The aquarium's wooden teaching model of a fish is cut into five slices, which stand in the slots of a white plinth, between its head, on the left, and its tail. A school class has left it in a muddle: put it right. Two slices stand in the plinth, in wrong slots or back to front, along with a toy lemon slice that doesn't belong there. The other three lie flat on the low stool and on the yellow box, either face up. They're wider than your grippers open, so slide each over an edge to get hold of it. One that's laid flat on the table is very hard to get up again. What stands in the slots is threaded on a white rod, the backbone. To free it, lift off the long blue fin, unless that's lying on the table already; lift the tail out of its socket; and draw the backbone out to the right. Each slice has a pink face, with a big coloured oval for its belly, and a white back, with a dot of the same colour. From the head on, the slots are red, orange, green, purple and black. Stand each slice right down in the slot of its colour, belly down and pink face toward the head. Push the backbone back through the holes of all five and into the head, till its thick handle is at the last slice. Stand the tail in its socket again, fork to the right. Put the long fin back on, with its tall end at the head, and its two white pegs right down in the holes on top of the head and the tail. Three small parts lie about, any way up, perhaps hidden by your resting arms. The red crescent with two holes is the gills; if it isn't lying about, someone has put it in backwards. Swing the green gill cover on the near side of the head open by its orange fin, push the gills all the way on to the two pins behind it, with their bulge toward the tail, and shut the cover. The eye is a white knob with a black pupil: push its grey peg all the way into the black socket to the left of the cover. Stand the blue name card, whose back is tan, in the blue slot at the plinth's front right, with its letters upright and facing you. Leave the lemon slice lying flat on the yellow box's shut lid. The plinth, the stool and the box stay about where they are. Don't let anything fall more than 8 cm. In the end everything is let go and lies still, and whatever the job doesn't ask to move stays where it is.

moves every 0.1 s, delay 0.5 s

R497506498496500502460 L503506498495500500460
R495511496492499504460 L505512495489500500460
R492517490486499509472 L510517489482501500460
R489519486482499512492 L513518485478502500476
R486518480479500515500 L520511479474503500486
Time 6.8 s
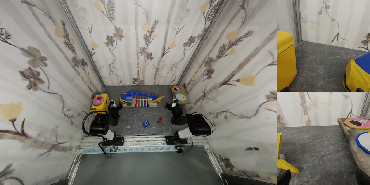C552 R593695372504517598600498496095 L431697365477514596596490524095

R484518477476501517500 L525507474471504500500
R488514483481501514500 L517507477476503500500
R489513482481502513500 L516506475476502500500
R489513480480502514500 L517507472474503501500
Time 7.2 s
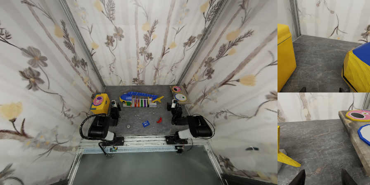C552 R592699369503527596600503496048 L434699363480526594597493523035

R489507483484501512500 L517500476479503500500
R488501483484502513500 L520490479481503500500
R486503481482503513500 L523493478479503500500
R483503477479504514500 L533495481477503500500
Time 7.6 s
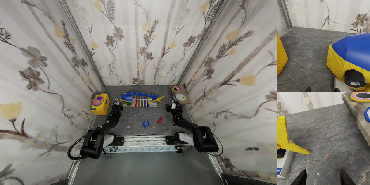C552 R589702363499543590599515494048 L442697358486543589598495518033

R483502475478505515500 L536496485478502500500
R489503481483504511500 L520503488483499501500
R491505482484504509500 L519507491484499502500
R491505482485504508500 L523507494485500502500
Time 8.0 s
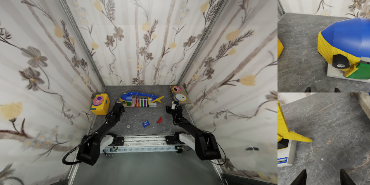C552 R585704357495558581596525488048 L453693353494561579599496510033

R489501483485504508500 L535504500485503502500
R491497489489504507500 L527500500490502501500
R490498486486505507500 L523500500491501501500
R488499482482506508500 L523501501491501501500
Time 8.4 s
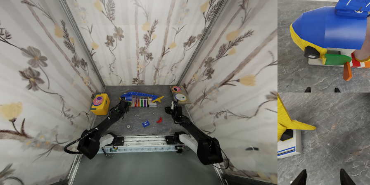C552 R582706351492571570593531479048 L463693351498574567600497507033

R485500478478507508500 L519499502493501501500
R484501474477508508500 L511498500496501500500
R485504471475509507500 L501497496
R486505469473510506500 L500497497
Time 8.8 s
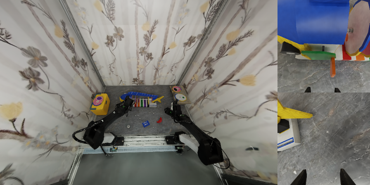C552 R580706348490578562590534472048 L472694352499580560600499503033

R486505469473511504500 L500496498
R486504469473511502500 L500496498
R487504467473511500500 L500495499
R489503469474511498500 L501495500
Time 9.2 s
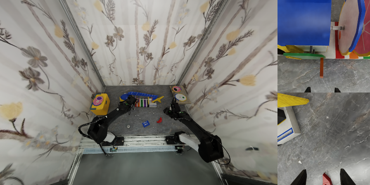C552 R575707342488588546586533461048 L477695353499583555600500502033

R493502475480509498500 L501495501
R494501478483508497500 L501496501
R495500481486507497500 L501497500
R493499484487505496500 L501497500
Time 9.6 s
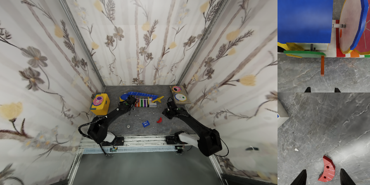C552 R570709334488596524582523447048 L476696352499584554600500502033

R494498486488504496500 L500498500
R496498487490504497500
R497498488490503497500
R496499488490503496500
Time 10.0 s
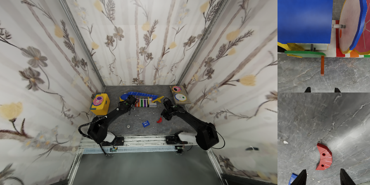C552 R567710328492599507578511439048 L477695353499584554600500502033

R495499489491502496500
R497498491493502497500
R501497492495502498500
R502496494496501498500
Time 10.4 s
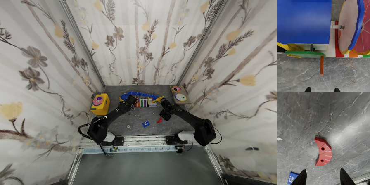C552 R564711325495600499577504436048 L477694352499584555600499502033

R502496494496501498500
R502496494496501498500
R502497494496501498500
R501498495497500499500
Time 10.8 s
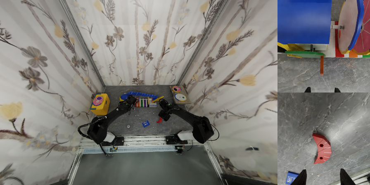C552 R563711324496600495576500435048 L477694352499584555600499502033

R501499496
R500499497
R500499499
hold
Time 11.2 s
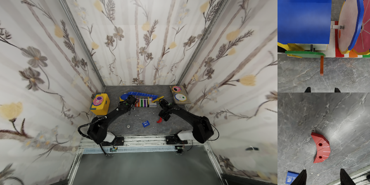C552 R563711324497600494576498435048 L477694352499584555600499502033

hold
hold
L499504503
L497507505
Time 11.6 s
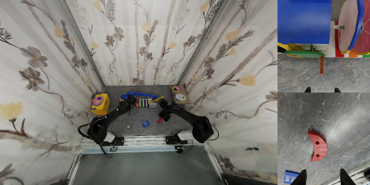C552 R563710322498600492576496435048 L477694352499584555600499502033

L498512509501500500500
L499517513502501500500
L499524514
L499527514
L499525511
L499522508
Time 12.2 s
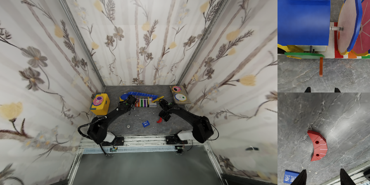C552 R563710322498600492576496435048 L477694354500583556600498502033

L499519506498501502500
L498519505497501502500
L497519504497501503500
L497519503497501503500
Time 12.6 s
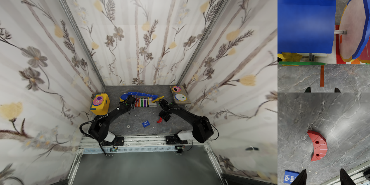C552 R563710322498600492576496435048 L476699357501582557600498502033

L497516502497501502500
L498516501497500502500
L499515501497500502500
L500515500497500502500
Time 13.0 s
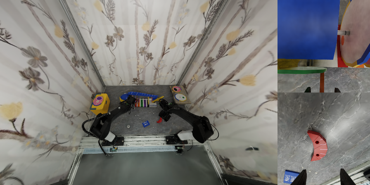C552 R563710322498600492576496435048 L476702359501582557600498502033

L499513500497500502500
L499511499498500502500
L499510499
L499510499
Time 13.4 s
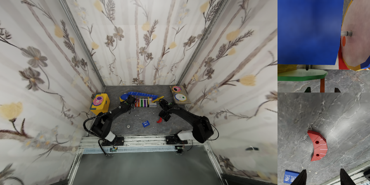C552 R563710322498600492576497435048 L476704360500582557600498502033

L498510499498500502500
L498509499
L498507498
L499504499
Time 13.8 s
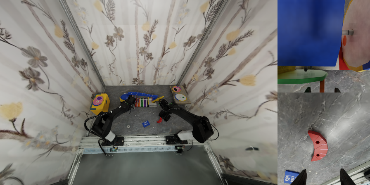C552 R563710322497600492576497435048 L477704360500582557600498502033

L499502499
hold
hold
L499500500500500500481
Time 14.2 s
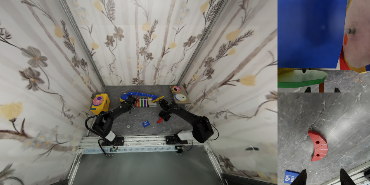C552 R563710322497600492576497435048 L476706360500583555600499502033

L499500500500500500480
L499500500500500500490
hold
hold
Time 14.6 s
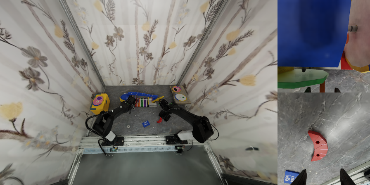C552 R563710322497600492576497435048 L476707360499583555600499502033

hold
L500497500501503500500
L501494500501505499500
L501494498501510499500
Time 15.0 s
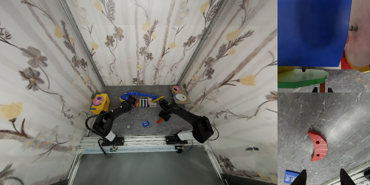C552 R563710322497600492576497435048 L476707360499583555600500502013

L503492497502515499500
L502492494502520498500
L503490493502523498500
L501490492502524498500
L500491491502525498500
L499492490502525498500
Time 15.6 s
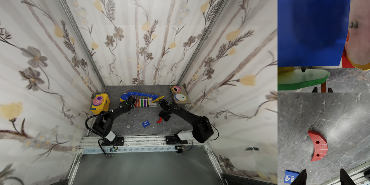C552 R563710322497600492576497435048 L475708359501584554600502495013

L498493489501526498500
L498493489501526499500
L498494489500526499500
L497493490501526499500
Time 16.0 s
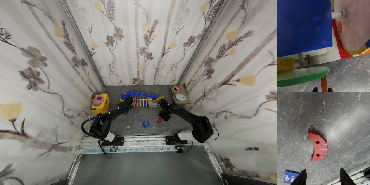C552 R563710322497600492576497435048 L474708356513584552597501475013

L497491491501526498500
L496492491501526498500
L496493492501526498500
L495492492501526499500
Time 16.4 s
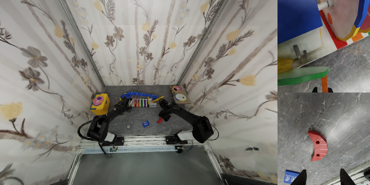C552 R563710322497600492576497435048 L471708354525585547587501452013

L495492493501526499500
L495492494501527498500
L495492494501527497500
L494492495500527497500
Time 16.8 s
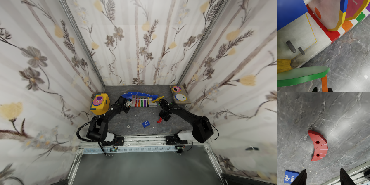C552 R563710322497600492576497435048 L468708352534585541577500436013

L494492495500527497500
L494492495500527496500
L493492495500527496500
L493491496500526496500
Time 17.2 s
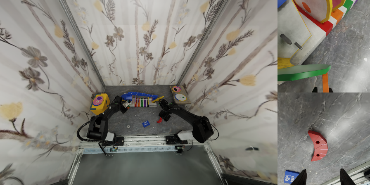C552 R563710322497600492576497435048 L463708351541585532561501420013

L494491496499526496500
L494491497499526496500
L494490498499525495500
L495491500499521495500
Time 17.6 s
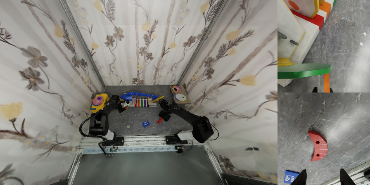C552 R563710322497600492576497435048 L459708351547586521541501409013

L497491500499517495500
L499491500499514495500
L500491500498511495500
L501491500498508495500
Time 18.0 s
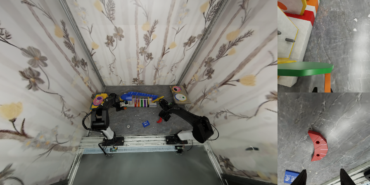C552 R563710322497600492576497435048 L454708352549586509518500402013

L502492501498507495500
L502493503499506495500
L503493503499505495500
L503493502499503495500
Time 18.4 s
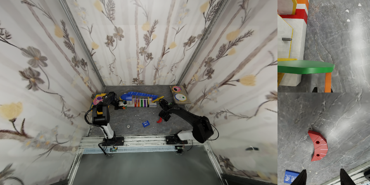C552 R563710322497600492576497435048 L451708354550586502502501400013

L504493502499501495500
L505493501499500495500
L505493501499499495500
L505493501498499495500
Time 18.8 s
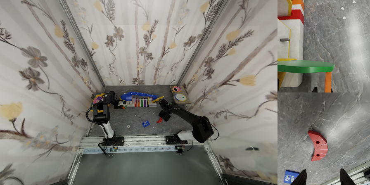C552 R563710322497600492576497435048 L451708355551586498495500400013

L505493501499499495500
L505494501499499496500
L505494500500499496500
L505495501500500497500
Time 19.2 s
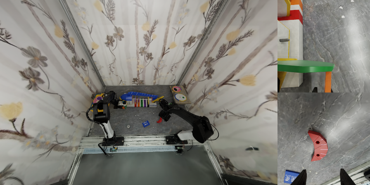C552 R563710322497600492576497435048 L450708355551586497494500400013

L504496501
L503497501
L502499501
hold
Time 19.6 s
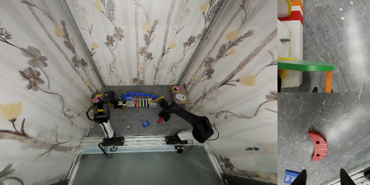C552 R563710322497600492576497435048 L451708355553585496494499400013

hold
R500504501500501500500 L500500501501500500518
R500507502 L500500501501500500518
R500511504501503500500 L497498498500500501510
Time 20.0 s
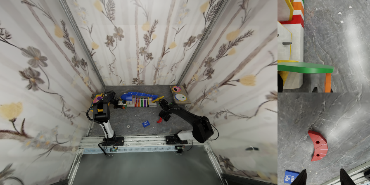C552 R563710322497600492576497435048 L451707355554584496495498400013

R500516505501504500500 L494495495
R499522504501503500500 L488487494498501503500
R498524503 L484479494498501503500
R499520502 L485482492497501503500
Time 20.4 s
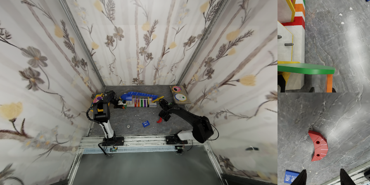C552 R563710323497600493576498435048 L452706356556583497495500400031

R498520502 L487487491497500502500
R499521501 L489491491496501502500
R500521499 L490492492497500502500
R500519497 L492494492497500502500
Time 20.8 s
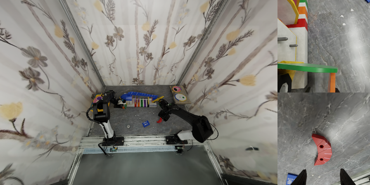C552 R562715324496600495575500434048 L450702358556583499495502400031

R500516497 L495500490496500502500
R501515496498501498500 L496501489496501502500
R502516494497501498500 L496501490496501502500
R502516494497501498500 L496501490496501502500
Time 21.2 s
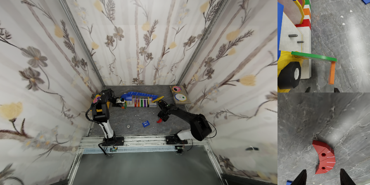C552 R562719325496600495575500434048 L448698358556583500495503400031

R502513494497501498500 L496501491496500502500
R502511494497501498500 L496501493497500502500
R501510495497501498500 L496501495498500503500
R502509494497501498500 L497501496498500503500
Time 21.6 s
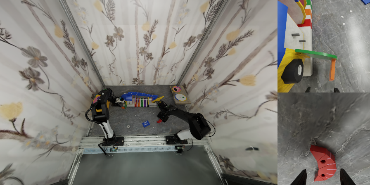C552 R562722325496600495575500434048 L447698358556583499495503400031

R502509494497501498500 L498501497
R502507494498501498500 L498501498
R502507494498501498500
R503507494498501498500
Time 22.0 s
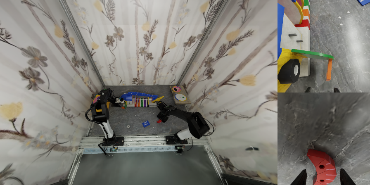C552 R562724325496600494575499434048 L447698356556583497495500400031

R503507494498501498500
R503506495498501498500
R502504497
hold
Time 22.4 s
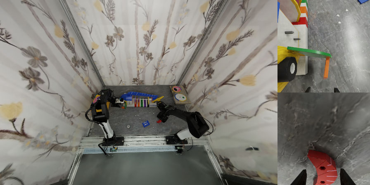C552 R561724324496600494575499434048 L446698356554584496494499400031

hold
hold
R501500500500500500460
R500500500500500500460
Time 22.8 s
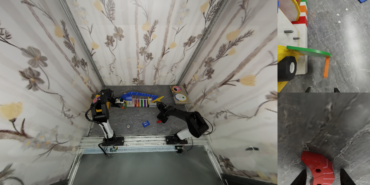C552 R562726323497600492574497433048 L446699356554584496494499400031

R500500500500500500471
R500500500500500500471
R500500500500500500471
hold
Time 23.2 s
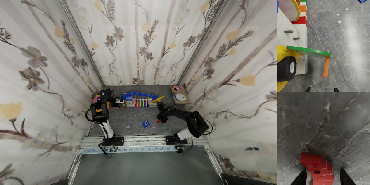C552 R562726323498600493574497433030 L446698356554584496494499400031

hold
hold
hold
R501494499 L501498500502497499500
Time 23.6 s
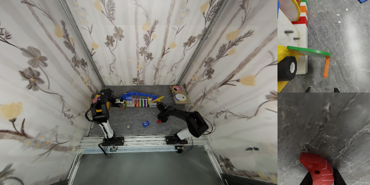C552 R562726323498600493574497433029 L446698356554584496495499400031

R501488498499500500490 L502496501503494498500
R501481501501500498490 L501492500504489498500
R500473504504500496490 L499489501505484497500
R488471518512500495490 L497487498505479496500
R478473527519499494490 L496486495505477495500
R482481524516500495490 L497489499504482496500
R478484524518499495490 L497489499505482495500
R472485526520498494490 L497489498505480494500
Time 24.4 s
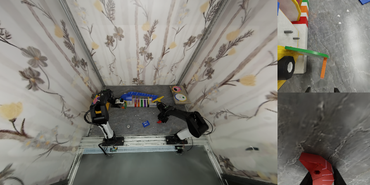C552 R563724322500600492574494433029 L446697353554584502502501400031

R462485528523495492490 L496488492504477493500
R457485530525494492490 L495484492506476493500
R458485530525492494490 L495483494506476492500
R458484530525489495490 L495484494506476491500
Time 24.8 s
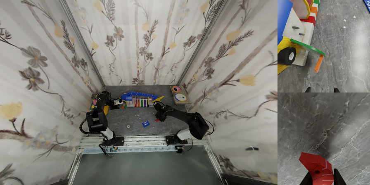C552 R556719327507599508577500437029 L445693348553583517524504403031

R462486528524486497490 L495485494505476490500
R464488526523483498490 L495485493506476490500
R466486525523482499490 L494484493506476489500
R466486525523482499490 L494483494506477489500
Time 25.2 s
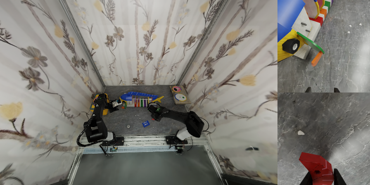C552 R545717331513596526584503446029 L443689343551580531544506411031

R466486524523483498490 L494483494506478489500
R466486524524483497490 L495484494506478488500
R464484524525484497490 L494484493507478488500
R463483524526485498490 L493483493507478488500
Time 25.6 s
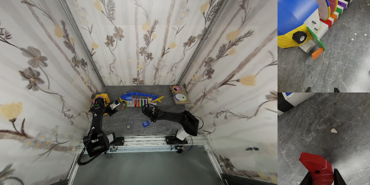C552 R532715337508587548593511464029 L442685336546574549568506427031

R459478526528487499490 L492481493508479489500
R456474527529489499490 L491481492509479490500
R466475523523493501490 L494486496507485493500
R465474522523495500490 L495489498506489495500
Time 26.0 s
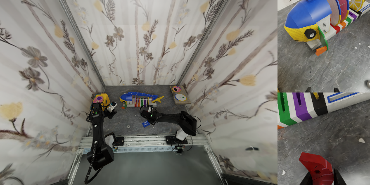C552 R522713342500576565598514484029 L440681330539567563584502446031

R462471524525495501490 L495490500505492496500
R455471525528496499490 L495494502503494497500
R452470525529498498490 L496494504503497498500
R450467526530501498490 L498496505
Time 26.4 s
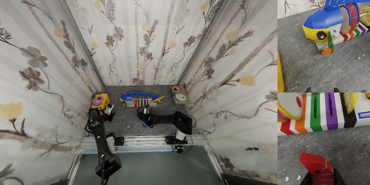C552 R513712347494562578599511499029 L438676325528559576594501465031

R450464526530504498490 L497497505
R453467525528507497490 L497497505
R458470522525509497490 L497497506
R468473517520509498490 L498497505
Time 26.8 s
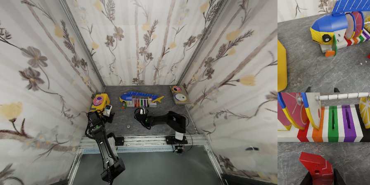C552 R501710351492544589600503507029 L438674324525557579596499470031

R476477515515508500490 L498497505
R481480514511507502490 L498497504
R483483514508505503490 L499497503
R485486513506504503490 L499498502
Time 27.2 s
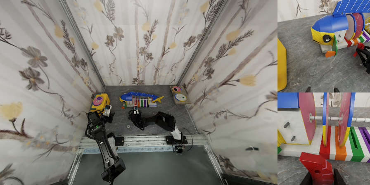C552 R486707357497522597600495505029 L438674325525556579596498471031

R488489511505504503490
R489490510505503504490
R491491509504503504490
R492491509504502504490
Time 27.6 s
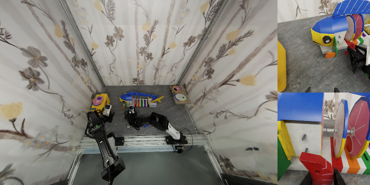C552 R481705360501514599600492500029 L437674326525555579596499470031

R491491510503501505490
R492491511503501505490
R494491510503501505490
R496491509502501505490
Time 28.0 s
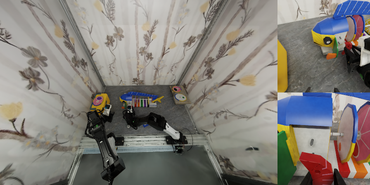C552 R477705361503511599600491498029 L437674326525555580596499470031

R497491508502501505490
R496491507502501505490
R496491507502500505490
R497491507502500505490
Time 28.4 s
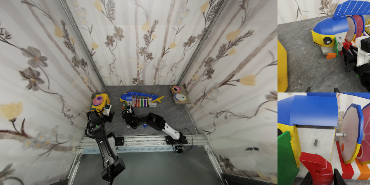C552 R476705363504510599600491497029 L437674326525555580596499470031

R498493506502500504490
R498495504501500503490
R497497501
R497499499
R498501499
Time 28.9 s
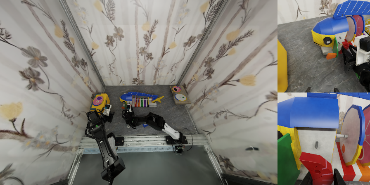C552 R476704363504509599600493497029 L437674326525555580596499470031

R499501499
hold
hold
hold
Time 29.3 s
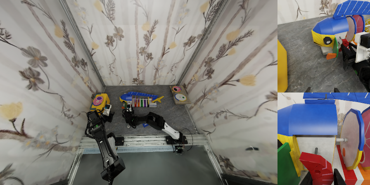C552 R475703365505508600600495496029 L437674326525555580596499470031

R499500500
R499500501
R499499503501500500490
R499499505
R499500507
R500500510502500500490
R500499509
R501499508
R501498506
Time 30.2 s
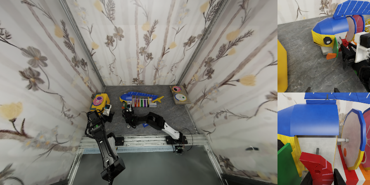C552 R475703365504508600600496497029 L437674326525555580596499470031

R500497505
R500497504
R500498503
R501499503
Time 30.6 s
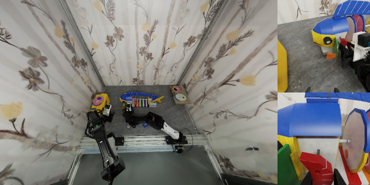C552 R475704367504507600600495497029 L437674326525555580596499470031

R501500502
R501500502
hold
hold
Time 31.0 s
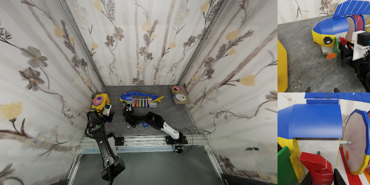C552 R474703367503507600600496497029 L437674326525555580596499471031

hold
hold
hold
R499499500
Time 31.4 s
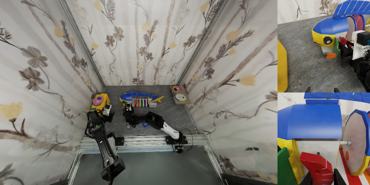C552 R475703368504507600600496497029 L437674326525555580596499471031

R499499501
R499499502
R499501503500500499490
R500502503
R501502503
R501501503
R500500503
R500501505
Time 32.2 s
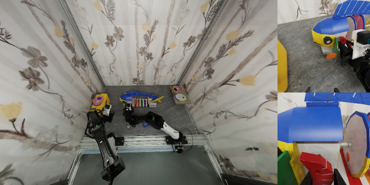C552 R474703369504506600600496497029 L437674326525555580596499471031

R500501506
R500500508
R500499509
R500499508
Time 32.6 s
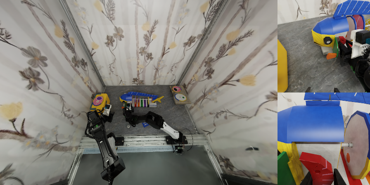C552 R474703369504506600600496497029 L437674326525555580596499471031

R500499507
R500499506
R500499504
R500499504
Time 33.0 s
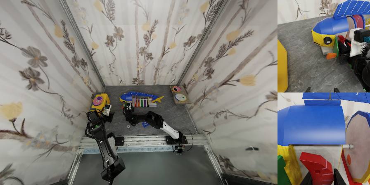C552 R474703372504506600600496496029 L437674326525555580596499471031

R500500500
hold
hold
hold
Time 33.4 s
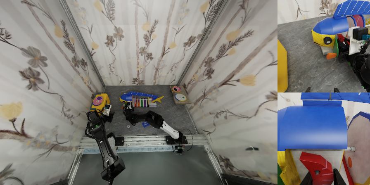C552 R474703373504506600600495496029 L437674326525555580596499471031

R500500500500500500514 L501498502501503502500
R499500500500500500511 L503496504501506504500
R500496495500500501510 L504500508500511507500
R500494490501500502500 L505504511500516510500
R501495481500501501500 L505511513497520511500
R504495473 L505514514496523511500
R508495464499501500500 L506515516497525511500
R511489460498500501500 L507516515497526511500
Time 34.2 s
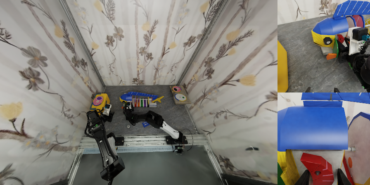C552 R474703373504506600600496496040 L437673327527556578594501467031

R524478468497498503500 L509516514498527510500
R536472477495496504500 L509514514498527510500
R544472484494496504500 L508513512499525508500
R544476487494496503500 L507513509498523507500
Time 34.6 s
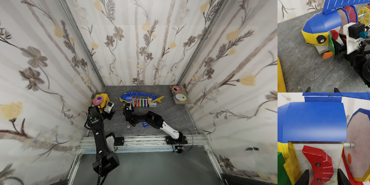C552 R474706368503507600600493497040 L438677332538563567586504449031

R541483489494496502500 L507512506498520505500
R542488488494496499500 L508512505498520504500
R543490487493496499500 L508512505498520503500
R543488486493496499500 L508513504497520502500
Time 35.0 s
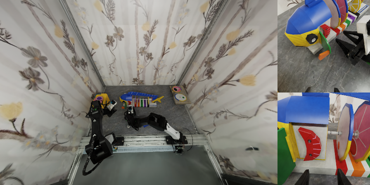C552 R483703359499512599600493502040 L440682339548570552570505428031

R543487486493496499500 L508513504497520502500
R544488486493495498500 L509513504497520501500
R544492486493495497500 L509512503497520501500
R545494485492495496500 L509512502497520500500
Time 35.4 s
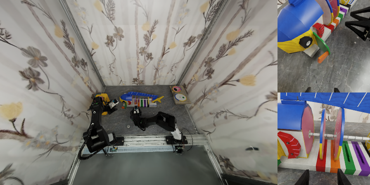C552 R498699356495519598599492507040 L441686344555574540553507415031

R545495484492495496500 L509512501496520499500
R545497483492495495500 L509512499496519498500
R546499483491495494500 L509512501495519497500
R547501482491494493500 L510513502495519496500
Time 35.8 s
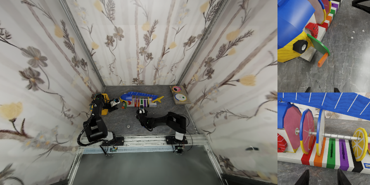C552 R509695353491525597599492511040 L442690348559575529539506408031

R546503482490494493500 L510512503495519496500
R547505481490493492500 L510510500495516496500
R546507480489493491500 L509507497495513495500
R545510479489493491500 L508505495495510496500
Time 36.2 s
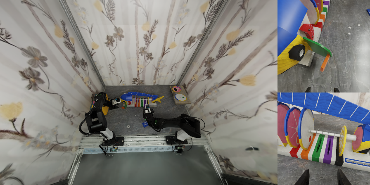C552 R522691350487531594598491516040 L443693352563576518522505403031

R545510477488492491500 L507504492495507496500
R545512476487490491500 L507502490495505496500
R542514476487490491500 L507501488494503496500
R539511474487488493500 L507501489494502497500
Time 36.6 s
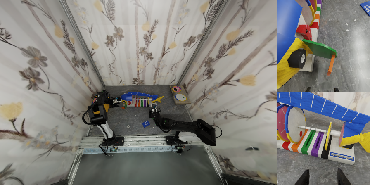C552 R536688347484537591597492521040 L444697357565575507507504400031

R536509473487486494500 L507501489494502497500
R530508474488486495500 L506502489494502497500
R526503472490482497500 L505501491495501497500
R523496470491478499500 L504501494497501497500
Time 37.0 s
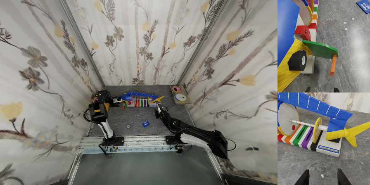C552 R551684343480544587596492526040 L444697358566575505502504400031

R516496473492480499500 L503499496
R514494476494482499500 L502499498
R512496479495484499500 L502500499
R523494484497491499500
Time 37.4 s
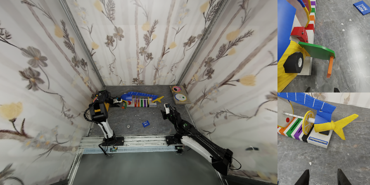C552 R565682339475551582594494532040 L445698356567574501501500400031

R515494486498491500500
R507495488498491501500
R504496489499492501500
R505496490499494501500
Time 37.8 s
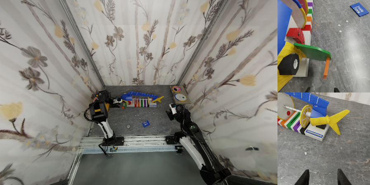C552 R577679336473555579593494536040 L445698355568573500500499400031

R505495492500496501500
R501496493500496501500
R499498493500496501500
R499498493500497501500
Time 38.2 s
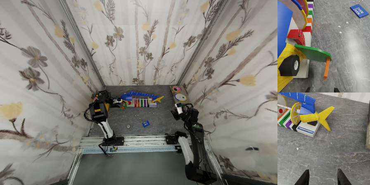C552 R584677335473556578593495536040 L446697355569573500500500400031

R500498494
R500497495500498502500
R500497495500498502500
R497498495
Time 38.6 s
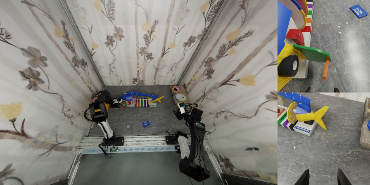C552 R589675335474557578594494535040 L446698355569573500501499400031

R494498495500497501500
R491499495500497501500
R492499495500497502500
R493500495
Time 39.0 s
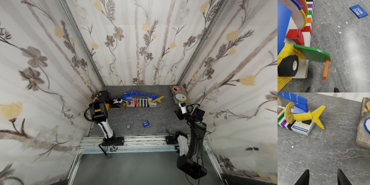C552 R591674335476557579594494533040 L446698355569573500501499400031

R493500495
R493500495
R495499497
R497500498
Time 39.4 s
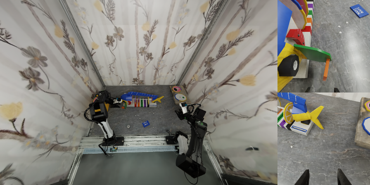C552 R591674335475557579594494533040 L446698355569573500500499400031

hold
hold
hold
hold
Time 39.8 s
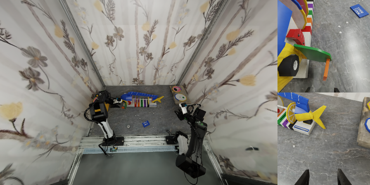C552 R590674334474557578594495535040 L446698355569573500500499400031

L502501501501499501500
L503503502502498501500
L508506503503498500500
L513507505505498500500
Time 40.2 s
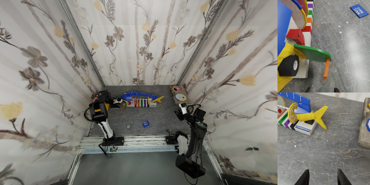C552 R590674334473556578593496536040 L446698355569573500500499400031

L515506504505499500500
L513502504505499500500
L510498504505499500500
L508495504505499500500
L508494503505499500500
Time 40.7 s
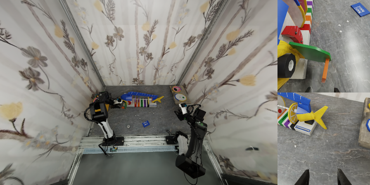C552 R590674334473556578593496536040 L447702354569573499501498400031

L507494502504500500500
L506495502503500500500
L505496502502500500500
L504496501
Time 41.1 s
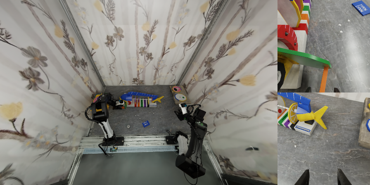C552 R590674334473556578593496536040 L451707354569573499501498400031

L503496501
L502495502
L502494502
L502494502
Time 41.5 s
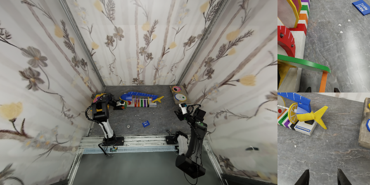C552 R590674334473556578593496536040 L452708353569573499500498400031

L502494502
L502494502
L501494502
L501494502
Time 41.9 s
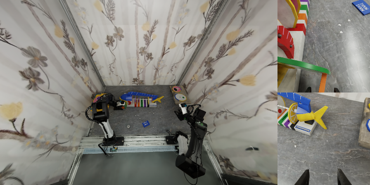C552 R590674334473556578593496536040 L453708353569573499501498400031

L500496501
L500498501
hold
L500500500500500501482
L500500500500500501482
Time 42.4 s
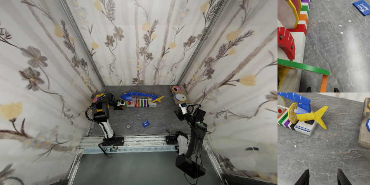C552 R590674334473556578593496536040 L453707354569573500501499400031

L500500500500500501490
hold
hold
hold
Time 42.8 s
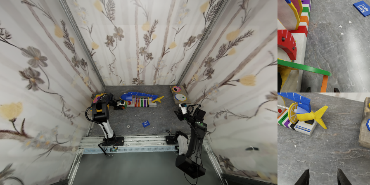C552 R590674333473556578593496536040 L453707354569573500501499400023

L500500502500498500500
L501500503501495500500
L504500505501488500500
L507500507501483499500
L508500507501478500500
L509501507501474500500
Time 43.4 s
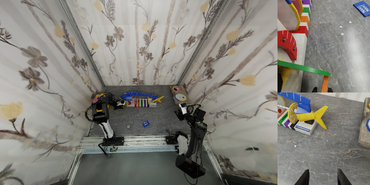C552 R590674334473556578593496536040 L453706354569573500501499400014

L511500506500472499500
L511500507500471499500
L510500510500470500500
L509500511500470500500
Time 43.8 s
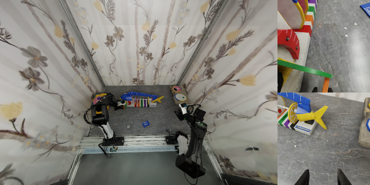C552 R590674334473556578593496536040 L455706354567574510514500401014

L508500512501469500500
L507500513501469499500
L506501513501469499500
L505501513500469499500
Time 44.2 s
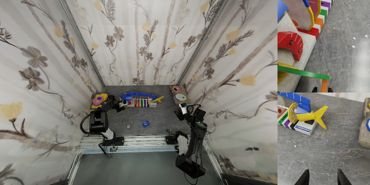C552 R590674334473556578593496536040 L461706351562573528541500409014

L504501513500469499500
L503501513500469499500
L502501513501469499500
L501501513501469499500
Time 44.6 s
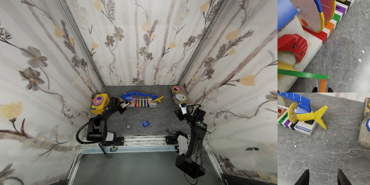C552 R590674334473556578593496536040 L465706351554573542561500421014

L501500515501469499500
L501499517501469499500
L501499516502469499500
L502500516502470499500
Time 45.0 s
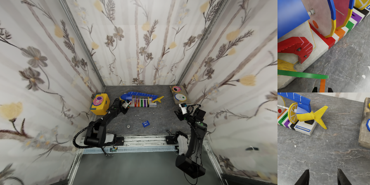C552 R590674334473556578593496536040 L469706352542573554579500438014

L502501515501471500500
L501502514500471500500
L502502513500475500500
L503503512500478500500
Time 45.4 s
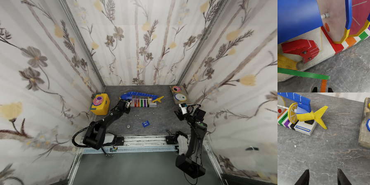C552 R590674334473556578593496536040 L471706354527573563592500460014

L503502510501482501500
L503502510501485501500
L503502510501485501500
L504503510501484501500
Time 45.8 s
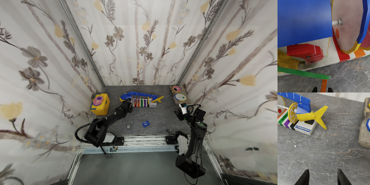C552 R590674334473556578593496536040 L474706357511573567599500483014

L503502509501488501500
L505502508501491500500
L506502506501494499500
L508502506501495499500
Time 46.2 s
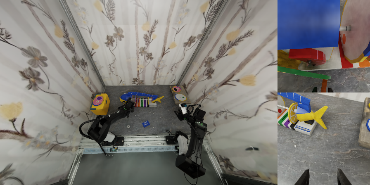C552 R590674334473556578593496536040 L475706358501573568600500498014

L507502506501497500500
L507501505
L507501505
L507501505
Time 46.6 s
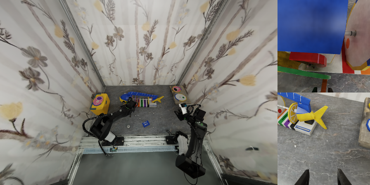C552 R590674334473556578593496536040 L476706360494573568600500508014

L507501506
L507501506
L506501505
L504501503
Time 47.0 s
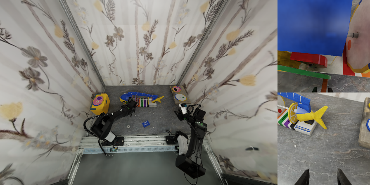C552 R590674334473556578593496536040 L476706360493573568599500510014

L503500502
L503500502
L503500502
L503500502
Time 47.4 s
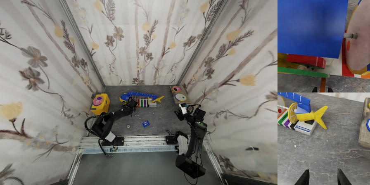C552 R590674334473556578593496536040 L477706361492573568599501511014

L503499502
L503499502
R498504500499502499510 L503499502501501498518
R497507500498504499510 L503499501501501498518
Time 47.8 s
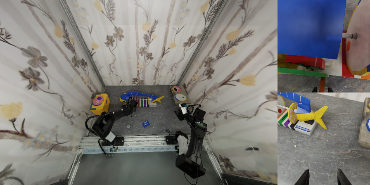C552 R590674334473556578593496536040 L477706361491573568599502511014

R490511499498507499505 L499495498501499500510
R487512500497511500500 L493491495
R478512500499512500500 L490488487500498502500
R476511501500514501500 L487485479498498503500
R488506503501515501500 L487485479498498504500
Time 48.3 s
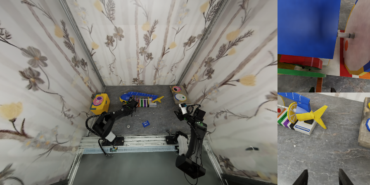C552 R588676333474557578593495536049 L479707361495573568600499509031

R491503505502515502500 L483484479499501504500
R489500507503513503500 L480485480500503504500
R473502503504506503500 L477484478501505504500
R481499504504506504500 L477489481500505505500
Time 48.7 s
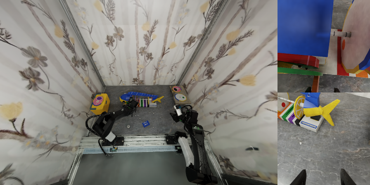C552 R575681330471560574591494541049 L479705358495573568600498509031

R481499505504506504500 L471492479499506507500
R479500505503505504500 L466494476499508508500
R466502500502500504500 L460492472500509508500
R474501501502501504500 L466493477500508507500
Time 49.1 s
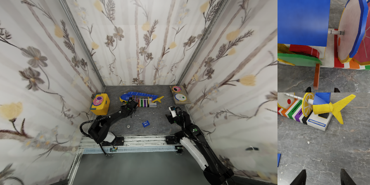C552 R567684328470560574591495541049 L479699354500572569600495505032

R474500502502502504500 L467495476500509507500
R471499500503501505500 L465498473499510507500
R462500497502498504500 L460499468499511507500
R471499499502500504500 L468500473499509506500
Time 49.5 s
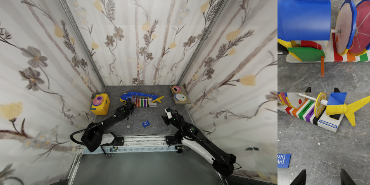C552 R556687325465560572588496547049 L473693348507570571600495495032

R471498500502501505500 L473499473499512505500
R467497498502500505500 L475499472499514505500
R459498495502498505500 L472495469500515503500
R466496498502499505500 L480497472500514503500
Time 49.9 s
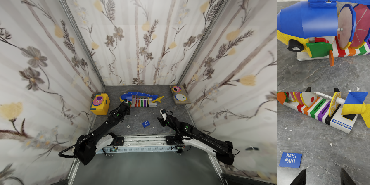C552 R547689323461561569586496551049 L465689343513567573599495487032

R465494499502500506500 L479498473500512503500
R462491498502499507500 L475495474502511503500
R454493495502497507500 L468489474504509502500
R462492498502499506500 L478488477504509502500
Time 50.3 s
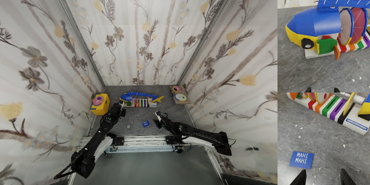C552 R537693320459563566583496556049 L457683338520563575597495478032

R461492497502499506500 L484486479505509502500
R458493496501498506500 L484488481504506502500
R454497494500497505500 L476489482504501502500
R452500493500497505500 L486492486503502502500
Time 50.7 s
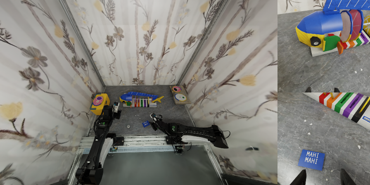C552 R526699316457566561579494561049 L445679332523560577597495475032

R451501491499496505500 L500497489501505501500
R451501490499496505500 L509502491499507501500
R451502490499496504500 L506502493499504501500
R450504490499495503500 L503501494
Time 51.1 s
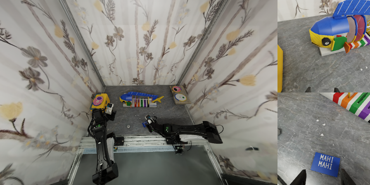C552 R517702314455567559576494565049 L437674328522556580597498475032

R454504491499495502500 L502501494
R456505492499496502500 L501501495
R460504492499496501500 L501500496
R463504493499496501500 L500500498
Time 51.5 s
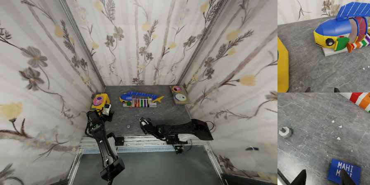C552 R504706310453569555572494569049 L436673327524554580596499472032

R468504493499496501500
R473503494500497501500
R480501495
R482499496
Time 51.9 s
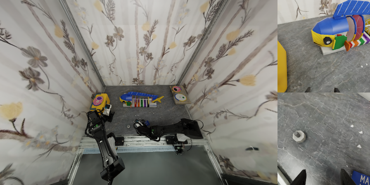C552 R492711307452570552569494572049 L437674326526555579595499470032

R483499498
R482499498500498501500
R482500498
R483500498
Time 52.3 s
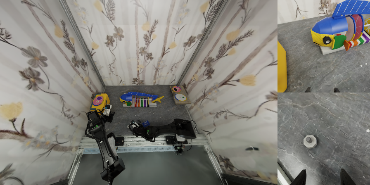C552 R485713305451571550567495574049 L437674326526555579595499470032

R484501498
R487502498
R489500498
R491499498
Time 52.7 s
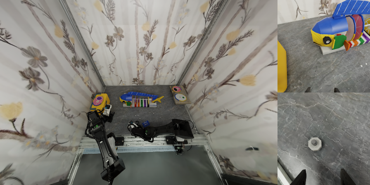C552 R482714305450572549566495575049 L437674326525555579595499470032

R491497498
R491498498
R491498498
R493498499
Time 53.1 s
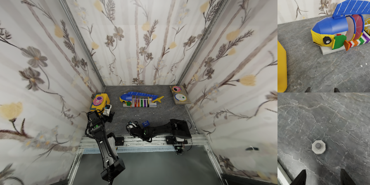C552 R480715305450572549566495575049 L437674326525555579595499470032

R497499500
hold
hold
hold
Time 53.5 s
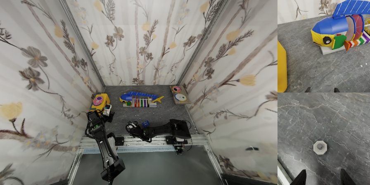C552 R479714304450572548566495575049 L437674326525555579595499470032

R498500505
R496501508
R491504512501499501500
R487508514500498502500
R486512516
R486512515
R488509511
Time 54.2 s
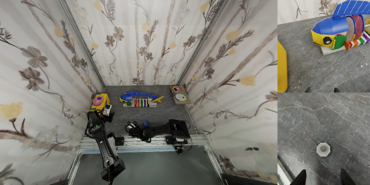C552 R477714304449571548565495576049 L437674326525555580595500470032

R490507509
R492506508
R494506508499499500500
R495507508
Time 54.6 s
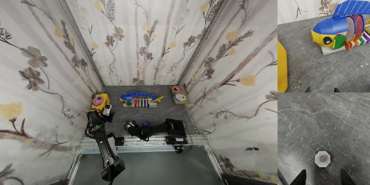C552 R474719308449571548564495576049 L437674326525555580595500470032

R496506507
R497506504
R497507501
R497505501
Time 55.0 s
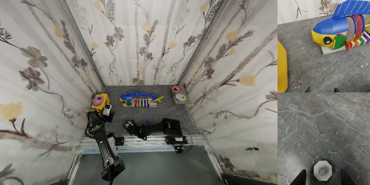C552 R471721310448571548564495577049 L437674326525555580595500470032

R498503501
hold
hold
hold
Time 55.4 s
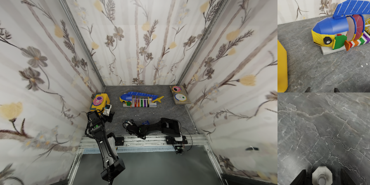C552 R470723311448571548563494577049 L437674326525555580595500470032

R500500501499500500460
R500500501499500500460
R500500501499500500469
R501501501500500500474
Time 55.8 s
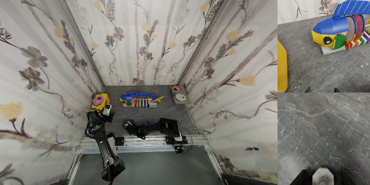C552 R469724311448571548563495577049 L437674326525555580595500470032

R501501501500500500474
R501501501500500500474
hold
hold
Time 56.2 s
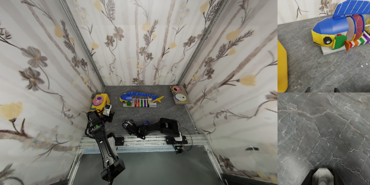C552 R469724311448571547563495577026 L437674326525555580595500470032

hold
hold
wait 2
R502501499
R502501499
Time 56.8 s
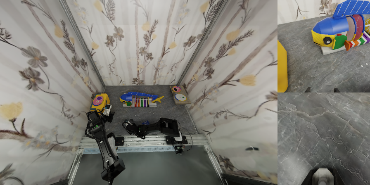C552 R469723311447571547563496577026 L437674326525555580595500470032

R502502499
R502501499
R502502499
R501501500
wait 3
R502493499
R503487499
R507482499497502498490
R510478499494503497490
R510475499489505497490
R507472501484508499490
R506478503480512499490
R509488503478514498490
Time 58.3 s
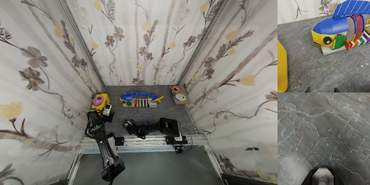C552 R470724311448572547563495577026 L437674326525555580595500470032

R512493502477515496490
R513495501476515495490
R513495500476516495490
R512497500477516495490
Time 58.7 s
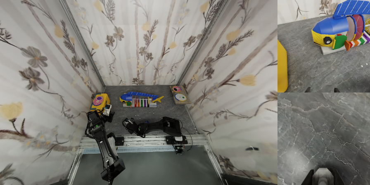C552 R473721312454579541567501574026 L437674326525555580595500470032

R514501499477517494490
R515503499476517493490
R514502499476517493490
R513500499477518493490
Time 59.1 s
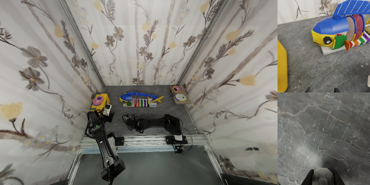C552 R475718314461587530577514562026 L437674326525555580595500470032

R513499498477518493490
R513499497477518492490
R514499498478519492490
R514499498478519492490
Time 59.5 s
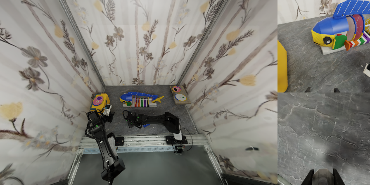C552 R478719316468593517587522545026 L437674326525555580595500470032

R515498497478519491490
R514498497478519491490
R513497497478519491490
R514497496478519491490
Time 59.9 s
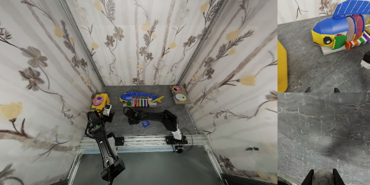C552 R480719318474597504594524524026 L437674326525555580595500470032

R514497496478519491490
R514497496478520491490
R513496496478520490490
R513496496477520490490
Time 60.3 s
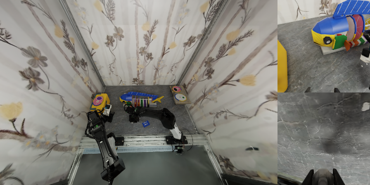C552 R483719319479597491598521502026 L437674326525555580595500470032

R512496496478519490490
R513497495478519490490
R510502496482515492490
R507506497486512494490
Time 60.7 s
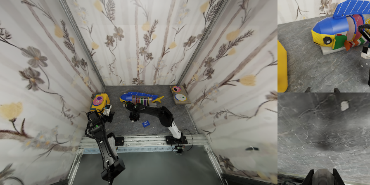C552 R485719321481595476597514478026 L437674326525555580595500470032

R504506497490508496490
R503506496493505497490
R503506496494503498490
R503507497495502498490
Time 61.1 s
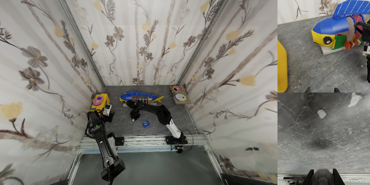C552 R486719322481592466593505463026 L437674326525555580595500470032

R505510496495502497490
R506510496495502496490
R507510495495502496490
R507509494495501496490
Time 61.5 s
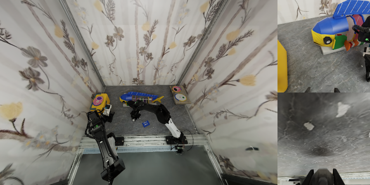C552 R486721323479590462591503458026 L437674326525555580595500470032

R507507494495501496490
R507506493495501496490
R507504493495501496490
R507503494496501496490
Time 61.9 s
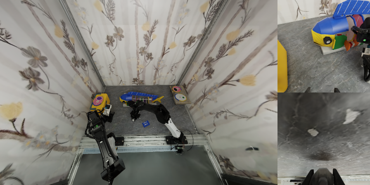C552 R486724323479590462590503457026 L437674326525555580595500470032

R507503493496501496490
R507503493496501496490
R507503494496501496490
R507503494496501497490
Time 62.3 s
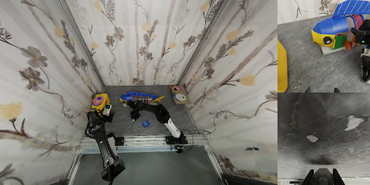C552 R486724323479590462590503457026 L437674326525555580595500470032

R506502496497501497490
R503500498
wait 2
R499498502
R498498502
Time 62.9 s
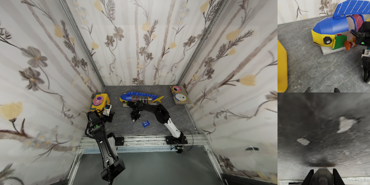C552 R487725322482589459590498457026 L437674326525555580595500470032

R498498502
R498498501
R498498501
R498498501
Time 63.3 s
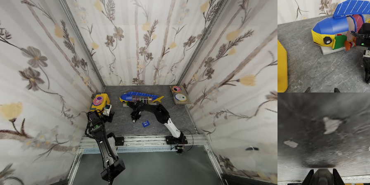C552 R488725321483589458590497456026 L437674326525555580595500470032

R498498501
R498499501
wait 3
R500500500500500500524 L501505500499498500518
R500500500500500501524 L502510500498496500518
R501492501501499501521 L507519499497493501510
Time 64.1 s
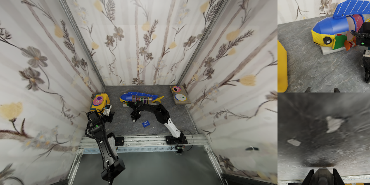C552 R488725322482589459590498456026 L437674326525555580595500470032

R503484502 L511523499496490502500
R506475505501498502500 L516526498497489502500
R509467507502497502500 L516526499499487501500
R510467506502497503500 L508519502500486501500
R510468507504495506500 L509515504501487499500
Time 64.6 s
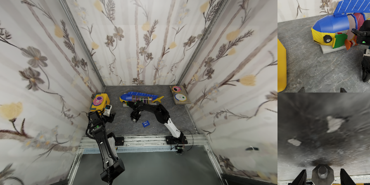C552 R488725322482589459590498456049 L440678325524557578596499471049

R510469508507493510500 L512512505502488499500
R509470510508491513500 L522515503503493498500
R507477507507493511500 L512508505504492498500
R509481506508492512500 L512504507505491497500
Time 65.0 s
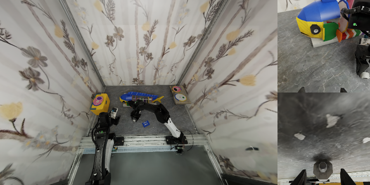C552 R489722324482589458590497456049 L450688322526561575595499468049

R513483503508491513500 L517503506505493496500
R517480502510489514500 L531508501503500496500
R510479505509491513500 L522507503502498496500
R511478505510491514500 L520508503502497497500
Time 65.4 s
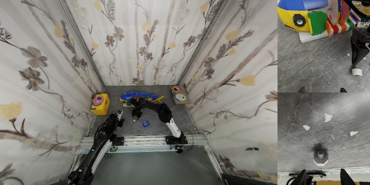C552 R492716327478590462592506461049 L459695320528563572594498466049

R514481502510490514500 L523510501502499498500
R521483499510490513500 L531515495500503499500
R516483501510491512500 L524512498500502499500
R515481502511491513500 L522512497501501500500
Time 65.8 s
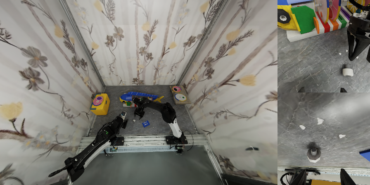C552 R497713328473590465593516468049 L468700318531563571593496463049

R518482502512490514500 L523515495501502500500
R522483500512490514500 L525521490499504503500
R528480501516489515500 L516513495
R531478502519487517500 L509501502503498498500
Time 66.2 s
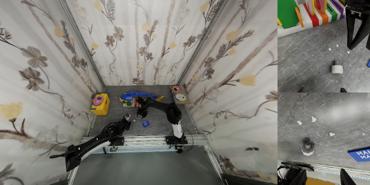C552 R504711328468589468594525475049 L476707315534567566590497457049

R534477501521486517500 L504492507505497496500
R535477502522486517500 L502492506504497497500
R535478502524486516500 L500495505503498499500
R535480501525486515500 L499496504503498500500
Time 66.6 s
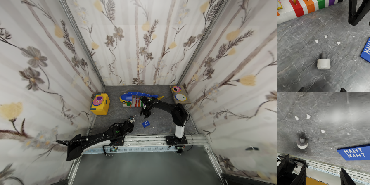C552 R511709328463588472593534483049 L482715311533573560587501451049

R535480500526487514500 L500497504503498500500
R535480500526488513500 L500497503
R535481498526489510500 L500498501
R536482497526490508500
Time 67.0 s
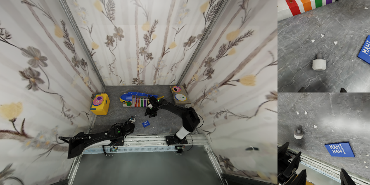C552 R524703328453587483588547497049 L483714312535571562588499452049

R535483496527491506500
R536485496527492505500
R535485495526493502500
R534486496526494501500
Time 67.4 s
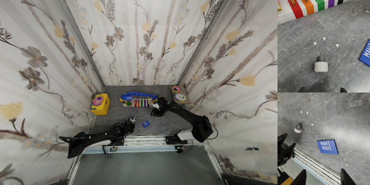C552 R539697330444583500582556515049 L482713313533569564589500454049

R532486496526495498500
R532488495526496497500
R531488496525497495500
R531488497524498493500
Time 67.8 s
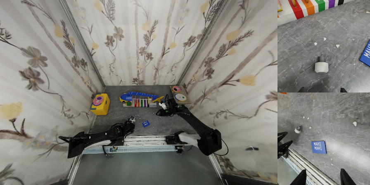C552 R551692331441579518580554528049 L482713313533569564589500454049

R529488497524499491500
R529488497523499490500
R529488498523500488500
R527488500521500487500
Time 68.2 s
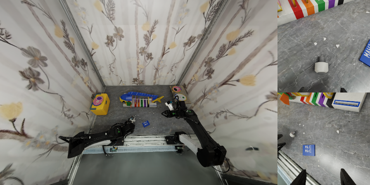C552 R563686331444573539582543538049 L483713313534569564589500454049

R516492500516498490500
R513493500513498491500
R512494500512499492500
R514493500512501492500
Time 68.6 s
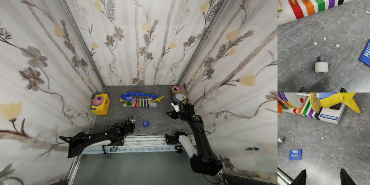C552 R575681332454567558588525540049 L482713313533569564589500454049

R511493500511500492500
R507495501509499493500
R503497501507498495500
R503496501507498496500
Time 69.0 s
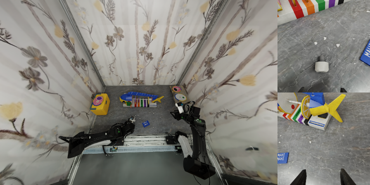C552 R583677332465563569592510538049 L482713313533569564589500454049

R505496502507499496500
R506495502507500496500
R506495502508500495500
R504495502508499496500
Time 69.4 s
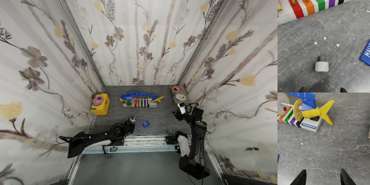C552 R586676332469561573593503536049 L482713313533569564589500454049

R502495502507498497500
R499497502506498497500
R498497502505497498500
R498498502505497498500
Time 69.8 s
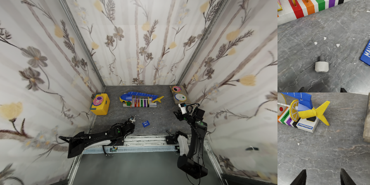C552 R589675332473560575594500534049 L482713313533569564589500454049

R499498503505498498500
R498498502504498498500
R499497502503499499500
R500498502
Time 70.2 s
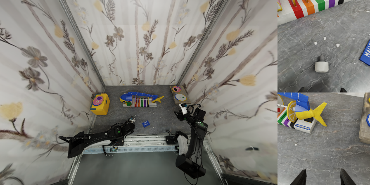C552 R590674332474559577594498533049 L482713313533569564589500454049

hold
hold
hold
hold
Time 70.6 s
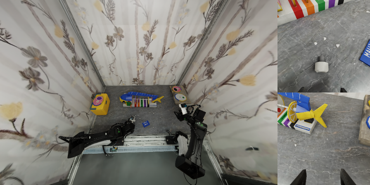C552 R590674333474557578594496534049 L482713313533569564589500454049

L503501502500501499500
L506501504500502498500
L512502510501503496500
L516502516503503494500
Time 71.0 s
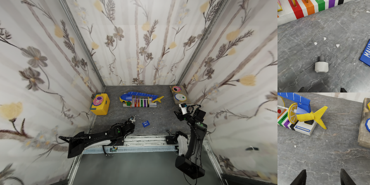C552 R590674333474556579594495535049 L483713313534569564589500454049

L515506519503503495500
L512510518503503496500
L508509513503503497500
L505509509502502498500
L502509507
L498511506501500500500
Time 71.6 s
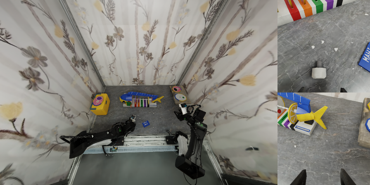C552 R590674333474556579594495535049 L486715316535569564588498453049

L496512504
L496512503500500501500
L496510502
L495510502500500502500
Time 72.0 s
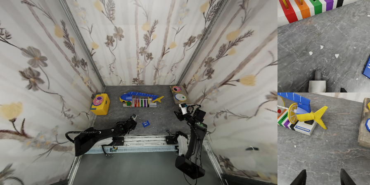C552 R590674333474556579594495535049 L488717320537568564588497453049

L495510502
L495509502500500502500
L495507501
L495505500
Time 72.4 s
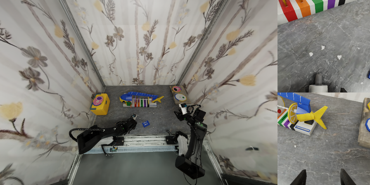C552 R590674333474556579594496535049 L488720321535569563588497454049

L495504500
L495505500
L496505499
L497504499
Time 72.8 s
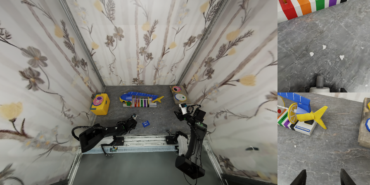C552 R590674333474556578594496535049 L488721322535569563589498454049

L498502499
hold
L499500500500500500460
L500500500500499500460
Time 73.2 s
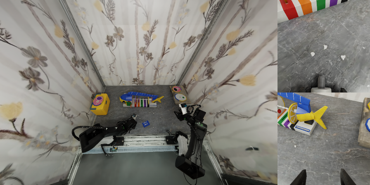C552 R590674333474556578594496535049 L487722322534569564589498454049

L500499500500499500470
L500499500500499500475
L500499500500499500475
L500499500501499500475
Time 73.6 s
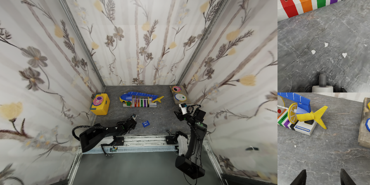C552 R590674333474556578594496535049 L486723322534569563588499453031

hold
hold
hold
hold
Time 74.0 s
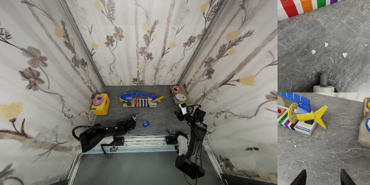C552 R589674333474556578594496535049 L486723322534569563588499453026

L499497500499500501490
L498494499498500502490
L493488501499499505490
L490482504500498507490
L486476512504495510490
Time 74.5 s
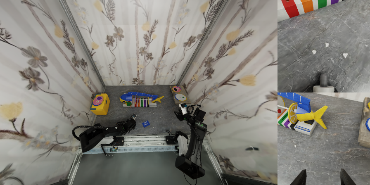C552 R589674333474556578594496535049 L486722322534569564589499454026

L481474518506493513490
L475477524507490516490
L470478527508488519490
L468481528508488521490
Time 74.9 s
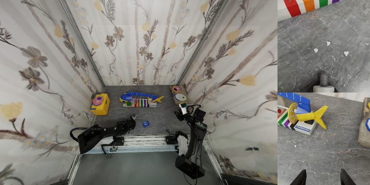C552 R589674333474556578594496535049 L485719322531570565589502455026

L467483528507488522490
L467484528506487523490
L467482528506487523490
L468481528506487523490
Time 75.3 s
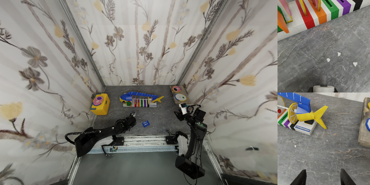C552 R589674333474556578594496535049 L479711329516568572593515465026

L468481527505487523490
L468481526504487523490
L468481526504488523490
L476485518503491518490
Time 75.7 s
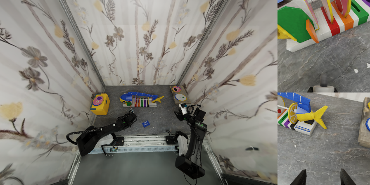C552 R589674333474556578594496535049 L471707337493564576591535479026

L478487516501492517490
L481489515501493516490
L481489516501492515490
L484491515500494512490
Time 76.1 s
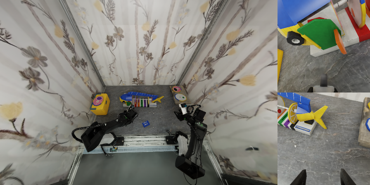C552 R589674333474556578594496535049 L464703345473558577585551491026

L488492514500495509490
L491493513500496507490
L493494512500497506490
L494495512500497505490
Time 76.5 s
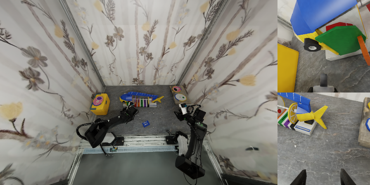C552 R589674333474556578594496535049 L458700350459552575577563499026

L495495510500497504490
L496496511500498503490
L497498511500498503490
L497498509
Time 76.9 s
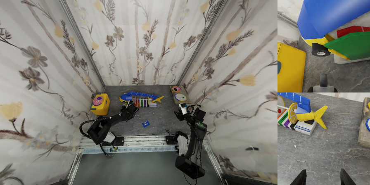C552 R589674333474556578594496535049 L456699353453550573574568501026

L498497507
L498496506
L498495505
L498495505
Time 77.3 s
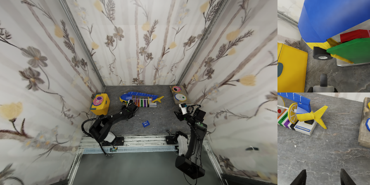C552 R589674333474556578594496535049 L455700355451549572572569502026

L498495505
L498497504
L499499502
hold
hold
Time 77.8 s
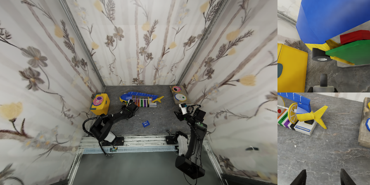C552 R589674333474556578594496535049 L455699355451549572572569502026

hold
hold
L501500501
L501500502
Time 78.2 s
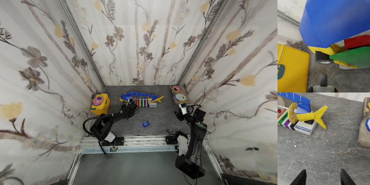C552 R589674333474556578594496535049 L455699356450548572571570503026

L501500503499501499490
L501501504
L501502506
L503502508
L503502508499501499490
L503502507
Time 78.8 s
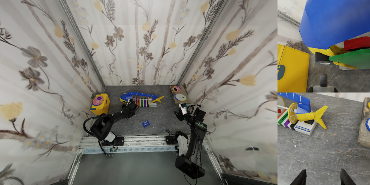C552 R589674333474556578594496535049 L455698357449548572571570503026

L503502504
L503503502
L503503501
L503503501
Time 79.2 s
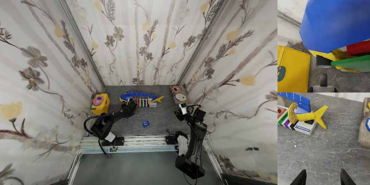C552 R589674333474556578594496535049 L455698359449548571570571503026

L503503501
L503503500
L503503500
L502502500
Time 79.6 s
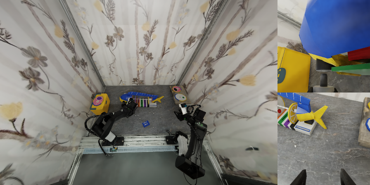C552 R590674333474556578594496535049 L455698359448547571570571503026

hold
hold
hold
hold
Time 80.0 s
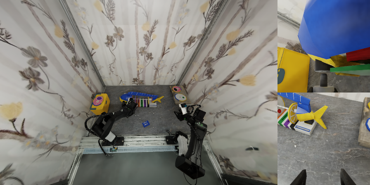C552 R590674333474556578594496535049 L455699360450548572571570502026

hold
L500500501
L500500502
L500501503
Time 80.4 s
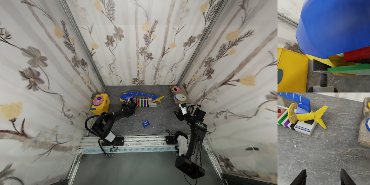C552 R590674333474556578594496535049 L455699360450549572571570502026

L499500504
L499500504
L499499504
L500499504
L500499506
L501499508
L501499510
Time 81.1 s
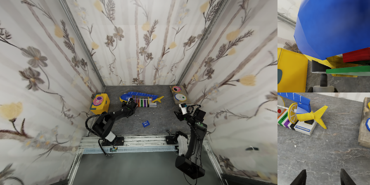C552 R590674333474556578594496535049 L455700360450549571571570502026

L501499510
L501500509
L500500507
L500499507
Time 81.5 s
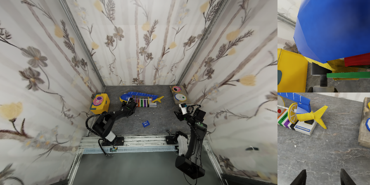C552 R590674333474556578594496535049 L455700362450549571571570502026

L500499505
L501499504
L500500500
hold
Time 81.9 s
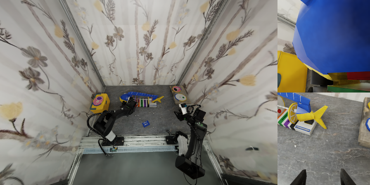C552 R590674333474556578594496535049 L455700364450549571571570502026

hold
hold
R497502499498500501540 L500500500500500500515
R495504498495500502540 L500500500500500500515
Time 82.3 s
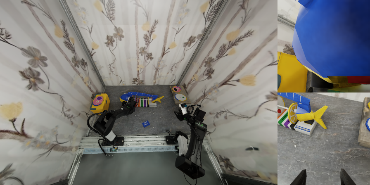C552 R590674333474556578594496535049 L455700364450549571571570502026

R489508497491499505526 L501497497500500500513
R484511496487498507506 L503493494500499501500
R477512495484497508500 L505490486
R474512495483496508500 L506487478499498501500
R472511496482495507500 L509486472498501497500
R473510497482496506500 L508484470498504493500
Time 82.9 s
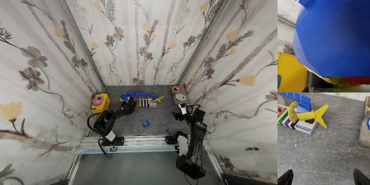C552 R588675333472559576593498536091 L455700365450549571571570502039

R471510498481495504500 L500481471499507488500
R471510498481495502500 L494484471498510484500
R470510499481496500500 L486490465495511483500
R470511500482497498500 L482494463493513483500
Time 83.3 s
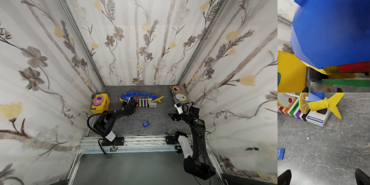C552 R579682331461569561589513544094 L458699360451551571572570499039

R469512499482497495500 L483497462492514483500
R468512500483498493500 L487499461492516482500
R467511501484498491500 L493500462492518481500
R467513501484499489500 L497501461491520480500
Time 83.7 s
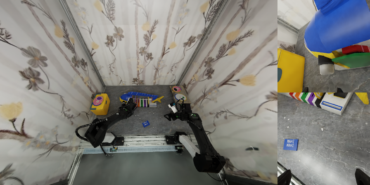C552 R567689329453580538583526549094 L457690353466555576583556496039

R466514501485501487500 L501499462492522480500
R466515500486501485500 L506496464493524480500
R478508500491503488500 L512502472494521485500
R481508500493504488500 L509496473497519485500
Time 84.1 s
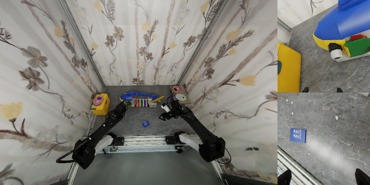C552 R556696326457589514581531550094 L449684343486560579592537488039

R481508498493504486500 L502488473500516484500
R479509498493503486500 L494482474502512484500
R474513496493503483500 L496480478504510486500
R473514496493504481500 L501483483504510488500
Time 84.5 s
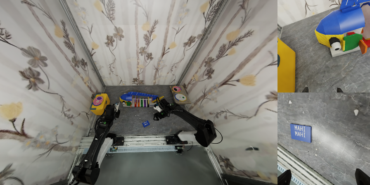C552 R543704324472596496583527550094 L443680334508561579596517477039

R480509497495503485500 L507491488502510491500
R482509497497503486500 L512495492501510493500
R486506496498503486500 L517497495501510496500
R483506497498503487500 L514496496501508497500
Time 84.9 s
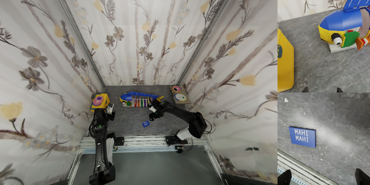C552 R536708324483598490585520548094 L435676329513558580598506479039

R483507496498502488500 L511496497501506498500
R491505496498502489500 L510496497501504498500
R495502497499502491500 L507497498501503498500
R496500497499501493500 L505498498
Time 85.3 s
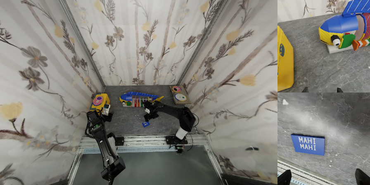C552 R528712323497599486587510548094 L434675326520557580597501475039

R497500497499501493500 L503498499
R496501498499500494500 L501498500
R497501498499500494500
R497501497499500494500
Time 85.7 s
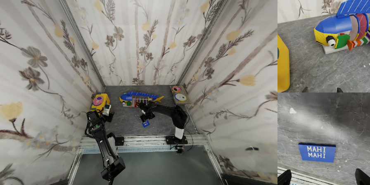C552 R521715322504599485588504547094 L436674326524556580596499472039

R498500497500500494500
R500499497500500495500
R503499498500500495500
R505498499499501496500
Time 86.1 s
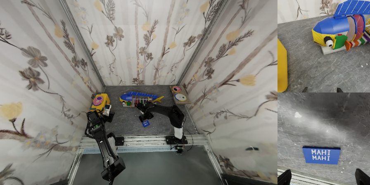C552 R518716322507599485588501548094 L437674326525555580596499471039

R504498499499501496500
R504498499499501496500
R504498499499500496500
R504499499500500497500
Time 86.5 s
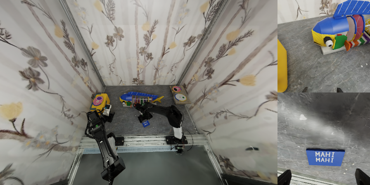C552 R517716321508599485588500548094 L437674326525555580596499471039

R504500499
R502500499
hold
hold
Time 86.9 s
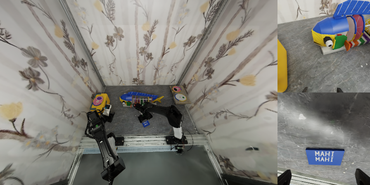C552 R517716321510598485588499548094 L437674326525555580596499471039

hold
hold
hold
R500503500
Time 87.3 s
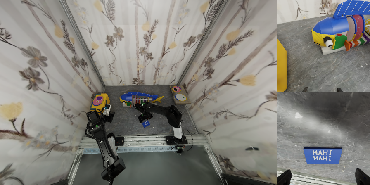C552 R518716321511598485588497547094 L437674326525555580596499471039

R499506499
R499508499
R499511499
R499513499500501501500
R499515499
R499515498
R499514498
R499514497
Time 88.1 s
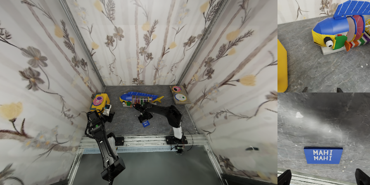C552 R518716321511598485588497548094 L437674326525555580596499471039

R499512497
R499513497
R500513497
R501514497499501501500
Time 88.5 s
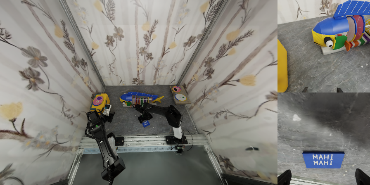C552 R518719321511598485588497547094 L437674326525555580596499471039

R501514497
R501514497
R500511498
R499511499
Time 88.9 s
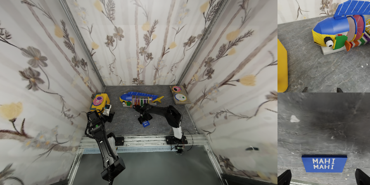C552 R518722320511598485588497547094 L437674326525555580596499471039

R499511499
R500513498499500500500
R501514497
R501512497
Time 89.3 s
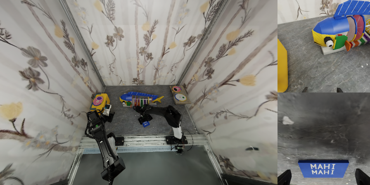C552 R519724320511598485588497547094 L437674326525555580596499471039

R501510498
R501509500
R500500500500500500500
hold
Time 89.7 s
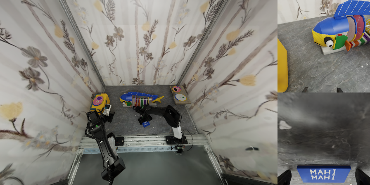C552 R518726320511598485588497547094 L437674326525555580596499471039

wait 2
R500500500500500500460
R500500500500500500460
R500500500500500500460
R500500500500500500460
R500500500500500500460
R500500500500500500460
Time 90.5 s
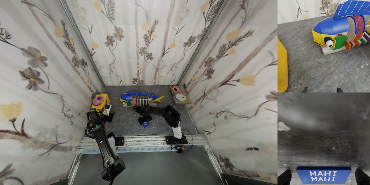C552 R518726320512598485588497547074 L437674326525555580596499471039

hold
hold
hold
hold
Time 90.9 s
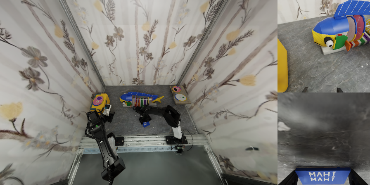C552 R518726320512598485588497547073 L437674326525555580596499471039

R500494499
R501488499
R503481504502500500490
R504476509505500502490
R503475519512499506490
R500474528518498511490
R503476534523498513490
R506481537526498514490
R508484537527499513490
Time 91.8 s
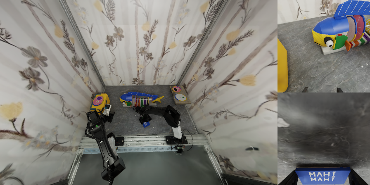C552 R519724320513598486588495547073 L437674326525555580596499471039

R507485538529499513490
R505483540530500514490
R504481542531500514490
R504479543531502514490
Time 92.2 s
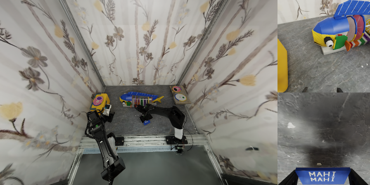C552 R521719326505600501588495547073 L437674326525555580596499471039

R503477544532503514490
R504476543532504513490
R505475543533505513490
R505472544533506514490
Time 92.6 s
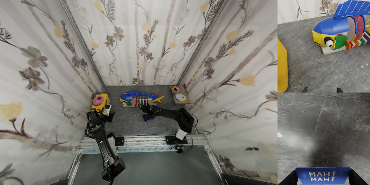C552 R526717333496597523588493546073 L437674326525555580596499471039

R506470544533507514490
R506468544534508514490
R506466543534509514490
R508467541534510514490
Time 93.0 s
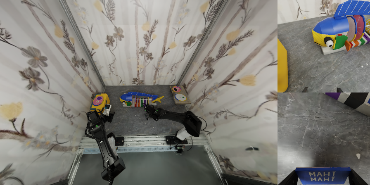C552 R530715341489588545590490542073 L437674326525555580596499471039

R509466541533511514490
R510463540534513514490
R511462540533514514490
R513465537532515514490
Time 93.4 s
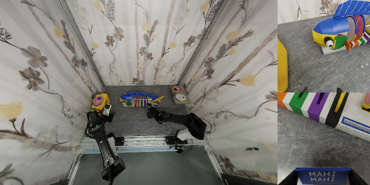C552 R535713350486572568594487532073 L437674326525555580596499471039

R516465535532515514490
R517465533531516514490
R516463530530515514490
R512463523525512513490
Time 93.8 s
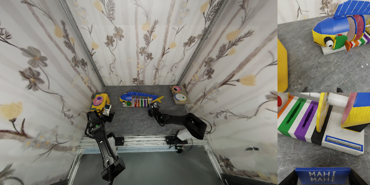C552 R538710357488555582597488522073 L437674326525555580596499471039

R510470517519509510490
R510478513515507508490
R510487510511507506490
R509490509509506504490
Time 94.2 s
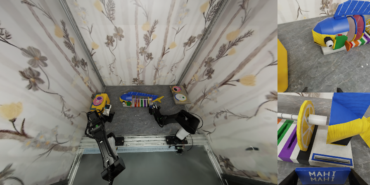C552 R543708366497535594600492506073 L437674326525555580596499471039

R507488507508505504490
R506489506507504504490
R506492505505503503490
R505495505504502502490
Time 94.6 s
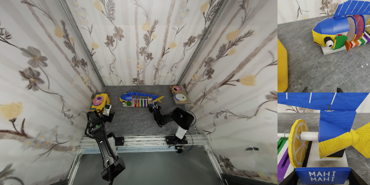C552 R544707369501527596600496500073 L437674326525555580596499471039

R505495504503502501490
R505495504503502501490
R505495503503502501490
R505495503503502501490
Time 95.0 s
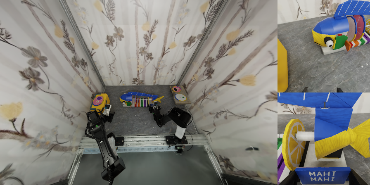C552 R545707369502525597600497498073 L437674326525555580596499471039

R505495504503502502490
R505495503503502502490
R505495503502502501490
R503496502
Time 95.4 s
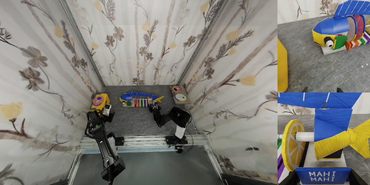C552 R545707369503524597600496498073 L437674326525555580596499471039

R502496501
R500496500
R499496500
R499496500
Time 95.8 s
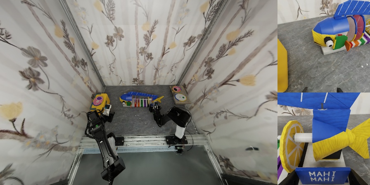C552 R546707370504523597600497497073 L437674326525555580596499471039

R499497500
R499497500
R499497500
R499498500
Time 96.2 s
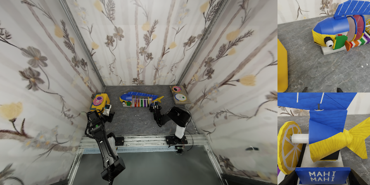C552 R546707370505523597600497496073 L437674326525555580596499471039

hold
hold
R500500500
hold
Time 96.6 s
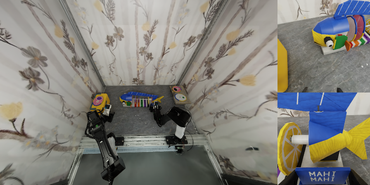C552 R546706370505522597600497496073 L437674326525555580596499471039

R500503499
R500505499499500499490
R501508499
R502511499498500498490
R501512498497499498490
R500513498497499498490
R498511498
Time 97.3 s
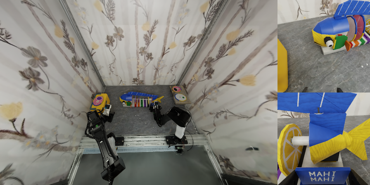C552 R546706371504522598600498496073 L437674326525555580596499471039

R497512498499498499490
R498511499
R498511498
R499511498497499498490
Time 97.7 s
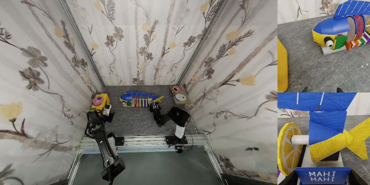C552 R546707371505522597600498496073 L437674326525555580596499471039

R499511498497499498490
R499511498497499498490
R499511498497499498490
R499511498497499498490
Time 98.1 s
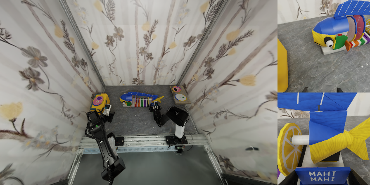C552 R546707371504520598600498496073 L437674326525555580596499471039

R499511497496499498490
R499510498496499498490
R499510497496499498490
R500510497496499498490
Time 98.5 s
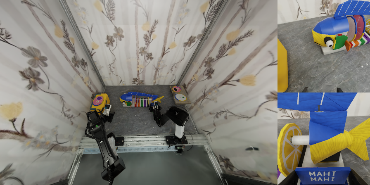C552 R546707371505520598600498496073 L437674326525555580596499471039

R501507499497499498490
R502503500497499498490
R502500501497499499490
R501497501497499499490
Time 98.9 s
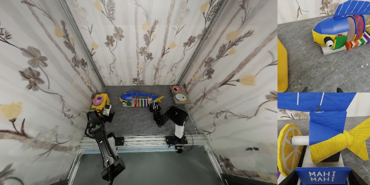C552 R546707371505519598600498495073 L437674326525555580596499471039

R499493501
R499489502499498501490
R500488502
R500487503502500502490
R500489503503500502490
R500490503503501502490
R501490503503501502490
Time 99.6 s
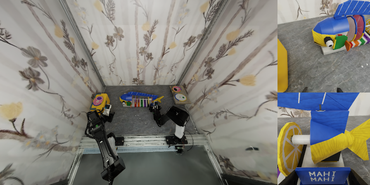C552 R546707371504522597600496497073 L437674326525555580596499471039

R500490503503501502490
R501490503503501502490
R500490503503500502490
R501490503503500502490
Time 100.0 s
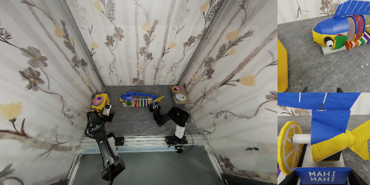C552 R546707371503523597600496497073 L437674326525555580596499471039

R500490503503500502490
R500490502503500502490
R500491502503500502490
R500491502502500502490
R500491502502500502490
R500492502
R500494501
R500496501
R500497500
R500497501
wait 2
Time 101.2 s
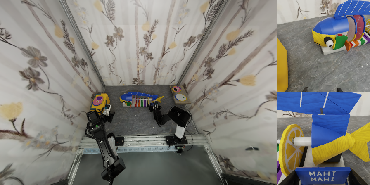C552 R545706371503522597600497498073 L437674326525555580596499471039

hold
R500500500501501499490
R499500500
R499501500
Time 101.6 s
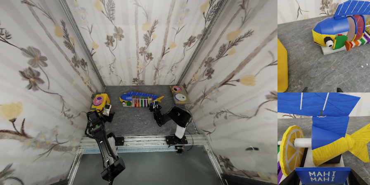C552 R545705371503522598600498498073 L437674326525555580596499471039

R499502500500501498490
R499503500
R500503500
R500504500
R500504499
R500504499
R500504499
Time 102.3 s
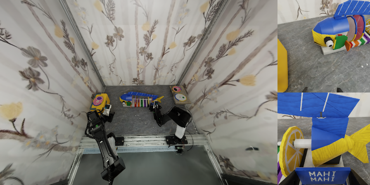C552 R546705372503521598600497497073 L437674326525555580596499471039

R499504499
R499504499
R499504499
R500503500
hold
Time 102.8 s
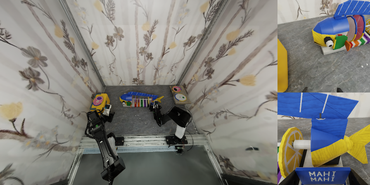C552 R546704372504521598600497496073 L437674326525555580596499471039

hold
hold
hold
R500500500
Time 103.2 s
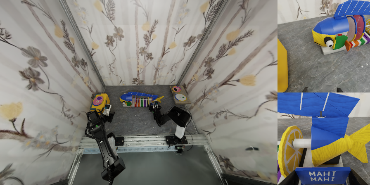C552 R546705371504522598600496496073 L437674326525555580596499471039

R500501500
R500503500
R500505499499500499490
R501505499
R501505499499500499490
R501506499
R501508499498500498490
R503508500499500499490
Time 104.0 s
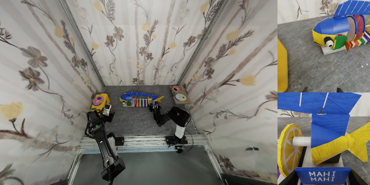C552 R546707371505523597600495496073 L437674326525555580596499471039

R505508501499501500490
R504508501
R501509500499499500490
R501506499
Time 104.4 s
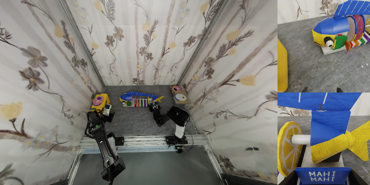C552 R546707372505522597600495496073 L437674326525555580596499471039

R501504499
R501502499
R501502499
R501502499
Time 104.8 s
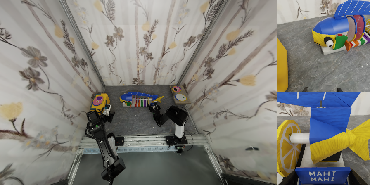C552 R546709372505522597600495496073 L437674326525555580596499471039

R501502499
R501502499
R501502499
R501502499
R501502499
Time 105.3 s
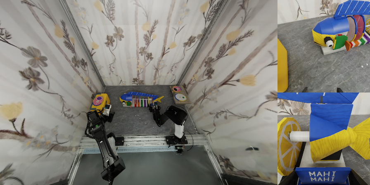C552 R546709372505522597600495496073 L437674326525555580596499471039

hold
hold
R501501499500501500515
R501501499500501500515
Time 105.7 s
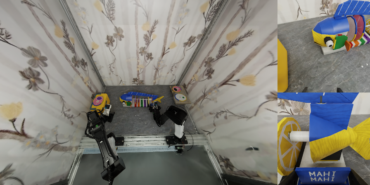C552 R546710372504522597600495497073 L437674326525555580596499471039

R501501499500501500514
hold
hold
hold
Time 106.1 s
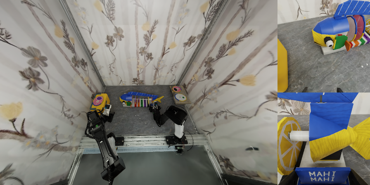C552 R546710372504522597600495497073 L437674326525555580596499471039

R501498496
R502497490499501500500
R503495483499502499500
R502490477499502499500
R499482477500501496500
R498479477501499493500
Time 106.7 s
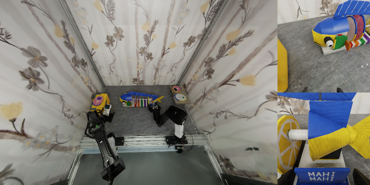C552 R547710371505523597600495496087 L437674326525555580596499471039

R492478486502497487500
R487478493503496482500
R483481500504495477500
R480480505504495475500
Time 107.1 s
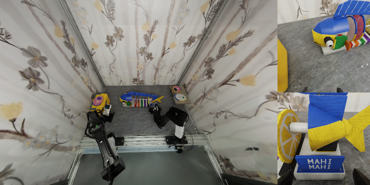C552 R547709365505524597600493496087 L437674326525555580596499471039

R479477508505495474500
R479478509505495473500
R480480509505495472500
R479482509504496472500
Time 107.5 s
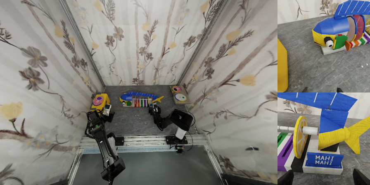C552 R543704361504520598598481500087 L437674326525555580596499471039

R478481509504496472500
R477479509505496473500
R478480508505497472500
R478482508504497472500
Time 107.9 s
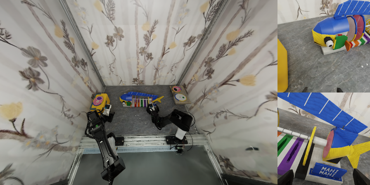C552 R536697364502514599591459504087 L437674326525555580596499471039

R477480508504498472500
R477478508505498473500
R477480508504499472500
R478482508504499471500
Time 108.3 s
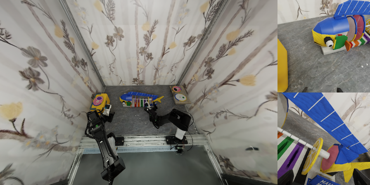C552 R529692366501508600575434505087 L437674326525555580596499471039

R478481509504499472500
R478480509504499472500
R477479509504500473500
R475477509504500474500
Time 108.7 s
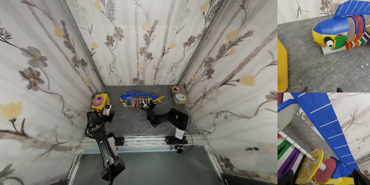C552 R523687368500504600559419503087 L437674326525555580596499471039

R478480508503500479500
R482483506503500484500
R489489504501500489500
R492494502501499493500
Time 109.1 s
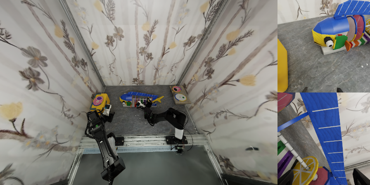C552 R516683371500500600536407500087 L437674326525555580596499471039

R494495501500499496500
R494495501
R494495501
R494495501
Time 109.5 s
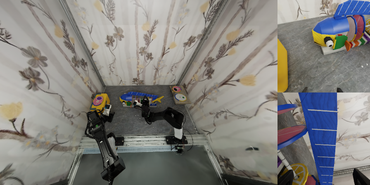C552 R511679373500496600519402496087 L437674326525555580596499471039

R494495500
R496497500
R497499500
R499499500
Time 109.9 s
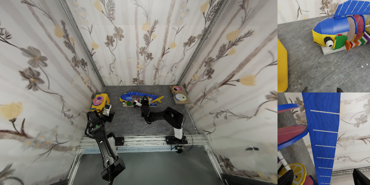C552 R511679373500497600517402496087 L437674326525555580596499471039

hold
hold
hold
hold
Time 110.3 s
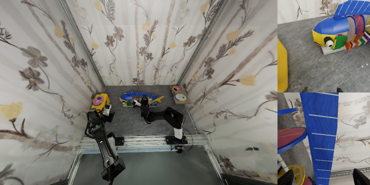C552 R509678373500497600516401497087 L437674326525555580596499471039

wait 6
R500499505501499500475
R500500510500498500475
R499500517500497500486
R499502522
R500506519
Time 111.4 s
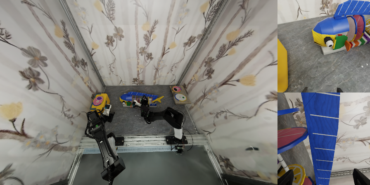C552 R509678373500497600516401497087 L437674326525555580596499471039

R500510517
R500512514498498498500
R501511514
R502509513
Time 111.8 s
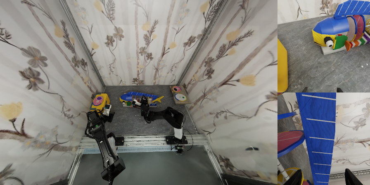C552 R509675376498495600518402496062 L437674326525555580596499471039

R501509512499500499500
R501509510
R501509510
R502508510499502499500
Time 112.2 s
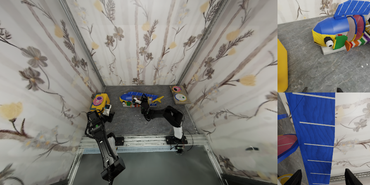C552 R509676381497495600518402496062 L437674326525555580596499471039

R502508509
R502508507
R503509505
R504509504
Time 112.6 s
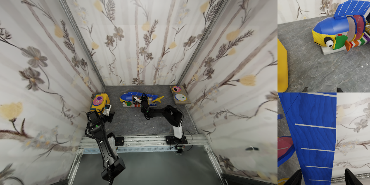C552 R509676383497495600518402496062 L437674326525555580596499471039

R504509504
R504509504
R503508504
R502505502
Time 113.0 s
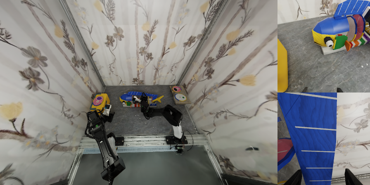C552 R508676384497495600518402495062 L437674326525555580596499471039

hold
hold
hold
hold
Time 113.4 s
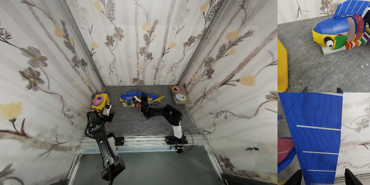C552 R509678385499496600517401496062 L437674326525555580596499471039

hold
hold
hold
R500499500500500500460
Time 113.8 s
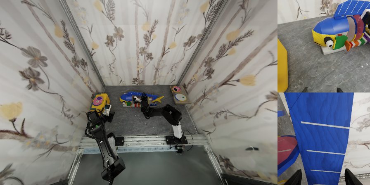C552 R509678386499496600516401496062 L437674326525555580596499471039

R500499500500500500460
R500499500500500500460
R500499500500500500460
R500499500500500500460
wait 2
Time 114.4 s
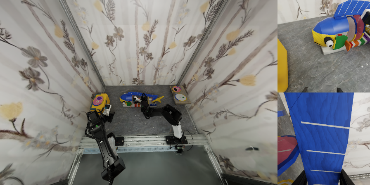C552 R509678386499496600516401496046 L437674326525555580596499471039

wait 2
R500496500501500502490
R500493500502500503490
R500490499503500505490
R500487499505500506490
R501487499505500506490
R501484500506500507490
R502481499507500509490
R501481499507500509490
R501478499508500510490
R502476499508500510490
R502473498509500511490
R502473498509500511490
R502472498508500510490
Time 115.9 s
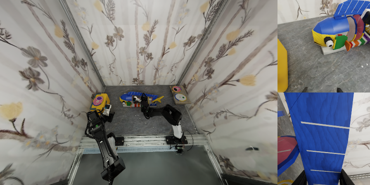C552 R509678386499496600517402496046 L437674326525555580596499471039

R503472498507500509490
R503470498506500508490
R503470498506500508490
R502473498505500507490
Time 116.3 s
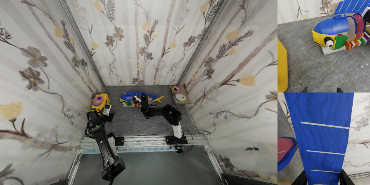C552 R510676385499493600520402493046 L437674326525555580596499471039

R501478499504500506490
R501481500504500505490
R501482499504500505490
R501482499504499505490
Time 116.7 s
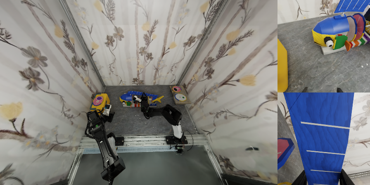C552 R510675385499493600520402493046 L437674326525555580596499471039

R501482499504499505490
R501482499504499505490
R500482498504499505490
R500482498504499505490
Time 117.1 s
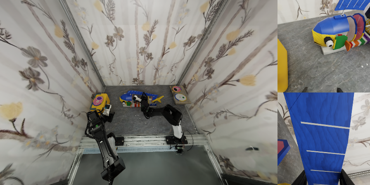C552 R510674386500492600521403492046 L437674326525555580596499471040

R500484499503499504490
R500488500503500503490
R500495500
hold
R501504500
R500505500
R500505500
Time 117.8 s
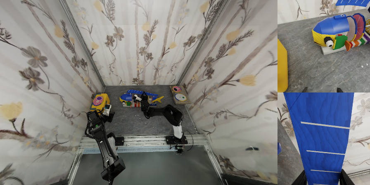C552 R510669385499489599526404489046 L437674326525555580596499471040

R500505500
R501505500
R501505500
R501505500
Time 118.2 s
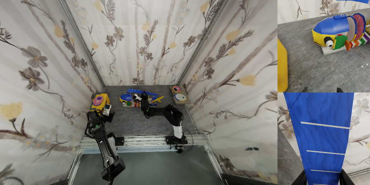C552 R510668385499488599527404488046 L437674326525555580596499471040

R501505500
R501505500
R500505500
R500505500
R500505500
R500504500
R500504500
R500504500
R500501500
R500498500
R500498495496499496490
R500499490494499494490
R498500481491496491490
R495496473490492491490
R500501471488489491490
R505509473485488490490
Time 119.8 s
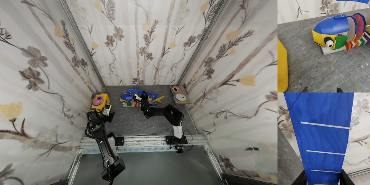C552 R510669385499488599525404489046 L437674326525555580596499471040

R510521476482487488490
R511529476479487487490
R512532474478487488490
R514532473476488488490
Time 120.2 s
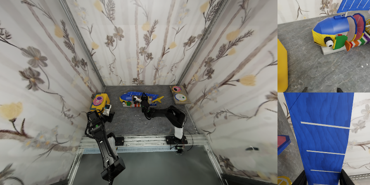C552 R509671379493498600515401499046 L437674326525555580596499471040

R514528474476489490490
R513524475476490492490
R514525473475492492490
R516527472474493492490
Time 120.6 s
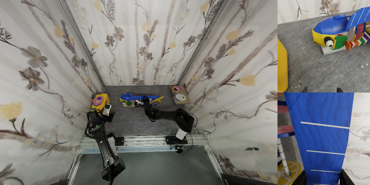C552 R512679371481520596498402520046 L437674326525555580596499471040

R516526471473494492490
R516521472473496493490
R514519473473497494490
R514520473472498494490
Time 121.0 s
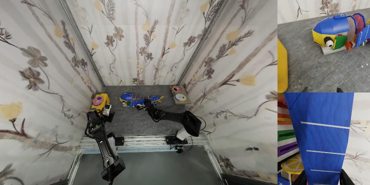C552 R516688364476543587486410541046 L437674326525555580596499471040

R515521472472500494490
R516521471471501494490
R515523470471502494490
R516525469470503493490
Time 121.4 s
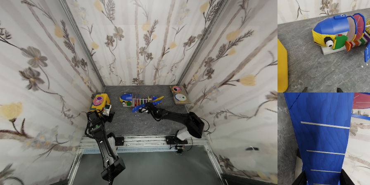C552 R520697357477566572476425561046 L437674326525555580596499471040

R517524469470505493490
R517523469470506494490
R517521469470507494490
R517520468470507494490
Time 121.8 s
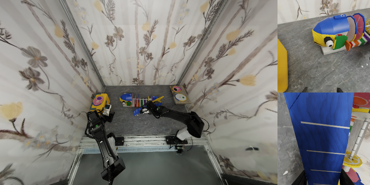C552 R524703352482582555473442577046 L437674326525555580596499471040

R515519468471508494490
R515518468471508494490
R512517474477507496490
R509515480482506497490
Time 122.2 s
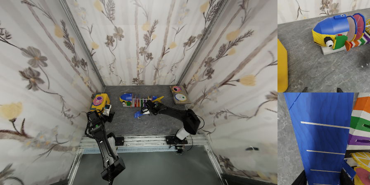C552 R527710347489592536474462589046 L437674326525555580596499471040

R507512485487505498490
R506510487490503498490
R506508489492503498490
R506508490493502498490
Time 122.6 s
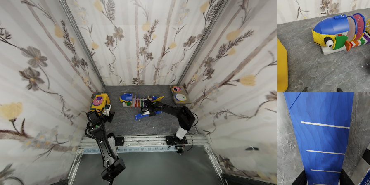C552 R530718342495599515480485597046 L437674326525555580596499471040

R506509489493502498490
R507509489493502498490
R508508488493501498490
R509508486493501497490
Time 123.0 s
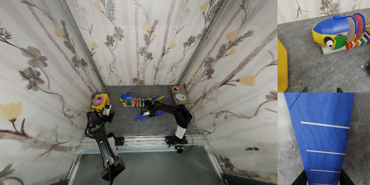C552 R530721341496599510482489598046 L437674326525555580596499471040

R509507486493501497490
R509506486492501497490
R509504486493501497490
R509504486493501497490
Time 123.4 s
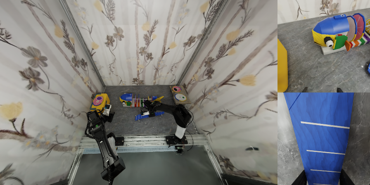C552 R530723341496599510482489598046 L437674326525555580596499471040

R509503487493501497490
R509503486493501497490
R508503488494501497490
R507502490495500497490
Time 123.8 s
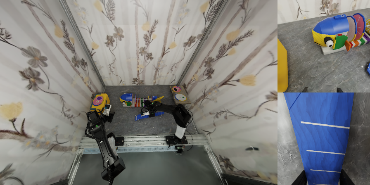C552 R530724341496599510482490598046 L437674326525555580596499471040

R505502493496500498490
R503501496
R501500498
hold
hold
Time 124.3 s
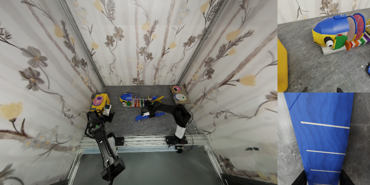C552 R531725339497600506483494598046 L437674326525555580596499471040

hold
hold
R499499501500500500516
R499500501500500500516
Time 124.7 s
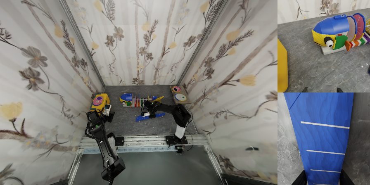C552 R532725338498600504483496598046 L437674326525555580596499471040

R499499501500500500515
hold
hold
hold
R499491501
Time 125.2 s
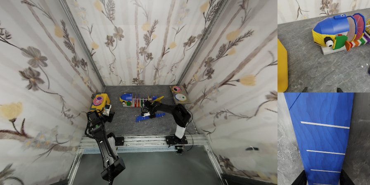C552 R532725338498600504483496598060 L437674326525555580596499471040

R499483501
R502474501501501500500
R504468500502503499500
R504464507506508501500
R503460515510513503500
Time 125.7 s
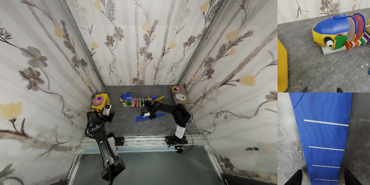C552 R532724338499600503483497598061 L437674326525555580596499471040

R503463523513519504500
R503467527514523505500
R505472527514525505500
R506474526514526506500
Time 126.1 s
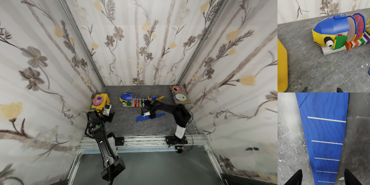C552 R533719337500600502485498599061 L437674326525555580596499471040

R506473528515527507500
R505472529516527508500
R504472530516527508500
R504471530516527509500
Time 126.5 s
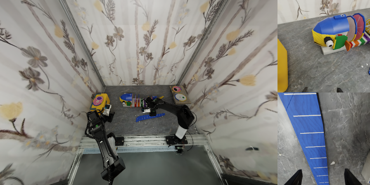C552 R534712343498599511504489599061 L437674326525555580596499471040

R504471531516527509500
R504469532517527510500
R503468532518527511500
R503467532518527511500
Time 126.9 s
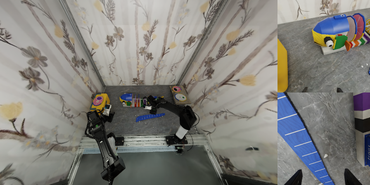C552 R537708348498598519529482594061 L437674326525555580596499471040

R503467532518527512500
R504466533518527512500
R504466533519527512500
R504464533519526513500
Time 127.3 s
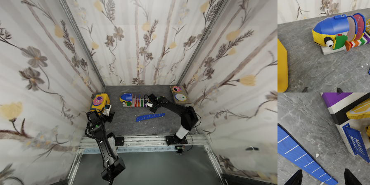C552 R539704354499596527552477582061 L437674326525555580596499471040

R504463533519526514500
R505462534519526514500
R505462534520527515500
R505461533520526515500
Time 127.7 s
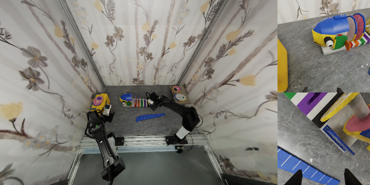C552 R542699361500593537574475563061 L437674326525555580596499471040

R505463532519526515500
R505465530518524514500
R504468527517519512500
R503471524516517510500
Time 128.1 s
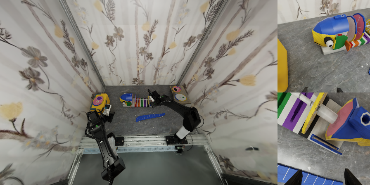C552 R544696366501590544587478544061 L437674326525555580596499471040

R503472523515515510500
R504472522515515509500
R505472522514514509500
R504474521514513508500
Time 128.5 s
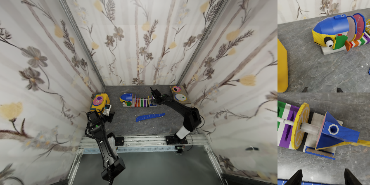C552 R546692371502586550596484523061 L437674326525555580596499471040

R504475521513512508500
R502476519512509506500
R502477517511507505500
R501478516511505503500
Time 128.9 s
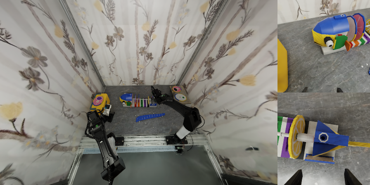C552 R547691373504584553599489511061 L437674326525555580596499471040

R501478515511504503500
R501479514511504502500
R501479514510503502500
R501481512509503502500
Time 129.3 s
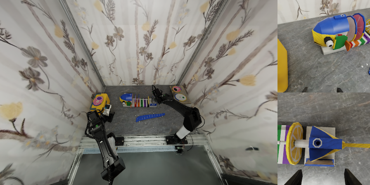C552 R548690375504583555600493503061 L437674326525555580596499471040

R500484508507502502500
R500488505505501501500
R500493502
R500498500
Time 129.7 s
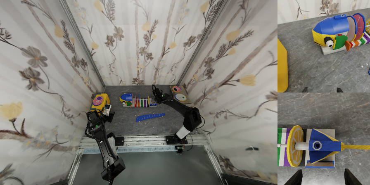C552 R548689376504582558600494502061 L437674326525555580596499471040

hold
R500502498
R500502498
R500502498
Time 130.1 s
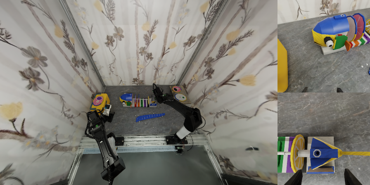C552 R548685379504578563600495499061 L437674326525555580596499471040

R500502498
R500502498
R500502498
R500502498
R500502498
R500502499
R500502499
R500502499
R500502499
R500502499
R500508500498500500515
R499514501497499499515
R499519505497499500508
R498524509
R499530513
R499534514
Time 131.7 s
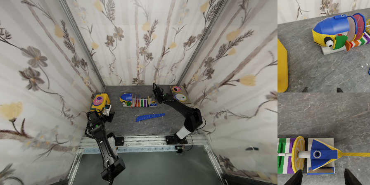C552 R548685379504577563600495499068 L437674326525555580596499471040

R499529511
R499525510
R499521510
R499522510498500500500
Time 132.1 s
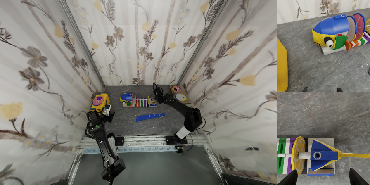C552 R548688381504578562600496499075 L437674326525555580596499471040

R500522508
R500515509499501499500
R501506511502502500500
R500504510
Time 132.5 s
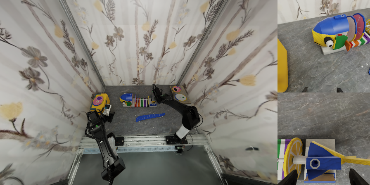C552 R548692382504578562600496500075 L437674326525555580596499471040

R500504509
R501505508
R501506507
R501506507
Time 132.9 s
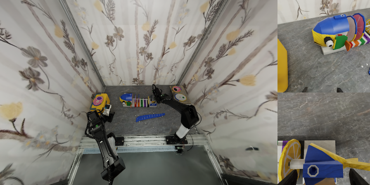C552 R548694384504579562600496499075 L437674326525555580596499471040

R501506507
R501506506
R501504504
R500500503
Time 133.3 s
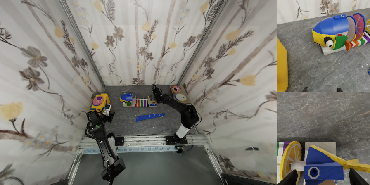C552 R548694384504578562600496499075 L437674326525555580596499471040

R500498502
R500498501
hold
hold
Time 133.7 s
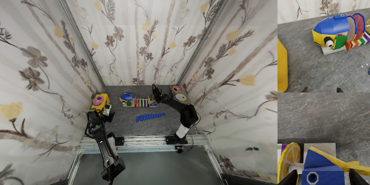C552 R548696386505578562600495498075 L437674326525555580596499471040

R499499500500500500460
R499499500500500500460
R500500500499500500460
R500500499499500500460
R500500499499500500460
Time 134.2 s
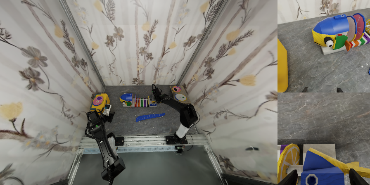C552 R548695386505578563600495498066 L437674326525555580596499471040

R500500499500500500460
hold
hold
hold
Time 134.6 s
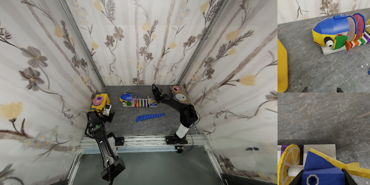C552 R548695386505578563600495498052 L437674326525555580596499471040

hold
R501496499
R501493498
R501487497
R502482496
R502476496
R502472497
R501475498
R501480499
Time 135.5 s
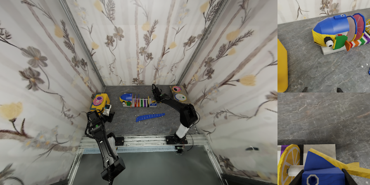C552 R548694386505578562600495498052 L437674326525555580596499471040

R501485499
R500487500
R500487501503499502490
R499486502503499502490
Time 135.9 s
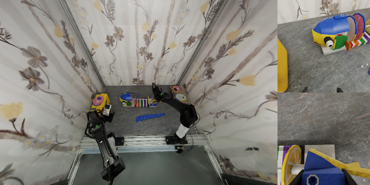C552 R548691386506579561600494498052 L437674326525555580596499471040

R499486502503499502490
R498486502504499502490
R498487502504500502490
R498488502503500502490
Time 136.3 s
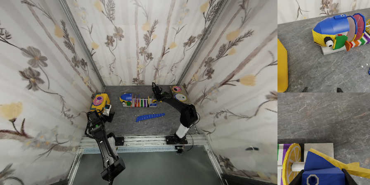C552 R549690385507580560600493498052 L437674326525555580596499471040

R498489502503500502490
R498493502
R499497500
hold
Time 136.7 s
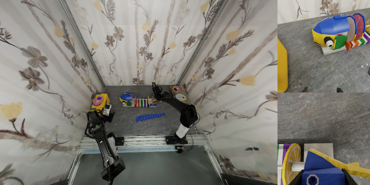C552 R549690385507580560600494498052 L437674326525555580596499471040

hold
hold
hold
hold
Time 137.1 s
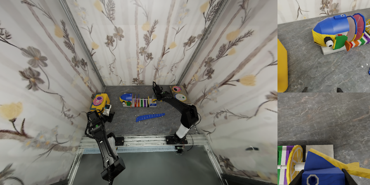C552 R549687386505578562600495498052 L437674326525555580596499471040

hold
R500502500
R500502499
R500502499
R500502499
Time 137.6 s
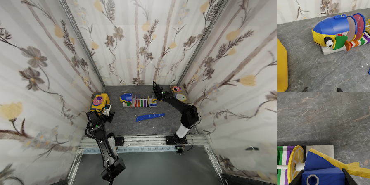C552 R548686386505578563600495498052 L437674326525555580596499471040

R500502499
R500502499
R501502499
R501502500
R501500498
R501497497499500499490
R501498501497499499490
R502499505495498498490
R502497520497497499490
R503500534498497499490
R507510542497497498490
R508517543497497498490
R508518539497497498490
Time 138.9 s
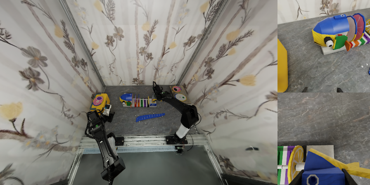C552 R548684387504578562600496498052 L437674326525555580596499471040

R509519538498497498490
R509517537499497499490
R510517535499497499490
R506514526
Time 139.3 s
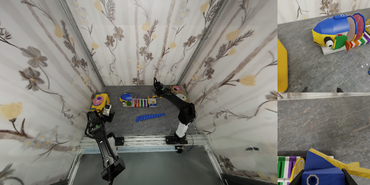C552 R550684398503577563600497499052 L437674326525555580596499471040

R505514522500498500490
R503515518
R503515518501499500490
R505515518
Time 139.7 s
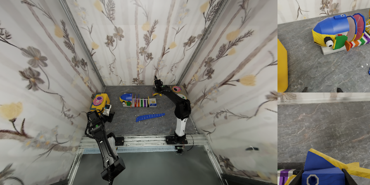C552 R554689410504578562600496500052 L437674326525555580596499471040

R504513516
R502512513
R501512511
R501513510501500500490
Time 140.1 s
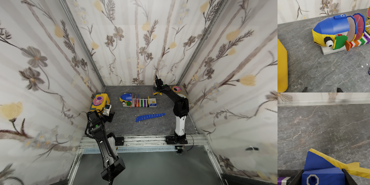C552 R556692414503578562600496500052 L437674326525555580596499471040

R502517508
R503519506
R503521503
R503520502497501499490
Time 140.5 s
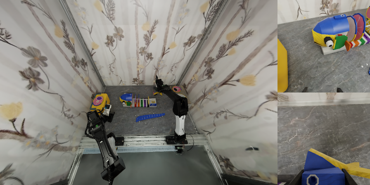C552 R557693416503578563600496500052 L437674326525555580596499471040

R502519502497500499490
R502518502497500499490
R502518502497500499490
R502516502
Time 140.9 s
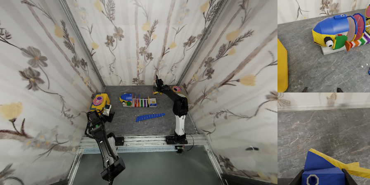C552 R557693417503576565600496500052 L437674326525555580596499471040

R502511501
R501503500
hold
hold
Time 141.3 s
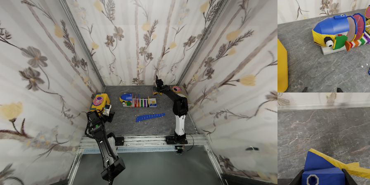C552 R557696417503577563600496499052 L437674326525555580596499471040

hold
R499502500
R499503500
R500505500
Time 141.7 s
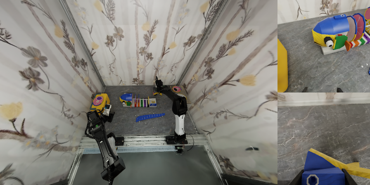C552 R557697417504578563600496499052 L437674326525555580596499471040

R500507500
R500508500
R500500500
R500500500500500500490
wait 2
R500500500500500500525
R500500500500500500525
R500500500500500500522
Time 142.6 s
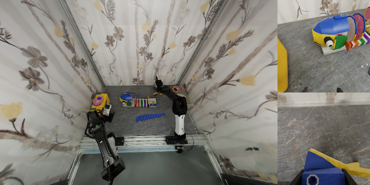C552 R557697418504577563600496500052 L437674326525555580596499471040

R501502498
R501502497
R501502497
R499499495
R497496493
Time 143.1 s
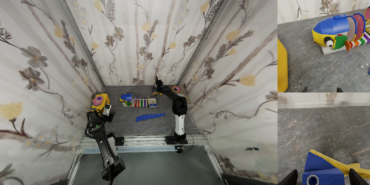C552 R557697418503576564600496500075 L437674326525555580596499471040

R498493488
R499490483497500499500
R501481477497500498500
R500468474
R495460472500494498500
R490460473500489497500
R488472474499483495500
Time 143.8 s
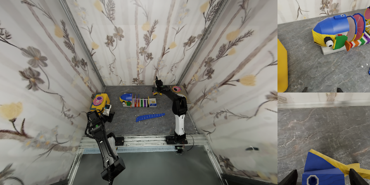C552 R557698417504578563600495500075 L437674326525555580596499471040

R487485475497479493500
R487495475496476491500
R486498476496475490500
R486497476497474491500
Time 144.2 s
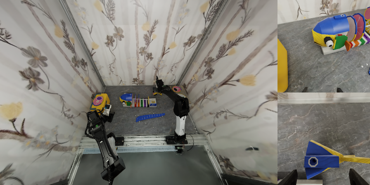C552 R557689411502578563600494505075 L437674326525555580596499471040

R485495477498473491500
R485494477498472492500
R485493477499472492500
R485494476499472493500
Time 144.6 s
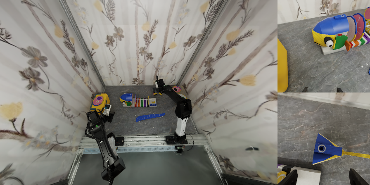C552 R555689407497580560597487522075 L437674326525555580596499471040

R485495475499472493500
R485495475500472493500
R484495475500471494500
R484495475501471494500
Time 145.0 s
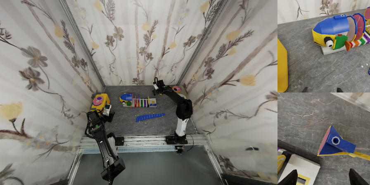C552 R551691403489582556585479548075 L437674326525555580596499471040

R484495476501471495500
R484496475502471495500
R484495475502471496500
R484495474502471496500
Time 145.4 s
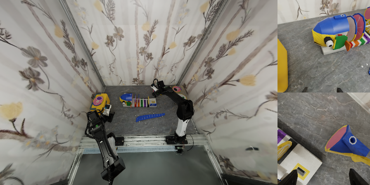C552 R548692398481584552568474568075 L437674326525555580596499471040

R484494475503471497500
R484495475503471497500
R485496476503473498500
R487495480502478499500
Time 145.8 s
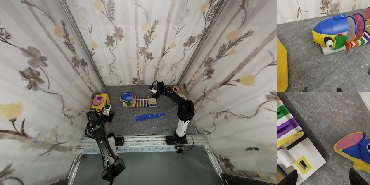C552 R545694394474584547550470581075 L437674326525555580596499471040

R488495481502481499500
R489494482502483500500
R489496480502483500500
R490494482501486500500
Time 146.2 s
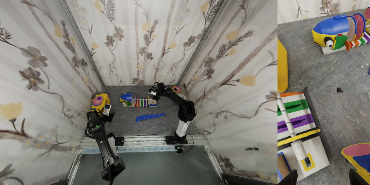C552 R542695390467584542527466590075 L437674326525555580596499471040

R490493485501487501500
R491493486501489501500
R492493487501491502500
R493493487500494502500
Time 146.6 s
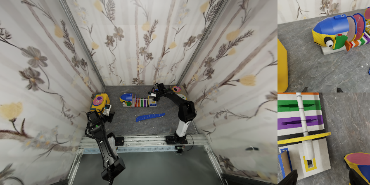C552 R540696386462585538510463592075 L437674326525555580596499471040

R493491489500496502500
R494489491500497502500
R494489491500497503500
R493489491500497503500
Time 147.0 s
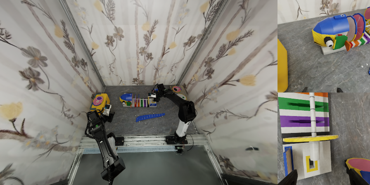C552 R539697385460584536503462592075 L437674326525555580596499471040

R494491491500498502500
R496496492
R499502494
R501505497
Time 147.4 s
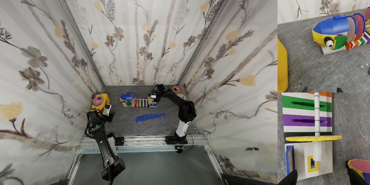C552 R539696384459584536501461592075 L437674326525555580596499471040

R502504498
R502503500
R501503501
R501502501
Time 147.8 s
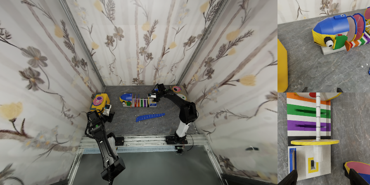C552 R537693383457583536500460592075 L437674326525555580596499471040

R501502501
R501502501
R501502501
R500502501
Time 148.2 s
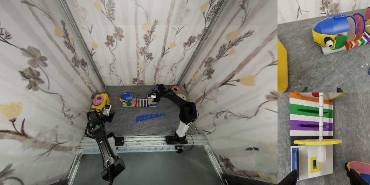C552 R537694382457583535499461592075 L437674326525555580596499471040

R500502501
R500502501
R501502501
R500502501
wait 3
R500503502499500500464
R499504503500500500464
R497509506500500500481
R495512510502501500500
R494516512
R493517511503501500500
R494513509503501500500
R494510507
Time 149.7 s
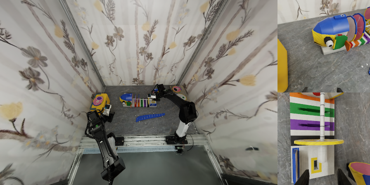C552 R537696382458584533499463593040 L437674326525555580596499471040

R495507506502501499500
R495508505
R495509504
R496507504
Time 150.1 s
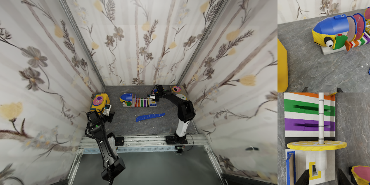C552 R536702384458584534499463593040 L437674326525555580596499471040

R495502502501500500500
R495498500501499501500
R495497500
R496497500
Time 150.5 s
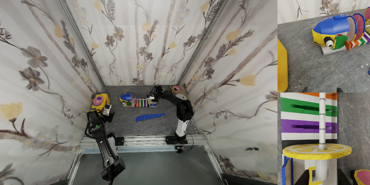C552 R534705385458584534499463593040 L437674326525555580596499471040

R496497500
R496497500
R496497500
R496497500
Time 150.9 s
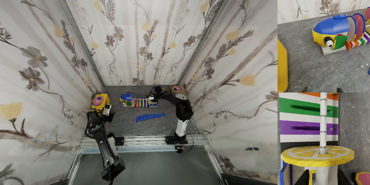C552 R534705385458584533499462593040 L437674326525555580596499471040

R497497501
R498497501
R499497501
R499498501
R499498501
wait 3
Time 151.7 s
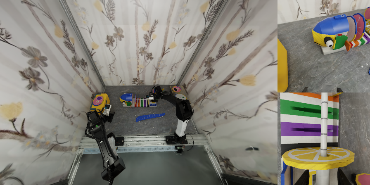C552 R533705385457584534498462592040 L437674326525555580596499471040

R500499500500500500460
R500498500500500500460
R500498500500500500482
R500499500500500500482
R500499500500500500482
hold
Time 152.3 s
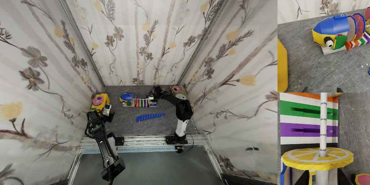C552 R533705385457584534499462592018 L437674326525555580596499471040

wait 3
R504495501501500501490
R507492502
R513492501
R518492499502498501490
R528492498502498501490
R534493495502497500490
R540494494501497500490
R543495494501497500490
R544496493501497500490
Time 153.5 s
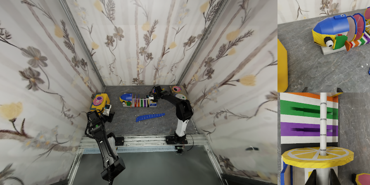C552 R535705385457584533499462593018 L437674326525555580596499471040

R545496492501497500490
R545496493501497500490
R545495493502496501490
R544498493501496501490
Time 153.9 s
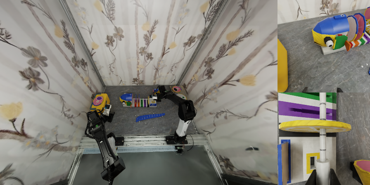C552 R548705386457584534499462593018 L437674326525555580596499471040

R543502493499496500490
R528502492499496500490
R527501493499496500490
R529501494499496500490
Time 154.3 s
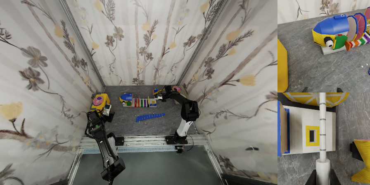C552 R562704386457583534499461592018 L437674326525555580596499471040

R524501495499497501490
R526503495
R522505495498498501490
R520505496
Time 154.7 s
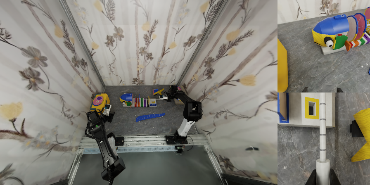C552 R574704385457583534499461592018 L437674326525555580596499471040

R519505496498499501490
R516505496
R509505496497499501490
R508506496497499501490
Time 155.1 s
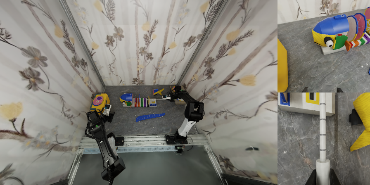C552 R582703385457583535498460592018 L437674326525555580596499471040

R507506496497499501490
R510506496
R511506497498500501490
R511506497
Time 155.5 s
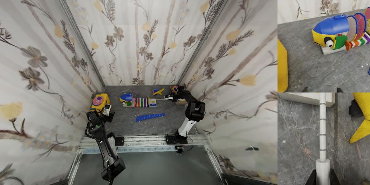C552 R588703386458583536498460592018 L437674326525555580596499471040

R508506496
R505506496497500502490
R503506496497500502490
R501506497497500502490
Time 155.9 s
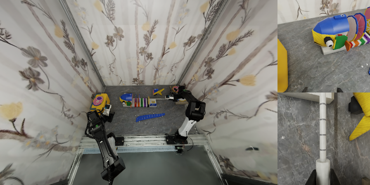C552 R591703386458583536499459591018 L437674326525555580596499471040

R501506496497500501490
R502506497497499501490
R502505497
R501503498
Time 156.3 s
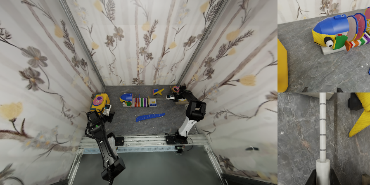C552 R592703386458583537499459591018 L437674326525555580596499471040

R500501498
hold
hold
hold
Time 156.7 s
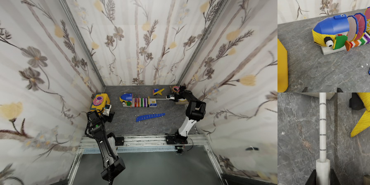C552 R592705386457584535499461592018 L437674326525555580596499471040

hold
hold
R499495493499502501490 L496500503499498500460
R498491487497503503490 L492500507498496500460
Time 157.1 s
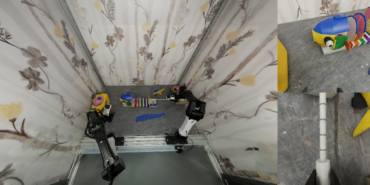C552 R592705385457584534499462592018 L437674326525555580596499471040

R498485473492506505490 L485500514494491499484
R497479461488508507490 L478499520492487497500
R497480465490508506490 L480496518494488498500
R496479461489508506490 L476495521493485498500
R496480457488508507490 L474494524491483498500
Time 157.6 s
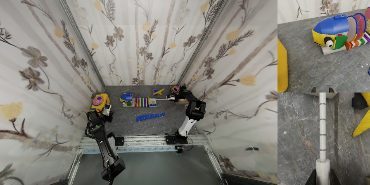C552 R592705385457584533499463593018 L436674326524556579596498472000

R497486463489507505490 L478493521494486499500
R494494469492504500490 L475496524493484498500
R490504475495501496490 L473498524491482498500
R485520476493498494490 L472494527491480498500
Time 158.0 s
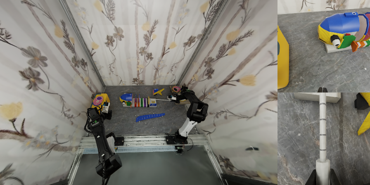C552 R593699377455584529506470595018 L432676331520563575598491482000

R482530480493496493490 L471494528492480499500
R485530486494496492490 L475496521493482500500
R485533487494497493490 L476496520493481500500
R485535488493497494490 L475497521492481500500
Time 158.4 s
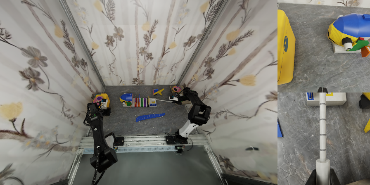C552 R592697369453585525512478597018 L426676337514571570599485496000

R486534489493497495490 L478498518493482500500
R488537491493497497490 L475500519492480500500
R489538492494498497490 L473500521491478500500
R493536491494499498490 L469498526491475501500
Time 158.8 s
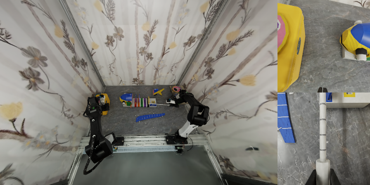C552 R585705363455588516505484599018 L420676345505577564597482514000

R495533490495499498490 L468499527490474502500
R499524493496500498490 L469501524491473503500
R501517494497501498490 L468501523491472504500
R501511495 L468502521492471504500
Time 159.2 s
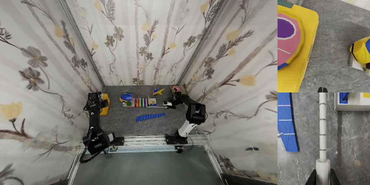C552 R580715361456589509500490600018 L413676352496582558593483531000

R501509493 L467501522492471505500
R500508492497500498490 L467501521493471506500
R500508491497500498490 L467501519493472506500
R500508492497500498490 L476502509494478505500
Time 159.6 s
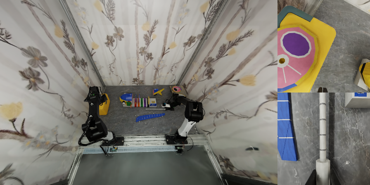C552 R579722360455589506499493600018 L404676364482586547582487555000

R500508491497500498490 L479503506495482505500
R501506493497501498490 L483503505495484505500
R501504496 L483501510496486506500
R501502499 L484503510496488505500
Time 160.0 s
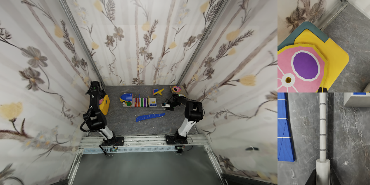C552 R579722360455589506499493600018 L396676373470587539569492572000

L487504505496490505500
L488503502496491504500
L489503501496493504500
L490502503497494504500
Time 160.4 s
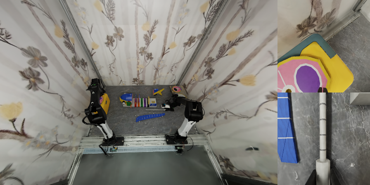C552 R579723358456590504499495600018 L392675378462587533558494582000

L491504503497494504500
L491504503496494504500
L492504502496495504500
L493504500496496503500
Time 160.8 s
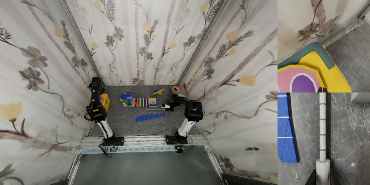C552 R579724358457590504499495600018 L389675382459586530552495586000

L495504496496497503500
L495504496496497503500
L495503496496497503500
L495504496496497503500
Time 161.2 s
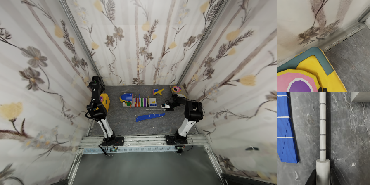C552 R579724358457590504499495600018 L387675384457586529549495587000

L496503497497498503500
L498503497
L499501499
L499502499
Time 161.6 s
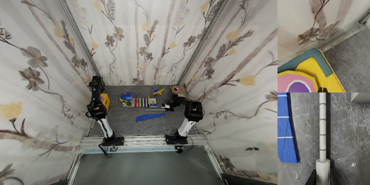C552 R579724358457590504499495600018 L387676384456586528548496588000

hold
L500502500
L500502500
hold
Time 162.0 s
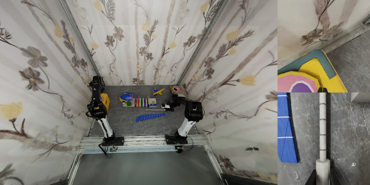C552 R579724358457590504499495600018 L386676383454585525547500588000

hold
hold
hold
L501502500
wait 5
L499500503
L499500506502500500500
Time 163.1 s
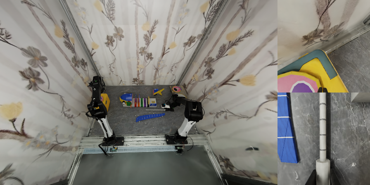C552 R579724358457590504499495600018 L386676383454585524547500589000

L498502508
L498501510503500500500
L498499509504500500500
L498499509503500500500
L498499509503500500500
L498500509
L498500510503500500500
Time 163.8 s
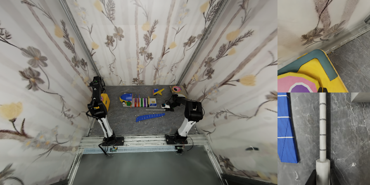C552 R579724358457590504499495600018 L386678384454585524547501589000

L498498510504500501500
L498495510505500501500
L499497508504500501500
L499501506
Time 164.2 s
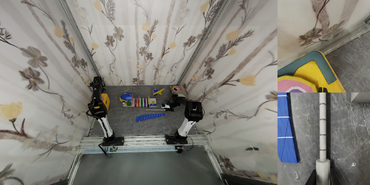C552 R579724358457590504499495600018 L386681385454586523547501588000

L500502504
L500501502
L500496502503500500500
L500496502504500500500
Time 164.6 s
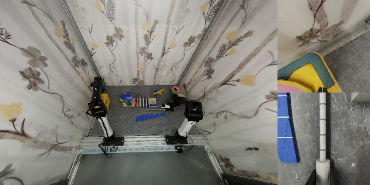C552 R579724358457590504499495600018 L385682387453585525547500588000

L499497501504500500500
L499496501504500500500
L500500500500500500500
L500500500
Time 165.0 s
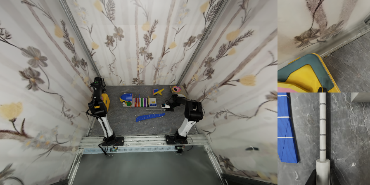C552 R579724358457590504499495600018 L385683387453585525547500588000

hold
hold
R500500500500500500522 L499498498501500499500
R500500500500500500522 L498496496
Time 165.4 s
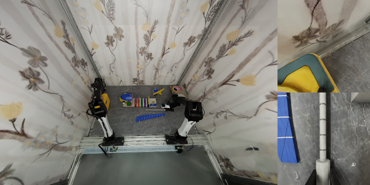C552 R579724358457590504499495600018 L385685387453585525547500589000

R503493500501500500519 L498497493502499499500
R507486500 L499498490
R511476500 L499498484502498499500
R514467500 L499498478501498498500
R514468503 L499498473499497498500
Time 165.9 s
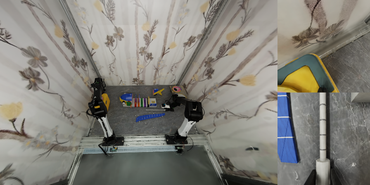C552 R579724358457590504499495600039 L385685387453585525547500588000

R510472503502500500500 L499499470498497498500
R505481501 L499499470498497498500
R503486501 L500500469498497498500
R503488501 L500500468498497498500
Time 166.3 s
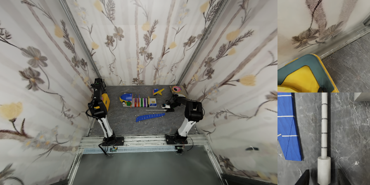C552 R581722357457590502500498600039 L385685386452583528546497589000

R503489502 L500500467498497498500
R503489503503500500500 L500501468497497498500
R503489504503500499500 L501502469497497497500
R503489504503500499500 L501502474497497497500
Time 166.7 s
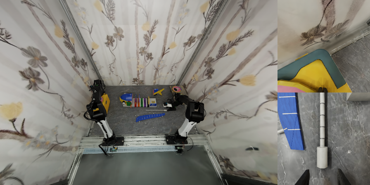C552 R582718357457590502500498600039 L384685380451583527544497590000

R502491504503500499500 L502501475496498497500
R501495502 L502502476496498497500
L503502475496499497500
L503503474496499497500
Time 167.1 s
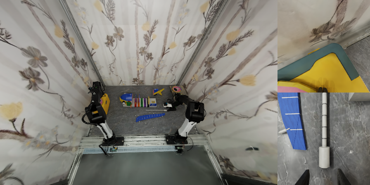C552 R583717357456590502500498600039 L384684374451583527543496590000

L503503476495499497500
L503504478495499497500
L504504478494499497500
L504504479494500497500
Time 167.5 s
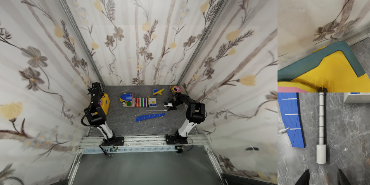C552 R583715358457590504500496600039 L384684371450583527542495591000

L504504480494500497500
L503504481494500497500
L503504481494500497500
L503504481494500497500
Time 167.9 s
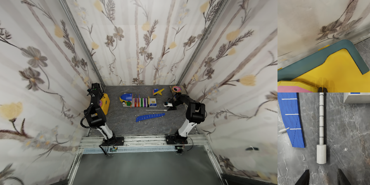C552 R583715358457590504500496600039 L384684369450582527541495591000

L504505482494500497500
L504505487495500497500
L503505492496500498500
L503505496497500498500
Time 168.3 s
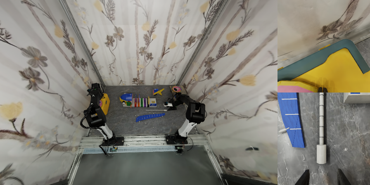C552 R583715358457590504500496600039 L384683368450583526541496591000

L503505497497500498500
L503505497497500499500
L502504496
L502504496498501499500
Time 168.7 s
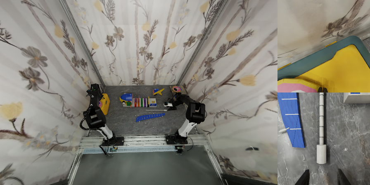C552 R583715358457590504500496600039 L385683365451584524540497591000

L502504493
L502504490
L502505490
L502505491
L501505495
L501505498
L500505500
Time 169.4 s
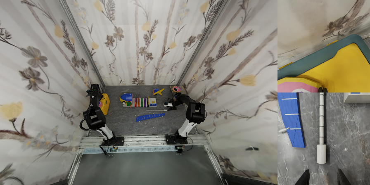C552 R583715358457590504500496600039 L385683363451584524541498591000

L500505500
L500505500
L500505500
L500505500
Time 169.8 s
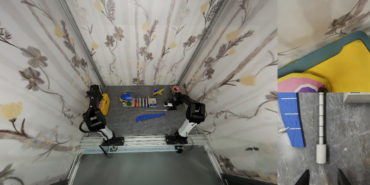C552 R583715358457590504500495600039 L385683362451584524541498591000

L500505500
L500505499
L500504499
L500504496
L500505494
L500505492
L500505493
L500505495
L500505498
L500505499
L500505499
L500505499
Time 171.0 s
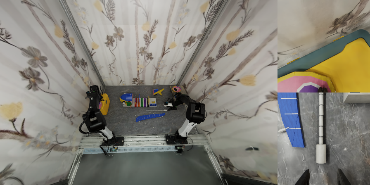C552 R583715358457590504500495600039 L385683360452584524541498591000

L500505499
L500504499
L500505499
L502505501497500498500
L504505503496500498500
L506499502495500498500
L506493503494500498500
L503481504496500498500
L499470507499501499500
L497460516508507502500
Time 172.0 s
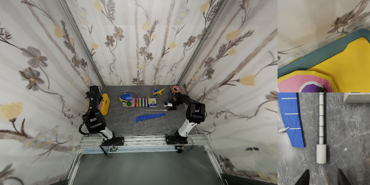C552 R583715358457590504500495600039 L386683358452585522541500591000

L494454523515513504500
L494461521518519506500
L494462519521523507500
L495466515522526509500
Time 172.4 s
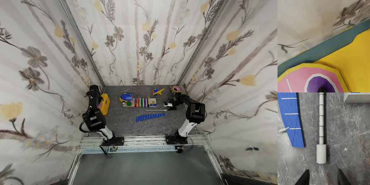C552 R583715358457590504500495600039 L388681355457590512542508590000

L495471514522527511500
L494474515522528513500
L493473516522528515500
L492470517523528517500
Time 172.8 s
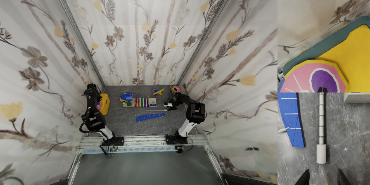C552 R583715358457590504500495600039 L388677353462590522555502583000

L491467517523527520500
L491467516523526522500
L491466516523526523500
L490465515523525525500
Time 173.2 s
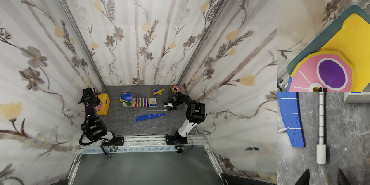C552 R583715358457590504500495600039 L389679347468588535571498570000

L490464515523524527500
L490463514522523528500
L490462514522523530500
L489461513521522531500
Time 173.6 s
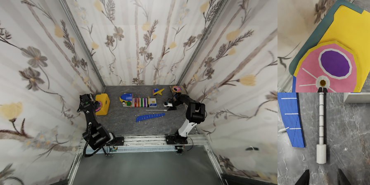C552 R583715358457590504500495600039 L390680341470581551586499551000

L490461512521521532500
L491460511520521534500
L491459510519520535500
L491459509518519536500
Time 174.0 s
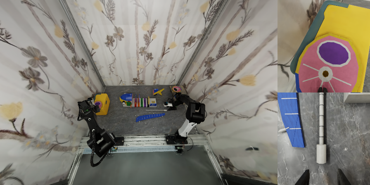C552 R583715358457590504500495600039 L390682338471573562593507536000

L491459508518518536500
L492459507517517537500
L492459506516517538500
L493459505514516539500
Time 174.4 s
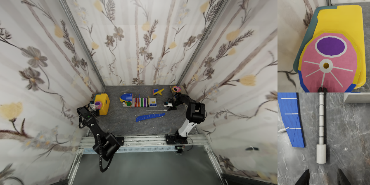C552 R583715358457590504500495600039 L390683333469561573595524520000

L493459504513515539500
L494459504513515540500
L495459503512514540500
L497461503511515541500
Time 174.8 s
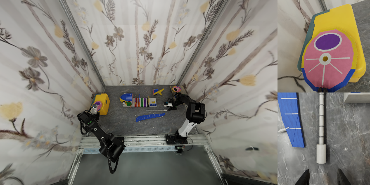C552 R583715358457590504500495600039 L390684330467550580590543510000

L498461503510515541500
L501464505509517540500
L503467507508518539500
L504470508508518535500
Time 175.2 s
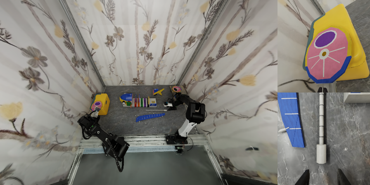C552 R583715358457590504500495600039 L390684327465541584580560504000

L503471508507515531500
L501472507507513528500
L500473507506512525500
L499473506506509521500
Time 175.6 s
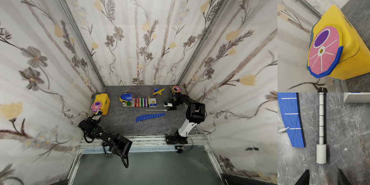C552 R583715358457590504500495600039 L391685325467532589564577496000

L499474506506508520500
L499477505506507519500
L498477505506507517500
L497475505506506516500
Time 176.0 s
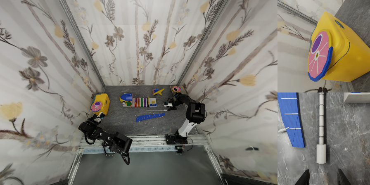C552 R583715358457590504500495600039 L392686325472527592551585491000

L496473506506505515500
L496472506506504514500
L496473506506503514500
L496472506506503513500
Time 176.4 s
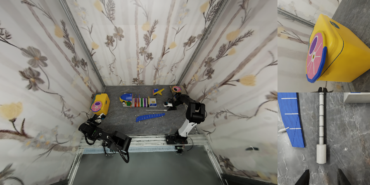C552 R583715358457590504500495600039 L393687324475526593546588488000

L496474505506503512500
L496477504505502511500
L496480503504501509500
L496484503503500507500
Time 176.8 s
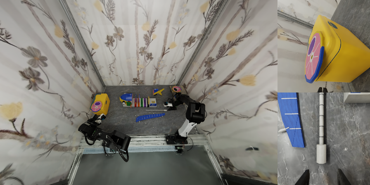C552 R583715358457590504500495600039 L393688325476525594545589488000

L496489502502500504500
L497494501
hold
L499502500
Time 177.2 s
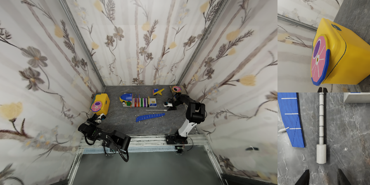C552 R583715358457590504500495600039 L393684325477520595538592490000

L500503500
L500502500
hold
hold
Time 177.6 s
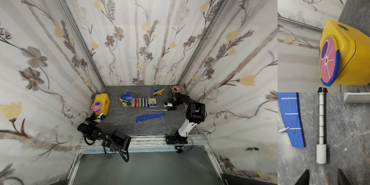C552 R583715358457590504500495600039 L391681326476517596533594492000

hold
hold
L500501500499500500540
L500502500499500500540
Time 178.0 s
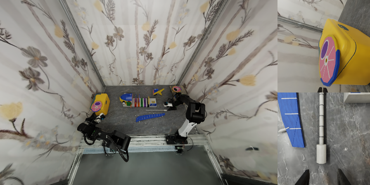C552 R583715358457590504500495600040 L391681326476517596534594492007

L500501500500499500540
L500502500500500500537
L500502499500499500529
L500502499500499500511
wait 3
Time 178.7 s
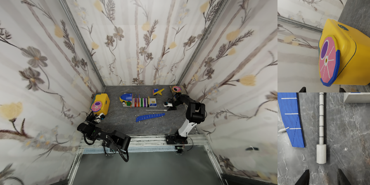C552 R583715358457590504500495600040 L391681326476518596535593491064

L500502499
L500502499
L499502501499500502500
L499502503499500504500
L497500506498501511500
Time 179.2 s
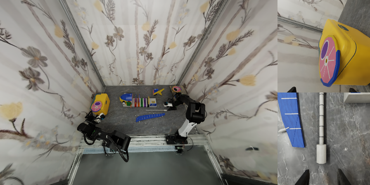C552 R583715358457590504500495600040 L391681326476517596534594492075

L496499509497502518500
L493497513496502522500
L492496515496502524500
L493495512497502520500
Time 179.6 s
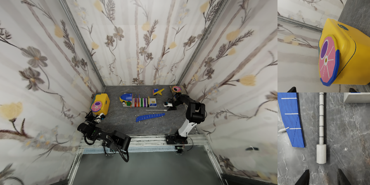C552 R583715358457590504500495600040 L391681326475517595533594491075

L493494511497501516500
L495492510498501512500
L496492511498502509500
L495490511499501508500
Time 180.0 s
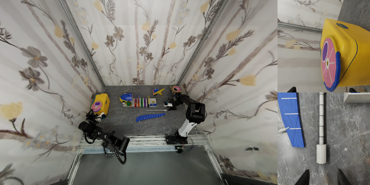C552 R583715358457590504500495600040 L391681330476517596519597487075

L494488510500501508500
L496490508500502506500
L498491507500502504500
L498490506500502504500
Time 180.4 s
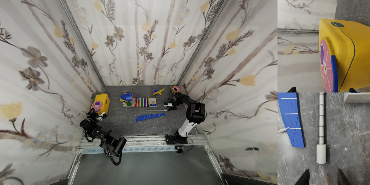C552 R583715358457590504500495600040 L391683333477519595510598483075

L498491505500502503500
L497492503500501503500
L497493503
L497494503
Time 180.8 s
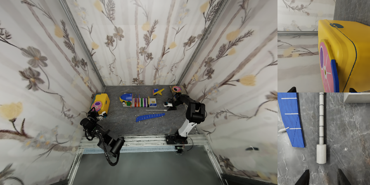C552 R583715358457590504500495600040 L391683335478519596508598482075

L497494503
L498495502
L500498501
hold
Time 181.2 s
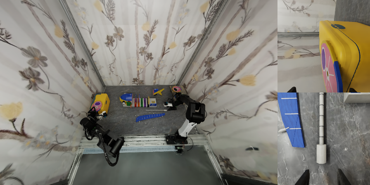C552 R583715358457590504500495600040 L391682335478519596506598482075

hold
L500500500500500500460
L499499500501500500460
L500499500501500500460
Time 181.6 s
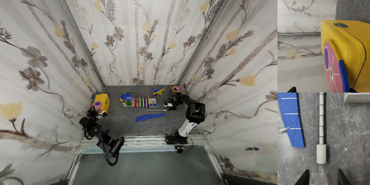C552 R583715358457590504500495600040 L390680336478518596504598482075

L500499500501500500464
L500498500501500500474
hold
hold
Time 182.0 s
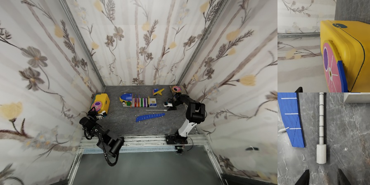C552 R583715358457590504500495600040 L390680336479519596505598482036

hold
hold
hold
hold
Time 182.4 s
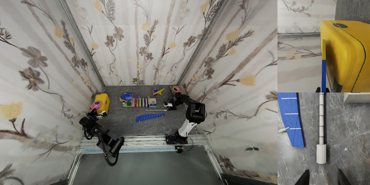C552 R583715358457590504500495600040 L390680336479518596504598482005

hold
R498500500501499498500 L501498500499500500496
R495501499502499496500 L501496499499500499496
R491501499505497491500 L502491498498499496496
R486498500508496486500 L503486498496499493496
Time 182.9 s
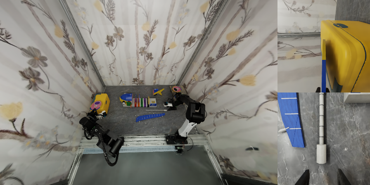C552 R583715358457590504500495600040 L390680336479518596505598482005

R481490501513495482500 L504482495495496488496
R479485503517495481500 L506484493494494484496
R477484503520496481500 L512493489492491478496
R476486503521496483500 L516501486491490474496
R474486504523497485500 L519505484490489472496
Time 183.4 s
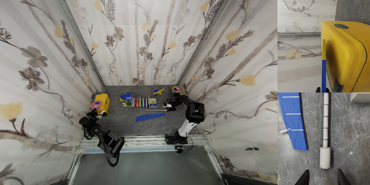C552 R580718355462593501495497600040 L391678336479519596507598482005

R473485505525498487500 L520506483489488471496
R471483506528499490500 L521506482489488471496
R470481508530500493500 L521505481488487471496
R468478509532501497500 L522505479487487472496
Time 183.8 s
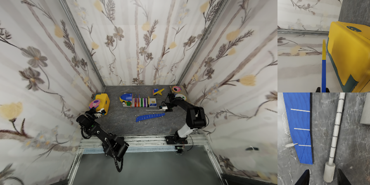C552 R570715351478597512482484597040 L393669334476524594520596480005

R466476510533502500500 L523505478486487472496
R464475510533503504500 L524505477485487473496
R463473510533503508500 L525505476485487474496
R462471509533505512500 L526504476485487475496
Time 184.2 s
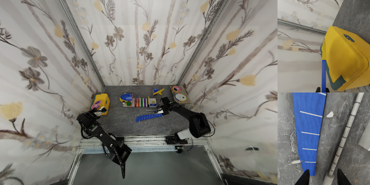C552 R558714346488594531469467589040 L400666330474538589546586477005

R460469508533505516500 L526504477485487475496
R459468508532506520500 L528504484487489474496
R459468507530507523500 L530505490490490474496
R459466506529509527500 L533511495491491473496
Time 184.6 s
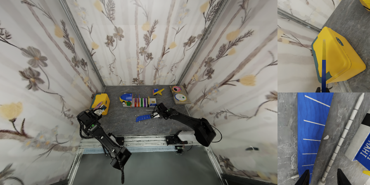C552 R547712342486584552463447576040 L407662325475551582566571476005

R458463505527509530500 L535515498492492472496
R460464504524510532500 L536518500491492472496
R462464503522511533500 L536518501491492472496
R463464501520511535500 L537517503490492473496
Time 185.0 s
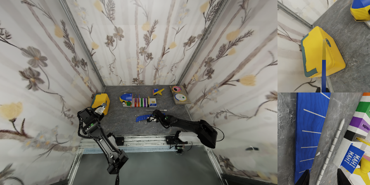C552 R537711338478571567466430563040 L414660323482562576580554475005

R464464500519512536500 L537517503489491474496
R465462500517513538500 L538516506487491475496
R465459499515513540500 L538516507486490477496
R467460499513513540500 L538514509485489478496
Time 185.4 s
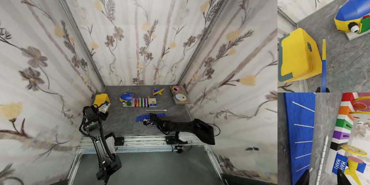C552 R525708334467550580484414547040 L428664325500570572593526474005

R468460498511513540500 L538510510486487480496
R475462501509511535500 L524504508491488486496
R477463500507512534500 L524502509491487488496
R478467499506512534500 L526503510490487488496
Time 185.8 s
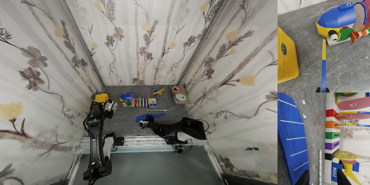C552 R515707331462533587504407537040 L442668328517576563597499475005

R481471498505510529500 L524502509492491491496
R481474497504510529500 L526504509490489491496
R482473497504512531500 L529505509489487491496
R483474498503510528500 L525502508491489493496
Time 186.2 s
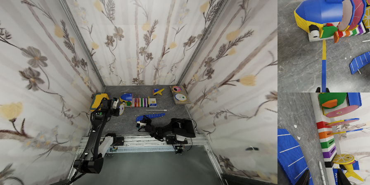C552 R509704329463521590523408531040 L452673330524581554597481484005

R481477495503510528500 L527505508490487493496
R480478495502511529500 L528506508488485493496
R482480495502509526500 L523505507491487495496
R487481496501508522500 L522505507491489497496
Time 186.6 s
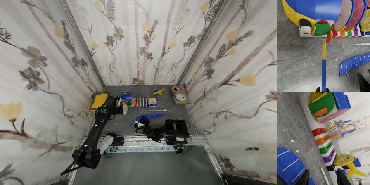C552 R503702327466512593540412527040 L462675332529584545595470494005

R494481499501507519500 L519504505492490498496
R494482500501506518500 L519504505493491499496
R493484499501505516500 L516505504494492500496
R494485498501504515500 L511504503495493501496
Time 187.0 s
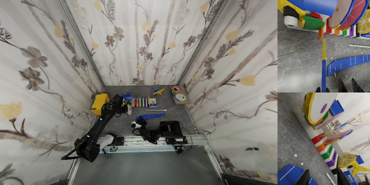C552 R496700325470505595556420522040 L473679334532588536592463510005

R496485498501504514500 L506501503497495501496
R497485499500503513500 L504500503498497501496
R498485500500503512500 L504501502498498502496
R498485500500503511500 L506502502498498502496
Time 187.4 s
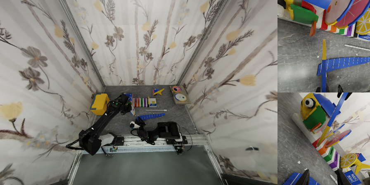C552 R495699325473503596561423520040 L479681335532590531590461519005

R498485500501503511500 L507503501498499502496
R498487500501502509500 L506503501498498503496
R499490500500501507500 L504502502498499503496
R500495500500501504500 L501501502
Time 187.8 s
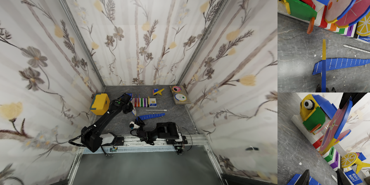C552 R494699324473502596563425519040 L481681336531590529589461525005

R500497500 L498501501
R500497500 L497500500
R499498499 L497500500
L497500500
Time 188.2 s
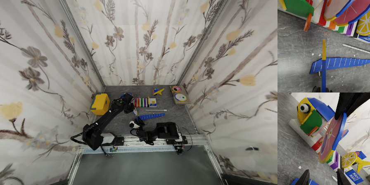C552 R494696324476500597569430518040 L485682336531591527588462527005

L496501499
L496502498
L497502498
L499501499
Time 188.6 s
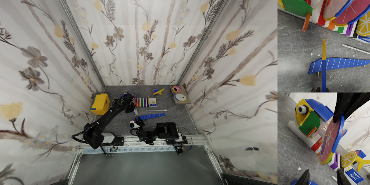C552 R494696324476500597570431517040 L485682337531591527588462528005

hold
hold
hold
hold
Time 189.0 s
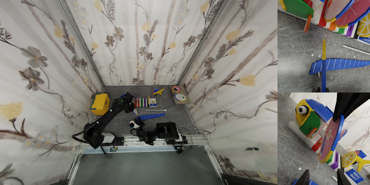C552 R494696324476500597570431517040 L484682336529592527589464528005

R500500503499499502500
R499501506498499504500
R498501509496499510500
R497501511495498516500
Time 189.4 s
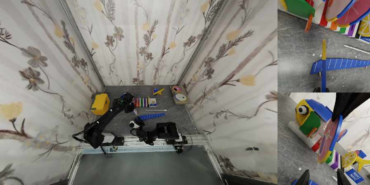C552 R494696324476500597570431517040 L484682336529592527589464528005

R497500514494499520500
R497500514493499522500
R495501515494498519500
R494503515494498515500
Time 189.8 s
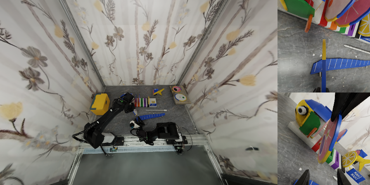C552 R494696325476500597574436519040 L484682336529592527589464528005

R495503512496498510500
R495503511498498505500
R496503510
R497504511
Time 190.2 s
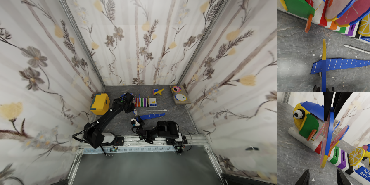C552 R494696329476501597584451521040 L484682336529592527589464528005

R497504512
R497505511
R497505510500500500500
R498505509500501500500
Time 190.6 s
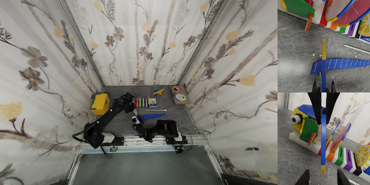C552 R493696332476502597588459523040 L484682336529592527589464528005

R499506507
R500509505
R500511504
R500511503
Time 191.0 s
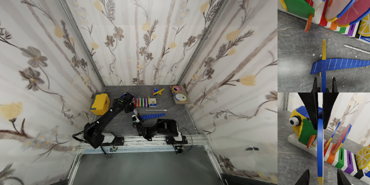C552 R492694335476501597589461522040 L484682336529592527589464528005

R500511503
R500511503
R500509503
R500506502
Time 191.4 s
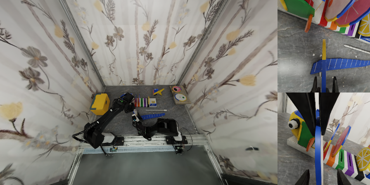C552 R492694336477501597590462522040 L484682336529592527589464528005

hold
hold
R500500500500500500460
R500500500500500500460
R500500500500500500482
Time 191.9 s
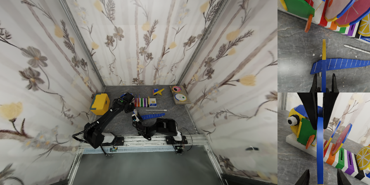C552 R492696336477502597589460522040 L484682336529592527589464528005

hold
hold
hold
hold
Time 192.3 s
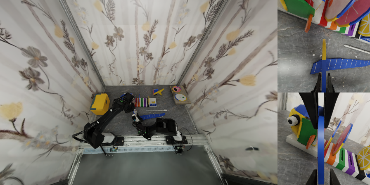C552 R492696336477502597589460522005 L484682336529592527589464528005

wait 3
L500500499500500500528
L499500499500500500528
L500500500500500500520
L499500500
L499500500
hold
L495497496
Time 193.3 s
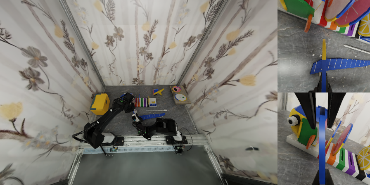C552 R492696336477502597589461522005 L484682336529592527589464528031

L491494493499499501500
L487486488497500501500
L485479483496501501500
L483476484499506499500
L481478484502510498500
R506500501497499500496 L479485487507515497500
R511500502495499501496 L480488491511518496500
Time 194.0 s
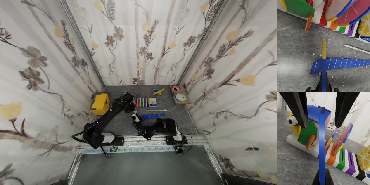C552 R492696336477502597589461522005 L483681335528592526589465528031

R523501506490498501496 L476495492515520496500
R534498509485498502496 L472503491517521497500
R540493512484499505496 L472506492519520499500
R541492513483499506496 L475505493520519500500
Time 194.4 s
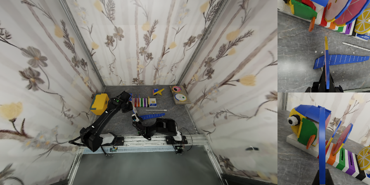C552 R492697336477502597589461522005 L478673333532590529590462521031

R534498509486499504496 L483504496518517500500
R528500515489502506496 L483504497518515501500
R524498522492505510496 L481505497519514502500
R520496523494506510496 L483504496517512502500
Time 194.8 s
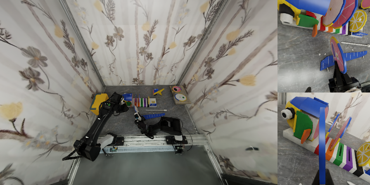C552 R502695341476514596590467528005 L466671331539583540591458500031

R518495529496508512496 L484503496518511504500
R513493532498510514496 L486502497518510505500
R510493534500511515496 L486504498517508505500
R508500536500512513496 L486503498517507506500
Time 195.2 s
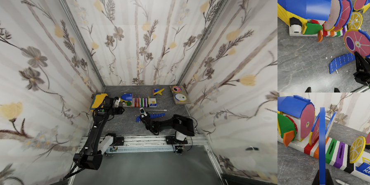C552 R510694347477521595593476528005 L458672329541577549591461486031

R507507535499511510496 L486502499517507506500
R507508534499511509496 L487502499516507507500
R504502523500508508496 L493501500512506505500
R503502518500506506496 L494502500510505505500
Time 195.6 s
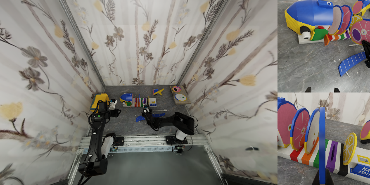C552 R516694358486523596598487517005 L451673328539570559592470476031

R503503516500505504496 L492503500510503505500
R503504517500506503496 L489505499509501504500
R504504516500506503496 L491504499508502504500
R503503512500505502496 L494502500507503503500
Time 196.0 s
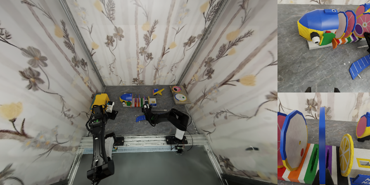C552 R519698369496524597600495505005 L445673327534564569594482471031

R503501509500504501496 L497502501506503502500
R503502506 L498503500506502502500
R503502504 L497504500505502501500
R503503503 L496504500505501501500
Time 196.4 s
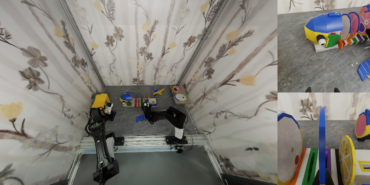C552 R520700374500524597600499500005 L440673326528560575595492471031

R503503503499502499496 L495503500505500501500
R502500503 L499503500504501501500
R501499502 L501503500503502500500
R501499501 L503503501502503499500
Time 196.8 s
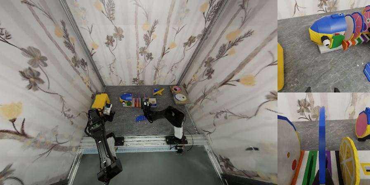C552 R520701376501525597600499499005 L438673326526558577596497471031

R502500501 L503504501502502498500
R502500501 L503504501501502497500
L503504501501502497500
R502500501 L503502501
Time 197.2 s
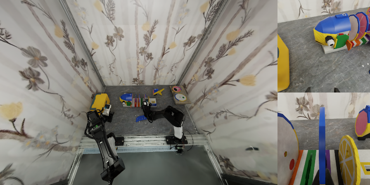C552 R520701376502525597600499498005 L436673325522556579596500473031

R502499501 L502501501
R502499500
hold
hold
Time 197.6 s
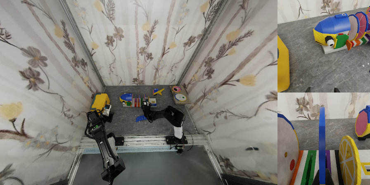C552 R520702376502525597600499498005 L436674325523556580596500472031

hold
hold
hold
hold
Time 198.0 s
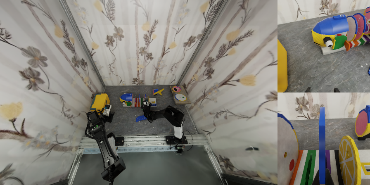C552 R520702377503526597600498498005 L437673326525555580596499470031

hold
R499499499501500500496
R497499499
R497500499502500499496
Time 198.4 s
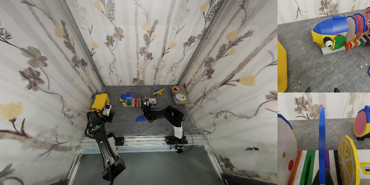C552 R520702377503526597600498497005 L437674326525555580596499470031

R498502499
R498502500
R498501500
R498500499
R498499499
R498500499
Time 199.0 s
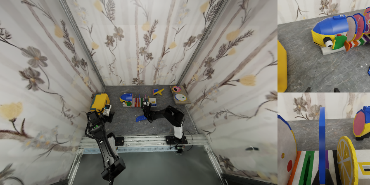C552 R521702377505525597600498496005 L437674326525555580596499470031

R498500499
R498501499
R498501499
R499501499
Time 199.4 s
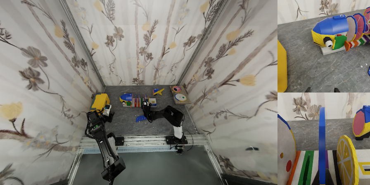C552 R521702377505524597600498495005 L437674326525555580596499470031

R499501498
hold
hold
hold
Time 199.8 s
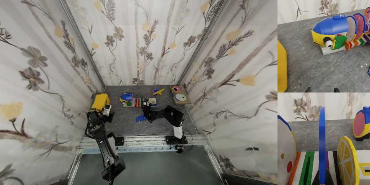C552 R521702377505524597600498496005 L437674326525555580596499470031

R501502500
R501501500
hold
hold
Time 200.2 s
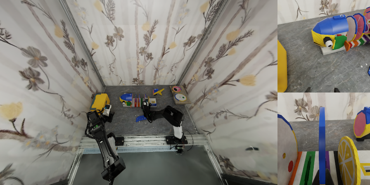C552 R520702377504523597600498496005 L437674326525555580596499470031

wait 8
R502501500
R502500501
R502500501
R501499501
hold
hold
R500498501
R500498501
R500498501
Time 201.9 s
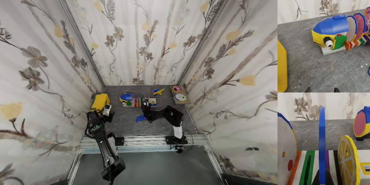C552 R521702377504524597600497496005 L437674326525555580596499471032

R500498501
hold
hold
hold
R499498500
R499498500
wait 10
R500499500500500499496
hold
R500501500500500497496
R500503500500500497496
R501505500499500497496
R501507499
R501509499499500497496
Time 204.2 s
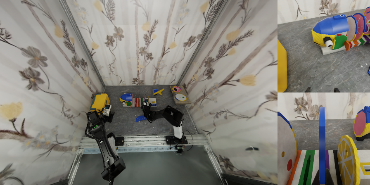C552 R520702377504524597600497497005 L437674326525555580596499471032

R501512499498500497496
R501513499498500497496
R501515499498501497496
R502518499497501496496
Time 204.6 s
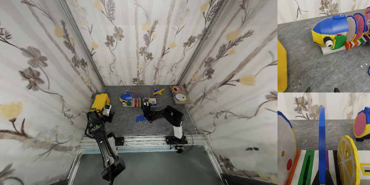C552 R520702377504524597600495497005 L437674326525555580596499471032

R502521499496501496496
R501519499495500497496
R500517499493500499496
R500516499492500500496
R500515499491500501496
R500509501491501502496
R500505501491501502496
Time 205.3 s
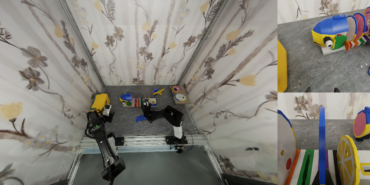C552 R521703376504525597600494498005 L437674326525555580596499471032

R500506500492501501496
R500507500494502500496
R500507500496502500496
R500505500497502500496
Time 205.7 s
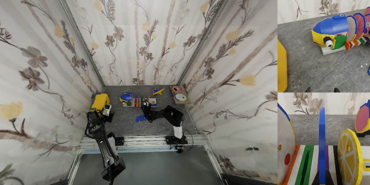C552 R521706376503530595600495498005 L437674326525555580596499471032

R500504501
R500503501
R500503501
R500502501
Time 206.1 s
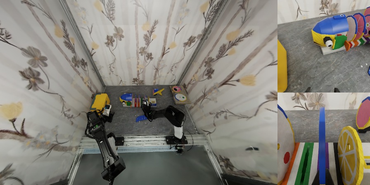C552 R521707376503536593600496498005 L437674326525555580596499471032

R500501501
R500501501
hold
hold
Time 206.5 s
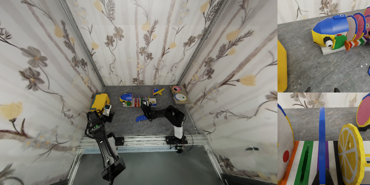C552 R521707376504537593600496498005 L437674326525555580596499471032

hold
hold
hold
hold
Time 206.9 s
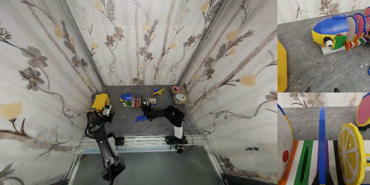C552 R521707376504538592600496497005 L437674326525555580596499471032

hold
hold
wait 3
R500500500500499500522 L498501504499494500500
R500500500500499500522 L496502509498489501500
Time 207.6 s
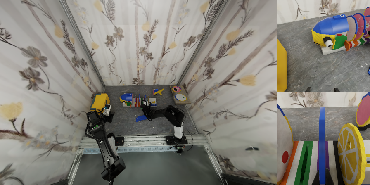C552 R521707376505538593600496497005 L437674326525555580596499471032

R501501494500500499516 L501500519498482502500
R503503488499500498500 L504496528499475502500
R504502483498500497500 L511492530502477501500
R504500479498500497500 L512488530504479500500
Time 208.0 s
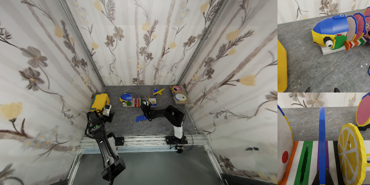C552 R521707376505537593600496496009 L437674326524556580596499472032

R504496477 L514487529505482499500
R504493482 L508486523505485499500
R507490482498497500500 L515484522506489498500
R508490480497495500500 L521481522506491498500
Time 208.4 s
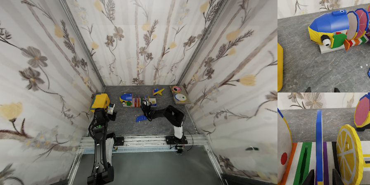C552 R522708375507537593600494495025 L446676331519561577597500476032

R509490475495493499500 L533479523506494498500
R504491479496493499500 L526480521506494497500
R510493480494492499500 L524482521506493497500
R518495480493491498500 L527483521505493497500
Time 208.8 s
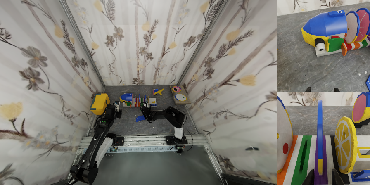C552 R523707370507537593600493495025 L453679335512564576599501483032

R526495478492490497500 L537483522504495498500
R520494482493491497500 L531484520504495498500
R522496482493491497500 L529487519503494498500
R525499479492491495500 L530489520502493499500
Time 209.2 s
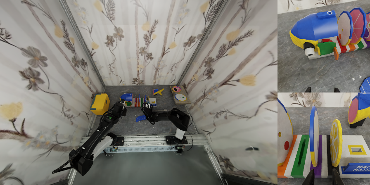C552 R526703365503538592600494499025 L463680340511567573598503483032

R532501475491490494500 L538491521501494500500
R525500479492491495500 L531492517501494500500
R524501478491490496500 L529494516501494501500
R525504476490489495500 L530494517500493502500
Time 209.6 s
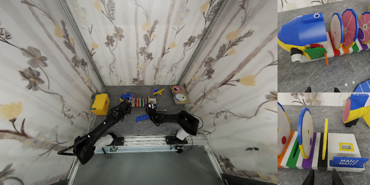C552 R532699362499540591600494504025 L473681344510570571598504482032

R531505472489488495500 L536497519498493503500
R523505476490490495500 L528497515499494502500
R522506474489488495500 L526498513499494502500
R523509472488487495500 L527498514499493503500
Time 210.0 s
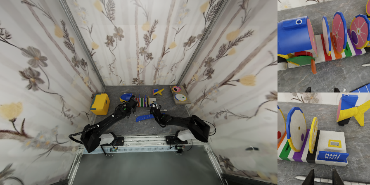C552 R542696357495544589599492509025 L486682349507573568599506484032

R530508468487487495500 L536498518498493504500
R519509473489488496500 L525499513499495503500
R514509473489486497500 L521499513501494501500
R515509472489485497500 L521497515503493500500
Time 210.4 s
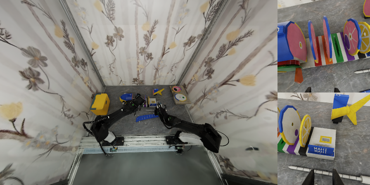C552 R550692353492548588599491514025 L495684354504576565599508486032

R521501470490484499500 L533495523505493498500
R512500473492485499500 L528497518505494498500
R507502471491483499500 L526500518506494497500
R505499471492481501500 L526500521507493496500
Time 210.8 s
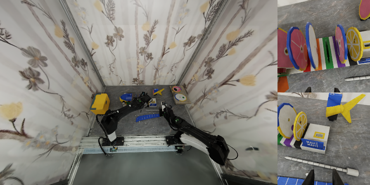C552 R560689348487552584597491521025 L506685359500578563599509489032

R510492470493480502500 L534499527510493494500
R504488473496482503500 L530499523509494495500
R504486475497482503500 L526499519508495495500
R508487476497484502500 L522497518508495495500
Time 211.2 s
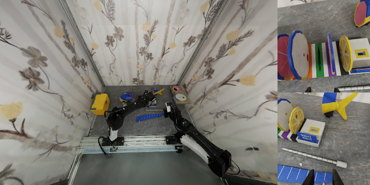C552 R567686343482555582596492527025 L515687364500577564599507492032

R516485478498488503500 L522497518508495495500
R507484480500487503500 L519498515507495496500
R499487482500486503500 L514497510506496497500
R495491484500488504500 L509495506505497498500
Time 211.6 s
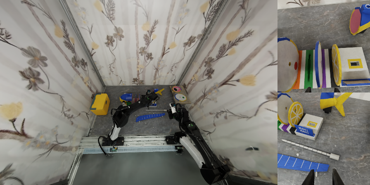C552 R577682339477557579594493532025 L524690371500574568600503496032

R495493487500490504500 L506492505505497498500
R495492489501492504500 L505492505505497499500
R493492490501492504500 L505492504505497499500
R492492492501493504500 L505493504505498499500
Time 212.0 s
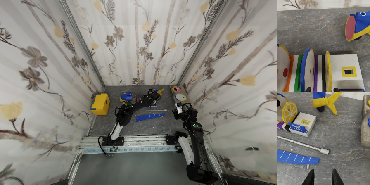C552 R586678336479557579595492530025 L528691375501572570600500499032

R492492492501493504500 L504496503503498499500
R492492493501494504500 L502499502
R493492493501495504500
R491493494501494505500
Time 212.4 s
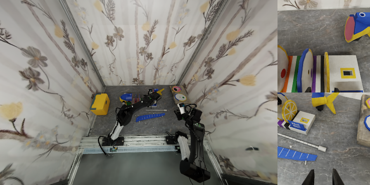C552 R590676335479558579595492531025 L528690375501571571600500500032

R489495494502494505500
R487496495502494505500
R486496495502494505500
R486496495501494505500
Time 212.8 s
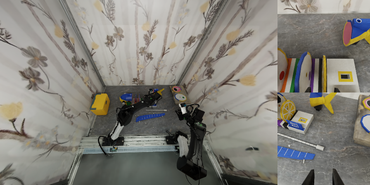C552 R592675334480558579595492530025 L529689376500569573600499501032

R486496495501494505500
R488496495501495504500
R491496497502497503500
R495496498502498502500
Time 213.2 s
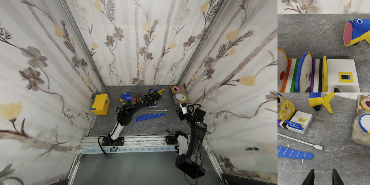C552 R593675334480558579595492530025 L529689376500569573600499501032

R498497500
hold
hold
hold
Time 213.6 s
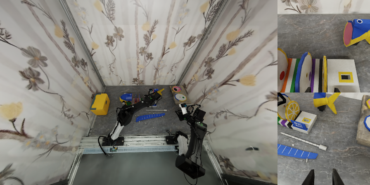C552 R590674333475557578594495534025 L529689376500569573600499501032

hold
hold
L499503499499500502500
L498505498499500504500
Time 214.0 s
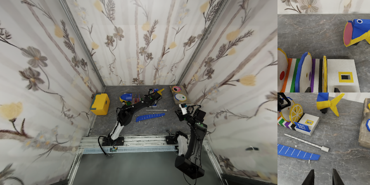C552 R589673333473556579594496535025 L529689376500569573600499501032

L497508503499500506500
L496511508499500507500
L499513513500500505500
L500512515501500504500
L500509514
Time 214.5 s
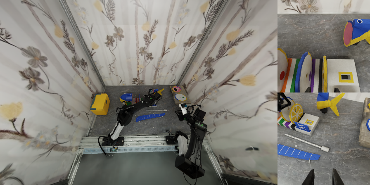C552 R589674333473556578594496535025 L529689376500569573600499501032

L499506515
L498504514502500500500
L497504513
L497505512
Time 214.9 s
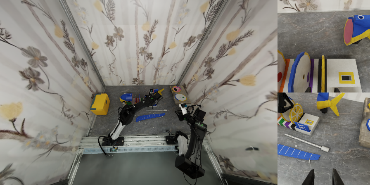C552 R589674333473556578594496535025 L531694377498570572600503500032

L497508510
L498510508
L499511507500500502500
L498510505
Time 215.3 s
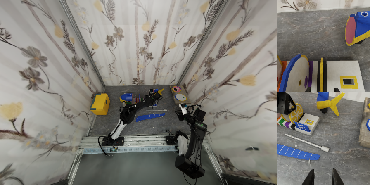C552 R589674333473556578594496535025 L531695381498569572600503501032

L498507505
L498501505
L498499505
L498499505
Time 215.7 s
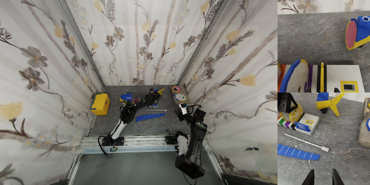C552 R589674333473556578594496535025 L531697382498569573600503501032

L498499505
L498499504
L499500503
hold
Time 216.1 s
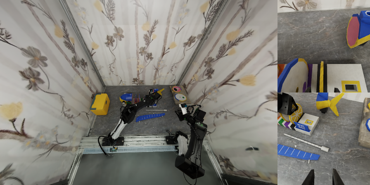C552 R589674333473556578594496535025 L531698383497569572600504501032

hold
L500500500500499500468
L500500500500499500468
L500500500500499500488
L501500499
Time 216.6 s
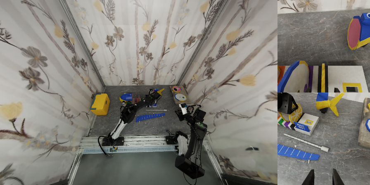C552 R589674333473556578594496535025 L530698384497569573600504501032

hold
hold
hold
hold
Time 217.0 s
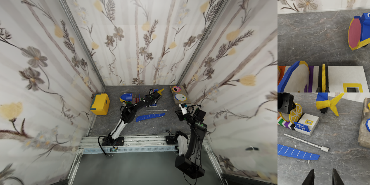C552 R589674333473556578594496535025 L530698384496569573600504501004

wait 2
L498494500501500498496
L497488499501500496496
L497487499501500494496
L497486498501500493496
L494481497500500494496
L492475496499500495496
L491469495499501496496
L490463494499501497496
L491451494501502500496
L492442496503503502496
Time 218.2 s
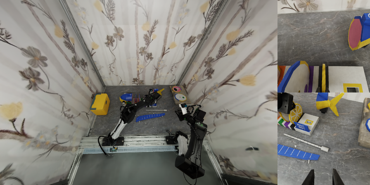C552 R589674333473556578594496535025 L530698384497569573600503502005

L494431500508507504496
L496425503513511506496
L495420506516514509496
L494415508518516511496
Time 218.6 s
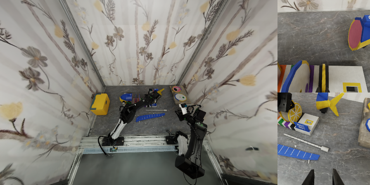C552 R589674333473556578594496535025 L529695383498570572600501502005

L492416509520516511496
L488419509521515511496
L474428508522512512496
L463439506523509514496
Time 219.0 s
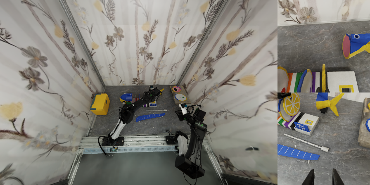C552 R589674333473556578594496535025 L530678386501562578600507493005

L454459502520505516496
L453469499518503515496
L454475497516502514496
L454479495515501514496
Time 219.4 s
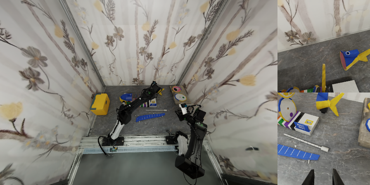C552 R589674333473556578594496535025 L527661388506549587596520482005

L454478495514500513496
L453478494514499513496
L467477495512499509496
L466479494511499509496
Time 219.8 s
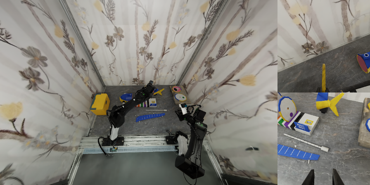C552 R589674333473556578594496535025 L514659388501541591591538482005

L464481493510498510496
L455486491510497513496
L450485491510495514496
L450485491510495515496
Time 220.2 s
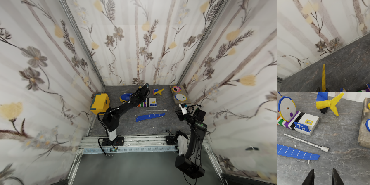C552 R589674333473556578594496535025 L499660386493532594584554488005

L454484491509495514496
L454484491509495514496
L454485491508494514496
L456486491507494514496
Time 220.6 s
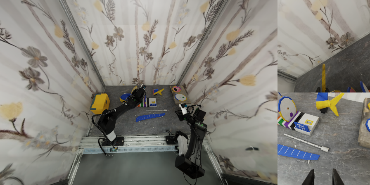C552 R589674333473556578594496535025 L488661385486528595576564493005

L456486490507493514496
L455487489506492514496
L458487489506493513496
L457488489505492513496
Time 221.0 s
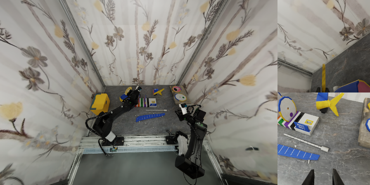C552 R589674333473556578594496535025 L472663383474520594564577501005

L457489488504491514496
L461490488503492513496
L460493487502491512496
L460495486501491512496
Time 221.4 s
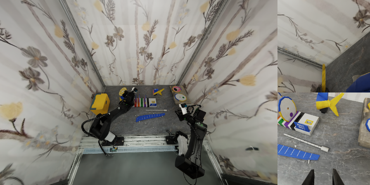C552 R589674333473556578594496535025 L458664381462515591551586507005

L463496486501492511496
L463500485500491512496
L462502485499491512496
L465503486499492511496
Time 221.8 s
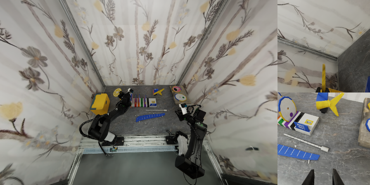C552 R589674333473556578594496535025 L447665379452511587539592510005

L463504486498491512496
L463505486498491513496
L467506487498492512496
L466508486498492512496
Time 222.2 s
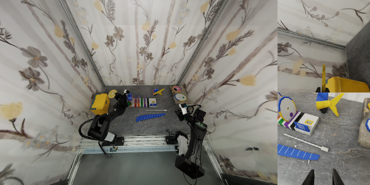C552 R589674333473556578594496535025 L435668376441508581526596510005

L466507485499493511496
L471504487499494510496
L478507489500496507496
L486507493502498505496
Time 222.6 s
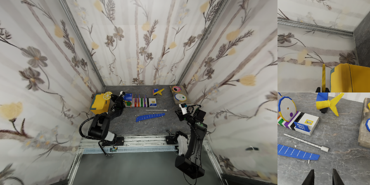C552 R590674333473556578594496535025 L423672372431504572514599507005

L489510493502499504496
L492511494501500503496
L496507495502502502496
L499505496502502502496
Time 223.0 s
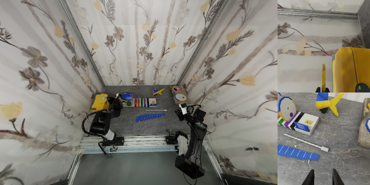C552 R589674333473556578594496535025 L413677369424501565504600503005

L500505497501503501496
L500505497
L500504497
L500505497500503501496
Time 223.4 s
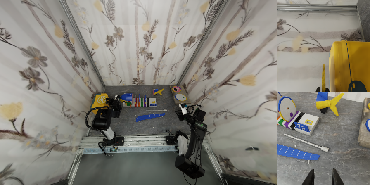C552 R589674333473556578594496535025 L409682368422500563502600502005

L501506498500503501496
L502504498500503501496
L501502498500503501496
L501502497499503501496
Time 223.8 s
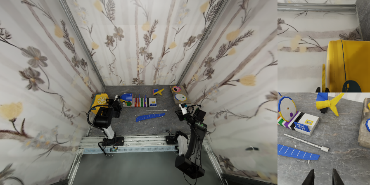C552 R589674333473556578594496535025 L409685368422500562501600502005

L502502498499503501496
L502502497499503501496
L502502498499504501496
L501502498499503500496
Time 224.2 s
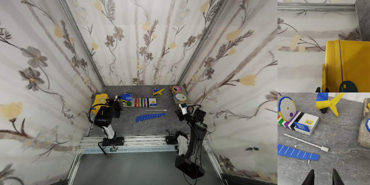C552 R590674333473556578594496535025 L409686368422499562501600502005

L501501498
hold
hold
hold
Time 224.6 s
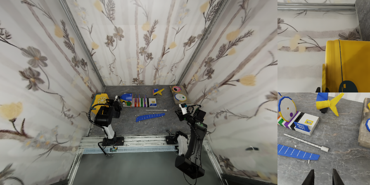C552 R590674333473556578594496535025 L409686368422499563500600502005

hold
hold
hold
hold
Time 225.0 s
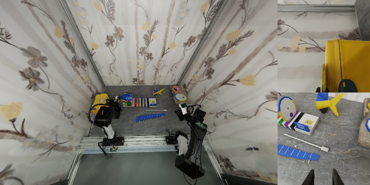C552 R590674333473556578594496535025 L409686367423499564500600502005

hold
hold
R502503504499506500500 L500501500500500500540
R504505509498511499500 L500501500500500500540
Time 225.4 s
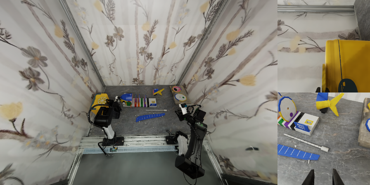C552 R590674333473556578594496535025 L409686367423499564501600502005

R499505518499519500500 L500500501501500500532
R497506525499527501500 L500496502502500501507
R489503526501525502500 L502494501
R489496526503524503500 L504492500503500501500
R487494525505521504500 L505491499503500500500
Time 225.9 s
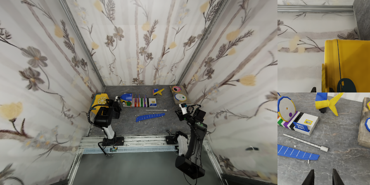C552 R589673334475556579594495534025 L409687367423501564501600500043

R494496520505518504500 L504492498503500500500
R488496518504515504500 L507492495503500500500
R482497517504512504500 L508491491503498500500
R470499517503508503500 L509491488503497500500
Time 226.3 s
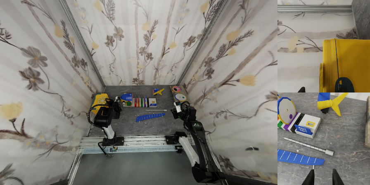C552 R579674338480558579596495528025 L409687367423501564501600500049

R477496515503508503500 L507490489504497500500
R477492516504509504500 L508493487503498500500
R474489517505509504500 L511494486502499500500
R466489517505507504500 L514493485502500499500
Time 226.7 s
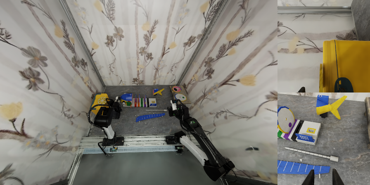C552 R571675342485558580598497521025 L411687366424501565501600500049

R475490514505507504500 L510492489
R477492515504508504500 L510495491501503498500
R474493516503509503500 L512500493498507498500
R464495517502508502500 L516502494497512498500
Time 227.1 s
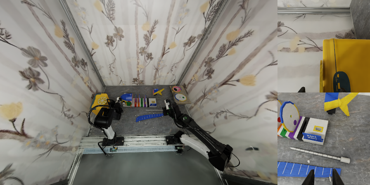C552 R560679345486562577598497520025 L415688364424501565501600499049

R471496514502507502500 L515501498497511498500
R473497514502508502500 L513504497496513497500
R472497515502509502500 L511506495494514496500
R465500516501508500500 L511507491493515494500
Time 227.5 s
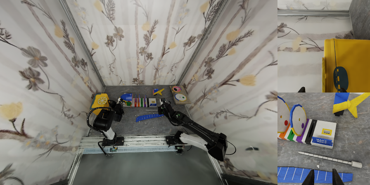C552 R548680348488563576598497518025 L419686360427502568502600499049

R475501512501507500500 L509506495494512495500
R478502512500508499500 L508509494493512494500
R476501513500509498500 L507513491491512494500
R467503515499509498500 L507513487490513492500
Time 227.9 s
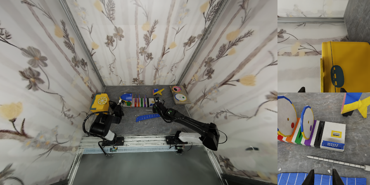C552 R538681351490565576599497516025 L421687358435506575505600495049

R477505510500507497500 L507509490492510493500
R480507509499508496500 L508508491492510492500
R479506510499508496500 L510508490491511491500
R470505514499508496500 L510503489492512489500
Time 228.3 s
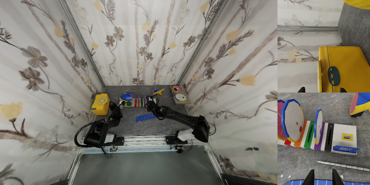C552 R526683355492566575599498512025 L424687356445514582510599490049

R468507514498508496500 L510499488493511487500
R471507513498507495500 L511499489492511486500
R471506513499507495500 L512498490492510486500
R483506508499506495500 L510498493494508489500
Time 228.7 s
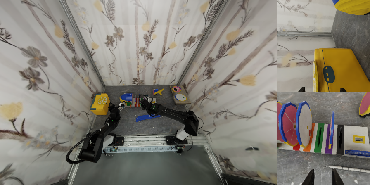C552 R514684359496568573600497508025 L425687352455522586517597484049

R483507509500506496500 L511497491494508487500
R481507510500506496500 L511494488493508484500
R481506511500505497500 L510489489495507485500
R492507505500504496500 L512485488496507482500
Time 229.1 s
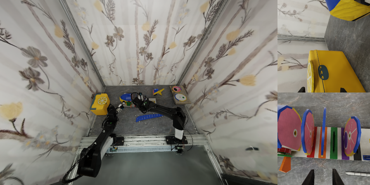C552 R500686364498570572600498505025 L427686348466531589528593478049

R505508499500503494500 L514489486494508480500
R509505498500503494500 L514489484492507477500
R508503499501503495500 L516487483492506476500
R507503500501503496500 L518488483492506475500
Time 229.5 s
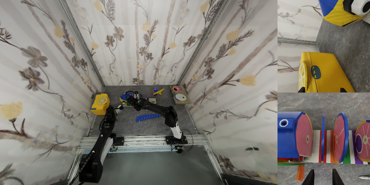C552 R489686369498570571600501502025 L428685344475539588539588472049

R506504500502503496500 L518490483492505474500
R505503500502502496500 L517492483492503473500
R503503500501501497500 L517491483492503473500
R502503500 L518489484493502473500
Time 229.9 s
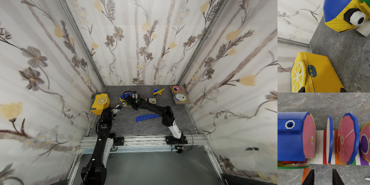C552 R489687368500571570600499501025 L430681340487548587555577466049

R502502500 L517489485494501473500
L518489485494501473500
L517489486495500474500
L515489490497501481500
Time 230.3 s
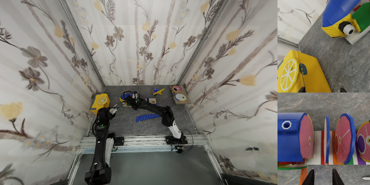C552 R490687368503570571600496499025 L432679335500555583572558462049

L515490491498501481500
L513490491498500482500
L510489493499500484500
L509487493500499484500
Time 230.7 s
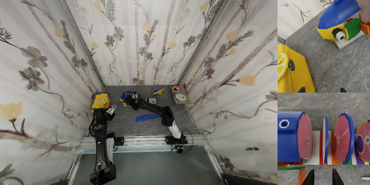C552 R491688368504570572600495499025 L434677330512559580587533462049

L507487493500497483500
L506488494501498485500
L506489495501498488500
R499498501 L505489496502499490500
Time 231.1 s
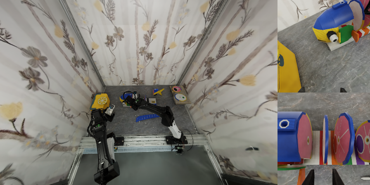C552 R491688368504570571600495499025 L436677328519559578592517465049

R499498501 L505489498502500493500
R499498501 L504489499503501496500
R499498500 L506489500503503499500
R499498500 L505490500503503500500
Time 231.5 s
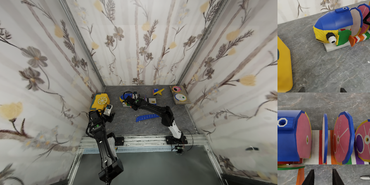C552 R491688368505570571600495499025 L436676326522558578595504471049

R499498500 L504490500503503500500
L503489500503502500500
L503491501503502500500
L502494500
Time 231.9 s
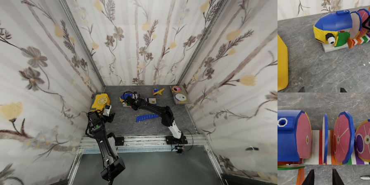C552 R491688368504570571600495499025 L436676326523557579596498473049

L501498500
hold
hold
hold
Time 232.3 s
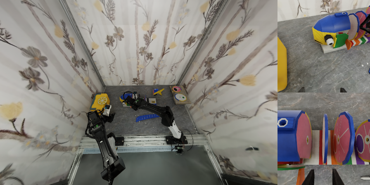C552 R491688368504570571600495499025 L437674326524556579596498472049

hold
hold
hold
hold
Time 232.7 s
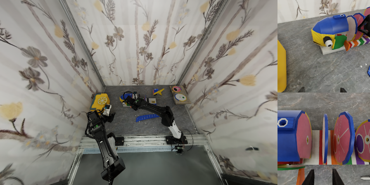C552 R491688368504570571600495499025 L437674326525555580596498471049

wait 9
R500494503501500503500
R502490506501500505500
R502493510501499507500
R503496514502499507500
R505508515501499504500
R504517513499499501500
R503522509
R502523507498499498500
R502522505498499497500
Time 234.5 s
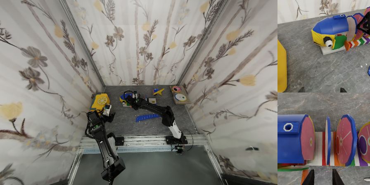C552 R491686371499569572600502499025 L437674326525555580596499471049

R502522506498500496500
R503524506498500496500
R503526507498500496500
R503528509497500496500
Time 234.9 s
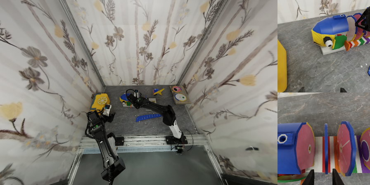C552 R491688374498569572600504500025 L437674326525555580596499471049

R504529508497500495500
R503529507497500495500
R502526506498501495500
R501522504498500496500
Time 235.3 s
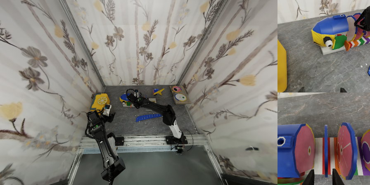C552 R491688375497569573600505500025 L437674326525555580596499471049

R501520503499500496500
R501517503499500497500
R501517503499501497500
R502517502499501496500
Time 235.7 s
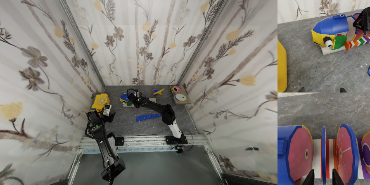C552 R492691377499569572600503499025 L437674326525555580596499471049

R502517502499501496500
R502515502499501497500
R502509502
R502503502
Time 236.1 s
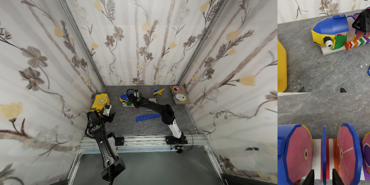C552 R492692377498569572600503499025 L437674326525555580596499471049

R502500502
R502500501
hold
hold
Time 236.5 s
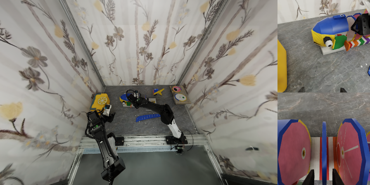C552 R491696378500570571600500499025 L437674326525555580596499471049

R501501500500500500474
R501501499499500500474
R501501499499500499491
hold
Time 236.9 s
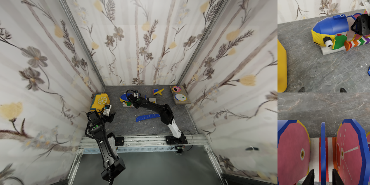C552 R492696378501570572600500499025 L437674326525555580596499471049

hold
hold
hold
hold
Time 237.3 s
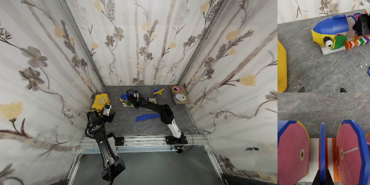C552 R492695378501570572600500499005 L437674326525555580596499471049

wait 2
R500500497500499498496 L500500500500500500479
R500500495500499496496 L500500500500500500479
R500498494500499494496 L500500500500500500488
R500497493499499493496
R501493494500499493496
R500488494500499494496
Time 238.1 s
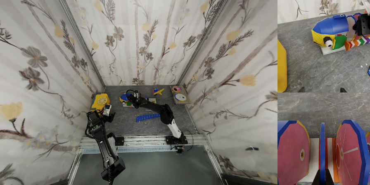C552 R492695378501570572600500499005 L437674326525555580596499471040

R502482495500499494496
R503477495500500495496
R505467493502501498496
R506459490504502500496
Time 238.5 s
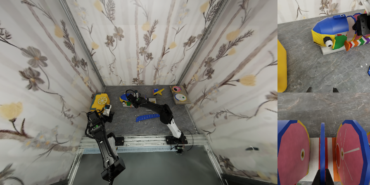C552 R491695378503571571600497499005 L437674326525555580596499471028

R506463490504502501496
R504462480506503503496
R503460471507504506496
R505458460508504506496 L498502504500497501500
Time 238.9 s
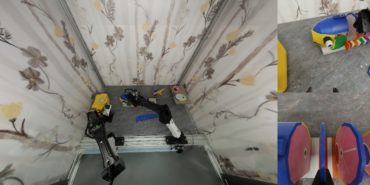C552 R491690377504571570600495499005 L437674326525555580596499471028

R507457455508505507496 L496503507499493501500
R508460460507505506496 L496505509498491501500
R511465462507505506496 L499507516498486499500
R514470461506505505496 L500509522498481498500
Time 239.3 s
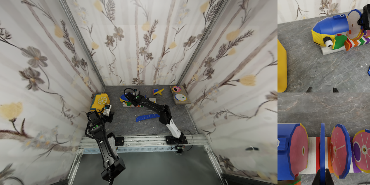C552 R493685371508571570600492497005 L437674326525555580596499471028

R515474465506504504496 L499509522498480498500
R517473473506504506496 L504505523500481497500
R521474482506504507496 L511503524501484497500
R525476487505504507496 L522504526501488497500
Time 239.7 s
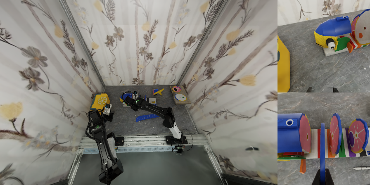C552 R493678360507569572600496495005 L437673328520555581597502475028

R518477492506503507496 L513505520501488497500
R521480494505502506496 L513506519500488497500
R526485495504501505496 L517506519500489497500
R533488494503501504496 L529508521499493498500
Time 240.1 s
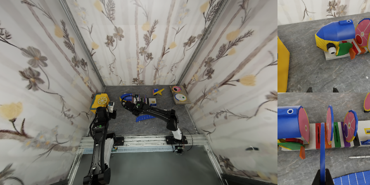C552 R497676350508568573600496493005 L444673334514555582598501482028

R526485496503501505496 L522507518499494498500
R528485498503501505496 L521502519501492498500
R532489497502501504496 L525498520502492498500
R540494495501501502496 L533498523501493498500
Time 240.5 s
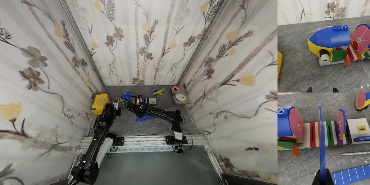C552 R506676347509568573600497491005 L454675340514556582599498485028

R542493495501501503496 L534502524500492498500
R542492495501501504496 L532505524499491499500
R539494495501500503496 L530504522500491499500
R539495495501500503496 L530505522499491499500
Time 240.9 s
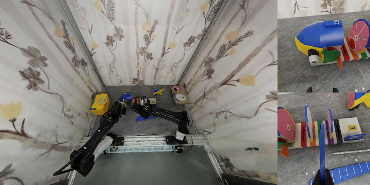C552 R516675346512568572599496488005 L464679345512560579599498486028

R539497495501500502496 L529507521498491500500
R538498494 L528509519497491501500
R537497495500499502496 L529509519497492501500
R536497495 L529510519497492502500
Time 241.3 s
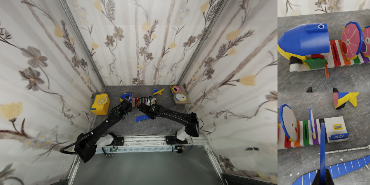C552 R531675345515569571599495484005 L476682352509564576599498489028

R536498496500499502496 L530512519496493503500
R524498496 L519511512497494503500
R523498496501499502496 L512511506497495503500
R524500496 L506509503498495503500
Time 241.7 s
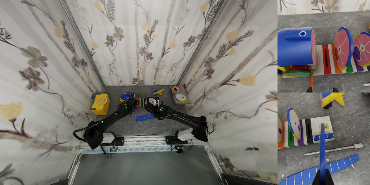C552 R545676344518570570598493482005 L488683359506566575600497494028

R529501496501500502496 L507508504498496503500
R526498496502500502496 L507509504498497504500
R518497498502499503496 L504510502498497504500
R513499498502498502496 L501509500498497504500
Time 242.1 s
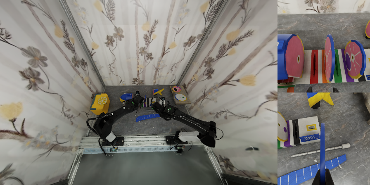C552 R555676343519570568598493480005 L496684365504567574600496498028

R510499498502498503496 L499509498498498504500
R507498499502498503496 L497509497498498504500
R506498499503499503496 L497509497498498505500
R506498500503499503496 L497509497498498504500
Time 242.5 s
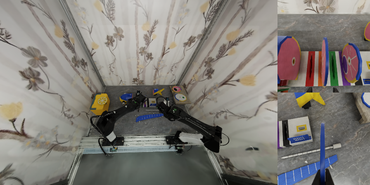C552 R564677342522571567597492477005 L499684367504567574600496499028

R506499499503499503496 L497509497498498504500
R506497500503499503496 L497508497499498504500
R503497500503498504496 L497506498499499503500
R500497500503498503496 L498503499
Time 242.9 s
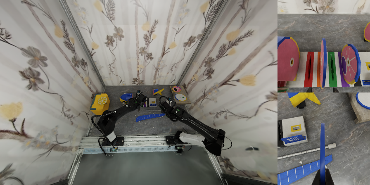C552 R568677342523571567597492476005 L500684367504568574600495499028

R497498500503498503496 L498501500
R496498500503498503496
R496498500503498503496
R497498500503498503496
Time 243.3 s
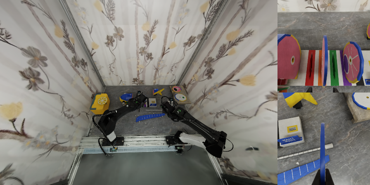C552 R571677341524571566596492475005 L499686366501569573600499500028

R497498501503498503496
R497498501503499502496
R498499501
hold
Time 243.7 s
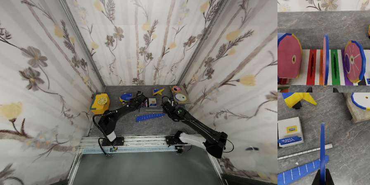C552 R571677341523571567596492475005 L499686366500569573600499501028

hold
hold
hold
hold
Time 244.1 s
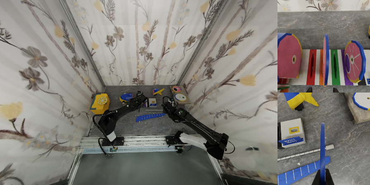C552 R571677341521570568597495475005 L499686366500569573600499501028

hold
L501501500500500501500
L501503501500499502500
L502504506501499503500
L503504511502499504500
L505504515503500502500
L506504517
L505501515503501499500
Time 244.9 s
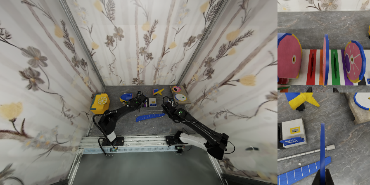C552 R571677341521570569597495476005 L499687366500569572600500501028

L504500515
L502499514
L502500513
L503501512501501499500
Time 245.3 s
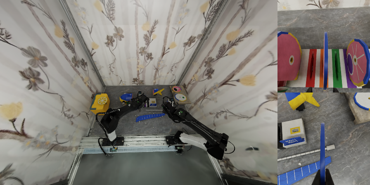C552 R571677341521570569597495476005 L500691368497570572600503501028

L503502510
L502503508500500500500
L502503506
L502500505
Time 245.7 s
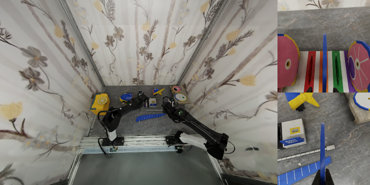C552 R571677341521570569597495476005 L500693371496569572600504501028

L502498505
L502497505
L502497504
L502497504
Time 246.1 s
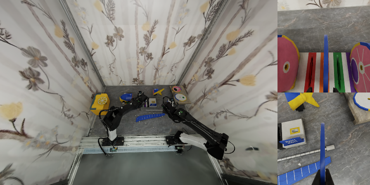C552 R571676341521570569597495476005 L500695373495570572600505502028

L502497504
L502498504
L502498503
L502499501
hold
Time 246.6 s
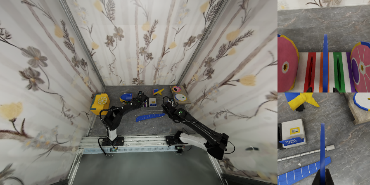C552 R571676341521570569597495476005 L500695373495569572600505502028

hold
L501499500500500500472
L500499500500500500472
L500500500500500500490
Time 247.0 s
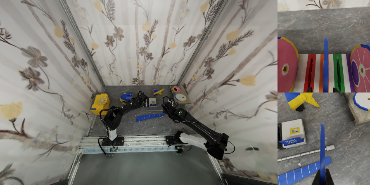C552 R571676341521570569597495476005 L500695374496569572600504502028

hold
hold
hold
hold
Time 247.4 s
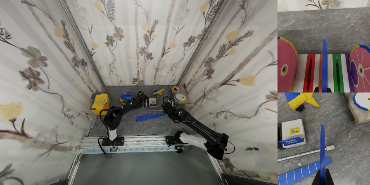C552 R571676341521570569597495476005 L500695374496569573600504502004

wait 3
L499498499500500499496
L498495498501500497496
L497494498500501496496
L496493498500501495496
L494488497500501495496
L493484496500501496496
L493478495
L492473493500500499496
L492468496503500499496
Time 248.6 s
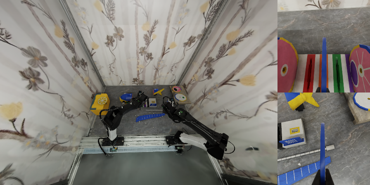C552 R571677341521570569597495476005 L500695374497569572600502501005

L491463499506499499496
L488462504514499496496
L485461509521499494496
L480476505519499495496
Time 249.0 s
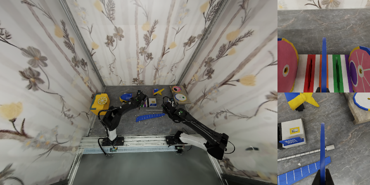C552 R571677341521570569597495476005 L499693374499570571600500501005

L480489502514498498496
L483496500510498499496
L486497499508499500496
L487494498508499500496
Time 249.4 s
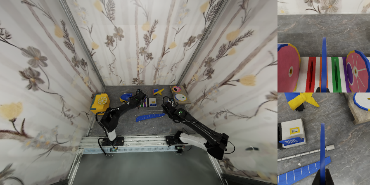C552 R571677341521570569597495476005 L498686374502565576600496500005

L488491498507498499496
L491488499507498499496
L492490499505498499496
L491493499504498500496
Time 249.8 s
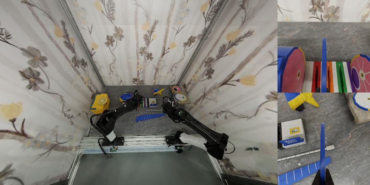C552 R571677341521570569597495476005 L493689373503560580600496500005

L491496498503498501496
L490499497502498501496
L492497497503498501496
L492495498503498501496
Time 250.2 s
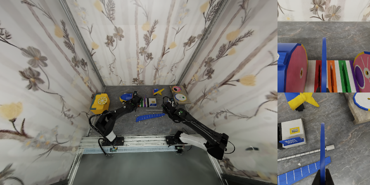C552 R571677341521570569597495476005 L491689373503558581600496500005

L492495498503498501496
L493495498503499501496
L493495498503499501496
L492495498503498501496
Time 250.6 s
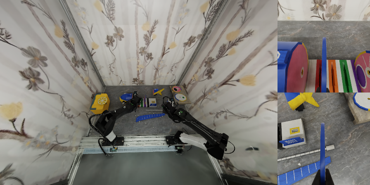C552 R571677341521570569597495476005 L491691373502559581600496500005

L493495498
L495495500
L498495501
L499497501
L500498500
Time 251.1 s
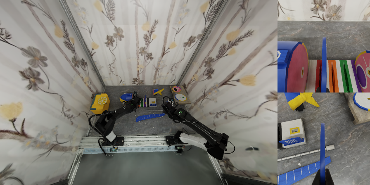C552 R571677341521570569597495476005 L490691372502558582600497500005

hold
hold
hold
hold
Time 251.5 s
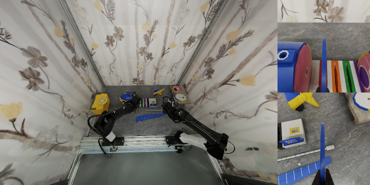C552 R571677341521570569597495476005 L489690372500557582600498502005

hold
L501502500
L501503500
L501505500499501500496
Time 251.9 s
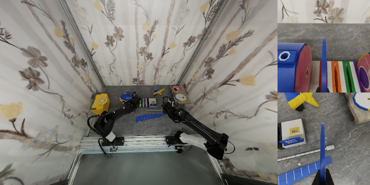C552 R571677341521570569597495476005 L489689372500556583600497502005

L501506500498501501496
L501508500
L501510500497501502496
L501513500497501502496
L501515500496500502496
L501517500496500503496
L501519501495500503496
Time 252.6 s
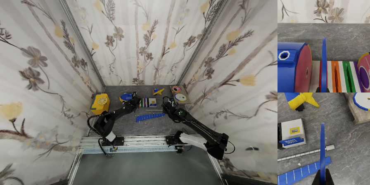C552 R571677341521570569597495476005 L489689372500556583600497501005

L502520500494501503496
L503518500494501502496
L503517499492501501496
L504518498489502500496
L504515500488502500496
L504510503488501499496
L502509504490500499496
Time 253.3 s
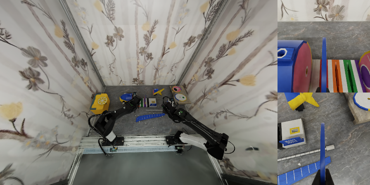C552 R571677341521570569597495476005 L489692372500558582600499501005

L501510503491500500496
L501512501492500501496
L502513499493500501496
L502512499494500501496
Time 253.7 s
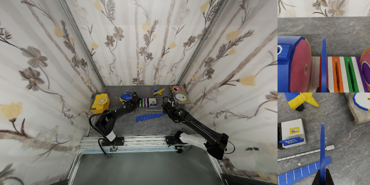C552 R571677341521570569597495476005 L489693373500562578600499501005

L501511499495500501496
L502511499495500501496
L501509500496500500496
L501506500
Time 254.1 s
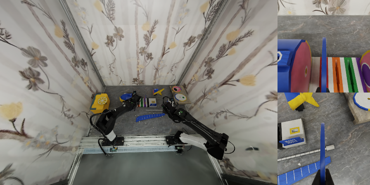C552 R571677341521570569597495476005 L488693374500565576600498501005

hold
hold
hold
hold
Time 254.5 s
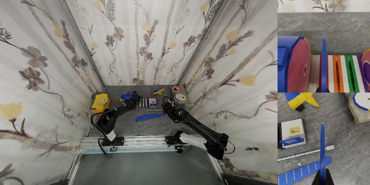C552 R571677341521570569597495476005 L489695374500567574600499501005

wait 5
R496501497498496500496 L500501500499501500522
R493502493496493499496 L500501500499501500522
R487502488493487500496 L500496495500500501516
R482501485491482500496 L500488491
R478500482491478502496 L498484483501500501500
R475497480491475503496 L496480476501500502500
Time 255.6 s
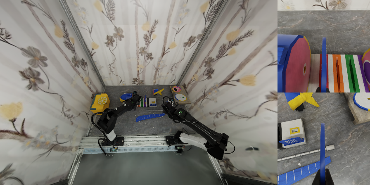C552 R571677341521570569597495476005 L489695374500568573600498501009

R473496479491474504496 L501474468501505498500
R472496478491473503496 L504473461500510495500
R471495478492472504496 L502479456498515492500
R470494478493471504496 L502483453497518489500
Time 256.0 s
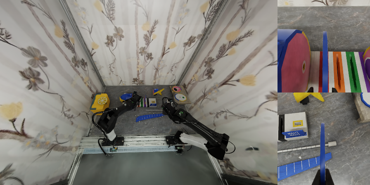C552 R567678338513574566599492489005 L489697372500571571600499501025

R471494478494472505496 L501489450496520489500
R471495479494472505496 L501492448496521490500
R476494484496478505496 L502495460497518493500
R476495484497478506496 L503496460498518493500
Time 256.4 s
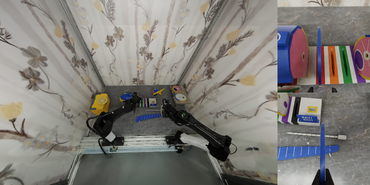C552 R561679332497580560599493514005 L490690363509570571600493494025

R474495482497477506496 L503496458499519492500
R477495485498480506496 L500497462499516493500
R476496484498479506496 L501493460500517492500
R475496483498478507496 L502493459501519491500
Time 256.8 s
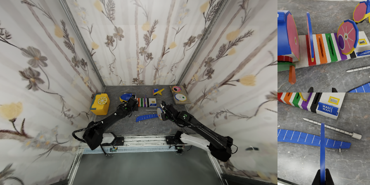C552 R554680326481583552592497539005 L491686348531571564595479476025

R477496485498481507496 L500497464500516493500
R475496484498479507496 L500496461501517492500
R473496482499477508496 L502495458502519491500
R476496485499480508496 L501498463502516493500
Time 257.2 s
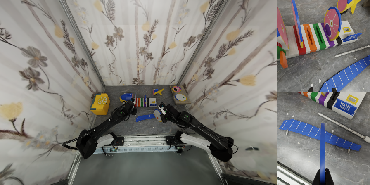C552 R549679322470584546584500555005 L491685337546568557588471463025

R475496484500479508496 L501496460502518492500
R473494482500477509496 L502495458502520491500
R476494485500480509496 L501498464502517493500
R475494483500478510496 L501496461503518492500
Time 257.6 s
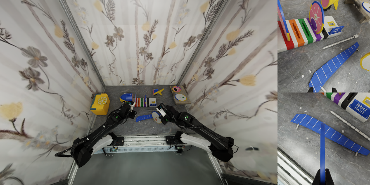C552 R544679318461584539574503567005 L491683327559564550580464452025

R474494482500477511496 L501496457504520491500
R477493484500480510496 L500499465503516493500
R475493482501479511496 L501496461504518491500
R473492481501476511496 L503493458505520490500
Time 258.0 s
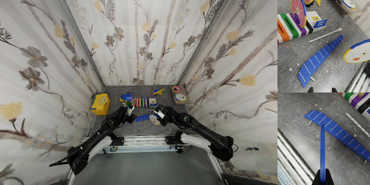C552 R539680313451582529560507580005 L491681315573556540567457439025

R477493484501480510496 L502498465504517492500
R476492483501479511496 L501496463505518492500
R475493482501478512496 L501495464506518491500
R477494483501480511496 L500497467506516492500
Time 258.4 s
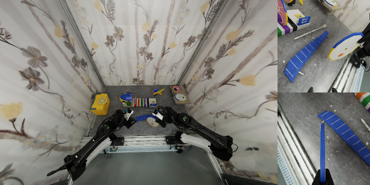C552 R534680309443580520545509589005 L491678306582548530553453429025

R476493482501479512496 L500497472505514493500
R476491481502478513496 L500498478505512495500
R478491483501480512496 L500499482504510496500
R479492484501482511496 L500501486504507497500
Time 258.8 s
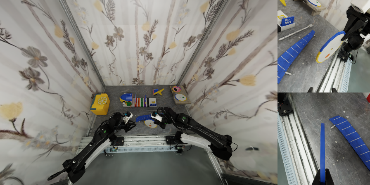C552 R530680305437577513531510595005 L491676297589540521540452422025

R481493485500483511496 L500502490504505498500
R482494485500484510496 L500503493503504498500
R484494486499485509496 L500503496503503499500
R485493487499487509496 L500502496503503499500
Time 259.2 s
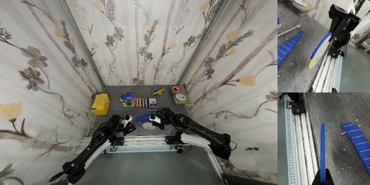C552 R525680301431572503514509599005 L491675292593535513530452417025

R486494488499488509496 L500502496503503499500
R487495487499487508496 L500501497503502499500
R488495489499489507496 L500500498502502499500
R490494491498491507496
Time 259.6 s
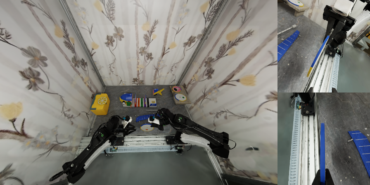C552 R522680298428569495501509600005 L491675290593534511527452416025

R492493492498493506496
R493493493498494506496
R493493493498495505496
R493493494498495505496
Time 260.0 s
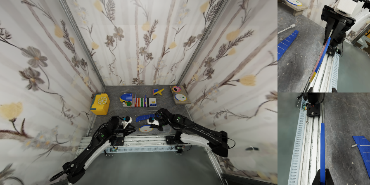C552 R520681296426567491494508600005 L491676289594533510525454415025

R495495494498496504496
R496496496498497503496
R498497497499498502496
R499499499
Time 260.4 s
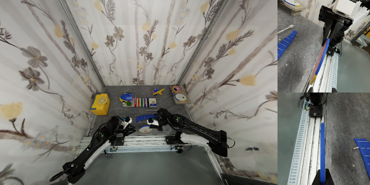C552 R519680296425566489492508599005 L491675289594533509524454414025

hold
hold
hold
hold
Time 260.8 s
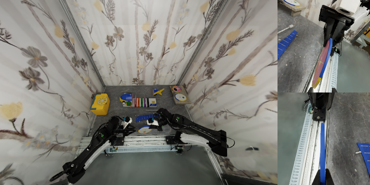C552 R518679294424563486489509599005 L491675289594533509524454414025

L502500504504499500511
L503499508508498500511
L506500510514499500506
L508500510519500501500
L511501508522502502500
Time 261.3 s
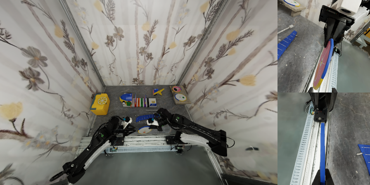C552 R517679294423562485488509599005 L491675289594533509524454414028

L513501507524503502500
L515501508521502501500
L516500509519500500500
L515501509513499499500
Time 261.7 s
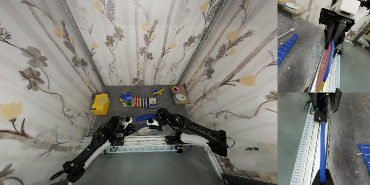C552 R517679294423562485488509599005 L492675290594532510523462410035

L514500507508498499500
L511501506505498499500
L510500504503498499500
L506499505502497499500
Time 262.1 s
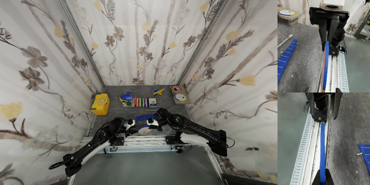C552 R517679294423562485488509599005 L497677290594532509517479404035

L505500503501498499500
L504501501500499500500
L505504498500500501500
L504505498
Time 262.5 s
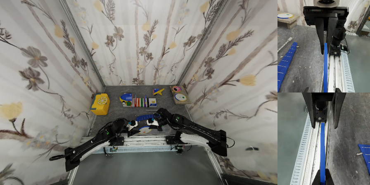C552 R517679294423562485488509599005 L501678290594532509515485402035

L502503500
L501501502
L501499503
L500499503
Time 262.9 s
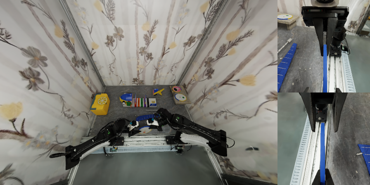C552 R517679294423563485488509599005 L502679289594533508513485402035

L500499502
L500500502
hold
hold
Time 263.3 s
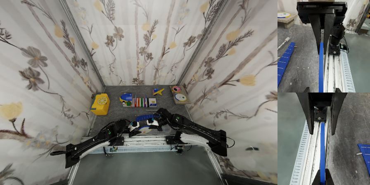C552 R517679294423563485488509599005 L503680289594533508513486402035

L500499501500500500464
L500499500500500500464
L500499500500501500486
hold
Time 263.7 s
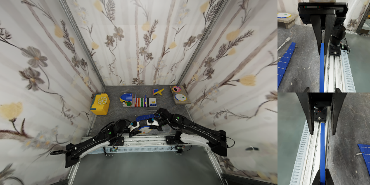C552 R517679294423563485488509599005 L503680289594533509515486402035

hold
hold
hold
hold
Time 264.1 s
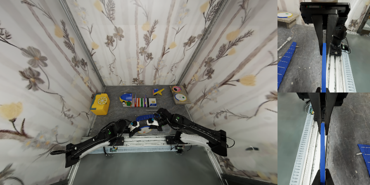C552 R518679294424563485488509599005 L503680290594533510515485402005

hold
hold
hold
hold
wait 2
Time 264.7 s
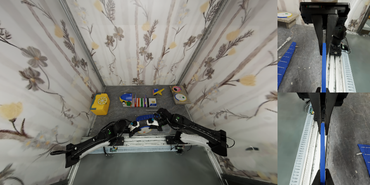C552 R518679294424563485488509599005 L503680290594533509515485402005

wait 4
R500500500500500500528
R500500500500500500528
R500500500500500500520
L500497501
L500496502
L500496503
R505496500 L500497503
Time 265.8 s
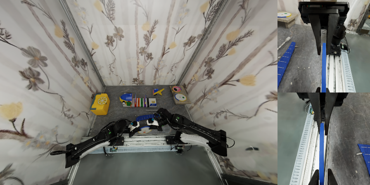C552 R518679294424563485488509599031 L503681289594534507513485402005

R509493500499500499500 L500498502
R519488498498498498500 L500498502
R526482496498497499500 L500499502
R530476501500500500500 L500499503
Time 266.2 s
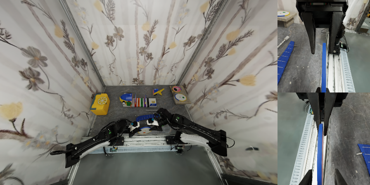C552 R518679294424563485488509599031 L503680289594534507513485402005

R532477504501503500500 L500499503500498499496
R533487510500509498500 L500499510501494499496
R533497514499514496500 L500498517502491498496
R533503515498518495500 L499498529504485498496
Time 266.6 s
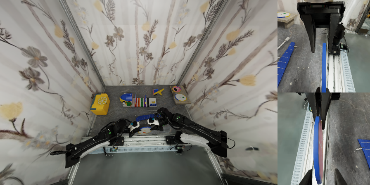C552 R523678296425565486492511599031 L503680289594534508514485402005

R534504516499521495500 L499498539505480497496
R535507518499523495500 L499500546506476498496
R535509519498524494500 L498503550506474498496
R535512519497524494500 L497506553506473498496
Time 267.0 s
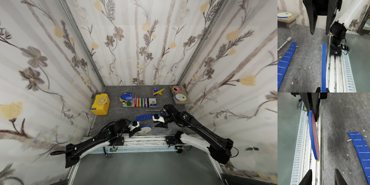C552 R533674303425567498506511599031 L503679292594533513519486403005

R534511518497523495500 L495507554506473497496
R523510511497516496500 L495506539505480497496
R523509511497516496500 L495503538505480496496
R525508513497518496500 L495502541505479496496
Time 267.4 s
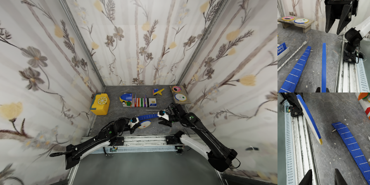C552 R543674309428568515528508596031 L503677302590529532536490407005

R521507511498515497500 L495501533505483496496
R523507514498516497500 L494501537505481496496
R525507517499517497500 L494497539506479495496
R522506515499515497500 L494495533505482495496
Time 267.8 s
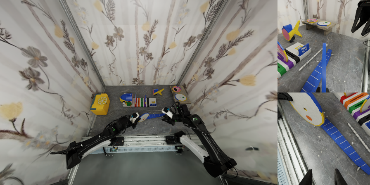C552 R552675315436571529548508587031 L502679315581527552556494417005

R525507517499517497500 L493497537505480494496
R529507521499519496500 L492494541507478493496
R524506518500515497500 L494493534506482494496
R526505521500516497500 L493493534506482494496
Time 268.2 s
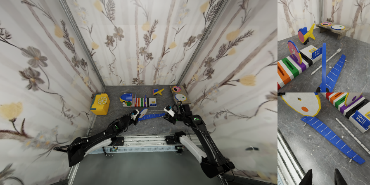C552 R561676322446573542566507575031 L502680327569523569571496430005

R530503524501517497500 L493489537507480493496
R527502522501516497500 L494492533506482494496
R530501524501516496500 L492497533505482495496
R532499526502516496500 L490497533505481495496
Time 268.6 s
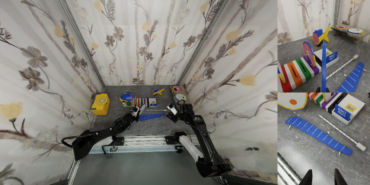C552 R568678326455575549578506563031 L501684336557523579581497442005

R532497526502516496500 L491498532504482495496
R535496529503516496500 L491501531504481496496
R536494530504516495500 L490502531504481496496
R539494531504517495500 L490504531504481496496
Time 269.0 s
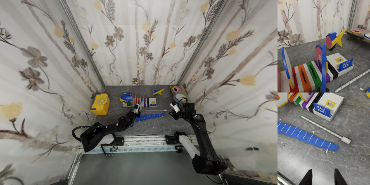C552 R576680332465577554587505550031 L501684345544517588589497455005

R540493532504516494500 L490506530503481497496
R541493532503516494500 L490507528503482497496
R542493533503516494500 L490508527502482498496
R543494532503516494500 L491512524501484499496
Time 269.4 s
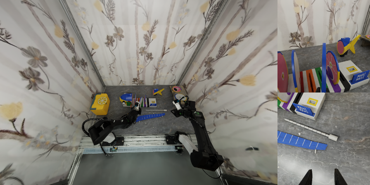C552 R587683339476580555594505534031 L500685355529513595596496471005

R544495532503516494500 L493515521500487501496
R545495532503516495500 L495518519499489502496
R545495532502515495500 L495518513499492503496
R546495532502514494500 L495517507498495503496
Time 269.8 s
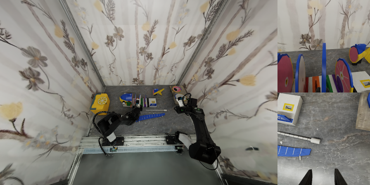C552 R598685347489582556598502518031 L500686365514510599599494487005

R545495532502514494500 L495516502498497503496
R545496531502514494500 L496513501498498502496
R545496531501513494500 L496512501498498502496
R545496530501513494500 L496510501498498502496
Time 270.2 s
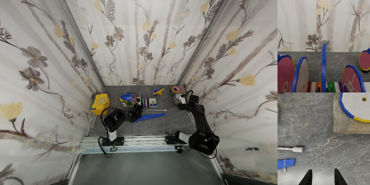C552 R612687356501584554600499500031 L500689371503509600600494497005

R545498530500513494500 L496510500499498502496
R544499529500513495500 L495511500498498503496
R542500527500512495500 L495511500498498503496
R541501527500511495500 L496510500498498503496
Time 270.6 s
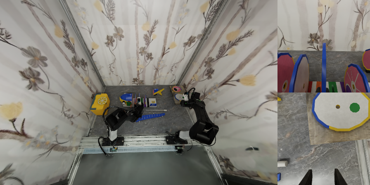C552 R624689364510585551599495488031 L500690371502510600600494498005

R538501525500510495500 L497508500
R535500524500508496500 L497505499
R530499520500507496500 L498503499
R525498515500506497500 L498502499
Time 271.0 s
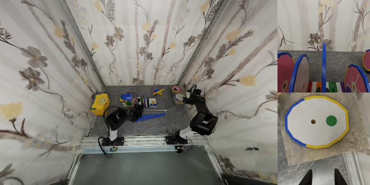C552 R636691372519586547597492477031 L500691372501510600600495499005

R520499512500505497500 L499502499
R517499510500504498500 L499502499
R515500508500504498500 L499502499
R514500507500503498500
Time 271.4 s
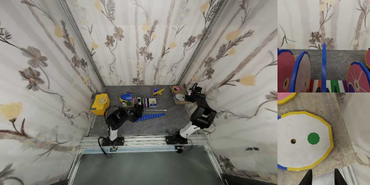C552 R644693379523586545595490471031 L499692372500510599600496500005

R513500507500503498500
R513500507500503498500
R513500508500503498500
R511499506
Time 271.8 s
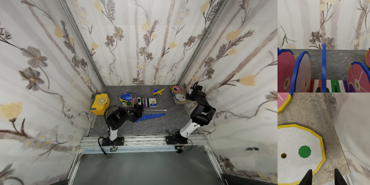C552 R648693383526586544594489468031 L499693372500511599600496501005

R509498504
R507498501
R507498501
R507498501
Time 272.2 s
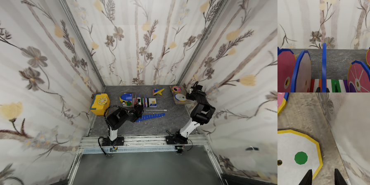C552 R650694384527586544594488467031 L499693371500511599600496501005

R506499501
R503500500
hold
hold
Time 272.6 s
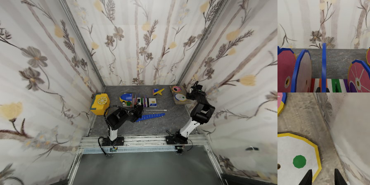C552 R651694385527586544593488466031 L499693371500511599600497501005

hold
hold
L501499500500501501496
L501500500500501502496
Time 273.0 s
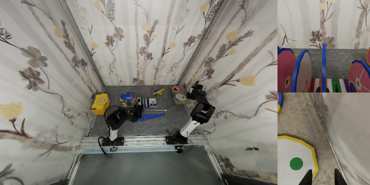C552 R652694385529585543593487465031 L499693371500511599600497501005

L501501500
L501503500
L501505500499501502496
L501507500
L501509500499501503496
L501511500498501503496
L502512501498501503496
L502514501498501503496
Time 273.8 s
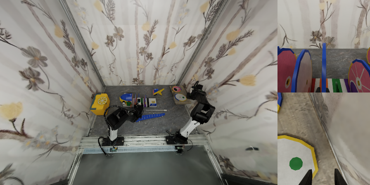C552 R652694385529586543593487465031 L499694371500512599600498501005

L503515501497501503496
L503517500495502503496
L503518500492502502496
L503518500490502502496
L502513501490502501496
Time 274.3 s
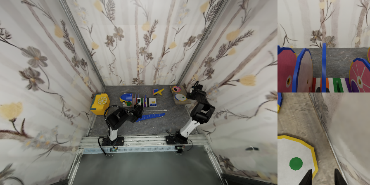C552 R652694385529585543593487465031 L498694371500512599600499501005

L501503503491501499496
L500502503492500499496
L500503503493499500496
L501504502495499500496
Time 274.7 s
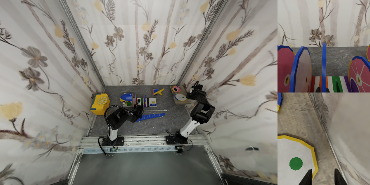C552 R652694385529585543593487465031 L499697371501516599600499499005

L501502502497499500496
hold
hold
hold
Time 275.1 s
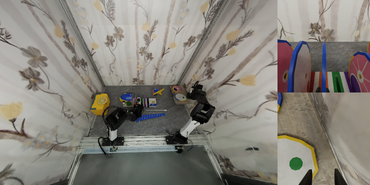C552 R652694385529585543593487465031 L499698372501522597600498499005

hold
hold
hold
hold
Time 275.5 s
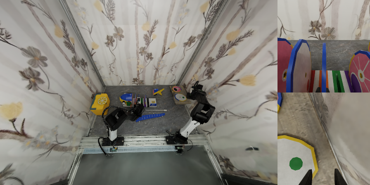C552 R652694385529585543593487465031 L499698372501523597600497500005

hold
R501503501500499500468
R502505501500499500468
R503507502501499500487
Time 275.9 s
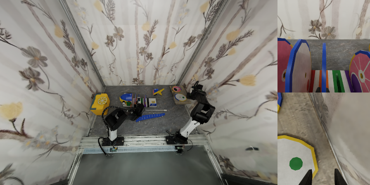C552 R652694385529585543593487465031 L499698372500524597600498500005

R504509502
R504507502
R504510501501498500500
R503513500
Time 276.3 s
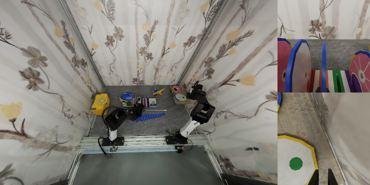C552 R652694385529586543593487465000 L499698372500525597600498500005

R502514499
R502515499
R502515499
R502513499
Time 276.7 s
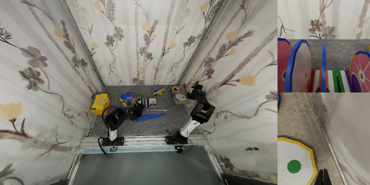C552 R654695386529585544592487464000 L499698372500525597600498500005

R501514499
R500515499
R499515499
R497516500
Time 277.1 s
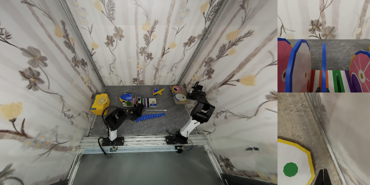C552 R655696386529585544593487464000 L499698372500525597600498500005

R497515500
R496515501
R495515501
R495515501500497501500
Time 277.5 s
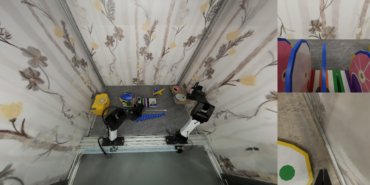C552 R655699386529585544593487464000 L499698372500525597600498500005

R496515500
R495516500
R498515498499499501500
R500500500500500500500
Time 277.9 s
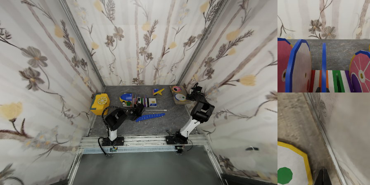C552 R655701386529585544593487464000 L499698372500525597600498500005

R500500500
hold
hold
hold
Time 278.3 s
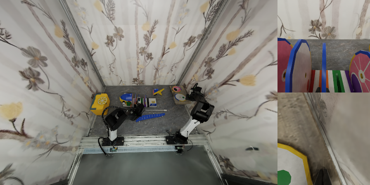C552 R655702387529584545592487464000 L499698372500525597600498500005

R497501501 L500500500500500500522
R495501502500498500500 L499500500500500500522
R492500504 L499501494499500501516
R489500506500497500500 L499501489500499501500
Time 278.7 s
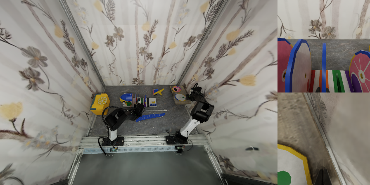C552 R656701387529584545593487464000 L499698372500525597600498500005

R485500508500496500500 L498497479
R484500508500496500500 L498494472
R482500509500495500500 L499489474501499499500
R481501509500495500500 L500486481502499497500
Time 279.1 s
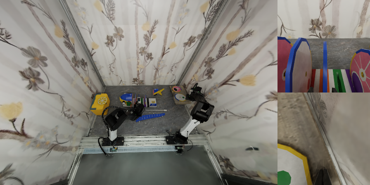C552 R655702387529585545593487465000 L498699372500526597600499500025

R479501510500494500500 L498491491502499497500
R478500510501494500500 L496498495
R479501509500494500500 L496502498
R481501508500495500500 L497501499
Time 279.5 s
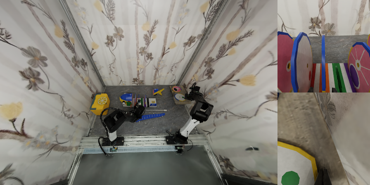C552 R651702389528585546594487468000 L499698365501526596600500499025

R484501505500496501500 L498500499
R486501504500496501500 L498500499
R488501504500497501500
R487501504500497501500
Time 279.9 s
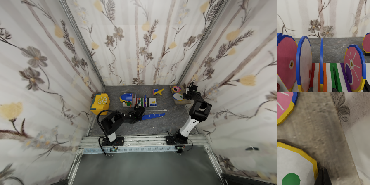C552 R645702393526584547595486473000 L499695363502526597600499499025

R486501504500496501500 L501498500
R488501504500497501500 L501498500
R489501503500497501500
R490501503
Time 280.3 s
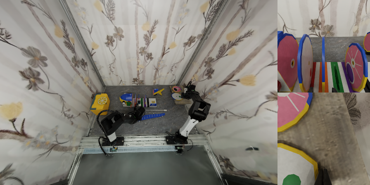C552 R642702394525584548596486475000 L499696362501526597600499499025

R492501502
R493501501
R494501501
R495501501
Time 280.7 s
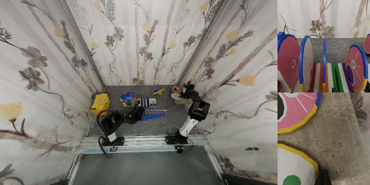C552 R640702395524584548596486477000 L499695362501524597600498500025

R495501501
R495501501
R496501500
R497501500
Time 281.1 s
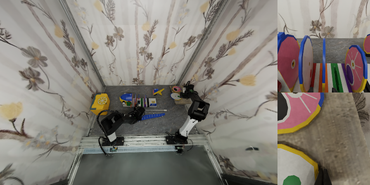C552 R639702395523584548597486478000 L499695362501524597600498500025

R498501499
hold
hold
R498501500
R497501500500499500500
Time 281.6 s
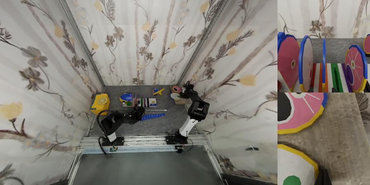C552 R638702396522584549597487479000 L499695362501524597600498500025

R496501500
R495501501
R497501500
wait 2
R501501498
R501501498
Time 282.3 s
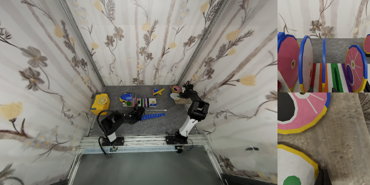C552 R637702396521584549597487480000 L499695362501524597600498500025

R501501498
hold
hold
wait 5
R504496497
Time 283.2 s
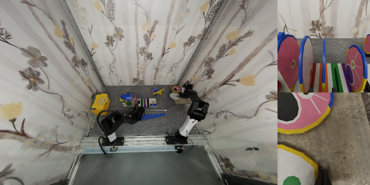C552 R636702396521584549597487480000 L499695362501524597600498500025

R507492495
R507486492
R507479489498500501500
R506468489497499499500
R504456492498499497500
R503449501503497490500
R504448505506496484500
R501457504506495478500
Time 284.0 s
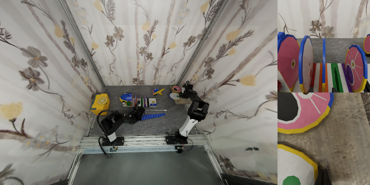C552 R637702394521586547597488480000 L499695362501524597600498500025

R496464505506495474500
R492475502505495472500
R491479501505495472500
R492479501506496471500
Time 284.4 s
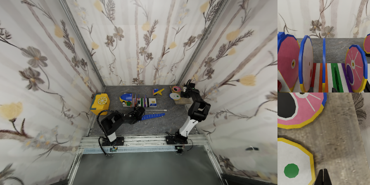C552 R637693393525585547596481481000 L499695362501524597600498500025

R493475502508496470500
R493473503509497470500
R492471503510498470500
R491470503511499470500
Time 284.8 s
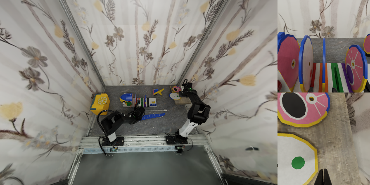C552 R632691392538579549592463488000 L499695362501524597600498500025

R490470501511500470500
R488472500512502471500
R487474500512503471500
R485475500513505472500
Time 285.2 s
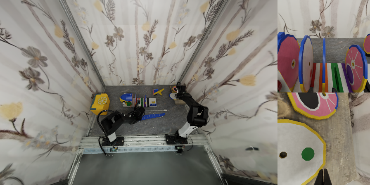C552 R625692389552567552581441495000 L499695362501524597600498500025

R482476499514506473500
R479484500513505477500
R479494500511504481500
R482501500508503485500
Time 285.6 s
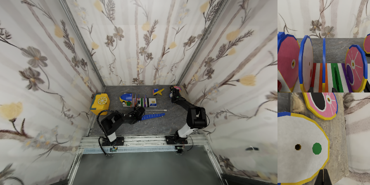C552 R617692386565550557563422497000 L499695362501524597600498500025

R486499501508503488500
R492493503508504491500
R493493503507503494500
R494495502506502495500
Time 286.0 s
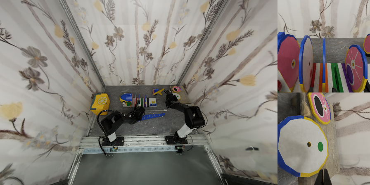C552 R608692384573530561544410492000 L499695362501524597600498500025

R494499501504502496500
R494501502503501496500
R495500502502501496500
R495500502502501496500
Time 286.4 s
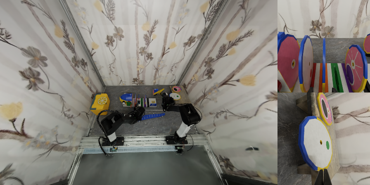C552 R603695384575522562535407490000 L499695362501524597600498500025

R495500502502501497500
R495500502502501497500
R497498502502502498500
R498497502502502498500
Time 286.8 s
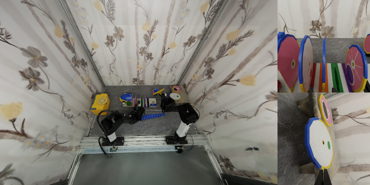C552 R601697383575519563532406490000 L499695362501524597600498500025

R500496502503502499500
R500496502503502499500
R500496502503502499500
R500496502502502499500
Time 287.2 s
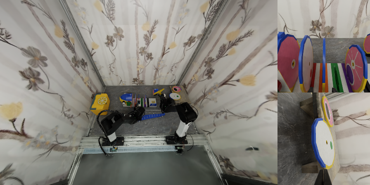C552 R599698383575518564530405491000 L499695362501524597600498500025

R500497502
R499496503
R499496503
R499496504
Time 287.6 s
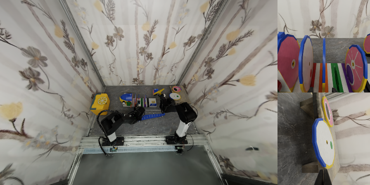C552 R599698383575517564530405490000 L499695362501524597600498500025

R499496503
R499497502
R500499501
hold
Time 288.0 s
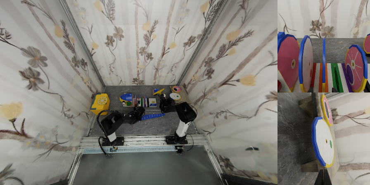C552 R600698383576516563529405489000 L499695362501524597600498500025

hold
R500500500500500500540
R500500500500500500540
R500500500500500500540
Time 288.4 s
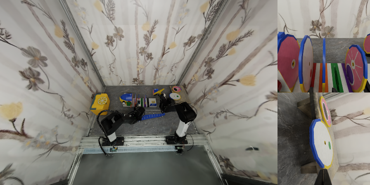C552 R599697384576516563529405488007 L499695362501524597600498500025

R500500500500500500537
R500500500500500500530
R500500500500500500512
hold
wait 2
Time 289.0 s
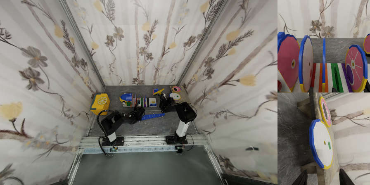C552 R599697384576516563529405488064 L499695362501524597600498500025

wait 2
R502500502499500499500
R505500503498499498500
R507498508494497495500
R507497512490495492500
R511497515486494489500
R512498516484494488500
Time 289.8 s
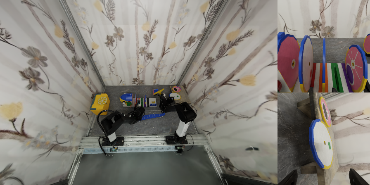C552 R599697384576516563529405489075 L499695362501524597600498500025

R509500512487494491500
R507499509490495493500
R506499508493496496500
R507497508495497497500
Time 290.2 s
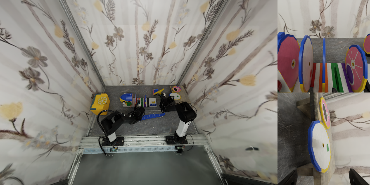C552 R601696386576515563522403496075 L499695362501524597600498500025

R508497508497498498500
R508498506497498498500
R507500503497498498500
R506501502497499499500
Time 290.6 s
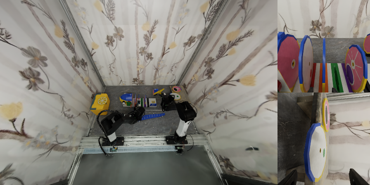C552 R604695389575515564513401508075 L499695362501525597600498500025

R504501501
R502501501
R502501501
R502501501
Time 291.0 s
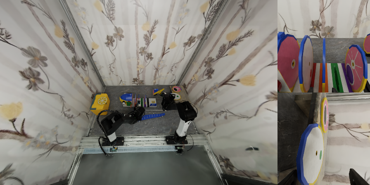C552 R606695390576515563511401511075 L499695362501525597600498500025

R502501501
R501501501
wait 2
R500499500500500500460
R500499500500500500460
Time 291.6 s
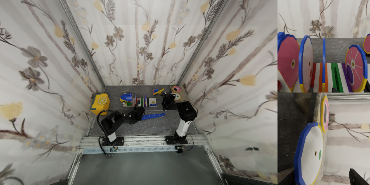C552 R607695390576516563510401512075 L499695362501525597600498500025

R501499500500500500460
R500498500501500500463
R501498500501500500473
R500498500501500500495
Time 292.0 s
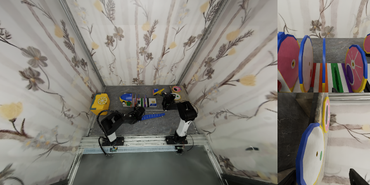C552 R607695391575516564510401513057 L499695362501525597600498500025

hold
hold
hold
hold
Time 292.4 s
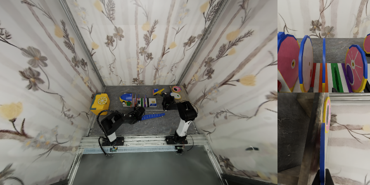C552 R607695391575516564510401513004 L499695362501525597600498500025

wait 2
R500496500 L498502498498503502500
R500492499499500500496 L497503497497506503500
R496485498 L492503488494513505500
R493479498499499501496 L488500481492518506500
R484477494502498506496 L481496475490522507500
R477479489505497511496 L479496472489524507500
R466485485508496515496 L479501468488526508500
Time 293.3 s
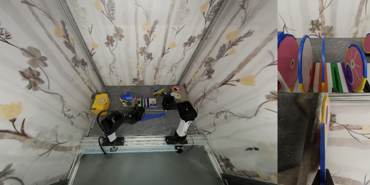C552 R607695390575517564510402514005 L499696361504527596600499496025

R460490483509495518496 L479506465487527508500
R469498485507496514496 L487511471488522508500
R469500484506497515496 L489509471489522507500
R467499483506497516496 L489506470489523506500
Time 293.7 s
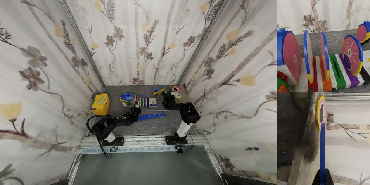C552 R603687388573519566515402511005 L491693354521534592597500478025

R468499483506497515496 L486504471490521505500
R465496483506496516496 L482496471492520504500
R467495483506497516496 L480495470493521503500
R467495483506498516496 L477491472494520503500
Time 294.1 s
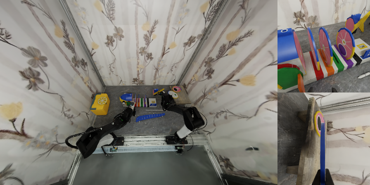C552 R593683385566523572528404504005 L486691347535542584592501461025

R463493482506498517496 L482487478496516501500
R462492482506498519496 L489485483498514501500
R466492482506498517496 L494487488499511500500
R466493481505499518496 L498490492500508500500
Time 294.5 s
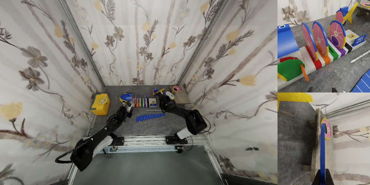C552 R581682379557529577543410501005 L476688340546548574585499447025

R464494481504499518496 L502491495501507500500
R464494482503500517496 L504491497502505500500
R464494481503500517496 L503489500503503499500
R464495480502501517496 L502488502503502499500
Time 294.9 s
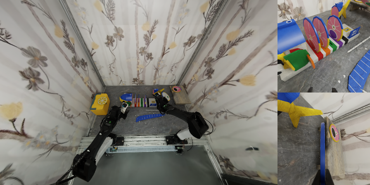C552 R570680374548533581556417500005 L470686336552551569581498441025

R465497480501501516496 L502487502504502499500
R464497480500502516496 L501489502503502499500
R464500480499503515496 L500493501
R464502480499503514496 L500497501
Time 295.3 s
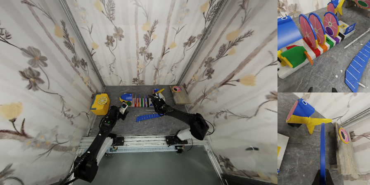C552 R558678369539537584570428499005 L470687335554553566578497438025

R464502479499504514496
R465500479499504513496
R466499480499505513496
R466499479498505512496
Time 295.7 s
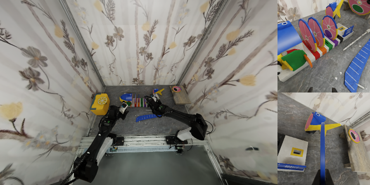C552 R545674364530542586582443499005 L470683335556550566577498436025

R466500479498506512496
R467501480498506511496
R466503489499505512496
R466505498500504513496
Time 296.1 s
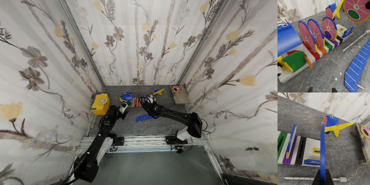C552 R530672357522547586591459499005 L470683335556550566577498436025

R467506504500503513496
R470512516500499512496
R471516525501496512496
R476517527501495510496
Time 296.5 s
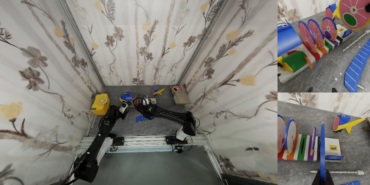C552 R519671352517550585596473497005 L470683335556550566577498436025

R486525534500496508496
R492530535500496506496
R495531534499496505496
R494524524500496503496
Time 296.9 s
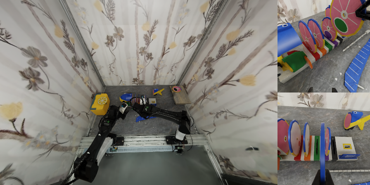C552 R509672357508552585599490497005 L470683335556550566577498436025

R495521518499497501496
R497521514
R501523513
R504525512498500497496
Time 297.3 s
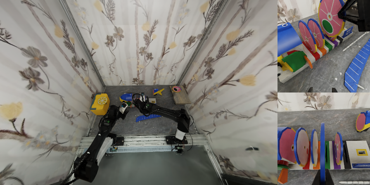C552 R509678366503554584600498498005 L470683335556550566577498436025

R505524510498501497496
R502521508498501497496
R502520506498500497496
R502519505498500497496
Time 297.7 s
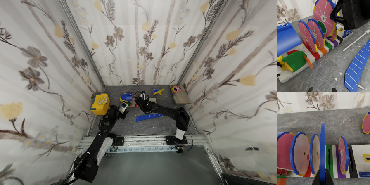C552 R509681372499554584600502500005 L470683335556550566577498436025

R503519505498501496496
R504520504498501496496
R503521503498501495496
R503518502498501496496
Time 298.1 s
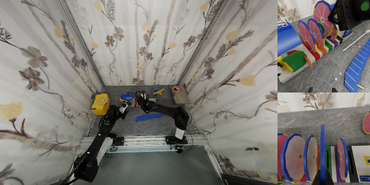C552 R509684374499555584600502499005 L470683335556550566577498436025

R502516501499501496496
R502515500499500496496
R502515500499500496496
R502515500499501496496
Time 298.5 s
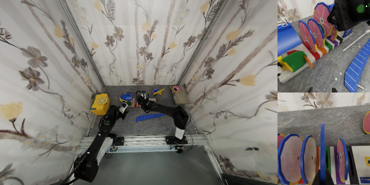C552 R510685376500555583600502499005 L470683335556550566577498436025

R502512500499501497496
R502507500
R502502500
R501498501
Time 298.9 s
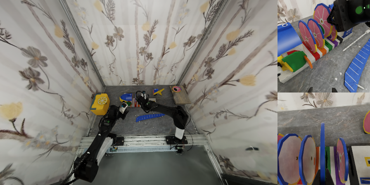C552 R510686376500555583600501499005 L470683335556550566577498436025

R501498501
hold
hold
hold
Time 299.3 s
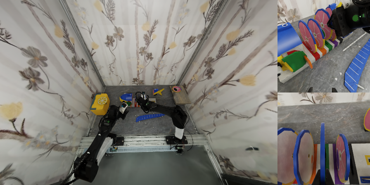C552 R511690376502557582600499499005 L470683335556550566577498436025

hold
hold
R499500500
R499501499499500499496
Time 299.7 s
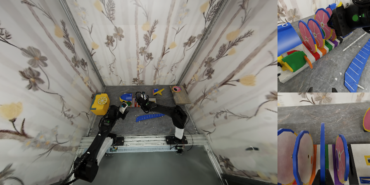C552 R511689376502556583600498498005 L470683335556550566577498436025

R499503499
R499505499497500499496
R499505499497500498496
R499505499497500498496
R497501499
R498498500
R498496500
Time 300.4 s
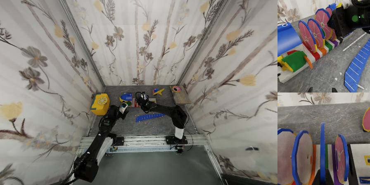C552 R511690376503556583600498498005 L470683335556550566577498436025

R498496500
R498496500
R498496500
R498497500
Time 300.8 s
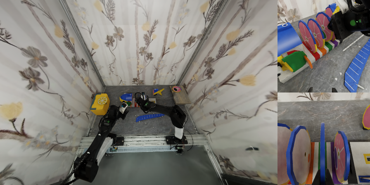C552 R511693376504558581600495498005 L470683335556550566577498436025

R498498500
hold
hold
hold
hold
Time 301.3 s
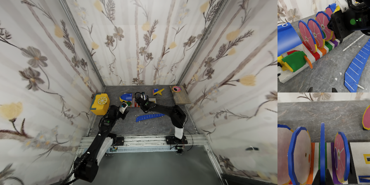C552 R511691376504558581600496498005 L470683335556550566577498436025

hold
hold
hold
R499500500500501502496
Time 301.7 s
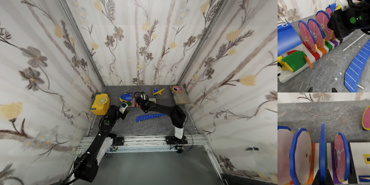C552 R511691376505558581600496497005 L470683335556550566577498436025

hold
R500501500500502502496
R500502500
R500504500
R501505500
R501506500499501500496
R501508500
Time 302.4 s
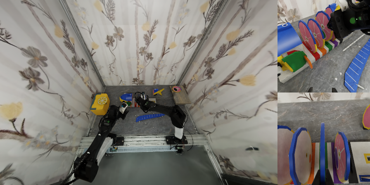C552 R511692376505558581600497497005 L470683335556550566577498436025

R500509500499500499496
R500510499
R500512500498500498496
R501514501498500498496
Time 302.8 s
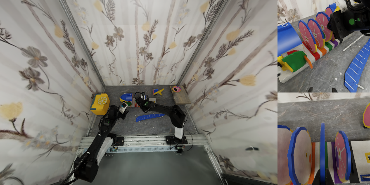C552 R511693376505559581600497496005 L470683335556550566577498436025

R502513500496500498496
R501515498494499498496
R501514499492498498496
R501514500491498499496
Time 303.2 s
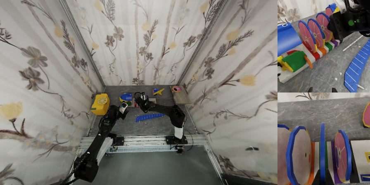C552 R511694376506559580600497496005 L470683335556550566577498436025

R501512500491498500496
R500512499491497500496
R499511497493498500496
R499509496494498500496
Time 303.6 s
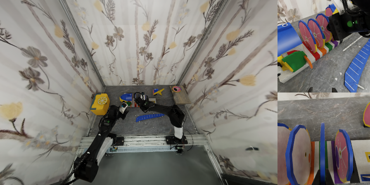C552 R511694376506560580600495496005 L470683335556550566577498436025

R499506497496499500496
R500503498
hold
hold
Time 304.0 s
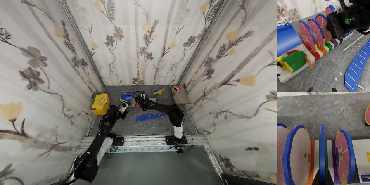C552 R511696377505566575600495497005 L470683335556550566577498436025

hold
hold
R500500500500500500522
R499500500500499500522
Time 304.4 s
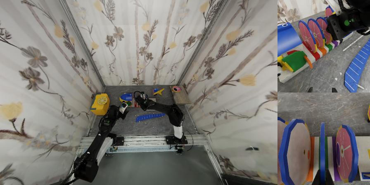C552 R511697376505567574600495498005 L470683335556550566577498436025

R500500500500500500516
hold
hold
hold
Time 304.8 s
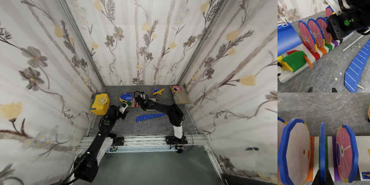C552 R510697376504568574600496498017 L470683335556550566577498436025

R501492496502500499500
R500485492503500500500
R504481485502500498500
R507477479501501497500
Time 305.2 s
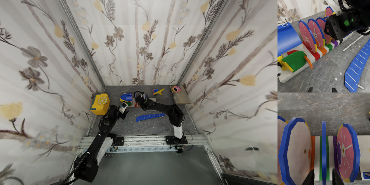C552 R510697376504568573600496498025 L470683335556550566577498436025

R518473478500498493500
R528472482498496490500
R538472495499493489500
R544476505500491489500
R536487506500493491500
R533492510500492492500
R530494513501491494500
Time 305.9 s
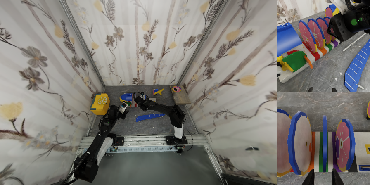C552 R511692371504569573600493501025 L470683335556550566577498436025

R530495513502491495500
R536492517503492496500
R535491518503491496500
R534492518503491496500
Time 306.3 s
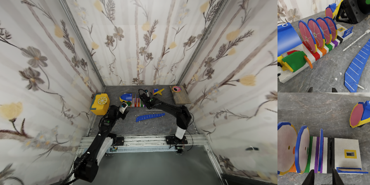C552 R523686375508568573599484504025 L470683335556550566577498436025

R534493518503491496500
R534494517503490496500
R533493517503490496500
R533495518503490495500
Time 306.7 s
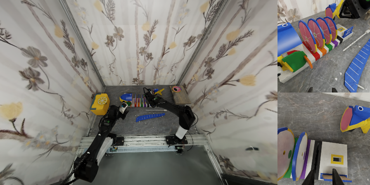C552 R535688380508569572597478510025 L470683335556550566577498436025

R532498518503490495500
R531502517502490495500
R519501511501491496500
R519496513502491497500
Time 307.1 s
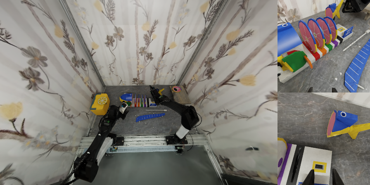C552 R548688387509569572596474514025 L470683335556550566577498436025

R522495516503491497500
R528494521504491496500
R521494517504494497500
R520496518503493497500
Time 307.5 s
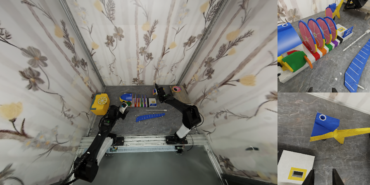C552 R561689394509568573594469517025 L470683335556550566577498436025

R521496520503492496500
R527496523503491496500
R536496525503492495500
R534496524503492495500
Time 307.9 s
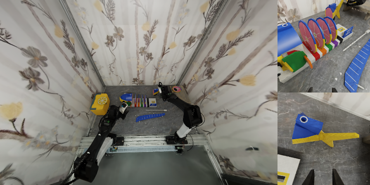C552 R571689398509567573592466520025 L470683335556550566577498436025

R531496524503491495500
R530497523502490495500
R532499523501490495500
R531500521501491496500
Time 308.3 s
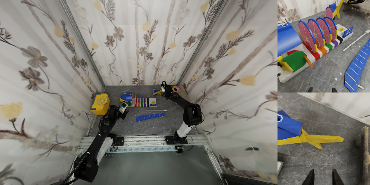C552 R581689404509567573590462523025 L470683335556550566577498436025

R531501520501491495500
R531502519500490495500
R531502520500490495500
R532502520501491495500
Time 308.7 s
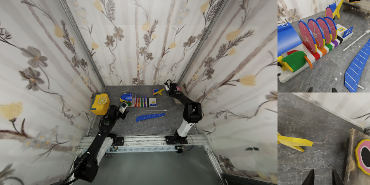C552 R595689412509566574586458527025 L470683335556550566577498436025

R531503519501491495500
R530503518501491495500
R530503519501490495500
R532504519501490496500
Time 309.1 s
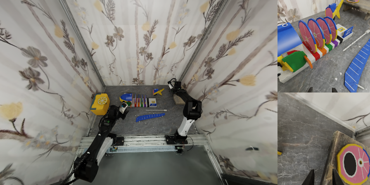C552 R608690419510565575583453530025 L470683335556550566577498436025

R530505518501491496500
R530506517501492496500
R527506516500492497500
R524505515501493497500
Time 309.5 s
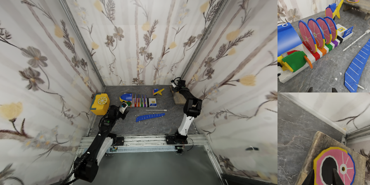C552 R618690425510564577580449532025 L470683335556550566577498436025

R519504512500494498500
R512505507500494499500
R508505507500495499500
R506505505500495500500
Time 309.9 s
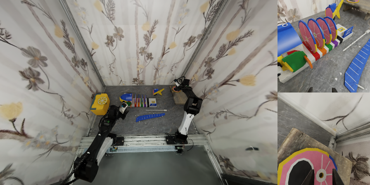C552 R631690432510561578576444534025 L470683335556550566577498436025

R506505505500496500500
R506505504500496500500
R505505504500496500500
R504505504500497500500
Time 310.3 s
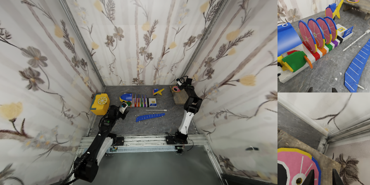C552 R638690436510560580573441535025 L470683335556550566577498436025

R504505504500497500500
R504505504500497501500
R502505502500497501500
R500506501499497501500
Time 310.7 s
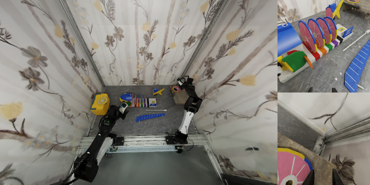C552 R641690437510559580572440535025 L470683335556550566577498436025

R498506500499497501500
R496506500499497501500
R496505500499497501500
R496506500499497501500
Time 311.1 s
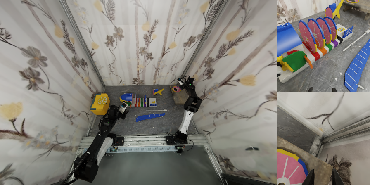C552 R643690439510558581572439534025 L470683335556550566577498436025

R497506500499497501500
R498504500
hold
hold
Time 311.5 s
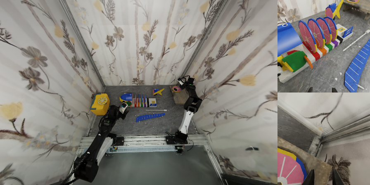C552 R643690439510558581572440535025 L470683335556550566577498436025

R501498501
R501498500
R501498500
hold
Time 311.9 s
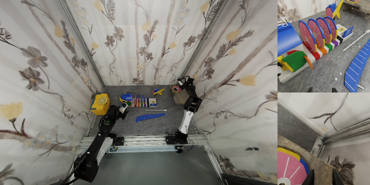C552 R642692438507560580571441538025 L470683335556550566577498436025

hold
R501501501501500500474
R501502502501500500474
R502504504501500500491
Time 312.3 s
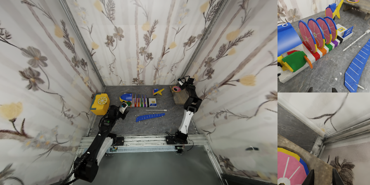C552 R642691439507559580571441537025 L470683335556550566577498436025

R503506505
R503505505
R503504506
R504502506
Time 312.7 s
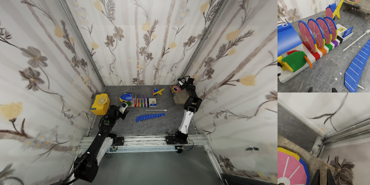C552 R642691439507559580571441537000 L470683335556550566577498436025

R503501507
R503503506
R504504507
R503504506
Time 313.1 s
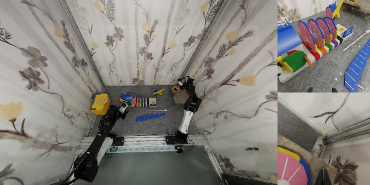C552 R643694439507560580572441538000 L470683335556550566577498436025

R503505505
R502505504
R502506504
R502504504
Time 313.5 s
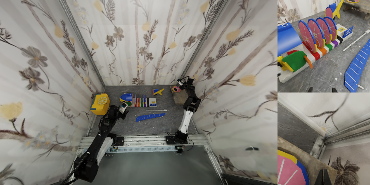C552 R644696441507560580572441538000 L470683335556550566577498436025

R501504504
R500506504
R499509503
R499512503
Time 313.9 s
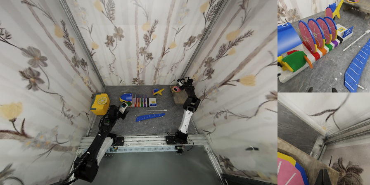C552 R644698441507560580572441538000 L470683335556550566577498436025

R497514502
R496516502
R495517501
R495517501
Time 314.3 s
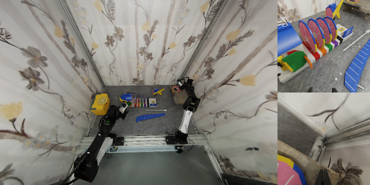C552 R645697442507559581571440537000 L470683335556550566577498436025

R496514501
R500500500500500500500
R500500500500500500500
hold
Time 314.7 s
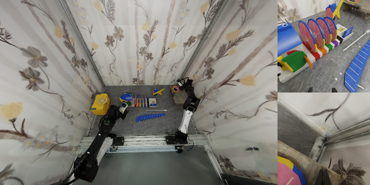C552 R645700442507558581571440537000 L470683335556550566577498436025

R498501501
R495498499
R492496498499500500500
R490495498
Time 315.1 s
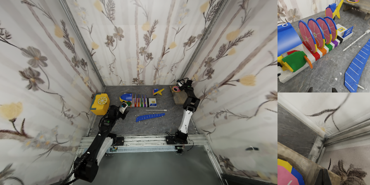C552 R645700443508557582571439536000 L470683335556550566577498436025

R488494497
R485493495500499499500
R480492493501498499500
R475493490500497500500
R472494489499496500500
R471494488499496500500
R470495488499496501500
R469496487499495501500
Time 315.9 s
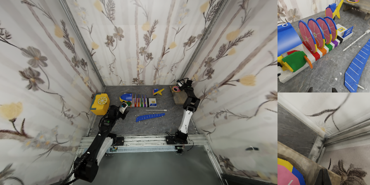C552 R643700442508556582570438535000 L470683335556550566577498436025

R470497488499495501500
R475497490499496501500
R477498490498497501500
R478499490498497501500
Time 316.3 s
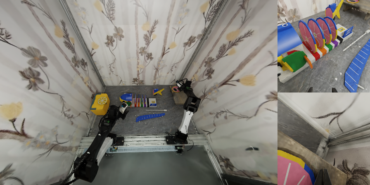C552 R638699439506556583569438537000 L470683335556550566577498436025

R478499489498497502500
R478500489497498502500
R481503489496498502500
R483506489496499502500
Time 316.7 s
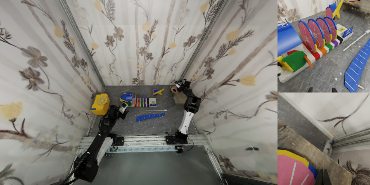C552 R635699437504556583568438538000 L470683335556550566577498436025

R484507489495499502500
R485507490495499502500
R486507491495499503500
R486507491495499503500
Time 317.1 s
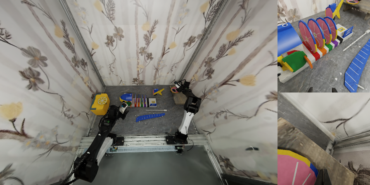C552 R632698435504555583568437539000 L470683335556550566577498436025

R486507491495499502500
R486507490495499502500
R487507491495499502500
R491507493496500502500
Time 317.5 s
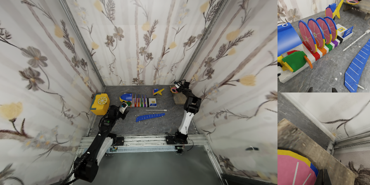C552 R632698435504555583568437539000 L470683335556550566577498436025

R496507496497500502500
R500506497498501502500
R500506497
R500506497
R500506497
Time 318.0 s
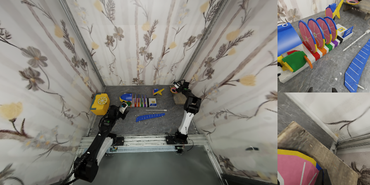C552 R629698434502557582567439541000 L470683335556550566577498436025

R501506498
R501506498
R501506498
R500505498
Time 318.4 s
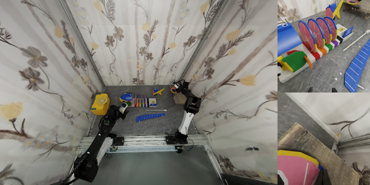C552 R628698433502557582568439541000 L470683335556550566577498436025

R501505499
R501504499
R501504499
R501504499
R501504499
R501504499
R501503499
R501503499
R500503499
R500499499
R500495499
R503492497498501502500
R506489495497503504500
R507490494496506509500
R509492494496509513500
R513496494496512517500
R516500495495515519500
R519499495496516520500
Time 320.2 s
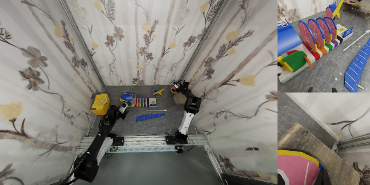C552 R628699433501558581569441541000 L470683335556550566577498436025

R521500496496517520500
R523499496496518519500
R525498496496519519500
R526496496497520518500
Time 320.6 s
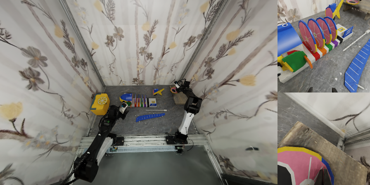C552 R629699430498564577581456539000 L470683335556550566577498436025

R526493497497520517500
R526492499499517512500
R525490503501514507500
R524489505503511504500
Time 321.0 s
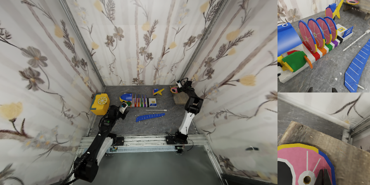C552 R632699428493568573593478529000 L470683335556550566577498436025

R522490508505508500500
R521490509506506497500
R520490509506505495500
R520490509506505494500
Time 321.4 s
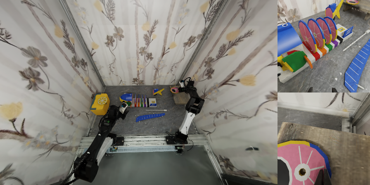C552 R636700425492571570599496515000 L470683335556550566577498436025

R520490509506504494500
R519490510506504494500
R517490510506503494500
R514490510506502495500
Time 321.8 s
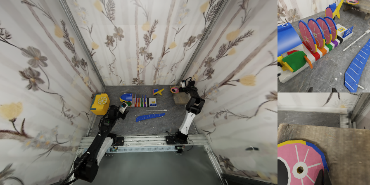C552 R637700424491572569599501511000 L470683335556550566577498436025

R509490509505501496500
R504486510506500496500
R501486509505499497500
R499486508505499497500
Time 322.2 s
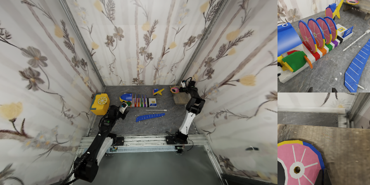C552 R639700424494571570600500509000 L470683335556550566577498436025

R498487507504498498500
R497488505504499499500
R498490503
R498493502
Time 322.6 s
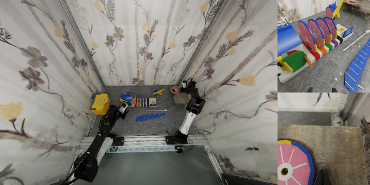C552 R643701425498571570600497506000 L470683335556550566577498436025

R497495500
R497496499
R497496499
R497496499
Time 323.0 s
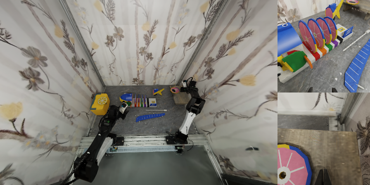C552 R643699426499569572600495506000 L470683335556550566577498436025

R497496499
R497496499
R498497499
R498497499
R498497499
R499497499
R499496500
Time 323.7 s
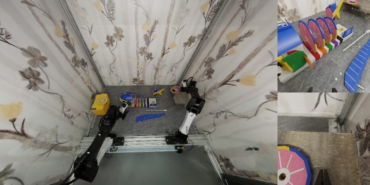C552 R643699427499569573600495506000 L470683335556550566577498436025

R500497500
hold
hold
hold
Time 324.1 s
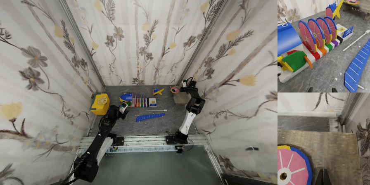C552 R643699426498569573600495507000 L470683335556550566577498436025

hold
R500502500
R501503500
R501505500
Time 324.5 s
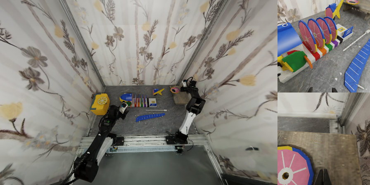C552 R643698426498568573600495507000 L470683335556550566577498436025

R501507501
R501509501
R501510501
R501512501
R501513501
R501513501
R501514501
R501513501
R501512501
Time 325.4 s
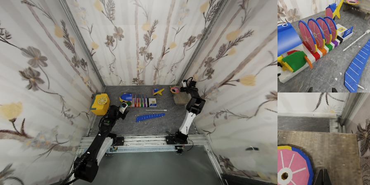C552 R643699426498568573600496507000 L470683335556550566577498436025

R501512500
R500512499
R500512499
R500512498
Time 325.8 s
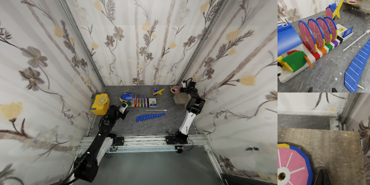C552 R643701426498568573600495507000 L470683335556550566577498436025

R500500500500500500500
hold
hold
hold
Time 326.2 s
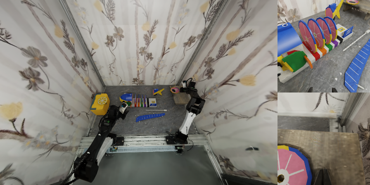C552 R643701427498567574600495507000 L470683335556550566577498436025

R496500501
R493500502500499500500
R489500504500498500500
R486500504500497500500
R486500504
R488500503500497500500
R491500502
R491500502
R491500502
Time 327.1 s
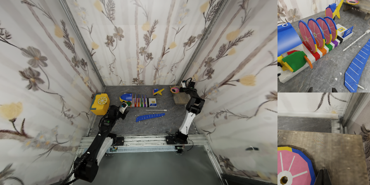C552 R639701428497567574599495509000 L470683335556550566577498436025

R490500502500498500500
R490501502
R492501502
R493500501499498500500
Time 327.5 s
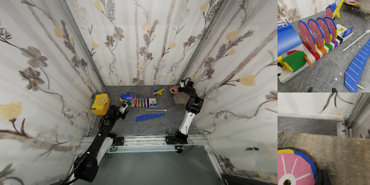C552 R637701429496567574599495511000 L470683335556550566577498436025

R496500501
R498500500
hold
hold
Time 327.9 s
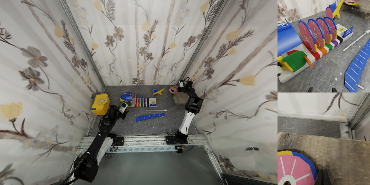C552 R634701430494566575599495512000 L470683335556550566577498436025

hold
hold
hold
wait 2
R500501502
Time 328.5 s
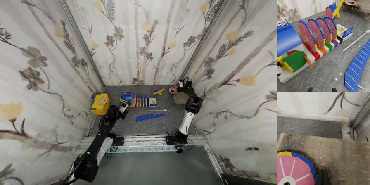C552 R633701429494567574599495513000 L470683335556550566577498436025

R500502501
R501502501
R501503501
R501503501
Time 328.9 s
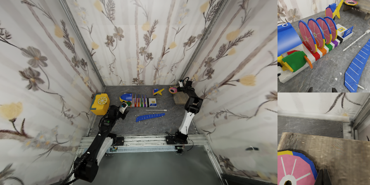C552 R633700429493567574599496513000 L470683335556550566577498436025

R504499499501501500540
R508495497501501500540
R509487495500501500540
R509480492499501501537
R508469492499501500530
R507463491499501499512
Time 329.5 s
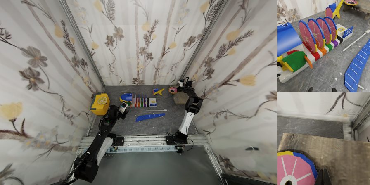C552 R633700430493567574599495513014 L470683335556550566577498436025

R503460495504501493500
R500458498509501487500
R495463494513501481500
R490466492516501477500
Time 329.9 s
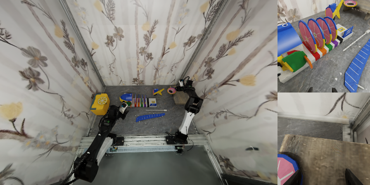C552 R634696430493567574599495514075 L470683335556550566577498436025

R484474488516500475500
R483477488517501475500
R485479486517501474500
R486479485518502474500
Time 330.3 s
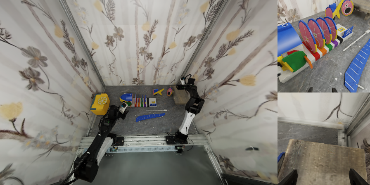C552 R632688428498563578598485514075 L470683335556550566577498436025

R486478485518502474500
R486476485519502474500
R486475485519502474500
R486475483520503475500
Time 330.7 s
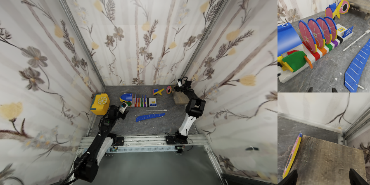C552 R622687421506555583592464517075 L470683335556550566577498436025

R487482484519503475500
R489489486518504475500
R493491489518504475500
R496491490518505475500
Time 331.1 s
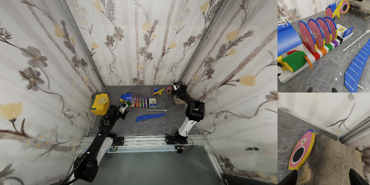C552 R614688416512544589582445516075 L470683335556550566577498436025

R500497492516505478500
R502506493511505482500
R504510493508505486500
R504508493507505489500
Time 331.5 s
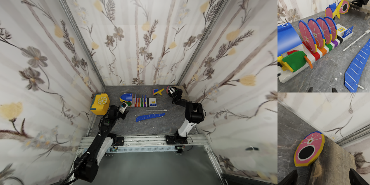C552 R605689411517530594567427511075 L470683335556550566577498436025

R504504494506505492500
R504505493504504494500
R504506493503504495500
R505509492502504496500
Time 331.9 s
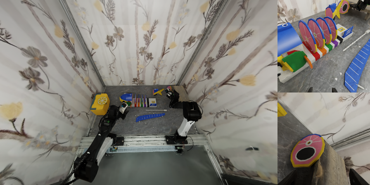C552 R602692409520517597552415504075 L470683335556550566577498436025

R504513492501504497500
R504514492500504497500
R504512493500504498500
R504508493500504498500
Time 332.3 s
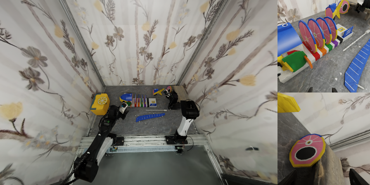C552 R601692409521511597546411500075 L470683335556550566577498436025

R505506493500504499500
R506506493500504500500
R506507493500504500500
R506507493500504500500
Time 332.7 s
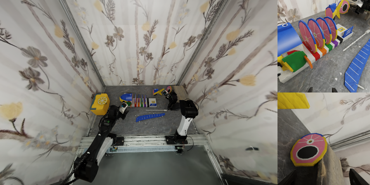C552 R601695409521510597543410500075 L470683335556550566577498436025

R506506494500503500500
R504503496
R502500499
hold
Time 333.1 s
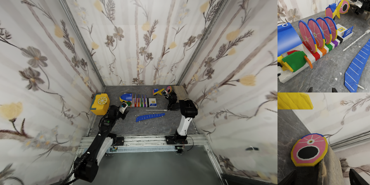C552 R601695408523509597542409499075 L470683335556550566577498436025

hold
hold
hold
R503500503499500497500
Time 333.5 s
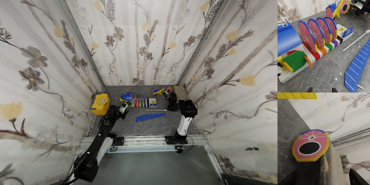C552 R602696407524509597542409498075 L470683335556550566577498436025

R506498506498500494500
R506500510496498488500
R506500514495497483500
R506501518493496480500
R505503520492496480500
R502502516493496485500
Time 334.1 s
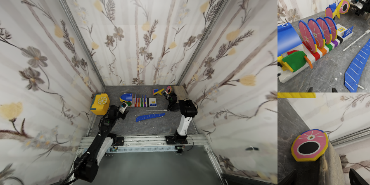C552 R602697407525509596539408499075 L470683335556550566577498436025

R502500514495497489500
R502499512496497493500
R502498513497498495500
R502497512497498496500
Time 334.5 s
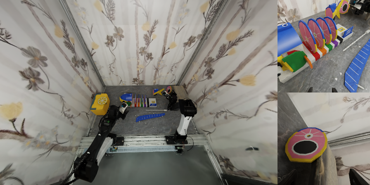C552 R604697412525509596523403503075 L470683335556550566577498436025

R502498511497498496500
R501497509498499497500
R500496508
R499497506
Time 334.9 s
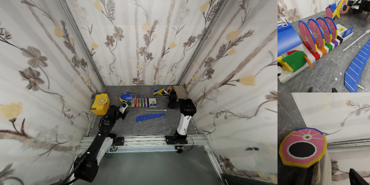C552 R604696415525509596517402505075 L470683335556550566577498436025

R499497505
R499497504
R499497504
R499497504
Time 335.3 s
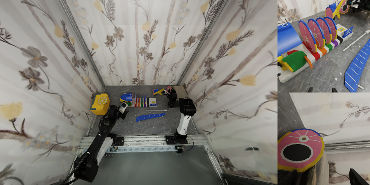C552 R605695417525509597514401505075 L470683335556550566577498436025

R499496504
R499496504
R499497503
R499498501
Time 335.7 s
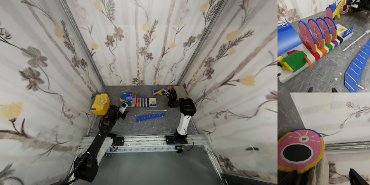C552 R605695417525509596514401506075 L470683335556550566577498436025

R499498500
R499498500
R500498500
R500497500
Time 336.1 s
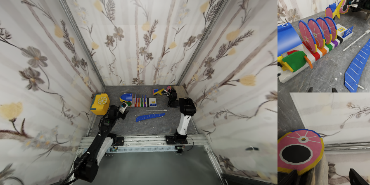C552 R605695418525510596513401507075 L470683335556550566577498436025

R500497500
R500497500
R500497500
R500498500
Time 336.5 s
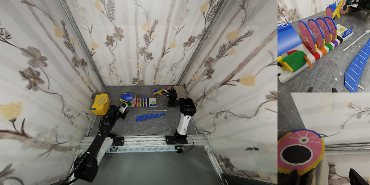C552 R604695418524511597513401508075 L470683335556550566577498436025

R500498500
R500497500
R500498500
R500498500
R500498500
R500498500
R500498500
R500498500
R500498500501500500460
R500498500501500500460
R500498500501500500460
R500498500501500500463
R500498500501500500473
R500498500501500500495
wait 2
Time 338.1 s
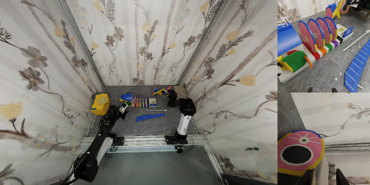C552 R604695418524511597513401508016 L470683335556550566577498436025

hold
hold
hold
hold
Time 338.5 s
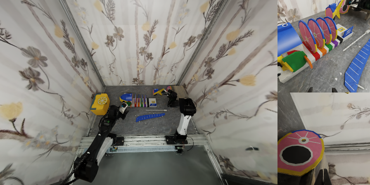C552 R604695418524510597513401507000 L470683335556550566577498436025

hold
R500501500500500500540
R500501500500500500540
R500501500499500500540
R500501500499500500537
R500501500499500500530
R500501500499500500512
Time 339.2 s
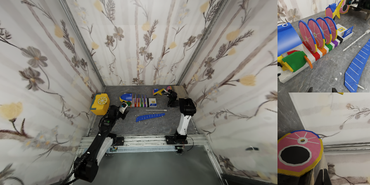C552 R604695418524509597513401506014 L470683335556550566577498436025

hold
hold
hold
hold
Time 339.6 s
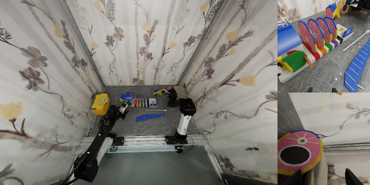C552 R604694418524509597513401506075 L470683335556550566577498436025

hold
hold
hold
R499501499
R498502498
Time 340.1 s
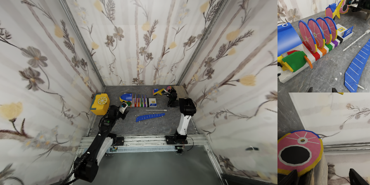C552 R604695418524510597513401507075 L470683335556550566577498436025

R496505496501500501500
R494508495
R495503490504500505500
R494499486506501508500
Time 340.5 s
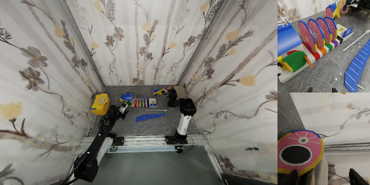C552 R604695418524510597513401507075 L470683335556550566577498436025

R494500481506502513500
R493497481507502515500
R495497485507502514500
R496499487506502513500
R497502488505502512500
R496502487504502512500
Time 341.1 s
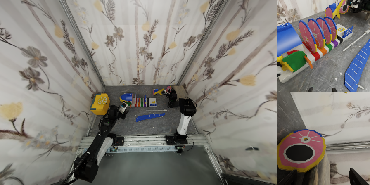C552 R604696415524510597518402506075 L470683335556550566577498436025

R495501487504502511500
R496500490503501509500
R497503492502501508500
R499507493501501507500
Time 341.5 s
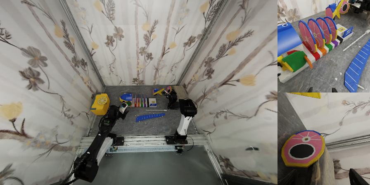C552 R603695411524509597530405501075 L470683335556550566577498436025

R499508493500500506500
R499508494500500504500
R499506495
R498505496
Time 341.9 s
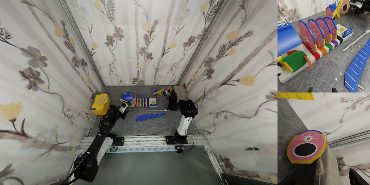C552 R602694409524509597538407499075 L470683335556550566577498436025

R499505496
R499505496
R499504496
R499502498
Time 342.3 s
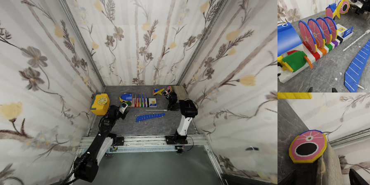C552 R602695408525510596541409499075 L470683335556550566577498436025

hold
hold
hold
R499503500
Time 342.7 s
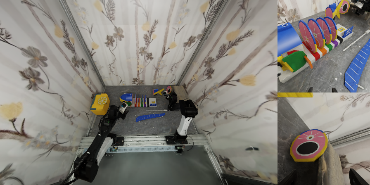C552 R602696407525510596542409499075 L470683335556550566577498436025

R499503500
R499503500
R499503500
R500503500
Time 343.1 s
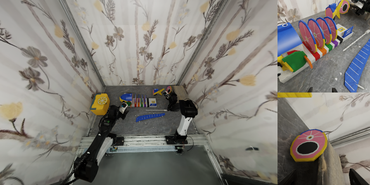C552 R602696407525509597542409498075 L470683335556550566577498436025

R500503500
R500503500
R500503500
R500503500
R500503500
R500503500
R500503500
R500503500
R500502500
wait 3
R503504502498500497500
R506508505496500493500
R507509509494499487500
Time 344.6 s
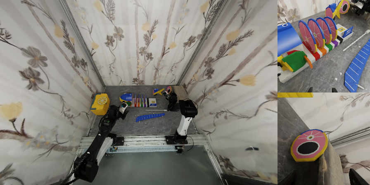C552 R602696407525509596542409498075 L470683335556550566577498436025

R506506513493498482500
R507500518494497479500
R508498521494497479500
R510496522495498483500
R509495520496498487500
R509494517497499491500
R507496511498499494500
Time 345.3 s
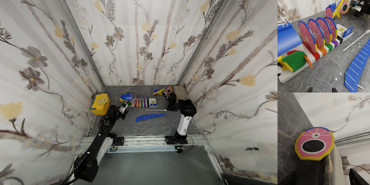C552 R602700410524512596527404505075 L470683335556550566577498436025

R505490508500500496500
R504484507502500498500
R504483506
R504484506
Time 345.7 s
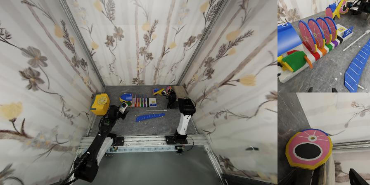C552 R603699416523511597516402508075 L470683335556550566577498436025

R504486505
R504485505
R504486505
R504485505
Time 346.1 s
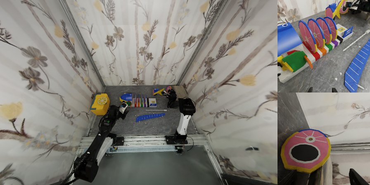C552 R604698417523511597514401508075 L470683335556550566577498436025

R503487503
R503490501
R501491500
R500491500
R499493501
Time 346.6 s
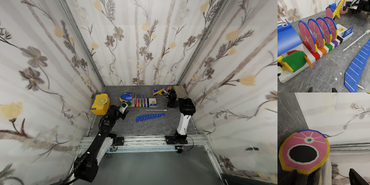C552 R604697417523511597514401508075 L470683335556550566577498436025

R500496501
hold
hold
R500501500500500500460
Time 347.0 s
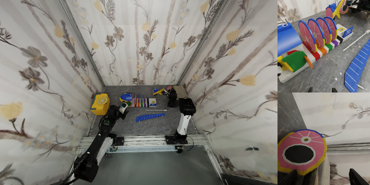C552 R605696418524510597513401507075 L470683335556550566577498436025

R500501500500500500460
R500501500500501500460
R500501500500500500463
R500501500500500500472
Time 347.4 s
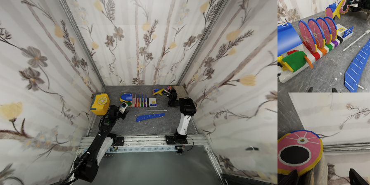C552 R605695418524509597513401506075 L470683335556550566577498436025

R500501500500500500495
hold
hold
hold
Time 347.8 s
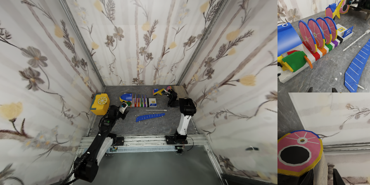C552 R605695418524509597513401506002 L470683335556550566577498436025

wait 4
R500501500500500500540
R500501500500500500540
R500500500500500500540
R500500500500501500537
R500500500500500500529
R500500500500500500512
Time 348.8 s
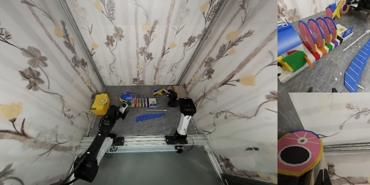C552 R605695418524509597513401506014 L470683335556550566577498436025

hold
hold
hold
hold
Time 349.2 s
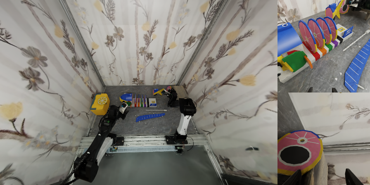C552 R605695418524509597513401506074 L470683335556550566577498436025

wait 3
R498502499
R497503498
R495508496
R495512494499500501500
R494509489501501504500
R494507485502501507500
R494507481503502512500
R495503481504503515500
R496499484505503514500
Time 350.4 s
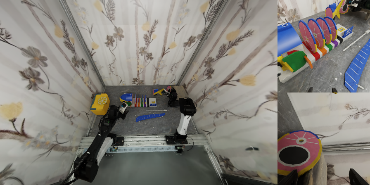C552 R604693418523508597513401504075 L470683335556550566577498436025

R496494486506502513500
R497493487506502512500
R497495487504502512500
R496495487504502512500
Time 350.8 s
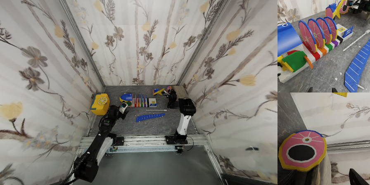C552 R603698414524510597521402505075 L470683335556550566577498436025

R496495489503501510500
R497498490502501509500
R498500491502501508500
R498500492501500506500
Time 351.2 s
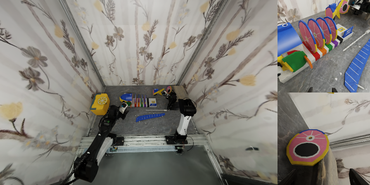C552 R603697410524509597531405501075 L470683335556550566577498436025

R498500494501500505500
R498498495501500503500
R498497495
R498497495
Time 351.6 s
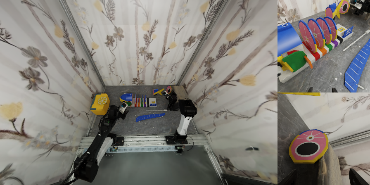C552 R602697409525509596538408499075 L470683335556550566577498436025

R498497496
R499498498
hold
hold
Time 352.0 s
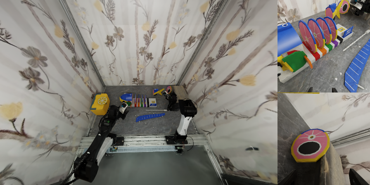C552 R602697408525510596541409499075 L470683335556550566577498436025

hold
hold
hold
R502504503498500497500
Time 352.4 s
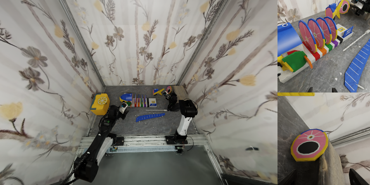C552 R602696407525509596542409498075 L470683335556550566577498436025

R505509505496500493500
R506510509494499487500
R507511513492498481500
R506513519491497479500
R508518521489497479500
R510519521489498482500
R510517519490499486500
R509515517491499490500
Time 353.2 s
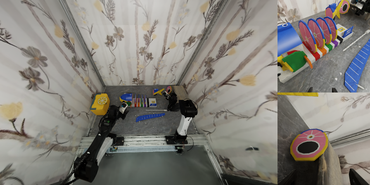C552 R602695408524508597535406499075 L470683335556550566577498436025

R506508513494500494500
R505502510496500496500
R504505507496501498500
R504506505496501498500
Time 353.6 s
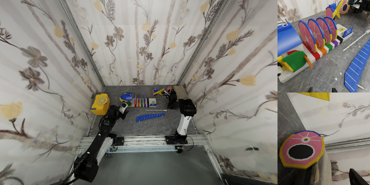C552 R603695414524507597518402503075 L470683335556550566577498436025

R505506505497501498500
R504506504497500498500
R504505504497500498500
R504505504497500498500
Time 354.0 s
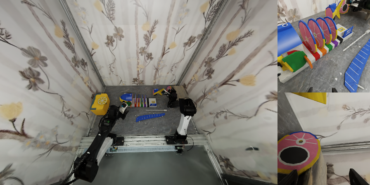C552 R603693417523507597515401504075 L470683335556550566577498436025

R504505504
R504506502
R502507501
R500508500
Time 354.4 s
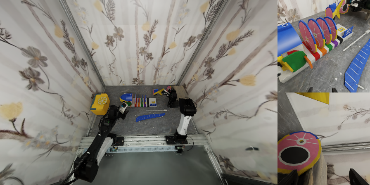C552 R603693417523508597514401505075 L470683335556550566577498436025

R499506500
R499505500
R499503500
hold
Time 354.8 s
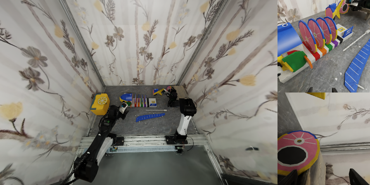C552 R605693418524509597513401506075 L470683335556550566577498436025

hold
hold
R500499500501500500460
R500498500501500500460
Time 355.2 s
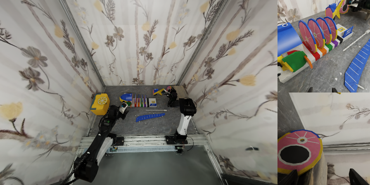C552 R604695418524510597513401507075 L470683335556550566577498436025

R500498500501500500460
R500498500501500500463
R500498500501500500473
R500498500501500500495
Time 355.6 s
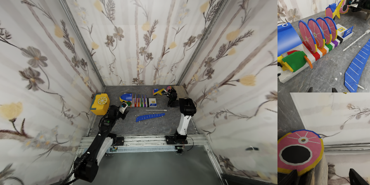C552 R604695418524510597513401507057 L470683335556550566577498436025

hold
hold
hold
hold
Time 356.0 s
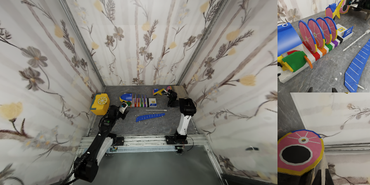C552 R604695418524510597513401507000 L470683335556550566577498436025

hold
hold
hold
R500501500500500501540
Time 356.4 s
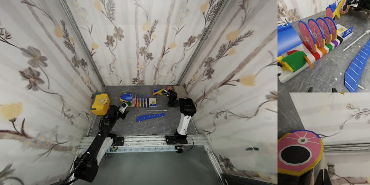C552 R604695418524510597513401507000 L470683335556550566577498436025

R500501500500500501540
R500501500500500501540
R500501500500500500537
R500501500500501500530
R500501500500501500512
hold
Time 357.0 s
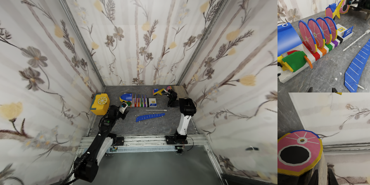C552 R604694418524509597513401506039 L470683335556550566577498436025

hold
hold
hold
hold
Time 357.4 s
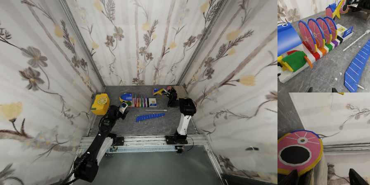C552 R604695418524510597513401507075 L470683335556550566577498436025

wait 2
R500501499
R498502498500500500500
R496507497500499501500
R494512495
R493507490501500505500
R493501486503501507500
R493498483505501512500
R494494483506502514500
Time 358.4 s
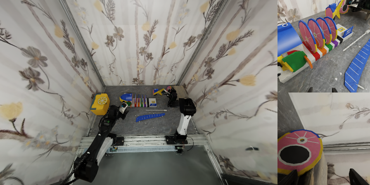C552 R605695418524508597513401505075 L470683335556550566577498436025

R495490485506501513500
R496485487507501512500
R496481489507501510500
R495482489507501510500
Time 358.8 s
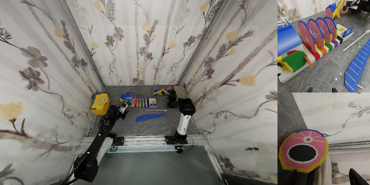C552 R603698415524510596519402505075 L470683335556550566577498436025

R494484489506501510500
R495486490505500508500
R496487492504500507500
R498488493503500507500
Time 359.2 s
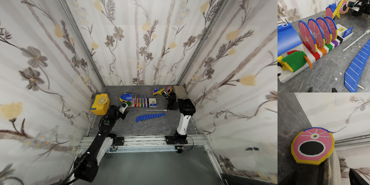C552 R603700410525511596532405502075 L470683335556550566577498436025

R498488494503499505500
R498488495502499503500
R498489496
R497489497
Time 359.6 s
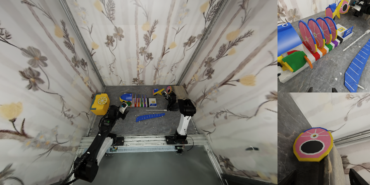C552 R602700408526511596538408500075 L470683335556550566577498436025

R498489497
R498489497
R498492497
R498498498
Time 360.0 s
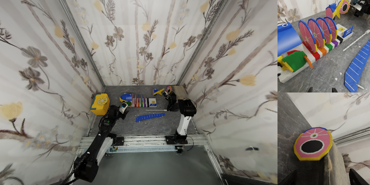C552 R602699408526511596542409499075 L470683335556550566577498436025

R499504498
R499505499
R499504500
hold
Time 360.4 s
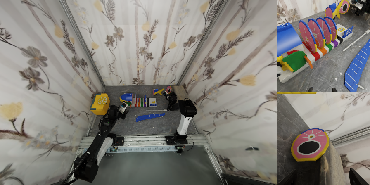C552 R602695407526508596542409497075 L470683335556550566577498436025

hold
hold
R503504503499500496500
R505508505497500493500
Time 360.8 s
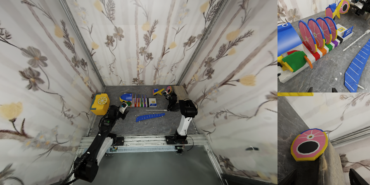C552 R602696407525510596542409498075 L470683335556550566577498436025

R506510509495498487500
R505511514493497482500
R507511519492497479500
R507511521491497478500
R508507521493498482500
R508506519494499486500
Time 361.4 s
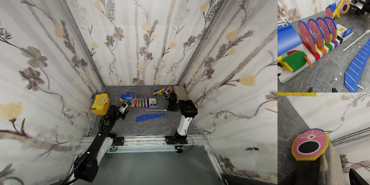C552 R602697407524510596539408500075 L470683335556550566577498436025

R508505517495499490500
R506499513498500494500
R504493510500501496500
R503496507
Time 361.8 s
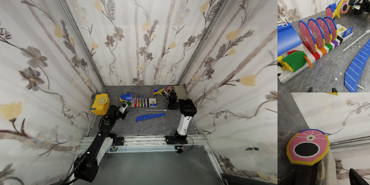C552 R603697413523510597520402506075 L470683335556550566577498436025

R503498505
R503498504
R502498504
R502498504
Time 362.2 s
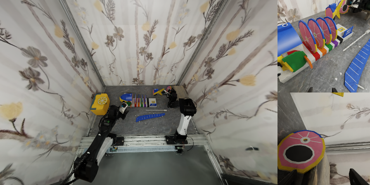C552 R604695417523510597515401507075 L470683335556550566577498436025

R503498504
R502498504
R502500503
R502503501
R502505500
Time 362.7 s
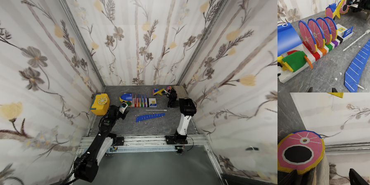C552 R604695417523510597515401507075 L470683335556550566577498436025

R501506499
R501505499
R501503500
hold
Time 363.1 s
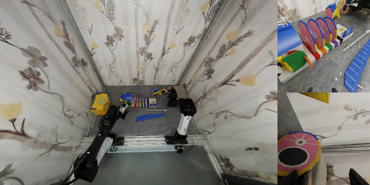C552 R604693418523508597513401505075 L470683335556550566577498436025

R500501500500500500460
R500501500500500500460
R500500500500500500460
R500500500500500500463
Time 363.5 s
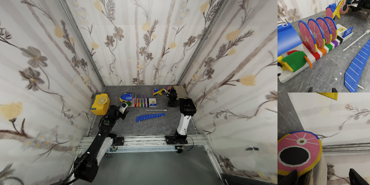C552 R604694418524509597513401506075 L470683335556550566577498436025

R500499500500500500473
R500499500500500500495
hold
hold
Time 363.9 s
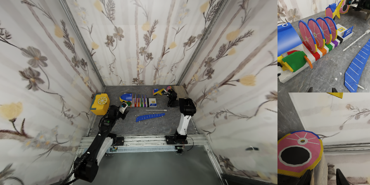C552 R604695418524510597513401507027 L470683335556550566577498436025

hold
hold
hold
hold
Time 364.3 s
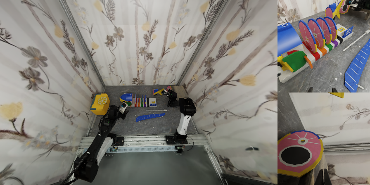C552 R604695418524510597513401507007 L470683335556550566577498436025

hold
R500499500501500500540
R500499500501500500540
R500498500501500500540
R500499500501500500537
R500499500501500500529
R500499500501500500512
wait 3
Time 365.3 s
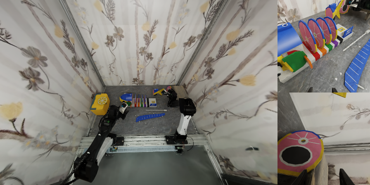C552 R604695418524510597513401507064 L470683335556550566577498436025

hold
hold
hold
hold
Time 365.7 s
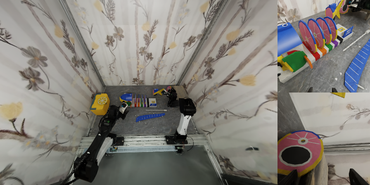C552 R604694418524509597513401506075 L470683335556550566577498436025

R499503499
R497505498
R495508496499499501500
R494512494
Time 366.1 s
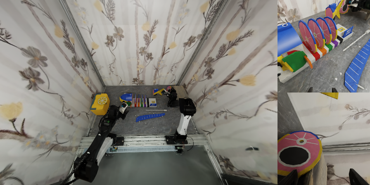C552 R604694418524509597513401506075 L470683335556550566577498436025

R495507489501500505500
R494501486503501508500
R493499483505502512500
R492496483506501514500
R493492485506501514500
R494487488507501513500
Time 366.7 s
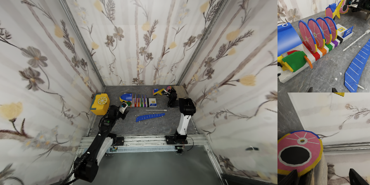C552 R604696417524508597514401505075 L470683335556550566577498436025

R494483490507501512500
R493481490507501512500
R494483489506500512500
R495485490506500510500
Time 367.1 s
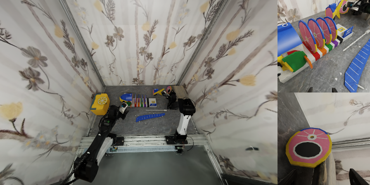C552 R603701412525512596525403505075 L470683335556550566577498436025

R496487492505500509500
R496488493504499508500
R496488495503499506500
R496487496503499504500
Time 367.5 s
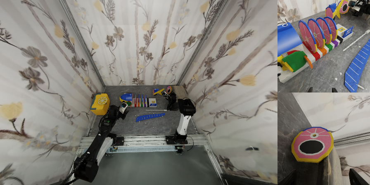C552 R603700409526511596534406502075 L470683335556550566577498436025

R496487497503499503500
R496488497503499502500
R496488497503499502500
R496488497503499502500
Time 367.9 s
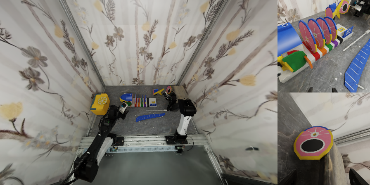C552 R603700408526511596540408500075 L470683335556550566577498436025

R496489498502499502500
R496492499
R497498500
R498503499
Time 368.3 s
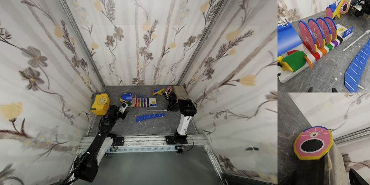C552 R603699407526511596541409499075 L470683335556550566577498436025

R500506499
R500505499
R500504500
R500504500
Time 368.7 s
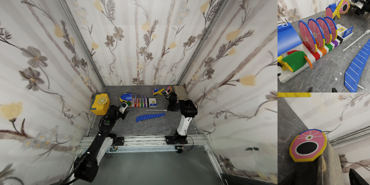C552 R602695407525508596542409496075 L470683335556550566577498436025

R500503500
hold
hold
hold
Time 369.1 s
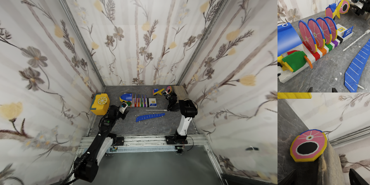C552 R602696407525509596542410497075 L470683335556550566577498436025

R503505503498499496500
R506509505496499493500
R506510509494498486500
R506511514493497481500
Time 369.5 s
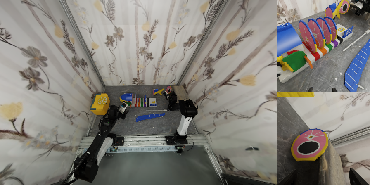C552 R602696407525510596542409498075 L470683335556550566577498436025

R508510519492497479500
R509510521492497479500
R509506521493498483500
R509504520495498487500
R508503517496499490500
R507497513498500493500
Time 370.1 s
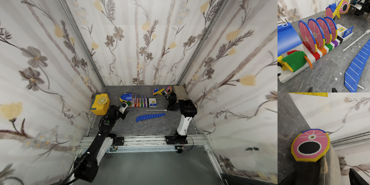C552 R602698410524511597528404504075 L470683335556550566577498436025

R505491509500500496500
R505493507
R505494505
R505493505
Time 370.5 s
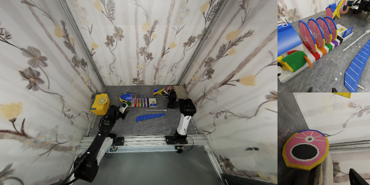C552 R603697415523511597517402507075 L470683335556550566577498436025

R505493505
R505492505
R505492505502501498500
R504493504
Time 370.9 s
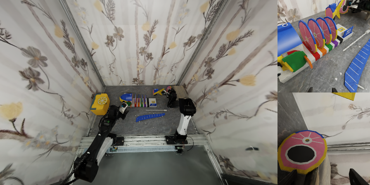C552 R603697417523512597515401508075 L470683335556550566577498436025

R502497502
hold
hold
hold
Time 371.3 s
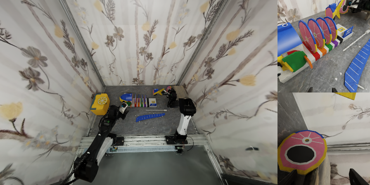C552 R604695417524510597514401507075 L470683335556550566577498436025

R501501500500500500460
R501501500500500500460
R500501500500500500460
R500500500500500500463
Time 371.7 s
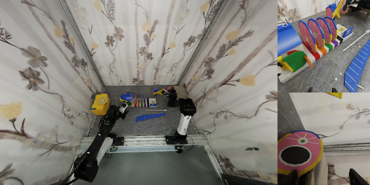C552 R604695418524510597513401507075 L470683335556550566577498436025

R499500500501500500473
R499501500500500500495
hold
hold
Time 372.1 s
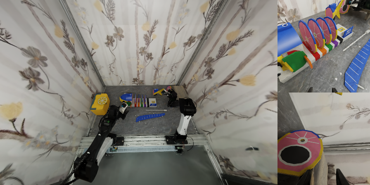C552 R604695418524510597513401507027 L470683335556550566577498436025

hold
hold
hold
hold
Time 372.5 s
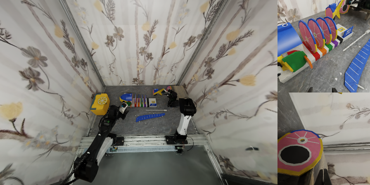C552 R604695418524510597513401507000 L470683335556550566577498436025

hold
R500500500501500500540
R500500500500500500540
R500501500500500500540
R500502500500500500537
R500502500500500500530
R500501500500500500512
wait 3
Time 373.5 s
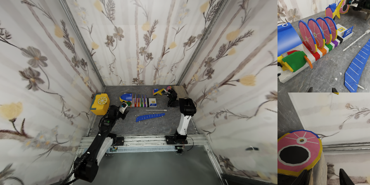C552 R604694418524509597513401506064 L470683335556550566577498436025

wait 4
R499501499
R497503498
R496508496500499501500
R495513494
R494510489501500505500
R494504485503501508500
R494501483504502512500
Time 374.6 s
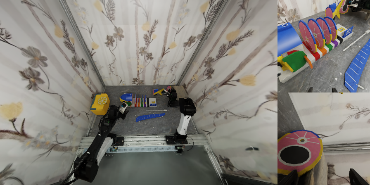C552 R604694418524509597513401506075 L470683335556550566577498436025

R495497482505502515500
R496494484505502514500
R497489486506502513500
R497485488507502512500
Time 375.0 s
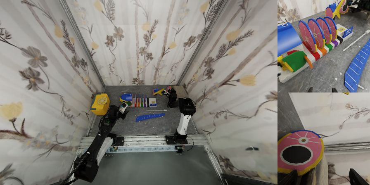C552 R604696416524508597515401505075 L470683335556550566577498436025

R497485488506502512500
R496487488505502512500
R497488489505502510500
R498490491504502509500
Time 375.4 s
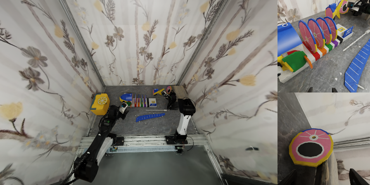C552 R603700411524511597527404504075 L470683335556550566577498436025

R499492492503501508500
R500491493503501506500
R499490494503501505500
R500489495502501503500
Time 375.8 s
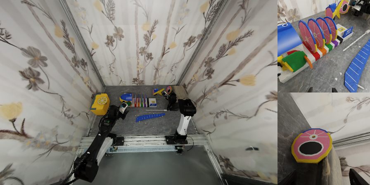C552 R602699409524510597535406501075 L470683335556550566577498436025

R500489496502501503500
R500489496502500502500
R499491496
R499494496
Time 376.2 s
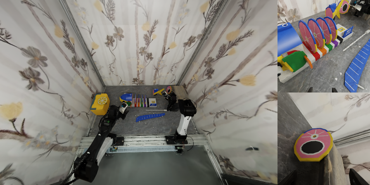C552 R602699408524511596540408500075 L470683335556550566577498436025

R500498497
hold
R500502500
hold
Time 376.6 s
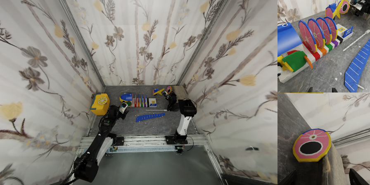C552 R602697408524509597541409498075 L470683335556550566577498436025

hold
R502505503497500497500
R505509505496500493500
R506510509494499487500
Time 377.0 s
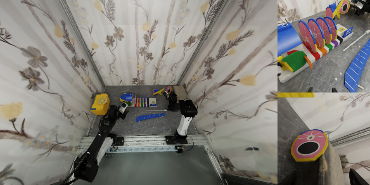C552 R602696407524509597542409498075 L470683335556550566577498436025

R505509514493497481500
R507511519492497479500
R508515521490497478500
R508514521491497482500
R506511520493498486500
R506509517494498490500
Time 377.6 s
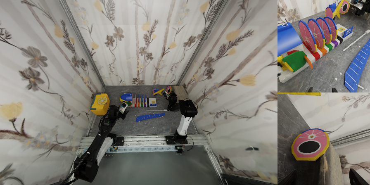C552 R602696409524509597532405501075 L470683335556550566577498436025

R504502513497499494500
R503496510499500496500
R502499507
R502499506
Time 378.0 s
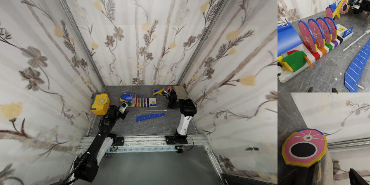C552 R604696414524510597519402505075 L470683335556550566577498436025

R502500505
R502500505
R502499505
R502499505
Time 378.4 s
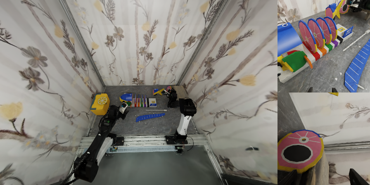C552 R604695416524510597515401506075 L470683335556550566577498436025

R502500504
R501503503
R502506501
R501507500
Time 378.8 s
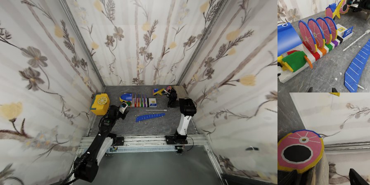C552 R604694417524509597514401506075 L470683335556550566577498436025

R501507500
R500505500
R500503500
hold
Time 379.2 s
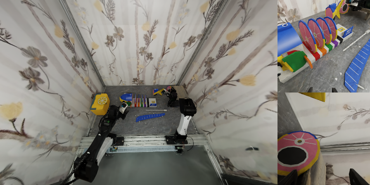C552 R604693418524508597513401505075 L470683335556550566577498436025

hold
hold
R500500500500500500460
R500500500500500500460
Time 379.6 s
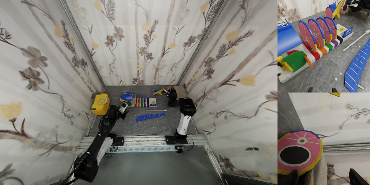C552 R604695418524509597513401506075 L470683335556550566577498436025

R500500500500500500460
R500500500500500500463
R500500500500500500473
R500500500500500500495
hold
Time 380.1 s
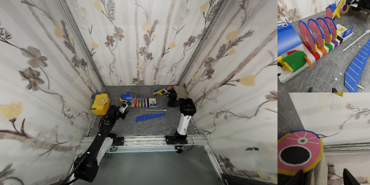C552 R604695418524509597513401506036 L470683335556550566577498436025

hold
hold
hold
hold
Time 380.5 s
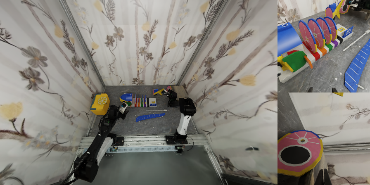C552 R604695418524509597513401506000 L470683335556550566577498436025

hold
hold
R500500500500500500540
R500500500500500500540
R500500500500500500540
R500500500500500500537
R500500500500500500530
R500500500500500500512
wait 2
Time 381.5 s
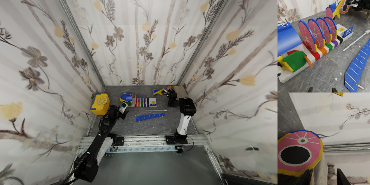C552 R604695418524509597513401506046 L470683335556550566577498436025

hold
hold
hold
hold
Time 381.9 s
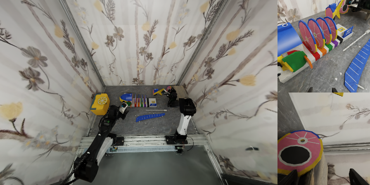C552 R604695418524510597513401507075 L470683335556550566577498436025

hold
R499501499
R497503498
R495507496500499501500
R493511495
R494505490503500504500
R494498485505501507500
R493496482507502512500
R492493482508502515500
R493488485508502514500
R494484486509502513500
R495479488509502512500
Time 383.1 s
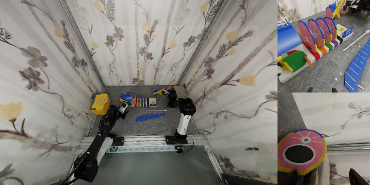C552 R604698415524511596516402507075 L470683335556550566577498436025

R495479488509502512500
R494480488508501511500
R495481489508501510500
R495483491507501509500
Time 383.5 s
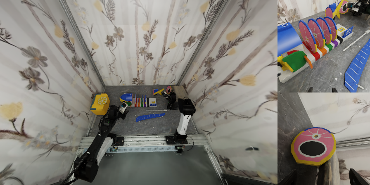C552 R603702412525513596526404506075 L470683335556550566577498436025

R496484493506500508500
R496484494506500506500
R496484494505500504500
R496484495505500503500
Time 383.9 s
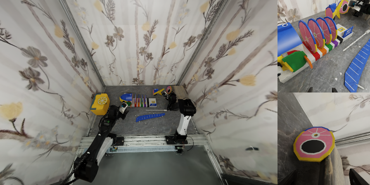C552 R603701409525513596536407503075 L470683335556550566577498436025

R496483496505500502500
R496483496505500502500
R496483496505500502500
R497485497504500502500
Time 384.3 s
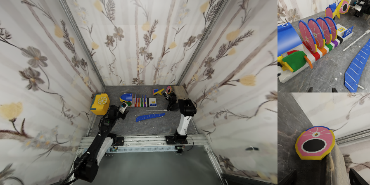C552 R603701408525513596540408502075 L470683335556550566577498436025

R498491498503500501500
R500498499
R501502499
R501503499
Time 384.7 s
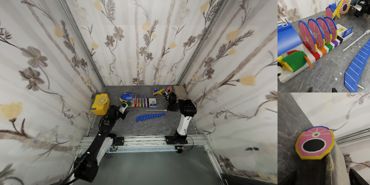C552 R602699407525512596541409501075 L470683335556550566577498436025

R500503500
R500502500
hold
hold
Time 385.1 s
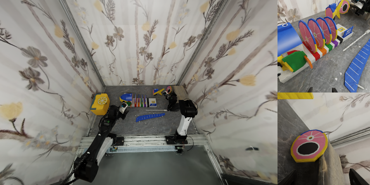C552 R602696407525509597542409498075 L470683335556550566577498436025

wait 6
R501503502498499503500
R503505504496499505500
R503509506492498512500
R501509508490498517500
R502502510489498522500
R502496510490499525500
R502494510489500526500
R501496509488500527500
R501499507487501527500
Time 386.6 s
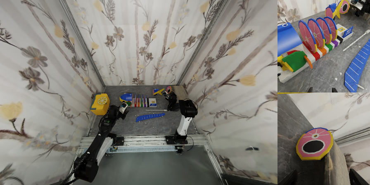C552 R602700408524517596549413504075 L470683335556550566577498436025

R500500506487502527500
R500506505485503527500
R500510505484503527500
R500508504484504527500
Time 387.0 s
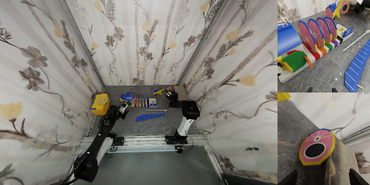C552 R604697412519529594567426509075 L470683335556550566577498436025

R500509503484505527500
R499513502483506527500
R499516502482506527500
R499517501481507527500
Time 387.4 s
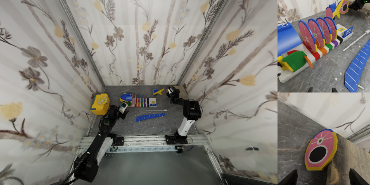C552 R605695416513544589585448513075 L470683335556550566577498436025

R499513500482507526500
R500507502484508525500
R501503505485508524500
R502501505488507520500
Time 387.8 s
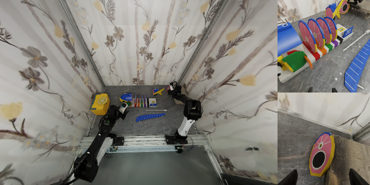C552 R606693419508554584594467512075 L470683335556550566577498436025

R502502504490505516500
R500509498491503512500
R499512496493501508500
R499514495494500505500
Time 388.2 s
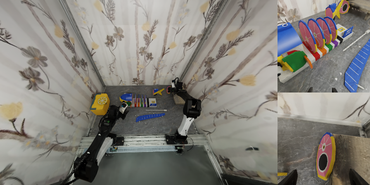C552 R607690424502564577600491505075 L470683335556550566577498436025

R500513496495499504500
R501512497496499503500
R501511498496499503500
R501509499497499502500
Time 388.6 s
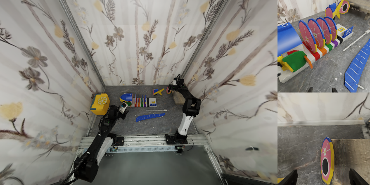C552 R607689425499567575600500501075 L470683335556550566577498436025

R501505500
hold
R500496501
R500496502
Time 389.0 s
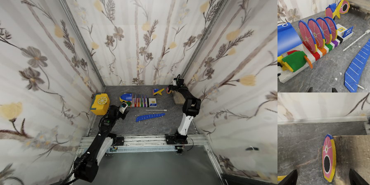C552 R607691424497569573600502501075 L470683335556550566577498436025

R500497501
R500498501
hold
hold
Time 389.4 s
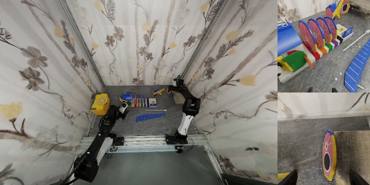C552 R607693424496570571600504502075 L470683335556550566577498436025

hold
R498500502
R496500504
R494501505
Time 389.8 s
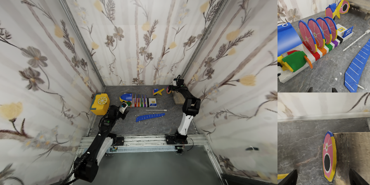C552 R607692424496570571600504502075 L470683335556550566577498436025

R495503507501500499500
R496507508
R496508509
R497505509
R498503509
R498503509
R498504510
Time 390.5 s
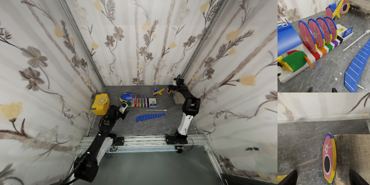C552 R607693425496570572600504502075 L470683335556550566577498436025

R498506510
R497506510
R497506510
R497505510
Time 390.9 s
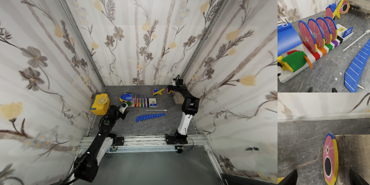C552 R607694426496570571600504502075 L470683335556550566577498436025

R497504510
R498505510
R498505510
R497505509
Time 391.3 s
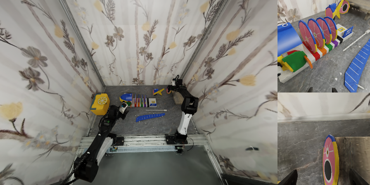C552 R606696428496570571600504503075 L470683335556550566577498436025

R497505509
R497506510
R497504509
R499505507
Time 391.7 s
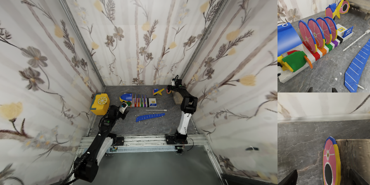C552 R606698430496570571600504503075 L470683335556550566577498436025

R500505505500501500500
R500504504
R499503504
R499503502
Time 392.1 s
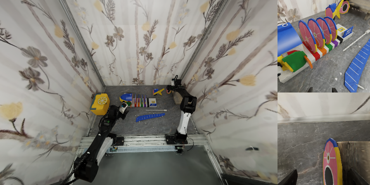C552 R606700432496570571600504503075 L470683335556550566577498436025

R499503502
R499503502
R499503501
R499502501
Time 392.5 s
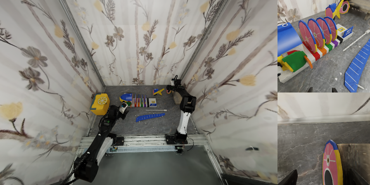C552 R606700433496570572600504503075 L470683335556550566577498436025

R499502501
R499502501
hold
hold
hold
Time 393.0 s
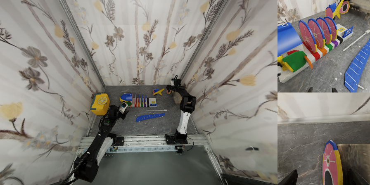C552 R606700433496570571600504502075 L470683335556550566577498436025

hold
hold
hold
hold
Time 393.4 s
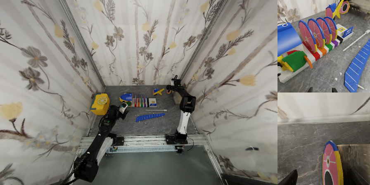C552 R606700433496570572600503502075 L470683335556550566577498436025

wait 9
R500501499500500500460
R500501499500500500460
R500500499500500500460
R499499498500500501463
R499497499500500500473
R499497499500500500495
R500497499
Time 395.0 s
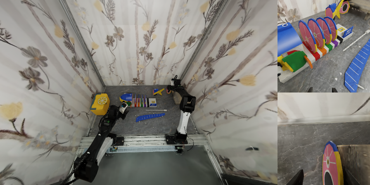C552 R606701433497570572600503501032 L470683335556550566577498436025

R500497499
R500497499
R500497499
R500497499
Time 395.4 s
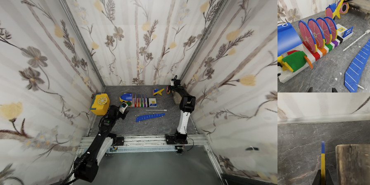C552 R606702433497570571600503501005 L470683335556550566577498436025

R500497499
R500497499
R500497499
R500497499
R500498499
R500497499
R500497499
R500498499
R500498499
R500498499
R500498499
R500498499
R500498500
R501498501
R501498501
R501498501
R501498501
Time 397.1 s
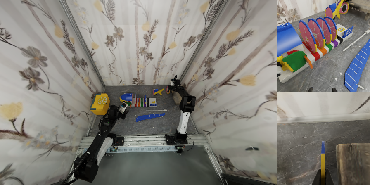C552 R606702433496571571600504502005 L470683335556550566577498436025

R501498501
R501498501
R500498501
R501498501
R501498501
R501498501
R501498501
R500493500 L502499502498497500511
R499487498 L503498505495494499511
R498477496502500499496 L510491511490489498506
R497469495502499498496 L516483517487485496500
R494463492507498494496 L527475521483484495500
R491463490511497490496 L531472522481483494500
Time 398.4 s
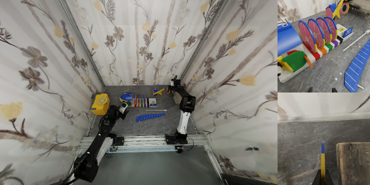C552 R606701433497571571600503501005 L471683335556550566577498437033

R487467483512496487496 L531473519481483495500
R486469481514496485496 L528476517482484495500
R488472483514496485496 L522483512483485497500
R488474480513496485496 L521486511483486498500
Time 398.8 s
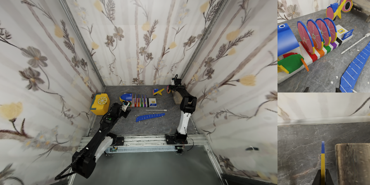C552 R605694431498569573600502501005 L478680339553556563581489442036

R488475479513496485496 L522486511483487499500
R487478476512497485496 L522485511484488499500
R486477475513496485496 L522485511484488499500
R486476475513496485496 L522485509483489499500
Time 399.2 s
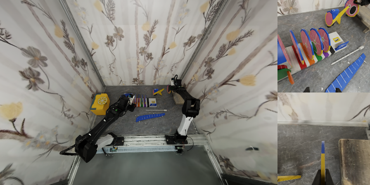C552 R599686421501563578599491506005 L490669346551563559585475454036

R488477476512497486496 L521486508484489499500
R489477478512497486496 L521485508485490499500
R489478479511497486496 L521485508486491499500
R488481477511498486496 L523483510487492499500
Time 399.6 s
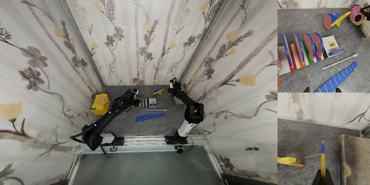C552 R594681410505555583597477510005 L500662351548569555588466466036

R492485485509499489496 L516490506489494500500
R490483483510498489496 L515492505491495500500
R488481480511498489496 L515492505491496500500
R485482477511497489496 L518488508493496499500
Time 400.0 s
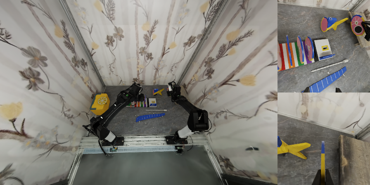C552 R589675399507547588592464512005 L510653356547572550588458478036

R479477479513496491496 L511496504494497500500
R476475483516496493496 L502507496494498503500
R475478485516496495496 L497513493494499504500
R472480486516495497496 L499510495496500503500
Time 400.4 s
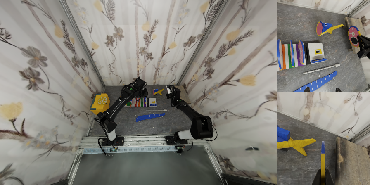C552 R584672391508539592588453512005 L516646361548573549587453485036

R470478488518495499496 L500508497497500502500
R469478489518495500496 L500507498497500502500
R467480489518494500496 L501506498
R466480489518494501496 L501505499
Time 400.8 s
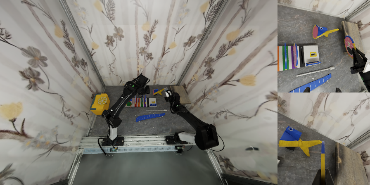C552 R575666381503527596583445513005 L519643363548573548587452488036

R468481490517494501496 L501503500
R467478488518494502496
R466476488518494502496
R466478487518494502496
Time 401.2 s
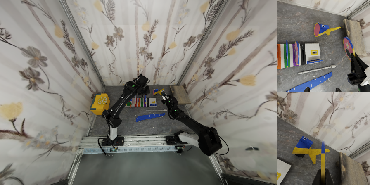C552 R564663375494514599581443513005 L519644362547575547587452489036

R466485488515494501496
R468490489513494501496
R471493491511495501496
R476494493509496501496
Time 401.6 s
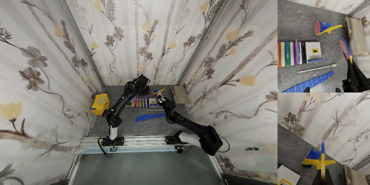C552 R551659369484499599580441513005 L519645362546576546588453490036

R481495494508497501496
R489496497506499501496
R490499499505499500496
R490501500503499500496
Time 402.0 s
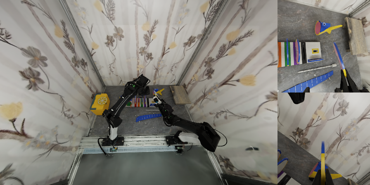C552 R539656363473487596579440514005 L519645362546576546588453490036

R489504500502499499496
R488504499502498499496
R489504500
R489505500502499499496
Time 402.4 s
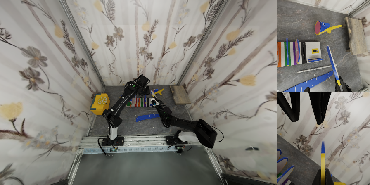C552 R535654361471482594579440513005 L519645362546576546588453489036

R489505500502498499496
R492504501
R495503502
R495504502
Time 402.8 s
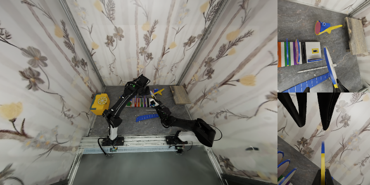C552 R532654360468480593578439514005 L519645362546576546588453489036

R495505502
R495505503
R496506503
R496505502
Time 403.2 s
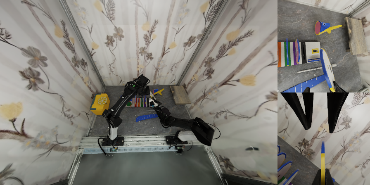C552 R531654359468479592578439514005 L519645362546576546588453489036

R498501501
hold
R500498500
hold
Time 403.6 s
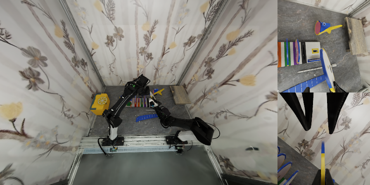C552 R530655360467479592578439514005 L519645362546576546588453489036

hold
hold
L500496502501497498500
L500493504502493496500
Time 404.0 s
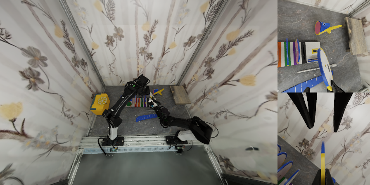C552 R530656360467479592578439513005 L519645362546576546588453489036

L502495506499488493500
L503499506497483490500
L503504504494480489500
L503506503493479488500
L503503504495482490500
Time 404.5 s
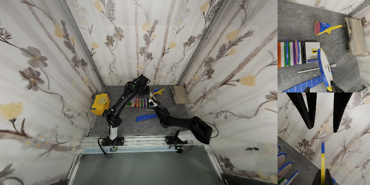C552 R530655360467479592578439513005 L520644362547575547587451490036

L502502504498486492500
L501502504499489495500
L500503502499492497500
L500501501500494498500
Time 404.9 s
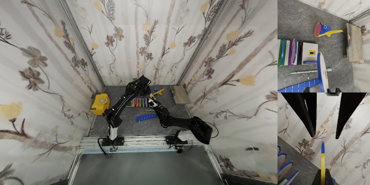C552 R530655360467479592578439513005 L522649365545575548583445507036

L500504502500496500500
L500508501500497501500
L500511502
L500513502499498502500
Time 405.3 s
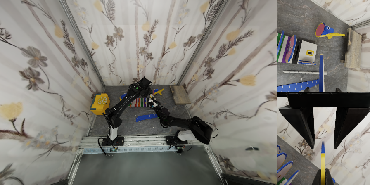C552 R530655360467479592578439513005 L524651366545573551578440518036

L501511501
L502510500498499501500
L501510500
L501509499
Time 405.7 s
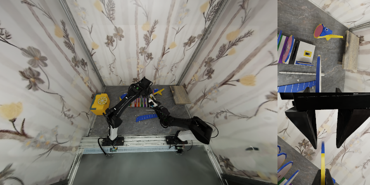C552 R530655360467479592578439513005 L525652367545573552577439518036

L500508498
L500507498
L500507498
L500507498
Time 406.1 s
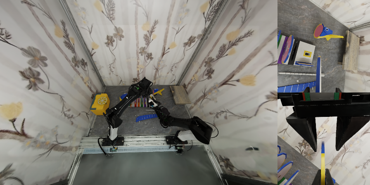C552 R530655360467479592578439514005 L526653367545573552577439519036

L500507498
L499506499
L499504500
L499502500
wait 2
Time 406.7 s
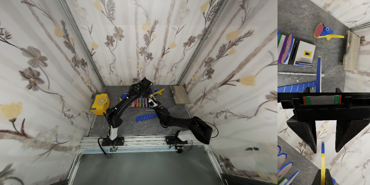C552 R530656360467479592578439514005 L526653367545573551577439520036

L499500501501500501464
L499500501501500501464
L499500501501500501486
hold
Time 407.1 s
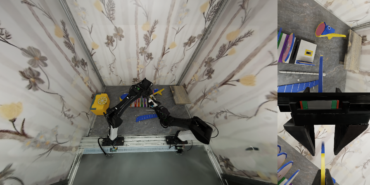C552 R530656360467479592578439514005 L526654367545574550577440520036

hold
hold
hold
hold
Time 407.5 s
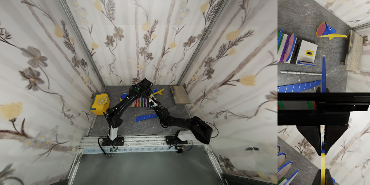C552 R530655360468479592578439513005 L525655367544574551578440520004

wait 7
R499500500499500500528
R499500500499500500528
R500500500500500500520
R502500500 L499501498
R503499500 L498502498
R503499500 L498502498
R505498497 L498502498
R508497494501503502500 L499502498
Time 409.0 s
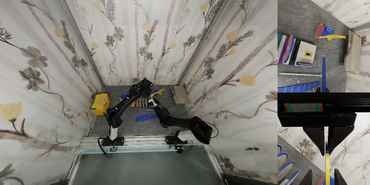C552 R529656360466480592577438515031 L526654368544573552577439519005

R511499486501503501500 L499502498
R515503479500504501500 L499502498
R518517474496501494500 L499501498
R518527474493498488500
R519536477488494483500 L500502503502500501496
R517544481483492479500 L501503506504500503496
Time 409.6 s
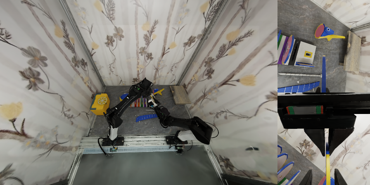C552 R529655358466479592578439514031 L526654367544573552577440519005

R522545482479490478500 L503508514509500506496
R529546481475489478500 L504511521514499509496
R522544485478491482500 L505509519513499507496
R522541483476492485500 L505512520514499509496
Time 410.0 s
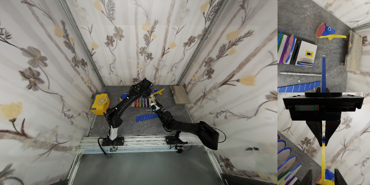C552 R535657350464483592575436518031 L526655367544574551578440520005

R524534482475493488500 L506513521516498510496
R524526483478495491500 L505511520515498509496
R527516480479497496500 L506517520516498511496
R525517479476497498500 L505519521517498513496
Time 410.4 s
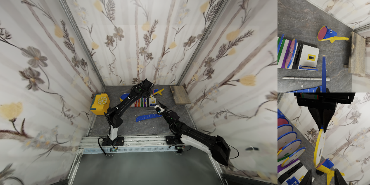C552 R545660345457499590565430530031 L526659370538574556583446515005

R529520480473500500500 L504522521519497515496
R529518480473501502500 L504523520520497517496
R525518479474502505500 L502522518520497517496
R523518479474503508500 L501518517521496517496
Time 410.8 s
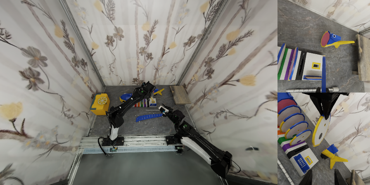C552 R553664342455517588559431543031 L528665373531571563588454509005

R520517480476504511500 L499516514520496517496
R519515482477506513500 L498515512520495517496
R516514483479507515500 L497518507516496515496
R514512484481507516500 L497522504512497513496
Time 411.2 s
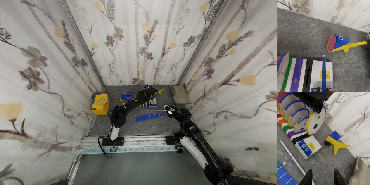C552 R566666339462537585564444553031 L529677376517566573596472502005

R506509487486504512500 L497513504508497508496
R506509489488504513500 L498507505506497505496
R508508490489506514500 L498503505504497502496
R508507492491506512500 L498500504504497501496
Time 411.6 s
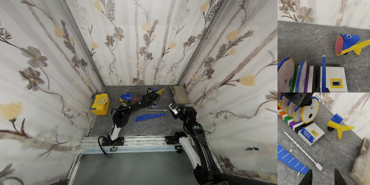C552 R576669337468548581576462553031 L529686377506558581600490499005

R506505493493505511500 L499500503503498500496
R504504493494504510500 L499500502503498500496
R508503494495506510500 L499500502503498500496
R507503495495505509500 L498500502503498500496
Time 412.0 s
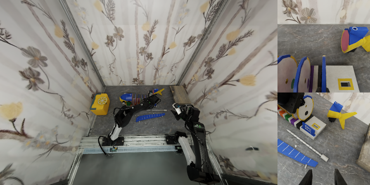C552 R582671335471554579585476548031 L529690377502556583600497499005

R503503496496503508500 L499500502502498500496
R501502496497502507500 L499500502
R502502496497503506500
R503503496497503506500
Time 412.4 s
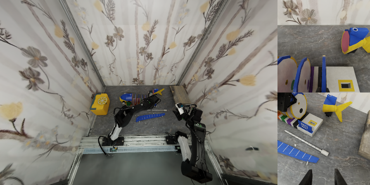C552 R586672334473555579589484542031 L529690377502555583600497499005

R503503497497503506500
R500503497498502505500
R498502497498500504500
R496502497498499504500
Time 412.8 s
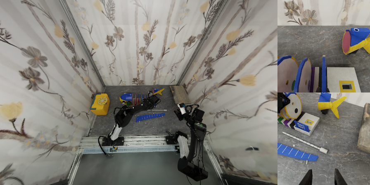C552 R588673334474556579592489537031 L529691377501554584600497501005

R496502497499499504500
R496501498499499503500
R496502498499499503500
R497502498499499503500
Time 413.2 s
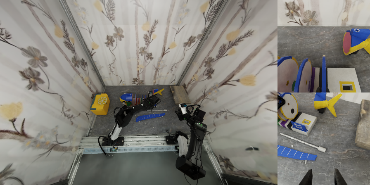C552 R590674334476556579594492534031 L529691377501554584600497501005

R497502498
R499502499
R499502499
hold
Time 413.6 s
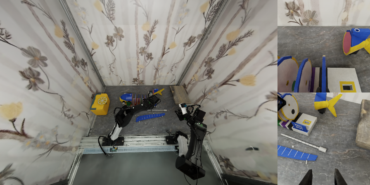C552 R590674333475556579594493534031 L529691377501554584600497501005

hold
hold
hold
hold
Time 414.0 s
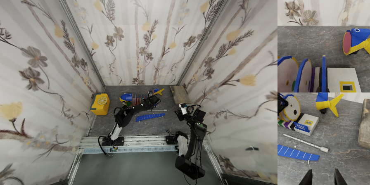C552 R589674333473555579594495535031 L529691377501554584600497501005

hold
hold
L499501500
L499502500
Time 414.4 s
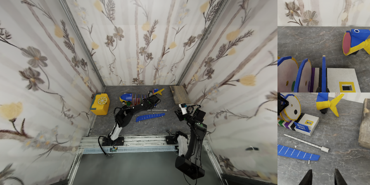C552 R589674333473555579594496535031 L529690378501554584600497501005

L500504499500500501496
L500506499
L500508500499500502496
L499509500
L499509500
L499508500499500502496
L499508500
L499510500
L499510500499500502496
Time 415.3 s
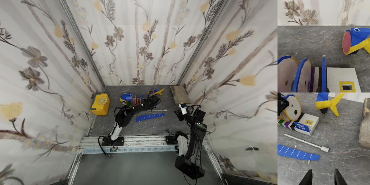C552 R589674333473556579594496535031 L529692377500554584600498501005

L499511500
L499510500499500502496
L499509500
L498509501497500501496
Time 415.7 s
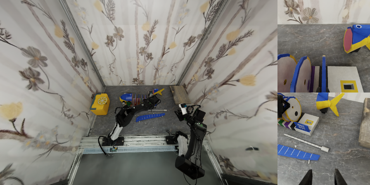C552 R589674333473556579594496535031 L529694378500555584600499501005

L496509503495500500496
L496509503493500500496
L496508502492500499496
L496506504491500498496
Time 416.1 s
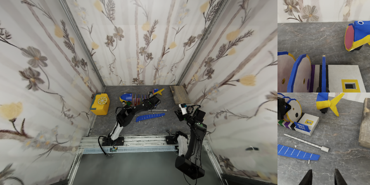C552 R589674333473556579594496535031 L529696378499556583600500501005

L497505504491500498496
L498506503492500499496
L499506500494501499496
L499507498495501500496
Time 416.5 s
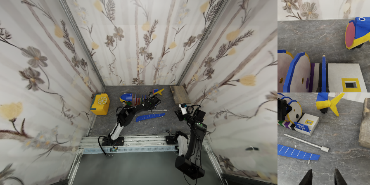C552 R589674333473556579594496535031 L529697378499559581600500501005

L499507498496501500496
L499505499497501500496
L499504500
L499504500
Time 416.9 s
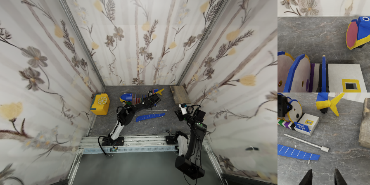C552 R589674333473556579594496535031 L529697379499563578600499502005

L499504500
L499504500
L499504500
L499503499
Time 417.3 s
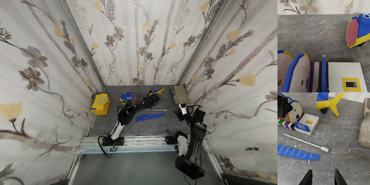C552 R589674333473556579594496535031 L529698379499564577600499501005

L499504499
L499504499
L499503499
L499503499
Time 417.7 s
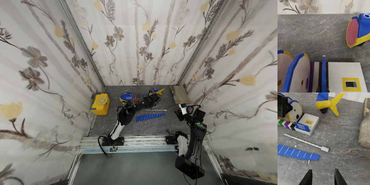C552 R589674333473556579594496535031 L529698379500564577600499501005

L499503500
L499503499
L499503499
L499503500
L499503499
L499503499
L499503499
L499502500
L499503499
R500502502500498497500 L499502500499500500522
R499504505500496495500 L499503499499500500522
R495509509499491493500 L498495495500499500516
R491513511498486491500 L497484490503499500500
R487515515497482490500 L498476484504499500500
R485515517497480489500 L496469481504498500500
R483516519498479489500 L497454478507501496500
R483515519499479488500 L495443478510503493500
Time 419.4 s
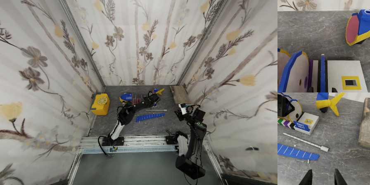C552 R589675334472557577592494538031 L529700379501567574600499500025

R483513519500479488500 L481444480511503493500
R484512519501480488500 L474448485511504493500
R488505517502484490500 L476457491510503494500
R489501517504486491500 L475463492509504495500
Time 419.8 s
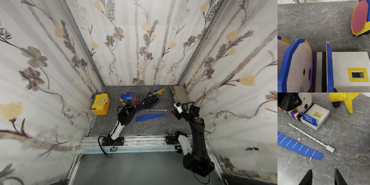C552 R582683338461565565582492557031 L527702374499570572600502499025

R489501517503486492500 L473467492509504495500
R487505517502485492500 L468470487508504497500
R486507517501484492500 L468467486509505496500
R485508517501484492500 L469465486509505496500
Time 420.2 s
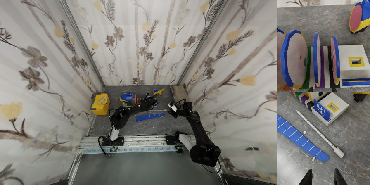C552 R575692342454574550565490575031 L518694365504568574600500495025

R485507517501484492500 L469468486509506496500
R485508516500484492500 L469471486508506497500
R485509515500484492500 L469474485507506498500
R485509514499484492500 L469475485507506498500
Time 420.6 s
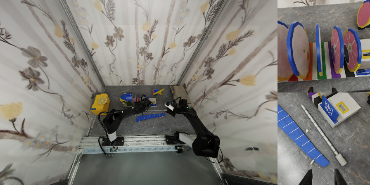C552 R571696345452577541554489583031 L507693360505568574600501492025

R485511513499484492500 L468476484506506498500
R484511512498484492500 L467478482506507499500
R485512510497484493500 L467479482505507500500
R483514511496484493500 L467482480504508500500
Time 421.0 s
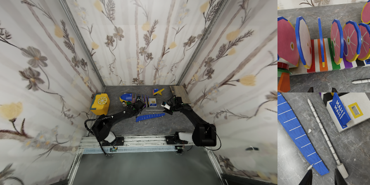C552 R566702349452582530539489591031 L494691354509567574599501488025

R482516512495483493500 L466484479504509500500
R481515511495484493500 L468486479503509500500
R484512508495487494500 L469486477503510500500
R487509506496489496500 L470486476503512500500
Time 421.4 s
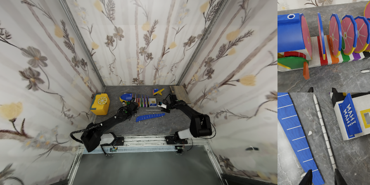C552 R560707352453586520523489597031 L482688347513566574599500484025

R490506503496491497500 L474488477503512500500
R493503500496494498500 L476485475504515500500
R496500497497496498500 L477483473505517499500
R498498495497498498500 L482483475505517499500
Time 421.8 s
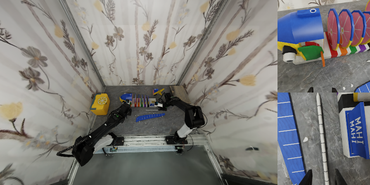C552 R553714358456589510506492600031 L469685340518565574598498478025

R498498495497498499500 L482483478507514499500
R498497496498498499500 L482483481507512500500
R497497496 L479482484508510500500
R498498497 L483479486509509500500
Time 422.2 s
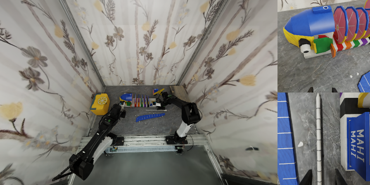C552 R552715359457590507501493600031 L458682335522564574596497474025

R499499497 L497477490510511501500
L501475493510510502500
L500477496510508503500
L493478497509503503500
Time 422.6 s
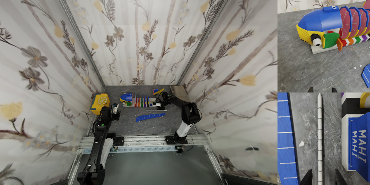C552 R551715359458590505500494600031 L445681329524562574596494473025

L493480499509503504500
L496480499508503504500
L497481500508503504500
L496480500508502504500
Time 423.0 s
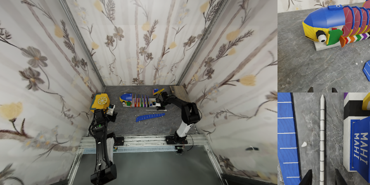C552 R551715358458591504499495600031 L442679327528560575595493470025

L495481500507502504500
L496481500507502504500
L499482501507503504500
L502483501507503504500
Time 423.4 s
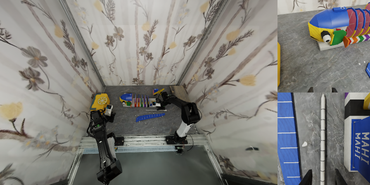C552 R551715358458591504499495600031 L439679326526559576596494472025

L503483501507503504500
L503483501507503504500
L503483501507503504500
L502483502507503504500
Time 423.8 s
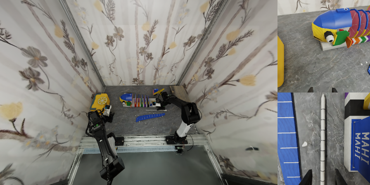C552 R551715358458591504499495600031 L436678325525559577596494474025

L502485501506502504500
L501490501504501503500
L500496501
L500499501
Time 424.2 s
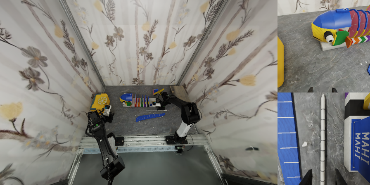C552 R551715358458591504499495600031 L437678325526558577596494473025

hold
hold
R499503500
R498506500500502500500
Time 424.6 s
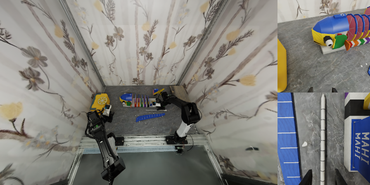C552 R551715358458591504499495600031 L437674325525555579596498471025

R498506500
R497508499
R497510498
R496512497
R496513495
R497513495498502500500
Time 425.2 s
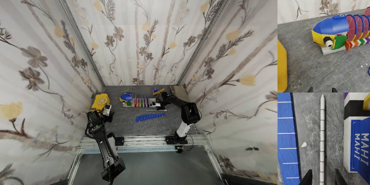C552 R550715359458591505499494600031 L437674326525555580596499471025

R497513494498503500500
R498512494498503500500
R498512494498502500500
R498513494498502500500
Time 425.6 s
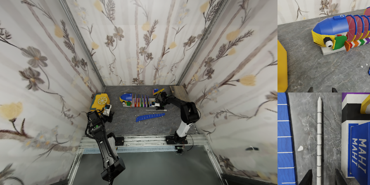C552 R549717360458591506499493600031 L437674326525555580596499471025

R498514493497502500500
R499515492497501500500
R499514493497501500500
R500511493497501500500
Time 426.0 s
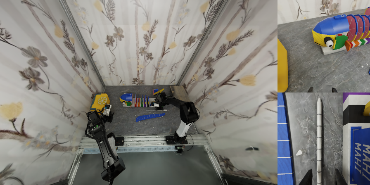C552 R548719359458590506500493600031 L437674326524555580596499471025

R500511494
R501512493
R501514492497501500500
R502515491497501499500
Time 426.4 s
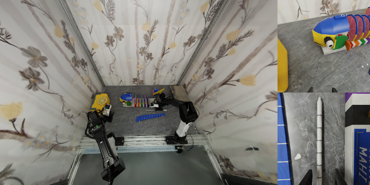C552 R547721359458590506499493600031 L437674326524555580596499471025

R501513492497501500500
R501510494
R501507495
R500500500500500500500
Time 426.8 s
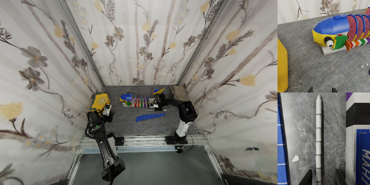C552 R547724359458590506499494600031 L437674326524555580596499471025

hold
hold
hold
R500500500500500500468
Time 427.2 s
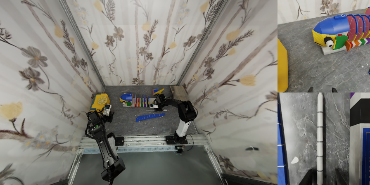C552 R547725359458590505499494600031 L437674326524555580596499471025

R500500500500500500468
R500500500500500500488
R500500500500500500493
R500500500500500500493
R500500500500500500493
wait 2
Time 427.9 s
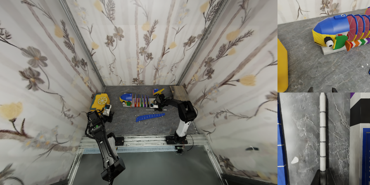C552 R547725359458590505499494600007 L437674326524555580596499471025

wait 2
R500495499
R500490499
R504482496498501499493
R507474494497501498493
R514464489493501496493
R521455486491501494493
R528450494495501495493
R534451501499501497493
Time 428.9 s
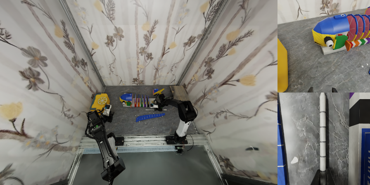C552 R547723359458591504499495600007 L437674326524555580596499471025

R534461510506501501493
R531470517512501504493
R523478516512500505493
R517485524515500505493
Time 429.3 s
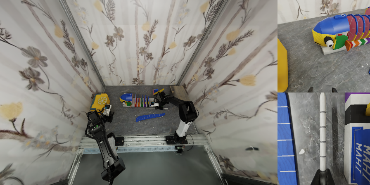C552 R550714360461592501500499600007 L437674326524555580596499471025

R514490532518501504493
R510491531517501504493
R504493533517501502493
R498495531516500501493
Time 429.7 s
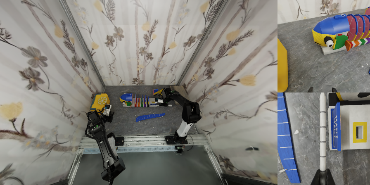C552 R561705366461591510504491600007 L437674326524555580596499471025

R495496531515499500493
R496499527512500500493
R493503521509499499493
R492504516507498499493
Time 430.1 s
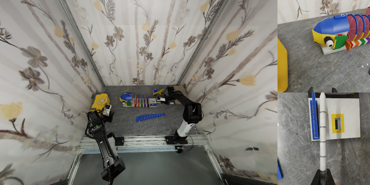C552 R564703376460588525506476597007 L437674326524555580596499471025

R492503513506498499493
R493502511505499500493
R494502510504499500493
R496501508503499500493
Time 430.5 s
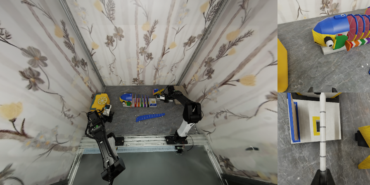C552 R563703383459585533505466594007 L437674326524555580596499471025

R495501505
R493499503502499500493
R494497503
R496498503
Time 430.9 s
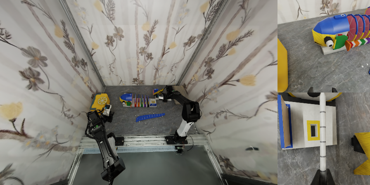C552 R560704385459584535503463593007 L437674326524555580596499471025

R499498504
R500498504
R500498504
R501498503
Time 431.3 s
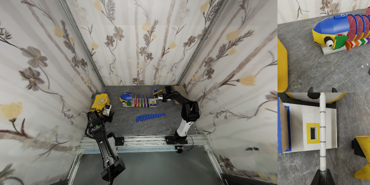C552 R558705385458584534501463593007 L437674326524555580596499471025

R500498503
R500499502
hold
hold
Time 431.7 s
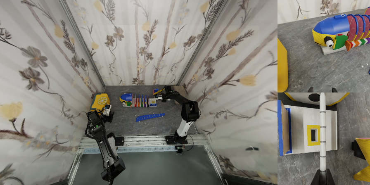C552 R558705385458584535501462593007 L437674326524555580596499471025

hold
hold
hold
R499500499500499500493
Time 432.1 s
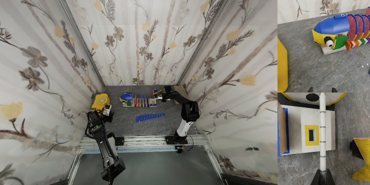C552 R558704386458584536501461592007 L437674326524555580596499471025

R498500499500498501493
R497500499
R497500499
R497500499
R497501499
R498500499
R498500499
R498500499
R498501499
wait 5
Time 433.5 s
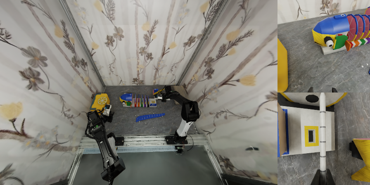C552 R558704386457583536501461592007 L437674326524555580596499471025

R502501500
R503500500
R503500500
R503500500500500501493
R503500500
R502500500
R502500500
R503500500
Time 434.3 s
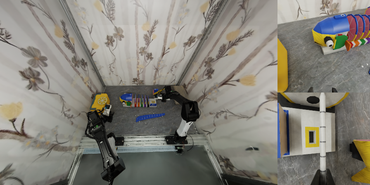C552 R557704386457583535500461592007 L437674326524555580596499471025

R503500500
R502500500
hold
hold
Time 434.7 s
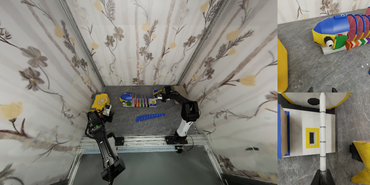C552 R557704386456583535500461592007 L437674326524555580596499471025

hold
R497500499500499500493
R494500498
R493500498500498500493
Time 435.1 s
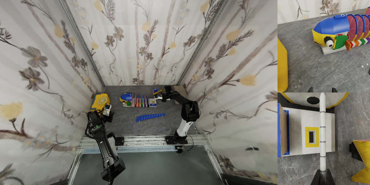C552 R557704386456583535500461592007 L437674326524555580596499471025

R492500497
R490500497500497500493
R489500497
R489500498
R489500500500500499493
R489500501
R488500502
R489500502
R490500502
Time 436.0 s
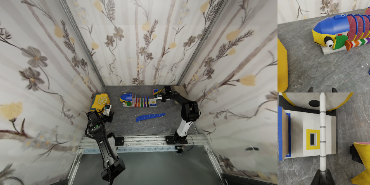C552 R556704385455583534499461592007 L437674326524555580596499471025

R489500501
R489500501
R490499501
R490499501
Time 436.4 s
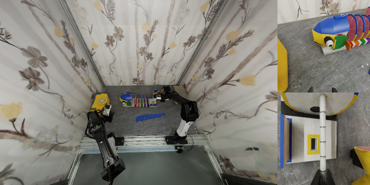C552 R552704385455582534498461592007 L437674326524555580596499471025

R490499502500502498493
R490499502
R489499502
R490499502
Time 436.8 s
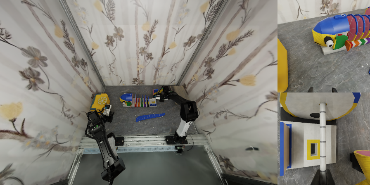C552 R550704385455582535498460592007 L437674326524555580596499471025

R490499502
R490499502
R490499502
R490499502
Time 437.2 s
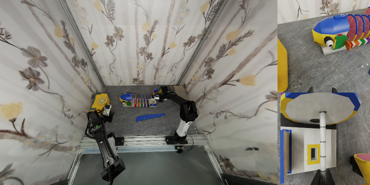C552 R547704385455582535499461592007 L437674326524555580596499471025

R490499502
R490499502
R491499502
R489499502
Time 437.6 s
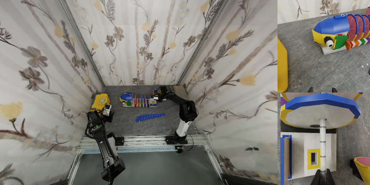C552 R544704385455582535499461592007 L437674326524555580596499471025

R487499502
R488499502
R489499502
R490499501
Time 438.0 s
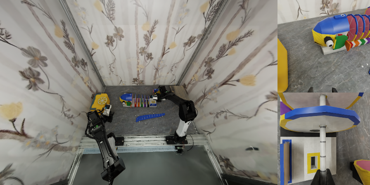C552 R543704385456582535499461592007 L437674326524555580596499471025

R490499502
R490499502
R489499502
R490499501
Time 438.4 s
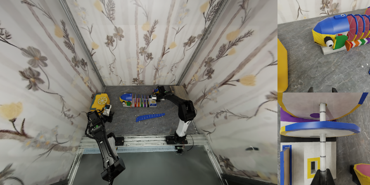C552 R540704385455582535499461592007 L437674326524555580596499471025

R490499501
R490499501
R490499502
R489499502
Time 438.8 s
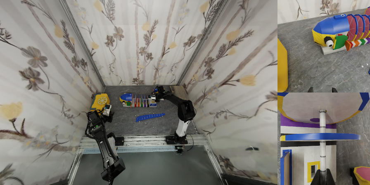C552 R538704385455582535499461592007 L437674326524555580596499471025

R489499501
R491499501
R491499501
R489499501
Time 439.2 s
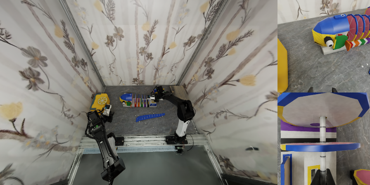C552 R535704385455582535499461592007 L437674326524555580596499471025

R488499501
R488499500500500499493
R489499500500500500493
R491499500
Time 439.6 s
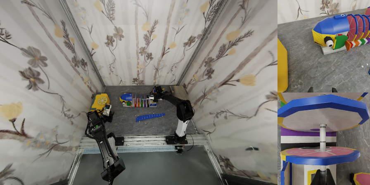C552 R533704385456583535499461592007 L437674326524555580596499471025

R492499500
R493499500
R493499500
R493499500
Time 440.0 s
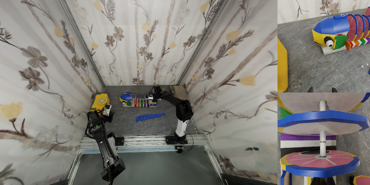C552 R531704385456582535499460592007 L437674326524555580596499471025

R495499500
R498499500
hold
hold
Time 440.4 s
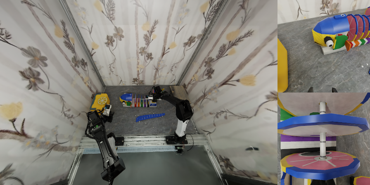C552 R530704385455582535499461592007 L437674326524555580596499471025

hold
R501499500500500500529
R501499500500500500529
R501499500500500500522
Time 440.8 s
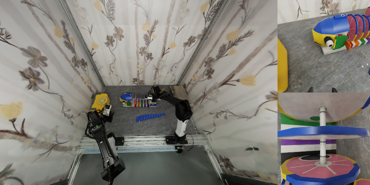C552 R529704385455582535499461592007 L437674326524555580596499471025

hold
hold
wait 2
R503499501
R506498502
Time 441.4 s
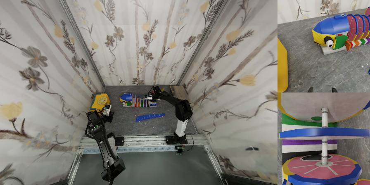C552 R529704385456583534499461592036 L437674326524555580596499471025

R511496500501499501500
R515494498502498501500
R527495495501497502500
R536497491500496501500
R542497489500496501500
R543496489500496502500
R531496488500496502500
R527496489500496502500
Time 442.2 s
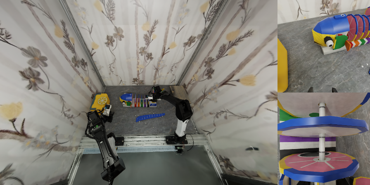C552 R533705386456583534499461592036 L437674326524555580596499471025

R523496489501497502500
R522496489500497502500
R521496490500498501500
R517495492
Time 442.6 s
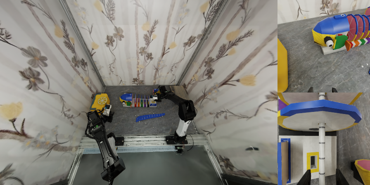C552 R548705386456583534500462592036 L437674326524555580596499471025

R509495491
R507495492501499502500
R507496493
R508496495
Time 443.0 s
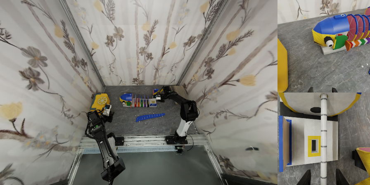C552 R555706385455583534499462593036 L437674326524555580596499471025

R509496497
R508496498501500501500
R508497498
R505497497
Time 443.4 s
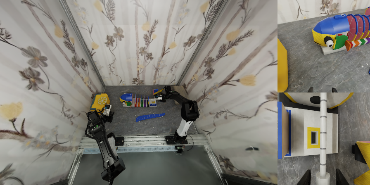C552 R558706385455583533499462593036 L437674326524555580596499471025

R503497497
R501497496
R500497496
R500497496
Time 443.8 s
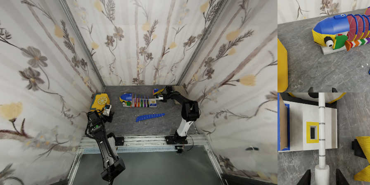C552 R561706386455583534500462592036 L437674326524555580596499471025

R500497496
R501497496
R501498496
R500498497
R500498497
R499499497
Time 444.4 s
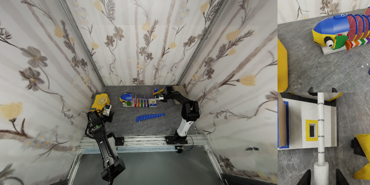C552 R561706386455582534500462592036 L437674326524555580596499471025

R500500498
hold
hold
R500501500500500500464
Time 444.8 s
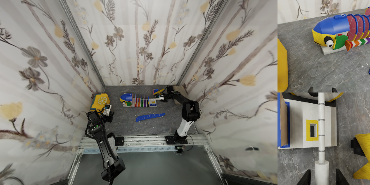C552 R561705385454582534500461592036 L437674326524555580596499471025

R500501500500500500464
R500501500500500500483
R500501500500500500483
R500501500500500500483
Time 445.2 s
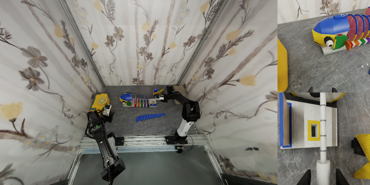C552 R561705385454582534500462592036 L437674326524555580596499471025

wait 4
R498499501500500499490
R496497501501501498490
R495496502
R494495503
R492495503
R491494504
R491494505502501498490
R490494506503500498490
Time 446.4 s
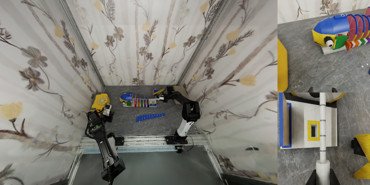C552 R561705385454582534500461592017 L437674326524555580596499471025

R490494507503500498490
R489495507503501498490
R489496506
R490496506
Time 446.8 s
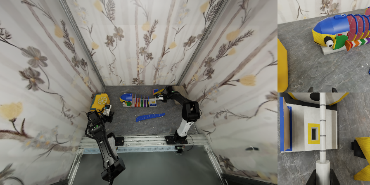C552 R559705385455582534500462592017 L437674326524555580596499471025

R491497506501501498490
R491499505
R491499505
R489500506
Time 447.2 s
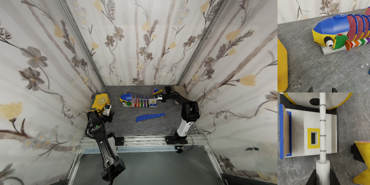C552 R555705385455582535500461592017 L437674326524555580596499471025

R489500506
R489501506
R489501506
R489501506
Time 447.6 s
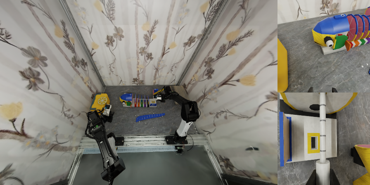C552 R553705385455582535500461592017 L437674326524555580596499471025

R489501506
R489501506
R488501506
R488501506
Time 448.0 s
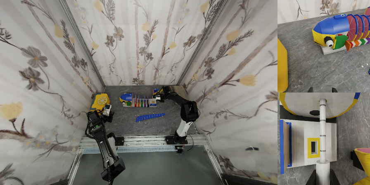C552 R551705385455582535500460592017 L437674326524555580596499471025

R487501506
R486502506499500500490
R487502506
R486502506
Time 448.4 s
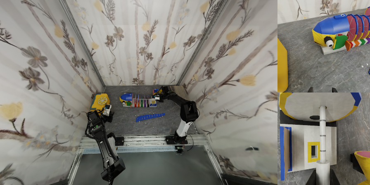C552 R549704385456582536500460592017 L437674326524555580596499471025

R486502506
R486502506
R485502506
R484502506
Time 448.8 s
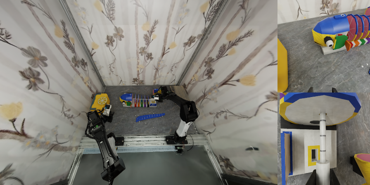C552 R546704385456582536500460592017 L437674326524555580596499471025

R483502506
R483502506
R482502506
R482502507
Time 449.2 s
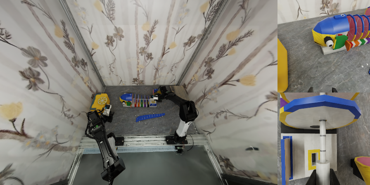C552 R544704385456583535500461592017 L437674326524555580596499471025

R481502507
R481502507
R482502506
R482502506
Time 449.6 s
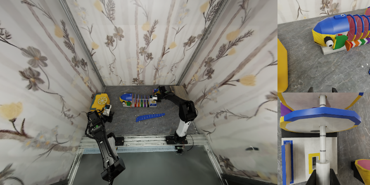C552 R542704384456583535501461592017 L437674326524555580596499471025

R481502506
R480502506
R479502506
R479502506
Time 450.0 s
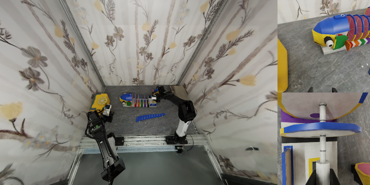C552 R540704384457583535501461592017 L437674326524555580596499471025

R479502506
R481502506
R482500504
R482499502501498501490
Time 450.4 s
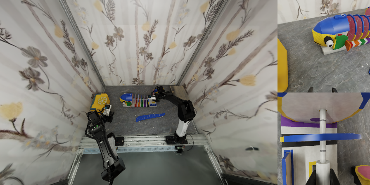C552 R538704384457583535501461592017 L437674326524555580596499471025

R483499502
R483499502
R484499502
R484499502
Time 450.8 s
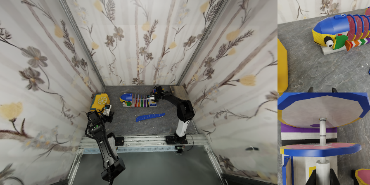C552 R535704384457583535501461592017 L437674326524555580596499471025

R484499502
R484499502
R487499502
R492500503
R497500502
R497500502
R497500502
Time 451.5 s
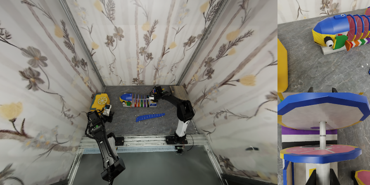C552 R533704384457583536501461592017 L437674326524555580596499471025

R497499502
R497500501500498502519
R497500501500498502519
R498499501500498502517
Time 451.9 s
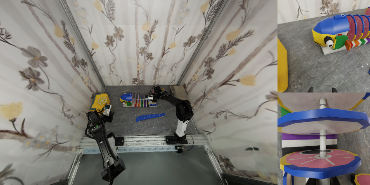C552 R532704384457583535500461592017 L437674326524555580596499471025

R504500503
R509500505501502498500
R508501504501503498500
R508498503501503498500
R508495501501503498500
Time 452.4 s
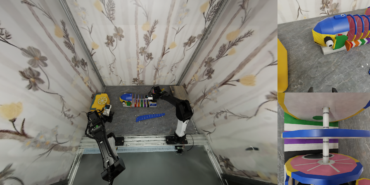C552 R529704383453582533498462592035 L437674326524555580596499471025

R508490497500502498500
R508485493500502497500
R512476491499502497500
R516468490499502498500
R520461494500507499500
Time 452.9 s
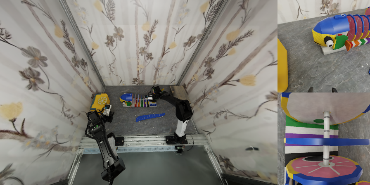C552 R529704384453582533498461592035 L437674326524555580596499471025

R523459498500511499500
R522471504498517500500
R521484508495523500500
R520492510494526501500
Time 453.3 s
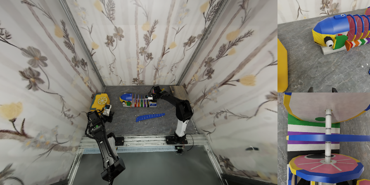C552 R530702383454583532498464593035 L437674326524555580596499471025

R520495511494528502500
R519496513495530503500
R519497514495530503500
R518497516496531504500
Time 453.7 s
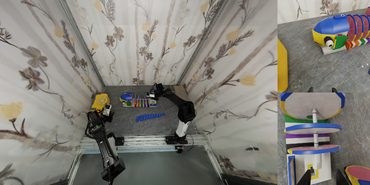C552 R535693386457582537509463592035 L437674326524555580596499471025

R518497518496531504500
R518499517496531505500
R519500517497531505500
R519499516498531505500
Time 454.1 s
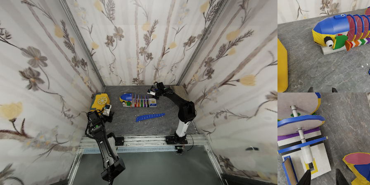C552 R539691389464583543532468589035 L437674326524555580596499471025

R519498517499531505500
R518496519500531506500
R518496519501531506500
R519496519501531507500
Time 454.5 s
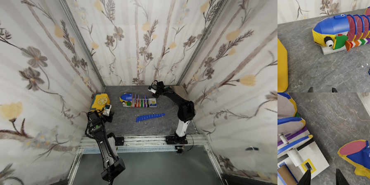C552 R543690394473583548556473579035 L437674326524555580596499471025

R519496519502531507500
R519495519503530507500
R519495519503530507500
R518495518504530508500
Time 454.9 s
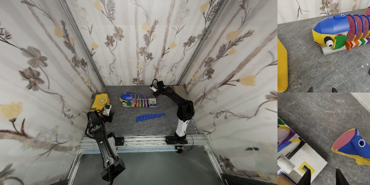C552 R547690398481583552576478562035 L437674326524555580596499471025

R517494517504528508500
R515495514504523506500
R513495513504520505500
R513495513504519504500
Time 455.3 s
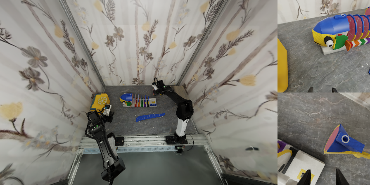C552 R551690403489582556590484541035 L437674326524555580596499471025

R513495513504519504500
R512496512504516503500
R511496510504514502500
R510496510504513502500
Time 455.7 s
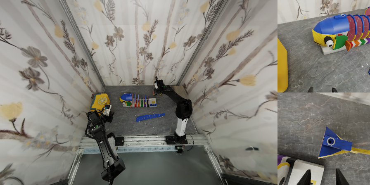C552 R553689406495581559597491521035 L437674326524555580596499471025

R509496509504511501500
R509496507503509500500
R508496506503507499500
R508496505503506499500
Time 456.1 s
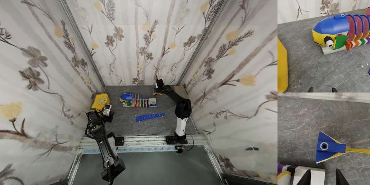C552 R555689408499580560600495508035 L437674326524555580596499471025

R507497504502505498500
R507497504502504498500
R506497504502503498500
R504499502
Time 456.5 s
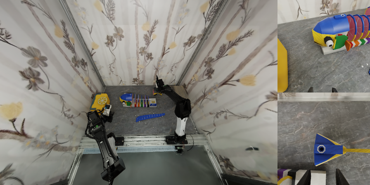C552 R555689409500579561600497504035 L437674326524555580596499471025

R503499502
R502500501
hold
hold
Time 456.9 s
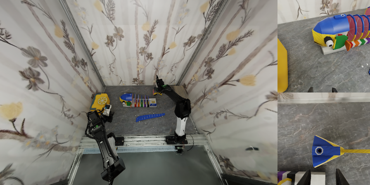C552 R556688409503579562600496501035 L437674326524555580596499471025

hold
hold
R499501499500500501540
R499501499500500500540
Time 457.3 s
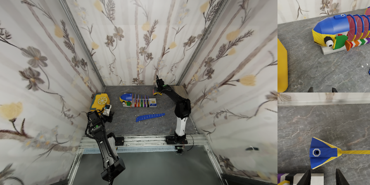C552 R557688410504578563600495499035 L437674326524555580596499471025

R499504502500500501523
R498506505
R497512510500498501500
R497517514
R496511513
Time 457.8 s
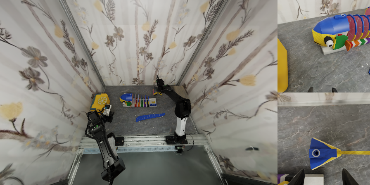C552 R557687410504577563600495499075 L437674326524555580596499471025

R496507512
R496502511502497502500
R496502511502498502500
R497503511
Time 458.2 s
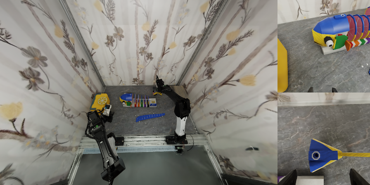C552 R557692412505578562600495499077 L437674326524555580596499471025

R496505509
R496502506
R497501506
R498501507501499500500
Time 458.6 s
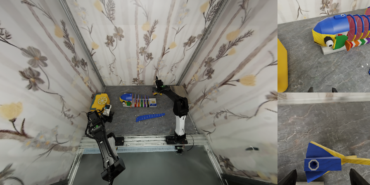C552 R558695415504578562600496499077 L437674326524555580596499471025

R499502507
R499501506
R499499504
R499497503
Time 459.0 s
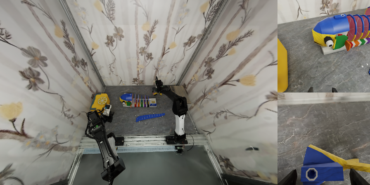C552 R558697416504578562600496499077 L437674326524555580596499471025

R498496503
R498496503
R498496503
R499497502
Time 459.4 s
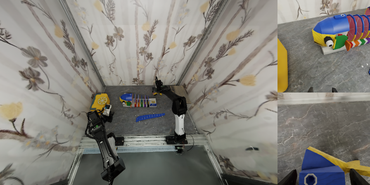C552 R558699417504579562600496498077 L437674326524555580596499471025

hold
hold
R499501500499500500460
R499501500499500500460
R499501499499500500460
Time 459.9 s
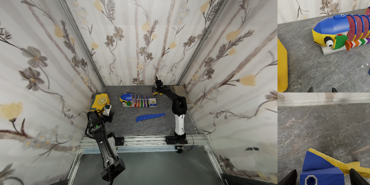C552 R557698418504578563600496499077 L437674326524555580596499471025

R500501498499500500460
R500501498499500500460
R500501498499500500460
R500501498
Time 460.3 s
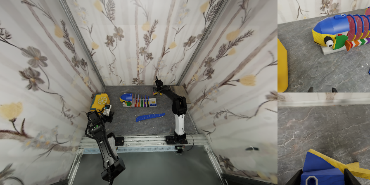C552 R557698419504578563600495499052 L437674326524555580596499471025

R500501498
R500501498
hold
R500501498
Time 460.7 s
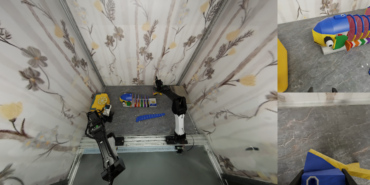C552 R557698418504578562600495499052 L437674326524555580596499471025

hold
hold
hold
R500501498
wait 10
R501498496
R502495494498500499490
R503487491497500499490
R503478489496500499490
R499464489
R493449492503500501490
R489447492507501503490
R486452488509502504490
R483459477509502505490
R482463470510503506490
R488468480510503505490
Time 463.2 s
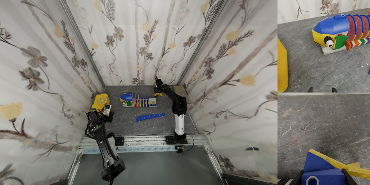C552 R559695413506584554600492500052 L437674326524555580596499471025

R489473484510504505490
R491478488509504505490
R492483485508504504490
R492479491509503504490
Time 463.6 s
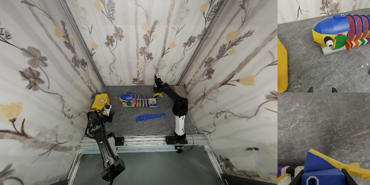C552 R554691403504586551600494501052 L437674326524555580596499471025

R492478496510502504490
R493480498509502503490
R494483499509501503490
R494482500509501503490
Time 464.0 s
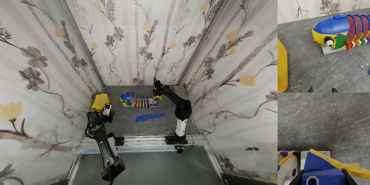C552 R552691394504588548600496500052 L437674326524555580596499471025

R494484500508501503490
R494485501508501503490
R494488503507501502490
R494491504507501502490
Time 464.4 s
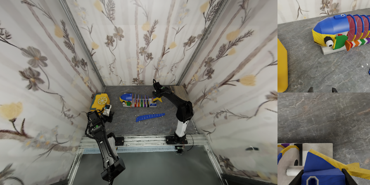C552 R550692389503588547600496501052 L437674326524555580596499471025

R495491505506501502490
R495491506506501502490
R496491506506501503490
R496491506506501503490
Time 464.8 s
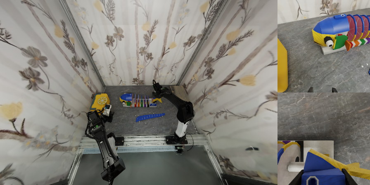C552 R549692387503588547600496501052 L437674326524555580596499471025

R496491506506501503490
R495491506506501503490
R496491506506501503490
R495491506506500502490
R495492506505500502490
R496492506504500502490
R499493505503500501490
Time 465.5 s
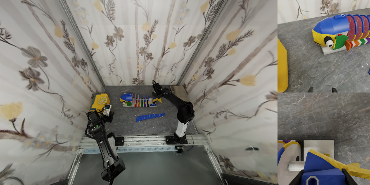C552 R549691387503588548600496500052 L437674326524555580596499471025

R501494503
R502495502
R502496501
R502496501
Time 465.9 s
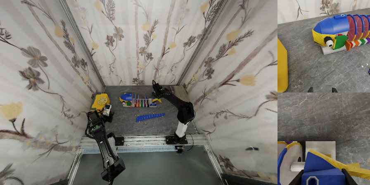C552 R548691388502586550600498500052 L437674326524555580596499471025

R501496501
R501496500
R500497500
R500497500
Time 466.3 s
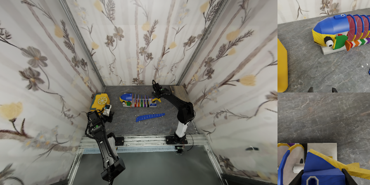C552 R547690388502586551600498500052 L437674326524555580596499471025

R501498501
hold
hold
hold
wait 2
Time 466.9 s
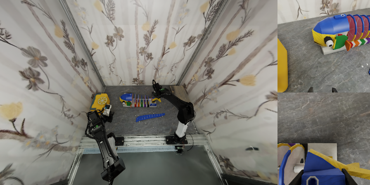C552 R547690388501586552600498500052 L437674326524555580596499471025

hold
R502500501
R505499502500502500490
R505501503499502499490
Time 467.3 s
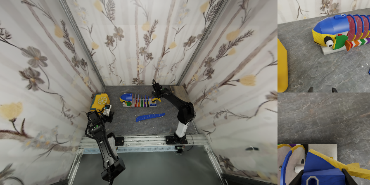C552 R547689389501585552600498500052 L437674326524555580596499471025

R505503504498502499490
R503505504498502499490
R502509503497502498490
R502514501496501498490
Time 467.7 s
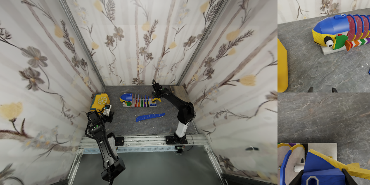C552 R548689389501585552600498500052 L437674326524555580596499471025

R502516501496501498490
R502517501496501498490
R501517501496501498490
R501517501497501498490
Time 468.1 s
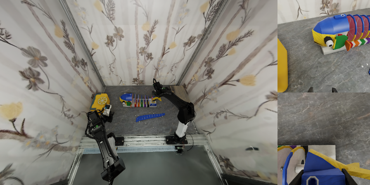C552 R548686390501585553600499500052 L437674326524555580596499471025

R501515501497501498490
R502510501
R502505500
R501502500
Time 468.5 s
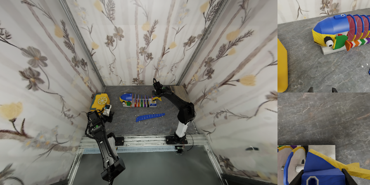C552 R548686390501585552600499500052 L437674326524555580596499471025

hold
hold
hold
R500502500
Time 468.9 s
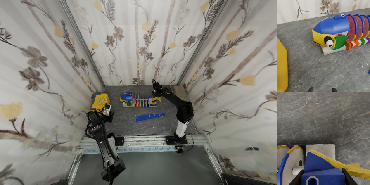C552 R548690390503586550600497499052 L437674326524555580596499471025

R500503500
R500505500
R500507500499500500490
R500509500498500499490
R500510500
R497507500500500500490
R495501500502499501490
R494498500504499501490
R493496501508499502490
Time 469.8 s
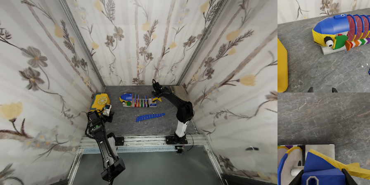C552 R549691390504587550600496499052 L437674326524555580596499471025

R492492503513500502490
R493489500515500502490
R493488499515500503490
R494487500514500503490
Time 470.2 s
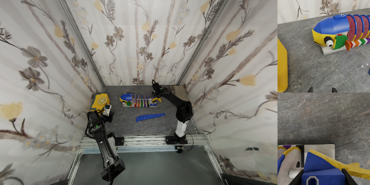C552 R549693390504587550600496499052 L437674326524555580596499471025

R495488501511500503490
R495488500509500503490
R496489499507499503490
R496491498506499503490
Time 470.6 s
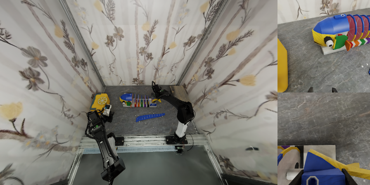C552 R548695389505583556600495499052 L437674326524555580596499471025

R496493497505499502490
R496493497504499502490
R497496498503499502490
R498499499502500501490
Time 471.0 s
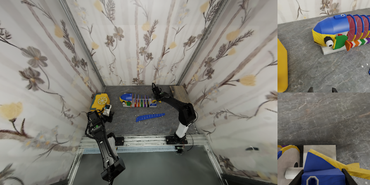C552 R548695387504580560600495499052 L437674326524555580596499471025

R499502499
R500504500500500501490
R499504500
R498503499
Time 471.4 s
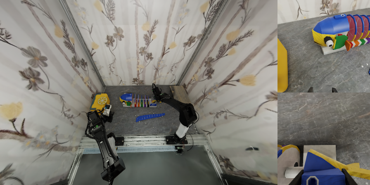C552 R548695387504579561600495499052 L437674326524555580596499471025

R497503499
R498503499
R498503499
R498503499
R498503499
R498503499
R498503499500500501523
R498503499500500501523
R498503499500500501520
R499502498
R500502498
R500502498
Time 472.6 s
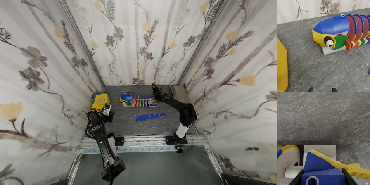C552 R548695387504579562600496499063 L437674326524555580596499471025

R501499494
R501495490498499499500
R502487484497500499500
R502478479
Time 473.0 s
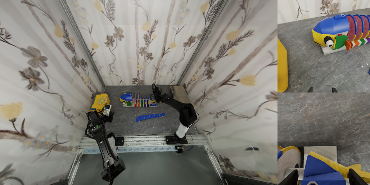C552 R548696387504578562600497498073 L437674326524555580596499471025

R501472474497502502500
R500469473498504505500
R504479472495509508500
R507491472492514511500
R509502472490517513500
R509509472488519513500
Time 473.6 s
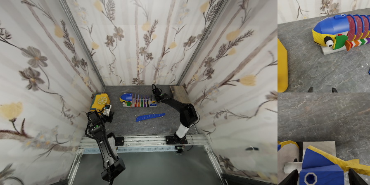C552 R548694383504580559600496498073 L437674326524555580596499471025

R509512470487520513500
R509511471487521512500
R511511471488522512500
R511510472488523511500
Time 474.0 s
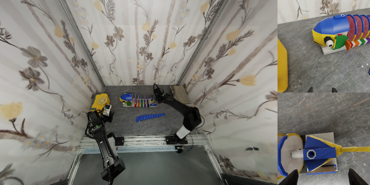C552 R550691376503583555599505487073 L437674326524555580596499471025

R511510471488523511500
R510509472488523510500
R511510472488523509500
R511509472488524508500
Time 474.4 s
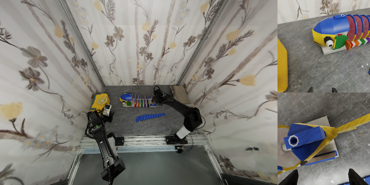C552 R551697369503590544594513467073 L437674326524555580596499471025

R511509472487524508500
R511509472487524507500
R511510471487524506500
R511511470487524506500
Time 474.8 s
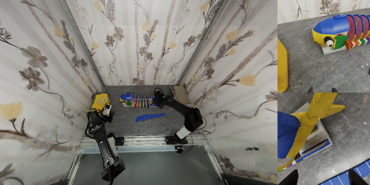C552 R554702361503595532581517443073 L437674326524555580596499471025

R511512470487525505500
R511511471487525504500
R510510473487524503500
R509509475488523502500
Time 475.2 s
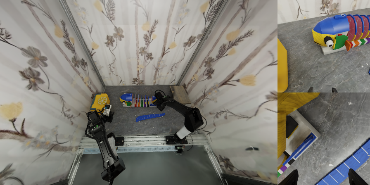C552 R556707354502598521564514425073 L437674326524555580596499471025

R508507478489518501500
R509507479490515500500
R509507480491513499500
R510508480490512499500
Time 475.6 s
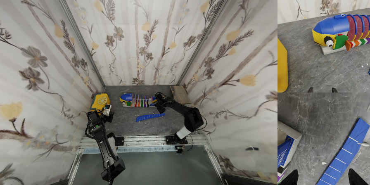C552 R558711348501599511544509411073 L437674326524555580596499471025

R509507480491511499500
R509505483492509498500
R509505482492508498500
R509505483492508498500
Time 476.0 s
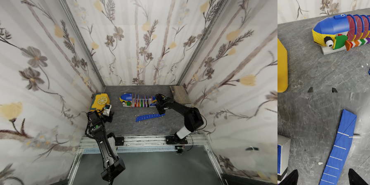C552 R558713345500600506531506405073 L437674326524555580596499471025

R509504484492506498500
R508502486493504498500
R507501487494502498500
R507501487494501497500
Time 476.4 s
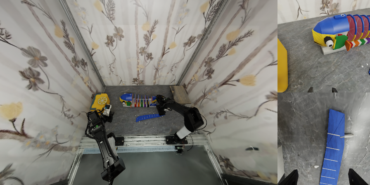C552 R559714342500600503522503403073 L437674326524555580596499471025

R507501487494501497500
R507501487494501497500
R506501489495500498500
R504501492496500498500
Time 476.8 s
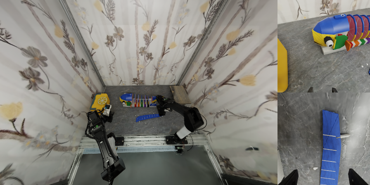C552 R559715341499600501518502402073 L437674326524555580596499471025

R503501495
R501500498
hold
hold
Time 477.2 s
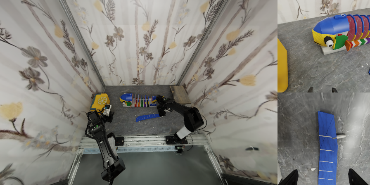C552 R560715339501600498517498401073 L437674326524555580596499471025

hold
hold
hold
hold
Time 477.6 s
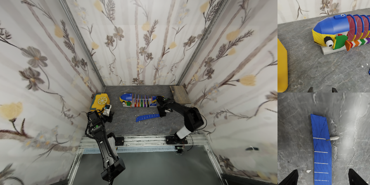C552 R561715338502600496517496402073 L437674326524555580596499471025

hold
R499499502
R499499502
R499499502
hold
R499499502
R499499502
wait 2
R499501504502500501482
R498503506503500501482
R498503506503500501490
R499506504
R500509502
R501512501
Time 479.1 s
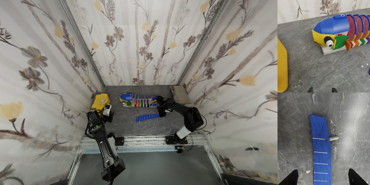C552 R561715338502600496517496402061 L437674326524555580596499471025

R502513499
R503514497
R504515495
R504514495
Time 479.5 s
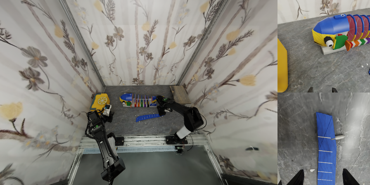C552 R560716340501600499517499401056 L437674326524555580596499471025

R505514495
R505514495
R505514495
R505512495
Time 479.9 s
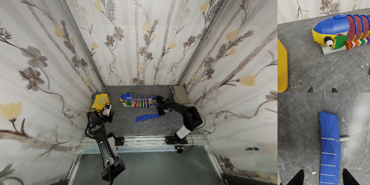C552 R560718341500600499517499401056 L437674326524555580596499471025

R504512495
R504512495
R505512494
R505512494
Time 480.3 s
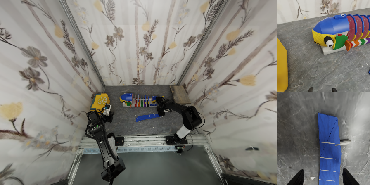C552 R560721341500600499517499401056 L437674326524555580596499471025

R504513495
R504514495
R505515494
R500500500500500500500
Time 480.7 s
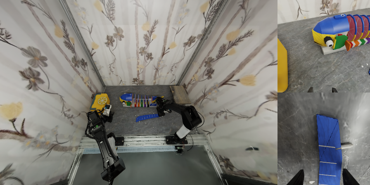C552 R560723341500600500517500401056 L437674326524555580596499471025

R500500500
R500499500
hold
R501501499
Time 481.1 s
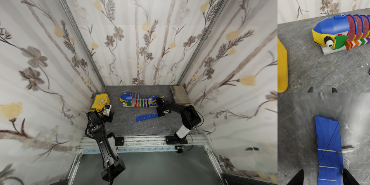C552 R560724341500600500517500401056 L437674326524555580596499471025

R503503496
R504505495498500499500
R506507493
R507509491497500498500
R508511489496501498500
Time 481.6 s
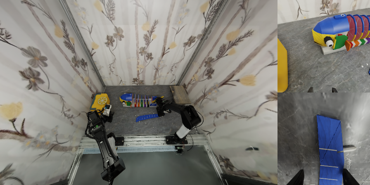C552 R560724341500600500517500401056 L437674326524555580596499471025

R509511489496500498500
R508510489496500498500
R507509489496500498500
R507509488496500498500
R507509488496500498500
R507509488496500498500
R507509488496500498500
R507509489496500498500
R507509489497500498500
R507509489497500498500
R507509489496500498500
R507509489496500498500
R507509489496500498460
R507509489496500498460
R507508495499500497463
R507508496499500497483
R506508497500500497495
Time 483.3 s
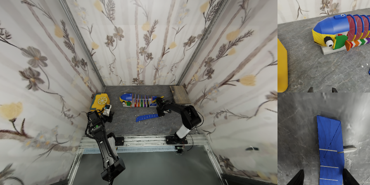C552 R560724340500600499516499401047 L437674326524555580596499471025

R506508498
R506508498
R506508497
R506508497
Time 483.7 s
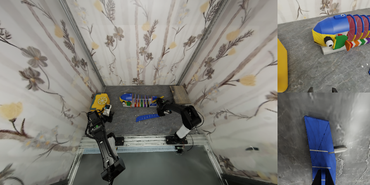C552 R561725339500600497516497401000 L437674326524555580596499471025

R506508497
R506508497
R506508497
R506508497
R506508497
R506508497
R506508497
R506508497500500497540
R506508497500500497540
R506508494498500497540
R507510483493500497517
R508510480491500497510
R508511476490500497500
R508511475490500497500
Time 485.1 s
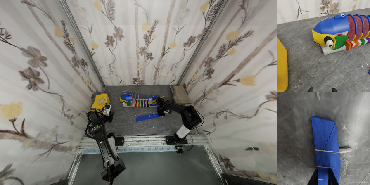C552 R560724343499600503516503401038 L437674326524555580596499471025

R508511475489500497500
R508511475489500497500
R508511475490500497500
R508511475490500497500
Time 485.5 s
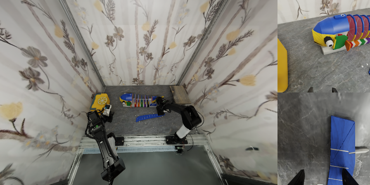C552 R560724345499600506516506401054 L437674326524555580596499471025

R508511475490500497500
R508511475489500497500
R508506476490500497500
R508501477491500498500
R508496475490500497500
R509492473489500497500
R506482480492500498500
R502473490497500500500
R499472498
R498477500
R499486497
R499491497
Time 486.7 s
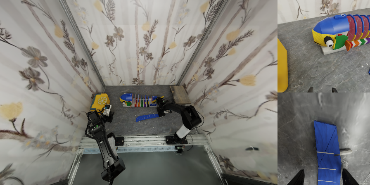C552 R562724339503600497516496401055 L437674326524555580596499471025

R499491498
R498491499
R498491500
R498492500
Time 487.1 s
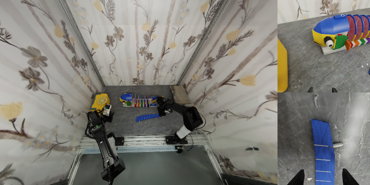C552 R562719338503600497516496401055 L437674326524555580596499471025

R498494501
R499497501
hold
hold
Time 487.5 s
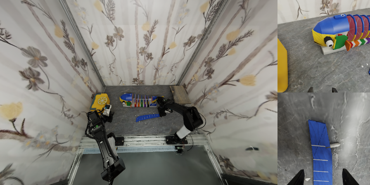C552 R563718338503600496516496401055 L437674326524555580596499471025

hold
R499503501
R499506501
R499509501499499500500
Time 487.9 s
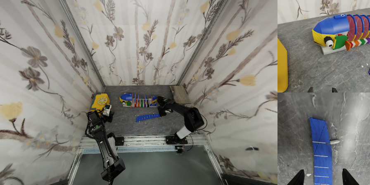C552 R562717338502600497516497401055 L437674326524555580596499471025

R500509501
R499512501
R499515501
R499518501499499500500
R500517499
R501518497
R502520496
R502521496
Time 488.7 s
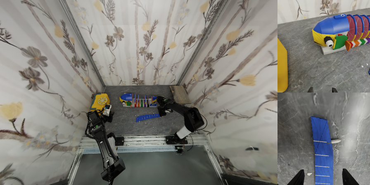C552 R561717339501600498516498401055 L437674326524555580596499471025

R502521495498499498500
R502520495498499498500
R502520495497499498500
R503519495497499498500
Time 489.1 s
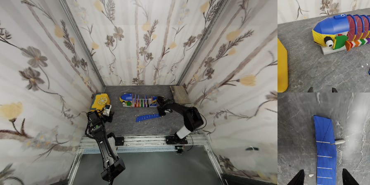C552 R561719340500600499516499401055 L437674326524555580596499471025

R503520495497499498500
R503520495
R504521495498499498500
R504522494497499498500
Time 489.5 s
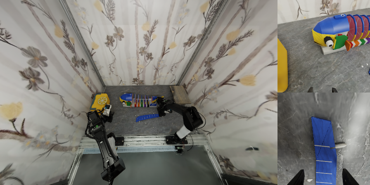C552 R561721339500600499516499401055 L437674326524555580596499471025

R504520494497499498500
R503516496498499499500
R503512497
R503510497
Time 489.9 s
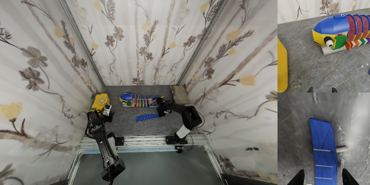C552 R561724339501600498516498401055 L437674326524555580596499471025

R502510496
R502510496
R502511496
R502511496
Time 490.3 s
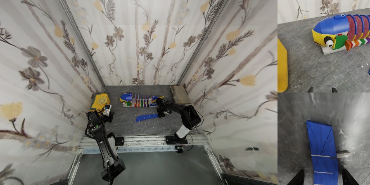C552 R561726339501600498516498401055 L437674326524555580596499471025

R502510496
R502510496
R500500500500500500500
R500500500
R500499500
hold
R500497501
R500497501
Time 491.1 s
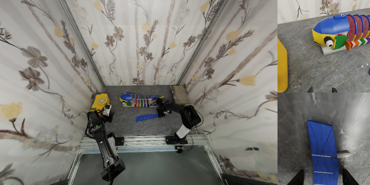C552 R561726339501600498517498401055 L437674326524555580596499471025

R500497501
R500497501501500500460
R500497501501500500460
R500497502501500500463
R500497501501500500466
R500497501501500500466
R500497501501500500466
R500497501
R500497501
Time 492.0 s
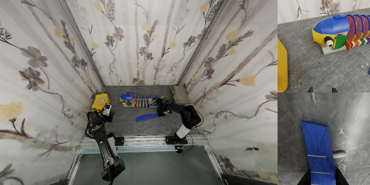C552 R561726339501600498517498401034 L437674326524555580596499471025

R500497501
R500497501
R500497501
R500497501
R500498501
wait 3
R500494499 L501498503501504501500
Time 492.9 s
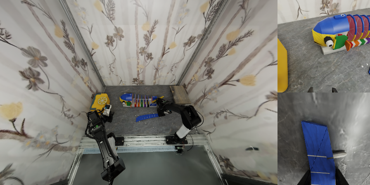C552 R561725339501600498517498401034 L437674326524555580596499471025

R500489499499500500490 L503496507503507502500
R501480496498500499490 L506495514503513502500
R501474494497499499490 L508493521505519503500
R500469499502499499490 L510492528506523502500
R499467505506498499490 L510492531507526502500
R496471513514498499490 L511492533507527500500
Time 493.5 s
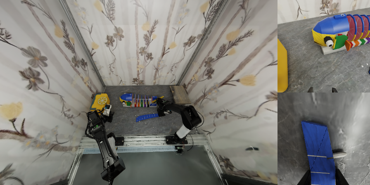C552 R562725339501600498517498401034 L437674326525556579595499470025

R493476520519497500490 L512491534508528499500
R491480521523497500490 L513491534509528497500
R491482523525497501490 L515492532510528495500
R490484522526498501490 L515491533510527493500
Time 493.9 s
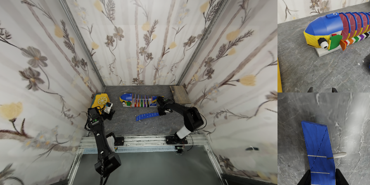C552 R562715340501600501517500402034 L439676333540557572588497453025

R490482525527499502490 L516492532510526491500
R489480527528500503490 L516492533510525489500
R488478528529500504490 L516492534511524487500
R488478528528501505490 L514494535510521486500
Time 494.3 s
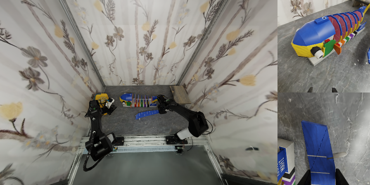C552 R560707344500598520521520404034 L440677345560554559573495432025

R488477527527502506490 L513495535509518485500
R489479525524502506490 L511495528507514486500
R488476525525503507490 L510495524506511487500
R488473526527504508490 L508496521505509488500
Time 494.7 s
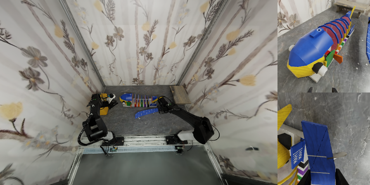C552 R557702349497589545523544413034 L443678360578544545551497414025

R487469526529504510490 L507496513502506490500
R487466527531505512490 L506496504500504492500
R487465528531506513490 L505495496498502493500
R486465528531507514490 L505494496498501494500
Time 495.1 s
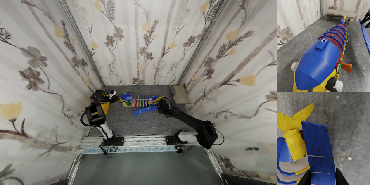C552 R555699353495580560521559422034 L444679371586535536539500408025

R486462527531508515490 L504496497498501495500
R487461525531509517490 L503497498497500495500
R489462524530509518490 L503498498497500496500
R491462522530510519490 L502499499498500497500
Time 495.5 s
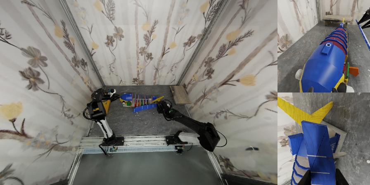C552 R552694358491563578514578439034 L445679375590530533534502406025

R491459522530510520490
R490456521530510521490
R490453525531509520490
R490451529532509519490
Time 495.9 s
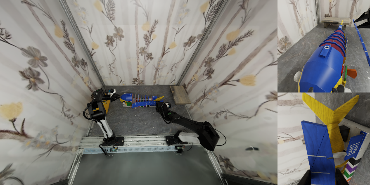C552 R549688364491542590503591458034 L445678374591527533534500406025

R487460532528507515490
R485463532525505512490
R488466524522503511490
R492476517516502508490
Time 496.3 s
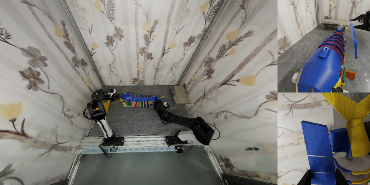C552 R545682370494523597490597476034 L446678374591526532534498406025

R496485512511502506490
R497491510508501505490
R497495509507501504490
R497496508506501504490
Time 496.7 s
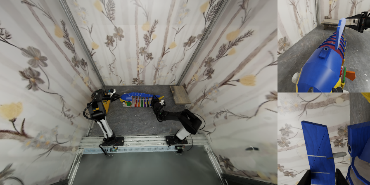C552 R539679380498506600483598494034 L446678374591526532534498406025

R497496507505501504490
R498493506506500504490
R498494505505500504490
R498497504505500503490
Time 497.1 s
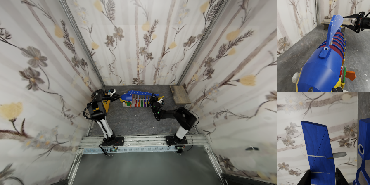C552 R538679382499503600483598497034 L446678374591526532534498406025

R497498504504499503490
R497496504505500503490
R498496504504500503490
R498495503504500503490
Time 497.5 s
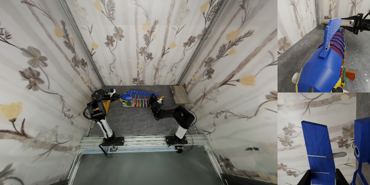C552 R538681383499504600484599496034 L446678374591526532534498406025

R498495503504500503490
R499495503504500503490
R498495503504499503490
R499495502504499503490
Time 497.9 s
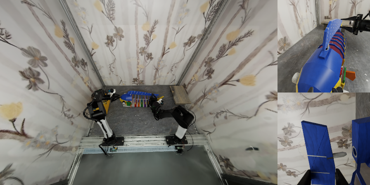C552 R537681384499504600484599496034 L446678374591526532534499406025

R499494501504499503490
R500493501503500503490
R500494500502500502490
R500497500
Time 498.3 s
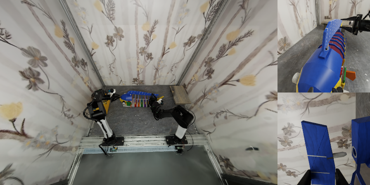C552 R537682384499503600484599497034 L446678374591526532534499406025

hold
hold
hold
hold
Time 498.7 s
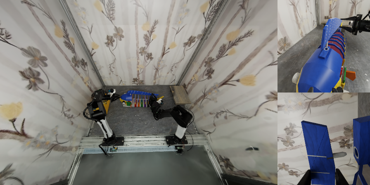C552 R537680384500500600481598500034 L446678374591526532534499406025

R500502500
R500503500
R500505500
R500507500499500499490
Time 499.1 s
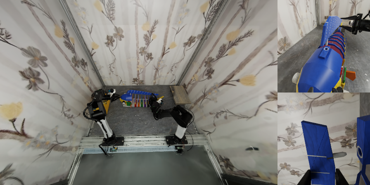C552 R537680384500500600481598500034 L446678374591526532534499406025

R499509501498500498490
R499510501
R500510500
R500510500498500498490
R500510500
R500510500498500498490
R500511500498500498490
R500512500497500498490
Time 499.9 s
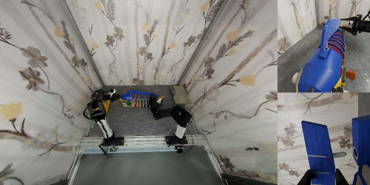C552 R537682385500501600482598499034 L446678374591526532534499406025

R501514499498500498490
R502516498
R502517498499500498490
R500516498498499496490
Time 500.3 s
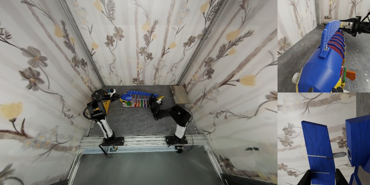C552 R537683385500501600482598499034 L446678374591526532534499406025

R499515498498499495490
R499515498497499495490
R499515498497499495490
R499515498496499495490
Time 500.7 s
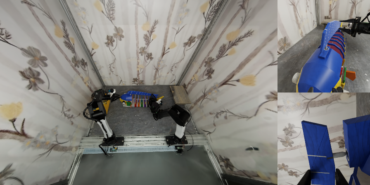C552 R537684385500500600481598500034 L446678374591526532534499406025

R499515498496499495490
R499515498496499495490
R499514498496499495490
R499514498496499495490
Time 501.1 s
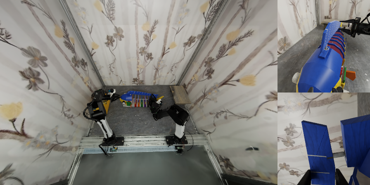C552 R537684385500498600481598502034 L446678374591526532534499406025

R499514498496499495490
R498509499497499497490
R499502499
R499502500
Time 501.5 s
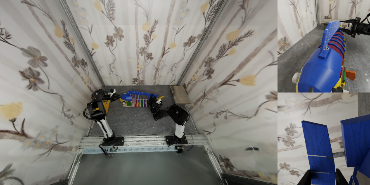C552 R537684385500498600481598502034 L446678374591526532534499406025

R499502500
R499503500
R499502500
R499502500
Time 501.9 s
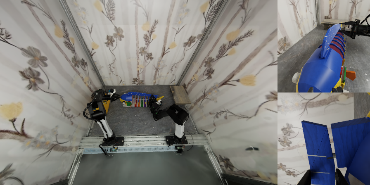C552 R537687385500501600483599499034 L446678374591526532534499406025

R499502500
R499502500
hold
R500501500499500498516
R500501500500500498516
R500500500500500499515
R501494500502501503500
R502494500502501504500
R502494500502501505500
R501490496503501505500
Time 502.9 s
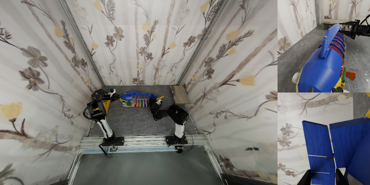C552 R537689385499504600488599496049 L446678374591526532534499406025

R500486492504501506500
R502486485504502506500
R502486479504502506500
R504488472504503506500
R505488469504504506500
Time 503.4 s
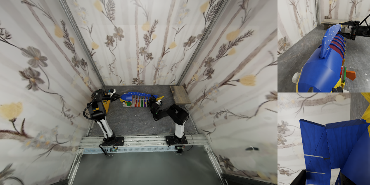C552 R537689385498504600489599496049 L446678374591526532534499406025

R506483469505505506500
R506478473505505507500
R506476478506504507500
R507478482505504507500
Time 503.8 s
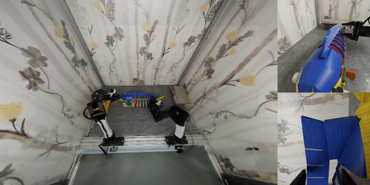C552 R536691379497506600490599494050 L446678374591526532534499406025

R507483487504504506500
R505484489504504506500
R504484491504503505500
R503485491504503505500
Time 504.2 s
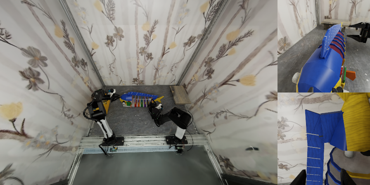C552 R536690369497506600491599494050 L446678374591526532534499406025

R504484491504503505500
R503484491503503505500
R504485492503502505500
R504487495503503505500
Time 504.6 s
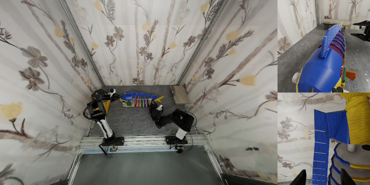C552 R536688365497505600490599495050 L446678374591526532534499406025

R504490498503503505500
R504491499503503504500
R503491499503502504500
R503491499503502504500
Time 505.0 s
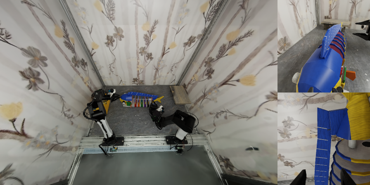C552 R536686363497504600489599495050 L446678374591526532534499406025

R503492499503502504500
R502492499502502504500
R501494499502501503500
R500496500
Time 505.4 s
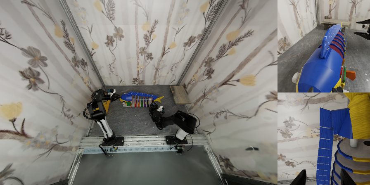C552 R537685362497504600489599496050 L446678374591526532534499406025

R500497500
hold
hold
hold
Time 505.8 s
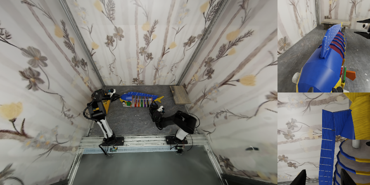C552 R537684362499502600487599498050 L446678374591526532534499406025

hold
hold
hold
hold
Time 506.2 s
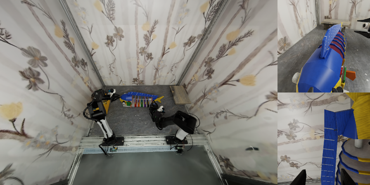C552 R537683362499501600485599498050 L446678374591526532534499406025

hold
hold
hold
hold
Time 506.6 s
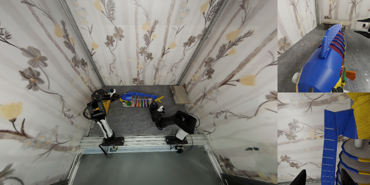C552 R537683362499501600485599498050 L446678374591526532534499406025

hold
hold
hold
hold
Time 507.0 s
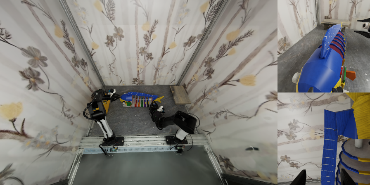C552 R537683362499501600485599498050 L446678374591526532534499406025

done
